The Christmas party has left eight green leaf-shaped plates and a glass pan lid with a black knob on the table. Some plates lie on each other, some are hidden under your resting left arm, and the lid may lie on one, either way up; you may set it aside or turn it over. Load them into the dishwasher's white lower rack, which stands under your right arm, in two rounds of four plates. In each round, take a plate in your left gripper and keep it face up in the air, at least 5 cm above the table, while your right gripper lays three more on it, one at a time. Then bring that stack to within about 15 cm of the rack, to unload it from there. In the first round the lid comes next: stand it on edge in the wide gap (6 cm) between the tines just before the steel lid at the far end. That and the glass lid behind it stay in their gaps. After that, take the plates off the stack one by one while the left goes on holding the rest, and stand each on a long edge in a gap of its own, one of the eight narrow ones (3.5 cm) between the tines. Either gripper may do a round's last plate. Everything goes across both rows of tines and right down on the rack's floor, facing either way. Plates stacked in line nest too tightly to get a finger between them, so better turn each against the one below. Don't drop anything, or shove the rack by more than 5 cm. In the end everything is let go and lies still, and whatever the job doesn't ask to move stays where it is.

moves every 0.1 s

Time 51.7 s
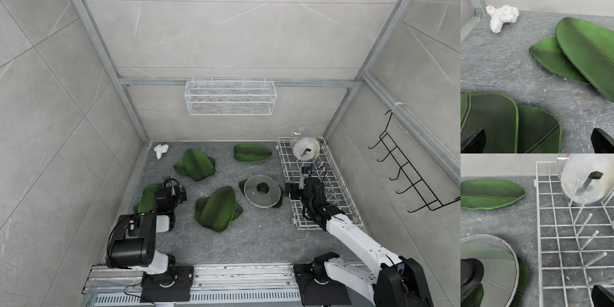C551 R580689364501555584600503497094 L430711368487548587599500515095

R492504498498499506460 L503505501496502496460
R483507496497499512460 L506511502493504492460
R472512493495498517460 L507511506491505488460
R463516491493496520475 L506509512490505486477
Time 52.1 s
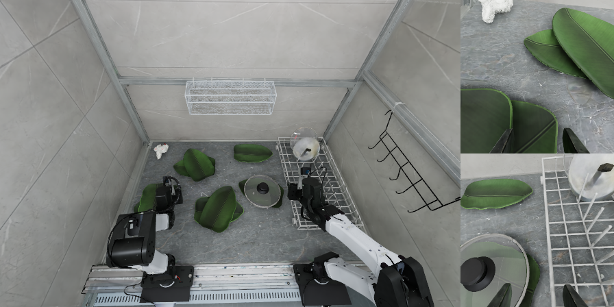C551 R576691363495556582599512498038 L432714369493553584599494512040

R458519488491495522485 L506507516489505484487
R456519487490495524500 L506507516488505482500
R468513491493497519500 L506508510490504486500
R467511491493497519500 L506508508490504485500
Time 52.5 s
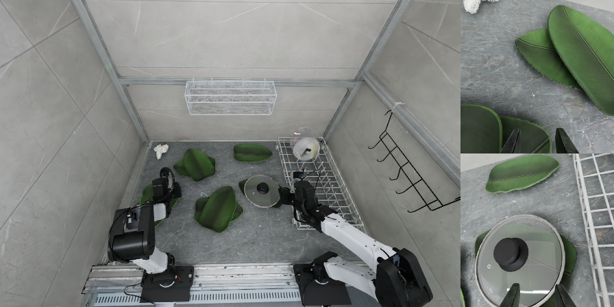C551 R564697358480563575595530500030 L432714374503560580598482510033

R462509491493497521500 L506508509489504483500
R467505493495497517500 L503505509491503486500
R465506491494496519500 L503502511491503485500
R462505490493496521500 L505504510490504484500
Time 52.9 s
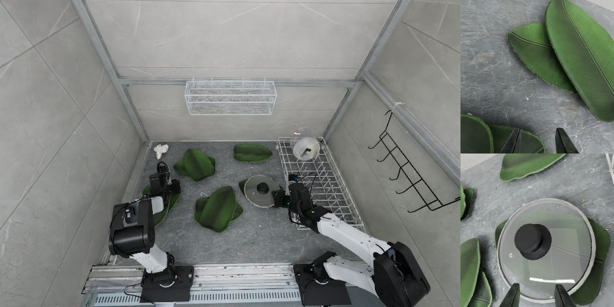C551 R555700355468564570589545500030 L432715378513565575595470509033

R468503492495497517500 L505504508491504487500
R464503490494496519500 L505503508490504485500
R461501489493496521500 L506503508489504483500
R468500491495496517500 L504502507491503486500
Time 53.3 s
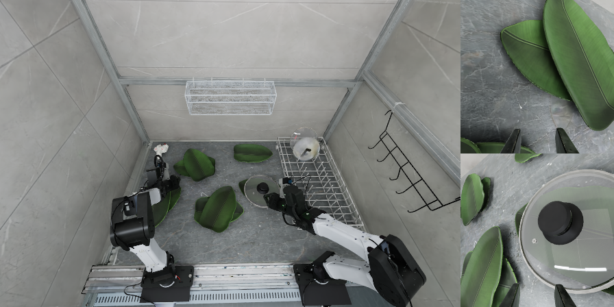C551 R545704351455564562581558499030 L432715382523568570591459510033

R465500489493496518500 L504502507491504485500
R462498488492496521500 L506502506489504483500
R455499484490494523500 L504501511488505481500
R454500481488494525500 L504500511488505479500
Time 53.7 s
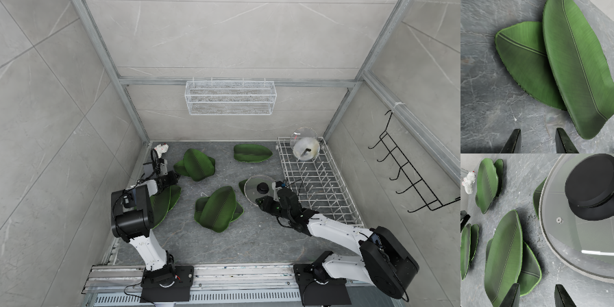C551 R534706346442561553570571495030 L432714387535569564584447511033

R455498480488494524500 L506500508487505478500
R456496481488493524500 L508501505486505477500
R460496483489494522500 L509500504486505477500
R464497484489494521500 L508498504486505477500
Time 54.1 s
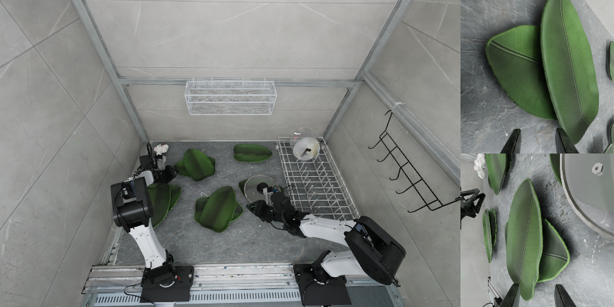C551 R523709340428556541556582487030 L432714392549567556574434514033

R469501489491495517500 L508497503486505476500
R473504494493496515500 L507495502486504476500
R474510500497498510500 L506495502486504477500
R474513503499498507500 L505495502487503478500
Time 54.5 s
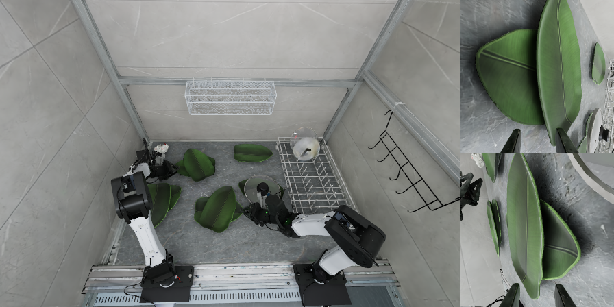C551 R516715337422553533550584480030 L432713397562562548562423518033

R478505504501498506500 L505496499490503482500
R484494507503499506500 L504498499491502484500
R487483509505500507500 L502498502492502485500
R488483507505500506500 L504502506494501487500
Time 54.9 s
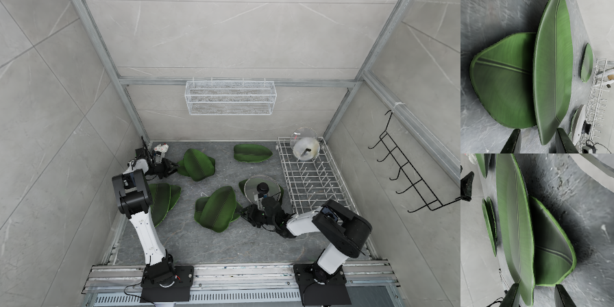C551 R514718337422553532548585479030 L431712399570557544553418522033

R490487505504499505500 L507507504495501488500
R491488505504499504500 L509508499495501490500
R493491504503499503500 L510507500496501492500
R495495502 L510504501498501494500
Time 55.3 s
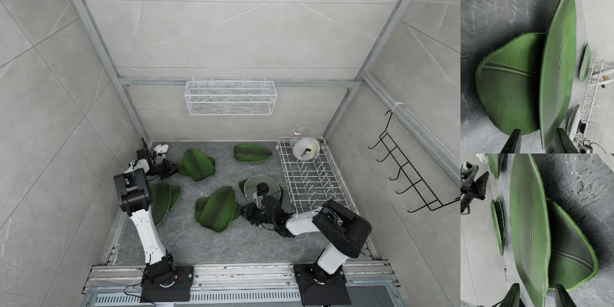C551 R512715338420549534545587482030 L432715400573554542548416525033

R498499499 L510503502499501495500
R499502499 L511504503499501495500
R500502499 L513507502498501495500
L513509500497501495500
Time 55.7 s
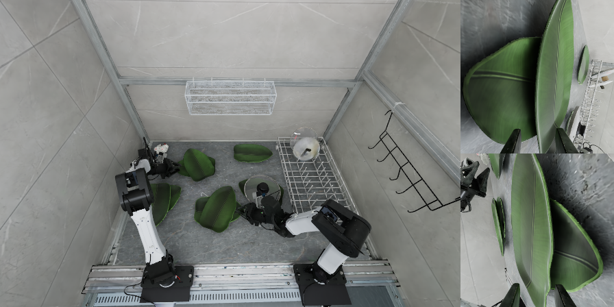C551 R511715338419549533545587482030 L434715402573554543548416524033

L511509499497501495500
L508508497497501495500
L506507496497501495500
L506506495497501496500
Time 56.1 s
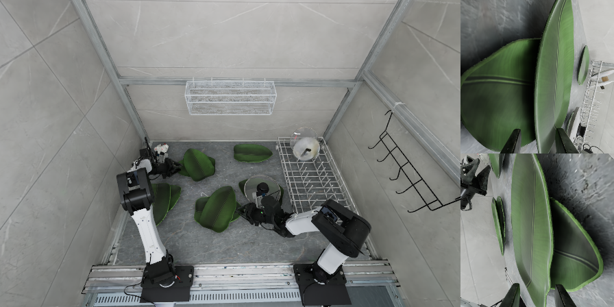C551 R511715338419549533545587482030 L435716402573553543548416524033

L506506495497501496500
L506506495496501496500
L505506495497501496500
L504504496497501497500
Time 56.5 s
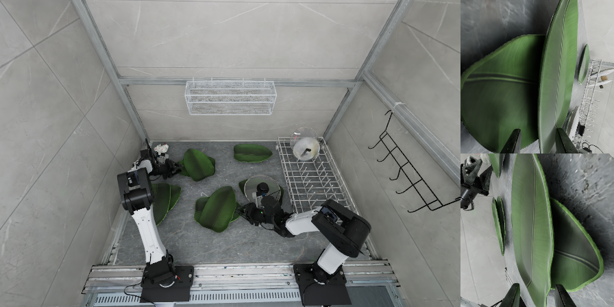C551 R511715338419549533545587482030 L435718402574552542546415525033

L503500497
L502499498
hold
hold
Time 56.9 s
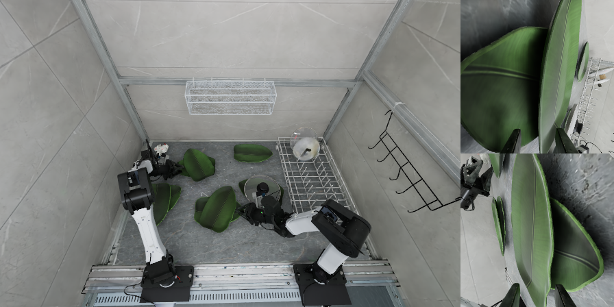C551 R511715338419549533545587482030 L436718401575552540545415526033

L499498501
L499498501
L499498502
L499498502
L499498502
L499498502
L499498502
L504504504502500500500
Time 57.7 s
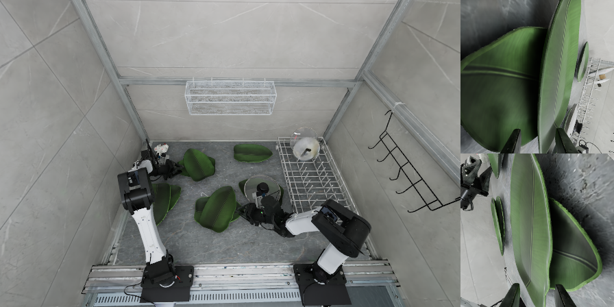C551 R511715338419549533545587482030 L436718401575552540545415526033

L509510506502500499500
R493509503501500501500 L514511507
R486518506 L516513506
R484519507501501502500 L516511505
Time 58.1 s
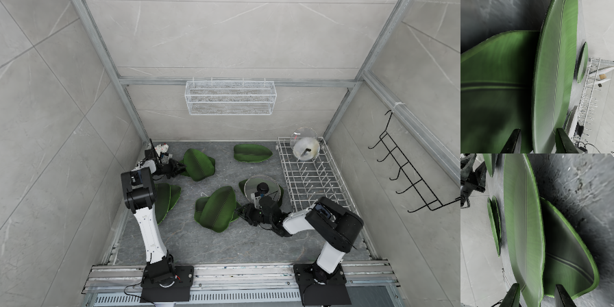C551 R510718339420550532546587481030 L440719403576551541545414524033

R485511506501501503500 L513509506
R486500507503502504500 L512507506
R487501508502502503500 L511507505
R487500508501502502500 L507507503
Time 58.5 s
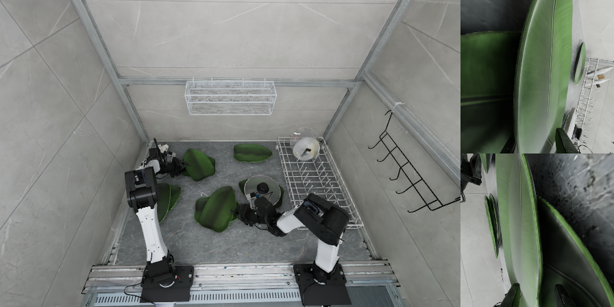C551 R505722340418549531545587482030 L445718406577550541544413523033

R488498508501502502500 L504507502
R492497506 L501506500499498500487
R496499503 L500505500499498501487
R499502501499503499470 L500505499499499501474
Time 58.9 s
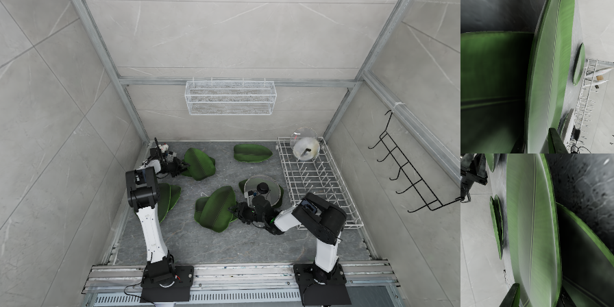C551 R502720341418547532544588484020 L445718406577549541543413524013

R500503501499503499470 L500505499499499501480
R499502501499502500490 L500505499500499501495
R499500502 L500504499
R499500502 L500503499
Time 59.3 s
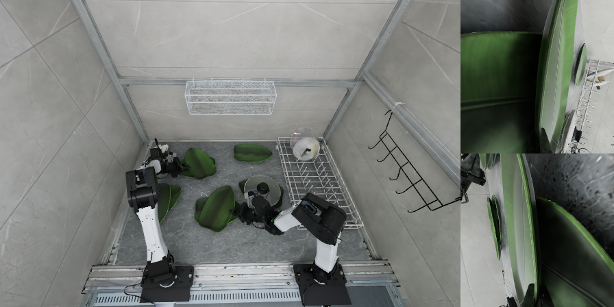C551 R502721341418548532545588483002 L445719406576550541544413524002

hold
R498488503501502502498
R497477504503501504498
R496463506504499506498
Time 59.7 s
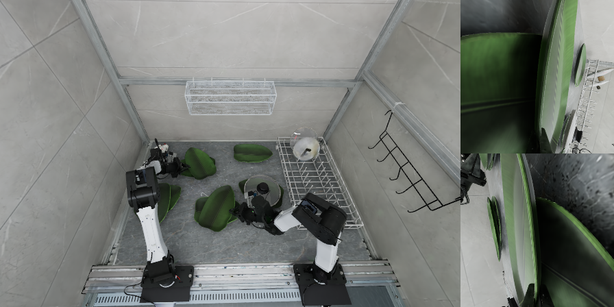C551 R502721341419549532545587482002 L445720406576549542544413523002

R495449508505497508498
R494448509506497508498
R494444511506493509498
R497446512504490507498
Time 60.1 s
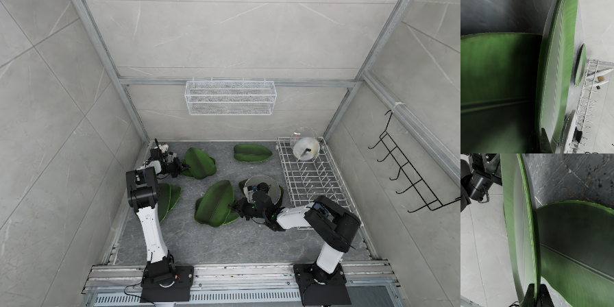C551 R500709343416544531541590485002 L445720406576549542544413523002

R499445513504487506498
R498455507504488505498
R498454503504486505498 L500500498
R499454502503484505498 L501500497498500500499
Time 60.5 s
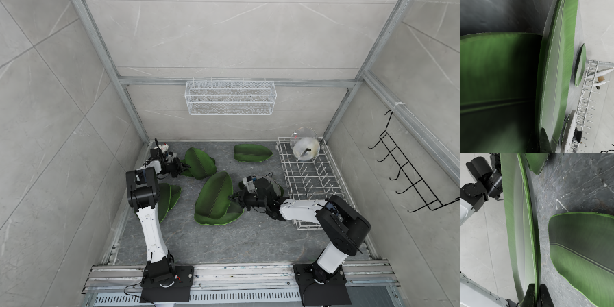C551 R500698348412541524540591488002 L445720406576549542544413523002

R500447506503482505498 L501500497
R500449506505485506498 L501500497498500499499
R496446502506480505498 L500489500500500499499
R493447498505475504498 L499479502502500498499
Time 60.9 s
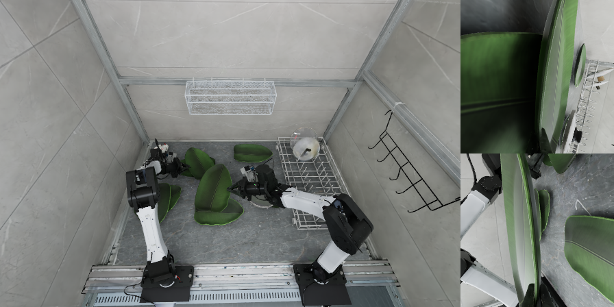C551 R498686353409539513538592494002 L445720406576549542543413524002

R487458495505473502498 L498467499503498499499
R484477491505474500498 L497455497505497499499
R491501485501480498498 L500452486506495500499
R499511484497487498498 L503449479508495500499
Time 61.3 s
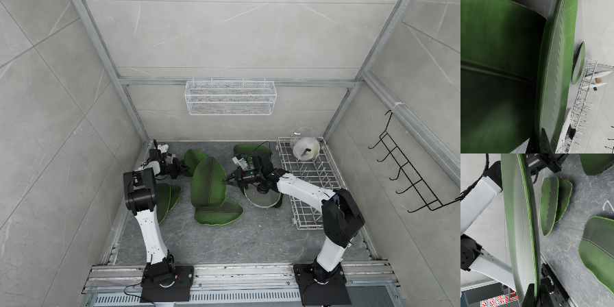C551 R494678355408539499539592505002 L446715400575552542542415531002

R502505486498491500498 L505452476509495500499
R501495489500493502498 L504455477510495500499
R500492492502494503498 L504459477510495500499
R500491493502494504498 L504461475509496500499
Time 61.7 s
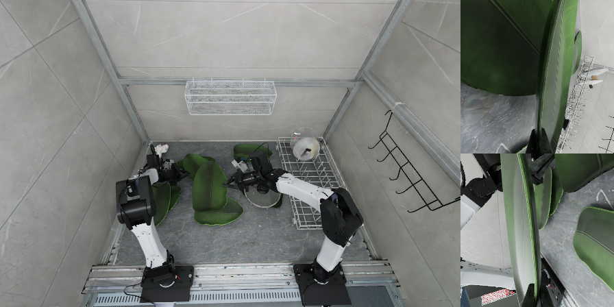C551 R494680353409541495541591504002 L448708388572553545540416536002

R500491494502495504498 L502466488510497500499
R500492496501497503498 L502467488511497500499
R500493499 L504469483511497500499
R500494501 L506469473509496500499
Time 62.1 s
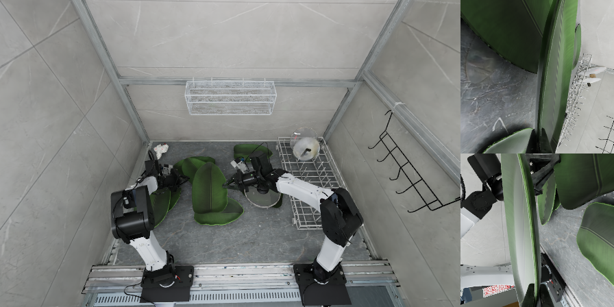C551 R494679351408539491538592506002 L451704376569554548537416540002

R500495501 L504469485510497500499
R500495502 L503468487511497500499
R500496502 L504472484511496500499
R500495502 L507474473509495500499
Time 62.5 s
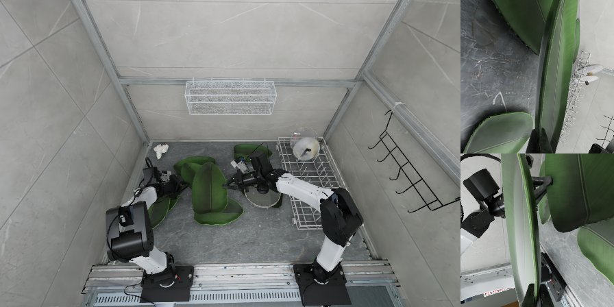C551 R494679351408539491538592506002 L453701366567554551535416543002

R500495501 L505474483509497500499
R500496501 L505473486511497500499
R500496501 L506476482510497500499
R500497501 L509479470509496499499
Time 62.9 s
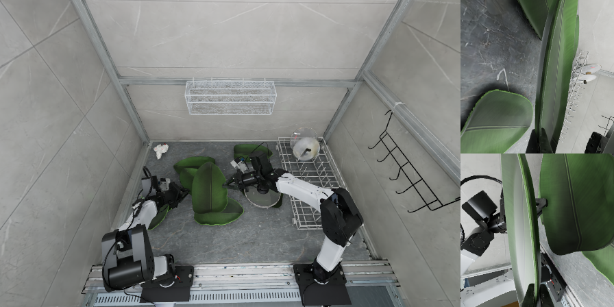C551 R494679351408538491538592506002 L455698355564553556532416544002

R500497501 L507478481509497500499
R500497501 L508478482510497499499
R500498501 L508481479510497499499
L510484473510497499499
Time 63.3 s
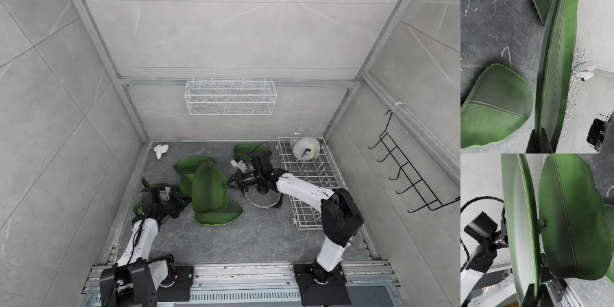C551 R494678351408538491537592507002 L458696346562552559530415543002

L509482476511497499499
L508483483511497499499
L506486487509497499499
L504486491508498499499
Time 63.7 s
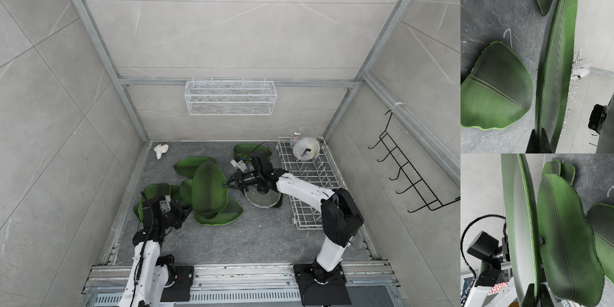C551 R494678351408538491537593507002 L461695336559548565527412540002

L503486496508499499499
L502486498509499499499
L503486498509500500499
L503485498509500500499
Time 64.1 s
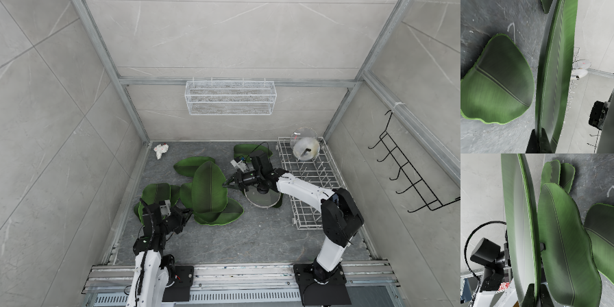C551 R494678351408538491537593507002 L462696333558546567525412540002

L503484499510500500499
L503485499510500500499
L502486500509500500499
L501484503509501500499
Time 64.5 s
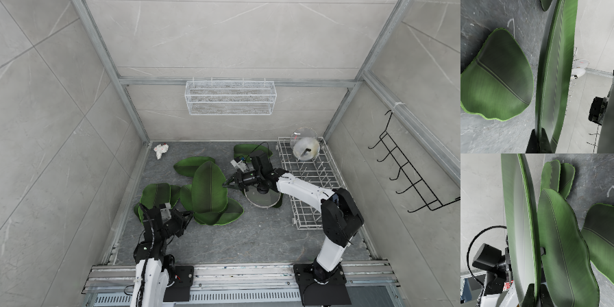C551 R494678351408538491537593507002 L463696330558544569524410538002

L501483506509501501499
L501483507508501501499
L500483507508501501499
L500482507509502501499
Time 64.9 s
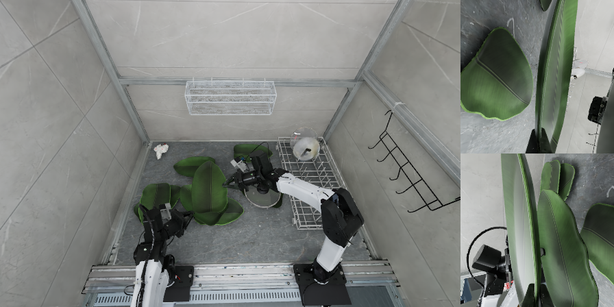C551 R494678351408538492537592507002 L463696330558544569523411538002

L500482507509502501499
L501483506509502501499
L501484505508502501499
L501487504506502501499
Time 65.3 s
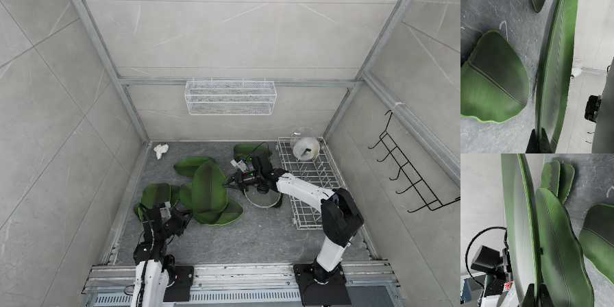C551 R494678351408538492537592507002 L463694331558542570524409535002

L501490503504501501499
L500494502
hold
hold
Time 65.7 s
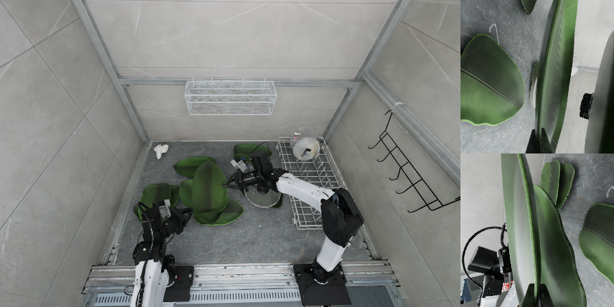C551 R494678351408538492537592507002 L463691332558539571525408530002

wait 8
R500510500502499498498
R500520500503498497498
R500529500503498495498
R500538499500498494498
R501536499499498494498
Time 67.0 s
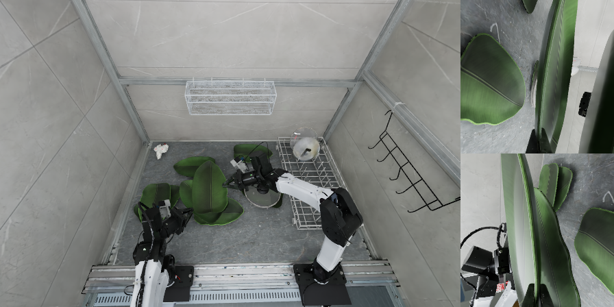C551 R494680352408539493539592511002 L463692332558540571525408531002

R501532497497499495498
R502525496497499496516
R502522495497499496516
R502523495497499496512
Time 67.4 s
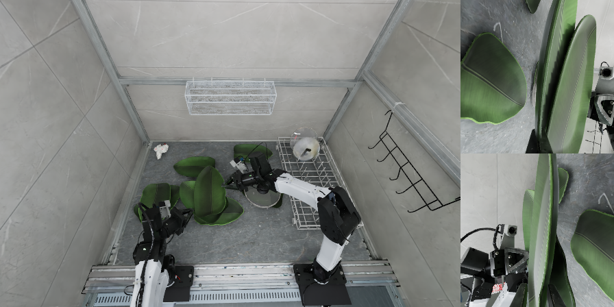C551 R494682353409540493539591512017 L463693331558541570525409533002

R502523494496499496500 L500497501
R502522495496499496500 L501496501
R502519496496499497500 L501496501
R511510495497498497500 L500496501
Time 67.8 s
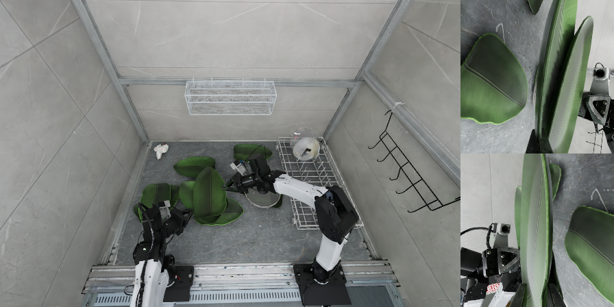C551 R494686352410542492541590510017 L463693331557542571525409533002

R521501493497497497500 L501497501
R528491502497500499500 L501497501
R533482511498503500500 L501497501
R526482525499505501512 L501497501
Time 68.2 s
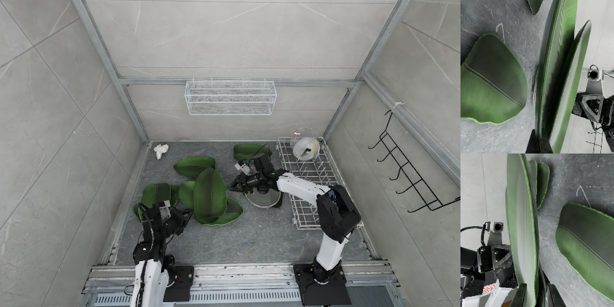C551 R501688354411545492544589508020 L463693331557542571525409533002

R517486533499506501512 L501497501
R508490535499505502506 L501497501
R502502538498505501500 L500498501
R499513538496506500500
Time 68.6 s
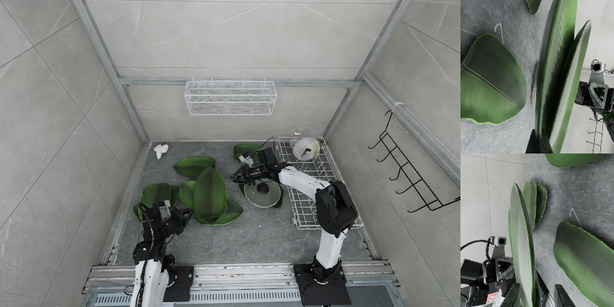C551 R503687366410544497544590506029 L463692332557541571525409533002

R497515541496507499500
R498507531498506500500
R497506534499506500500
R496508537499507500500
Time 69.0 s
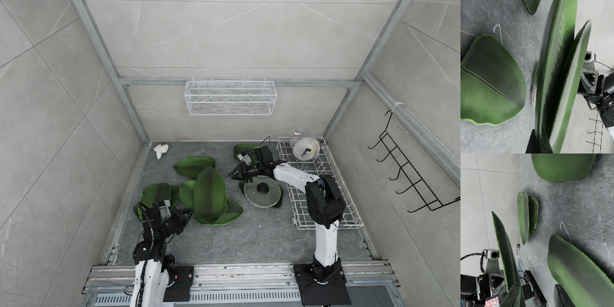C551 R501693374410544499544590502029 L463692332557541571525409532002

R493514545499508500500
R497512534499508499500
R497514533498508499500
R494514535499508499500
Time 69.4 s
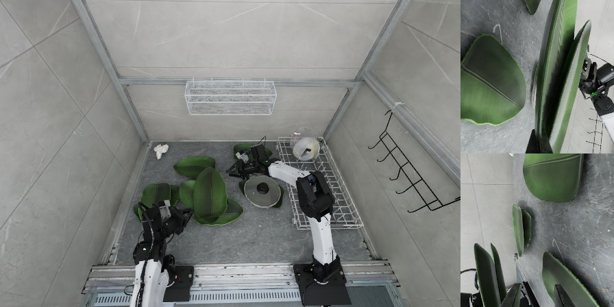C551 R499699381411545501545589499029 L463692332557541571525409532002

R491517543500508500500
R495514533499507499500
R494517530498507499500
R492518531499508499500
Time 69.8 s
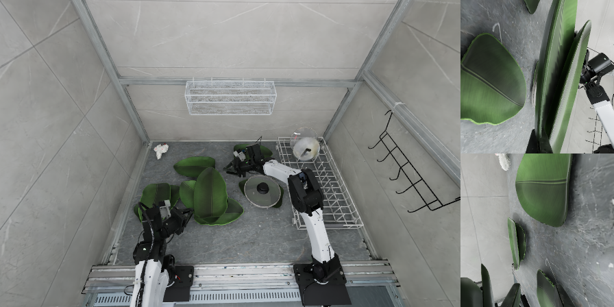C551 R495707391411546505545589497029 L463692332558540571525409532002

R489520534500508500500
R487524528499507499500
R488522523498506499500
R487515518499505500500
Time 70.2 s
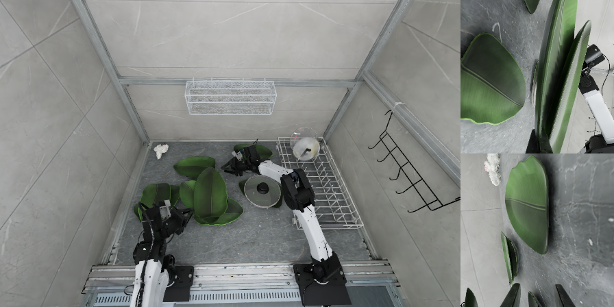C551 R492715398412546509546589494029 L463692332558540571525409532002

R488508513500504500500
R488505509500503500500
R489503508500503500500
R490503508500503500500
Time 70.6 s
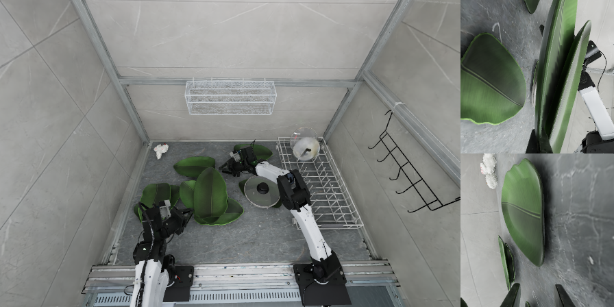C551 R489719399412547510546588494029 L463692332558540571525409532002

R491504507
R491505507
R491504507
R491504507
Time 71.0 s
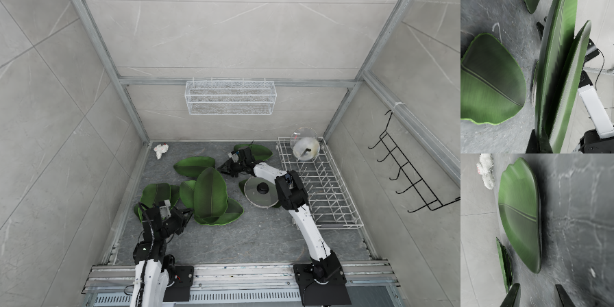C551 R487721400412547510546588494029 L463692332558540571525409532002

R493502506
R495499506
R497498506
R497497506
R497497506
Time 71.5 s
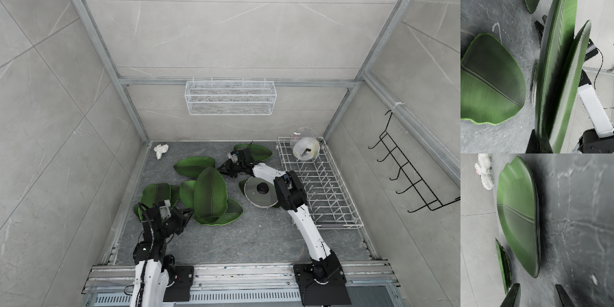C551 R486722400412547510546588494029 L463692332558540571525409532002

R497497506
R498498505
R499500502
hold
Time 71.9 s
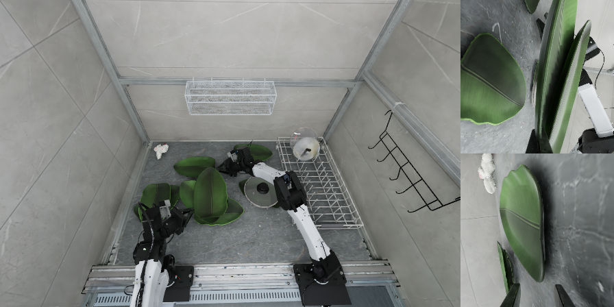C551 R485721401412547512546589493029 L463692332558540571525409532002

hold
hold
hold
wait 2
R495507500
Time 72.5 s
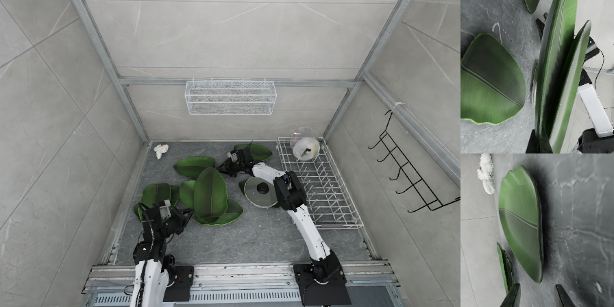C551 R485722401412547512546588492029 L463692332558540571525409532002

R490514500500499501500
R485515501
R484511501
R484507500
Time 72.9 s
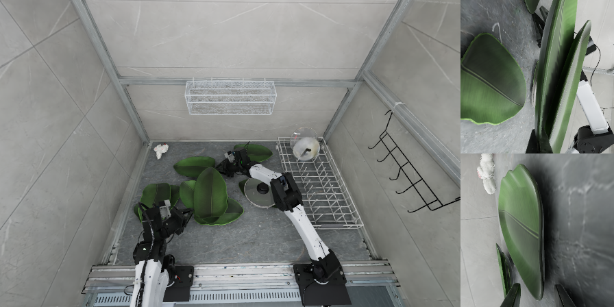C551 R480724403411544512544590495028 L463692332558540571525409532002

R486508499
R488507498497501498500
R490506498496501497500
R494505498496501497500
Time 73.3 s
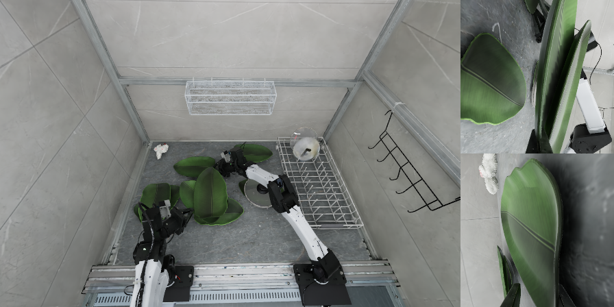C551 R475724403411544512544590496029 L463692332558540571525409532002

R498503499496501497500
R501504498496501498471
R502503498497500498471
R501502498498500499489
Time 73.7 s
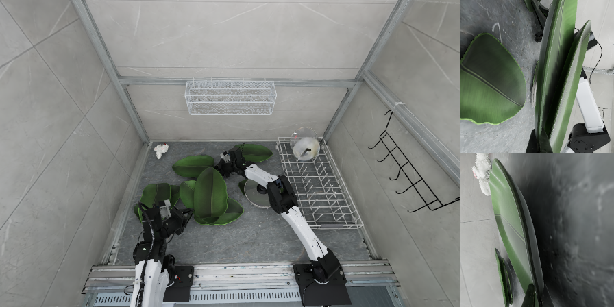C551 R475725402412546512546589493002 L463692332558540571525409532002

R501498499
R501498499
R501498499
R500488499501498501498
R499478499502498503498
R500466498502496504498
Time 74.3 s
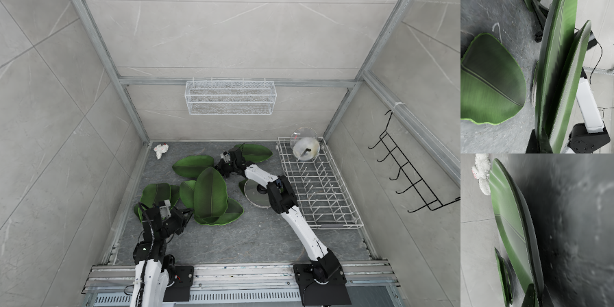C551 R475725402412546512546589493003 L463692332558540571525409532002

R500454497503495505498
R503435497503494506498
R507417499505494508498
R505418501507494508498
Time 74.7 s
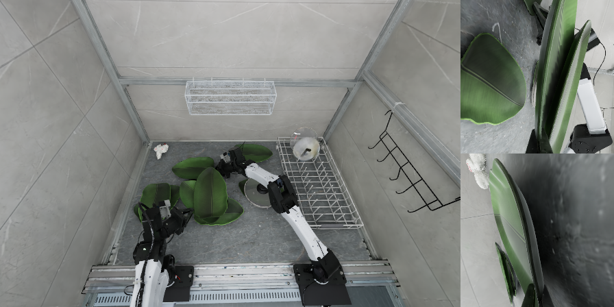C551 R476722399412548506547587489003 L463692332558540571525409532002

R502423503509495509498
R508414504510494511498
R508427503509495509498
R514414501509494510498
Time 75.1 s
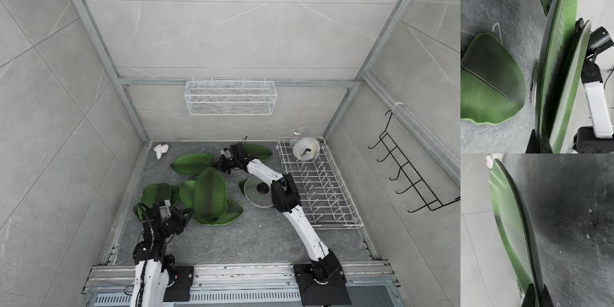C551 R477713399411546504545589490003 L463692332558540571525409532002

R511420502510494510498
R507428501510495509498
R513418496511492510498
R511429494510493509498
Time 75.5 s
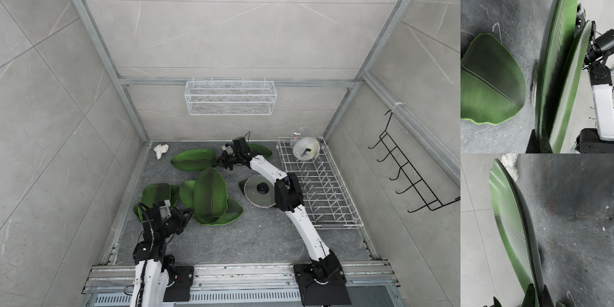C551 R479704399410544503543590492003 L463692332558540571525409532002

R519415490510491509498
R515422493511492509498
R523419481511489508498
R518431482510490508498
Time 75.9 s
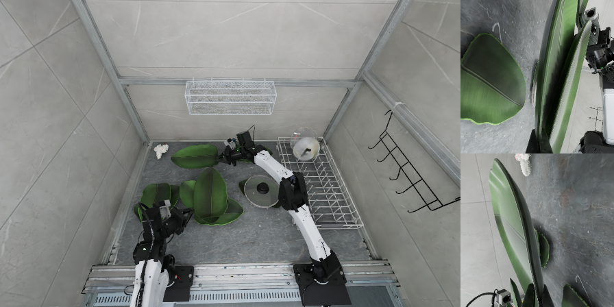C551 R484693398409542499542591497003 L463692332558540571525409532002

R524428470510487507498
R525437463508485506498
R528447455506484505498
R528454453505485505498
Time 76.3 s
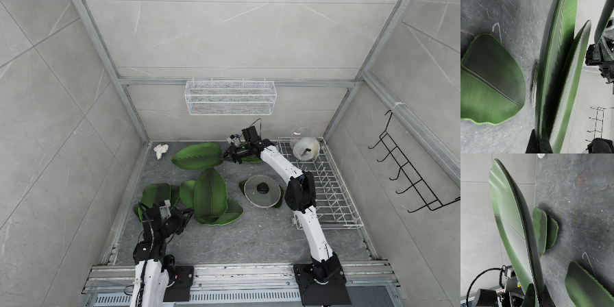C551 R490682389409541492541591504003 L463692332558540571525409532002

R527462450504485504498
R525465449504485505498
R523466450504485505498
R522469450503485506498
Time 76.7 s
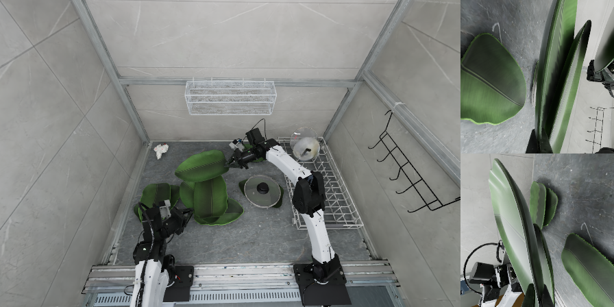C551 R496680377412544481543590509003 L463692332558540571525409532002

R521471453503486506498
R519473456502487506498
R517473461502489507498
R512473470502492508498
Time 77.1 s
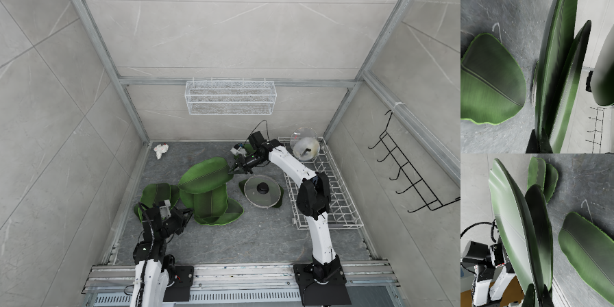C551 R500680368415546474544589514003 L463692332558540571525409532002

R511473472501493508498
R509473475501493508498
R509473476501493509498
R508474477500494509498
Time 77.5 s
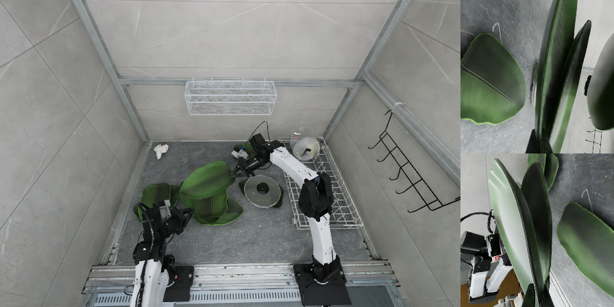C551 R503680364417547470543589517003 L463692332558540571525409532002

R508474478499494508498
R507472479500494508498
R507472479500495509498
R506471481500495509498
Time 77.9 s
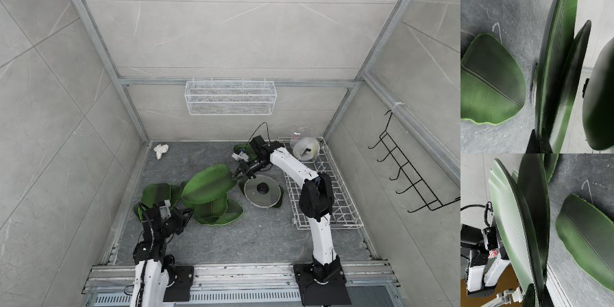C551 R504681361418547467543588518003 L463692332558540571525409532002

R506471483499496509498
R504470486499497509498
R504470488499498509498
R503470489499498509498
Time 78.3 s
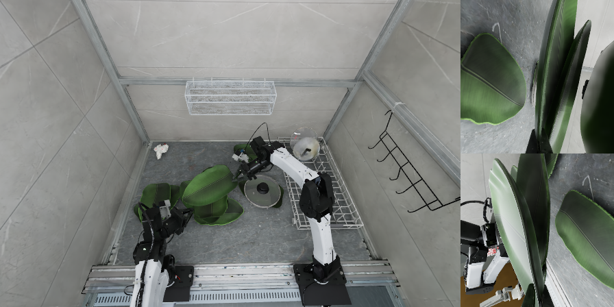C551 R505681359419547466543588519003 L463692332558540571525409532002

R503470489499499509498
R502472490499499509498
R501480492499499507498
R500491497498499505498
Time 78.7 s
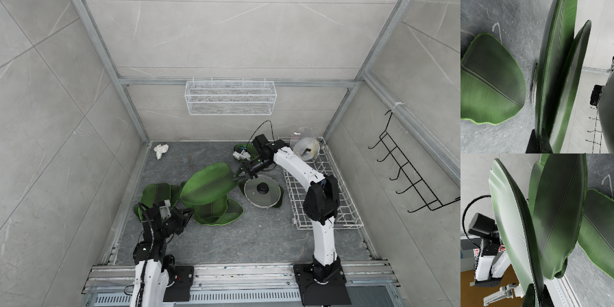C551 R505673356416541465536591521003 L463692332558540571525409532002

R500502500497500501498
R500506501
R500507502
R500507502
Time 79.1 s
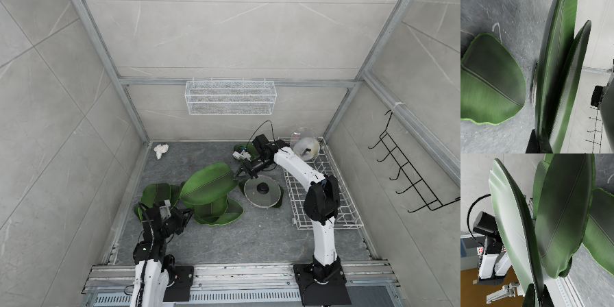C551 R505672356415540464535592520003 L463692332558540571525409532002

R500506503
R500506503
R500505502
R499506502
R499505501
R499504501
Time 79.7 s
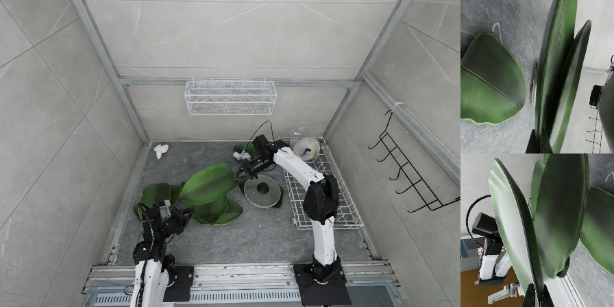C551 R505673356415540464535592518003 L463692332558540571525409532002

hold
hold
hold
R499501501498501496498
R499503501495503493498
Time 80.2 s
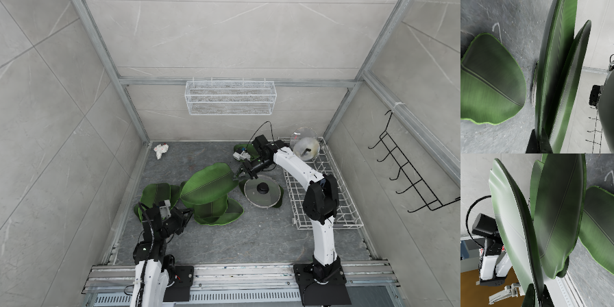C551 R505674356416540464536592517003 L463692332558540571525409532002

R497505503496504491498
R497506504498504491498
R497513504501503492498
R496520503503501492498
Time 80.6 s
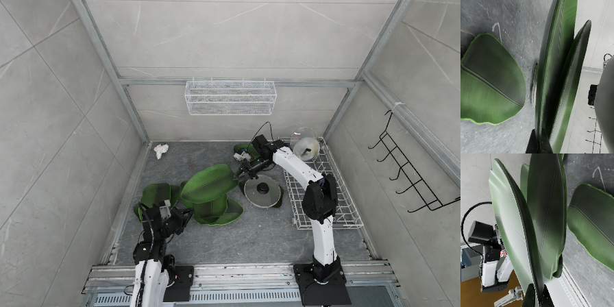C551 R505676357417544465543590511003 L463692332558540571525409532002

R496526500503500493498
R498532496501500492498
R498526496501500494498
R498515499502499496498
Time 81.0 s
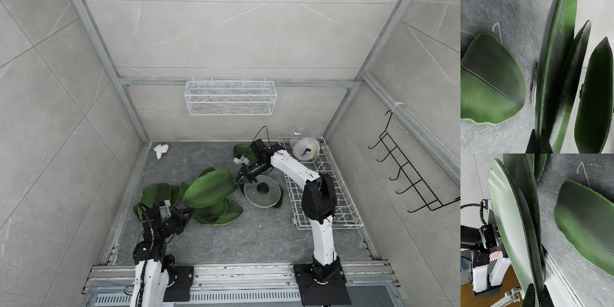C551 R505684357420549465549587509003 L463692332558540571525409532002

R497505501504499498516
R497502501504499499516
R497501501504499499512
R498501500503499498500 L500497501
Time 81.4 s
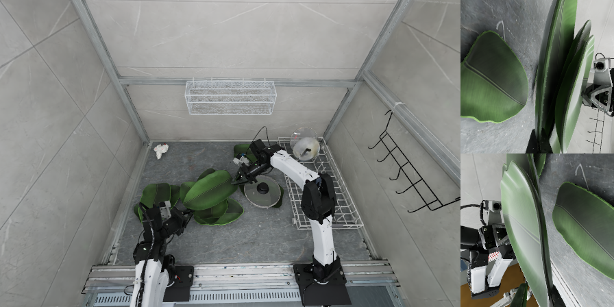C551 R505684357420549466548587510017 L463693331558542570525409534002

R498501499503499498500 L500496502
R499501500503499498500 L500496502
R509497502502499498500 L500496502
R519492504500499498500 L499496502
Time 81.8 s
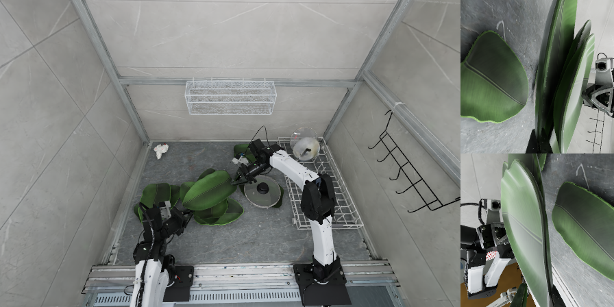C551 R504684357420550466549586513017 L463693331558542570525409534002

R524488516502504498500 L499496502
R527489527503509498500 L500497502
R522495523502508498500 L500497502
R521498516501513496512 L500494503503500500499
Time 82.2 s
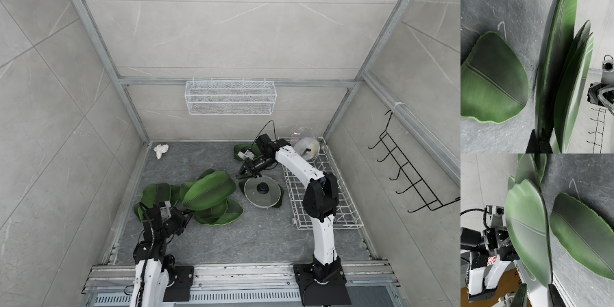C551 R510680363419551472549586514020 L463694331558542570525409534002

R521499509501518495512 L499491505505499500499
R523501502501524495506 L496489509507497499499
R522496502504528496500 L493487513508495499499
R515498504507531497500 L489487519508492499499
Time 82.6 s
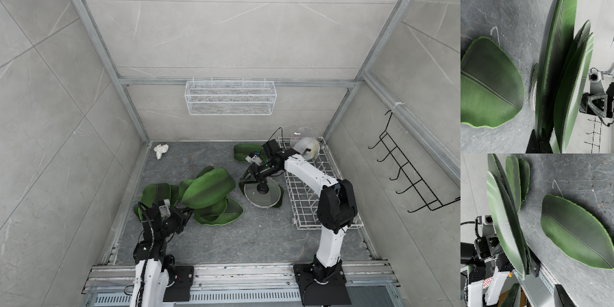C551 R516683359418556486556583502029 L462691333557539573524408530002

R508503506507533498500 L486489523507489499499
R501511504506534499500 L484490527506486499499
R494514501506534501500 L483490530506484499499
R492514498507534503500 L483491531505483499499
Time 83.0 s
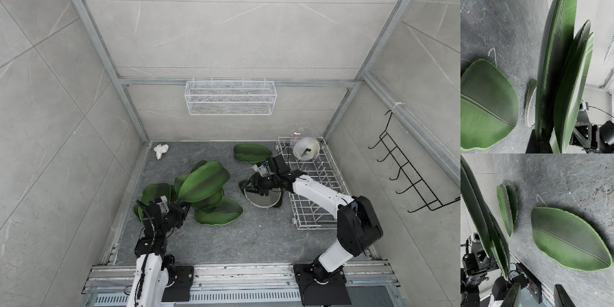C551 R517690353421560509559580488029 L459691340548538579520407532002

R493512498508535505500 L484488532507483499499
R496510498509536507500 L483485532508482499499
R498509498509537509500 L482483533509481499499
R501508497509538511500 L481482532509481499499
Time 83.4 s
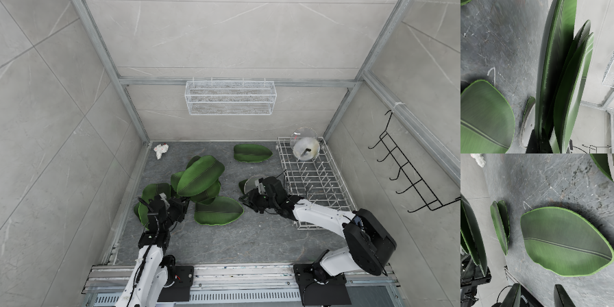C551 R514701343426560530555580476029 L456693347538539584515408536002

R504507496509538513500 L481481533510480499499
R507506494509536513500 L481479532510481499499
R510505493508534514500 L482475532511482499499
R511498499508529513500 L483472528512484499499
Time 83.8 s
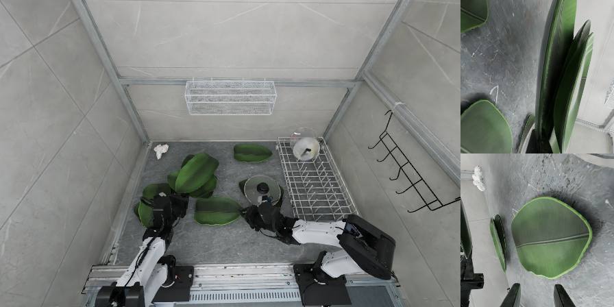C551 R514709333433556549545583467029 L453697353527542587510409541002

R512501497507525512500 L485469528513485499499
R512507493506523510500 L486466530513485499499
R512511489504519508500 L488465529513486499499
R512513494503518507500 L487468530513485499499
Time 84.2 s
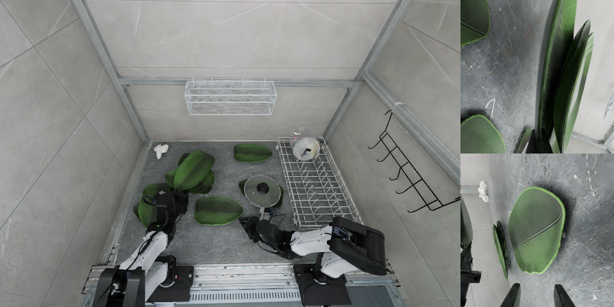C551 R514715326438551559537586465029 L451697358519542589506409542002

R510510502504517507500 L487471530512485499499
R510505506504515507500 L487473526512487500499
R508505511503512505500 L487473524511487500499
R507503516503510505500 L488471522512488500499
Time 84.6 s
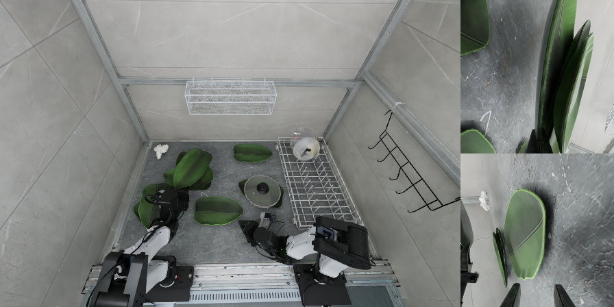C551 R514719326441550564533587463029 L450699362512543589503410543002

R504505516503508504500 L489471523511489500499
R503503516503507503500 L490471521511490500499
R501498517503507504500 L490472519511490500499
R502494516503507505500 L491472517511491500499
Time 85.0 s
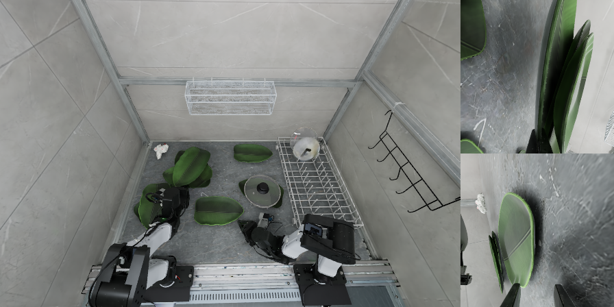C551 R513723327442550565533587462029 L450699364509543590502410543002

R504494512503506504500 L490474517510491500499
R506495510503506503500 L490476518509491500499
R507495509502506502500 L490477520508490500499
R507496509502506502500 L491477519508491500499
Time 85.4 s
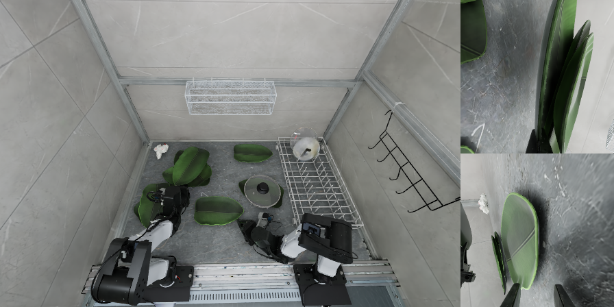C551 R513722328442549565531587463029 L449700366506544589501410544002

R508496509502506502500 L491476516509492500499
R507496508502505502500 L491475513510492500499
R506498505501504501500 L491475512510493501499
R504501502 L491476512510493501499
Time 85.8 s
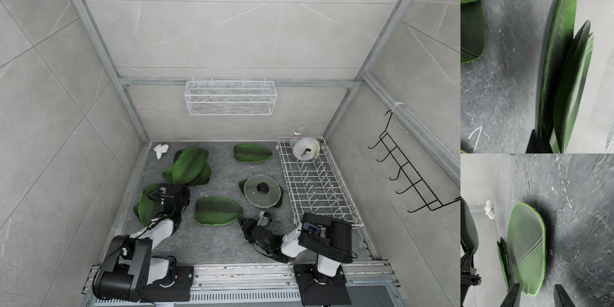C551 R513721330444546569528589463029 L449700367505544590500410544002

R504502500 L492476512509493501499
R503502499 L493477511509494500499
R502503499 L494481508507496500499
R502502499 L496488504505497500499
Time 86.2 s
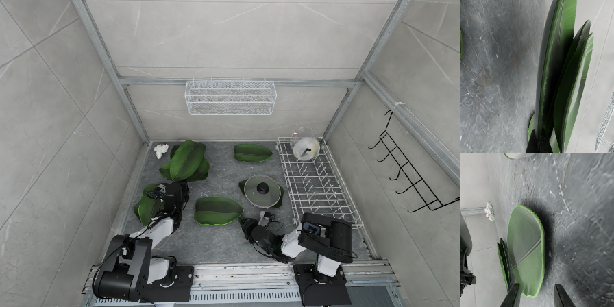C551 R514721330444546569527589463029 L447694370500537593498407537002

R501502499 L498496501
hold
L500502499
L501502499
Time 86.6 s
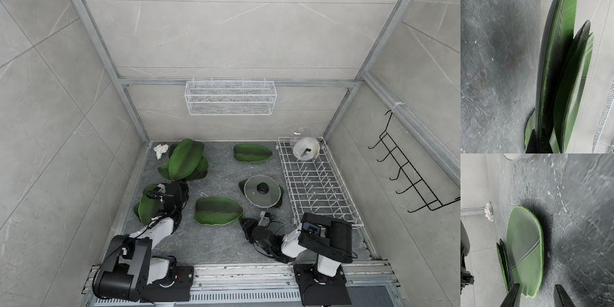C551 R514721330445546569528589463029 L446693370499536593498407536002

L501502498
L501502498
L501502499
L501502499
L501502499
L501502499
L501502499
R497507505 L501502499
R494515510500501500500 L501502499
R490513513 L501502499
R486506514 L501502499
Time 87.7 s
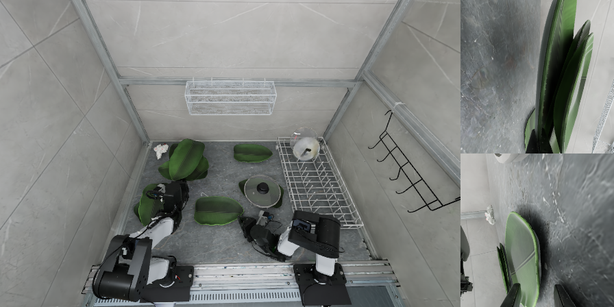C551 R513724334445545571525589463028 L447693370499536593498407536002

R489507511 L500502499
R490507510499497497500 L500502499
R489506509499497496500 L500502499
R489505508499497496500 L500502499
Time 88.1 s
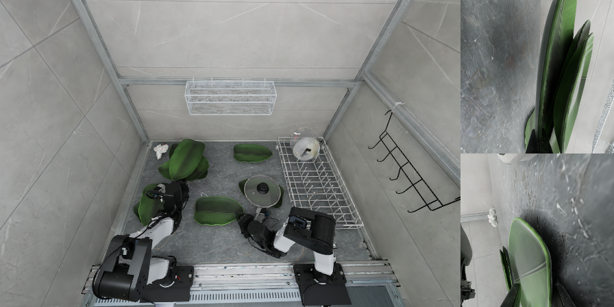C551 R510724338445544571523590463028 L447693370499536593498407536002

R492504505499497496500 L500502499
R494503503499497496500 L500502499
R496503501499497496471
R497503500499498496471
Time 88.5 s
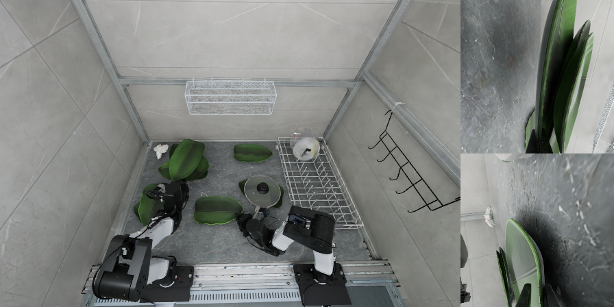C551 R509725338446546570526589462006 L447694370499537593498407537002

R495500500500498498490
R494496501
R494496501
R494496501
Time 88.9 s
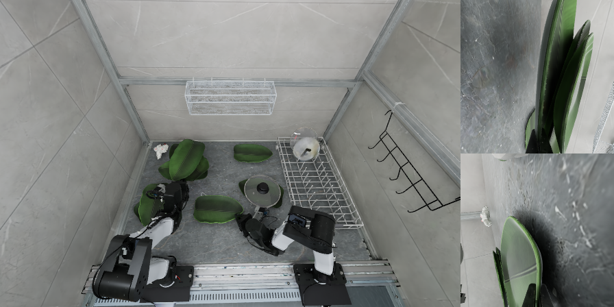C551 R509726338446547570528588462002 L447694370499537593498407537002

R495486502501500503498
R495476503502501505498
R500462502505503508498
R502447503508505511498
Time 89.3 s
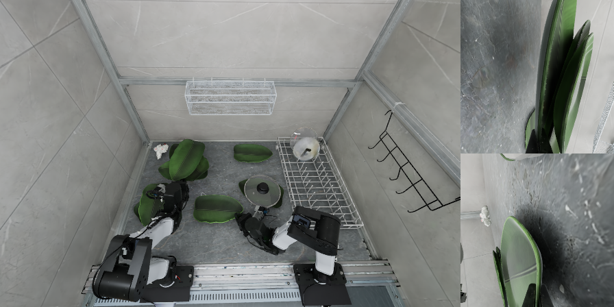C551 R509722339446547570528588463002 L447694370499537593498407537002

R516440497511507512498
R530442489513508510498
R532442490513510510498
R526440497513511511498
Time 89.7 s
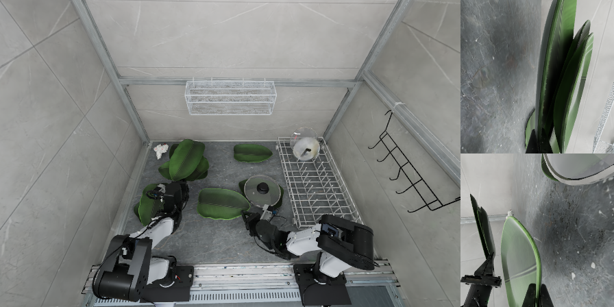C551 R516706336447535577519594471002 L447694370499537593498407537002

R511436518512514512498
R501438532511515511498
R491450541507515508498
R487457543506514506498
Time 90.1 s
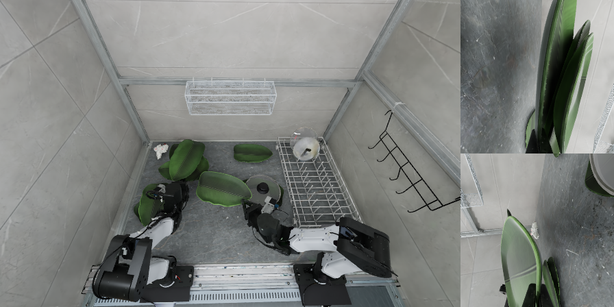C551 R514690344453524585508597477002 L447694370499537593498407537002

R486467541504512504498
R492481527502509502498
R488483526502507502498
R483481527502507502498
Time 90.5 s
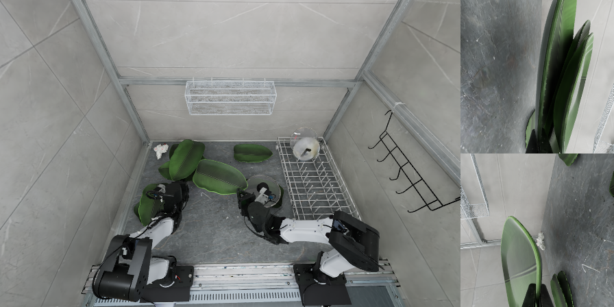C551 R509686353460524588508597477002 L447694370499537593498407537002

R475476534503508503498
R483476526503507504498
R481477522503506504498
R478479521503505503498
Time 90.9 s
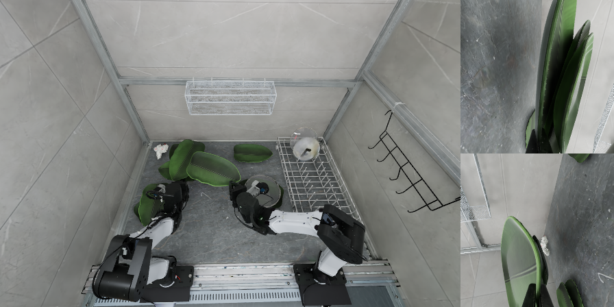C551 R501682361463524590508597477002 L447694370499537593498407537002

R469478525503505503498
R476480520503504503498
R475480517503504503498
R472480515503503503498
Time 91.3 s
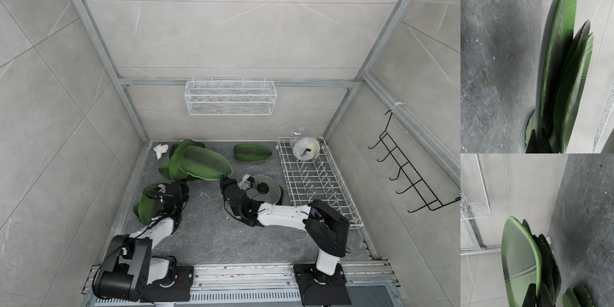C551 R493680366465524590509597477002 L447694370499537593498407537002

R464479518503503503498
R472481514503503503498
R471483511503502503498
R470485508503502502498
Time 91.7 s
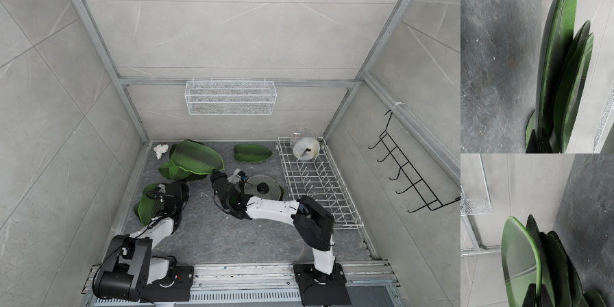C551 R482677372466524591510597478002 L447694370499537593498407537002

R467485508503501502498
R470485506502501502498
R481486503502502503498
R485487503502502503498
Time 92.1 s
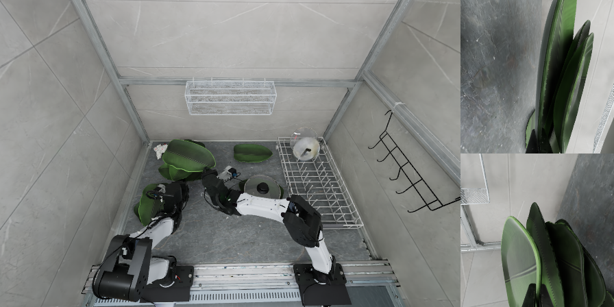C551 R473677375465525590512597478002 L447694370499537593498407537002

R487488503502503503498
R485488503502502503498
R486488502503502504498
R488488501503502504498
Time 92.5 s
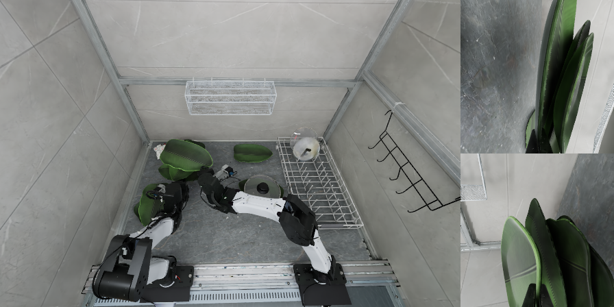C551 R470677376466526590514596477002 L447694370499537593498407537002

R488487501503502504498
R488487501503502504498
R488486501503502504498
R491486500503502505498
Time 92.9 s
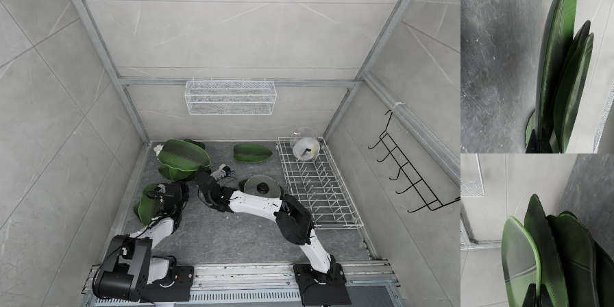C551 R467678377466527590515596477002 L447694370499537593498407537002

R494486500503502505498
R496486499503502505498
R496485499503502505498
R496485499503502506498
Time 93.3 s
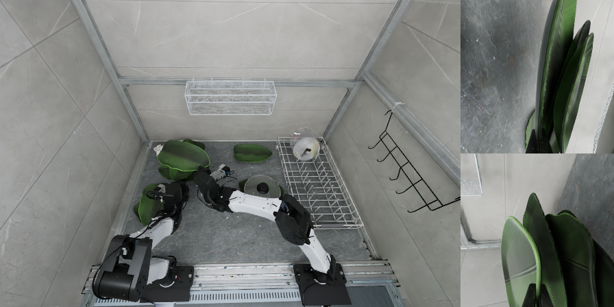C551 R467678377466528590516596476002 L447694370499537593498407537002

R496484499504502506498
R496486499503502506498
R497488500503502505498
R498491501502501505498
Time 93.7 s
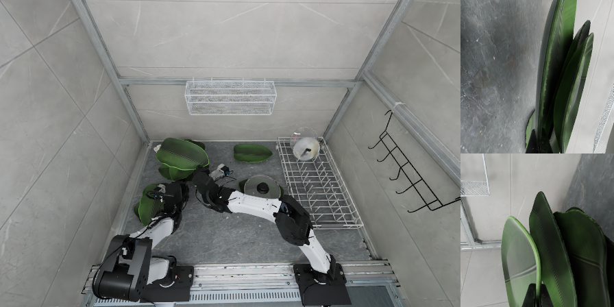C551 R466675376467525591513597478002 L447694370499537593498407537002

R500495501501501503498
R501498501
hold
hold
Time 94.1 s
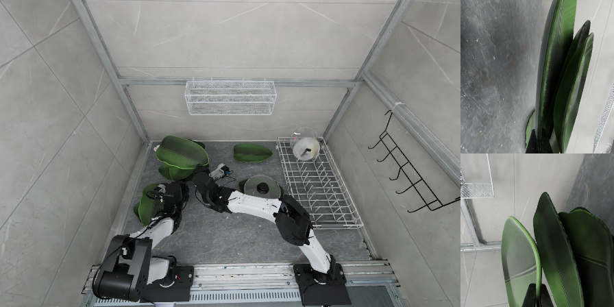C551 R466674376467523592510597479002 L447694370499537593498407537002

hold
R500506501498500497498
R499512502497500493498
R499521502495500492498
R500531502494500492498
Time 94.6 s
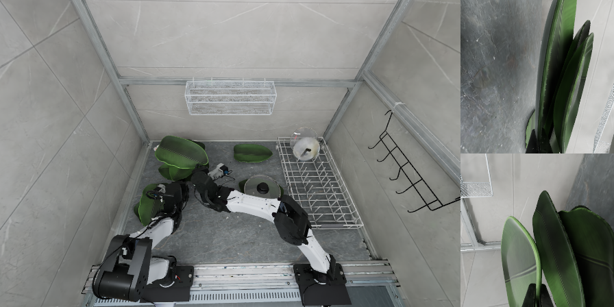C551 R465675377467525591512597478002 L447694370499537593498407537002

R502539501493500492498
R503542501493500492498
R503532501494500493498
R504522500495500495498
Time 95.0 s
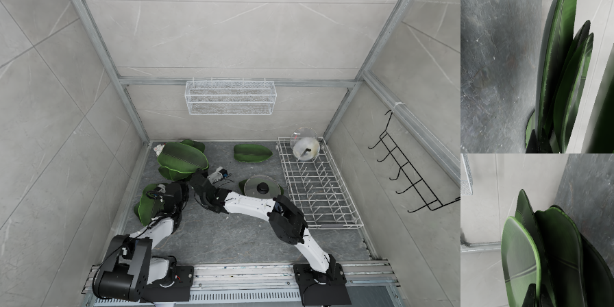C551 R465684377469530590516595474002 L447694370499537593498407537002

R504514500496500496516
R504509500497499497516
R504509500498499496512
R504509500498499495500 L500496501
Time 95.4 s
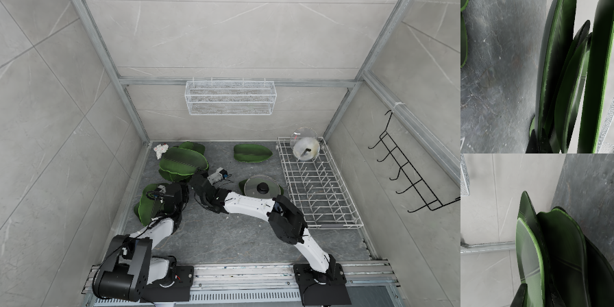C551 R465684377469530590515595473016 L447696369499539592498408539002

R503509499498499495500 L500493503
R503509499498499496500 L500493503
R506507488497499495500 L500493503
R509505479497499495500 L500493503
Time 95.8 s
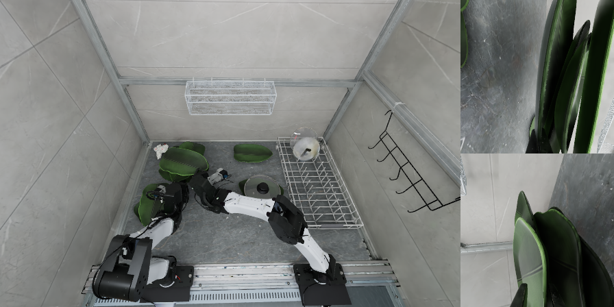C551 R466687376470533590518594472017 L447696369499539592498408539002

R514507470493497493500 L500493502
R514500463491495494500 L500494502
R520494471486493494540 L500493503
R527497482481493493540 L500493502
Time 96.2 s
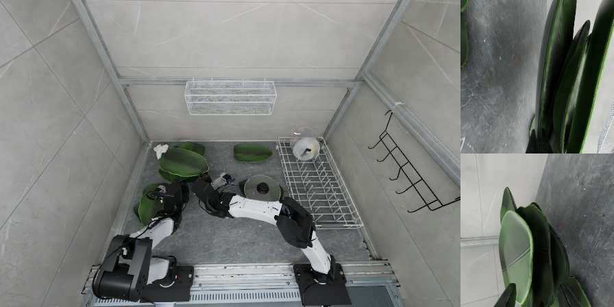C551 R470687368468542585525590465046 L447696369499539592499408539002

R538502494477494491535 L500494502
R547508500475495489515 L500494502
R540510501480496491508 L500494502
R539507497480496492500 L500494502
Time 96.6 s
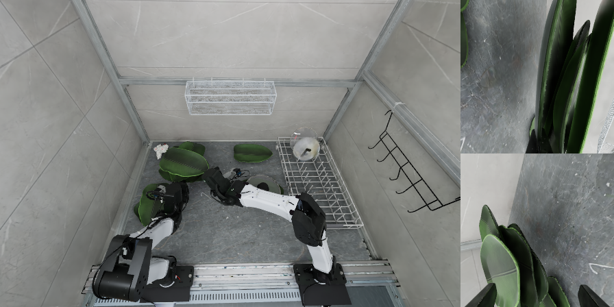C551 R482688370470560574533579449071 L447696369499539592499408539002

R539504494480495493500 L501494502
R534501492482495494500 L501494502
R538498494482496494500 L500494502
R542497496481496494500 L500495502
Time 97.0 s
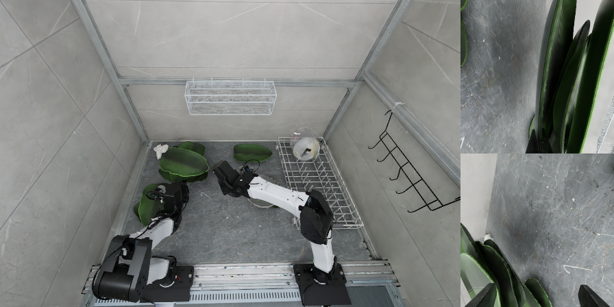C551 R493690370472574561539567437071 L447695369499539592498408539002

R538497494483495494500 L500495502
R541498493482495494500 L500496502
R543499490481494493500 L500496502
R539498489482494494500 L500496502
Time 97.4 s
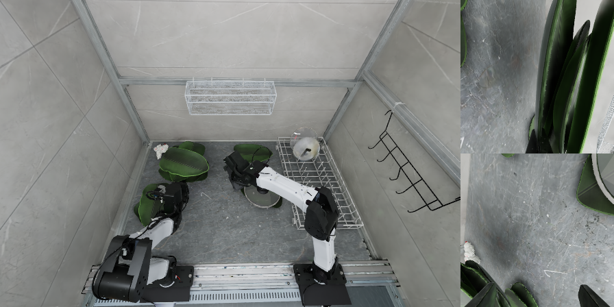C551 R505691372475585547543553427071 L447695369499539592498408539002

R543498489482495494500 L501496502
R544499487481494494500 L501496502
R542499486482495495500 L500496502
R544499486481495495500 L500496502
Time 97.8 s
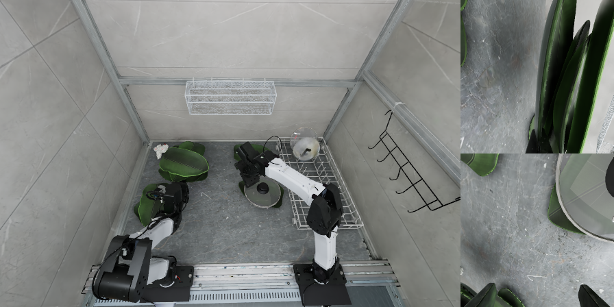C551 R518691372479592532547538420071 L447695369499539592498408539002

R545501484480495495500 L500496502
R543502484480494495500 L500496502
R545507485479495495500 L500496502
R545512485478496494500 L500497502
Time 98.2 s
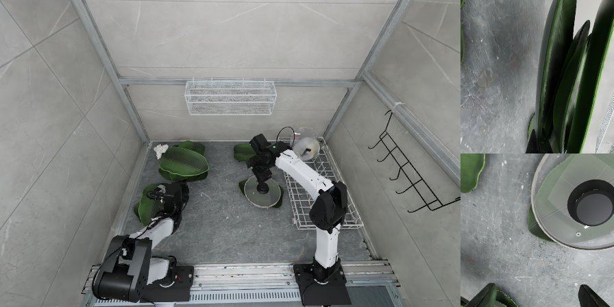C551 R530689373480596521548528417071 L447695370499538592498408538002

R540516485479496494500 L500498501
R539518488479497495500 L501498501
R536516490480498497500 L501498501
R527513492484498498500
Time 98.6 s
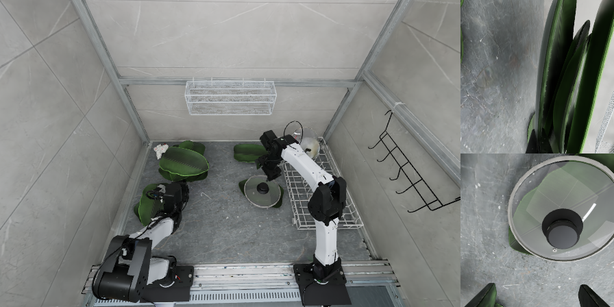C551 R542692374483598506549514414071 L447695370499538592498408538002

R518518488486498498500
R509521485488497498500
R505521485489497498500 L500498501
R504524484490498498500
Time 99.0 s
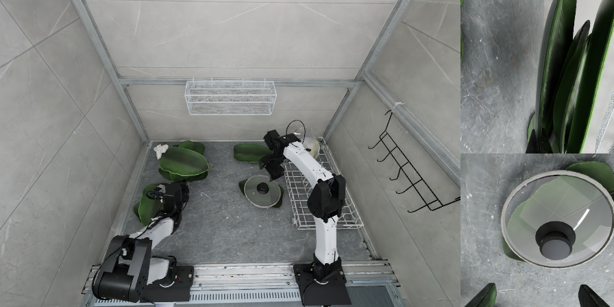C551 R546694375483599502549510414071 L447695370499538592498408538002

R503525484490499498500 L500498501
R502524484491499498500
R501520488493499499500
R501519489494499499500
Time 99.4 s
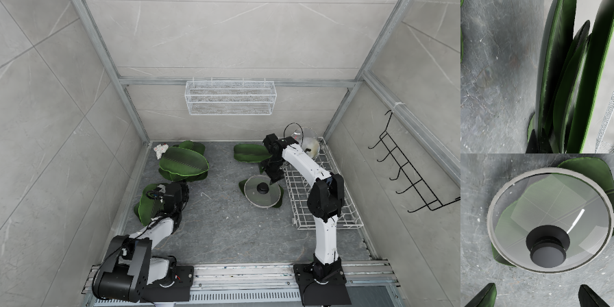C551 R547699373484599497550505413071 L447695370499538592498408538002

R501518489494499498500
R501517489494499498500 L500498501
R501514490494499499500
R501513489494499499500 L500498501
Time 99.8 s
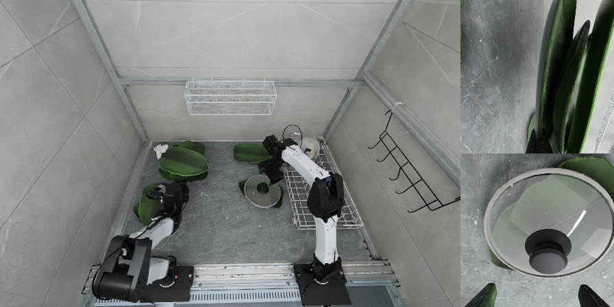C551 R547701373484599497550506413071 L447695370499538592498408538002

R501512489494499498500 L500498501
R502511488494499498500 L500498501
R502510488494499498500 L500498501
R502510487493499498500
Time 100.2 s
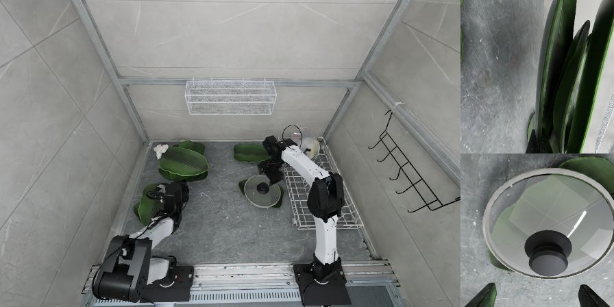C551 R547702373484599497550505413071 L447695370499538592498408538002

R501508489494500498500 L500498501
R500506492495500499500 L500498501
R500505493496500499500 L500498501
R500502494 L500498501
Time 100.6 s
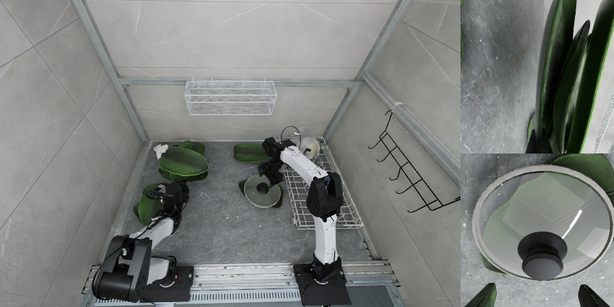C551 R547704371485599493550501413071 L447695370499538592498408538002

R500501496 L500498501
L501498501
L501498501
L500498501
L500498501
R499509499499500500500 L500498501
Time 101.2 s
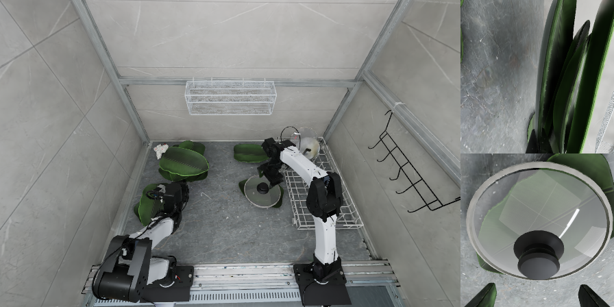C551 R547704370486599492550500414071 L447695370499538592498408538002

R498518497498500500500 L500498501
R497523498 L500498501
R495523501 L500498501
R494520505 L501498501
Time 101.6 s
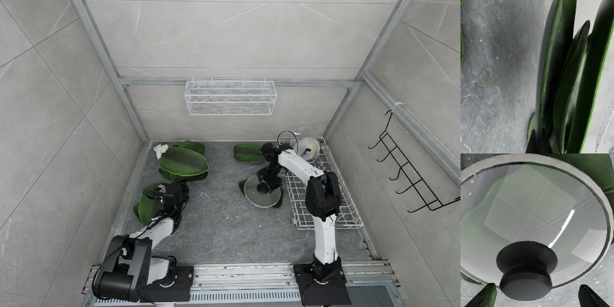C551 R547711367487598487551495414071 L447695370499538592498408538002

R494517507503501501500 L500497501
R494513508503501501500 L500497501
R495510507503501501500 L500497501
R496506506503501501500 L500497501
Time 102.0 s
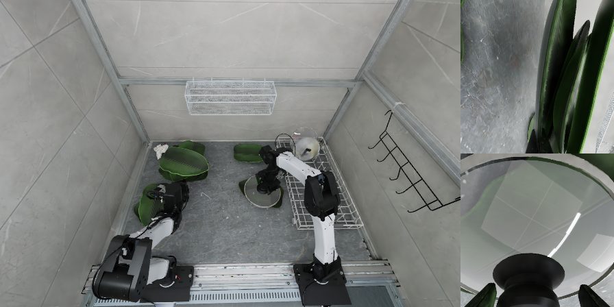C551 R546715367487598488551496414071 L447695370499538592498408538002

R497503506503501501500 L500497501
R498501506503501501460 L500497501
R498500506502501501460 L501497501
R498500505502501501460 L500497501
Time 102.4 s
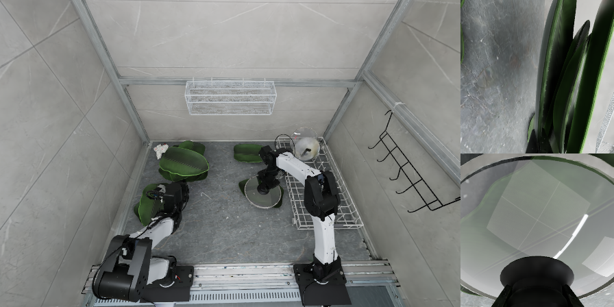C551 R546716368486598489551497414039 L447695370499538592498408538002

R499500503501501500461 L500497501
R500500503501501500461 L500497501
R499500503501501500461 L501497501
R499491502 L508497501501504499499
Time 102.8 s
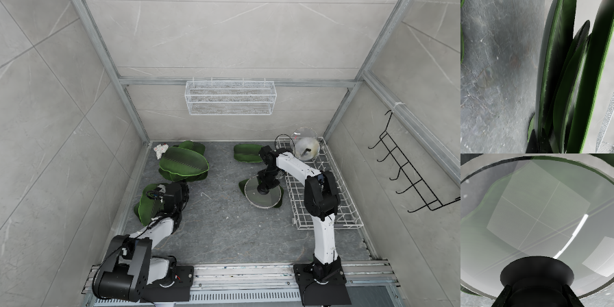C551 R546716368486598489551497414039 L447695370499538592498408538002

R500481501 L516497501501508499499
R500472505505500500490 L526496501501513499499
R500462509508498499490 L533495501501517499499
R500454514513496498490 L538494502501519499499
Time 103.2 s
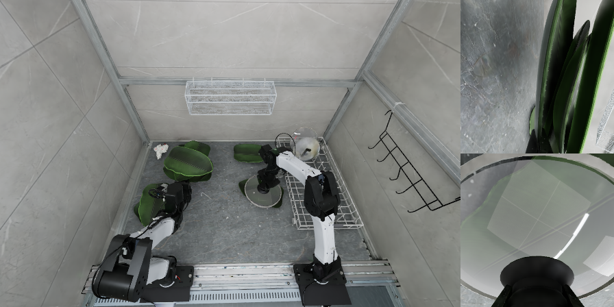C551 R545713369487599490550498414039 L452694370508538592501408538002

R501446517518494497490 L541494501501520499499
R504440521522493495490 L542494500501521500499
R508433523525491495490 L541495499500521500499
R514431529527491495490 L540495498500521500499
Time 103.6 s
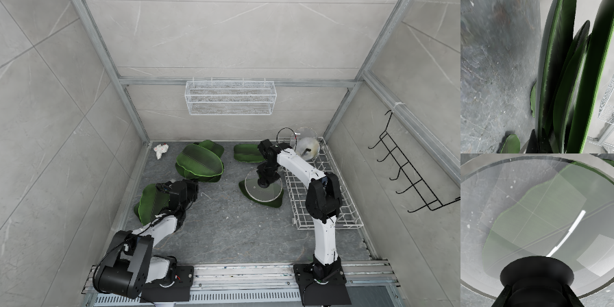C551 R546704373492600502555507416039 L463693371524537590507407537002

R520432532528490494490 L540496497500520500499
R519444527523492495490 L531499496499516500499
R524447528522493495490 L530501495498516500499
R530447532523493495490 L529502494498516500499
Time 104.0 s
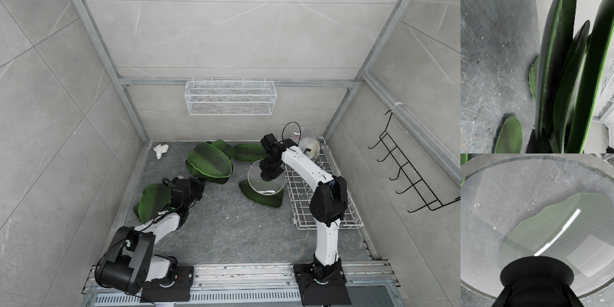C551 R550697377496599514562514422039 L472691371537536585512407534002

R530448532523494496490 L526501495498514501499
R533442535526494496490 L530501493498516500499
R534439536528493496490 L532501492498517500499
R531442533526493496490 L530502493498516500499
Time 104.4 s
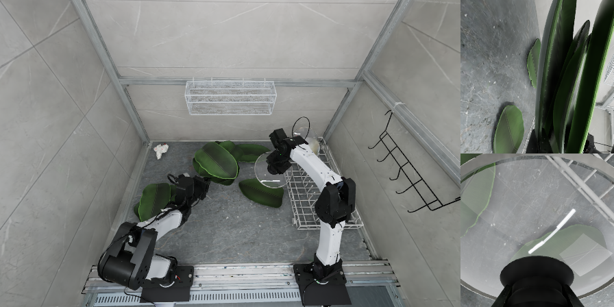C551 R558690384498597526565521427039 L479691371546536581516407533002

R534443533527493495490 L531502492498517500499
R536445531527493494490 L532502491498518500499
R532449528525493494490 L529502491497516500499
R534444529527493494490 L531501489497517500499
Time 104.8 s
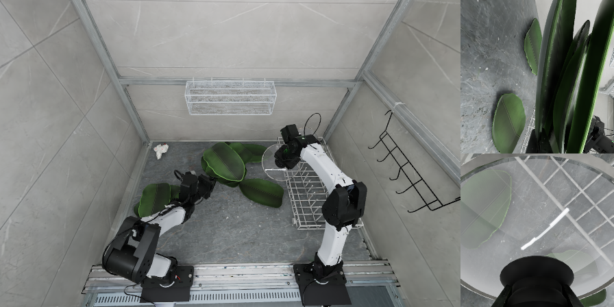C551 R567684390499593537570527434039 L486690370555536575520407531002

R535439531529493494490 L533502488497519500499
R531441528528493495490 L529503488497517500499
R533438528529493494490 L531504487497518501499
R534435529531492494490 L533504485496519501499
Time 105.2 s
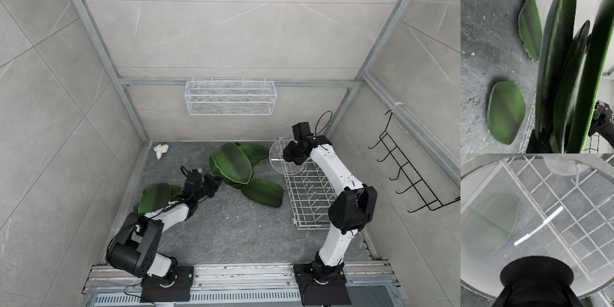C551 R576680394500588547573532440039 L493690370563536569523407528002

R527439526529492495490 L529504486496517500499
R529435526531492495490 L531504484496519500499
R531432526533490494490 L533505483496520500499
R524435523530491495490 L527505484496517500499
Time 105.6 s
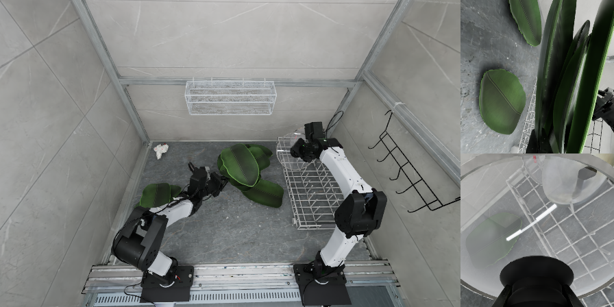C551 R585675398500582557578536449039 L501689369571536561527407525002

R529431524533491494490 L530505482495519500499
R531428524535490493490 L533505480495521500499
R523433520532491494490 L527505483495518500499
R528432519533491493490 L529506480495519500499
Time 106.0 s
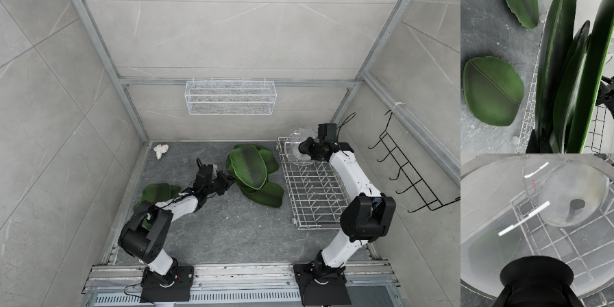C551 R595671401499574567582540458039 L509689368578536551530407521002

R531431519535491492490 L531506478494521500499
R534434517535490491490 L535507478494522500499
R536435515535491490490 L535506477494522500499
R528434515533492490490 L528507476494520500499
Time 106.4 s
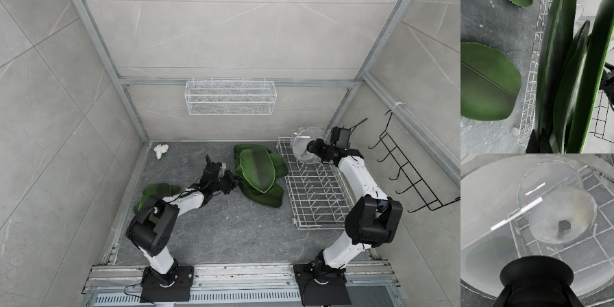C551 R605671402497567574584542465039 L517689368583537542532407517002

R519433514532491490490 L524507477494519500499
R514432513532491491490 L521507478494517500499
R512432512531492491490 L519507479494516501499
R512433510529493491490 L517507478494515501499
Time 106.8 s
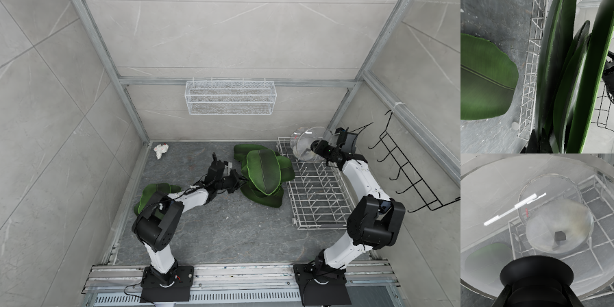C551 R611672403494560580586544473039 L524689367587536533534407513002

R511432510528495491490 L513507478493514500499
R509433509527495491490 L512507479494514500499
R508434508527495491490 L511508479494513500499
R509435507527494491490 L512508479495514501499
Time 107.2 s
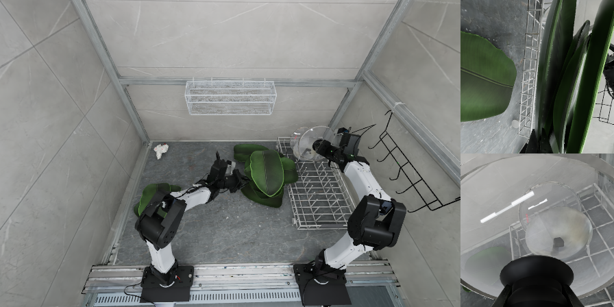C551 R613671404493556582587544477039 L527689366588536530535407510002

R510435506527495490490 L513507478495514501499
R508435507526495491490 L511506478494513500499
R505434507525496491490 L507506479494512500499
R503433507524496491490 L504507480493510500499
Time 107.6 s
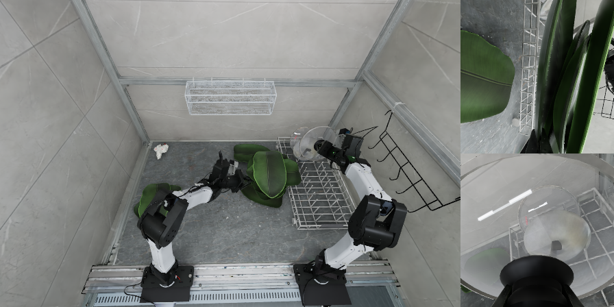C551 R614671404492554584587544480039 L529688366589536527536407507002

R503434506523497491490 L503507481493510500499
R503436506522497492490 L503507481492509500499
R503436506522497492490 L503507481492509500499
R503439506521498492490 L503507482493509500499
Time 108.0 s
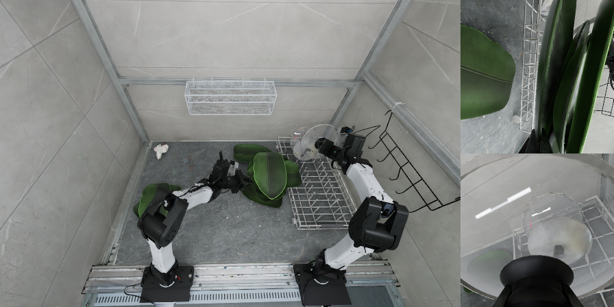C551 R614666404492549587589543484039 L529689364590537524536407508002

R503449507519498493490 L503505485494507500499
R503463508514499495490 L502503489496506500499
R503478509509500497490 L502501492497504500499
R503488507505500499490 L501499496
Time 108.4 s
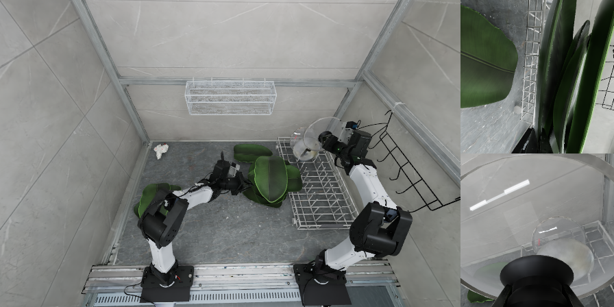C551 R615656405492539592591541491039 L530690361591538518537407510002

R503493506504501499490 L501499498
R502497504
R502502503
R501505502
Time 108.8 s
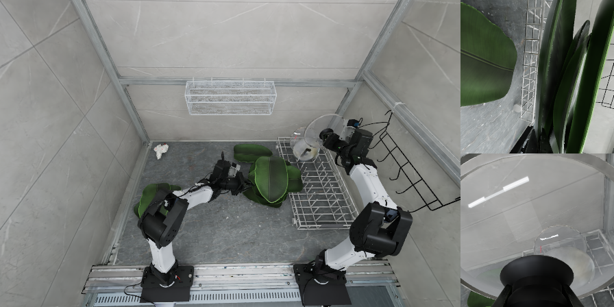C551 R615653406492535593591540493039 L530690361591538517536407510002

R501506501
R501506501
R501506501
R501506501
R501505501
R500504500
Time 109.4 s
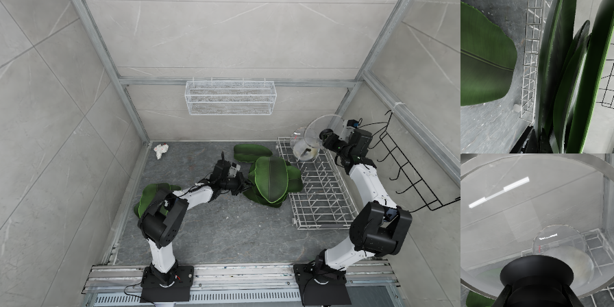C551 R615654406493535593591540492039 L530690361591538517536407510002

R500502500
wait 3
R500508502501500500490
R501514505502500499490
R502528506
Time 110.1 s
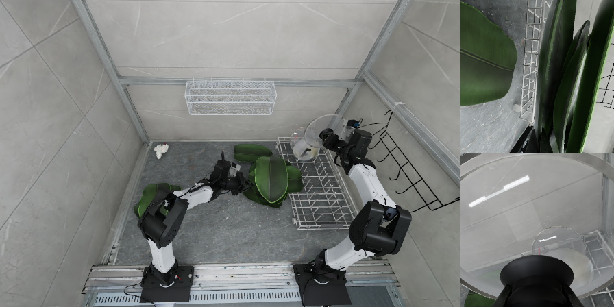C551 R616655407494534594591540492039 L530690361591538517536407510002

R501542506
R501550504498500500490
R501549503
R501544502
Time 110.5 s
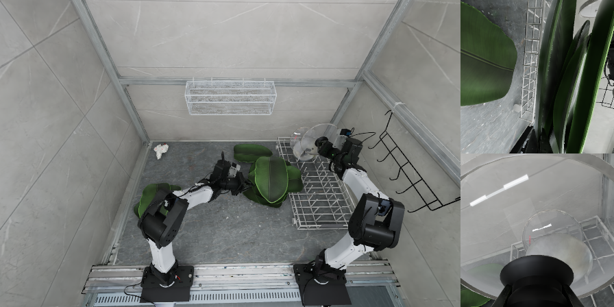C551 R616669408494537593591540490039 L530690361591538517536407510002

R500540500502500499490
R500540499502500498490
R500541498501500499490
R500543496499500499490
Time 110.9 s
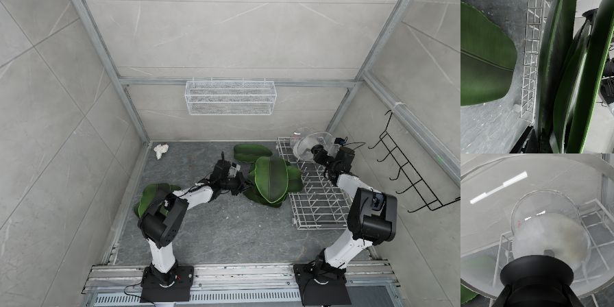C551 R616683408494538592591541489039 L530690361591538517536407510002

R499544493497499500490
R499534493
R498520495
R497507497
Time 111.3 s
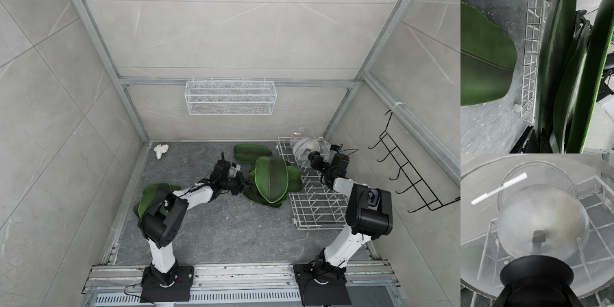C551 R616695407493542590590541487039 L530690361591538517536407510002

R498501498
R498502497
R497504497
R497505496
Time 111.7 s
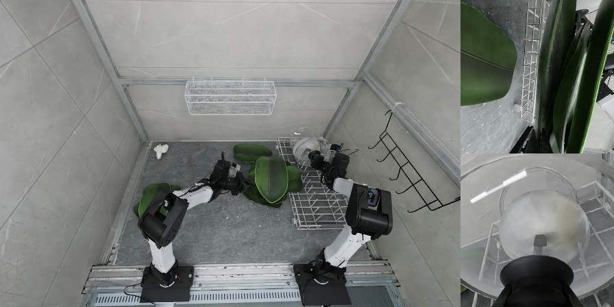C551 R616694407494540591591541488039 L530690361591538517536407510002

R497505496499499499519
R497504497499499499519
R498501498499499500517
R498508495496499501500
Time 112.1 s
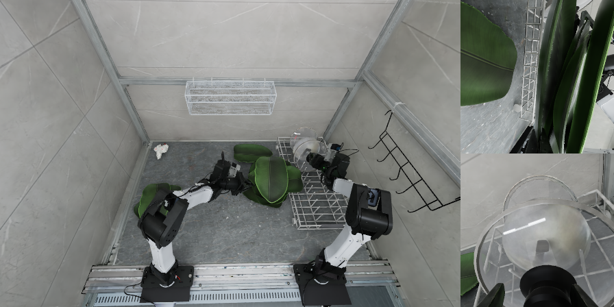C551 R616692408494536593592539491057 L530690361591538517536407510002

R498512494494500502500
R498512494494500502500
R497512484492499502500
R496509473492498503500
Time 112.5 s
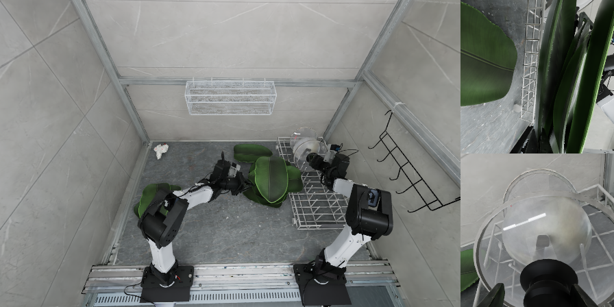C551 R616693407493538592591540490057 L530690361591538517536407510002

R494507462489497505500
R492507457487496507500
R488503460484493509477
R482502463481491511477
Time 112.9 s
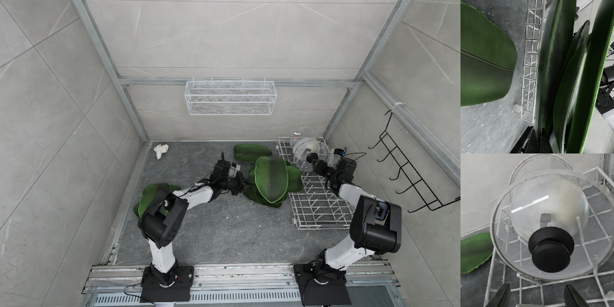C551 R613691394487547587590543490040 L530690361591538517536407510002

R476498465478488514488
R471490468478487515500
R478491476484490511500
R476490473484490512500
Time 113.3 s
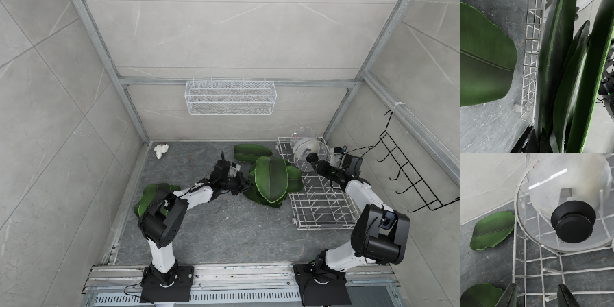C551 R607686387473557577586551493035 L530690361591538517536407510002

R473491470482490512500
R476490475485491511500
R474483473486491511500
R471481469484490512500
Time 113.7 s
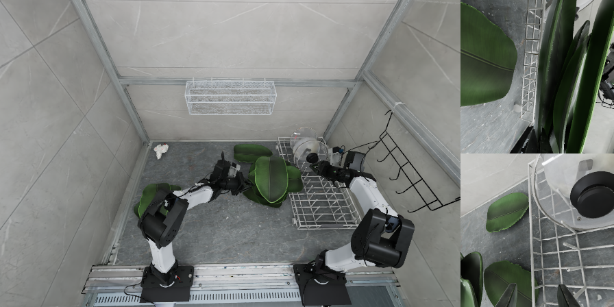C551 R601682380462563567582557492035 L530690361591538517536407510002

R474484473486491511500
R471481471485490512500
R466482467484488513500
R469484471485489511500
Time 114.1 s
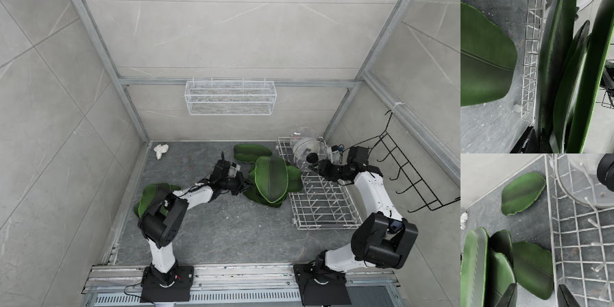C551 R595675374451566557577563493035 L530690361591538517536407510002

R467483470485489512500
R465484467483488513500
R470487472485490512500
R469487473484489513500
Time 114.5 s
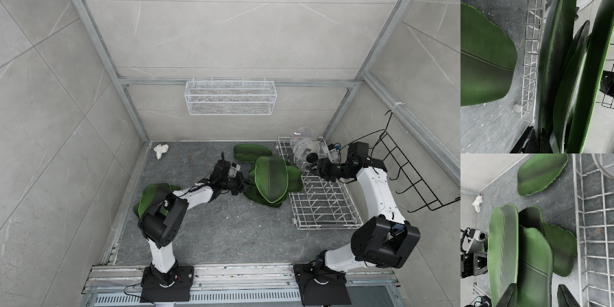C551 R588669367442567547573568494035 L530690361591538517536407510002

R467490472482488513500 L500500500500500499499
R473494478484490511500
R474493481484490511500
R475493483484491511500
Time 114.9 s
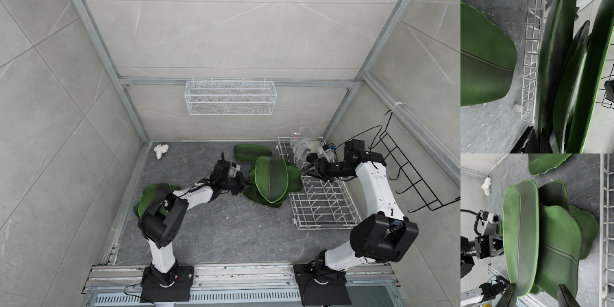C551 R581665362433566533568573493035 L530690361591538517536407510002

R475498488485491511500
R475505489486492510500 L499500500
R482506491488495508500
R485507494491497506500
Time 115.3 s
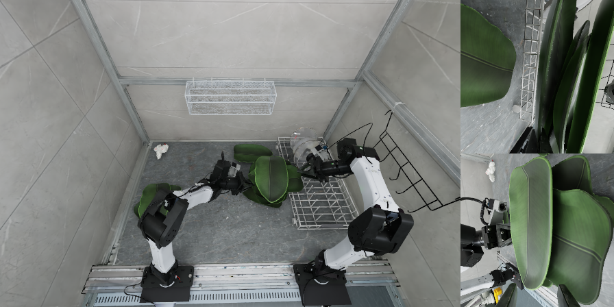C551 R575665360427565523565576492035 L530690361591537517536407510002

R487508495493498505500
R487510496493498505500 L499502498
R487512496493499505500 L499502498
R488510497493500504500 L499502498
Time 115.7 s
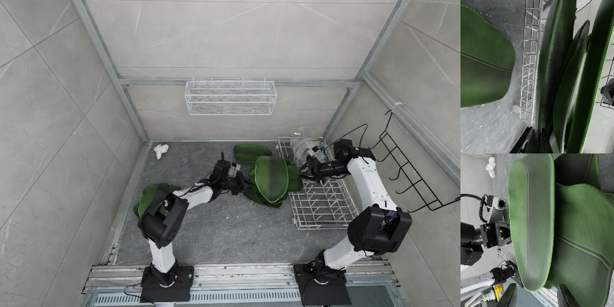C551 R573668360426564521564576492035 L530690361591537517536407510002

R489510497493500504500 L500501498
R489508497494500504500 L500501498
R492506497495500504500
R493504496495500503500
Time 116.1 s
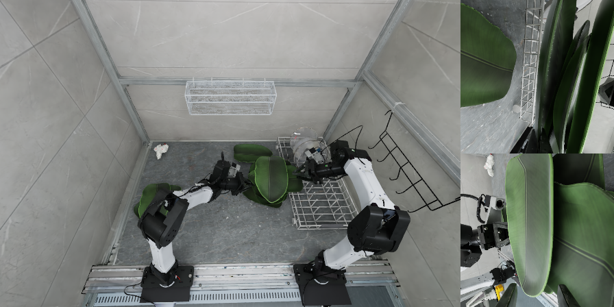C551 R571670360426564520564577491035 L530690361591537517536407510002

R494501496495500503500
R494501495495500503500
R494501495495500503500
R494501495495500503500
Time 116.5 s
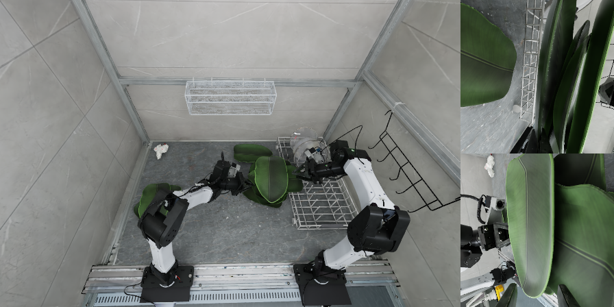C551 R571670360425564520563577491035 L530690361591537517536407510002

R495501495495500503500
R497501495495500503500
R498502496496500502500
R499502497497500501500
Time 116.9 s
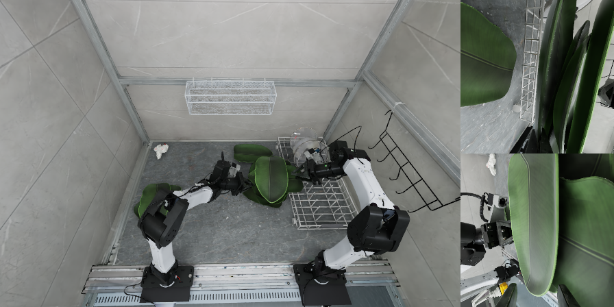C551 R570669359424562518562578489035 L530690361591537517536407510002

R500503499
R500502500
R500502501
R500502501
R500502501
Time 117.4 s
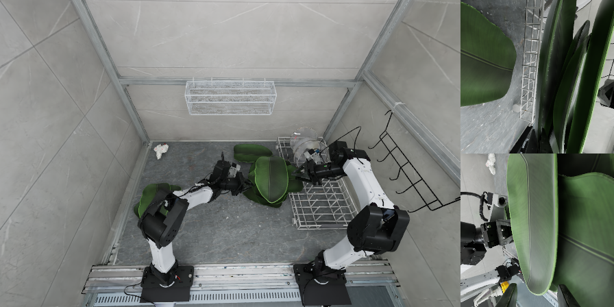C551 R570670359424562517561578488035 L530690361591537517536407510002

hold
hold
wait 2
R500510501
R500519502
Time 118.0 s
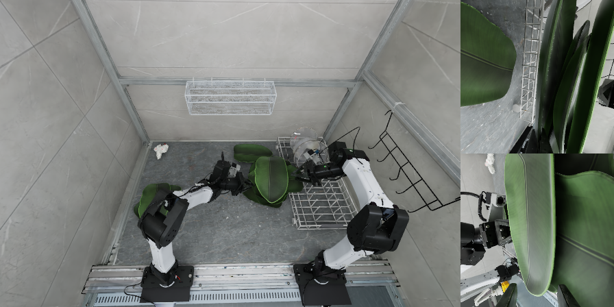C551 R570670359424563517561578487035 L530690361591537517536407510002

R496523504
R492520507
R489512510503501499500
R489505511504501499500
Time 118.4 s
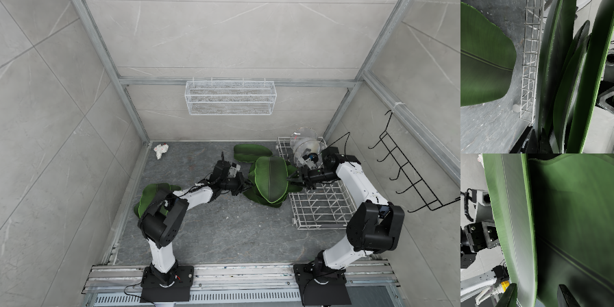C551 R566679358423563514561578485035 L530690361591537517536407510002

R489500511504502499500
R489499510504502499500
R490499509504502498500
R491497508504502498500
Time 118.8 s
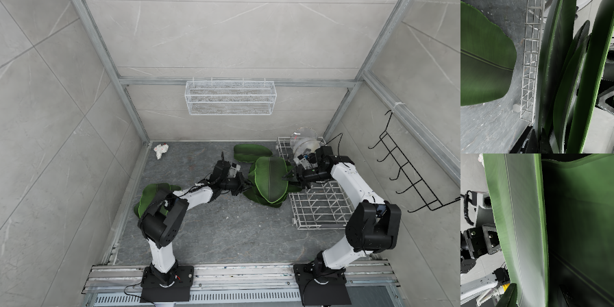C551 R561680359423562514560578485035 L530690360591537517536407510002

R495495508505502498500
R499494506505502498500
R502491505505502497486
R503488504505501497486
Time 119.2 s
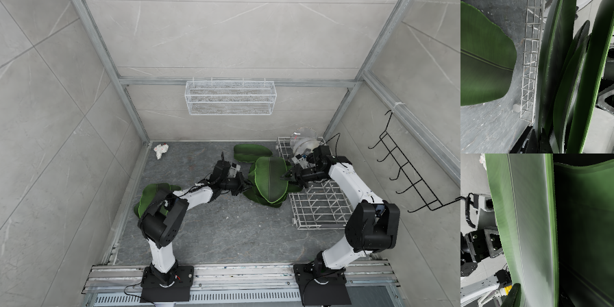C551 R560680360423562514560579484025 L530690360591537517536407510002

R503488503505501497472
R503488504505501497478
R503488504505501497493
R505491504505501496500 L500498501
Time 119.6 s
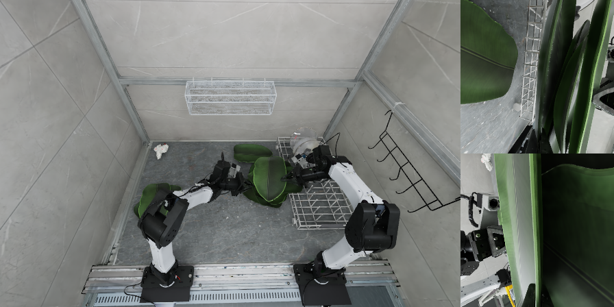C551 R559680360422561514559579484002 L530691360591538516536407512002

R505491504505501496500 L500498501
R504491504505501496500 L500498501
R504481500504500498498 L500498501
R502473496502499500498 L500498501
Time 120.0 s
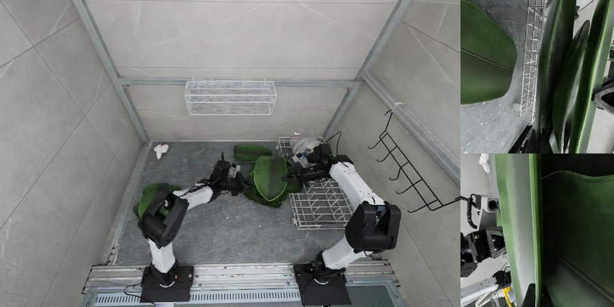C551 R560679361424563515561578485002 L530690360591537516536407511002

R503465496505497500498
R505461497509495499498
R511463499515493495498 L499502500
R516466500518491492498 L499502500
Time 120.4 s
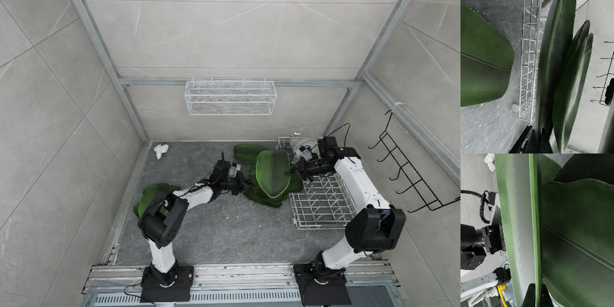C551 R561669361426565516564576491002 L530689361592536517535407509002

R524470501520491488498 L499502500
R529471503521490486498 L499502499
R532472504522489485498 L499502499
R533474505521489485498 L499502500
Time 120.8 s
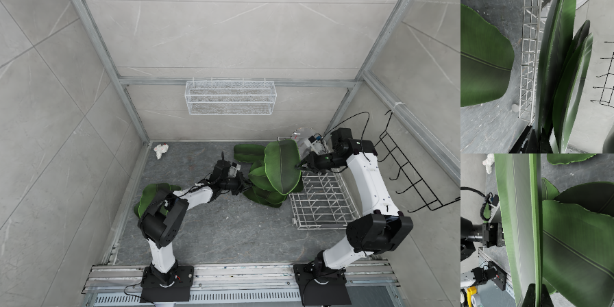C551 R571657363435571527575564513002 L530689360592536517535407509002

R533478506520489484498 L499502500
R534482507519488484498
R534484508519488484498
R535484508519488483498
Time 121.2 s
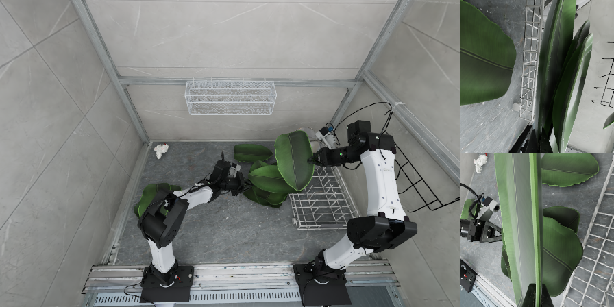C551 R582648365445575537583546531002 L530690360592537516536407510002

R535484509519488483498
R534484510519487482498
R534487512518486482498
R533490514518486481498
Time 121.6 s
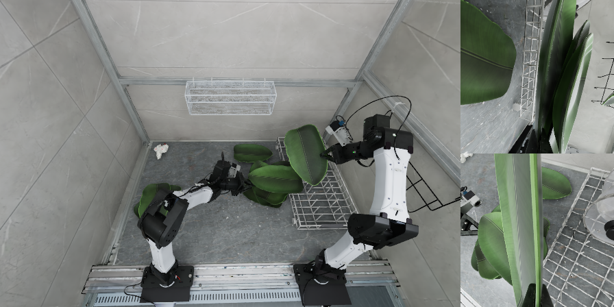C551 R593642367455576547586522547002 L530690360592537516536407510002

R531495516516485481498
R530498517515484480498
R529502521514483480498
R528507522513483479498
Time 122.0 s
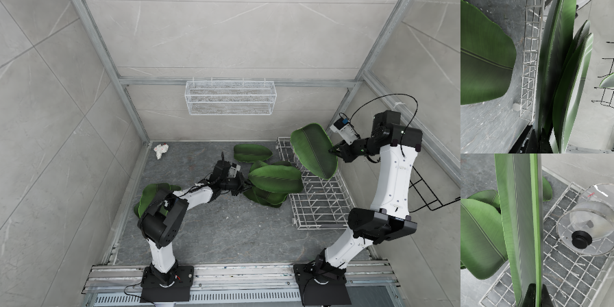C551 R601640371463577552580499560002 L530690360591537516536407510002

R525512524512482479498
R524514527512481479498
R524516530512481479498
R524518532511481479498
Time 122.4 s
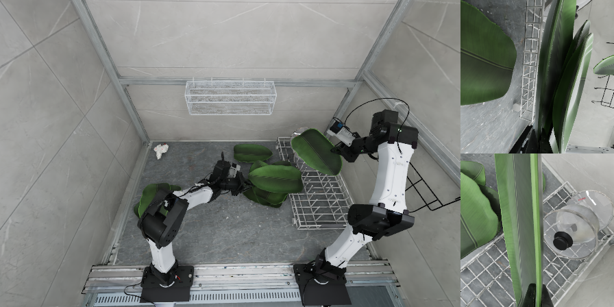C551 R607644376469580552566479572002 L530690360591537517536407510002

R524519533511480479498
R523521533510480479498
R522522532509480479498
R521521531508481480498
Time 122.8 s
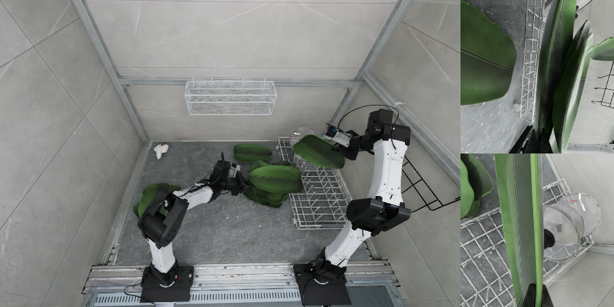C551 R612649383476582552546462580002 L530690360591537517536407510002

R519523530507482481498
R518523528506483483498
R515518524505487487498
R512517521505488489498
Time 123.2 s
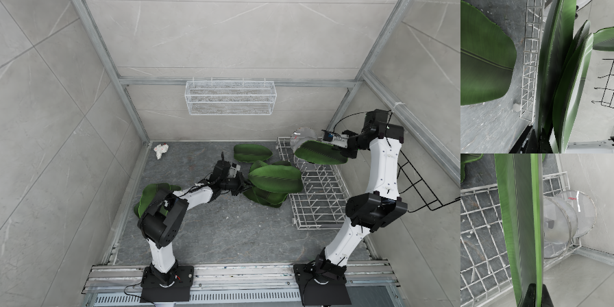C551 R616654388481583552528454584002 L530690360591537517536407510002

R510515519504489490498
R509515518504490491498
R508514518503491492498
R506513516503493494498
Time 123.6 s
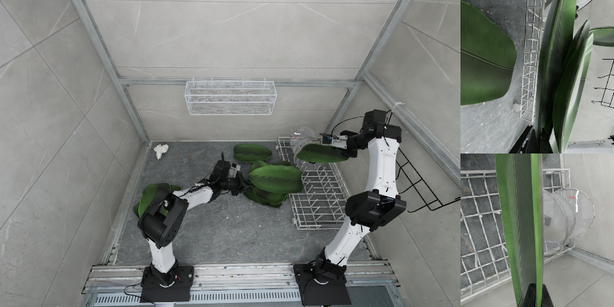C551 R618656391484584552517450585002 L530690360591537517536407510002

R505514516502494495498
R504514515502493495498
R504515516502492494498
R503515515502493495498
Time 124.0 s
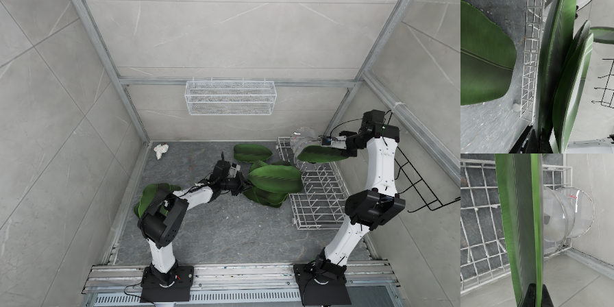C551 R619657392486584553510448585002 L530690360591537517536407510002

R502513513502495497498
R501511512501497498498
R501508511
R501507511
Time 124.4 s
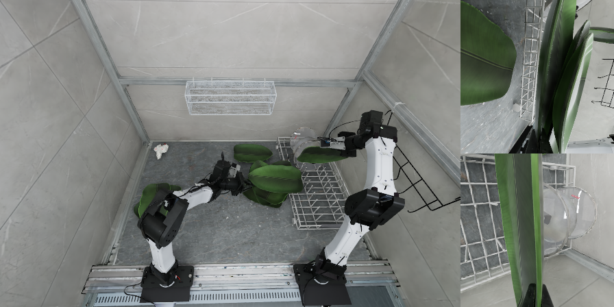C551 R619659393486584552507448585002 L530690360591537517536407510002

R501507510
R501506509
R500503506
R499502503
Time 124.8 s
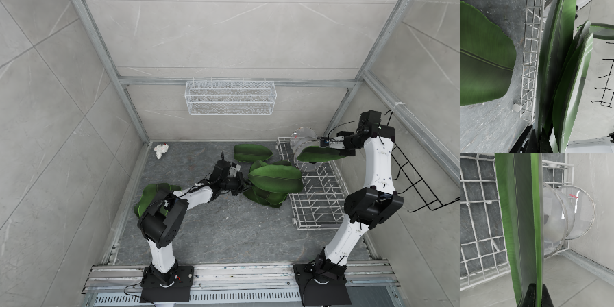C551 R619660395487584553506447585002 L530690360591537517536407510002

R499502501
R499502500
R499502499
R499502499
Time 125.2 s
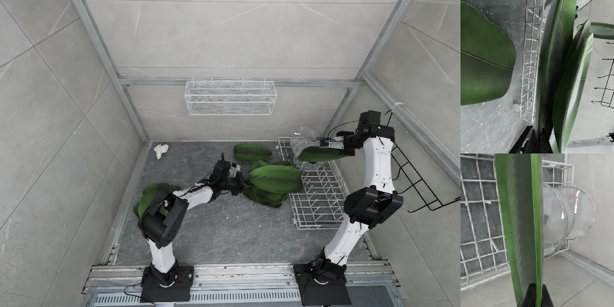C551 R619660395487584553506447585002 L530690360591537517536407510002

hold
hold
hold
R499498500
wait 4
R504508505499500501498
R508518510497501502498
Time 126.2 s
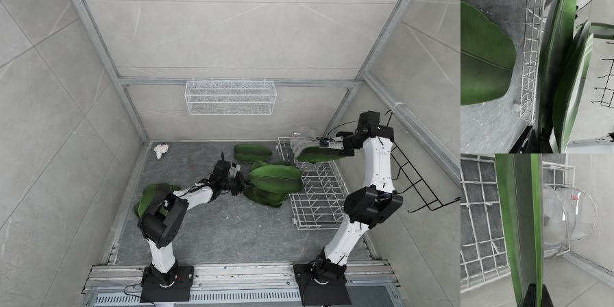C551 R619662396485584552506448585002 L530690360591537517536407510002

R509530513494501502498
R509535513493501503498
R506536510493501502498
R505533507493501500498
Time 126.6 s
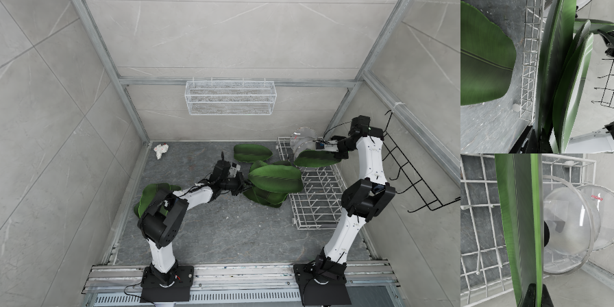C551 R620674399482588544507456590002 L530690360591537517536407510002

R503534506494501498498
R502539503492501497498
R502542502491501496498
R502541503491501496498
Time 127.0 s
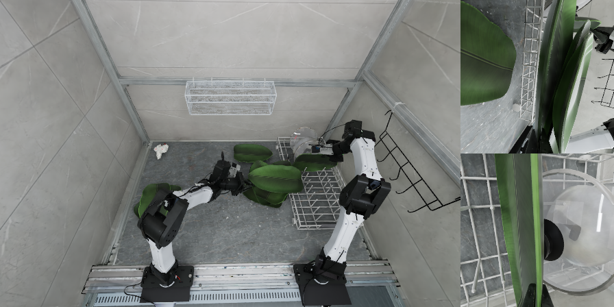C551 R620685401482591538506462592002 L530690360591537517536407510002

R504528501493501497498
R505516499495502497498
R505506497497502497516
R505502497498502497516
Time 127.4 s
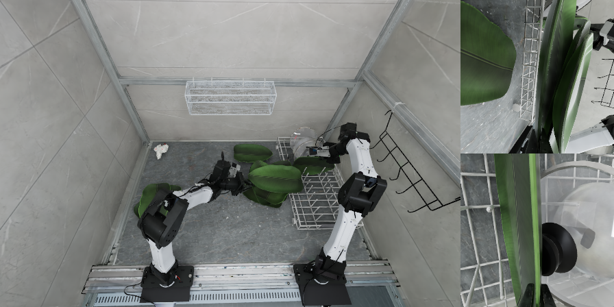C551 R620690402482592535506465594005 L530690360591537517536407510002

R505502496498502497512
R504502495497502497500
R503502495497502498500
R502502495497501499500
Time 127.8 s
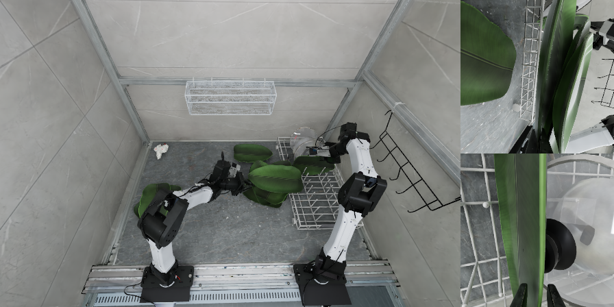C551 R621691402484592536506465593017 L530690360591537517536407510002

R500492488496501501500 L501499502501498500499
R499483482495502502500 L502498504501495500499
R500471486498505504500 L502497505501493500499
R502463491502509506500 L503496504501492499499
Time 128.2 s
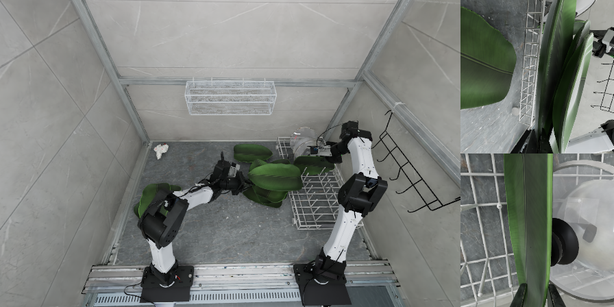C551 R620686400484593533508468594017 L530690362591537520536407511002

R497468491503514510513 L504496502501491499499
R490476489502518515513 L504497501501491499499
R483479486501521518506 L503499499501490499499
R480478487501522520500 L501502499500489500499
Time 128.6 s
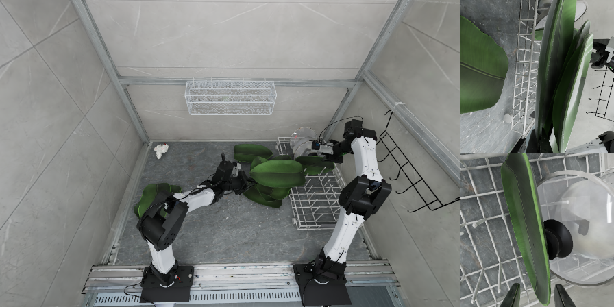C551 R618682397481592535524470592029 L533687362590535526533406512002

R478477490502523521500 L500504499500488500499
R476478492503523521500 L500504500500488500499
R475478492503523522500 L500503501501487500499
R475477493503523522500 L500501502501487499499
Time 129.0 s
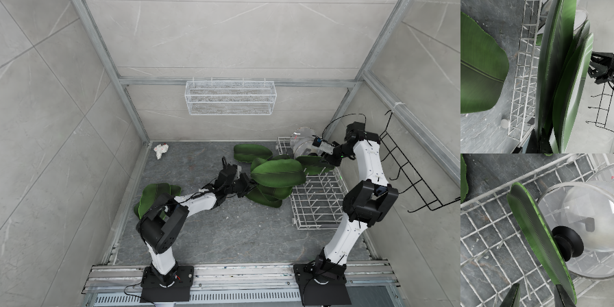C551 R613678391474589538553480582029 L535687361587536534533407516002

R474475494503522522500 L500500502502487499499
R473475494503521522500 L499499503502487499499
R473475493503521523500 L499498503502486498499
R473475493503521523500 L498498503502486498499
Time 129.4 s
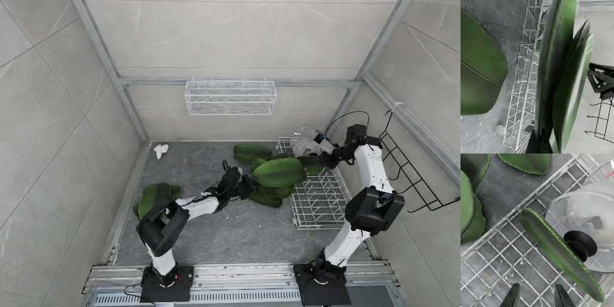C551 R606674387468584543573493568029 L536687360583537542531407519002

R474475493502521523500 L498498503503486498499
R474475494502520523500 L497498503503485498499
R475476493502520524500 L497498504503485498499
R475477492501520524500 L496497504503485498499
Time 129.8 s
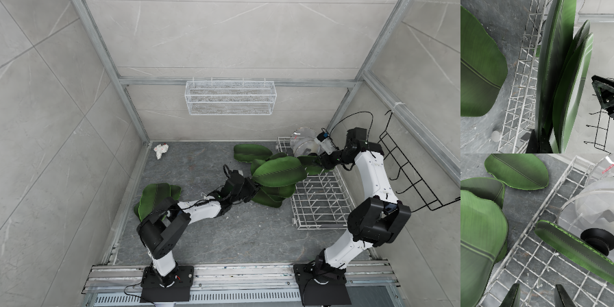C551 R600670382462579549586510550029 L538687359579537549530407522002

R475478491501519524500 L496496505503485498499
R475477491501518524500 L495496505503485498499
R475479490500517524500 L495496504503484498499
R475480490500517525500 L494497504503484498499
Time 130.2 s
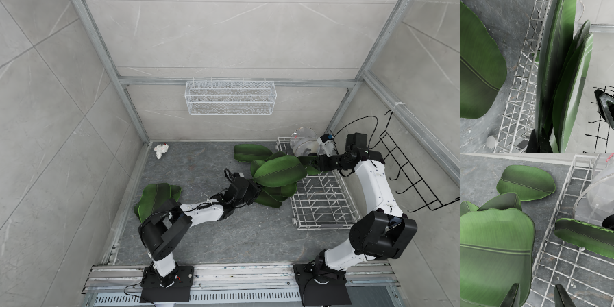C551 R593667376457573554590530531029 L540687358575537555528407525002

R475483490500517525500 L493497504503484497499
R475484490499516525500 L492497504503484497499
R476486490499515525500 L492497504503483498499
R477487491499515525500 L492497504503483498499
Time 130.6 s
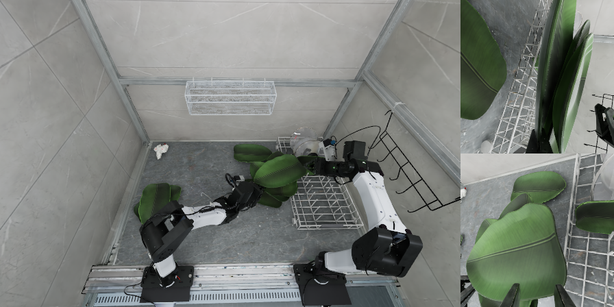C551 R587667371453568557587548515029 L541688356570537561525407527002

R477490489498514526500 L492497504503483498499
R478489490498514526500 L491498505503483498499
R479490490498513526500 L490498506503482499499
R480490490498513526500 L490499506503482499499
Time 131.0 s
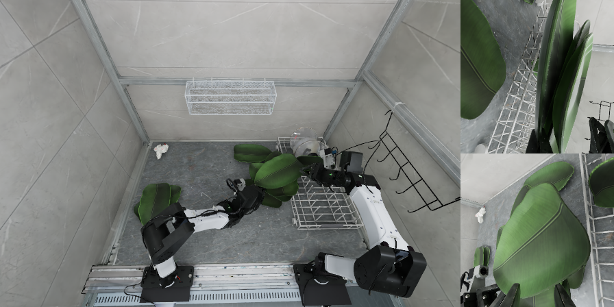C551 R580669364447560560572569494029 L542687354564536567522407529002

R481492489498512525500 L490500506503482499499
R482492488498511524500 L490501506502482500499
R484492489499510523500 L490502506502482500499
R486492490500509522500 L490504506502481501499
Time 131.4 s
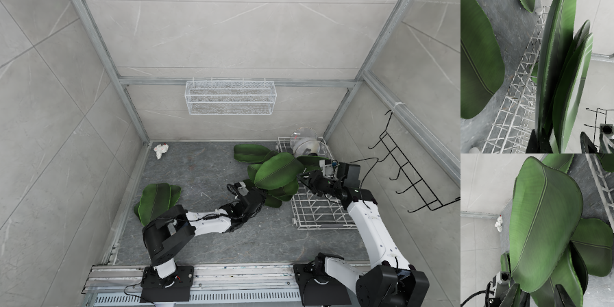C551 R575671358443553562553582478029 L542687353559535573518406531002

R487494496501507518500 L490505506502482502499
R488496501502506516500 L490507505502482502499
R488498508504503511500 L490511506501483503499
R489499511505501507500 L490514507501485504499
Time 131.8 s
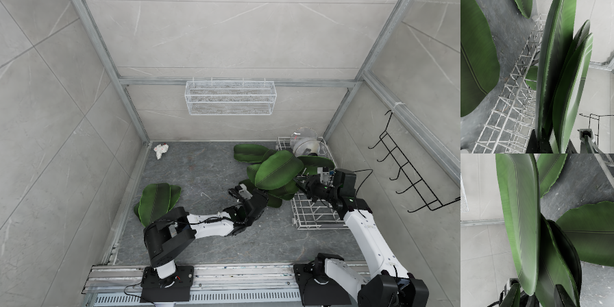C551 R571674355440549564539587470029 L543684351554533578513406531002

R490497513506500503500 L489516508500486505499
R493497514507500501500 L489517507500487506499
R496500513506500500500 L489516507501488506499
R498501511506500500500 L490516507501489506499
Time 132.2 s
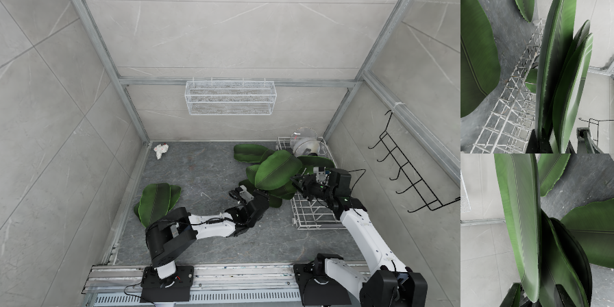C551 R568676357439547563537588471029 L543685351551533579512406532002

R499498509506500499500 L490517505501488506499
R499496507506500499500 L490517504500487506499
R500494507506500499500 L490518503499486506499
R500494506506500499500 L489519504499486506499
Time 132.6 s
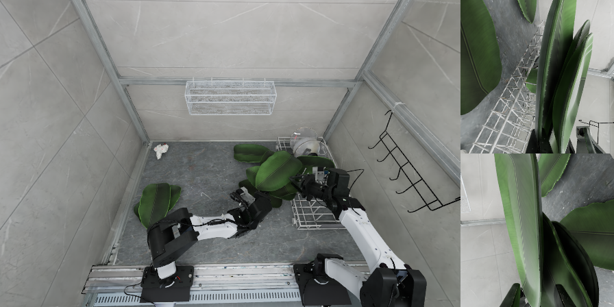C551 R568676358439547564537588471029 L544685350549534580510406534002

R501495506505500499500 L488519506500487506499
R501495506505500499500 L486519508500488507499
R500496505505500499500 L486518508501489507499
R500497503504500499500 L486516508501490507499
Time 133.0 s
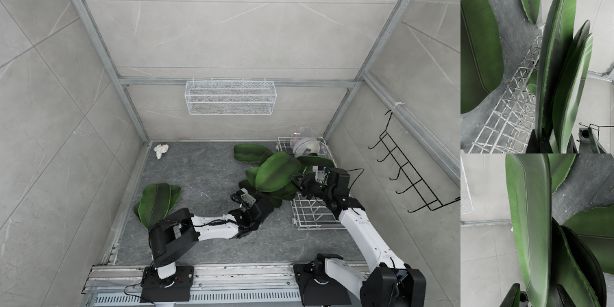C551 R568675359439545565537589474029 L544686349547535581509407535002

R500499502 L487516508502490507499
L487514507502491506499
L489509506502492505499
L491502505502494503499
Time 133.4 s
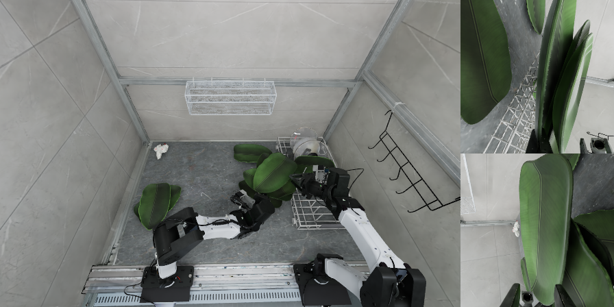C551 R568675360439544566537589475029 L542690351541537583512407536002

L493498503502495501499
L496498502501497501499
L498499501
hold
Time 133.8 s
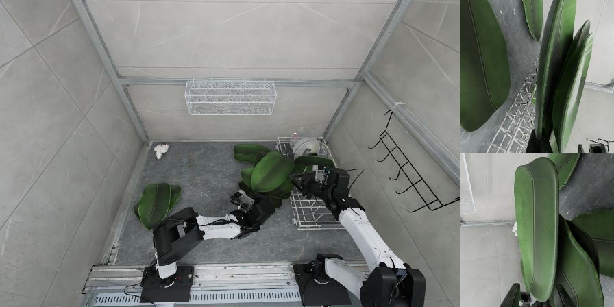C551 R568675360439544566537589475029 L540690352537536585512407535002

hold
hold
R498508499
R496516499
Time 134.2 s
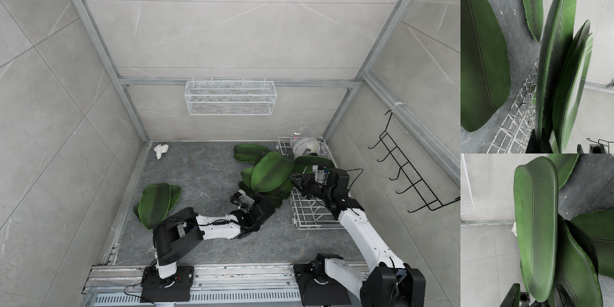C551 R568677359439544566538589475029 L540690352537537585512407535002

R493520503
R492518509
R491510514
R491504515503501500500
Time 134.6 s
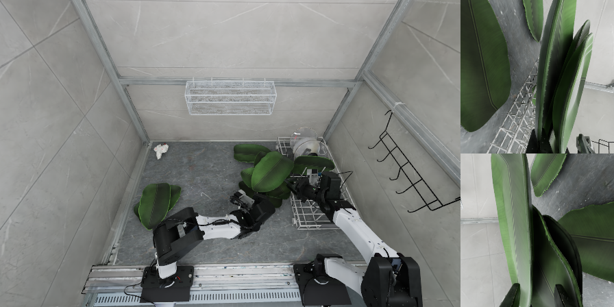C551 R564684360438546564539588474029 L540690352537537585512407535002

R491498515503502501500
R492497515502502501500
R492495515501502502500
R493493515501502502500
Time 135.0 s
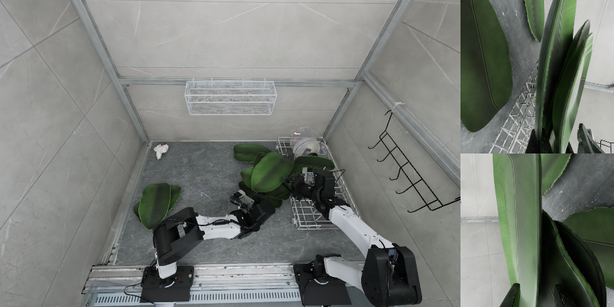C551 R561686363438545564540589476029 L540690351537538585513407535002

R495490513501503502500 L501497500
R498487511502503501500 L502497500
R500487509502503501470 L502497500
R500487509502502501470 L502497500
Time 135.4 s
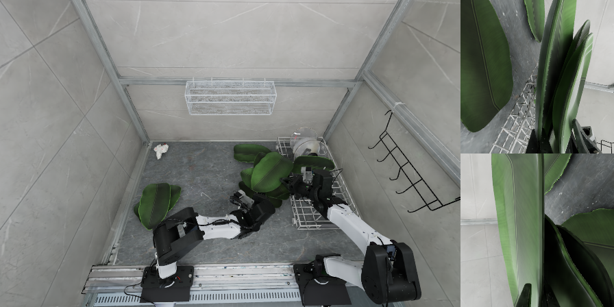C551 R560686364439546564540588475010 L540690351537538585513407535002

R500487508502501502490 L502497500
R500491506 L501497500
R500492505 L501498500
R500493505
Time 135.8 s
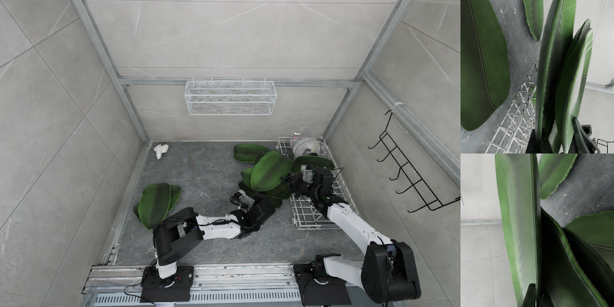C551 R560684365438544565539589476002 L541689352538536585511407535002

R500487502
R500481499500499500498 L499502499
R500472497503497498498 L498503499
R501464495507495496498 L498504499
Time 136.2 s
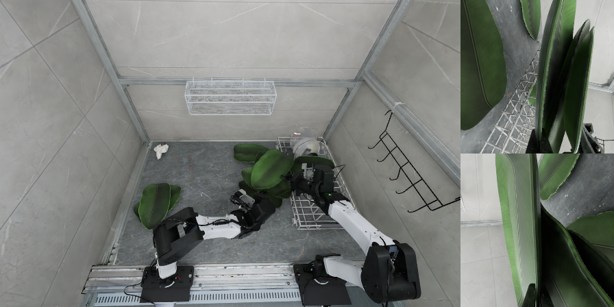C551 R560680366439546564540588474002 L541688352538535586510406534002

R506460497511492490498 L497505499
R510458500514489486498 L497506499
R517459505515487482498 L497506499
R521464506515486479498 L497506498
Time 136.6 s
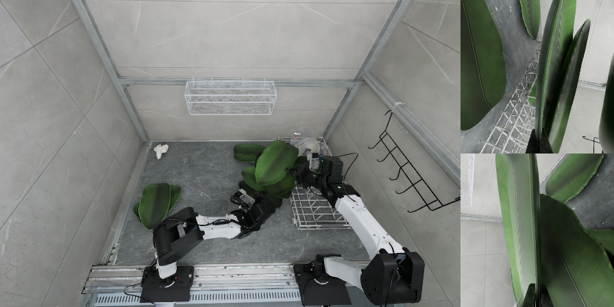C551 R565668369442547566553584487002 L541688352538535586510406534002

R523471506514485478498 L497505499
R524476504513484477498 L497506499
R525476503512484477498 L497505499
R525474502512483477498 L498504499
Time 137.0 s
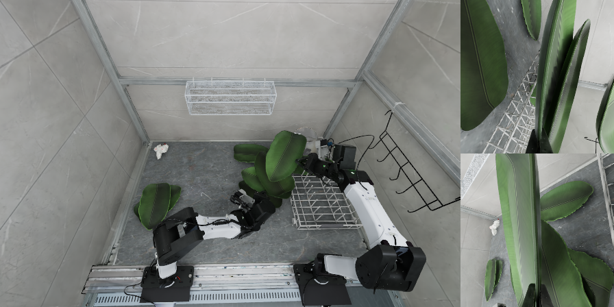C551 R575659374447553566572569502002 L541689352538536585511407534002

R524473501513483477498 L498503499
R524474500513482478498 L499502499
R524476499512482478498 L499502499
R524476500512482478498
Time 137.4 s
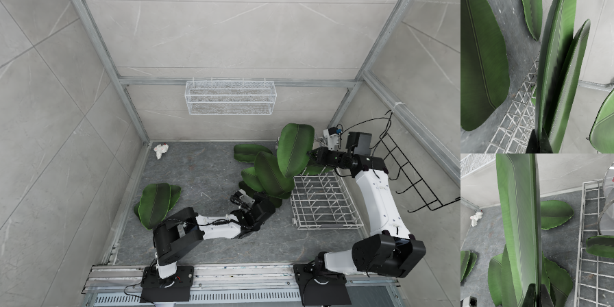C551 R585650377453557567586548518002 L541689352537536585512407535002

R522479500511482478498
R520482499511482478498
R517490499510482477498
R515498499508482477498
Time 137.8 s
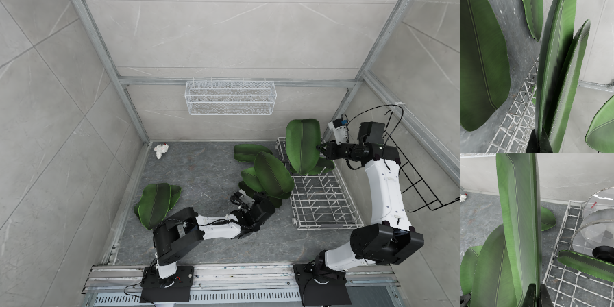C551 R593644380457561567590524536002 L541690352537537585512407535002

R513505499507482477498
R513508499506483477498
R514510499505483477498
R514509499505483477498
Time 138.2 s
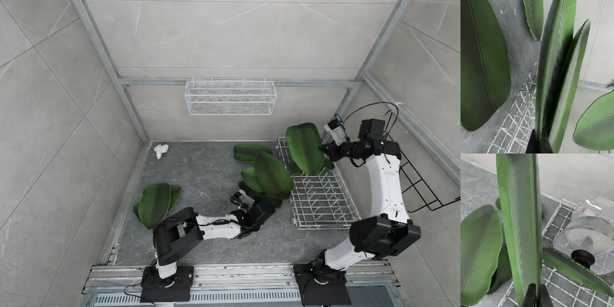C551 R597647382462567564586501550002 L541690351537537585512407535002

R514509500505482477498
R514510499505482477498
R514510499504482477498
R514510499504482477498
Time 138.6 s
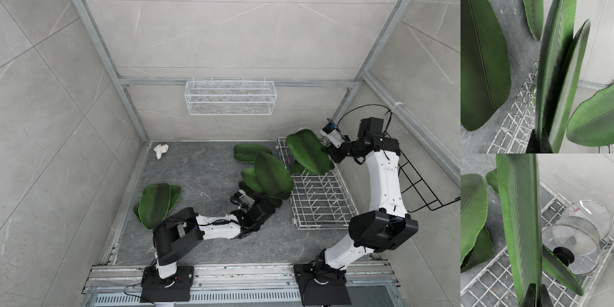C551 R601650383468573561574479564002 L541690351537537585512407535002

R515509500504482477498
R515509500504482478498
R516509500503482478498
R517509500503482478498
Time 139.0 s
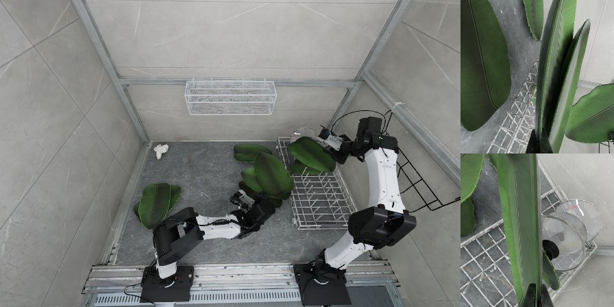C551 R606653384475577559555461574002 L541690351537537585512407535002

R516508500502482479498
R516508500502482479498
R516508500501483480498
R515508500501484482498
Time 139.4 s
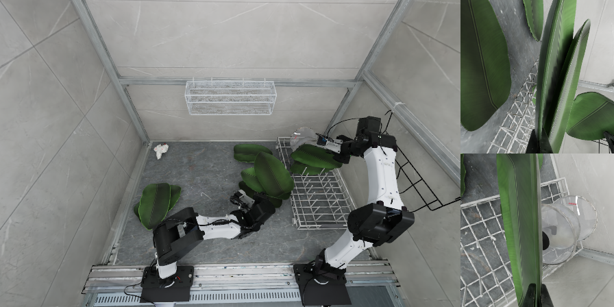C551 R609656385482580557535451580002 L541690351537537585512407535002

R511505499500488487498
R510505499500490489498
R508504499500491490498
R508505500500491490498
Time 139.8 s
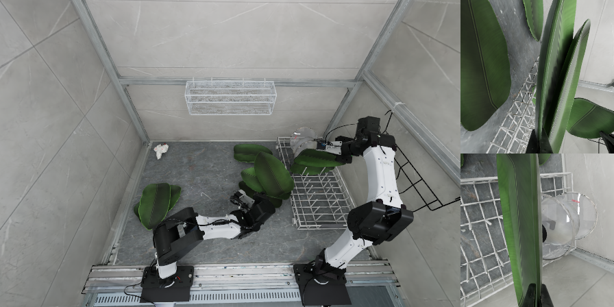C551 R612658386487582555517447583002 L541690351537537585512407535002

R507505500500493493498
R506506501500493493498
R506507502500492492498
R505506502500493494498
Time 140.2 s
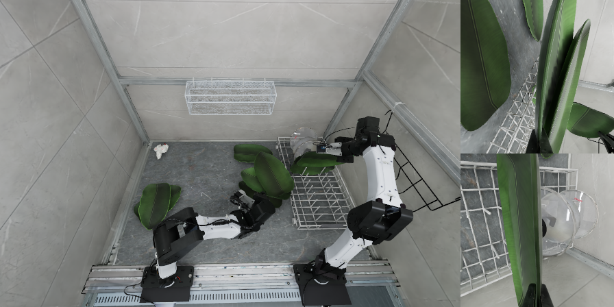C551 R614658386490583555506446584002 L541690351537537585512407535002

R504506501499495497498
R502505500
R501503500
hold
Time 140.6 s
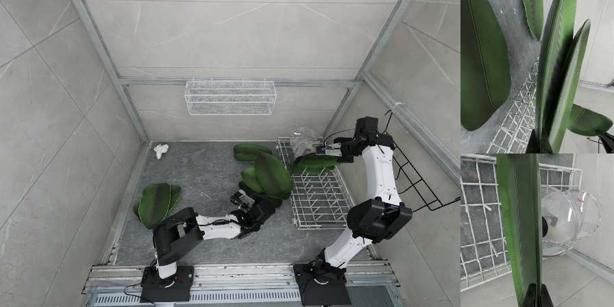C551 R615660386491584554502446584002 L541690351537537585512407535002

hold
hold
hold
hold
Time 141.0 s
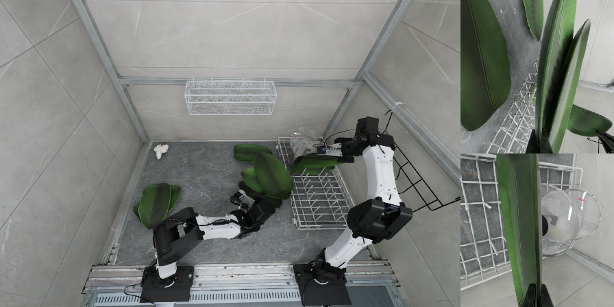C551 R615660386491584554502446584002 L541690351537537585512407535002

R498500499
R497500500
R498500499
hold
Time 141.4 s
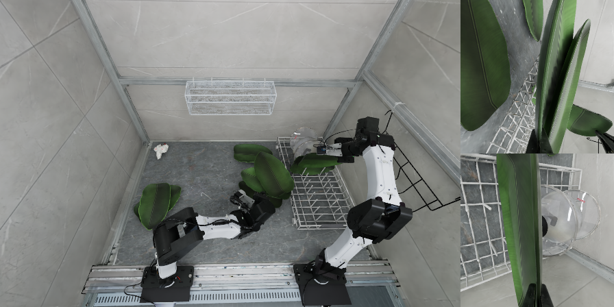C551 R615660386490584554502446584002 L541690351537537585512407535002

hold
hold
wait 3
R503513504497501500498
R507525508494502502498
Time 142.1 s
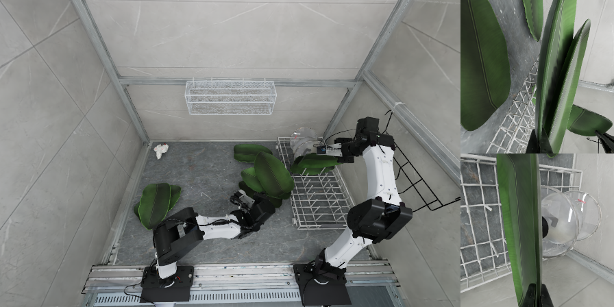C551 R615660386490584554502446584002 L541690351537537585512407535002

R509539511491502502498
R509546512489502503498
R506533509493501502498
R503532507494502500498
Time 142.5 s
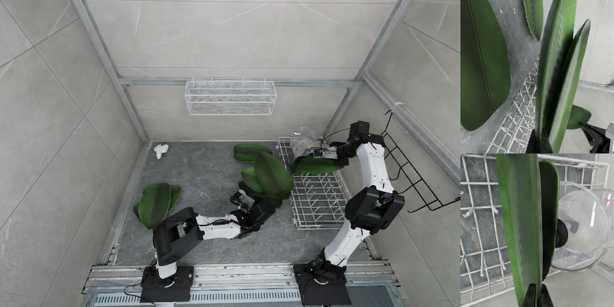C551 R617674390487589543505457590002 L541690351537537585512407535002

R502534506494502499498
R501530504494502499498
R502538504492502498498
R502540503491502498498
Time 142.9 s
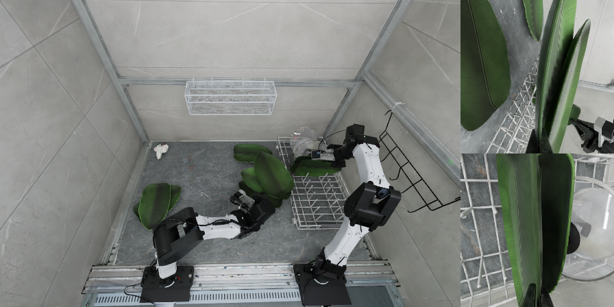C551 R618680391487591540506460592002 L541690351537537585512407535002

R501531502493502498498
R499522501495502498498
R498512499497502498516
R497507498498501498516
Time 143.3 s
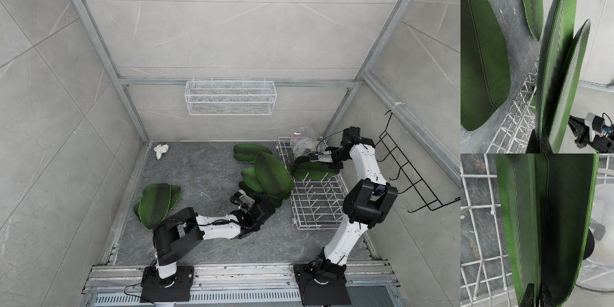C551 R619687392487592537506464593010 L541690351537537585512407535002

R497507497497501498512
R496507495496501498500
R497507495496501499500
R499506495497501499500
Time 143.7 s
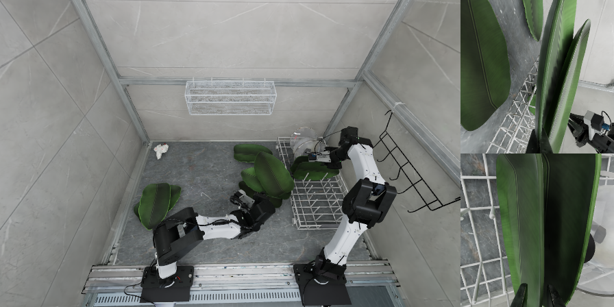C551 R618688392488593536506464593016 L541690351537537585512407535002

R500495488496501501500 L501500500500502500499
R499485481494502502500 L501499500500503500499
R498473481496505504500 L502499501500504500499
R499464483498508506500 L502498501501505500499
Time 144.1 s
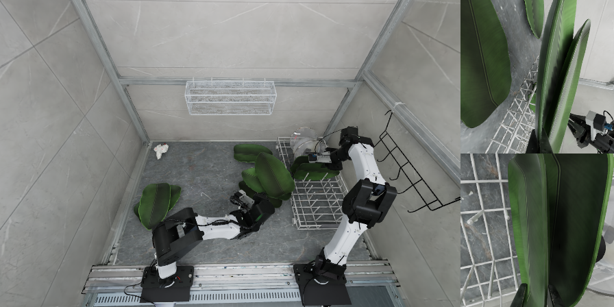C551 R617686389488594531509470595016 L541690351540537584512407535002

R495470484497512510513 L502498501501506500499
R489477483495515514513 L500498503501506500499
R484484481493518517506 L499497505501506500499
R480487481492520519500 L500496505501506500499
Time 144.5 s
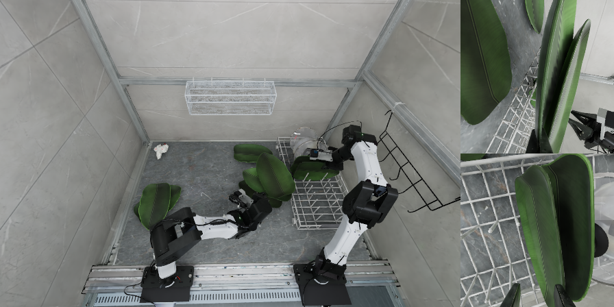C551 R614683385483595527525478594029 L541690351544537582513407535002

R478486482492520520500 L500495504501507500499
R476486483491520521500 L501495504502508500499
R474485483491520521500 L501496503502508500499
R474485482490521521500 L501496504502508500499
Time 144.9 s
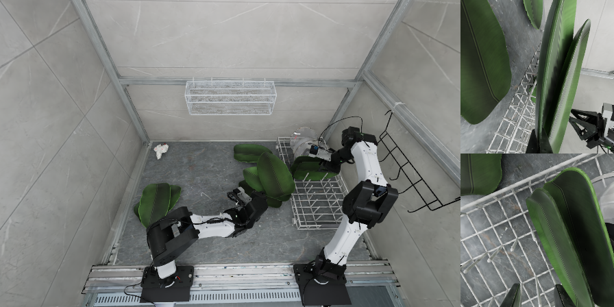C551 R610683381474594522543491590029 L540689351548537580515407534002

R473485483490521521500 L501496503502509500499
R473485482490520521500 L501495503502509500499
R473485482489520522500 L501494503502509499499
R473485484489520522500 L502494503502509499499
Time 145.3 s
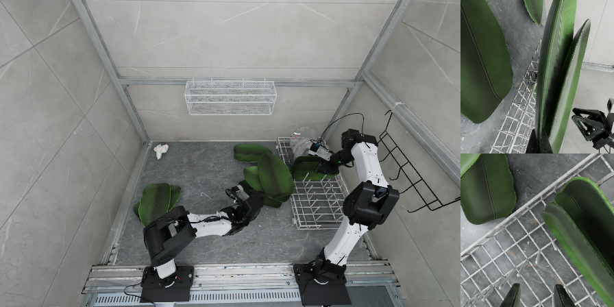C551 R604682377462591518562511577029 L539690352553538576518407533002

R473484485488520522500 L502494503502509499499
R473483485488520522500 L502494503502509499499
R474482486488520522500 L502494502502509498499
R474481486488519522500 L502494502502509498499
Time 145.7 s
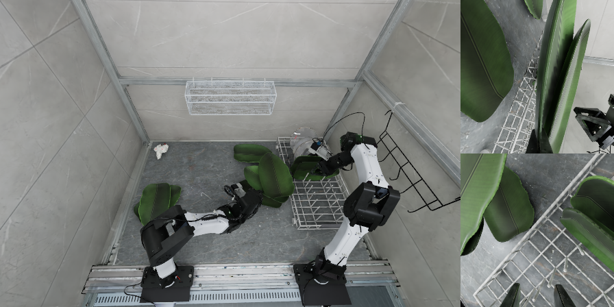C551 R598681373450586515572531561029 L538690353558538572521408532002

R474480487488519523500 L502493501503509498499
R475479488487519523500 L502493502503510498499
R476478489487519523500 L502492502503510498499
R476477490487519522500 L503491502503510498499
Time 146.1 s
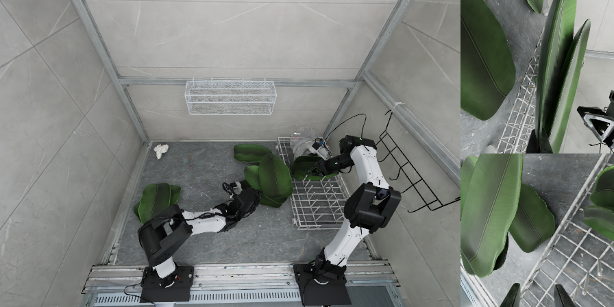C551 R592679370439578514575551542029 L537691353562538568523408531002

R477476490487519522500 L503491501503510498499
R478476490487519522500 L503491500503510498499
R480476491487518522500 L503492500503510498499
R481476492487517522500 L502493500503510497499
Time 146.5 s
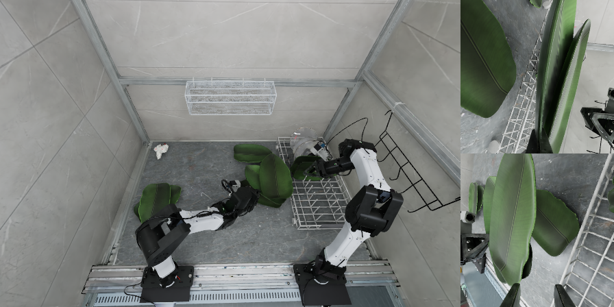C551 R587677366430570514572566522029 L536690354566539565525408530002

R484477495489516521500 L502493501503510497499
R486478495490516520500 L502492500503510497499
R487483498492513517500 L502491501503510497499
R488487501495512515500 L502490500504510497499
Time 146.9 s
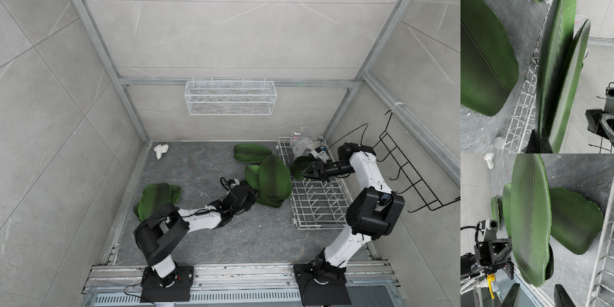C551 R582675364422561515561579500029 L535691354569539560527408529002

R488493504498508511500 L502490501504509497499
R488496504501505508500 L503490500504508497499
R489496506503503506500 L504490500503507497499
R489494505504501505500 L504490499503506497499
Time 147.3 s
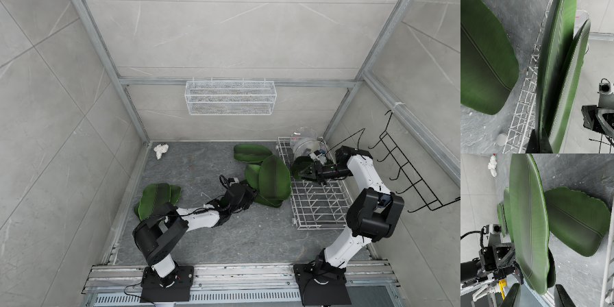C551 R580678364420558517558581492029 L534691354572539558528408528002

R490494504505501505500 L504491500503505497499
R490493504505500504500 L503491500503505497499
R492492503505500504500 L503492501503504498499
R493489503505500504500 L501493501503505498499
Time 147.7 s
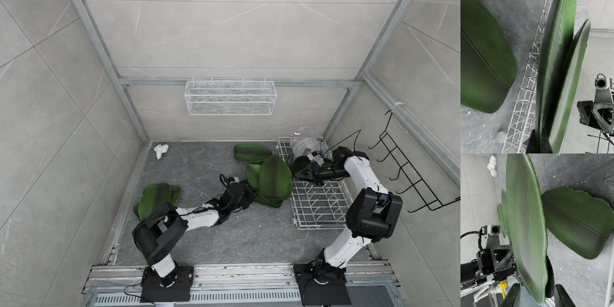C551 R578679364420558517557582491029 L534691355574538556528407526002

R496488502505500504500 L500495501502505499499
R496488501504500504500 L499497501501505499499
R496487501504500504500 L499499500501504500499
R496487501504500504500 L500500499500503500499
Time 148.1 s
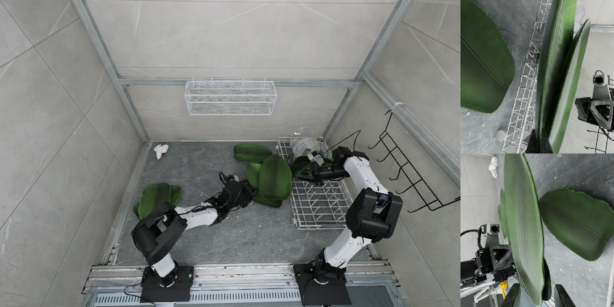C551 R578679365420557518556582492029 L534690355576537554528407524002

R496489500504500503500
R498492500503499502500
R499496501
hold
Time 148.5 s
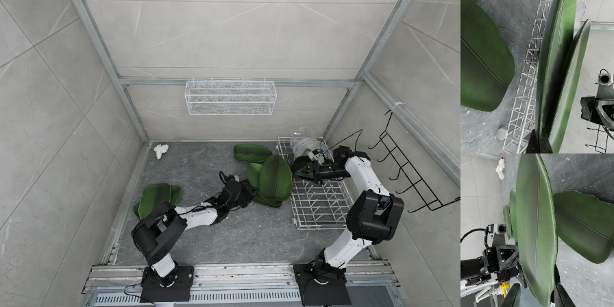C551 R577676365418554520554584494029 L534690355577536553528407523002

hold
hold
hold
hold
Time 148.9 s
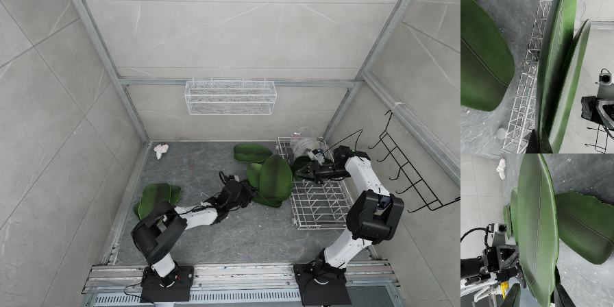C551 R577676365418554520554584495029 L534690355577536552528407523002

hold
R500503500
R500503500
R500503500
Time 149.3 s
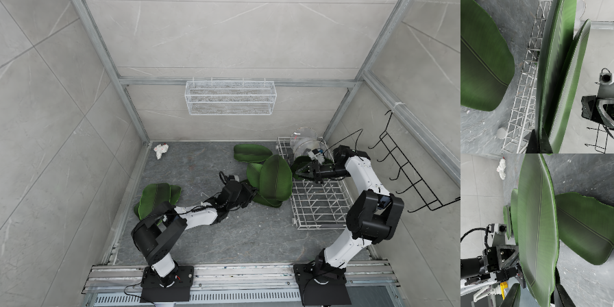C551 R577676365418554520554584496029 L534690355577536552528407523002

R500502499
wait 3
R501509502500502500500
R502516505499503499500
R498523506499503500500
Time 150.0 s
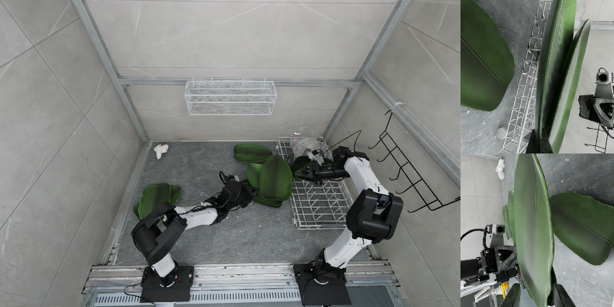C551 R577678365418554520554584494029 L534690355577536552528407523002

R494525507499503500500
R490520507
R489513507
R489507508
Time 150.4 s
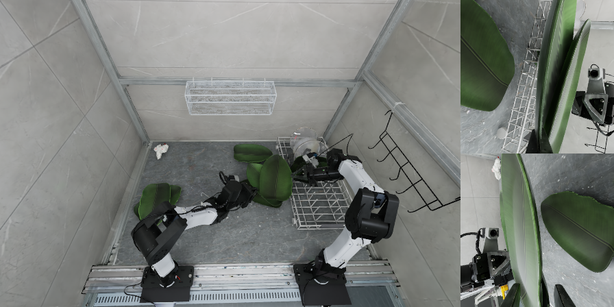C551 R573684366418554519554584493029 L534690355577536552528407523002

R489505507
R488503506
R489500505502502499500
R493498504502502499500
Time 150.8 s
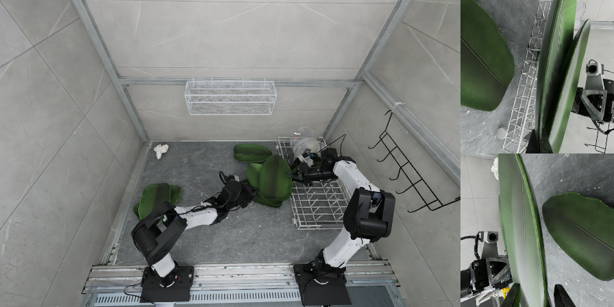C551 R569685368418554519553584492029 L534690355577536552528407523002

R497496503502503498500
R501495501502503498470
R501496500503502498470
R501497499502502498490
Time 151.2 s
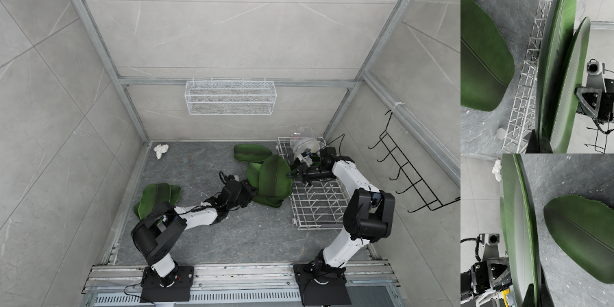C551 R568685369418554520553584492002 L534690355577536552528407523002

R502498499502502498500
R502498499
R502498499
R501488498501500500498
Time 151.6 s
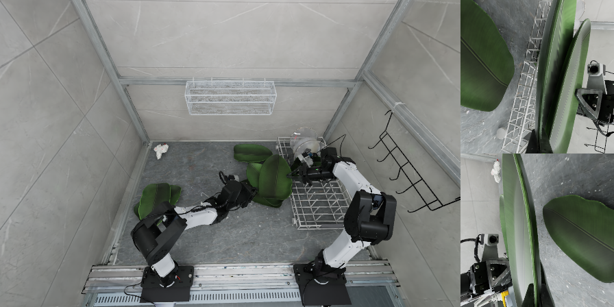C551 R568684368419555521554584492002 L534689355577536552528407523002

R500478496500499502498
R503467497503498501498
R506458499507498500498
R515454503513497495498 L499504499
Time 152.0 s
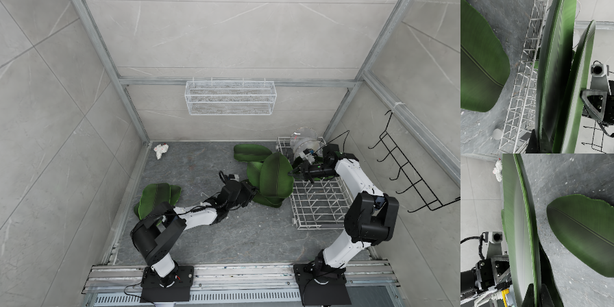C551 R569678368420556521556583494002 L534688355578534553526406522002

R523455505516497490498 L499507499
R534457509519497486498 L499507499
R539460509520497484498 L499507499
R541464509519496483498 L499507499
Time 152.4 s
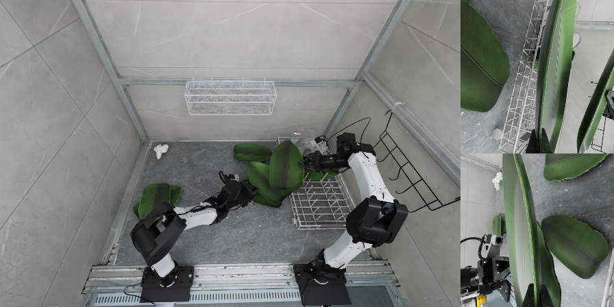C551 R579664372428562532567573510002 L534688355578534553526406522002

R542468509518495482498 L499507499
R541474509517494481498 L499506499
R540480509516493481498 L500505500
R535486507515492480498 L500504500
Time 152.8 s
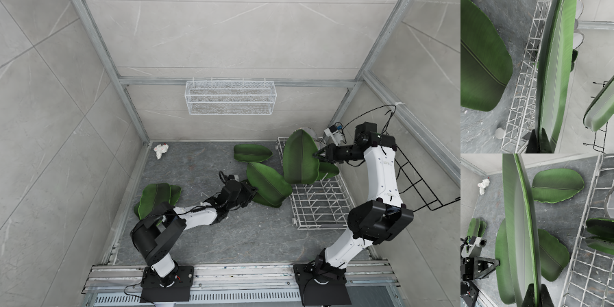C551 R592653376440567543580555526002 L534689355577536553527407523002

R531489506515491479498 L500502500
R525494503514489478498
R522497502513488478498
R518501501512487477498
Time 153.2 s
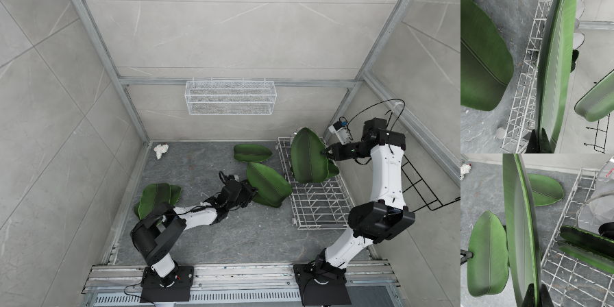C551 R599651377451573548586532539002 L534689355577536552528407523002

R516502501511486477498
R514501500511485476498
R512499499512484476498
R510497498512483476498
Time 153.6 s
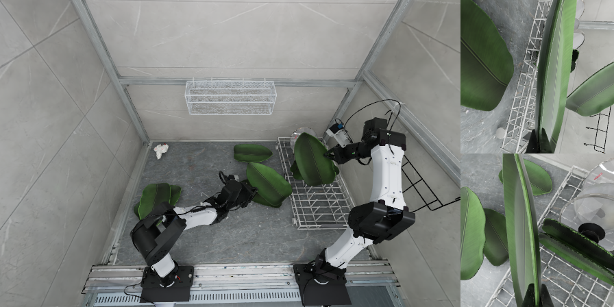C551 R603653376461579547585511552002 L534689355577536552528407523002

R507495497512483476498
R506495498511482476498
R507496499511482475498
R509496501511482475498
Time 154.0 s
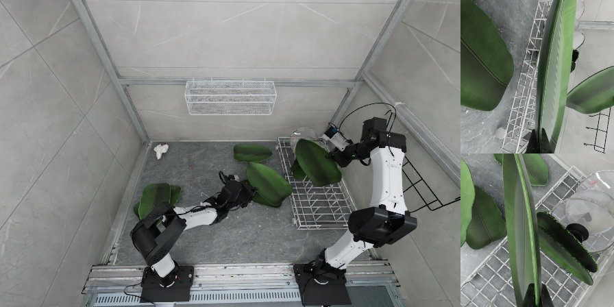C551 R605653374471583548575489565002 L534689355577536552528407523002

R509496502510482475498
R510496504510482475498
R510496505510481475498
R511498505510481475498
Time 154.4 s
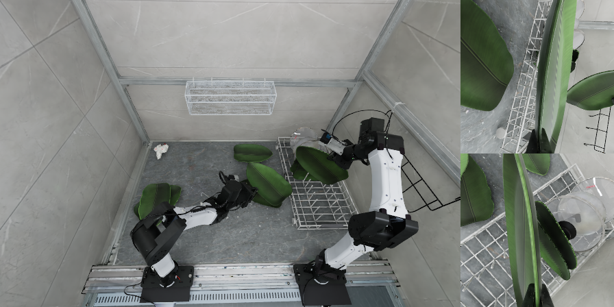C551 R606654374481585549558470575002 L534689355577536552528407523002

R511499506510481475498
R511499507509482475498
R511499509509482475498
R511500510508482475498
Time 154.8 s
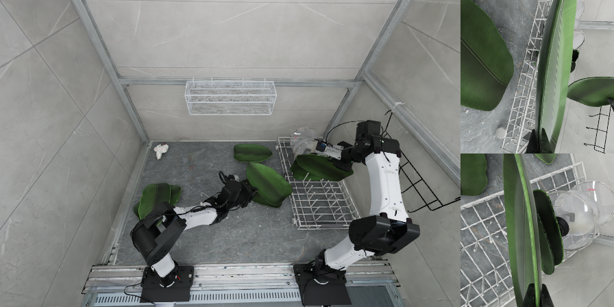C551 R608656373490586550537456582002 L534689355577536552528407523002

R512502510508482476498
R511502510507484478498
R510500510507486480498
R509498511507488482498
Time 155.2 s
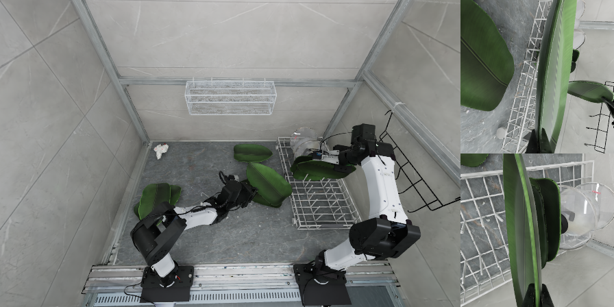C551 R609660374498586551516450585002 L534689355577536552528407523002

R507495511507491487498
R507495510506492488498
R506497510506492489498
R505498509505492489498
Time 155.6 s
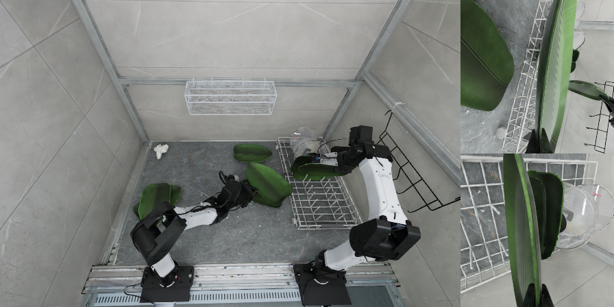C551 R610661374501586552505448585002 L534689355577536552528407523002

R504496508505494491498
R504492509505496493498
R504490508506498495498
R504490507505498496498
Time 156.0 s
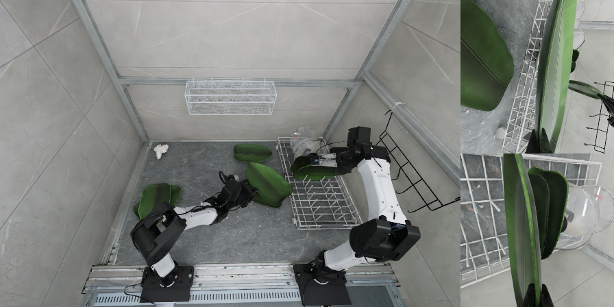C551 R610662375503585552500448585002 L534689355577536552528407523002

R503491507505499497498
R503491507505499497498
R503492506504499497498
R502493504503499498498
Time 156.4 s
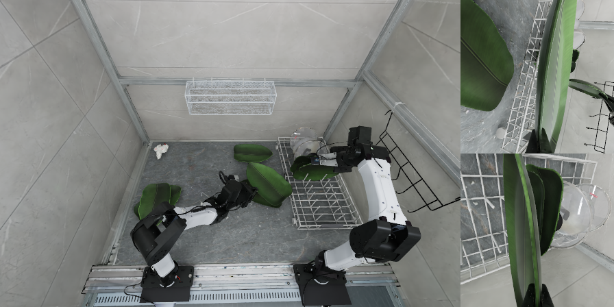C551 R611661376504584554498446584002 L534689355577536552528407523002

R501496503
R501497502
R501497501
R500497501
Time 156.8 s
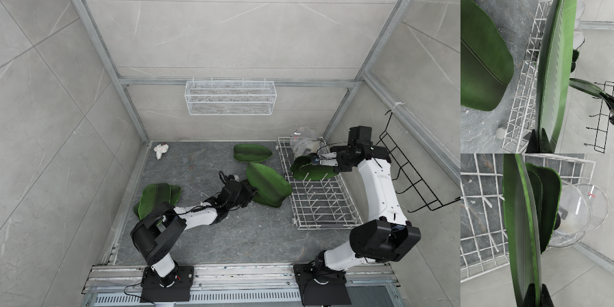C551 R611661376504583555497445583002 L534689355577536552528407523002

R500497501
R500498501
R500498500
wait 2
R503510503497501501498
R505520507494501502498
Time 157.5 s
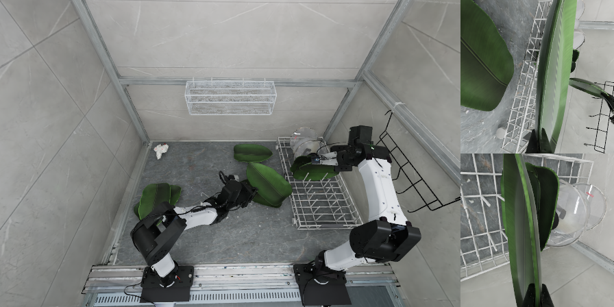C551 R611660377505583556497444583002 L534689355577536552528407523002

R507533510490501502498
R508544513487502503498
R505551511485501502498
R503550510485500501498
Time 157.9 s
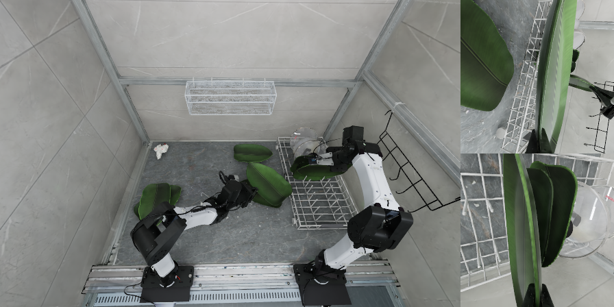C551 R612671381503589546498454589002 L534689355577536552528407523002

R502548508486500499498
R500548507487499498498
R499546505488499498498
R498546503488499499498
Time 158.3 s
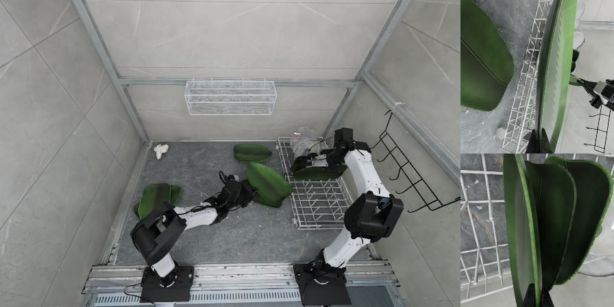C551 R613681384505592538497462592002 L534689355577536552528407523002

R500538498490500500498
R500530497492500500498
R499522496494500500516
R499519495494500500516
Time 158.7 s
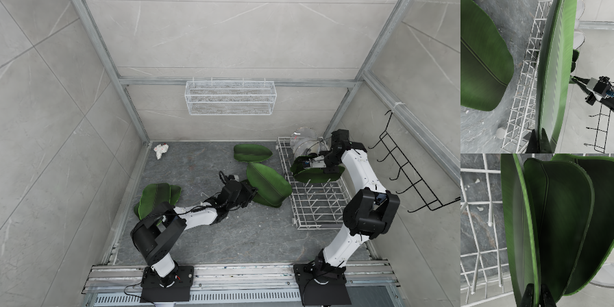C551 R613685385505593536496464593011 L534689355577536552528407523002

R499519495494500501512
R498520492493500501500
R497520491492500501500
R497518491493500501500
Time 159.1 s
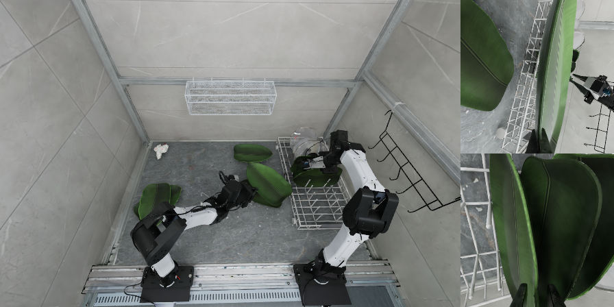C551 R613688385506594534496466594017 L534689355577536552528407523002

R496504486493501502500 L502497502504502500499
R495489479493501503500 L504493504508503499499
R492475480495503506500 L505491507511505499499
R489463484499505508500 L506488509513506498499
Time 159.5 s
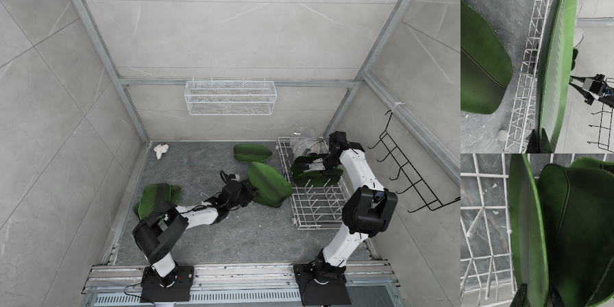C551 R612687381504596528497472596017 L535689356578534552529406517002

R485463488500508514518 L506486512515506498499
R481468487500511519518 L506485513516507497499
R477473487499513523510 L506485513518507497499
R474476487498515525500 L506485513518508498499
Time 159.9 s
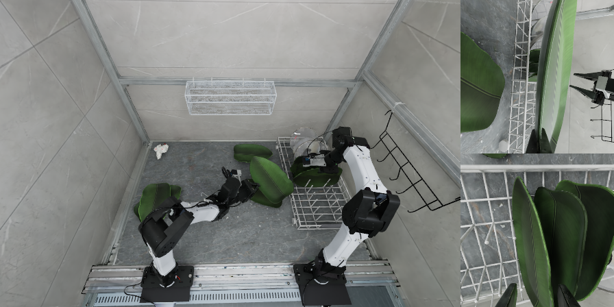C551 R607681379493596527509474596035 L536688360581527552530405503002

R473475488498516526500 L506484513519508498499
R472474490497516527500 L506483513520508497499
R471473491497516528500 L506483512520508497499
R470472492497516528500 L506485511520508497499
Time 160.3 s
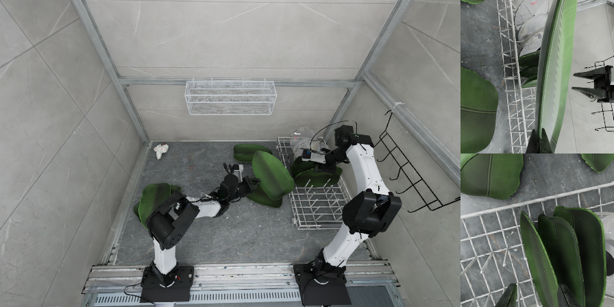C551 R599676377476593526527481595035 L538686365585518550529405486002

R470473492495516528500 L506485510520508498499
R470472493495516528500 L505485510520508498499
R471469494495516529500 L504485509520508498499
R472469495495516529500 L504486509520508497499
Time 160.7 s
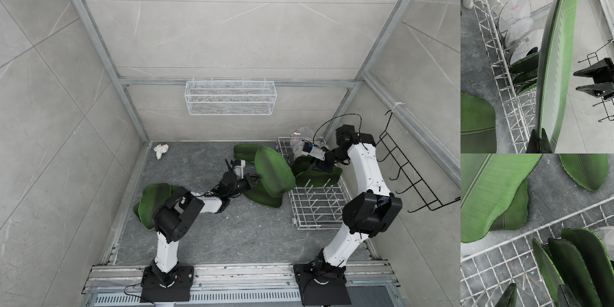C551 R592672375459587525542494590035 L539684369588510547527409468002

R473467495494515529500 L503487508519508497499
R474465496495515529500 L503488508519508498499
R476463497495514528500 L503488507519508498499
R478463497495513527500 L503488507520508498499
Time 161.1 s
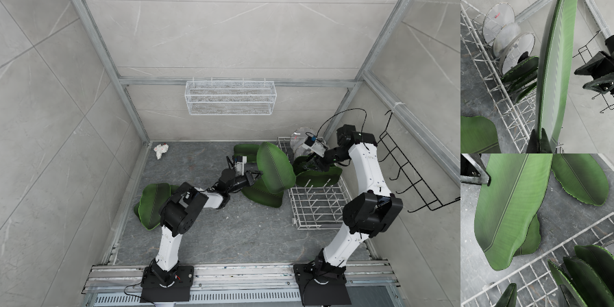C551 R585667375443578525553511584035 L541682373591501542523415452002

R483464499497512524500 L502490506519507498499
R487466500498511522500 L501493506518507498499
R488478501499509518500 L500494507517506498499
R488488502501507514500 L500494507516506498499
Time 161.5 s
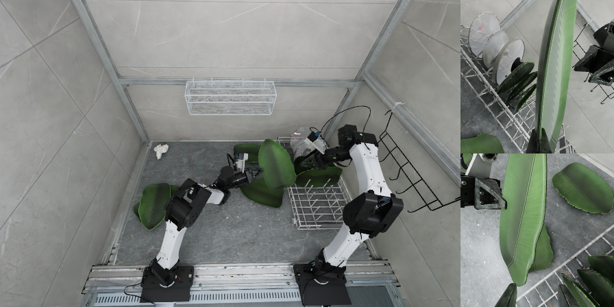C551 R581664375434570527558525577035 L542681377593494536519424438002

R490491501502505510500 L499495504512504499499
R491491501503503508500 L499496501510504499499
R491489502505502506500 L499497500507503499499
R489490500505501505500 L499498501506502500499
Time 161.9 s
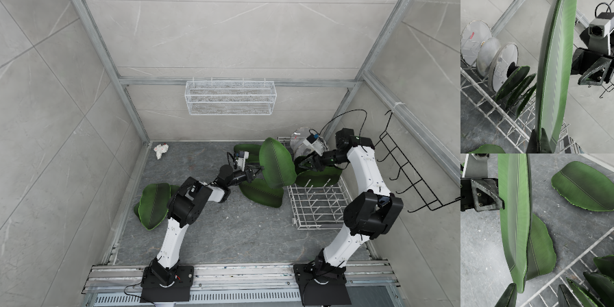C551 R580668376432568528560530574035 L542680378594489532516430430002

R488490499505500505500 L498500502505501500499
R489488500505500504500 L498501503504501500499
R490488500505500504500 L498502503504501500499
R492488499505500504500 L498503503
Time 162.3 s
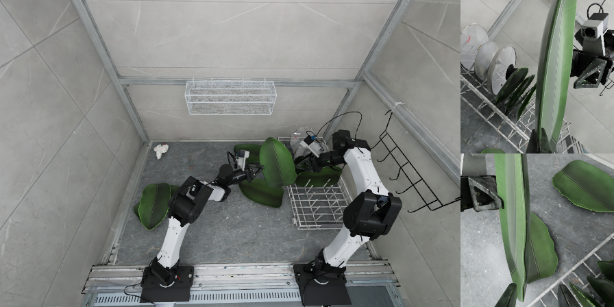C551 R578670376432568527560530574035 L542679378595488530515434427002

R493486498505500504500 L497502504504501500499
R494483498505500504500 L498501505505502499499
R495482498505500504500 L498501504505502499499
R495481498505500504500 L497502502
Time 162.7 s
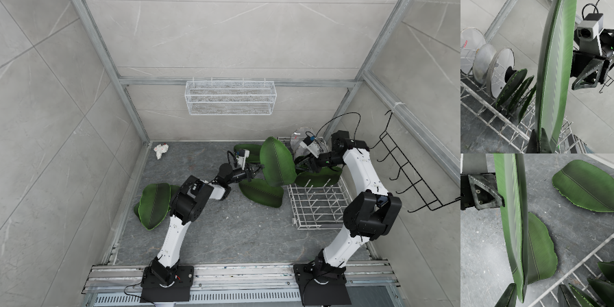C551 R578671376432567528560530574035 L542679380595486528513437424002

R494482497504500504500 L497503500
R495484497504500504500 L497502500
R496489498502500503500 L498503501
R498496500 L497503501
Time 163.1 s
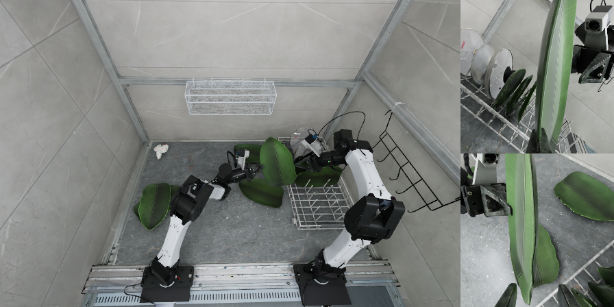C551 R577666375430564531559529576035 L542679379595485527512438422002

L498503502
R500502501 L498503501
R501502501 L499503500
R501503501 L500502500
R501502501
R501502501
R501502501
R501502501
R501502501
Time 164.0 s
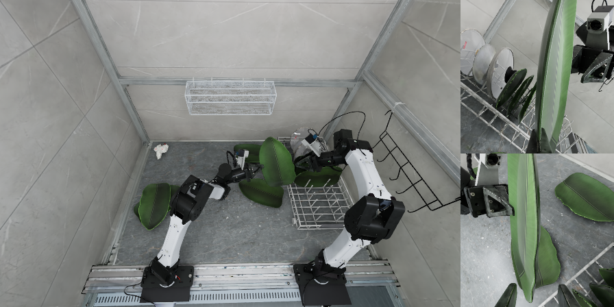C551 R577666375429564530559529575035 L542679380595485527513438423002

R501502501
hold
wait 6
R500496497501501499500
R500493495502503498500
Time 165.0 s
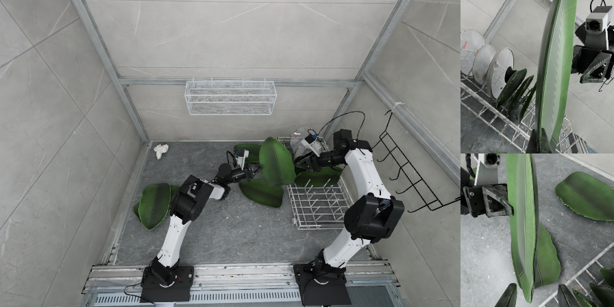C551 R577666376429564530559530575035 L542679380595485527513438423002

R497496497502502498500
R493500499502502498500
R489506501502501498500
R489509502
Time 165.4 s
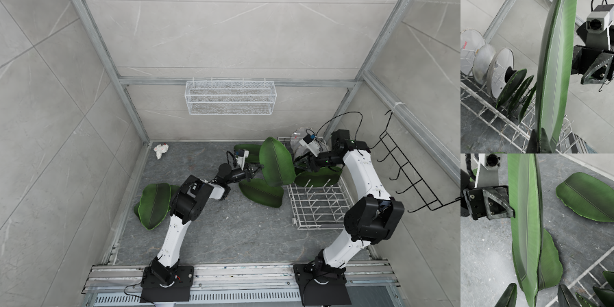C551 R574667376429564530559530575035 L542679380595485527513438423002

R493506502502501498500
R495503503503502498500
R495502503503502498500
R494504502503501498500
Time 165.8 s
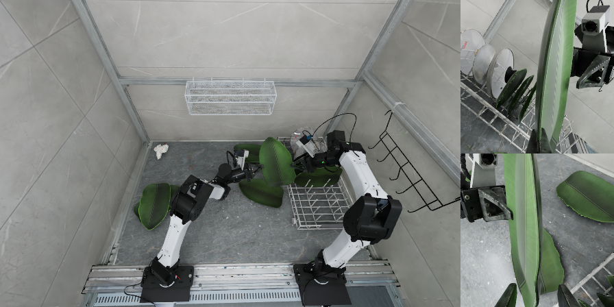C551 R572669377429564530559531574035 L542679380595485527513438423002

R496502501503501498500
R496502501503501498500
R496503502503501498500
R496502501503501498500
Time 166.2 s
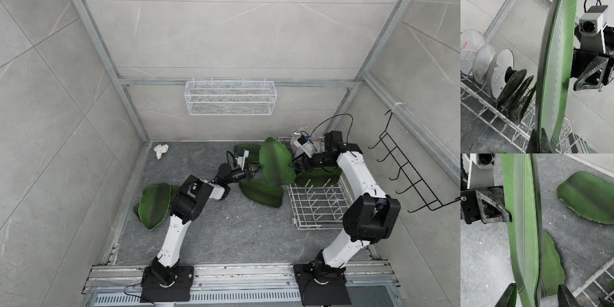C551 R570671378429564530559531574035 L542679380595485527513438423002

R497501500503501498500
R499500499503501498500
R500499499503501498464
R500498498503501497464
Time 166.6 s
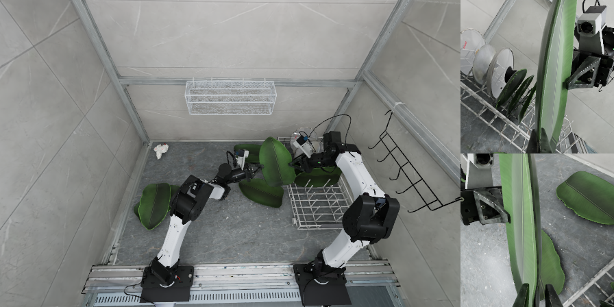C551 R570671378429564531560531574008 L542679380595485527513438423002

R500498498503501497486
R500498498503500497500
R500497498503500498500
R500498499503499498500
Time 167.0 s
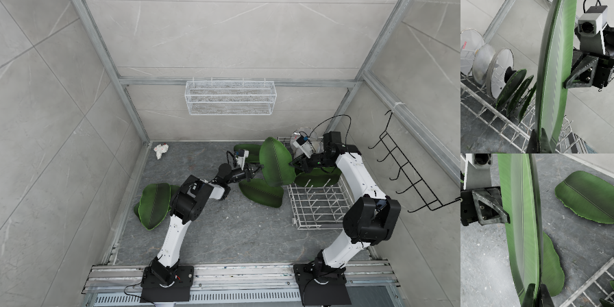C551 R570671378430564532561530573003 L542679379595485527512438422002

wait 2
L500502500
L500502500
L500502500
L500502500
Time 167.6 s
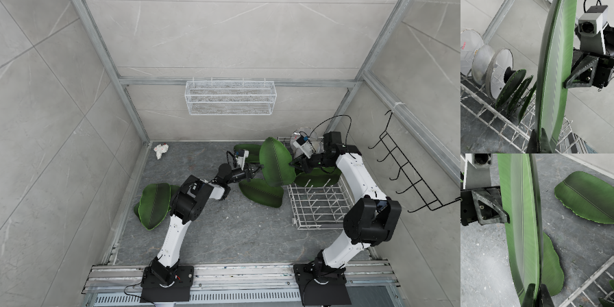C551 R570671378431564532561529573003 L542679379595485527512438422002

hold
hold
L500501501499499501529
L500501501499499501529
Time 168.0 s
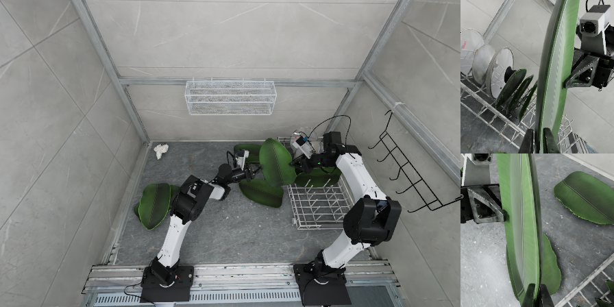C551 R570671378432566533561525575003 L542679379595485527513438422020

R499498500 L499501501499499501519
R498496500498502504497
R498496500497502504497
R498496500497502504497 L500496500
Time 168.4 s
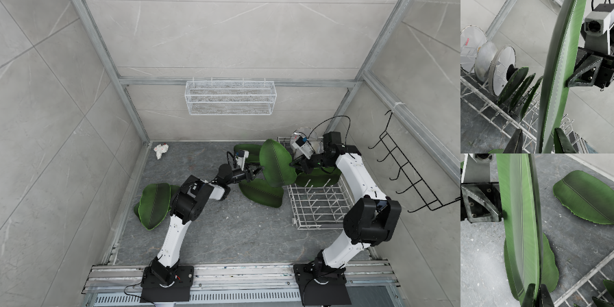C551 R571672378432566533560524576003 L542681380595487528514437424030

R505494499498501502497 L490495497501500499500
R513491499498500499497 L481495493502501498500
R518488499501498494497 L471497495499497498500
R521488500505497490497 L467494499498494497500
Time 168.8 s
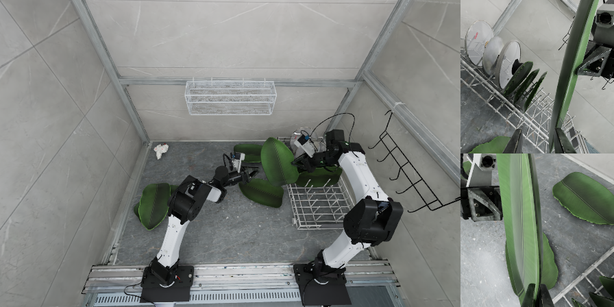C551 R572667377433567533560522577003 L536685378595490531516433427030

R523495497505496485497 L476494499493490496500
R524499494505495481497 L488494497490488495500
R526495492507495479497 L497497494487486495500
R528491492509495478497 L502499491485485495500
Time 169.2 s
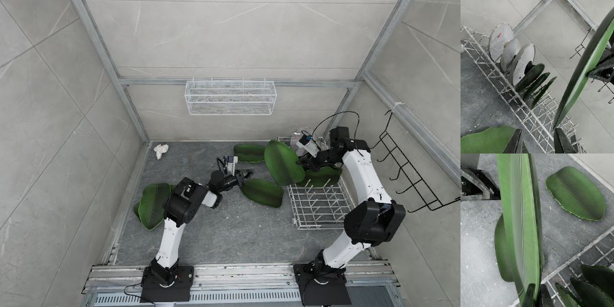C551 R577666376442574535558508581003 L531687377590494544524424439030

R530488490509495477497 L503503489483484495500
R530485489510495477497 L501507491481483495500
R531484489510494477497 L499511491480482495500
R532485489509494476497 L498514491479481496500
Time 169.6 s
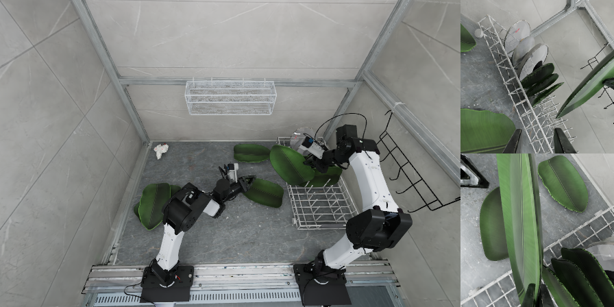C551 R584662373455580540553488584003 L532691372582502557530414459030

R532485490509494476497 L497515489479481496500
R533486491509494476497 L497516488479481496500
R534487492508495475497 L495517487479480496500
R535487493509495475497 L494520486479480496500
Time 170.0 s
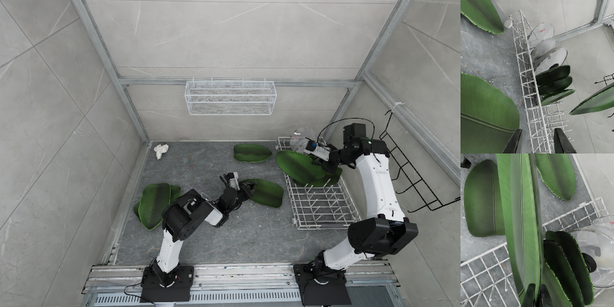C551 R590658371466583544545473585003 L533697366573512567533408481030

R536489495508495474497 L493521484479480496500
R537491496508494474497 L492523483479480496500
R538495498507494474497 L491524481479479496500
R539499500506494474497 L490525480480479496500
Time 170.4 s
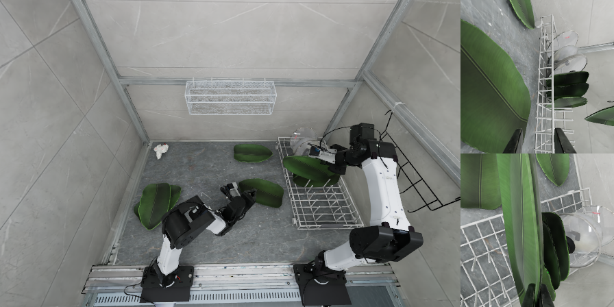C551 R597654369481585550531457585003 L533704359561525575532405506030

R540503501506495474497 L490525478481479496500
R540506501505495474497 L489525477481480497500
R539507502504496475497 L492521478483481497500
R538505503504496475497 L494517479485483496500
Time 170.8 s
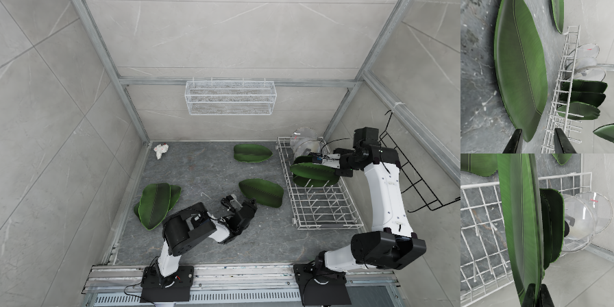C551 R606656367495585552514449585003 L532712350548539578526408530030

R536505504504496476497 L497516487489485496500
R534506503504497477497 L501513496492488496500
R528502504503498482497 L502507503495491496500
R523500505503499485497 L503510506497494499500
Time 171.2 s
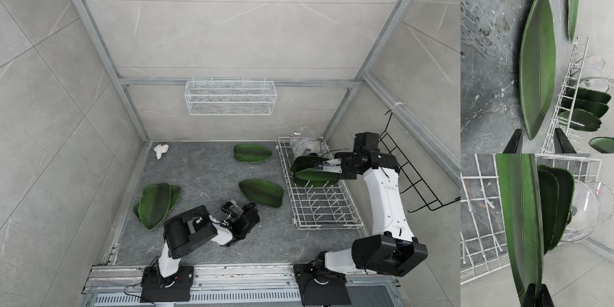C551 R611659367505584554501446584003 L532714348542543580518410539030

R520498506503500488497 L502515506498496501500
R518500505502501490497 L503516507499497502500
R517500504502502491497 L504514507
R517500504502502491497 L505510508
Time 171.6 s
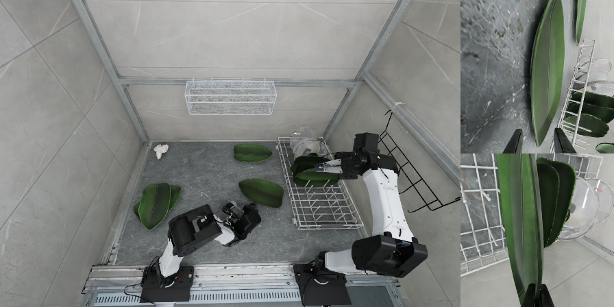C551 R613660367508583555496445583003 L532718348540545580519411541030

R516500503502502491497 L505508509
R516499503502502491497 L505508510
R515498503501502492498 L504506508
R514498503501503493498 L504504506
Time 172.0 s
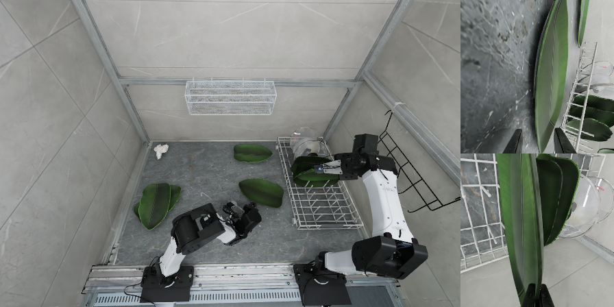C551 R614660367510583555494445583003 L533720350539545580519411541030

R514498503501503494497 L504502504
R513498503501503495497 L505502504
R511498503501503496497 L504502504
R508499502501502497497 L503502503
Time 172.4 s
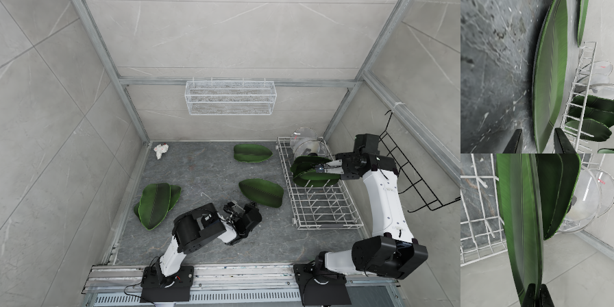C551 R616660368514582556493444583003 L533720351539545580518411541030

R505500502 L501502501
R503501501
hold
R500502500
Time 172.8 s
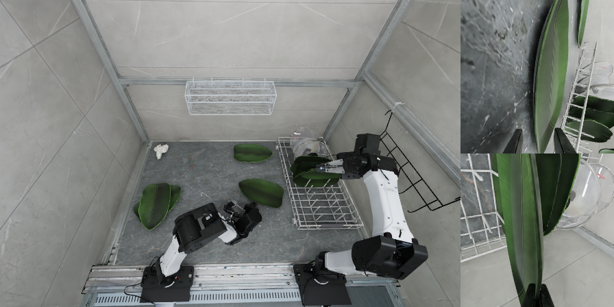C551 R617659368516581557493444582003 L534720351539545581518411541030

R499502500
R499502500
R499502500
R499502500
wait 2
R502514505496500502497 L503507505
R505526509492501503497 L507514509499500501500
R506539512488501504498 L508513513
R505545513487501504497 L507508514
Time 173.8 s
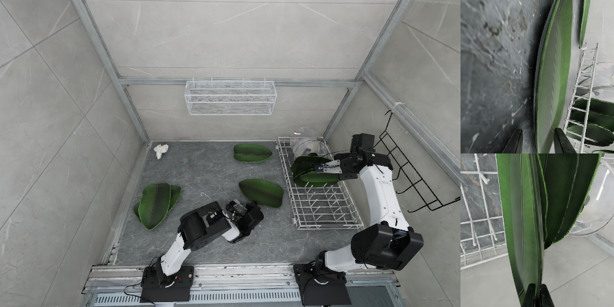C551 R618666370515585551494450586003 L536722354539544581518410540030

R502531508491500503497 L503507508
R501530506492501502497 L503507508
R500532505492501501497 L504508508498502502500
R500528504493501501497 L503508506498502502500
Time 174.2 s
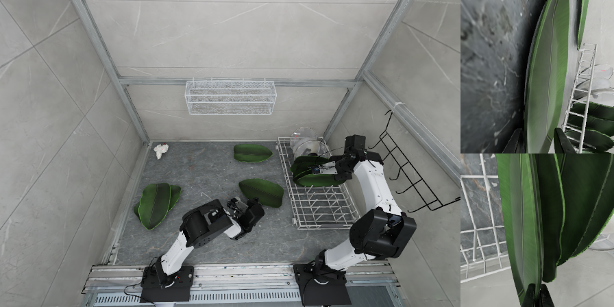C551 R620678373512590541496459591003 L538722358538543582516410539030

R500533502492501500497 L502507507498502502500
R500534502492501500498 L503505507497502503500
R500524502494501500497 L503504505497502503500
R498516501496501500497 L502503503497502503500
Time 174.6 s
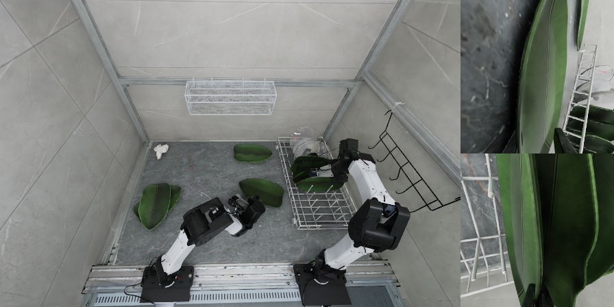C551 R620687374512593535496465594003 L539722361538543582517410540030

R497506500498501500516 L500504499498502502470
R497502498499501500516 L500503499498501501470
R496501497498501500511 L500502499499501501489
R495502495497501500500
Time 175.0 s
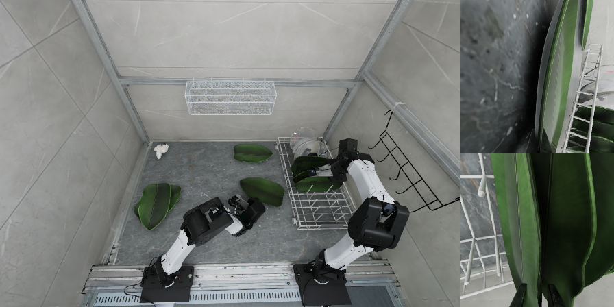C551 R621688375513592536497464593017 L538724360538546581520411541002

R495503494497500500500 L501498501
R497503494497500501500 L501498501
R497496488495501501500 L501498500
R495490482494501502500 L501498500
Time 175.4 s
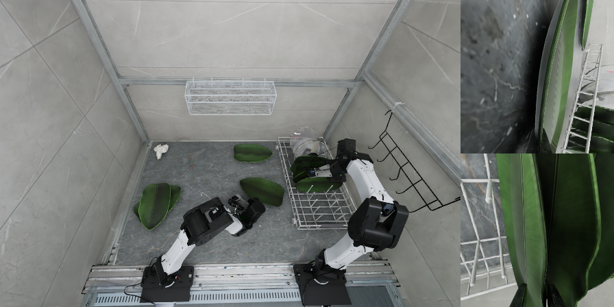C551 R620688374513593533497467594017 L538724360538546581520411541002

R495476489499502501500 L501498500
R495462499506502500500 L501498500
R486460510513502499500 L501498500
R476465518516502499500 L500499500
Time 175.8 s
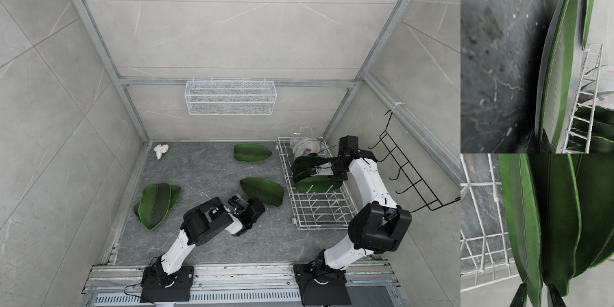C551 R617681373513592536499463593017 L538724361538546580520411541002

R466477523516500500512 L502491500500501499499
R464487528516500501512 L504483500501501497499
R470494526514501502507 L505479499502502497499
R471497527514501502500 L507471497502505496499
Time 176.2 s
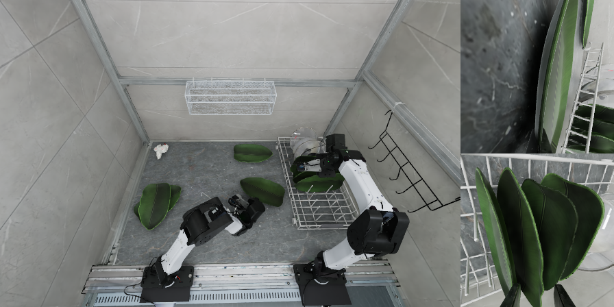C551 R604678379511588547497453588029 L539723360539546579521411542002

R470496529515501502500 L508463495502508495499
R471496529515501501500 L508459495503509494499
R469498530515501502500 L498461491502512495499
R469500532515501502500 L489467487501515498499
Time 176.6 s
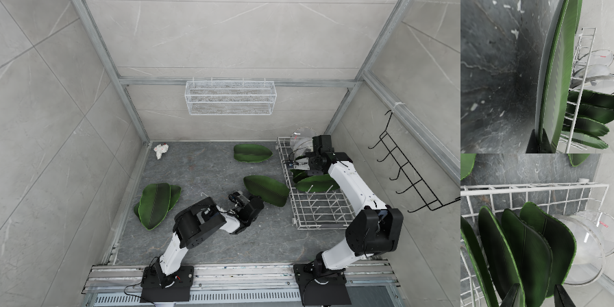C551 R594679384509583554496446584029 L541716359547545576522411539002

R471503531514501502500 L485473486500516499499
R470508532514501502500 L485472483500518499499
R469512532514501502500 L485471478501520498499
R472511531513501503500 L486473476501520498499
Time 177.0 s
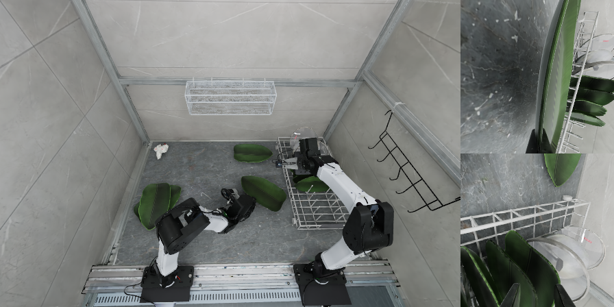C551 R582683390506577563496437578029 L532710354558548565531413537002

R470511532514501503500 L485474473501521498499
R470510533515501503500 L485474471501522498499
R471510530515501503500 L485477471501521498499
R469512529515501503500 L484478470502521498499
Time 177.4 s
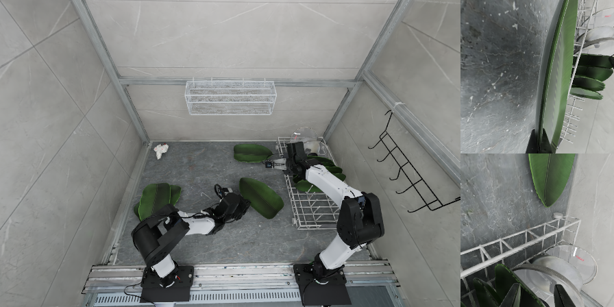C551 R572689396504572570496430572029 L525705347569549553537413532002

R468512529516502504500 L483478469502521497499
R470509528515502504500 L483481470502520497499
R469510527516502504500 L482480470502520496499
R469510527517502504500 L481480469503520496499
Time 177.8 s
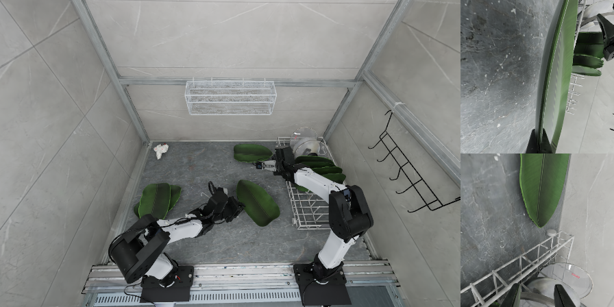C551 R562695401502565576497424565029 L518700340577548541541412525002

R471509525517502504500 L483483469503518496499
R470513523516502504500 L483484468503519496499
R469514522516502505500 L483485466503519495499
R471513521515501505500 L483487468502518495499
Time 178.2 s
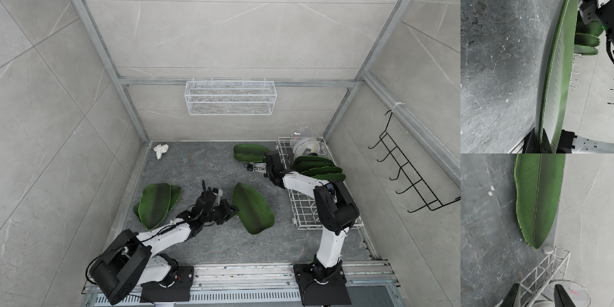C551 R552702405500557582498418557029 L511696333584545531542411517002

R472518518514501504500 L485488468502517495499
R475520516513501504500 L488489470502517495499
R477520515512501504500 L489491471502515496499
R483518515511501503500 L494494477501512496499
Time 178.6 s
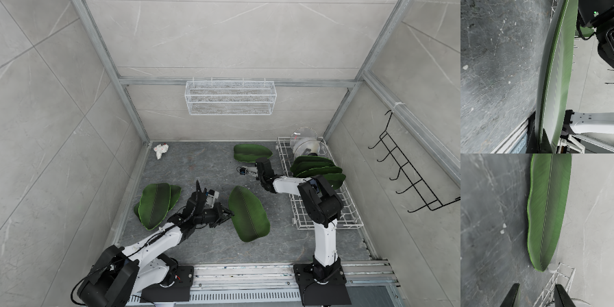C551 R544711407499552585498415552029 L506694327587543523541410511002

R489513516510502503500 L499495482501509497499
R494507518510502503500 L502497487500507497499
R495501517509502503500 L502497491500505497499
R495496518509501504500 L502496492500504497499
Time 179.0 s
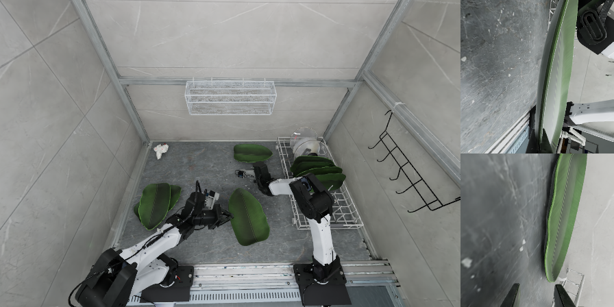C551 R542719409500551586498414551029 L506693324589542518541409509002

R495492519508501504500 L501496493500503497499
R496492520508501503500 L501496495501502498499
R497495519507501503500 L501495497
R499498518506501502500 L501496499
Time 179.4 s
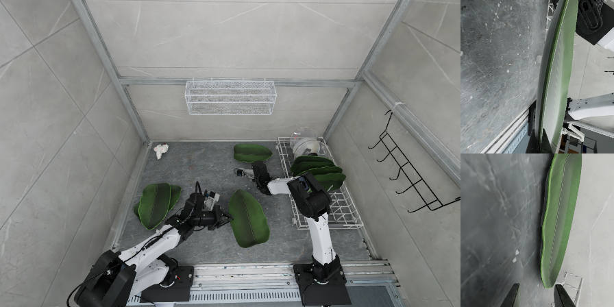C551 R541719411499549587499413549029 L506693323590541517540409508002

R499499517505501502500 L501498500
R499497516506500502500
R499495514506500502500
R500494512506500502500
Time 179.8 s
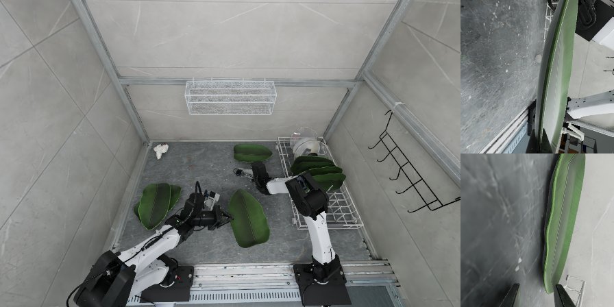C551 R540721412499548588499412548029 L506692323590540517540408508002

R500493512505500502500
R500493512505500502500
R500493512505500502500
R500494511505500502500
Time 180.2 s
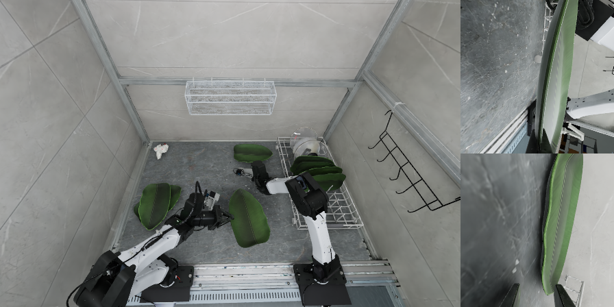C551 R540720413499547588500412547029 L506692323590540517539408507002

R501494510504500501500
R500496506503500501500
R499497504
R499498501
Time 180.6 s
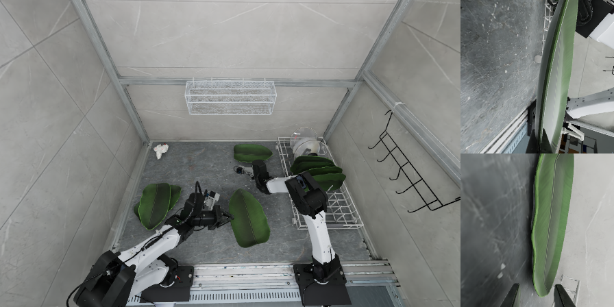C551 R541719415499544590501410544029 L506692323590540517539408507002

hold
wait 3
R498502500499503499500
R496502501499505499500
R496509506499505500500
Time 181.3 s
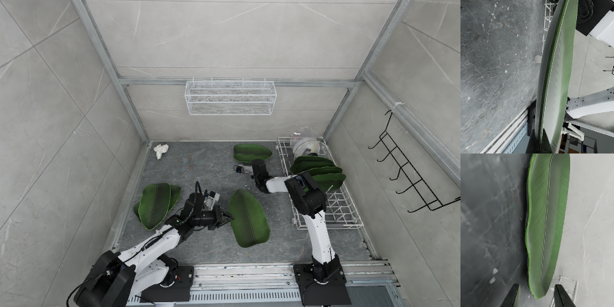C551 R540718417500543590502410543029 L506692323590540517539408507002

R499518507498504500500
R500520508497503499500
R501516509497502499500
R502507512498502500500
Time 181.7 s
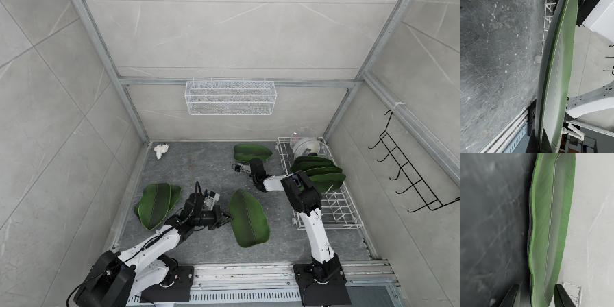C551 R539721421501542591503409542029 L506692323590540517539408507002

R502508511497502500500
R504507511497502499500
R505506510497501499500
R504505506496501499500
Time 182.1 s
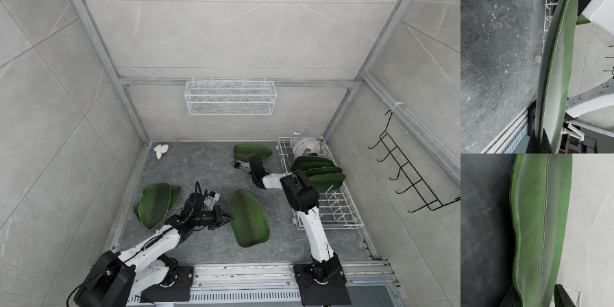C551 R539721425502542591504409542029 L506692323590540517539408507002

R503503503496500499500
R502503500497500499470
R502503499498500499470
R502502500498500500489
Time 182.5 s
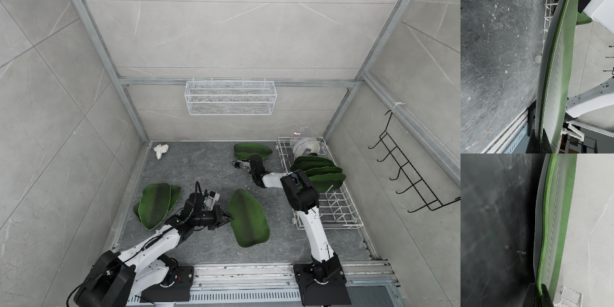C551 R539722426502544590503410543002 L506692323590540517539408507002

R501502500
R501502500
R502502499
R501492500500501501498
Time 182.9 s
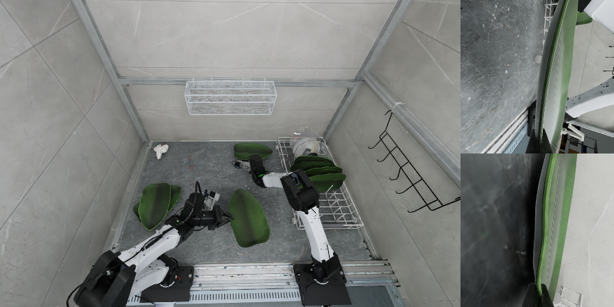C551 R539722426503544590503410544002 L506692323590540517539408507002

R501482501502501501498
R499470499503500502498
R497458497503499502498
R495444484502496502498
R494430472503493502498
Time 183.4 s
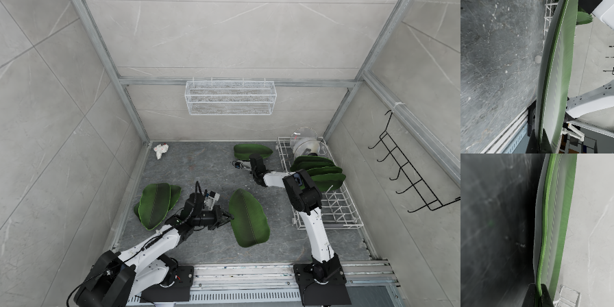C551 R540719423501548588501412548002 L506692323590540517539408507002

R492421459504491502498
R491432472506493503498
R486437467505491502498
R484445457504489501498
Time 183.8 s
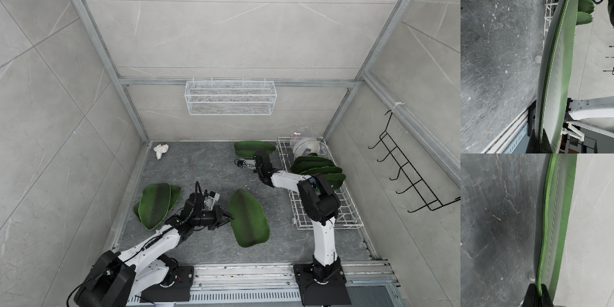C551 R540702413496548588499412548002 L506692323590540517539408507002

R487448441501488499498
R488446443503488500498
R488445452505489502498
R491451458505491502498
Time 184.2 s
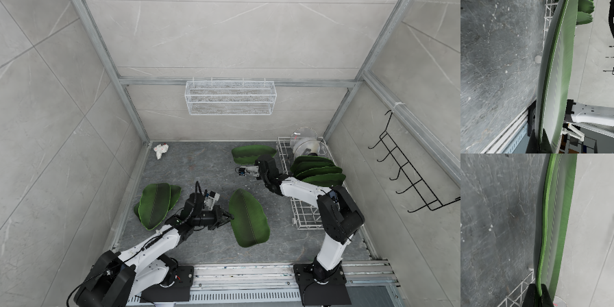C551 R538691396486550586493413549002 L506692323590540517539408507002

R494466469504493501498
R495472467504493501498
R495473463504492501498
R495469456504491501498
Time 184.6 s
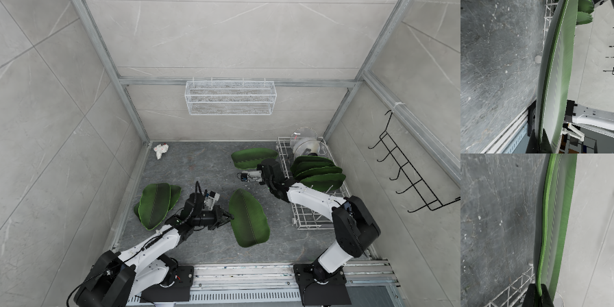C551 R539686386482551584488414550002 L506692323590540517539408507002

R494467466505492502498
R494466466506492503498
R496472463506491503498
R498476454505490501498
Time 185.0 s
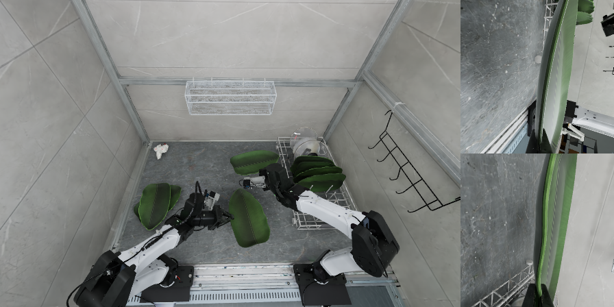C551 R538680375476550583485414548002 L506692323590540517539408507002

R497477464505491501498
R497476465506491502498
R498479463506490502498
R500483454505489502498
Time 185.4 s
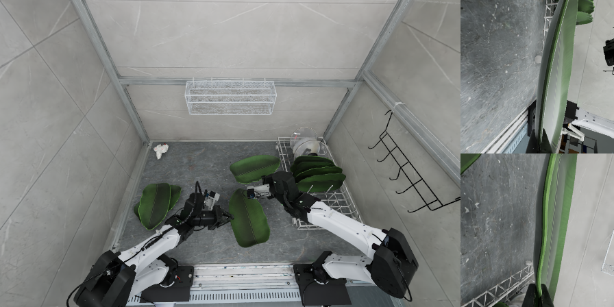C551 R539677364469549581481413546002 L506692323590540517539408507002

R499483463505491502498
R499483464506490503498
R500486462506490503498
R502488454506488502498
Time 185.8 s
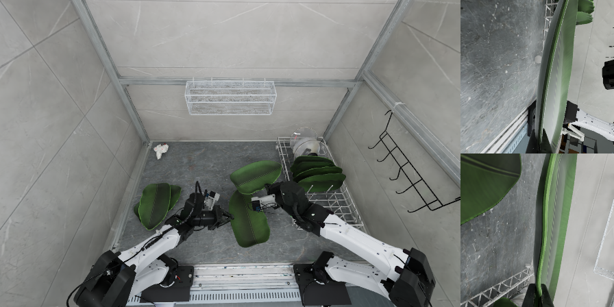C551 R540674352461547579478412542002 L506692323590540517539408507002

R500487464505490503498
R500487465506489503498
R502491463506489504498
R503494454507486504498
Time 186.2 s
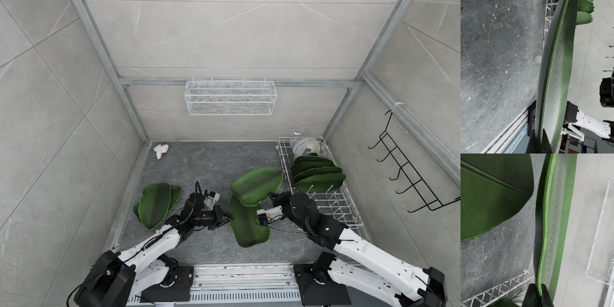C551 R542672340452544576475410537002 L506692323590540517539408507002

R501493465506489504498
R500494468507489504498
R500496470507489504498
R501502468506488503498
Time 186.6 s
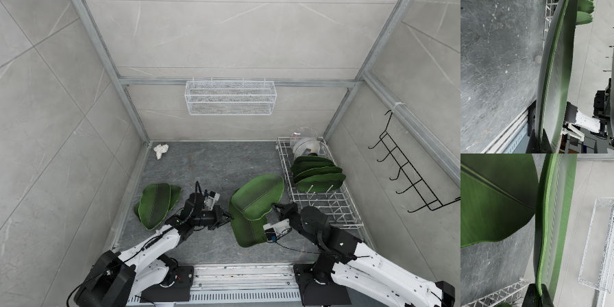C551 R543672329443540572474408530002 L506692323590540517539408507002

R502500471506489503498
R499495481505492504498
R497498485505493503498
R496502487504493502498
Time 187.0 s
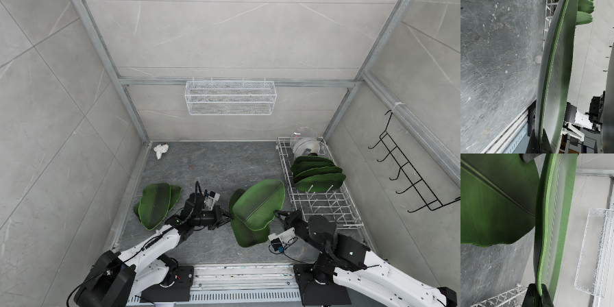C551 R544673323437538568473407526002 L506692323590540517539408507002

R496502487505493503498
R496499488505494504498
R496497489505494504498
R496496490505494504498
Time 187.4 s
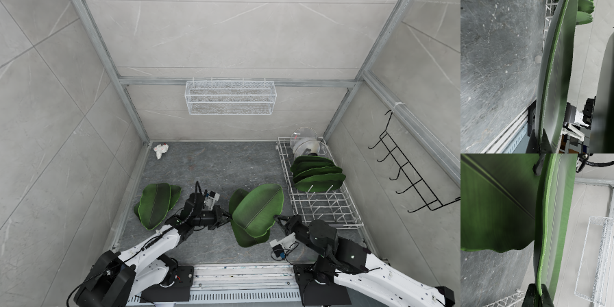C551 R544675320434538565471407524002 L506692323590540517539408507002

R497495491505495504498
R496496492505495504498
R496494493504496505498
R496493496504497505498
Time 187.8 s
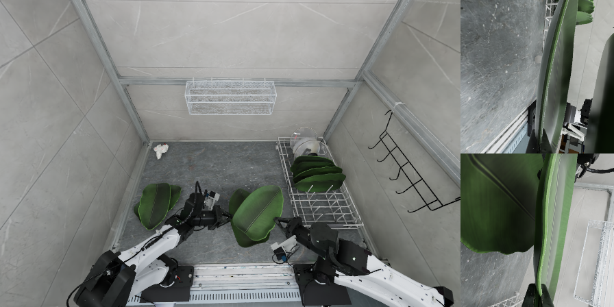C551 R544676318433537564470407522002 L506692323590540517539408507002

R496492497504498505498
R496491498504498505498
R496491498504498505498
R497491498504498505498
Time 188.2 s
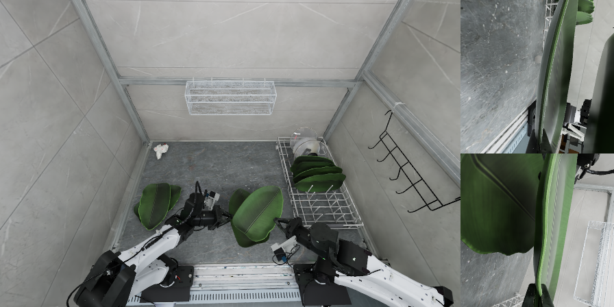C551 R544677318432537563470407522002 L506692323590540517539408507002

R496491499504498505498
R496491500503499504498
R497491500502499504498
R498493500502500503498
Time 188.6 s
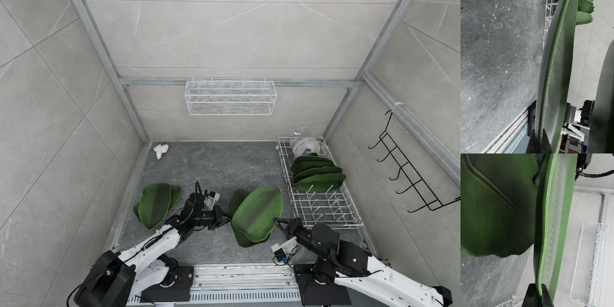C551 R543675317430534563472406519002 L506692323590540517539408507002

R499496501
hold
hold
R501502501
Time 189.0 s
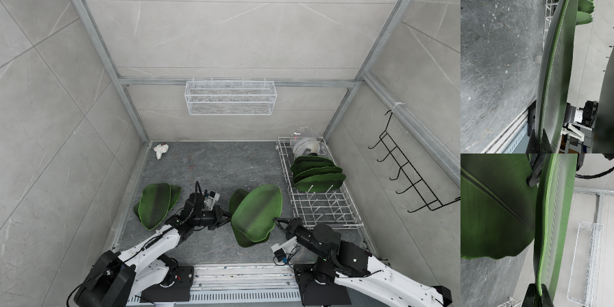C551 R543674317429532563474405518002 L506692323590540517539408507002

R501502501
R501502500
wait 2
R498506502501501501498
R496512503502501502498
R496520502501501501498
R497520502500501500498
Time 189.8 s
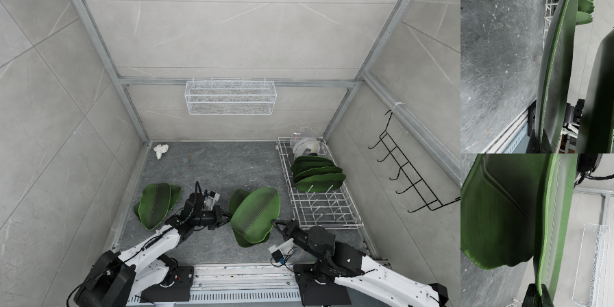C551 R542681317430533563472406519002 L506692323590540517539408507002

R498519502499501499498
R499520502498501499498
R500514502
R500507502
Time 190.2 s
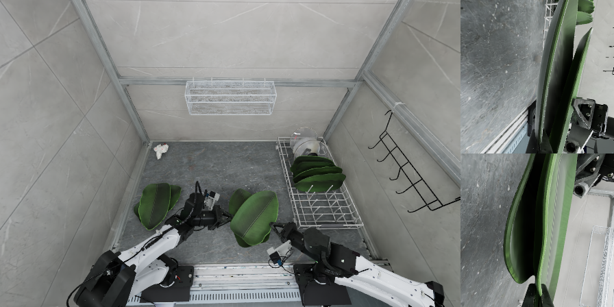C551 R542688317431536562470407520002 L506692323590540517539408507002

R499500501499501501516
R498498501499500501516
R499499501499501500512
R501503501 L501498500
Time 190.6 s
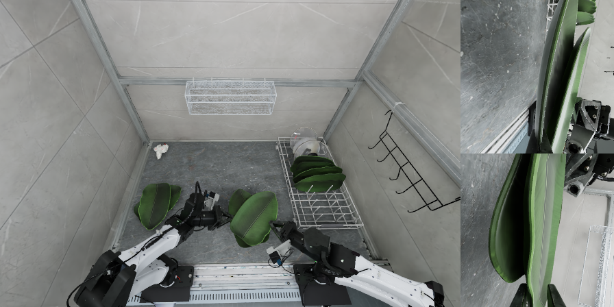C551 R541686318430534563471406519017 L506693323590541517540409508002

R501503500 L501497500
R501501500 L501497500
R510506496497502496500 L501497501
R518510494495504494500 L501497501
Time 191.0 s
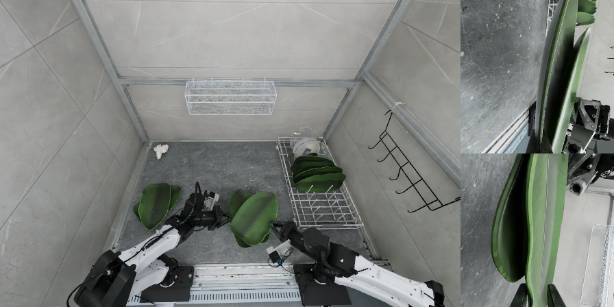C551 R542687318431535564471406521017 L506693323590541517540409508002

R522513491495505492500 L501497501
R518509489495503494500 L501497500
R514507488495501495500 L501497500
R512502490496501498500 L501497501
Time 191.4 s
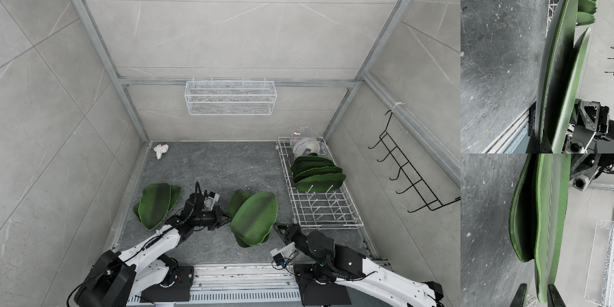C551 R546687315433537564471407524017 L506693323590541517540409508002

R510501491496500499500 L501497501
R509501492497500499500 L501497501
R508501492497500499500 L501497501
R507500491497499499500 L501497501
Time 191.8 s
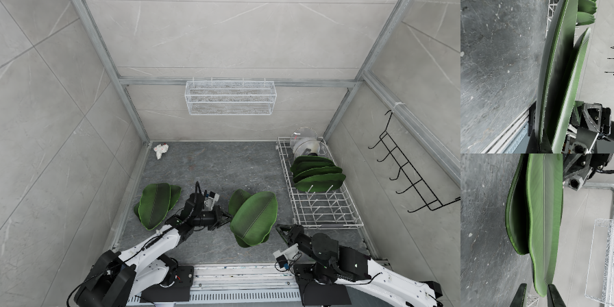C551 R547685313432537563474407526017 L506693323590541517540409508002

R506500492497499499500 L500497501
R506502495 L501497500
R505504496 L501497500
R505505497 L501498500
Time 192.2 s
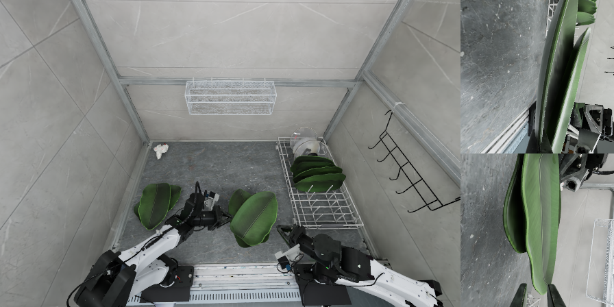C551 R547684312431537562475407527017 L506693323590541517540409508002

R504504497 L500498501
R504504497 L500498501
R504504497 L501498500
R503503498 L501498500
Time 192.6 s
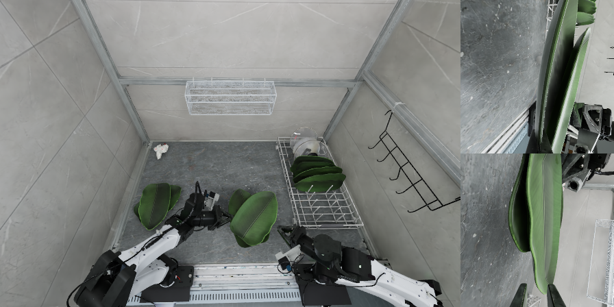C551 R548684312431538562474407527017 L506693323590541517540409508002

R502503499 L501498500
R501501499
R501501500
hold
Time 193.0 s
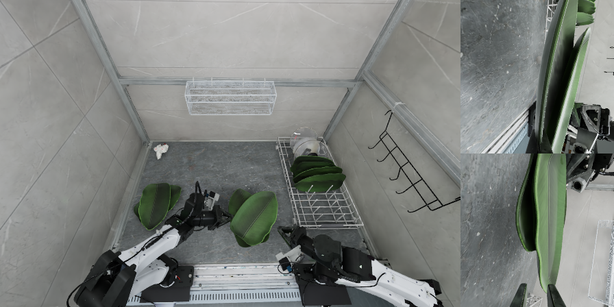C551 R548685311432539562472408528017 L506693323590541517540409508002

R499489499495503506500 L500500500
R497478497489505511500 L499501500
R491472500484508514512 L499501502500500501499
R486475504480510514512 L498501503499499502499
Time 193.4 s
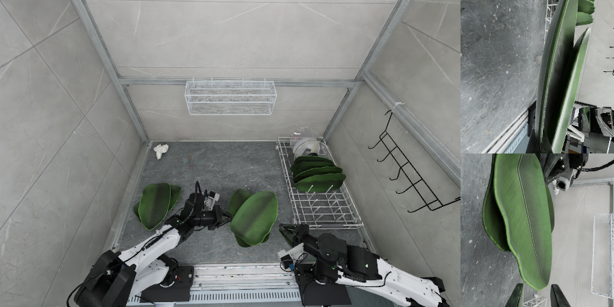C551 R548677311431538561483409537026 L506693323590540517540408508002

R479485506477511513507 L497501507499498502499
R474487506477511515500 L495501511499497503499
R469487506477511518500 L493501515499496503499
R465486505478511519500 L492501516499495503499
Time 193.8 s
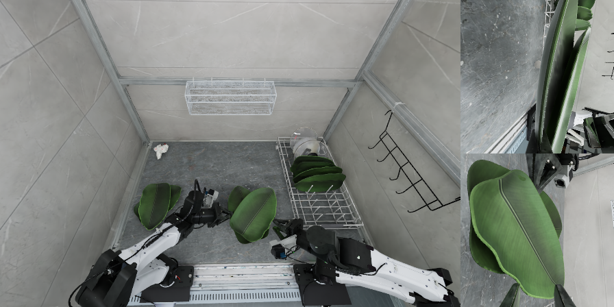C551 R541675313434546559496419558029 L505691327589540520540409508002

R462488505478511520500 L491500517499495503499
R460489504478511520500 L490500518499494503499
R459491505478512520500 L489500520498494503499
R458492504478512520500 L488500520498494502499
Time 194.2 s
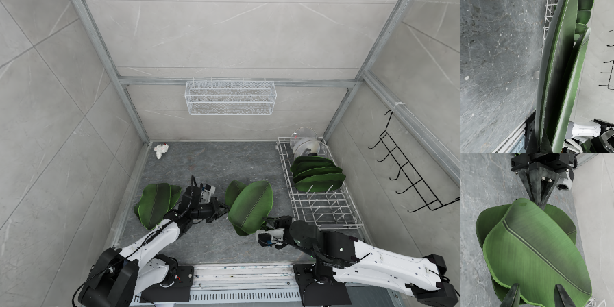C551 R530674315435551556513434574029 L502690333588541526539409510002

R457493504478512521500 L488500520498494502499
R457494504479513521500 L488500519498494502499
R457494503479513521500 L488499518498495502499
R455494503478512521500 L488499519498495502499
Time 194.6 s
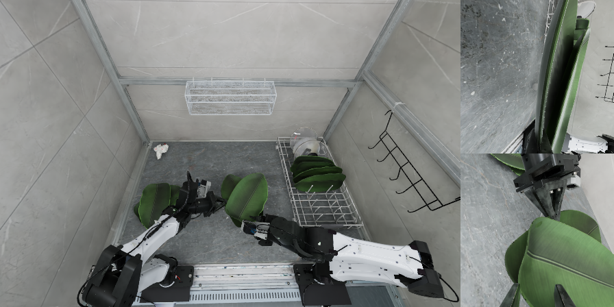C551 R518676316436554554531454583029 L499688340585541532539409513002

R456496504478513521500 L488499519498495502499
R455495503479512521500 L488499518497495502499
R454499502478512520500 L488499517497495501499
R454502502478512520500 L488499517497495501499
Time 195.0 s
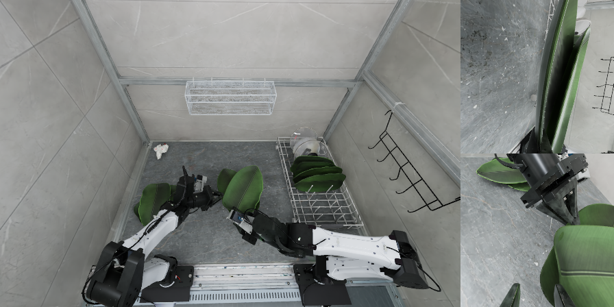C551 R506677318435556552548478585029 L495686346583541538538409515002

R455504503478512520500 L488500517497495501499
R455506503478512519500 L488500517497495501499
R455508503478512519500 L488499517497495501499
R455508503478512519500 L487498517497495501499
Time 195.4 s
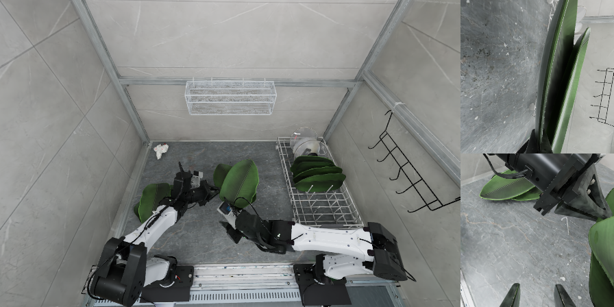C551 R494682319434557549561503579029 L491685352581541543537409517002

R455510503478512519500 L487498518497495501499
R455511503478512519500 L487499518497495501499
R455512503478512519500 L487500517497495501499
R456512503478511519500 L487500516497495501499
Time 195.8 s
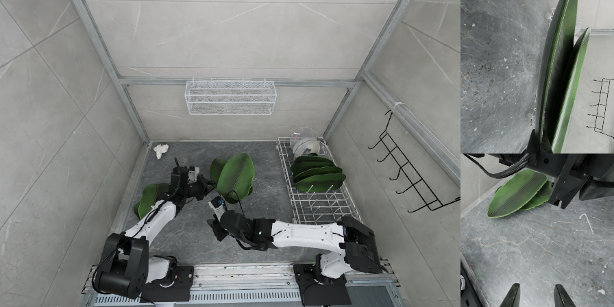C551 R483686320433557547569525568029 L488683358578541547536409519002

R456513503478511519500 L486500517497495501499
R456513503479511518500 L486499518497494501499
R457514504479512518500 L485499518497494501499
R458515503479512518500 L485499517497494501499
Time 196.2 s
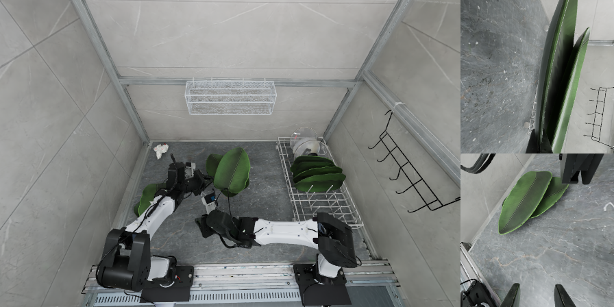C551 R469691322430556544571551549029 L484681364576540552535409520002

R459517503478512518500 L485500518496494501499
R459518503478511518500 L484501518496493501499
R459519503478511517500 L484501519496493501499
R460519503479511517500 L484501518496493501499
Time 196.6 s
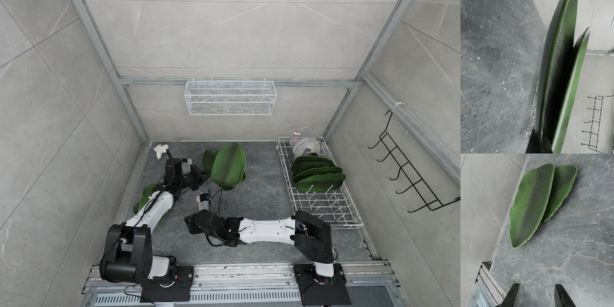C551 R457697324427554542567569527029 L480679370573540555534408522002

R461520503479511517500 L483500519496493501499
R461521503479511517500 L482500519496492501499
R462523502479510517500 L482501519496492501499
R463524502480510516500 L482502519496492501499
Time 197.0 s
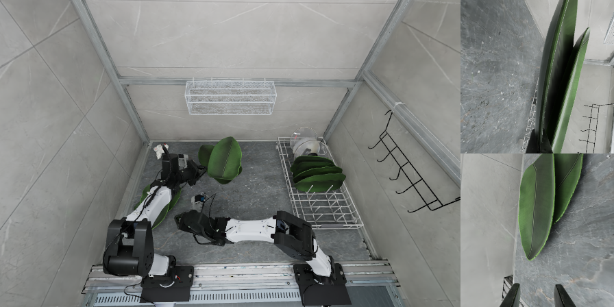C551 R445702325424551541557582503029 L476677376570540559532408523002

R466526502481509515500 L482503520496492501499
R467527502482508514500 L481502520496491501499
R471529503485507512500 L480501520496491501499
R473531504487506510500 L480501520496491501499
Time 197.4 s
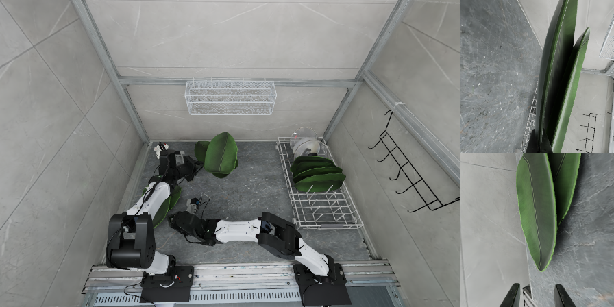C551 R435708327422547541545588484029 L471675381567540562531408525002

R475533505492503507500 L480501520496491501499
R476532506495501504500 L481502519496491501499
R483527505498500502500 L485503514496493501499
R491520503 L485503514496493501499
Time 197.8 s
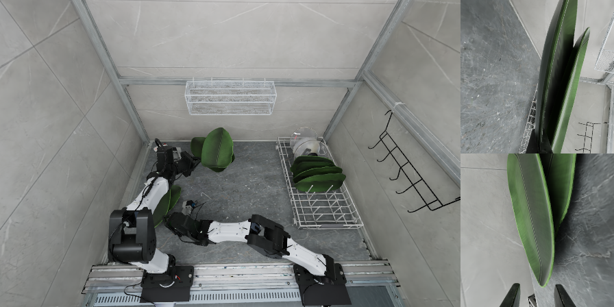C551 R428714329421546541540589478029 L468674386564540566529408527002

R498515501 L485502514497493501499
R499513501 L486503513497493501499
R499513501 L485503512497494500499
R499513501 L486503512497494500499
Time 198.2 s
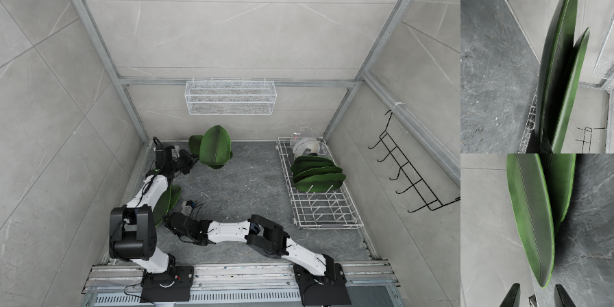C551 R428714329421545541539589477029 L466673389563539567528408527002

R500513501 L487501512497494500499
R500513501 L489501510498495500499
R500510501 L489501509498495500499
R500505500 L488502509498495499499
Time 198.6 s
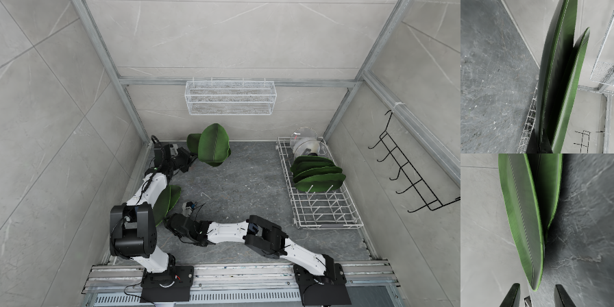C551 R428718328421546540540589477029 L463673392561539569527408528002

L488501510498495499499
R500497501 L490501509498496499499
L493500507499497500499
L494500505499497500499
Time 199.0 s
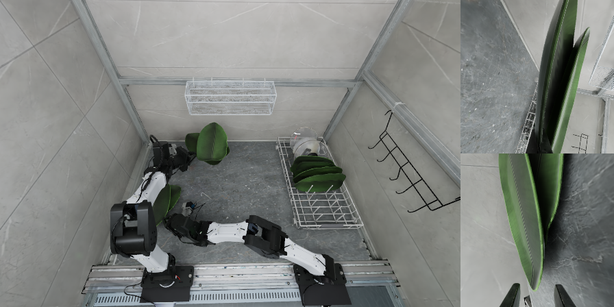C551 R427718328421546540540589478029 L462673393560539569525408530002

L495501504
L495501504
L495501504
L495501504
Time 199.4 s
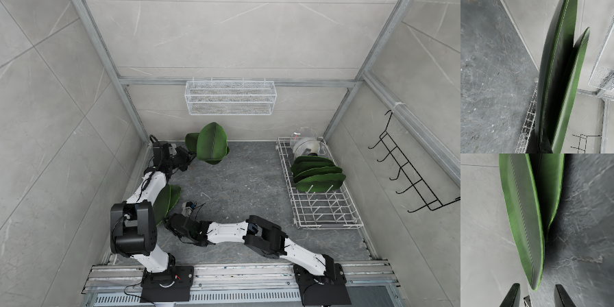C551 R427718328421546540540589478029 L462672393560539570525408530002

L495501503
L496502502
L498502500
hold
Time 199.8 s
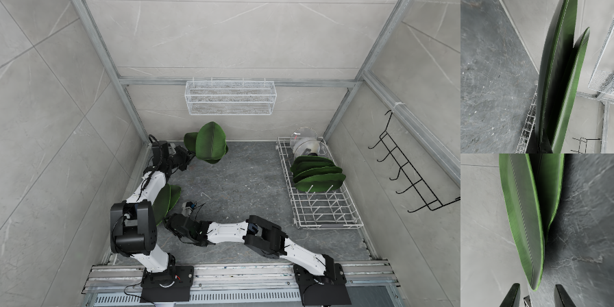C551 R427718328421546540540589478029 L460673394559539571525408530002

hold
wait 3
R498502498499505499500
R495504496500509499500
R492510501500510499500
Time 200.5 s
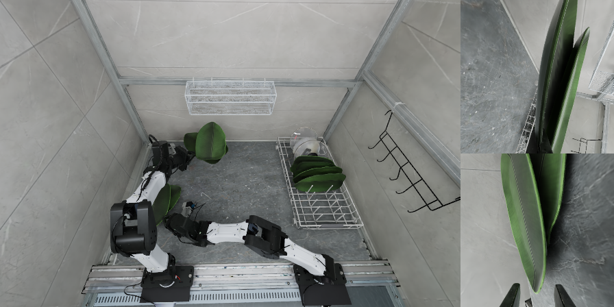C551 R427716329422545543539589477029 L460673394559540571525408531002

R488518502499507499500
R490525504498505497500
R492526508498504496500
R492520509498504496500
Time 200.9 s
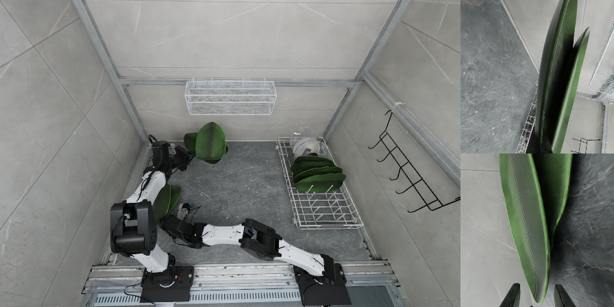C551 R422719329422545545538590477029 L460673394559540571525408531002

R491513510499503498500
R492509510499503498500
R493510509499503497500
R496509508499503497500
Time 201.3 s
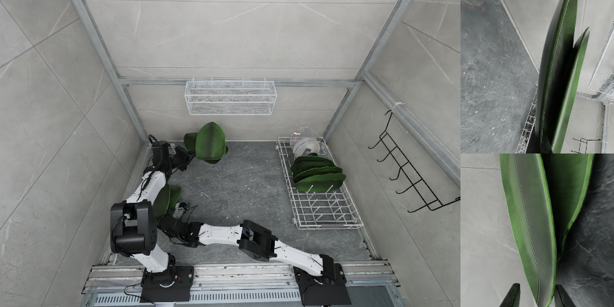C551 R418719330422544545538590477029 L460673394559540571525408531002

R499509507499503497500
R502509506499503498470
R502508506499503498470
R501507506499503499489
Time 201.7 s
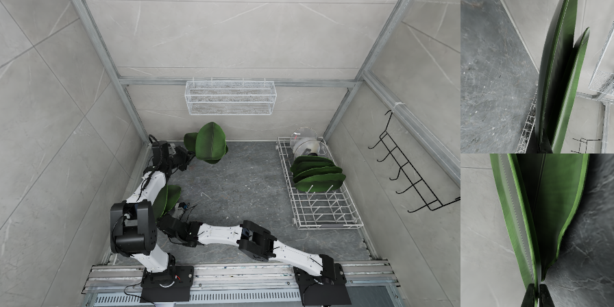C551 R418720330424547544540588476003 L460673394559540571525408531002

R500504506
R500502506
R501501506
R501496505501502501497 L504504494498504501499
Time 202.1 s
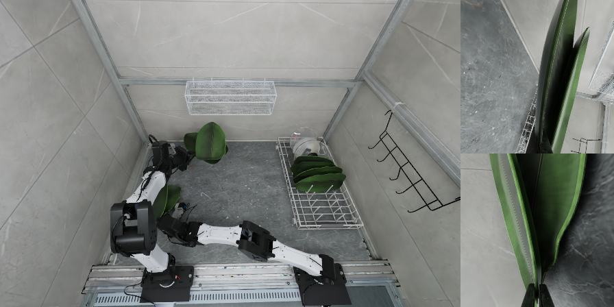C551 R418721331424547545540588475003 L460673394559540571525408531002

R501492505 L508508490496506502499
R500489504501501502497 L510510487495508502499
R499489503 L509506489496508501499
R499485502501501503497 L510502489498509501499
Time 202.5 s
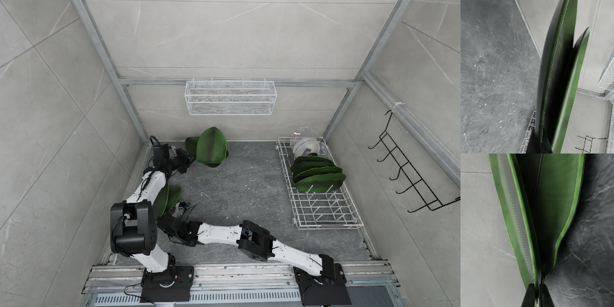C551 R418721331424547546540588475003 L461677391560545566528411536002

R498482501502501504497 L511499490500509500499
R498480501502501504497 L512497491501510500499
R498477501502500504497 L513496491501510499499
R497475501502500505497 L513496490501511499499
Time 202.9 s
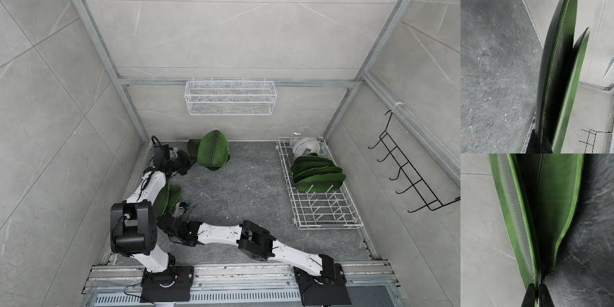C551 R418721332425547546540588475003 L463678389563546562530411535002

R497472500502500505497 L513495490501511499499
R497472500502500505497 L511494493501509499499
R497472500502500505497 L510493495501507499499
R497472500502500505497 L508492497502506499499
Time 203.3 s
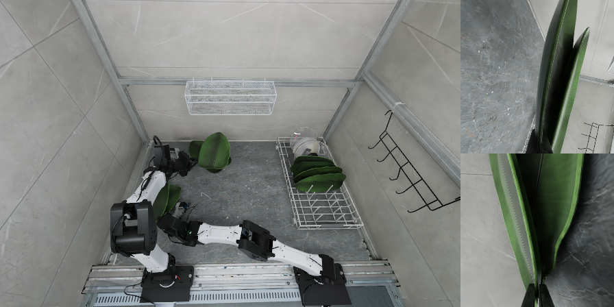C551 R418721332425547546540588475003 L464678387566547559532412534002

R496472500502500505497 L507492498502505499499
R496472500502500505497 L507492499501505498499
R496473500502500505497 L507492499501505498499
R497475500502499505497 L506494499501504498499
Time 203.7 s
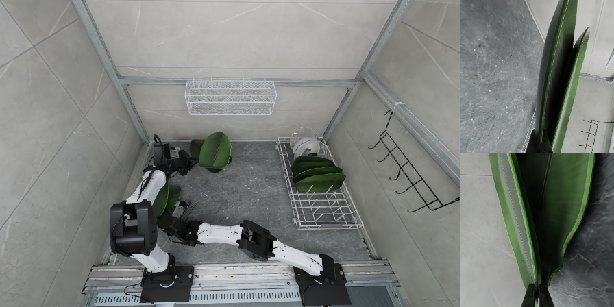C551 R418718332424546547538589475003 L465676387567546558533411532002

R497481500501499504497 L504498499501503499499
R498491499 L502503498
R498501499 L500504499
R499507499 L500504500
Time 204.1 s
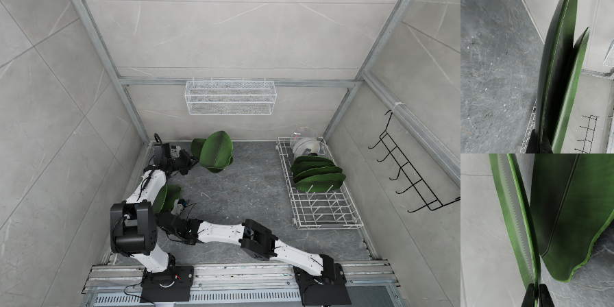C551 R417713332423542547535591476003 L466675387569544557533410530002

R500507499 L499504500
R500507499 L499504500
R500507499 L499502500
R500507499
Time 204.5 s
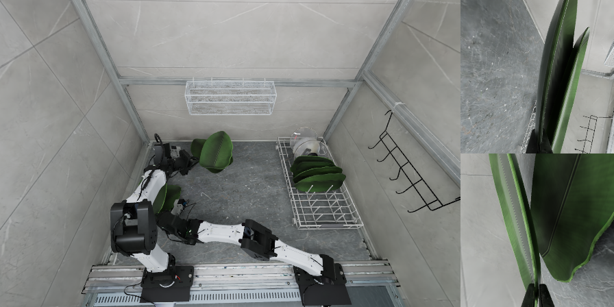C551 R417712332423542548535591476003 L466676387569545557533411531002

R500507499
R500508499
R500508499
R500507499
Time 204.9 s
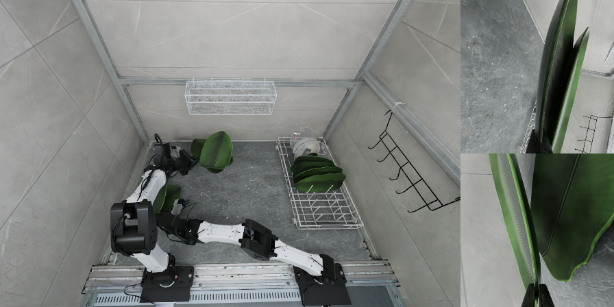C551 R417712332422542547535591476003 L466676387569545557533411531002

R500507499
R500499499501499500497 L506504491499506500499
R500491497 L513507483499512500499
R503485494501496498497 L520509474498518499499
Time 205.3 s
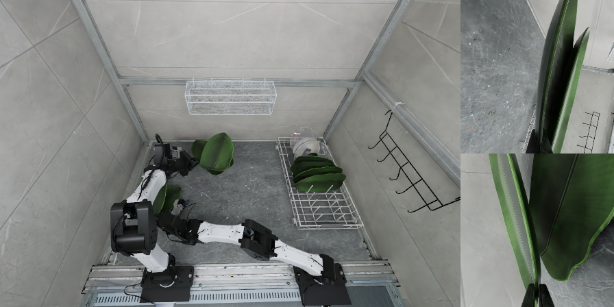C551 R417713332422542546536591477003 L467677385571546553535411530002

R506477490500493496497 L525509469498521499499
R514467485500490494497 L528509466498523498499
R519452482500489493497 L529508465499524498499
R525441480500488494497 L528507465499524497499
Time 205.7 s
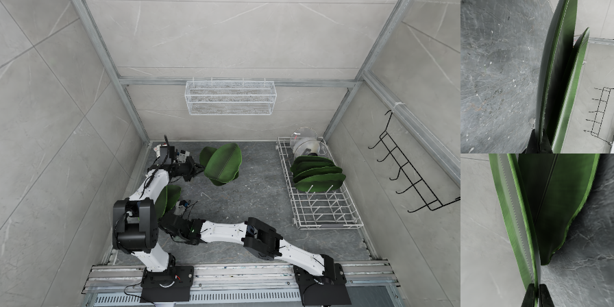C551 R423713327423551539547586479003 L474681376580547537541412523002

R527439479500487494497 L528505466499523496499
R521454484500490496497 L521500474499517496499
R524466484499490494497 L519498478499515496499
R529475482499489491497 L518497480498514496499
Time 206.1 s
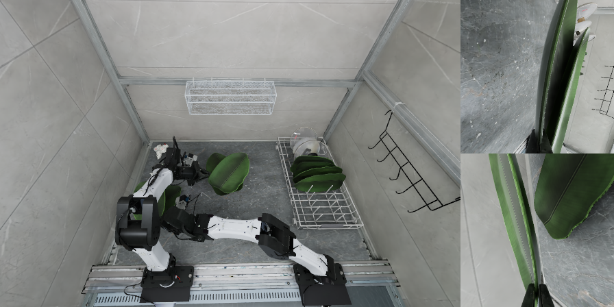C551 R427699323420551532549586485003 L480684370585547525544412517002

R527485484498491490497 L515496484498511496499
R530476485499491492497 L511496486497508495499
R533468486499489494497 L507495489497505495499
R529472489499491495497 L505495491496503495499
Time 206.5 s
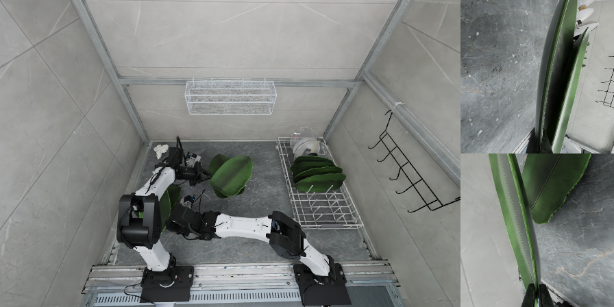C551 R438697318424561522560579489003 L483684368586547520545412513002

R531467490499491495497 L505495491496503495499
R534468490499490495497 L504495491496503495499
R531478489499492495497 L504495492496502496499
R535477489498491495497 L503497495497502497499
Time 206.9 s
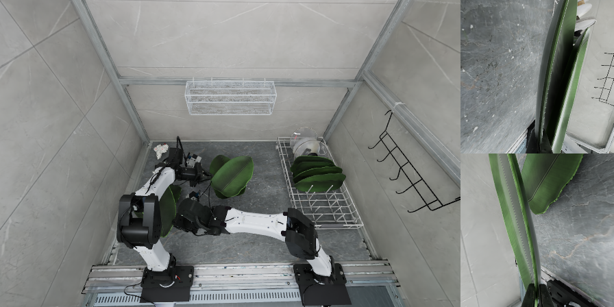C551 R446690317425564516564577494003 L483684367588545517543411514002

R537476488498490495497 L502498497
R532480489498491495497 L501498499
R534477487498491496497
R537475485498490496497
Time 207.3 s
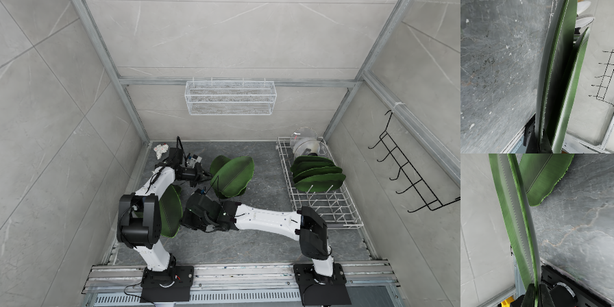C551 R455686315426567510567574499003 L484683366589544516542410515002

R532482485498492496497
R534480483498492497497
R537480481498491498497
R544481478497490498497
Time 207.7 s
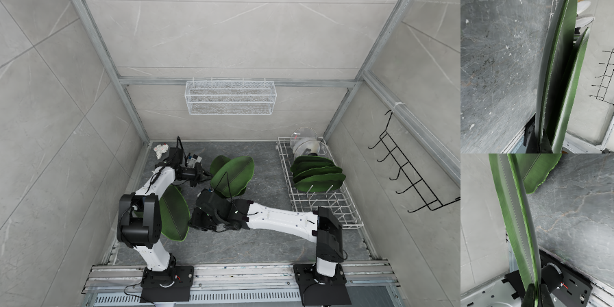C551 R465682312427569504569572503003 L484683366589544515542410515002

R547477478496490499497
R533480483497493500497
R533481483497493501497
R536484482497493501497
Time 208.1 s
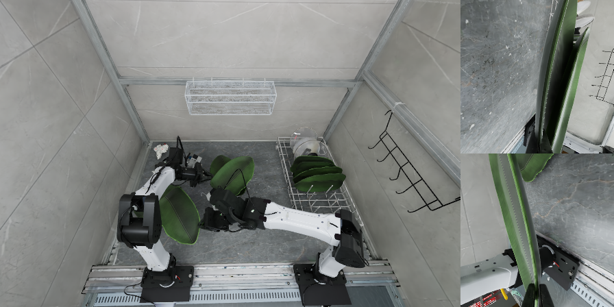C551 R475676308427568498568573507003 L484683366589544515542410515002

R532489485496494500497
R534483487497495501497
R536480488497495503497
R531485488497496502497
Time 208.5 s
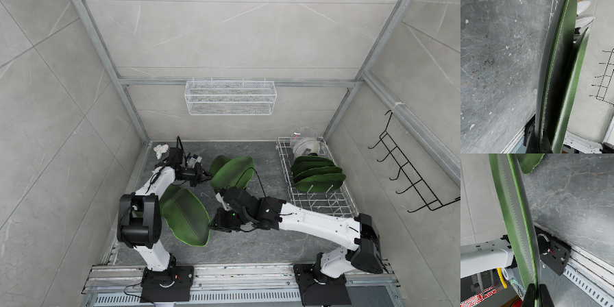C551 R485673307425566495566575508003 L484683366589544515542410515002

R535484488497496502497 L500501498
R537483488497495503497 L500501496500501500499
R532489488497496502497 L500501496
R535487489496496502497 L504503490500505500499
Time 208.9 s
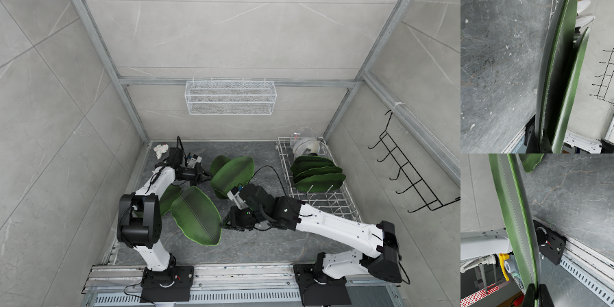C551 R494668306423563495563577509003 L484683366589544515542410514002

R537486487496496503497 L508505484500508500499
R531491488496496502497 L508504486500507500499
R536491488496496503497 L512506481499510499499
R538490487496496504497 L515506477499513499499
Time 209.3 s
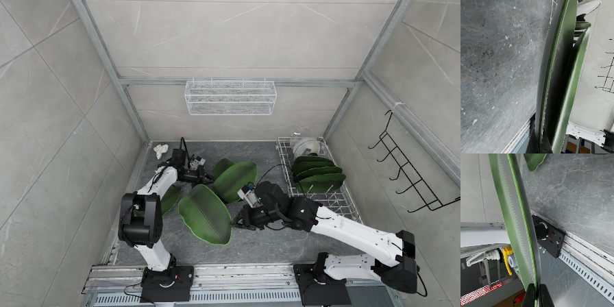C551 R504665306420559494559580509003 L487685362589545508544411509002

R532495487496496502497 L512505480498511498499
R534494486496496503497 L514506475498513498499
R536494485496496504497 L516507472498515498499
R531498485495496502497 L512505477498512498499
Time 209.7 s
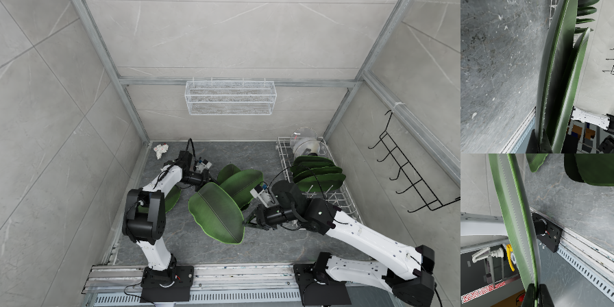C551 R513663306417556494556583509003 L491687357589545498545411504002

R535500485495497503497 L515506473497514498499
R536501483495497504497 L515506469496514498499
R530504484494496503497 L511504475496511498499
R532505484494498503497 L513505471495513498499
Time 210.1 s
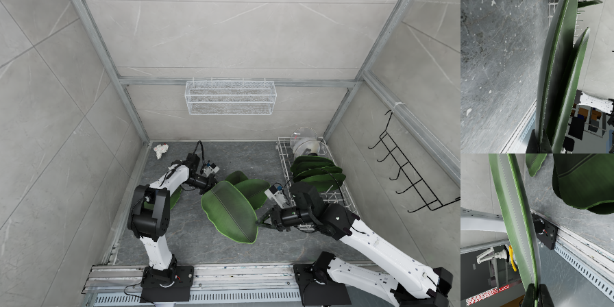C551 R525663306415552498552585507003 L497690350588545484545411495002

R534506484494498505497 L514505470494514498499
R541513486494501505497 L516506467494516498499
R539514487494503506497 L516506465493516498499
R525510484494499505497 L510504470493512499499
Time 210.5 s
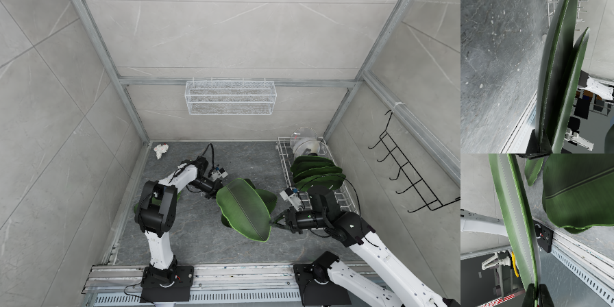C551 R537666308413548507548588502003 L503692343584545470543411487002

R518511484493498505497 L507502474493510498499
R513509486493498506497 L506501476493509498499
R513511488493499506497 L506501477492508498499
R511509488493499505497 L506501477492507499499
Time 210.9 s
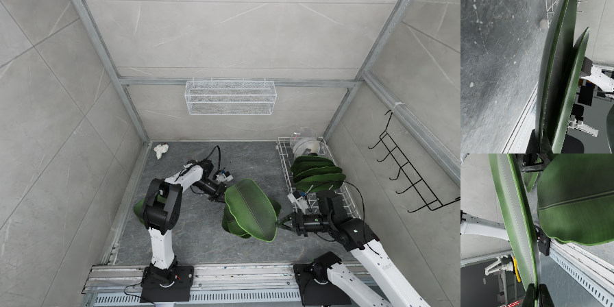C551 R543670308412545511546589499003 L506694339581544462540410482002

R507505487494497505497 L503499479491505499499
R504504486494496506497 L501498482491504498499
R503505486493497506497 L501498484491503498499
R503505486493497506497 L501499484490502498499
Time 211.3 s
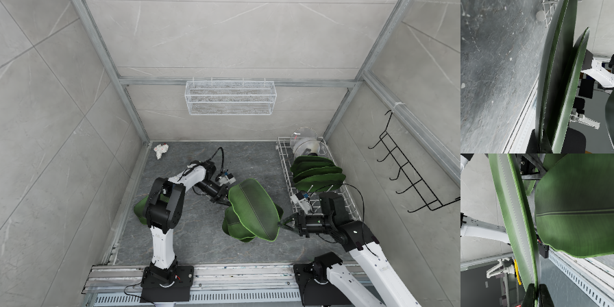C551 R545672309411544513544590498003 L507694337580543458537410479002

R503503487493497506497 L501498484490502498499
R502502487493497505497 L501498484490502498499
R500500486493496505497 L499498485490501499499
R498499485493495505497 L498497487490500500499
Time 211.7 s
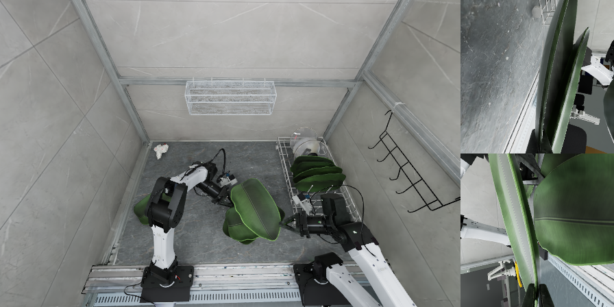C551 R547674309411543515543590497003 L508695335580541456534409477002

R498498485493495505497 L497496488490500501499
R497498485493496504497 L497497488489499501499
R497498485493496504497 L497497488489499501499
R497498486493496504497 L497497489489499502499
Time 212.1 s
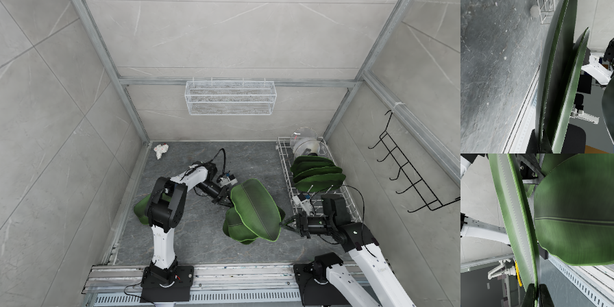C551 R547674309410542514542591497003 L508694335580540455533408479002

R498498488493497504497 L497498489490499502499
R498499491494497503497 L497500491492500502499
R498499494496498502497 L497500493494500502499
R499499497 L498502495496500501499
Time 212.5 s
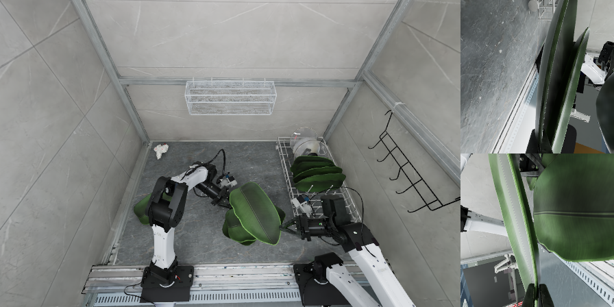C551 R546673306409540509540592494003 L508693333580537453534407485002

L498501497
L499501498
hold
hold
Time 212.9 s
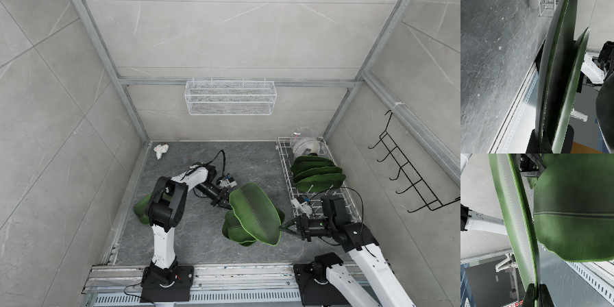C551 R546673306409540509539592493003 L508694332580537452535407487002

hold
hold
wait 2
R502500497496498499497
R504501492491496499497
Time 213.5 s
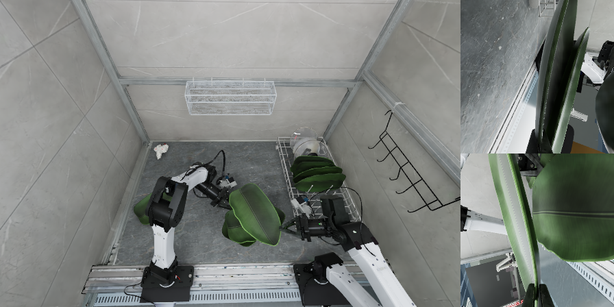C551 R546674305409541507540591490003 L508694332580537452535407487002

R505500499490497499497
R506496506492499499497
R504503506497499498497
R502511502500498497497
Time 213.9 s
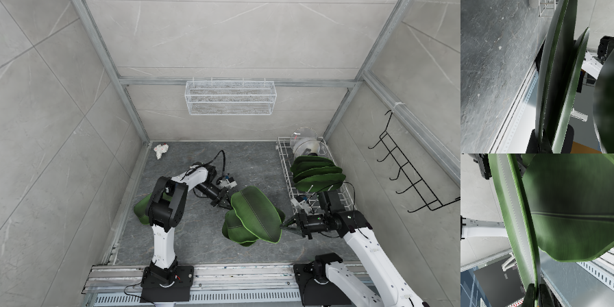C551 R548676308410544502543588479003 L508694332580537452535407487002

R501519495501497496497
R501528492499498495497
R501523494500498496497
R501514497502499496497
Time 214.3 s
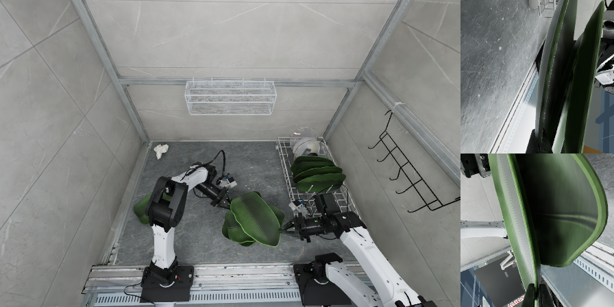C551 R548683306411546499545586476003 L508694332580537453535407486002

R501505500504499497515
R501503500503499498515
R501504499502499498512
R501504498
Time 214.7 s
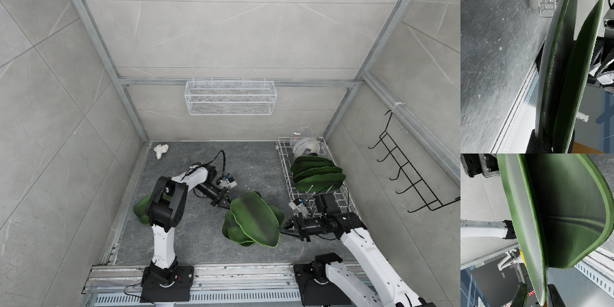C551 R548682306411546500545587480017 L508694332580537453535407486002

R501504498
R501504498
R505503492500498497500
R509502486500495497500
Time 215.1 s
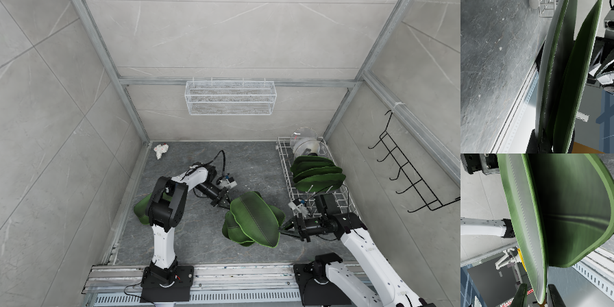C551 R548683305411546499546587483017 L508694332580537453535407486002

R514498487499496497500
R518493490498497498500
R521488503496503498500 L499500501
R522487511494507497500 L499501501500500501499
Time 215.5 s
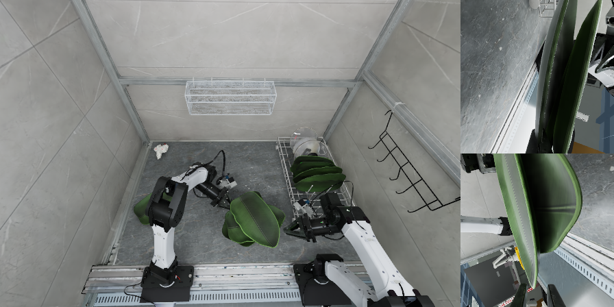C551 R554681306412548500547586481017 L508694332580537453535407486002

R512482519496506494500 L498501503502500502499
R502477524499503491500 L498501505503499503499
R498482517499502493500 L498500505503499503499
R489485520500503493512 L498497507503498503499
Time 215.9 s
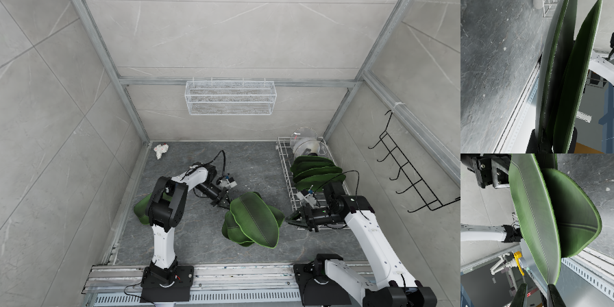C551 R555675313415553503552584483020 L507695333579539453537408485002

R481488522499503493512 L497494509504497502499
R477485525501503493506 L497492511505496502499
R473484529503505495500 L496489515505495501499
R469487529502506495500 L495486518505493501499
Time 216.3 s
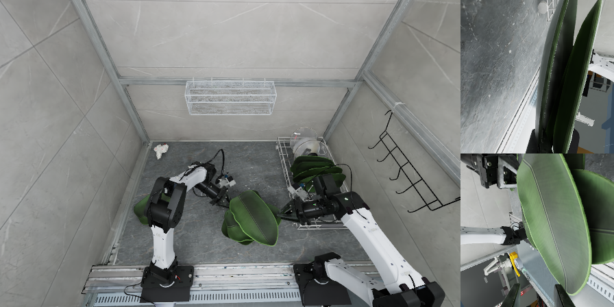C551 R546671316418557500557582488028 L506695335579542456539409484002

R464489528502505496500 L495486520504492500499
R473490526502507497500 L496486518505494500499
R471490525503508498500 L496485519505494499499
R467491523503508498500 L496484521505493499499
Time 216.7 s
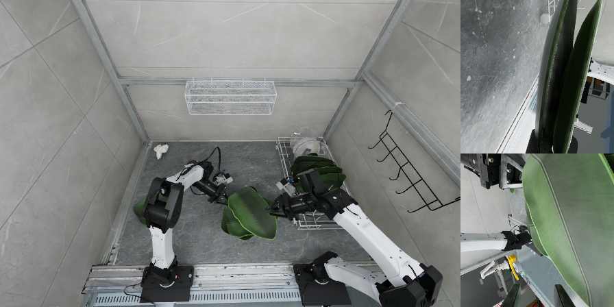C551 R535670319420560500559580489028 L505694338581543460541410487002

R459490522504506499500 L495483524505492499499
R467490523504507499500 L496483522505493498499
R466490522505508500500 L495482522505492498499
R463490521505509501500 L495481523505492498499
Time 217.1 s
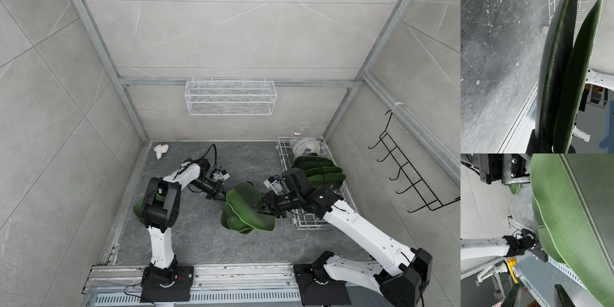C551 R524670321421561500561579491028 L502693343583544466543410490002

R456490519505508501500 L494480525505491498499
R465491520504508501500 L496480522506493498499
R464491520505509502500 L495480523506492497499
R461491518506510503500 L495479524506492497499
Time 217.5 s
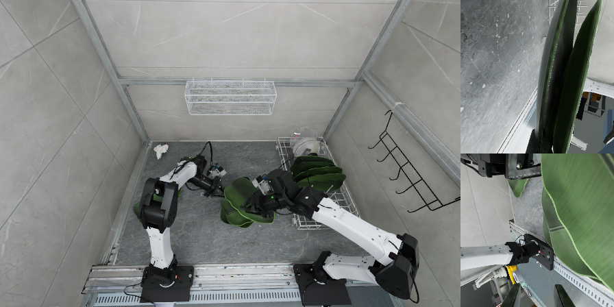C551 R512670322422562502562578492028 L500692347585544472544410493002

R454491515506509503500 L493478527506491497499
R463491517505509503500 L495478524507493497499
R463490519505510504500 L495477524507493497499
R460491518505511505500 L495477525507492497499
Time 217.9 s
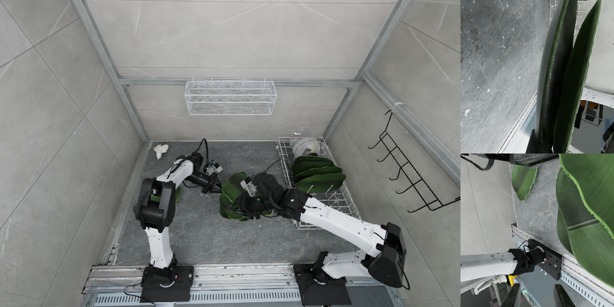C551 R501672321422562506562578493028 L498690352587544477545411497002

R452492514505510505500 L493475527508491497499
R461492514505509505500 L494476525508492497499
R462492516505510505500 L494475526509493497499
R460492517506511506500 L493475527509493497499
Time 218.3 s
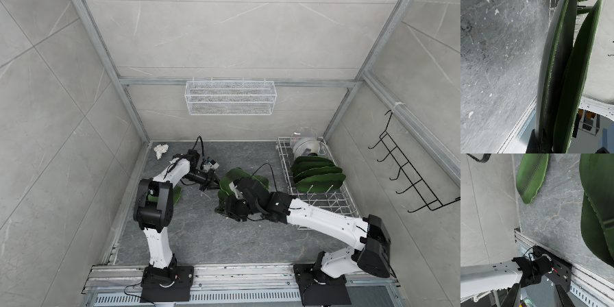C551 R490673321422561508561579493028 L496689356588544483545411500002

R452493514506511506500 L492474529509492497499
R461494513505510506500 L493477525509493497499
R462495515504511506500 L493477526509492497499
R460495517504511507500 L493475526509492498499
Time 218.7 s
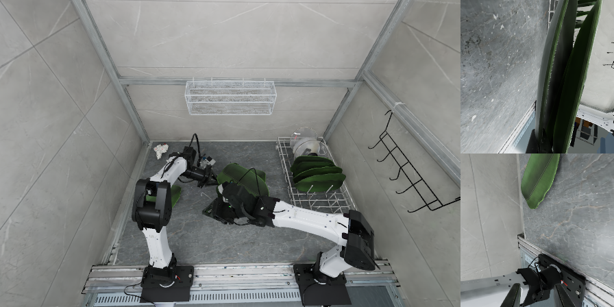C551 R477676320421560514559580494028 L493687361589544490545411504002

R452496516505511508500 L491473529509492498499
R461497513504510507500 L492473526510493498499
R463500515503510508500 L492472528511493498499
R462501519503511509500 L491474527511492498499
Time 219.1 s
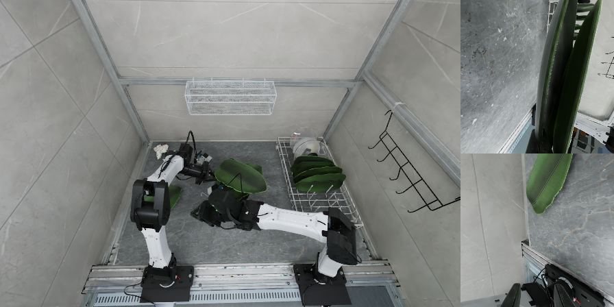C551 R467679320420558517558581494028 L490685365589544495545411507002

R455505521503511510500 L490473529511492498499
R465503518503510508500 L492474527512493498499
R470508520502510508500 L491471528512493499499
R473511525501511509500 L491470528513493499499
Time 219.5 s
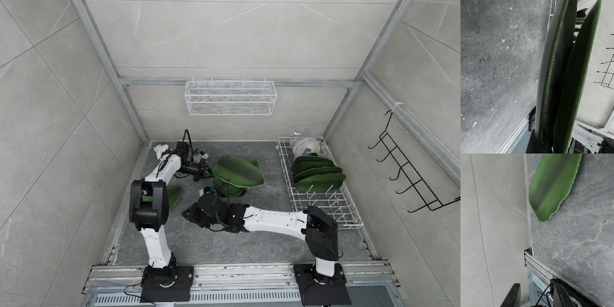C551 R457685322419555521555583492028 L488684369590544500544411511002

R470516530501512509500 L489469530513492499499
R476514526501510508500 L491471527513493498499
R481515528501510507500 L491471526513494498499
R483514532501511508500 L492470526513494498499
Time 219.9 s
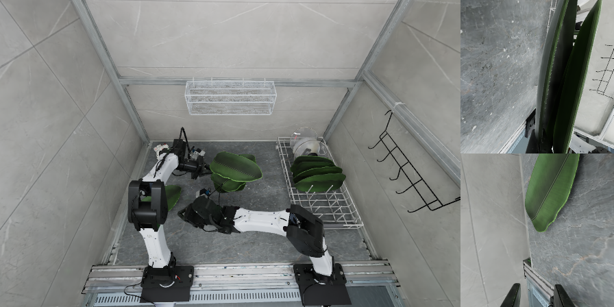C551 R451694326419553524552584489028 L485682373589544506543411514002

R481519538500511508500 L491468528514494497499
R485518534500511507500 L492470526514495497499
R489521538500511506500 L492471524513495496499
R490520539500511506500 L494472523513496496499
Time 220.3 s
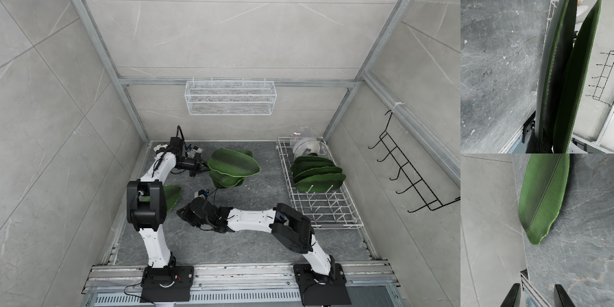C551 R446704331419552528550585485028 L482680377589544511542411516002

R487522543500511507500 L495472522512497495499
R490519538500511506500 L496472520513498495499
R490521535500510506500 L498472519513499495499
R490518531500509506500 L500474517513500495499
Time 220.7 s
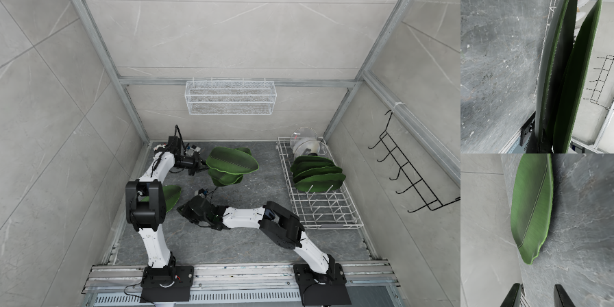C551 R443713338420551531548586482028 L481679378589543513541410517002

R488515530501509506500 L501474516513500495499
R491514529501508505500 L501475515513500495499
R495507524501508505500 L501476515513500495499
R495505523501507504500 L501477513512501496499
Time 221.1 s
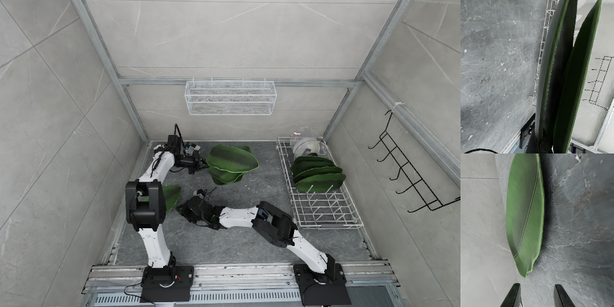C551 R440718341420550532546587481028 L481678380590542515540409514002

R493504521501507504500 L501480510510501496499
R492505521501507504500 L501486506507501498499
R494508521501507503500 L500494502504500499499
R496509520501507503500
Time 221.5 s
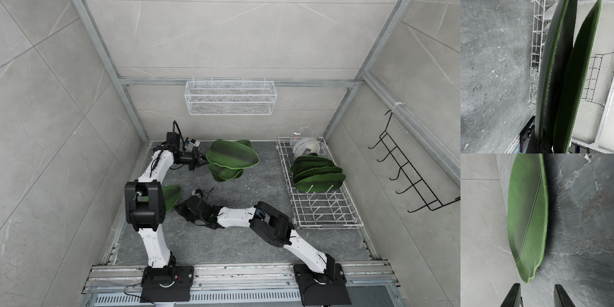C551 R438719343419549533545587481028 L481673383591538517537407507002

R496509520501506503500
R495508520501506503500
R496505519501506503500
R498503518500506503500
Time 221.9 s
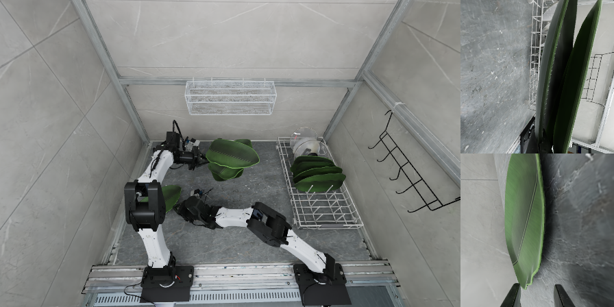C551 R436721344419548533544588481028 L481673383591537518537407506002

R501502517500506502500 L500502498
R501502517500506502500 L500504499
R502503517500506502500 L500505500
R502504517500506502500 L500504500
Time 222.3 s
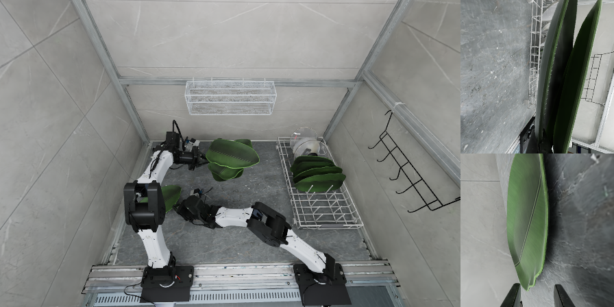C551 R436721345419547534543588481028 L481672382591537518537407506002

R503504514500506501500 L500504501
R502503510500504501500 L500504501
R500499504 L500503501
R498496501 L500503501
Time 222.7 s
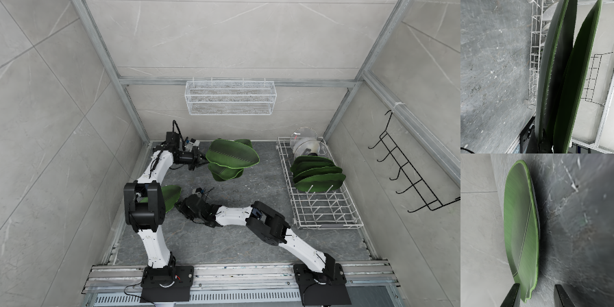C551 R437722348420548537542588478028 L481672382591537517537407507002

R498496500 L500503501
R499498499 L500503501
L500503501
L500503501
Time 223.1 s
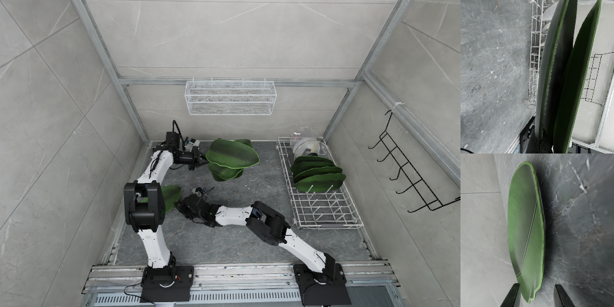C551 R436721348420546538541589479028 L481672382591537518537407507002

L500503501
L500503501
L500503500
L499503500
L499502500
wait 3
R496508502
R492515505501500499500
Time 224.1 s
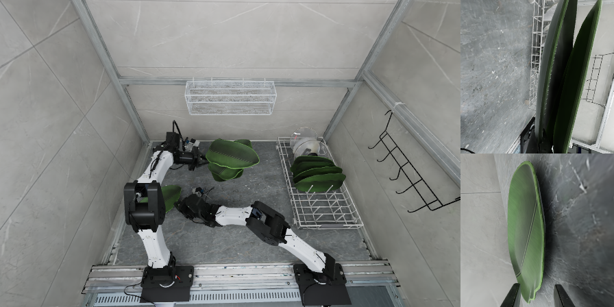C551 R436722349420546538541589479028 L481673382591538518537408507002

R488515507
R487513507
R487507507
R488507507
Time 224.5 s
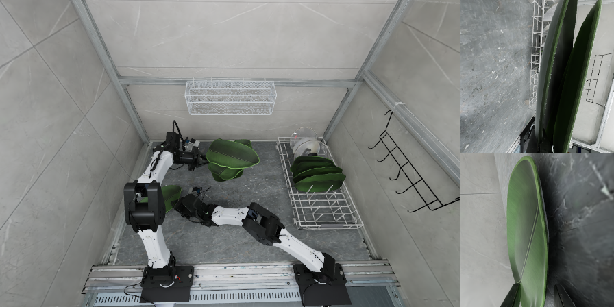C551 R430724351419544538539590480028 L481673382591538518537408507002

R489506506499500497500
R491505506499500496500
R495505503499500496500
R498504502499500496500
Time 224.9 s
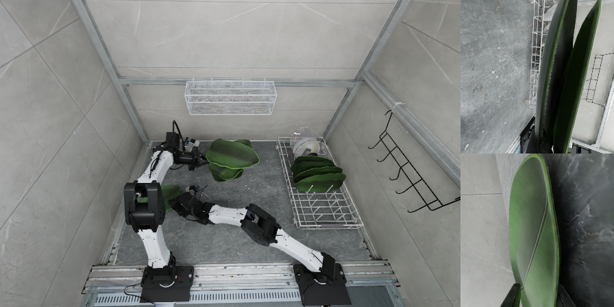C551 R427724352419545538540589479028 L481673382591538518537408507002

R500504501499500497471
R500503501500500498471
R500502501500500499490
hold
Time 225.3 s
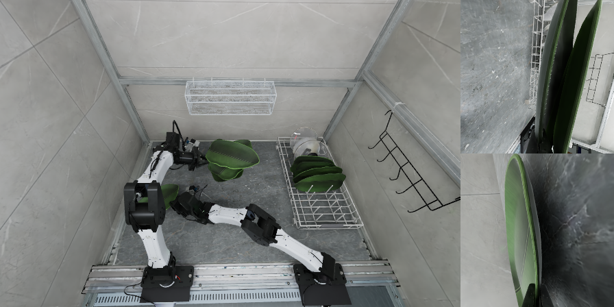C551 R427724352420546538541589479002 L481673382591538518537408507002

R500502501
R500502501
R498491501501500501498 L503503506500498503499
R497480501502500503498 L506506511500495507499
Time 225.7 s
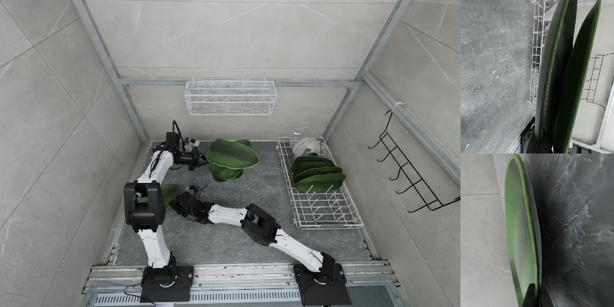C551 R427724352420546538541589479002 L481673383590539518538408508002

R496467500503499505498 L519514512500495507499
R496454499504498507498 L530519511501496506499
R496453499504498507498 L527516507501497503499
R503449493504496506498 L527518505
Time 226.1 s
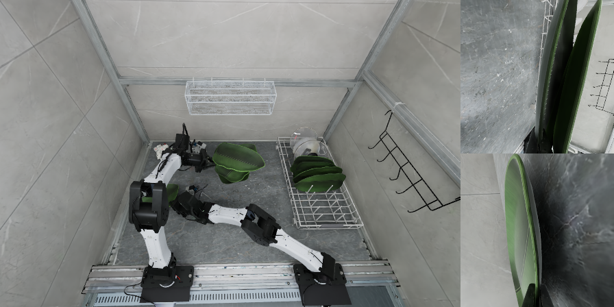C551 R427724352420546538541589479002 L489680383588545517543410510002

R510445488503495505498 L527518506503498500499
R512443485503494505498 L526518507504498500499
R517444481503492505498 L527518506504498499499
R522445478502491504498 L529518505504499498499
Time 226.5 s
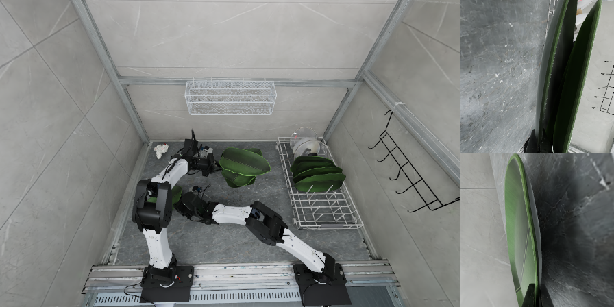C551 R435721347421552534547585479002 L497686381588545516543411511002

R527446474501491503498 L529520505503499498499
R516447482502493506498 L521515509504498499499
R518447484502493506498 L514509511504498497499
R522449483502492505498 L509504512504498495499
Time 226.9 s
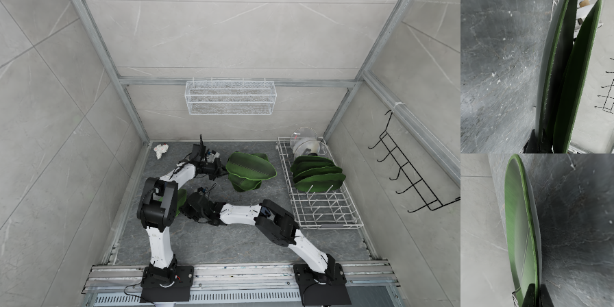C551 R444717341422556528553583480002 L504692380589544514542410513002

R531451479500491503498 L508503511504498493499
R522451484501492504498 L507502509504499494499
R523449487501492505498 L506499506504500495499
R526450487501491505498 L506494506504500495499
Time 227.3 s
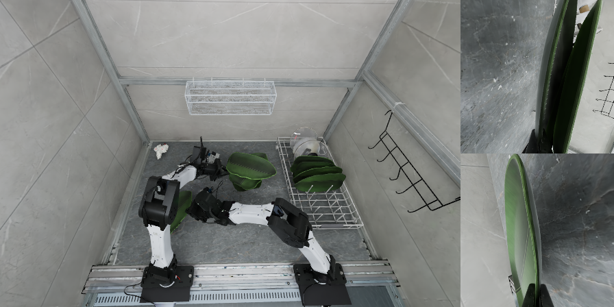C551 R453711337423560522557580482002 L504694381589542516540409514002

R535453484500490502498 L505492505505501496499
R526457487500492503498 L505493504505501496499
R526456489500492504498 L504494503504501496499
R529457488500491504498 L504495503504501497499
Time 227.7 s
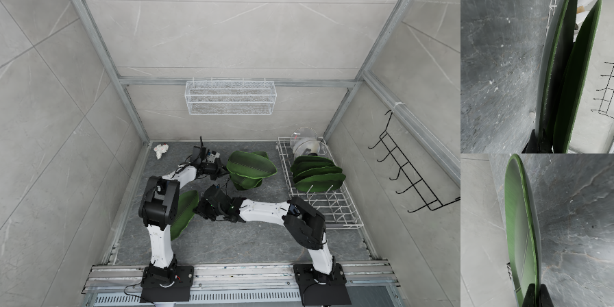C551 R463704334424562516560578483002 L505693382590540516538408513002

R538458487499490502498 L502496503503501498499
R529461490500492503498 L501497503
R529459491500491504498 L501499502
R531461489500490504498
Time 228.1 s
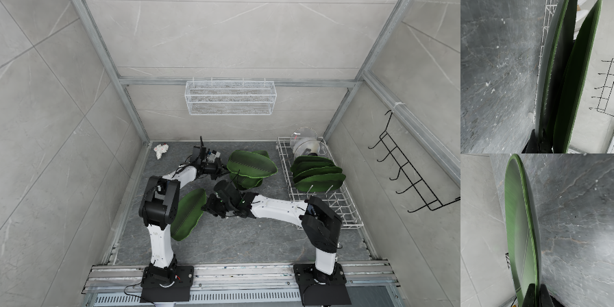C551 R473698334424564512563576485002 L505693382591538516536408511002

R539463488498489503498
R531466490499491504498
R530465489500491505498
R532467487500490505498
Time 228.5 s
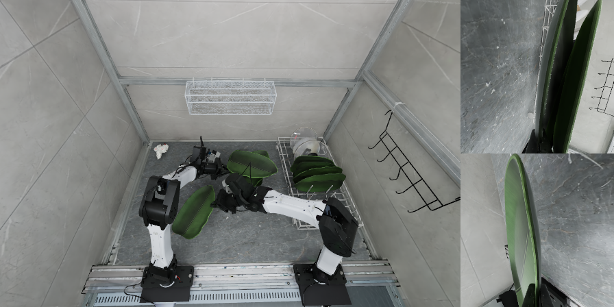C551 R484692334425565507564576487002 L505693382591538516536407511002

R539466487499489504498
R531469489499491504498
R531468490499491505498
R533469488499489505498
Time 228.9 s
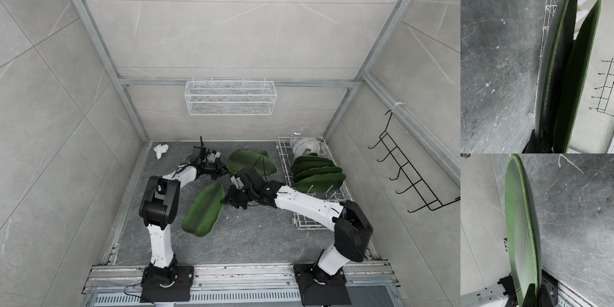C551 R494686336425566503565575489002 L505693382591538516536407511002

R539467488499489505498
R530469489500491506498
R529468491500491507498
R529467493500490508498
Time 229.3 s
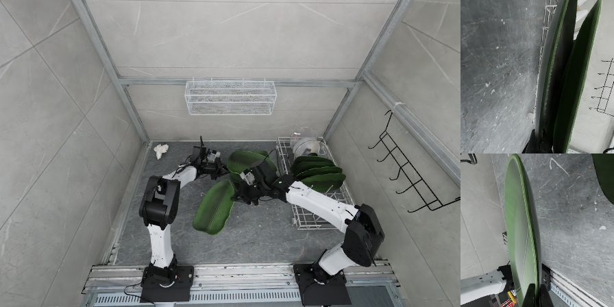C551 R505682337425566499566575490002 L505693383591538517536407510002

R534464495500489508498
R526464495502491509498
R523461498503491510498
R523462500503491511498
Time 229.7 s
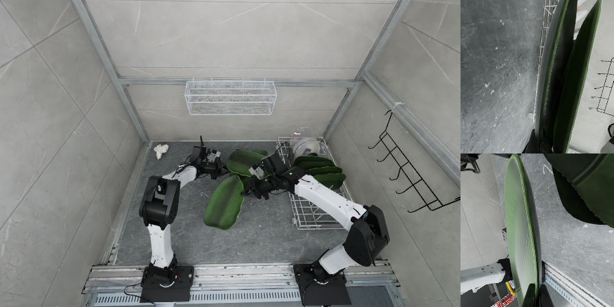C551 R515678342424565497565576492002 L505692383591538517536407510002

R527461506502492511498
R521468504502493510498
R517475506501493509498
R516481509499493509498
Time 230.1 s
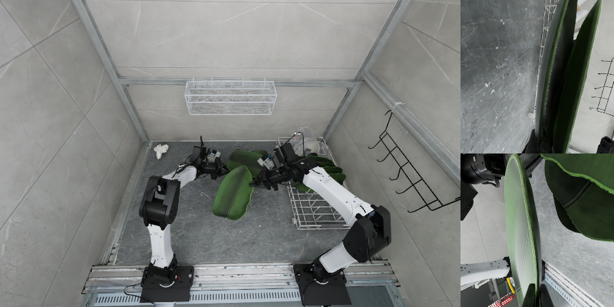C551 R523671349421562499562578495002 L505693383591538516537407510002

R519480516498493510498
R516480511499495510498
R513480511500494510498
R511481512499494511498
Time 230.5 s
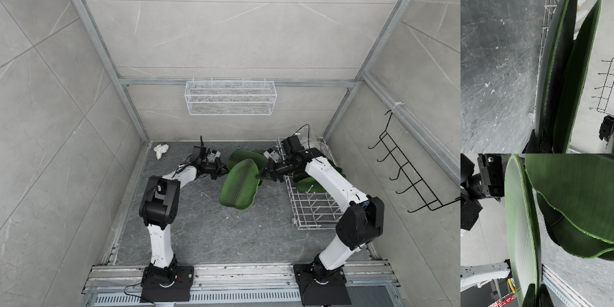C551 R530670359420560500560580496002 L505693383591538516537407510002

R512480521499494512498
R511482516499496511498
R510484515499496511498
R507484516499496512498
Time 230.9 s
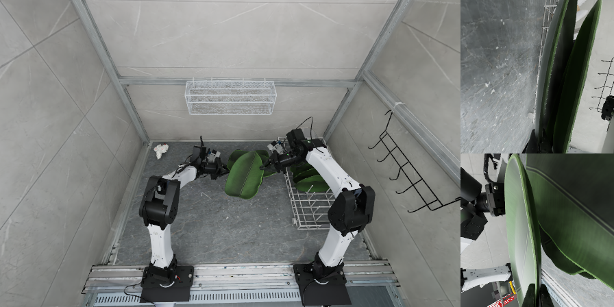C551 R535670370418558500558582497002 L505693383591538516537407510002

R507483524499496513498
R506485518499497512498
R507487517499497512498
R504486513499496512498
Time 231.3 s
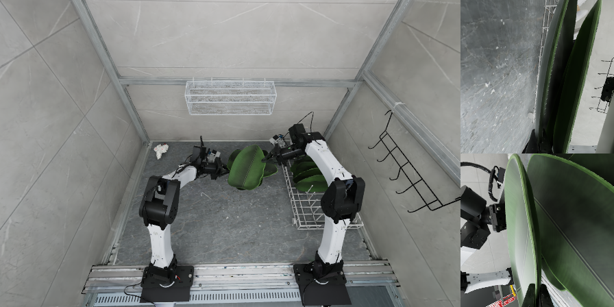C551 R539672381416555501555584499002 L505693383591538516537407510002

R501485515499496513498
R501487512499496512498
R500486505497497511498
R498485501497497511498
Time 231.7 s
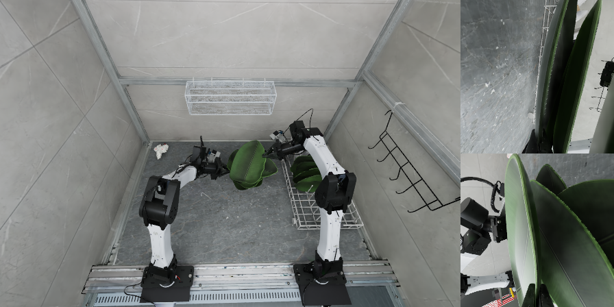C551 R541673388415553502553585501002 L505693383591538516537407510002

R497483498498497511498
R497484498498497511498
R497485498497497511498
R497485499497497511498
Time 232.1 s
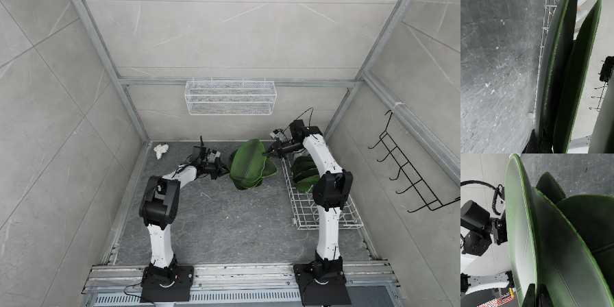C551 R541674392414551501551586503002 L505693383591538517537408510002

R497485498497498511498
R496485498497498511498
R496484495497498510498
R495483494497498510498
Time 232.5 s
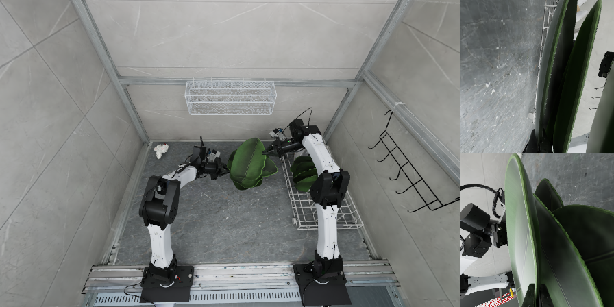C551 R541675394413550501550586503002 L505693383591538517537408510002

R496483491497498510498
R496482491497498510498
R496482491497498510498
R496483491496498510498
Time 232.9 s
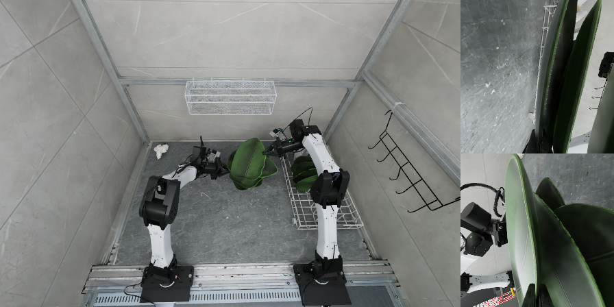C551 R541674393413549500549587503002 L505693383591538517537408510002

R496484492497499509498
R496486494498499507498
R496490496499499505498
R498492497499500503498
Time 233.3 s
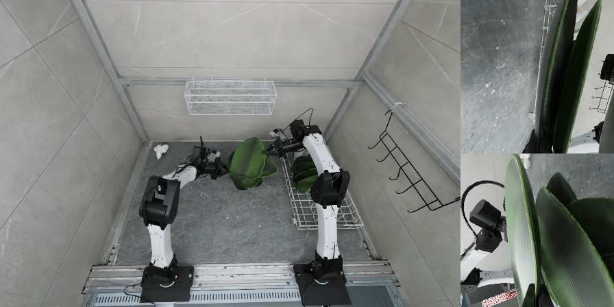C551 R540672392410543498543590501002 L505693383591538517537408510002

R499494498
R499496499
R500497499
R500498499
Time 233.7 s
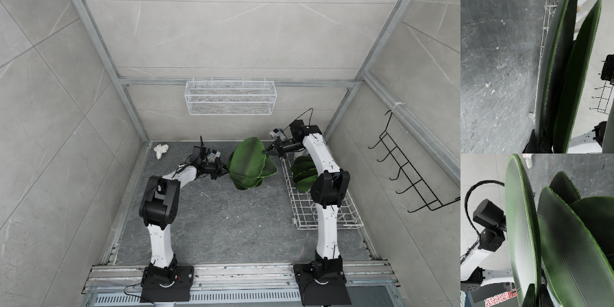C551 R540671392409542498542591500002 L505693383591538517537408510002

R500498499
R500497499
R500495500
R500495500
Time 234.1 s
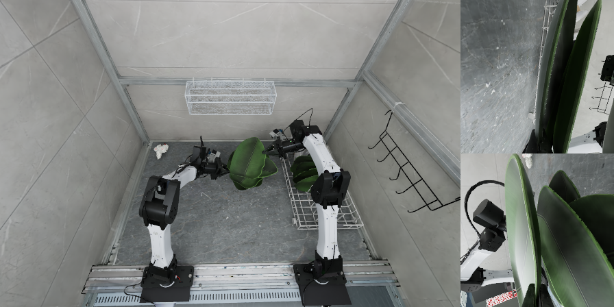C551 R540671392409542498542591499002 L505693383591538517537408510002

R500498500
hold
hold
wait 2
R500504504500502501498
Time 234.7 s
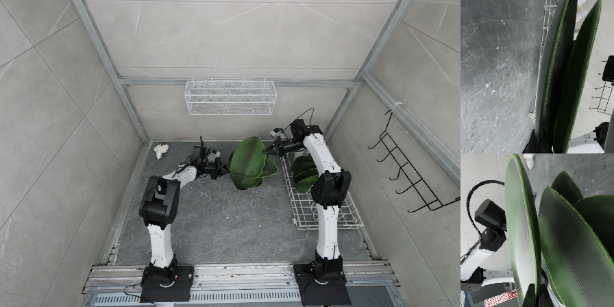C551 R540670392409542499542591501002 L505693383591538517537408510002

R500506507500504502498
R500515507500504500498
R500520507501503498498
R500524505501502496498
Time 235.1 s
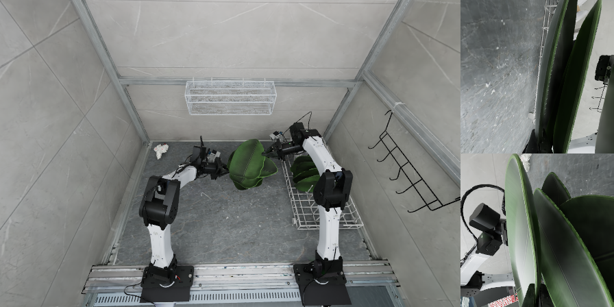C551 R540674392409542500542591497002 L505693383591538517537408510002

R500529502499501495498
R501521502500501495498
R501512503501501496498
R500505503502501497516
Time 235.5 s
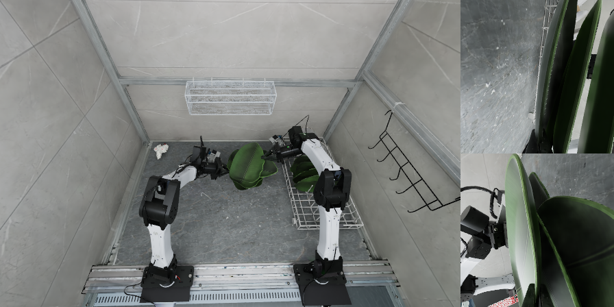C551 R541681392410544500544590495002 L505693383591538517537408510002

R500503502502500498516
R500503501501500498512
R500504501
R500504501
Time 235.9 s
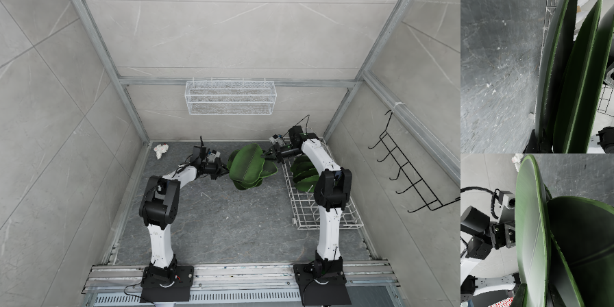C551 R541681392410544501544590495017 L505693383591538517537408511002

R500504501
R510501497499499497500
R519497492498498497500
R532492495499501495500
R542492499500504494500
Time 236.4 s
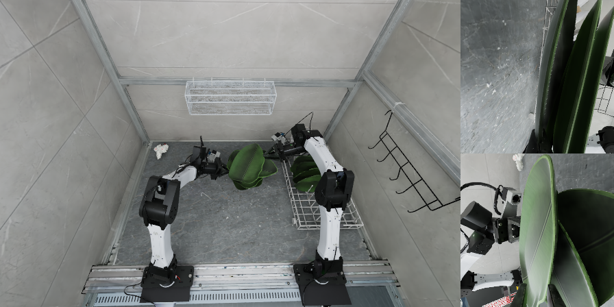C551 R545676391411546501546589498017 L505693383591539517537408511002

R537500501498504495500
R535499491498505493517 L500499500500499500499
R532496482497506493517 L499500501
R535492474496507491509 L499501501500498501499
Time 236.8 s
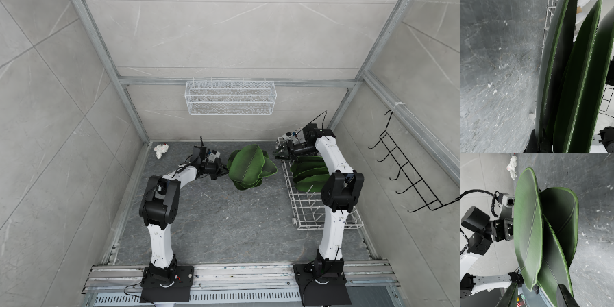C551 R556674389414550507550586495033 L505693383591539517537408511002

R526492480498505493500 L499501501
R528492480499507493500 L502501502501498502499
R528497476497508493500 L505500501501498503499
R531496471496509492500 L508499502501497504499
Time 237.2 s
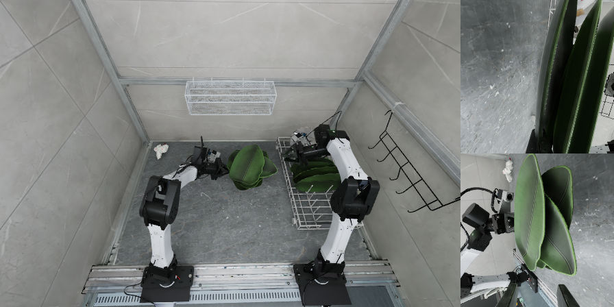C551 R563668382417555513554584493034 L506694383589541518539409511002

R530493476499511492500 L518496502502498503499
R526495480500511492500 L527493502502498502499
R510511488498508494500 L535489503503499501499
R499522499497505496500 L537487505504499499499
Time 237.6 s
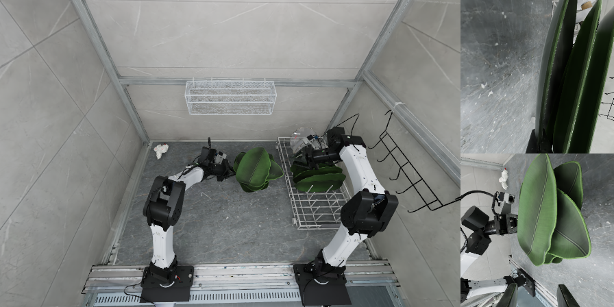C551 R569664375422559522558581490034 L515695381588544516543410512002

R495528505496503498500 L530487508505498498499
R496523507496502498500 L523487511505497497499
R498514506497502498500 L519487512505497497499
R501510505498502498500 L517485514506497497499
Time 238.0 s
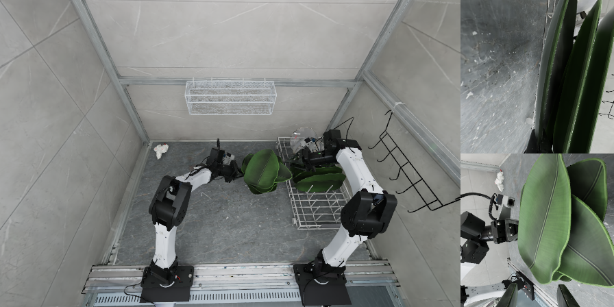C551 R568668376423560523559580488034 L523695379589544514543411513002

R502510503497501499500 L515484514507497497499
R501510501497501499500 L513483514507497497499
R501510501497501499500 L513484512507498497499
R501510501497501499500 L512484512506498495499
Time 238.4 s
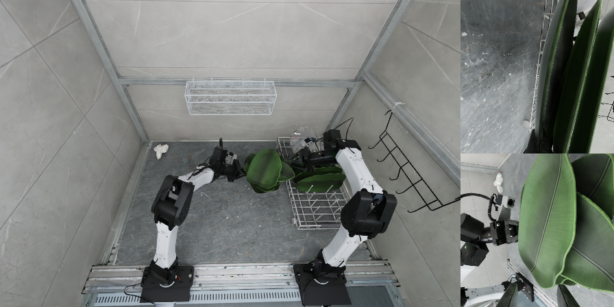C551 R568669376424560523559580487034 L526695380589544514542410513002

R501507501 L511483513506498494499
R500505501 L511483514505498493499
R500504501 L510482513506498493499
R500504501 L508481512507499493499
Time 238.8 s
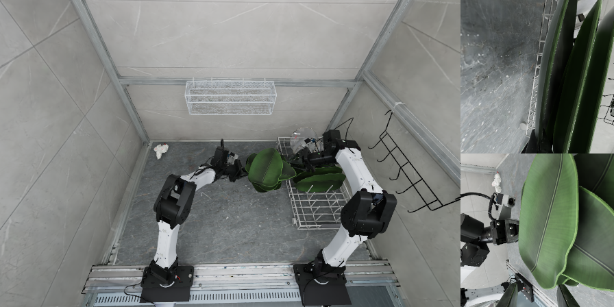C551 R568670376424561523559579487034 L528695381589542514540410515002

R500504501 L507479510507499494499
R500504500 L506480509508500495499
R500502500 L505481508507500495499
L505482508507500495499
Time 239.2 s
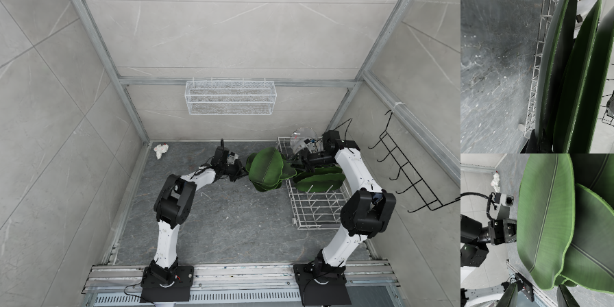C551 R568671376424561523559579486034 L528695381590541515539409515002

L505482508507500495499
L505483508507500496499
L504485506506500497499
L502490504504500498499
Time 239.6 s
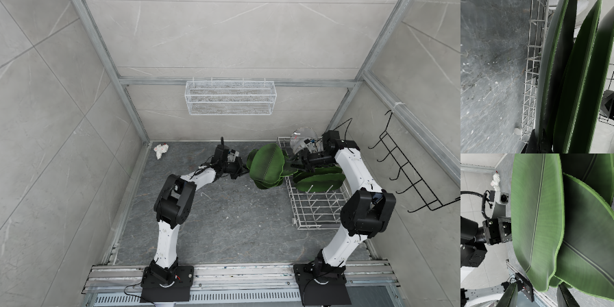C551 R568671376424561523559579486034 L530691383591538517537407510002

L501495501
hold
hold
hold
R499509500501502500500
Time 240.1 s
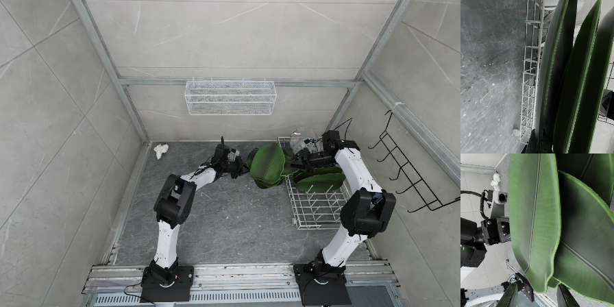C551 R568671376424561523559579486034 L530690383591537518536407509002

R498519500501503499500
R494523500501503499500
R490514504504503499500
R488499508507502499500
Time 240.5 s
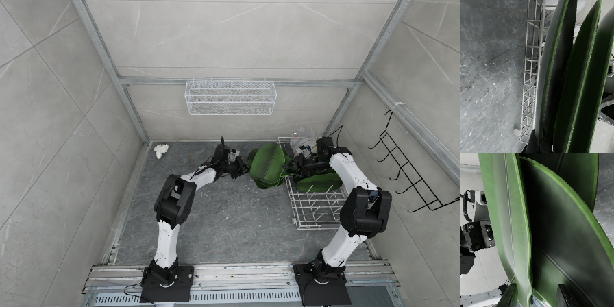C551 R566681375424562521559579482034 L530691383591537517536407509002

R488495508507502499500
R489494508505502499500
R489494506504502499500
R489493505504502499500
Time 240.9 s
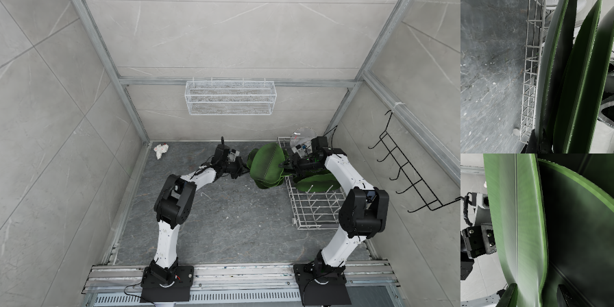C551 R561681377425562523559579483034 L530691383591538517536407510002

R489492505503502499500
R493491504503502499500
R497490503503502499500
R500488502504502500486
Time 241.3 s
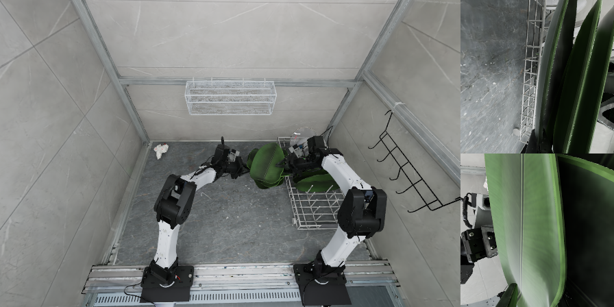C551 R558682378425562523560578482031 L530691383591538517536407510002

R501485502504502500486
R501485502504501500472
R501485501504501500479
R501484501505500500494
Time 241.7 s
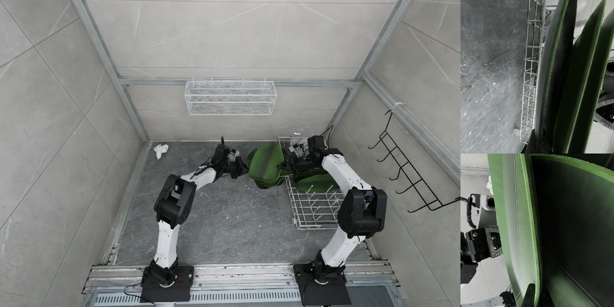C551 R558681378424561523558579482003 L530691383591538517536407510002

R503488501504501498500
R503488501504501498500
R503488501504501498500
R503479498504500499497
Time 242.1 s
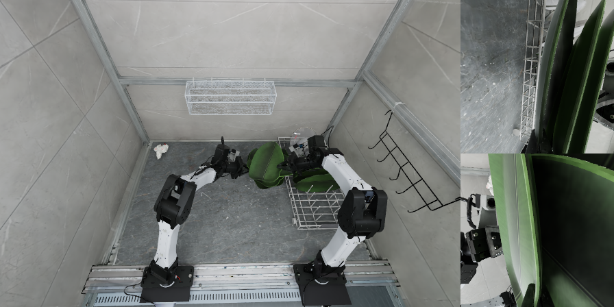C551 R558680378424561523558579482003 L530691383591537517536407510002

R502471495503499500497
R503464494507496499497
R503458494511493499497 L499502499
R507461490515489495497 L498503499
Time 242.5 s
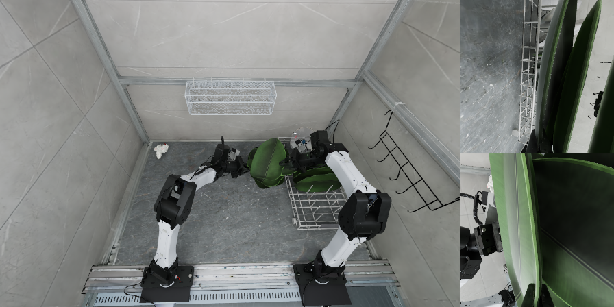C551 R559672377427564524563577487003 L530690383592536518535407508002

R511465486517486492497 L498504499
R518471481517485490497 L499504499
R523474479518484488497 L499504498
R525474477519483487497 L499504499
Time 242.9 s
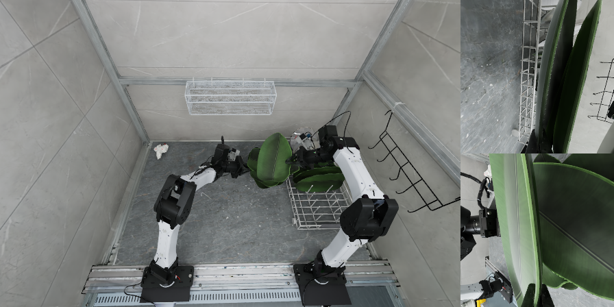C551 R565665374432569525572569507003 L530690383592536518535407508002

R524474475519482486497 L499504499
R524475475519481485497 L499504499
R525477474519481485497 L499503499
R526481476518481484497 L499502500
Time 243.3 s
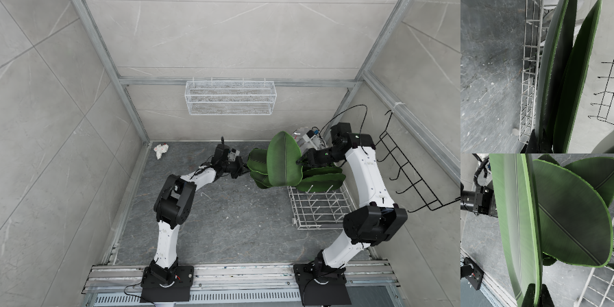C551 R573659369439574527579555528003 L530690383591537517536407509002

R526485477517481484497
R526489480516481483497
R526492481515481483497
R526494483514481483497
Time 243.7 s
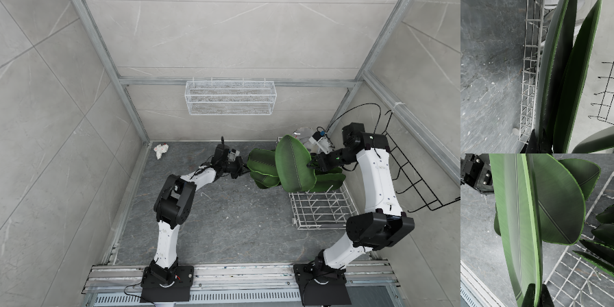C551 R583655363450581529581532550003 L530690383591537517536407510002

R526495485514481483497
R525496487514481482497
R525496488513481482497
R524497489513481481497
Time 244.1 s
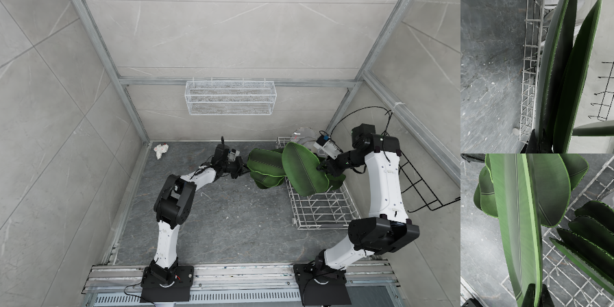C551 R592655360461586532574509566003 L530690383591537517536407510002

R524498490512482481497
R524499491511482481497
R524501493511483481497
R524504497510483480497
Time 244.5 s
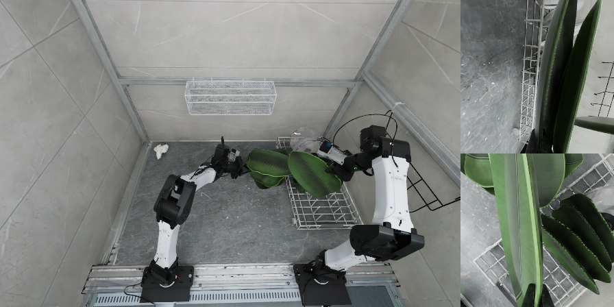C551 R599653357474589536562487577003 L530690383591537517536407510002

R524505499510484480497
R523504503510484479497
R524503505511485479497
R524503507511485478497
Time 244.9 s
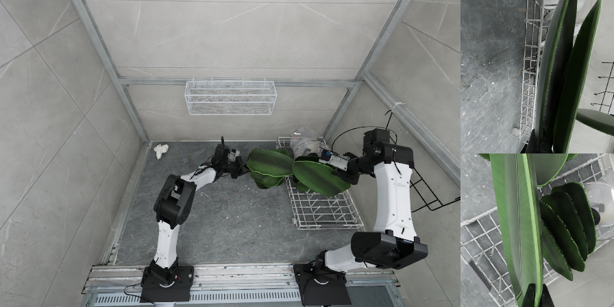C551 R606654355487590541544469584003 L530690383591537517536407510002

R524503508511485478497
R523503509510486478497
R522503510510486478497
R520503510509487478497
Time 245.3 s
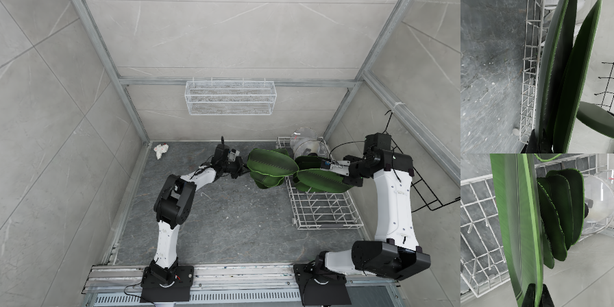C551 R610655355498589546526456586003 L530690383591537517536407510002

R519503509509488479497
R515501510508491485497
R513502510507492486497
R511502511507492487497
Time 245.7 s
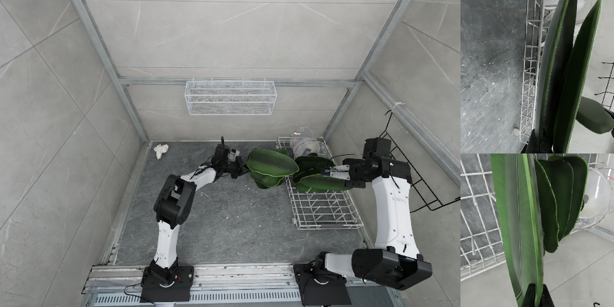C551 R614657356509586551508448585003 L530690383591537517536407510002

R510504509506493487497
R509504509506493488497
R509504510506493488497
R507503510506494491497
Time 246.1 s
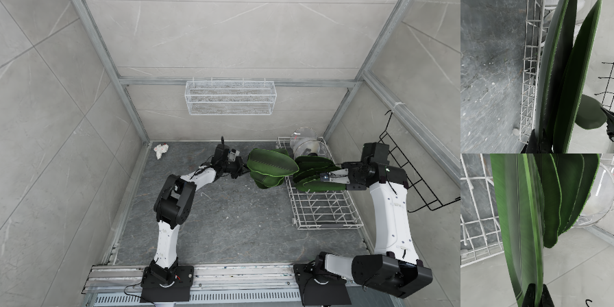C551 R617659355515583553497447585003 L530690383591537517536407510002

R505501510505496494497
R503498511505497496497
R502497510505498498497
R501498509504499499497
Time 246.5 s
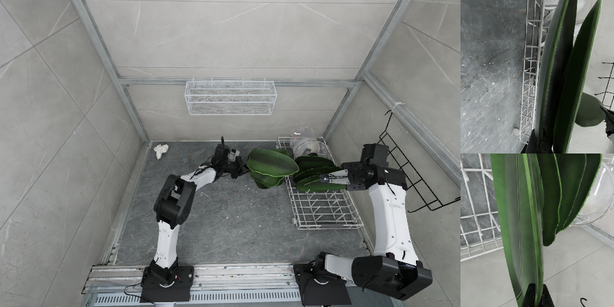C551 R617659356517582555493446584003 L530690383591537517536407510002

R500499508504499499497
R500499506503499500497
R500499505
R499499503
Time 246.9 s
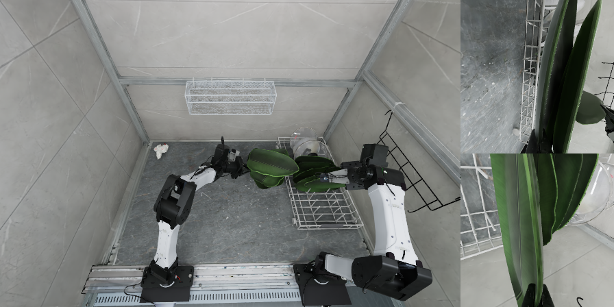C551 R618659358517580557492444582003 L530690383591537517536407510002

R499499502
hold
hold
hold
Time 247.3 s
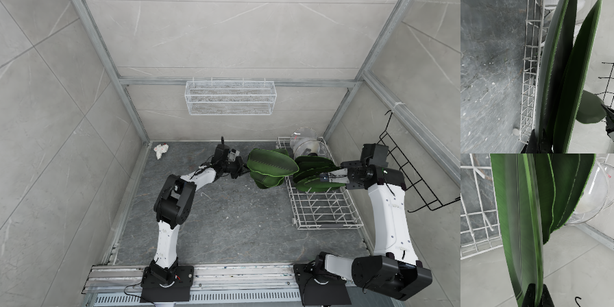C551 R618659358517580558491443582003 L530690383591537517536407510002

hold
hold
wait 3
R505508507497501501497
R509515516494502502497
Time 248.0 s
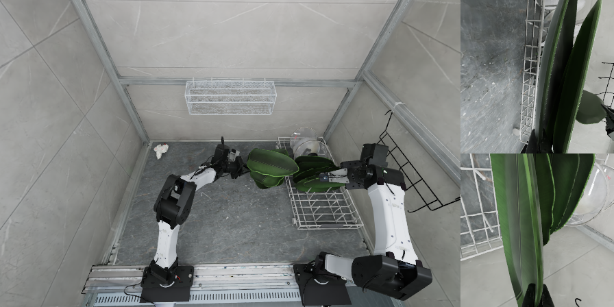C551 R617659358516580558491443582003 L530690383591537517536407510002

R510527520490502503497
R509532520488501503497
R507535515489501503497
R506534511491502502497
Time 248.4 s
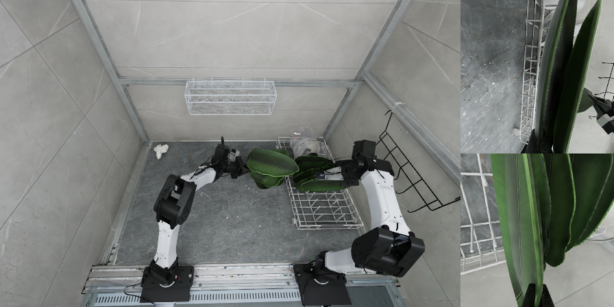C551 R619672364512589545494456589003 L530690383591537517536407510002

R505536507494502500497
R503541503495503499497
R503545500493504499497
R503542503492504498497
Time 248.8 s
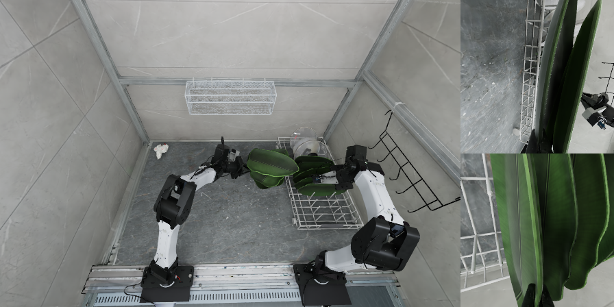C551 R620684365512591539495461592003 L530690383591537517536407510002

R504527505495503498497
R504515503497502498497
R504507499498502498516
R503505497498502499515
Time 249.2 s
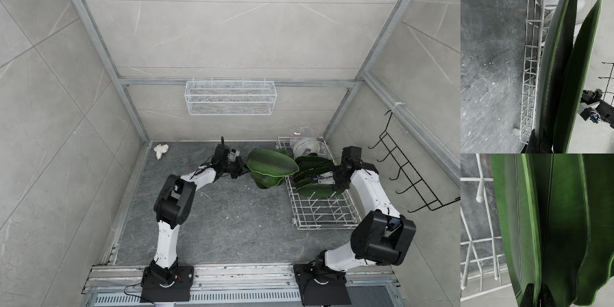C551 R620688367513591539495462592011 L530690383591537517536407510002

R502506496497502499512
R501507494496502499500
R501507493496502499500
R500507494496502500500
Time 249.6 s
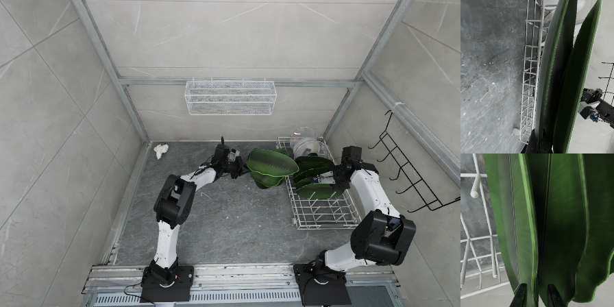C551 R621688367515591539496462592017 L530690383591537517536407510002

R497498488495502501500
R495488483495503501500
R494474487500507499500
R495458495508511497500
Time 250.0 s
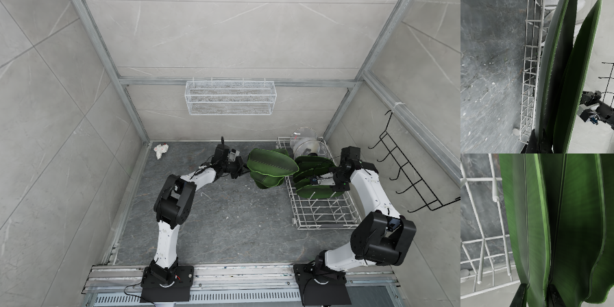C551 R620688364515593533499467594017 L530690383591537517536407510002

R482456501514511496512
R471462502517511495512
R468473502515509496506
R467483502515509497500
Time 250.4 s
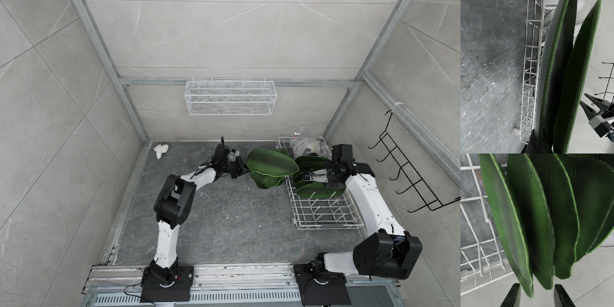C551 R610677364521587545502454589029 L530690383591537517536407510002

R469487505515510498500
R465486507516510498500
R477484507515509499500
R478483507516509499500
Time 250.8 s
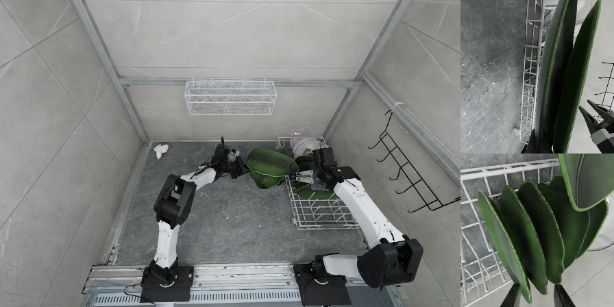C551 R597675364525581553505444583029 L530690383591537517536407510002

R475484505517509499500
R465483506518507499500
R474485506516506500500
R477484506517508501500
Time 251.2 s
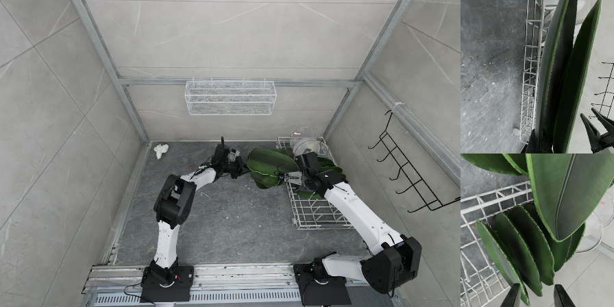C551 R585674365528574561506435576029 L530690383591537517536407510002

R474484504518508501500
R464483504520507500500
R473484504517506501500
R476487504517507501500
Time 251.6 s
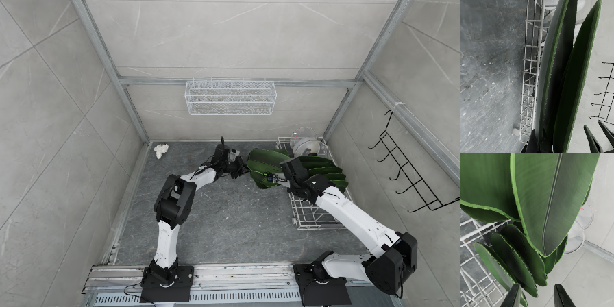C551 R574671364528566569506427568029 L530690383591537517536407510002

R473490503516507501500
R464493501517505500500
R470493502514504501500
R472492502515504501500
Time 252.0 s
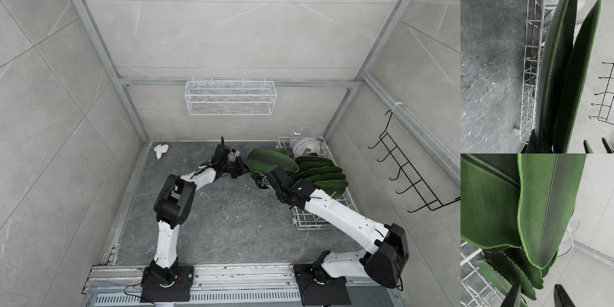C551 R563671362529558576505420559029 L530690383591537517536407510002

R471490501516504501500
R466491499516502501500
R473491500514503502500
R480492503514504502500
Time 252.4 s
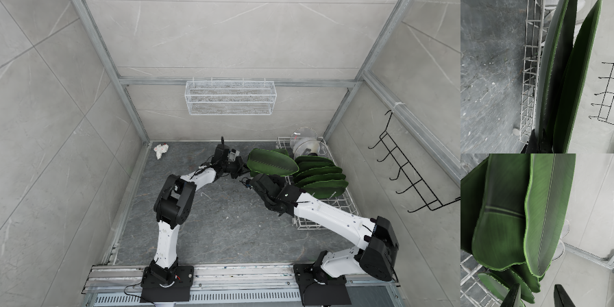C551 R552671360528549582504414550029 L530690383591537517536407510002

R484493505514504503500
R487493505513503503500
R495497508510503502500
R501499510507504501500
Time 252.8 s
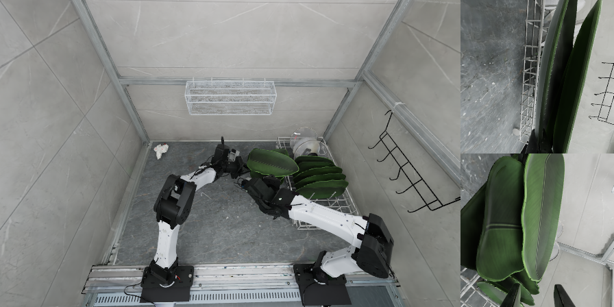C551 R548672361528543586505410543029 L530690383591537517536407510002

R503500511506503501500
R504501511504503500500
R506501511504503500500
R506500512504503500500
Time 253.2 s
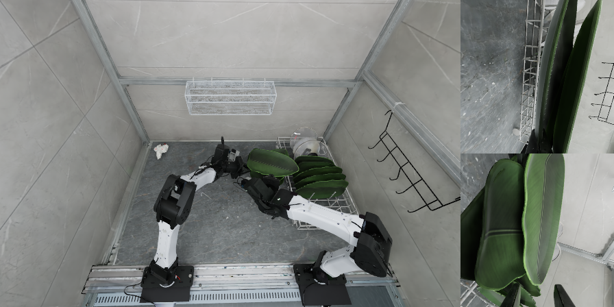C551 R548673362529542586506409542029 L530690383591537517536407510002

R506501511503502499500
R504500509503502499500
R503498507
R502497506
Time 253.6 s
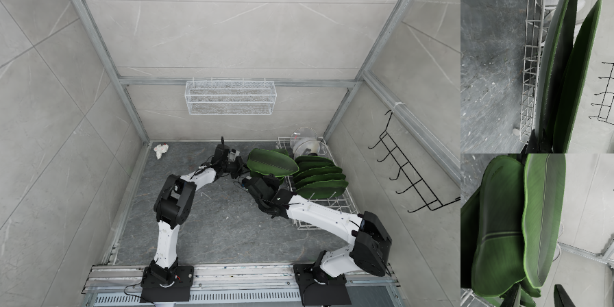C551 R549674363530541586506409541029 L530690383591537517536407510002

R503497505
R503497505
R503497505
R503497504
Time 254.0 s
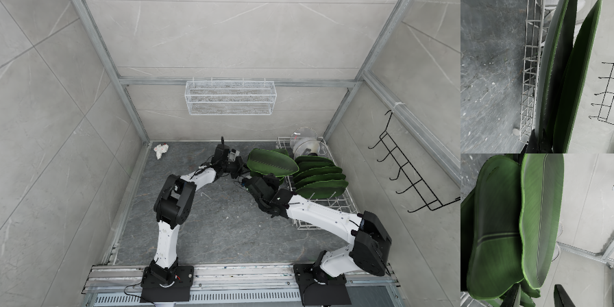C551 R549674364530540587506409540029 L530690383591537517536407510002

R503498503
R502498501
hold
hold
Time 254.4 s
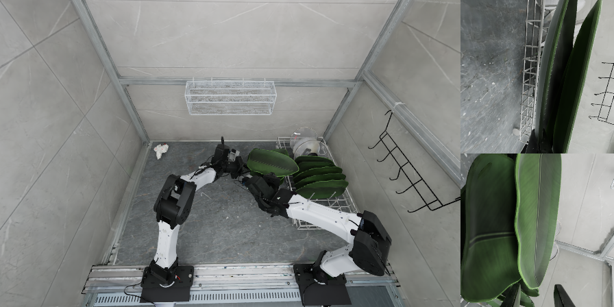C551 R549674365531539587506408539029 L530690383591537517536407510002

hold
hold
R501509501499500501500
R502518502
R503523507498500501500
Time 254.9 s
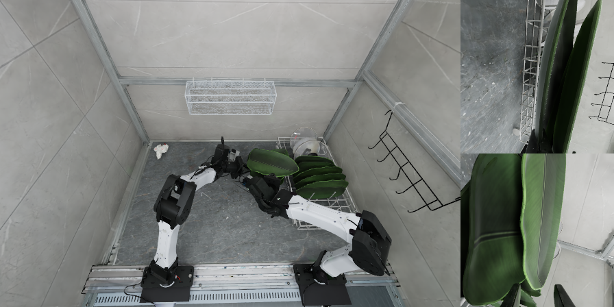C551 R551677365532539586506408539029 L530690383591537517536407510002

R502524511
R500516515
R498509516500498503500
R496503516500497503500
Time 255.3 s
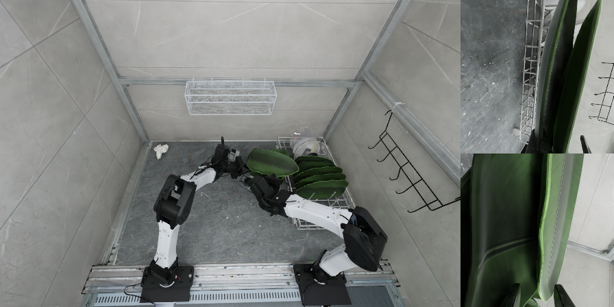C551 R553681369535539585506408540029 L530690383591537517536407510002

R496502516499497503500
R496501515499497503500
R496499515499497503500
R494497511499496503500
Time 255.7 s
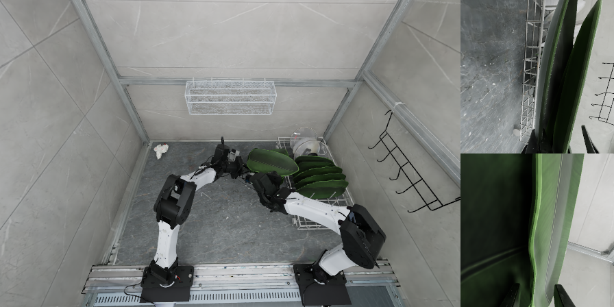C551 R555682372535539585506408539029 L530690383591537518536407509002

R493496509499496503500
R491496506499496503471
R491495505500497504471
R491495505500497504489
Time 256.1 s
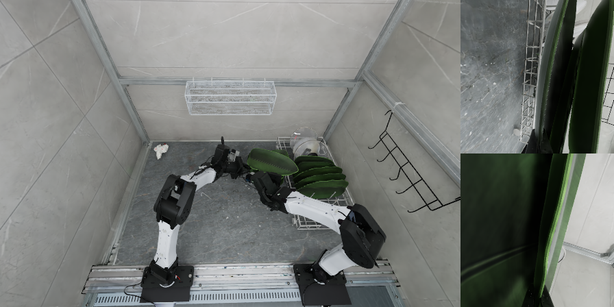C551 R555682373534539585505409540002 L530691383591538518537407510002

R492496504500497503500
R492496504500497503500
R492496504500498504500
R495488502500499503498
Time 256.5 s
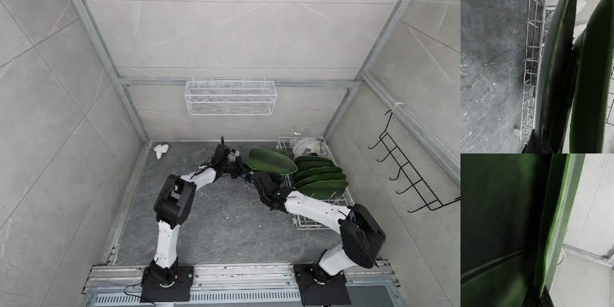C551 R554681374532540586505409541002 L530691383591538518536407510002

R499480499501501502498
R501470498504504506498
R503462497507506509498
R508462496509509515498 L499504499
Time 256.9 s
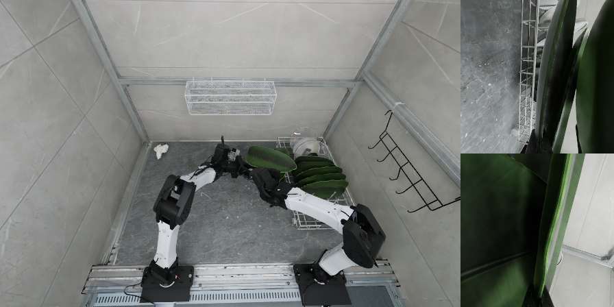C551 R553677375532542585509409541002 L530689383592535517535407507002

R514465494510512519498 L499507500
R521470493510514522498 L499508500
R526473493510516524498 L499508500
R528475493510518524498 L499507500
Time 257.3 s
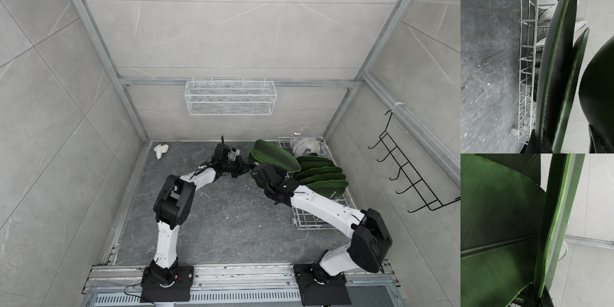C551 R557672373533544583530411535002 L530688383592535517535406507002

R527474492511518525498 L499507500
R526473491511518526498 L499507500
R528473490511518526498 L499507500
R528472489511518525498 L499506501
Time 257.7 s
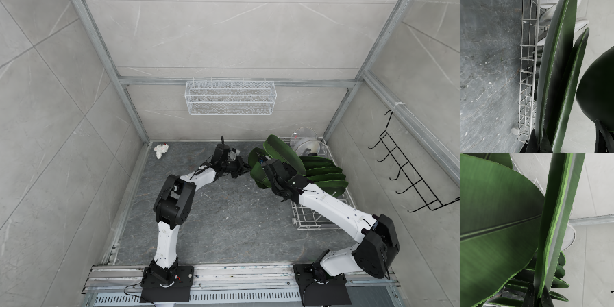C551 R565668372536548580554419524002 L530689383592536517535407508002

R528472489511518525498 L499505501
R527473488511518525498 L499505501
R527474488511518525498 L500504501
R526474487511518524498 L500504501
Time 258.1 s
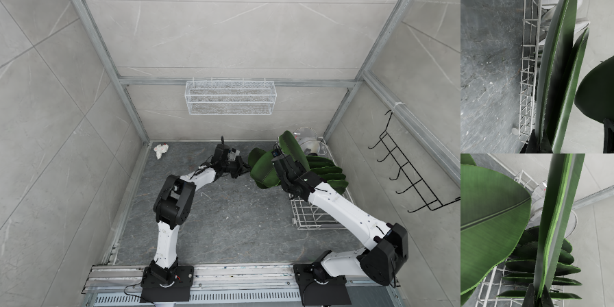C551 R573663369538552577574433509002 L530689383591537517536407509002

R526475486510518524498 L500503501
R525475486510518524498 L500503501
R525475486510518524498 L500503500
R524476485510519524498 L500503500
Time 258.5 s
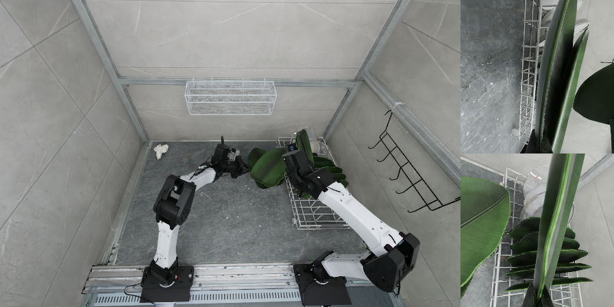C551 R580659367538557573587452492002 L530689383591537518536407509002

R524477485510518523498 L500503500
R523478484510518523498 L500503500
R523479484510518523498 L500502500
R522480484510518523498 L500502500
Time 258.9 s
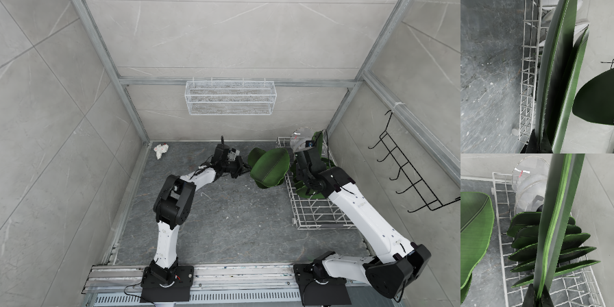C551 R586656363537562570593473474002 L530689383591537518536407509002

R521481485510518523498 L500502500
R520483485509518523498 L500502500
R519485486509518522498 L500502500
R518487486509518522498 L500502500
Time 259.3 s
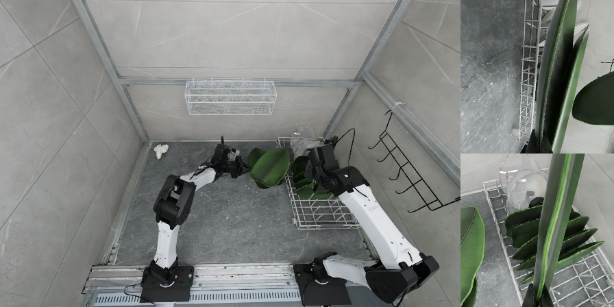C551 R591654360535566567591493459002 L530689383591537518536407509002

R517489485508518522498 L500502500
R516490484508518522498
R516491484508518522498
R515493483508518522498
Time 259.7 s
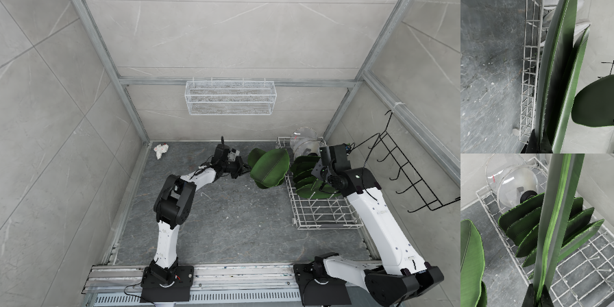C551 R597654356531572562580516442002 L530690383591537517536407509002

R514494483508517522498
R512496484507517522498
R511498484507517522498
R510501486505517522498
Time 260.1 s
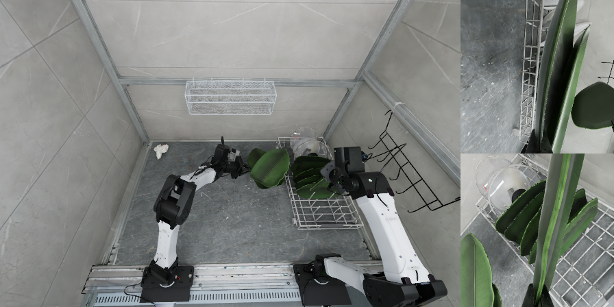C551 R602654352526575561562535430002 L530690383591537517536407509002

R509504487505516521498
R508507488504516521498
R508509489504515520498
R508511490503515519498
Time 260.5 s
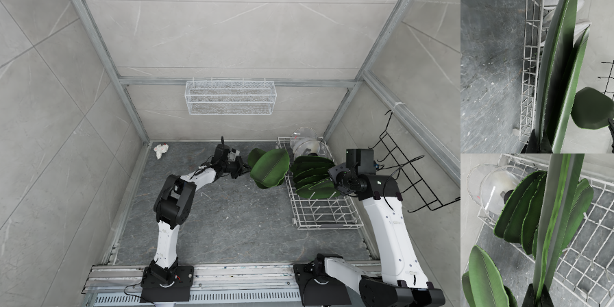C551 R605656349520579559539548422002 L530690383591537517536407509002

R507511491503514517498
R504509494503510513498
R503507494503509511498
R504505495503508510498
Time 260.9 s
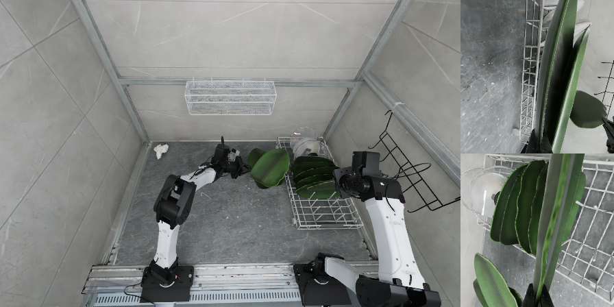C551 R607659348515581556522553418002 L530690383591537517536407509002

R505505496503509510498
R504504496503507507498
R503505497503506507498
R503505497503507508498
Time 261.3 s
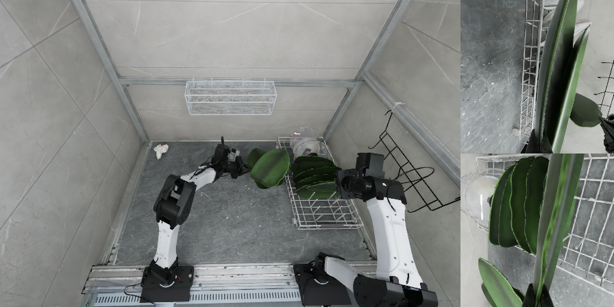C551 R608661347511583555510554417002 L530690383591537517536407509002

R503502498504506505498
R501500499504503503498
R500498500504501500498
R502497500504501499498
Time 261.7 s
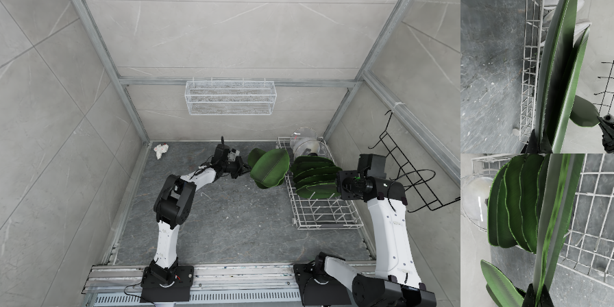C551 R608662346509583555505555417002 L530690383591537517536407509002

R502497500503501498498
R502498500503501498498
R502498500503501498498
R502498500
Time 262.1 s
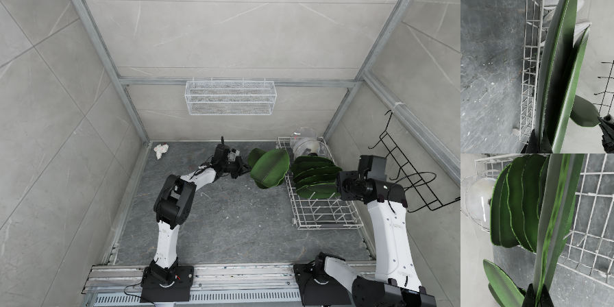C551 R608662346509582557505557418002 L530690383591537517536407509002

R502499501
R502500501
R502500501
hold
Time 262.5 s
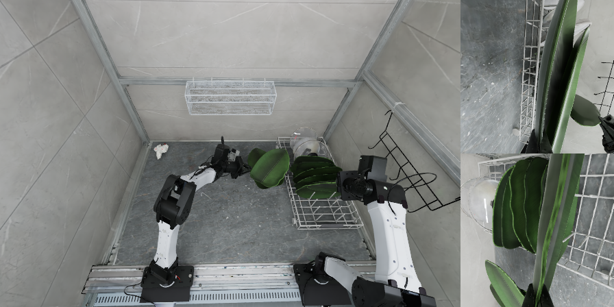C551 R608662347511581558505558419002 L530690383591537517536407509002

hold
hold
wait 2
R499502500498497500498
R499502500496495500498
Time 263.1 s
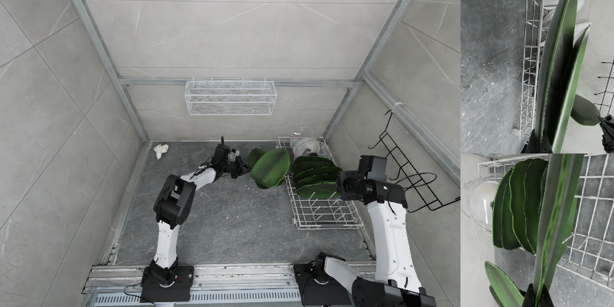C551 R609662347511581557505557418002 L530690383591537517536407509002

R497503500495492500498
R496502499495491500498
R495497498497492500498
R495495498499494500498
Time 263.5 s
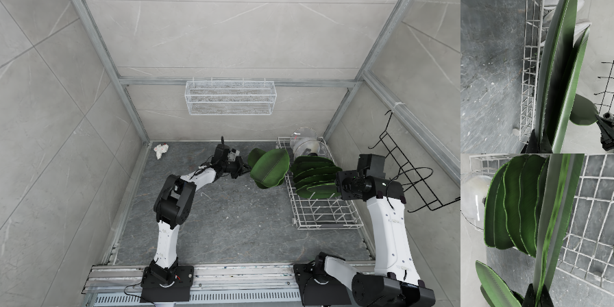C551 R609664347509584554509553416002 L530690383591537517536407509002

R497506503495495502498
R499518508491496504498
R500531512486497505498
R500537512484497506498
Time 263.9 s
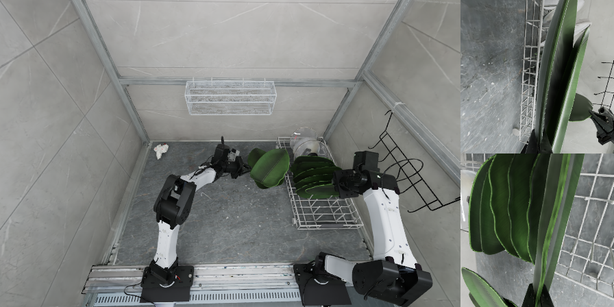C551 R610669349507588547510547412002 L530690383591537517536407509002

R499525507489497504498
R497525505491498503498
R497529504491498502498
R497526503492498502498
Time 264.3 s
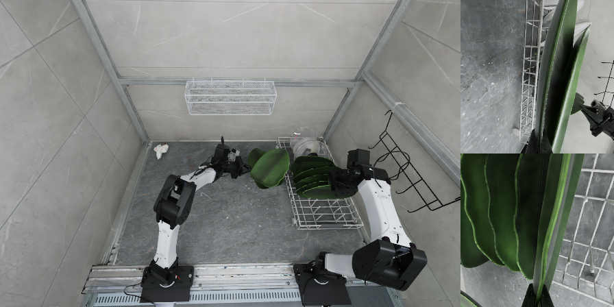C551 R610679353504593537509536407002 L530690383591537517536407509002

R497534502490499502498
R496534501491499501498
R496525500493499501498
R497516498495499501498
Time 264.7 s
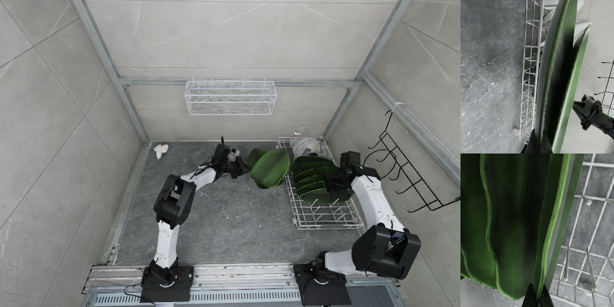C551 R610688354503595530509530405002 L530690383591537517536407509002

R498506497497499500516
R497503496498499500516
R497504495497499501512
R495505493496499501500
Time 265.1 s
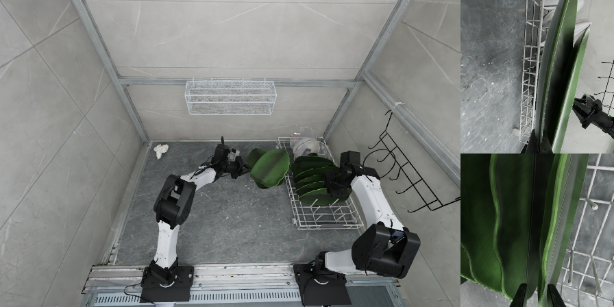C551 R611688355504595532509531405017 L530690383591537517536407509002

R495505492496499501500
R496505492496499501500
R495496486494499502500
R494487481494499503500
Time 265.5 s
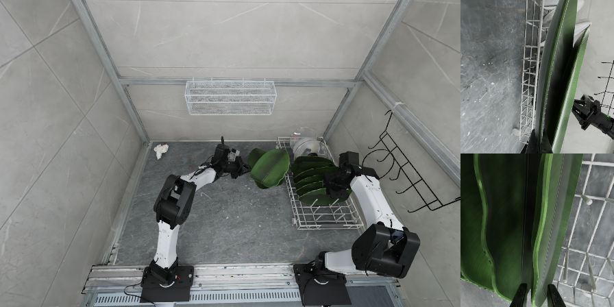C551 R610689353503596528510527404017 L530690383591537517536407509002

R493473489499496503500
R493461500507493503500
R489463508512489505512
R485471511515486507512
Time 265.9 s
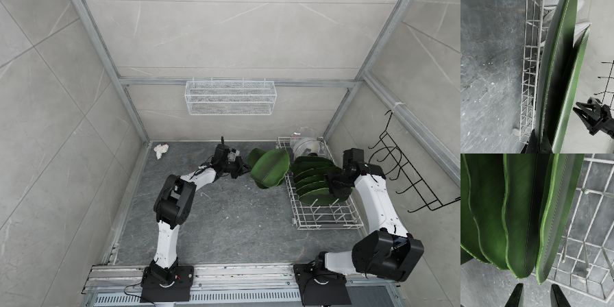C551 R607681352499595531515531406026 L530690383591537517536407509002

R480480514516482508506
R478482518517481509500
R475484521519479509500
R473484523520479510500
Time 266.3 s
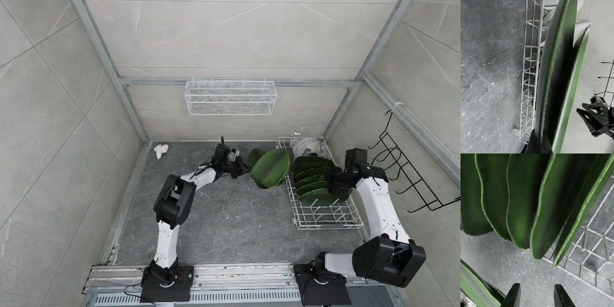C551 R601678355486590541527544414028 L530690383591537517536407509002

R472483524521478510500
R471480525522478510500
R470479525522478509500
R470478524523477509500
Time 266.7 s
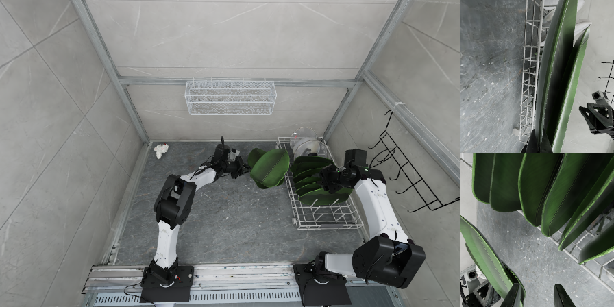C551 R595676361470581550537558427028 L530690383591537517536407509002

R469478523523477509500
R467478522523476510500
R468480521522476510500
R469483520521477510500
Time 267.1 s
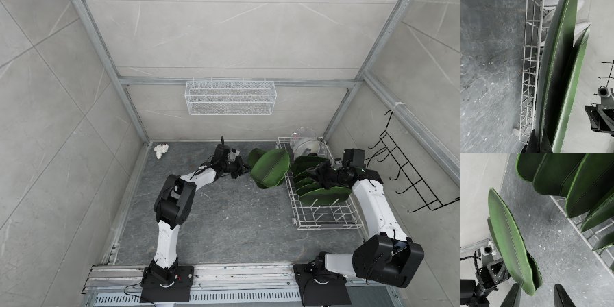C551 R587672365454569555544572446028 L530690383591537517536407509002

R473488519520479509500
R475490517519480509500
R479494517517483507500
R481498517515486506500
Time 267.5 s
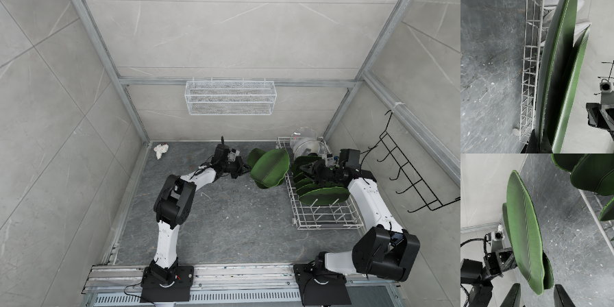C551 R581673369441559555545580461028 L530690383591537517536407509002

R485498513512489505500
R487498511509492504500
R489497510508494503500
R489499509507495503500
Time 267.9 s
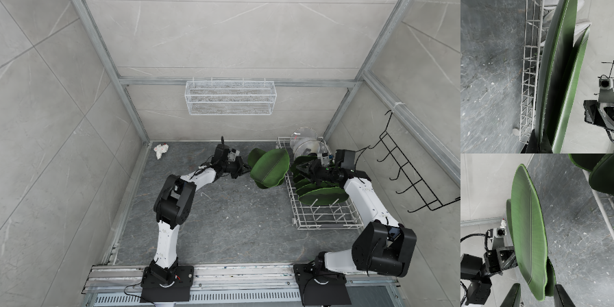C551 R578675371438556555546583467028 L530690383591537517536407509002

R490501508505495503500
R491502508504496503500
R491501508504497503500
R490501508504497503500
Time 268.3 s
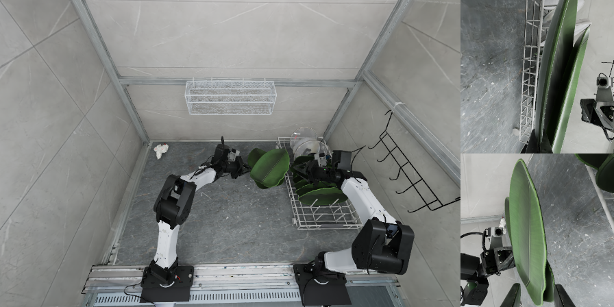C551 R576677372436555554546583469028 L530690383591537517536407509002

R493499507504497503500
R495497507503498503500
R497497506503498503500
R497496505503498503500
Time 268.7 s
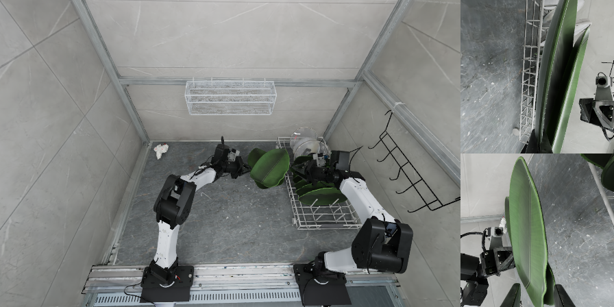C551 R575678373436555554546583469028 L530690383591537517536407509002

R497496505503498503500
R497496504503498503500
R497496503503498502500
R497497502502498502500
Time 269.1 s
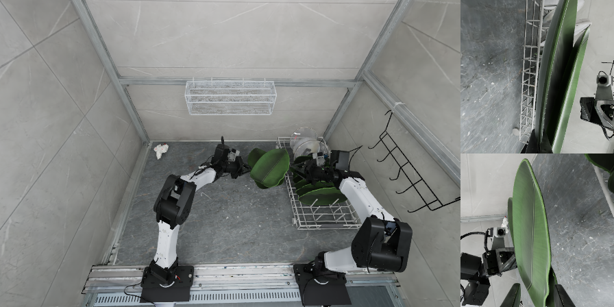C551 R575677374435553554545585472029 L530690383591537517536407509002

R498498501
hold
hold
hold
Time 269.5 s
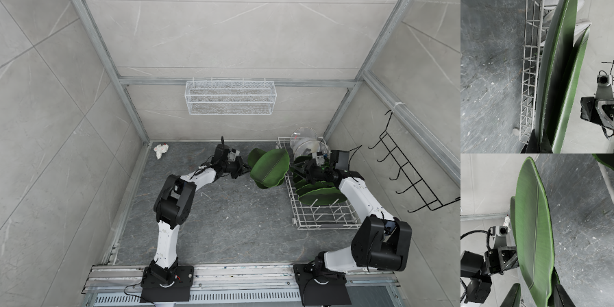C551 R574677374434552554544585473029 L530690383591537517536407509002

hold
hold
R499508500
R498517500
R494522503
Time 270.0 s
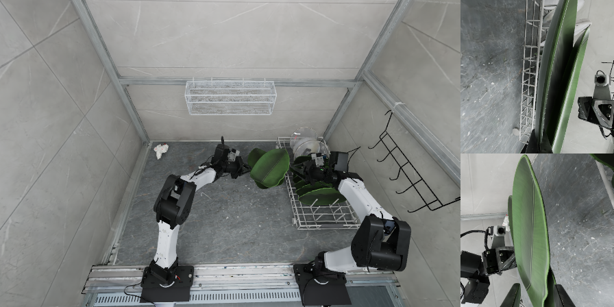C551 R574680374433552553544585472029 L530690383591537517536407509002

R491522507
R490514511
R491508513
R493504514502502498500
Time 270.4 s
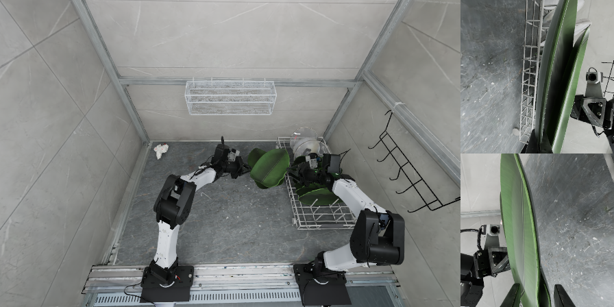C551 R570684375431551552544586473029 L530690383591537517536407509002

R493503514502503498500
R494502513501503498500
R494500513501503498500
R497498511501503498500
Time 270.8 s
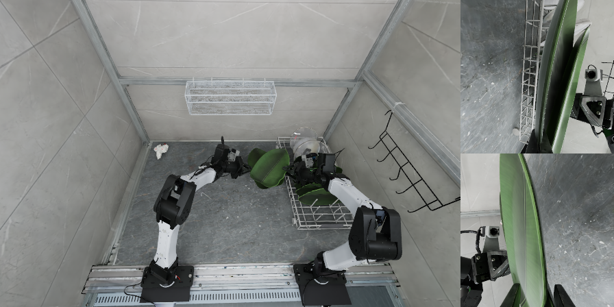C551 R566686377431551551544586473029 L530690383591537517536407509002

R500496510501503498500
R503494509502503498471
R503493509503503498471
R503493509503503498490
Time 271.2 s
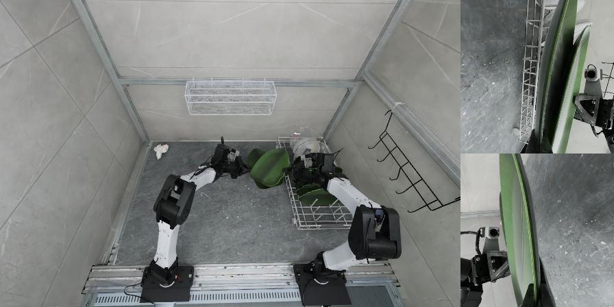C551 R566686378431551551543586472002 L530690383591537517536407510002

R503494508502503498500
R504495507502503498500
R504495507502503498500
R503488504501501498498
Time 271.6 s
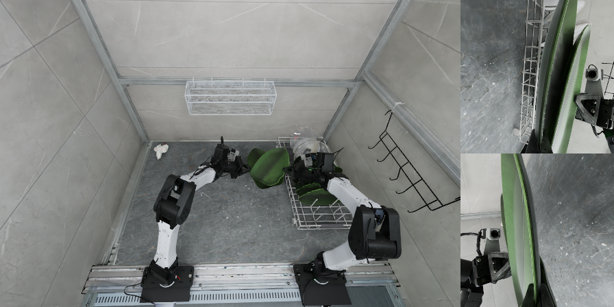C551 R566685379432552552544586472002 L529690383591537518536407510002

R501480500501499499498
R501471496503497498498
R500466492506494496498
R502464485509490492498 L500503500
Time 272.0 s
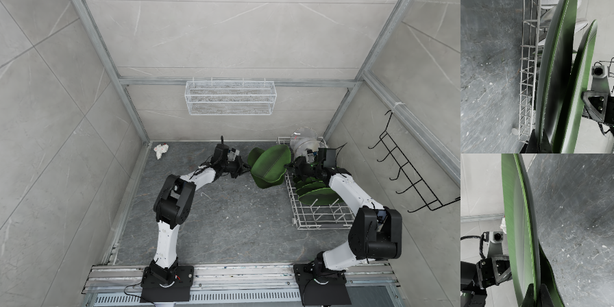C551 R567680380434554552547584472002 L530689383592536517535407508002

R504462480512487488498 L500503500
R506461475514485484498 L500503500
R508463471515484482498 L499503501
R511465468515483481498 L499503501
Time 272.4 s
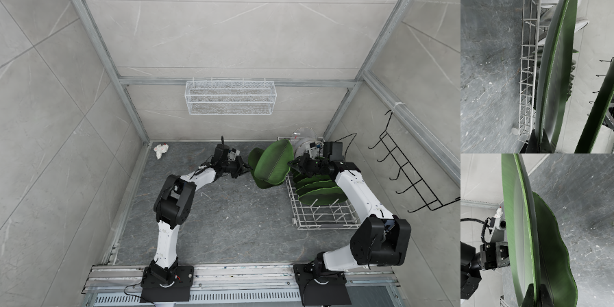C551 R569670376436558551562578489002 L530689383592536517535407508002

R512467467514483480498 L499503501
R512469466514483479498 L499503501
R511471465514483479498 L499502501
R512475465514483479498 L499502500
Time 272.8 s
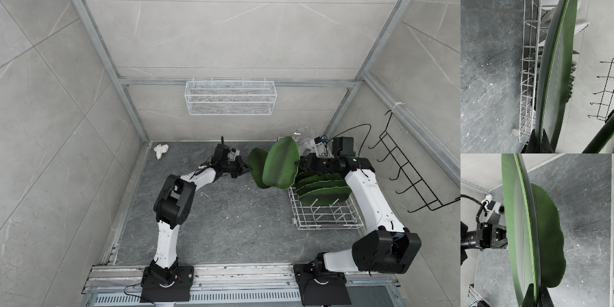C551 R573661370442564551577563508002 L530690383592536518535407508002

R512477467513483479498 L499502500
R513482470512483479498
R513485473512483478498
R513489474511483478498
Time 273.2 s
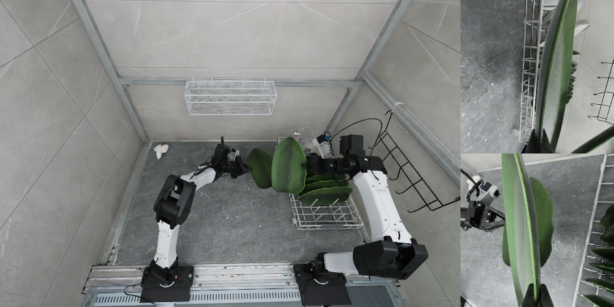C551 R577656364450570551586543526002 L530690383591537518536407509002

R513491475511483478498
R514492476511483478498
R515492477511483478498
R515492479510483478498
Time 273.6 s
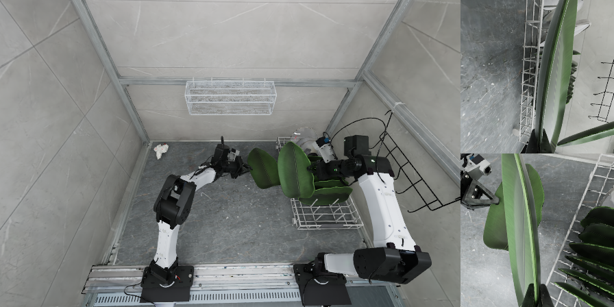C551 R582655360459576551589520542002 L530690383591537518536407509002

R515491479510483478498
R515491480509482478498
R516492479509483478498
R516491480509483478498
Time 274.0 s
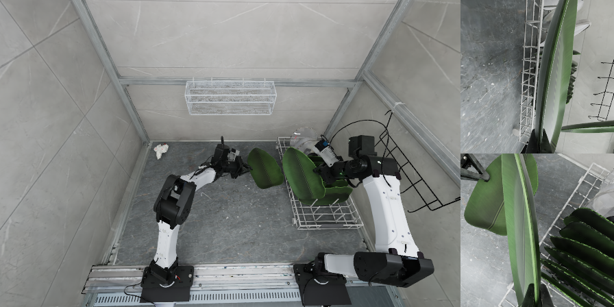C551 R588654357469580552583497555002 L530690383591537518536407509002

R516492479508483477498
R516491480508482477498
R516491481508482477498
R517492482508482477498
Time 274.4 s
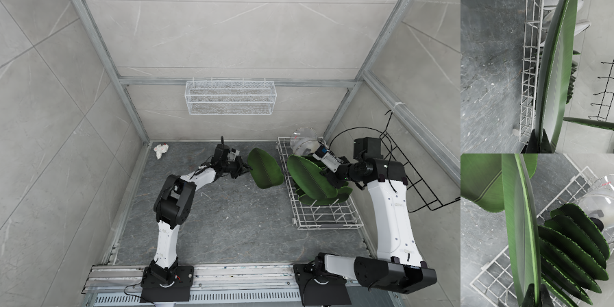C551 R593652354479582554570474566002 L530690383591537518536407509002

R517493482507483477498
R517497482506483477498
R517501482505483477498
R517507481503482477498
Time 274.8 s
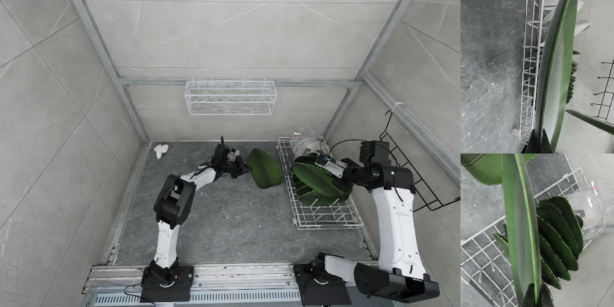C551 R598650350490581558552455573002 L530690383591537518536407509002

R517511481502482476498
R516512482502483477498
R516511483503483477498
R516512484503484478498
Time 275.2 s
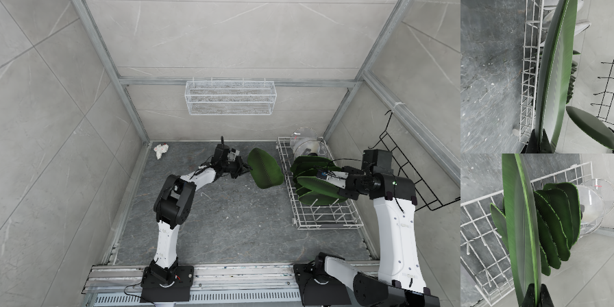C551 R603653345499582558529445578002 L530690383591537518536407509002

R515512486503485479498
R511509490502488485498
R509508492502490487498
R508507494502491488498
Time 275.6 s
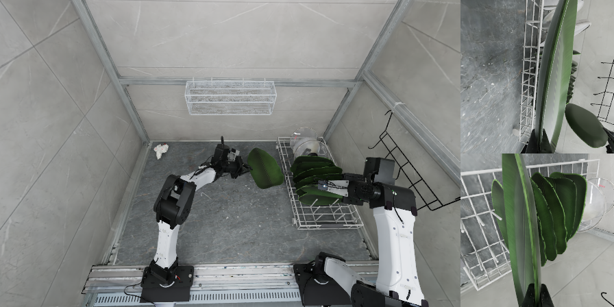C551 R606656342506581559512441580002 L530690383591537518536407509002

R506509493501492489498
R506508493501493490498
R506507495501493491498
R506508495501493492498
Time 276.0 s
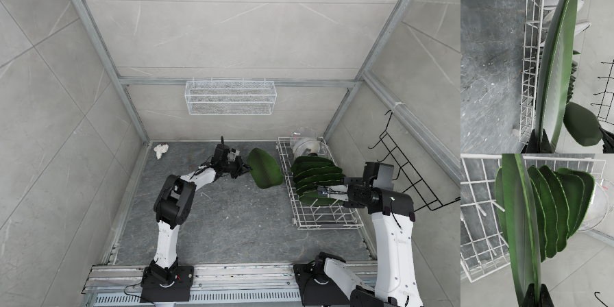C551 R608658340509580560501440580002 L530690383591537518536407509002

R506509495501493492498
R504507496501495494498
R502505497501496496498
R501502499501497497498
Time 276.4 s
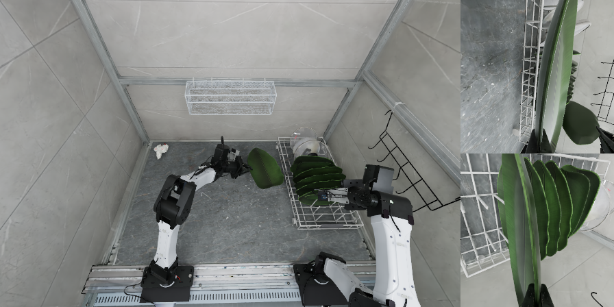C551 R609660339511579560495440580002 L530690383591537518536407509002

R501503499
R500503498
R500504498
R500502498
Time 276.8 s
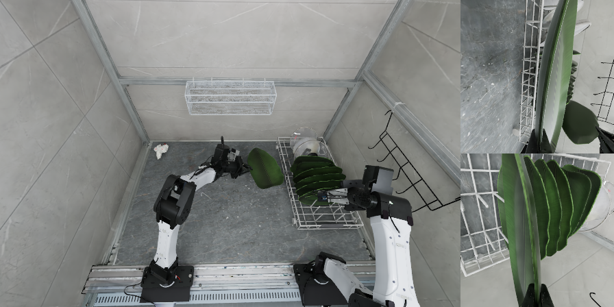C551 R609660339512579560493440580002 L530690383591537518536407509002

hold
hold
hold
R498501500
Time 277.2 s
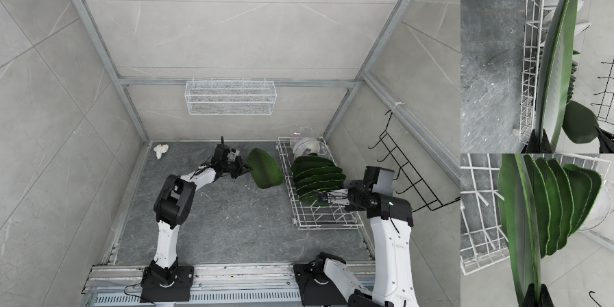C551 R609660339512579560493440580002 L530690383591537518536407509002

R498500500
hold
hold
hold
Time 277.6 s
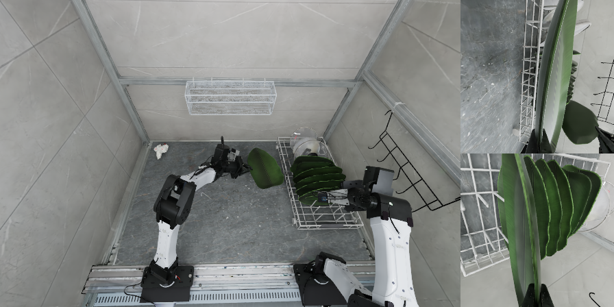C551 R609660339511579561493440580002 L530690383591537518536407509002

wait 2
R504507504497502502498
R509515508493503503498
R513525512489504504498
R514532516485504505498
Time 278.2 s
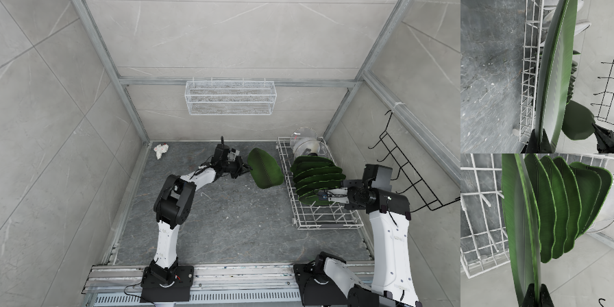C551 R611665341510583554496446584002 L530690383591537518536407509002

R510536516484502505498
R507536513485501504498
R503535510487500501498
R501537507488498499498
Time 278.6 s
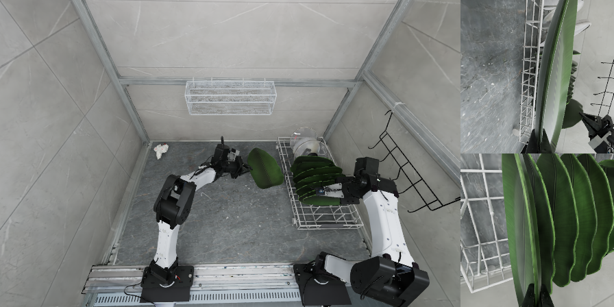C551 R613677347506591541499459591002 L530690383591537518536407509002

R501540503488499498498
R500539502489499498498
R501526500492500498498
R501514499495500498498
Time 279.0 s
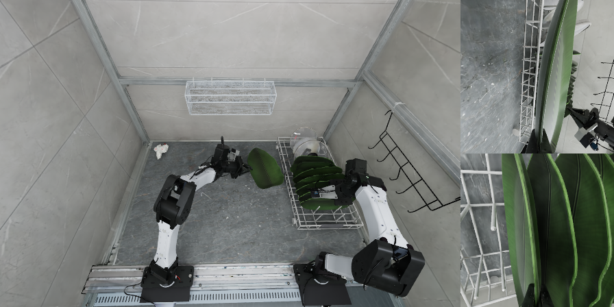C551 R613687348506594533498467594002 L530690383591537518536407509002

R501506497496501498516
R500505497497501498516
R500505496496501498512
R499506493495501499500
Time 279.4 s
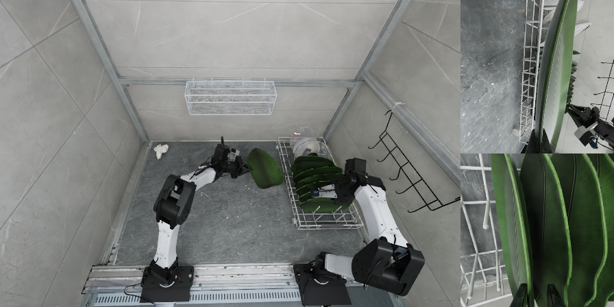C551 R614687349508593535497465594017 L530690383591537518536407509002

R499507491495501500500
R499506492495501500500
R495498485493501502500 L502497502504500499499
R491488478492501504500 L504494505507501497499
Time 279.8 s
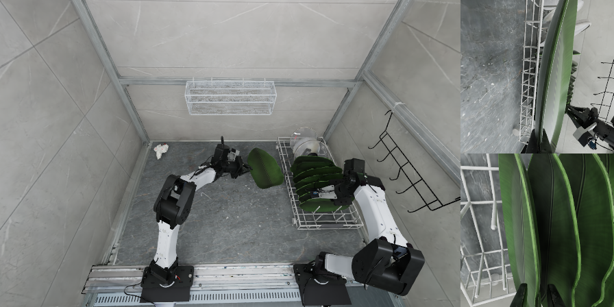C551 R613688347508595530498470595017 L530690383591536518535407508002

R489476483495503507500 L506492507511501496499
R488465492500505509500 L508491508514501496499
R484467502501508515518 L509493508516501496499
R480475509500510520518 L511496508517501496499
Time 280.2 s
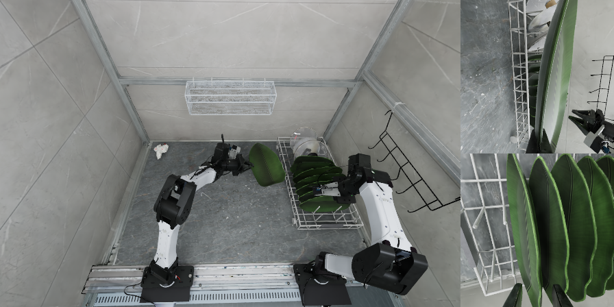C551 R611679346503596529505471596030 L532686385593530521531405497002

R476481517498512525509 L512498508518501496499
R473483522498514527500 L512499509519500496499
R471480525499515528500 L511498509520500496499
R470477527499515529500 L511496510521499495499
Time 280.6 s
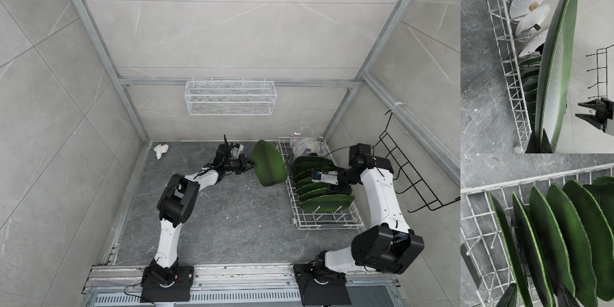C551 R607676352488596527521476595034 L535685387595524522527405485002

R468476529499514529500 L510494510521498495499
R467475531499514530500 L510494510521498495499
R466475530498513530500 L510494509521498495499
R467473531498513531500 L509494509521497495499
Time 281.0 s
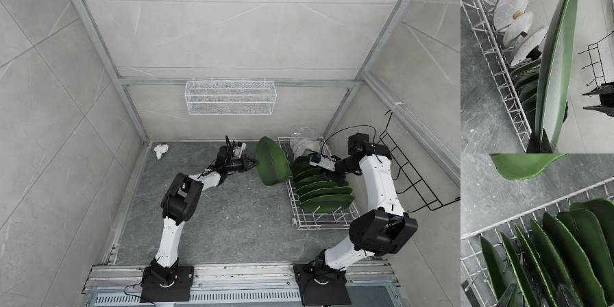C551 R599669364468590529542486590034 L538683388596514524522408467002

R467471531498513531500 L509493509521497495499
R468470531497513531500 L509491509522497494499
R470470530497512530500 L509491509522497494499
R472470530497511529500 L509489509522496493499
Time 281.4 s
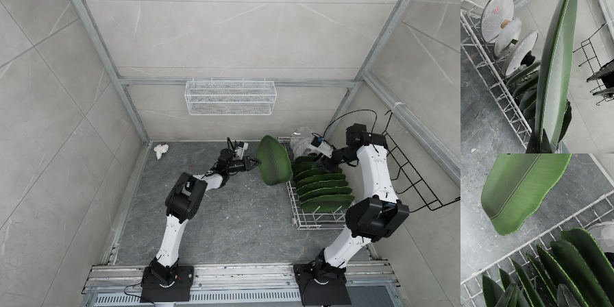C551 R592663375451581532555500583034 L541683389597506525518414452002

R477472528498510527500 L509487509522496493499
R481473527500509525500 L509483509523496492499
R483485521500506521500 L509481509523496492499
R483495517501504517500 L508481509523495492499
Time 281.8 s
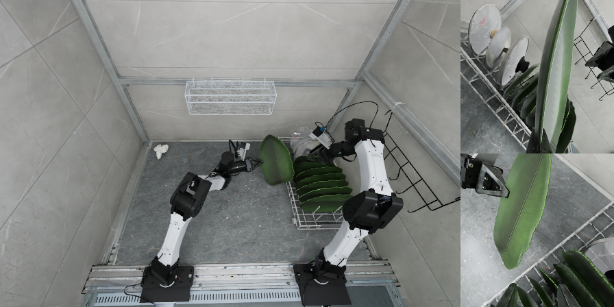C551 R588660382440572535562514577034 L544682390597498524513422439002

R484503513501502512500 L506484508520495493499
R485508510501500509500 L505486507517495494499
R487504508503499506500 L504488508513495495499
R489500507505499505500 L503489508511495495499
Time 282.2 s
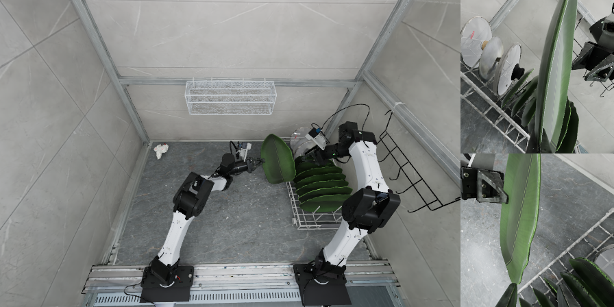C551 R585665383437570533563520575034 L545681390597491523510429430002

R490498506505499505500 L502490508509495496499
R491495504506499504500 L502492508508495496499
R492490504506499504500 L502493508507495497499
R493487502507499504500 L504493508510495496499
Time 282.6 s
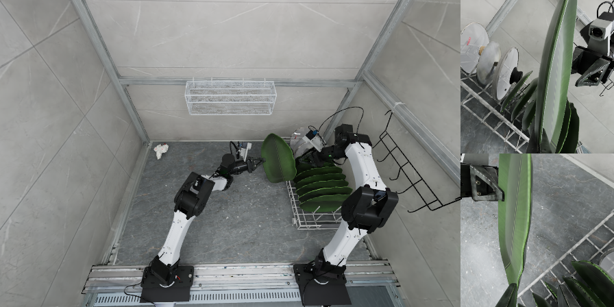C551 R584669384437570533563522575034 L545680390597489523509432427002

R494484502507498504500 L505493507512495495499
R495484501506498504500 L505493507513495494499
R495483500506498503500 L505493506512495494499
R495483500506498503500 L503492507510495495499
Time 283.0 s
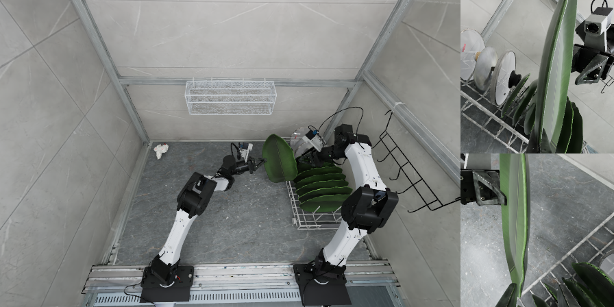C551 R583669384436569533562522575034 L547681390597485521507438422002

R496484501506498503500 L501490507508494496499
R497486501505499502500 L500490507506494496499
R498491502504499501500 L500492507505494497499
R500495502 L500493507504494497499
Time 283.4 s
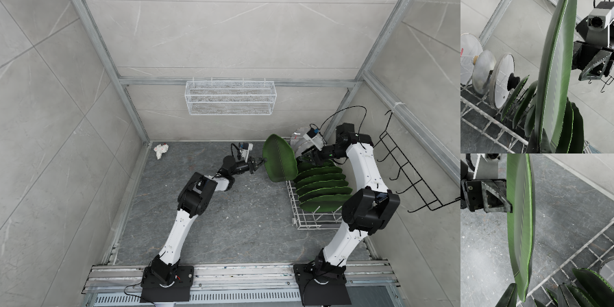C551 R582665384434567535561521576034 L547680390596483521507440420002

R501498501 L500494508503495497499
L500495507503495497499
L500497505502497498499
L499500503
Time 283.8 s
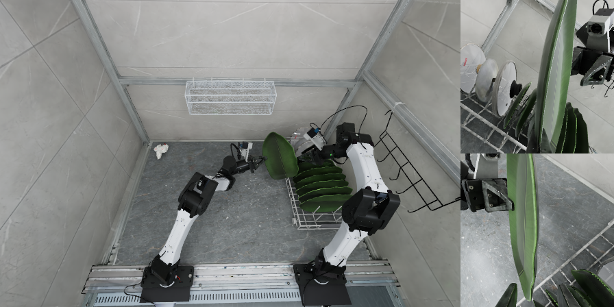C551 R582665385434566535561520577034 L547678391595480524509443419002

hold
hold
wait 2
R496502501501501499500
R492502502501502499500
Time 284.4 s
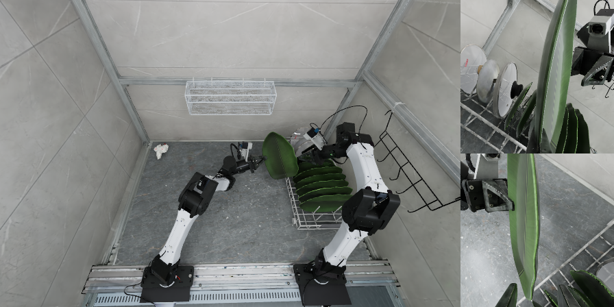C551 R582664385434566536561519577034 L547678392595480525509443418002

R488506503
R487511504
R492514504498502500500
R496516504497503499500
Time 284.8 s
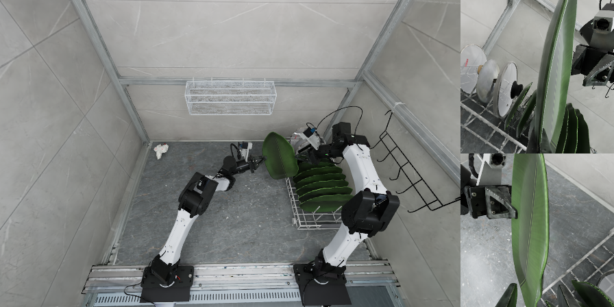C551 R578664386433564538560516578034 L547678392595480525509443418002

R497516504497503499500
R495514504497503499500
R495513503497502499500
R496514502497502499500
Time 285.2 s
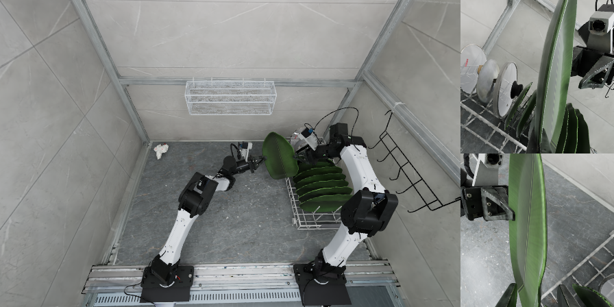C551 R576666387433564538560517578034 L547678392595480525509443418002

R496515502497502499500
R497515501496502499500
R497513501496502498500
R499511501497502498500
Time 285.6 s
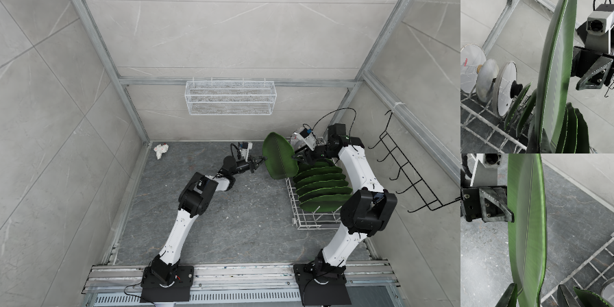C551 R575667388433564538560517578034 L547678392595480524509443418002

R499511500497502498465
R500511500496502499465
R500511499496502499486
R500511498497501498500
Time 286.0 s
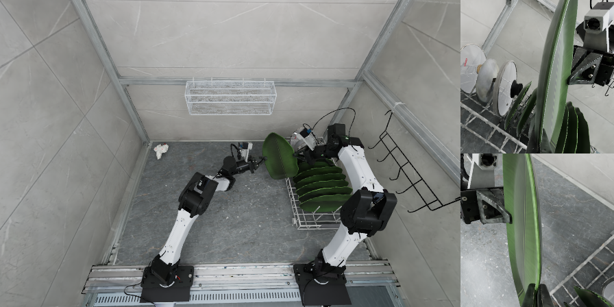C551 R576668388434564539562518576003 L547679391595480524509444418002

R500510498
R500507498 L500497501
R500505498 L500495501
R499504498 L500495501
R499504498 L500495501
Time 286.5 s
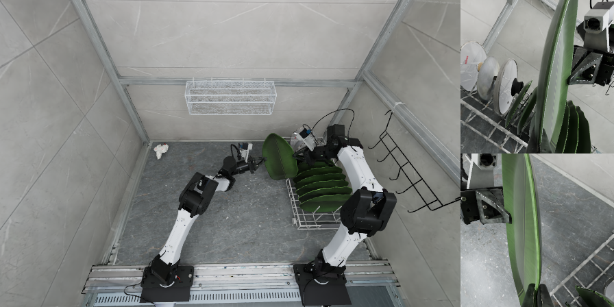C551 R576669388434564539563519576002 L547680391595481524509443418002

R499504498 L500495501
R499504498 L500495501
R499504498 L500495501
R499504498 L500495501
R499504498 L500495501
R499503499 L500495501
R499503499 L500495501
R499503499 L500495501
R499503499 L499495501
R499502499 L500495501
R499502499 L500495501
R499502499 L500495501
R499502499 L500495501
R499502499 L500495501
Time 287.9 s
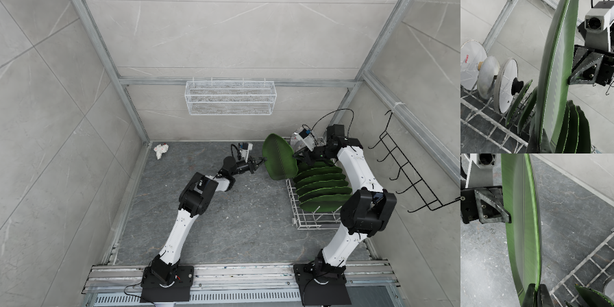C551 R576669388435565539563519575002 L547680391595481524509443419002

R499502499 L500495500
R499502499 L500495500
R499502499 L499495500
R499502499 L499495500500499499529
R499502498 L499495500500499499529
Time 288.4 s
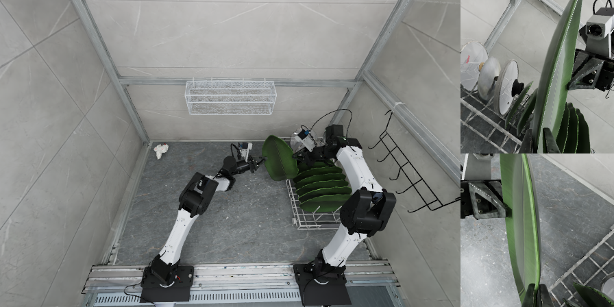C551 R575671387437569537562516576002 L547677393594479526509441420020

L499497498502500500519
R503488506502502506498 L500514495501502504500
R504485509503503507498 L503530495498503506500
R502486509503503507498 L503532495498503507500
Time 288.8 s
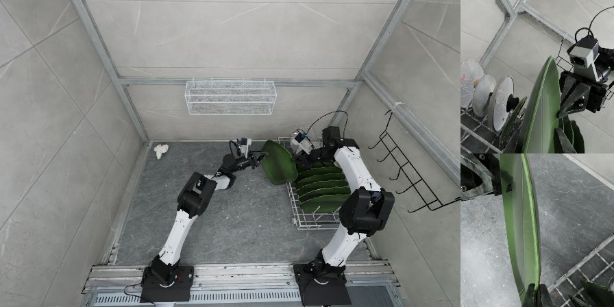C551 R575673385437570534561517577002 L547671393593474527508444418030

R508483508503502505498 L501531495498503506500
R513482506503500502498 L499528496498503505500
R516479501505499497498 L497523497498502504500
R516479494506497492498 L495520498498502503500
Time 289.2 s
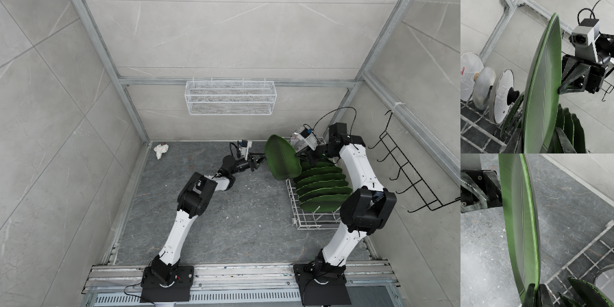C551 R579668388438568538563514577002 L547674391594477525508444417030

R513478484507496487498 L493518497498501503500
R512475477508495483498 L492514498
R513470469510495481498 L489512499
R513463465512495479498 L487507500
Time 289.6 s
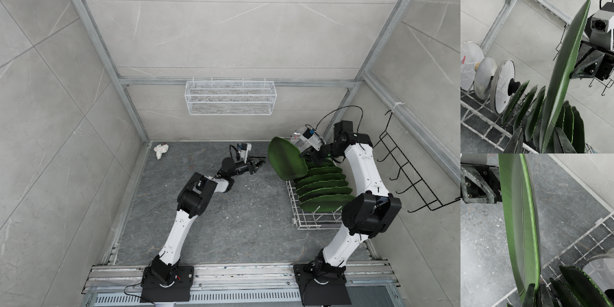C551 R582663384444573540560502580002 L546679389595480524508442419030

R514460463513495478498 L485504500
R514463462512495478498 L484501499
R516469462511495477498 L485499498
R517473462510495477498 L485496497
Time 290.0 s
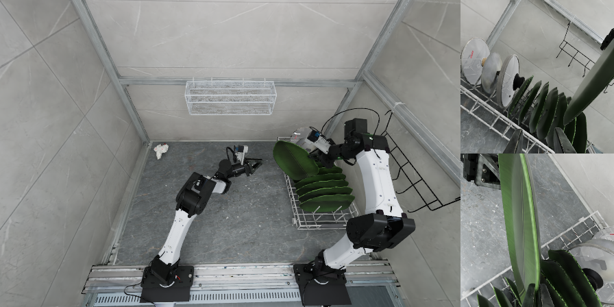C551 R585651374455576547554481582002 L542682389595481525510441420030

R518476462510496477498 L485493497
R520477462510496476498 L485490497
R521480462509496476498 L484488498
R522485461508496476498 L483488498502501498500
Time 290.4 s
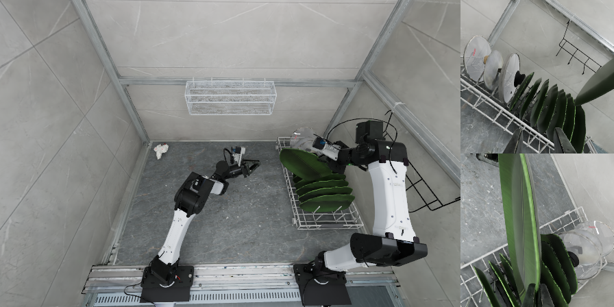C551 R589643365466577553546464581002 L539684388595482524510442419030

R524491462506496475498 L482487498
R525495462505496475498 L481487498
R526499462505496474498 L480486498
R527501462504497474498 L480485498
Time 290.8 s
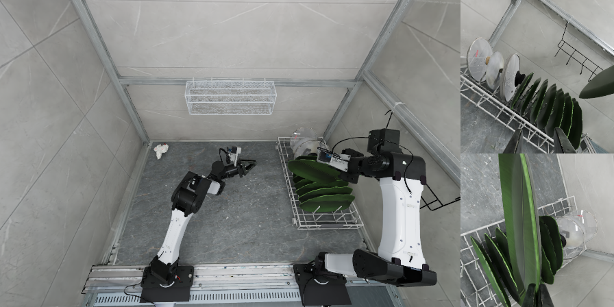C551 R594639354479578559533449579002 L534683388595481524509442419030

R528505463504497473498 L480485499
R529507464504497473498 L480485499
R529515467503497473498 L481486499
R530518470503497473498 L482486499
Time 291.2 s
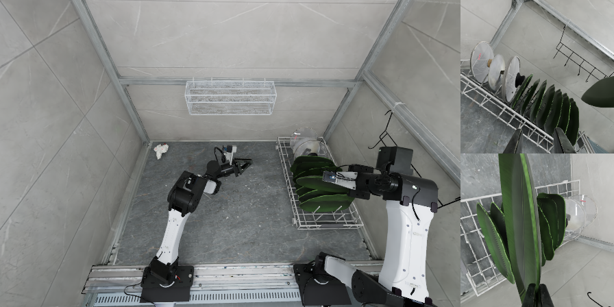C551 R600641341493579561518441578002 L529681388595481524509442419030

R529523475502497474498 L483486500
R528523481502498476498 L485487500
R524517489502499480498 L488488499500500500500
R522514494502499482498 L489490499
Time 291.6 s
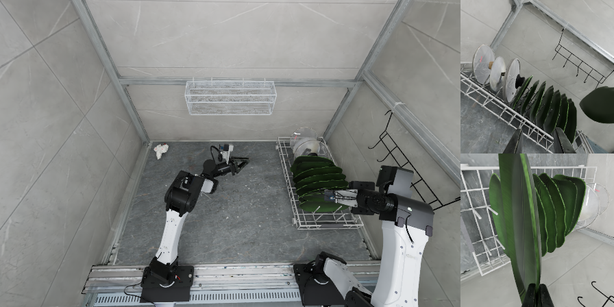C551 R606650332506579561504438579002 L525679388595480524509443418030

R521511496503499483498 L491490499
R519512496502500485498 L491492501
R518511497502500486498 L491493501
R516505499502501488498 L492494501
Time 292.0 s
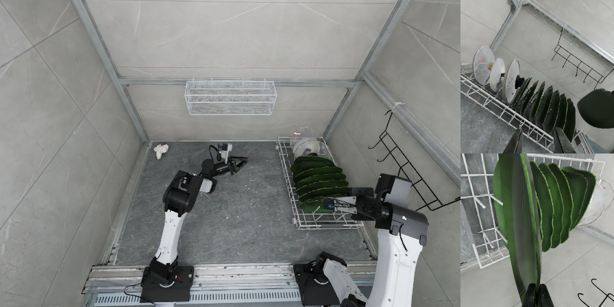C551 R608655329511578562497438578002 L523678388595480524509443418030

R515504500502501488498 L493493500
R514503500502501489498 L493493500
R514505500502501489498 L492493500
R514506499502501490498 L492493501
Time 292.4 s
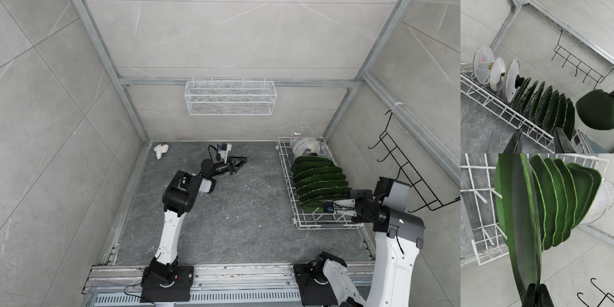C551 R609657329513577562493438578002 L523678388595480524509443418030

R515506499502502489498 L492492501
R514503500502502490498 L493492500
R512500501502502491498 L494492500
R512498502502502492498 L495493500
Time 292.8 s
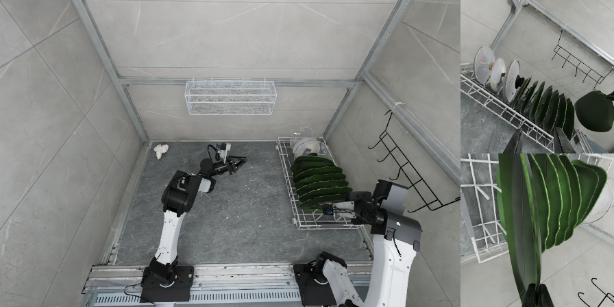C551 R610659328515577563490438578002 L522677388595480524509443418030

R511498501502502493498 L495494500
R511498501502503493498 L495494500
R510498501502503494498 L495494500
R508498501501502495498 L496494501
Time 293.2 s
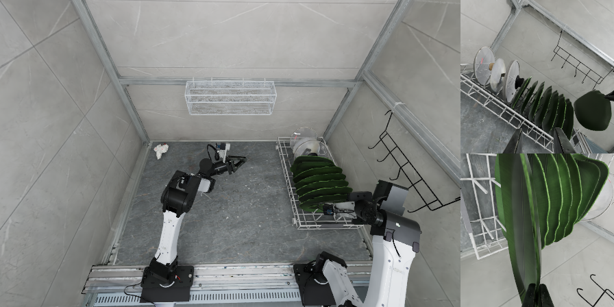C551 R612659328518576563489438578002 L521677388595480524509443418030

R506498501501501496498 L497496501
R503499501 L499499500
hold
hold
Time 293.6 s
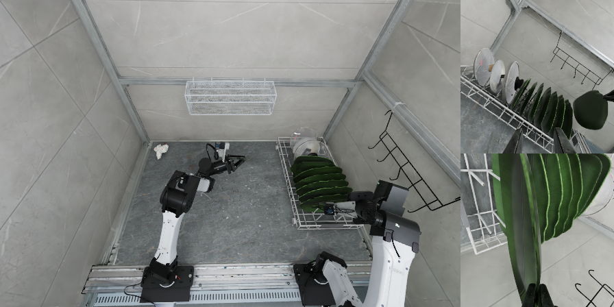C551 R613658329522574563488438577002 L521675388595480524508443418030

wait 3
R501508503496500503498
R502515507493500504498
R504526512487499507498
R505533516484499508498
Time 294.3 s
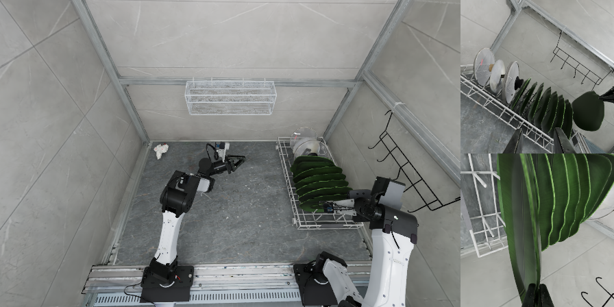C551 R614661330520578559490441580002 L521675388595480524508443419030

R505538515483500508498
R503538513484501507498
R502539510486502505498
R500538508488503504498
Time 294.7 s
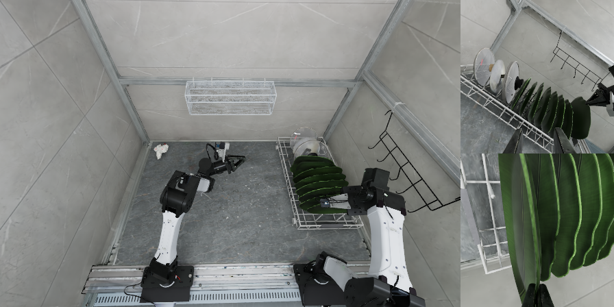C551 R617674336514589543493457590002 L521675388595480524508443419030

R499537505490503503498
R499535503491503502498
R498523501493502501498
R498512499496502501498
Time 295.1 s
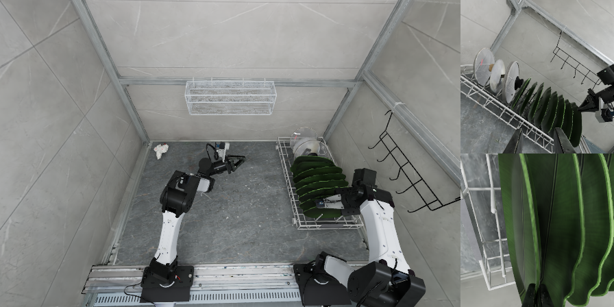C551 R617685338513593535495465594002 L521675388595480524508443419030

R498504498497501501516
R498503496497501501516
R497503496497501501512
R496504494496501502500
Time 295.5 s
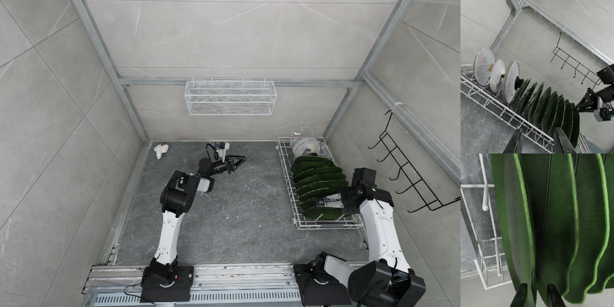C551 R617685340514592537495464593017 L521675388595480524508442419030

R496505493496501502500
R496505493496501502500
R494496488495500502500
R493488484494500502500
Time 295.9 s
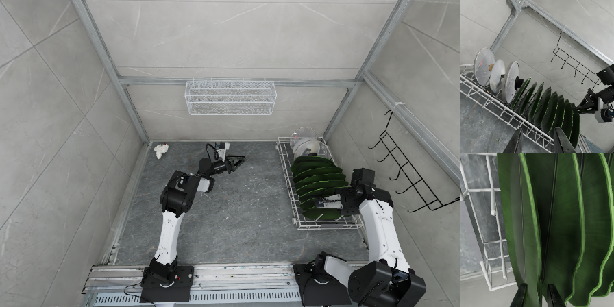C551 R616686338514593534496466594017 L521675388595480524508442419030

R494474484496500502500
R495462487499500501500
R496458491501500500523
R497458494501500500523
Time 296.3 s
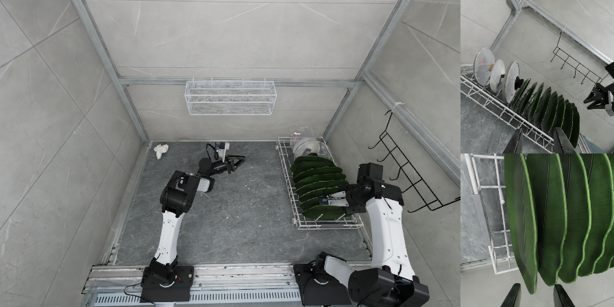C551 R616674336514593534497466594033 L521675388595480524508442419030

R497473494499500501511
R498488495
R497500494497500501500
R498501496
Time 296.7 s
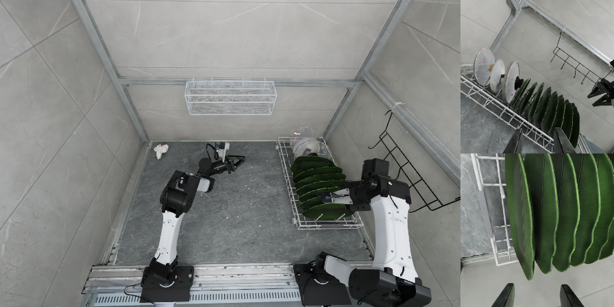C551 R615669335513593533497467594039 L521675388595480524508442419030

R499499498
hold
hold
hold
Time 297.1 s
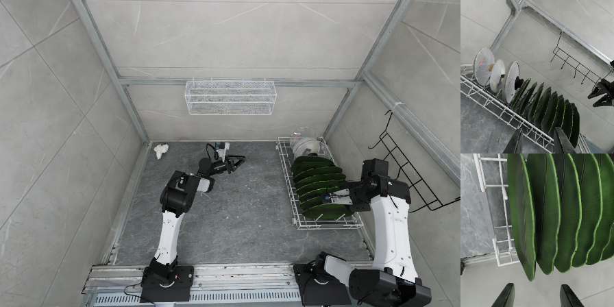C551 R615669334513594533497467595039 L521675388595480524508442419030

hold
hold
hold
hold
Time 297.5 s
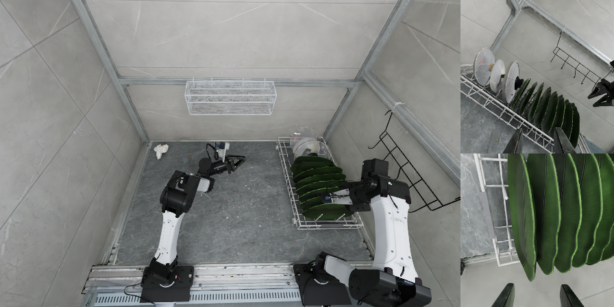C551 R615669334513594533497468595039 L521675388595480524508442419030

hold
hold
hold
hold
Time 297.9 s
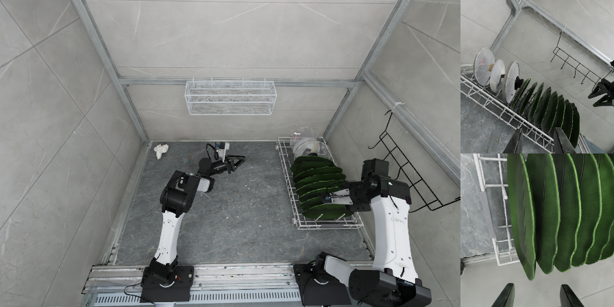C551 R615669334513593533497467594039 L521675388595480524508442419030

hold
hold
hold
hold
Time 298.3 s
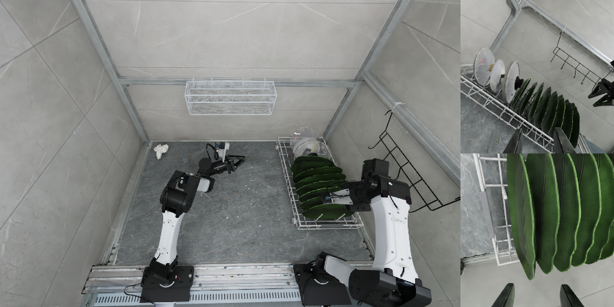C551 R615669334513593533497467594039 L521675388595480524508442419030

done
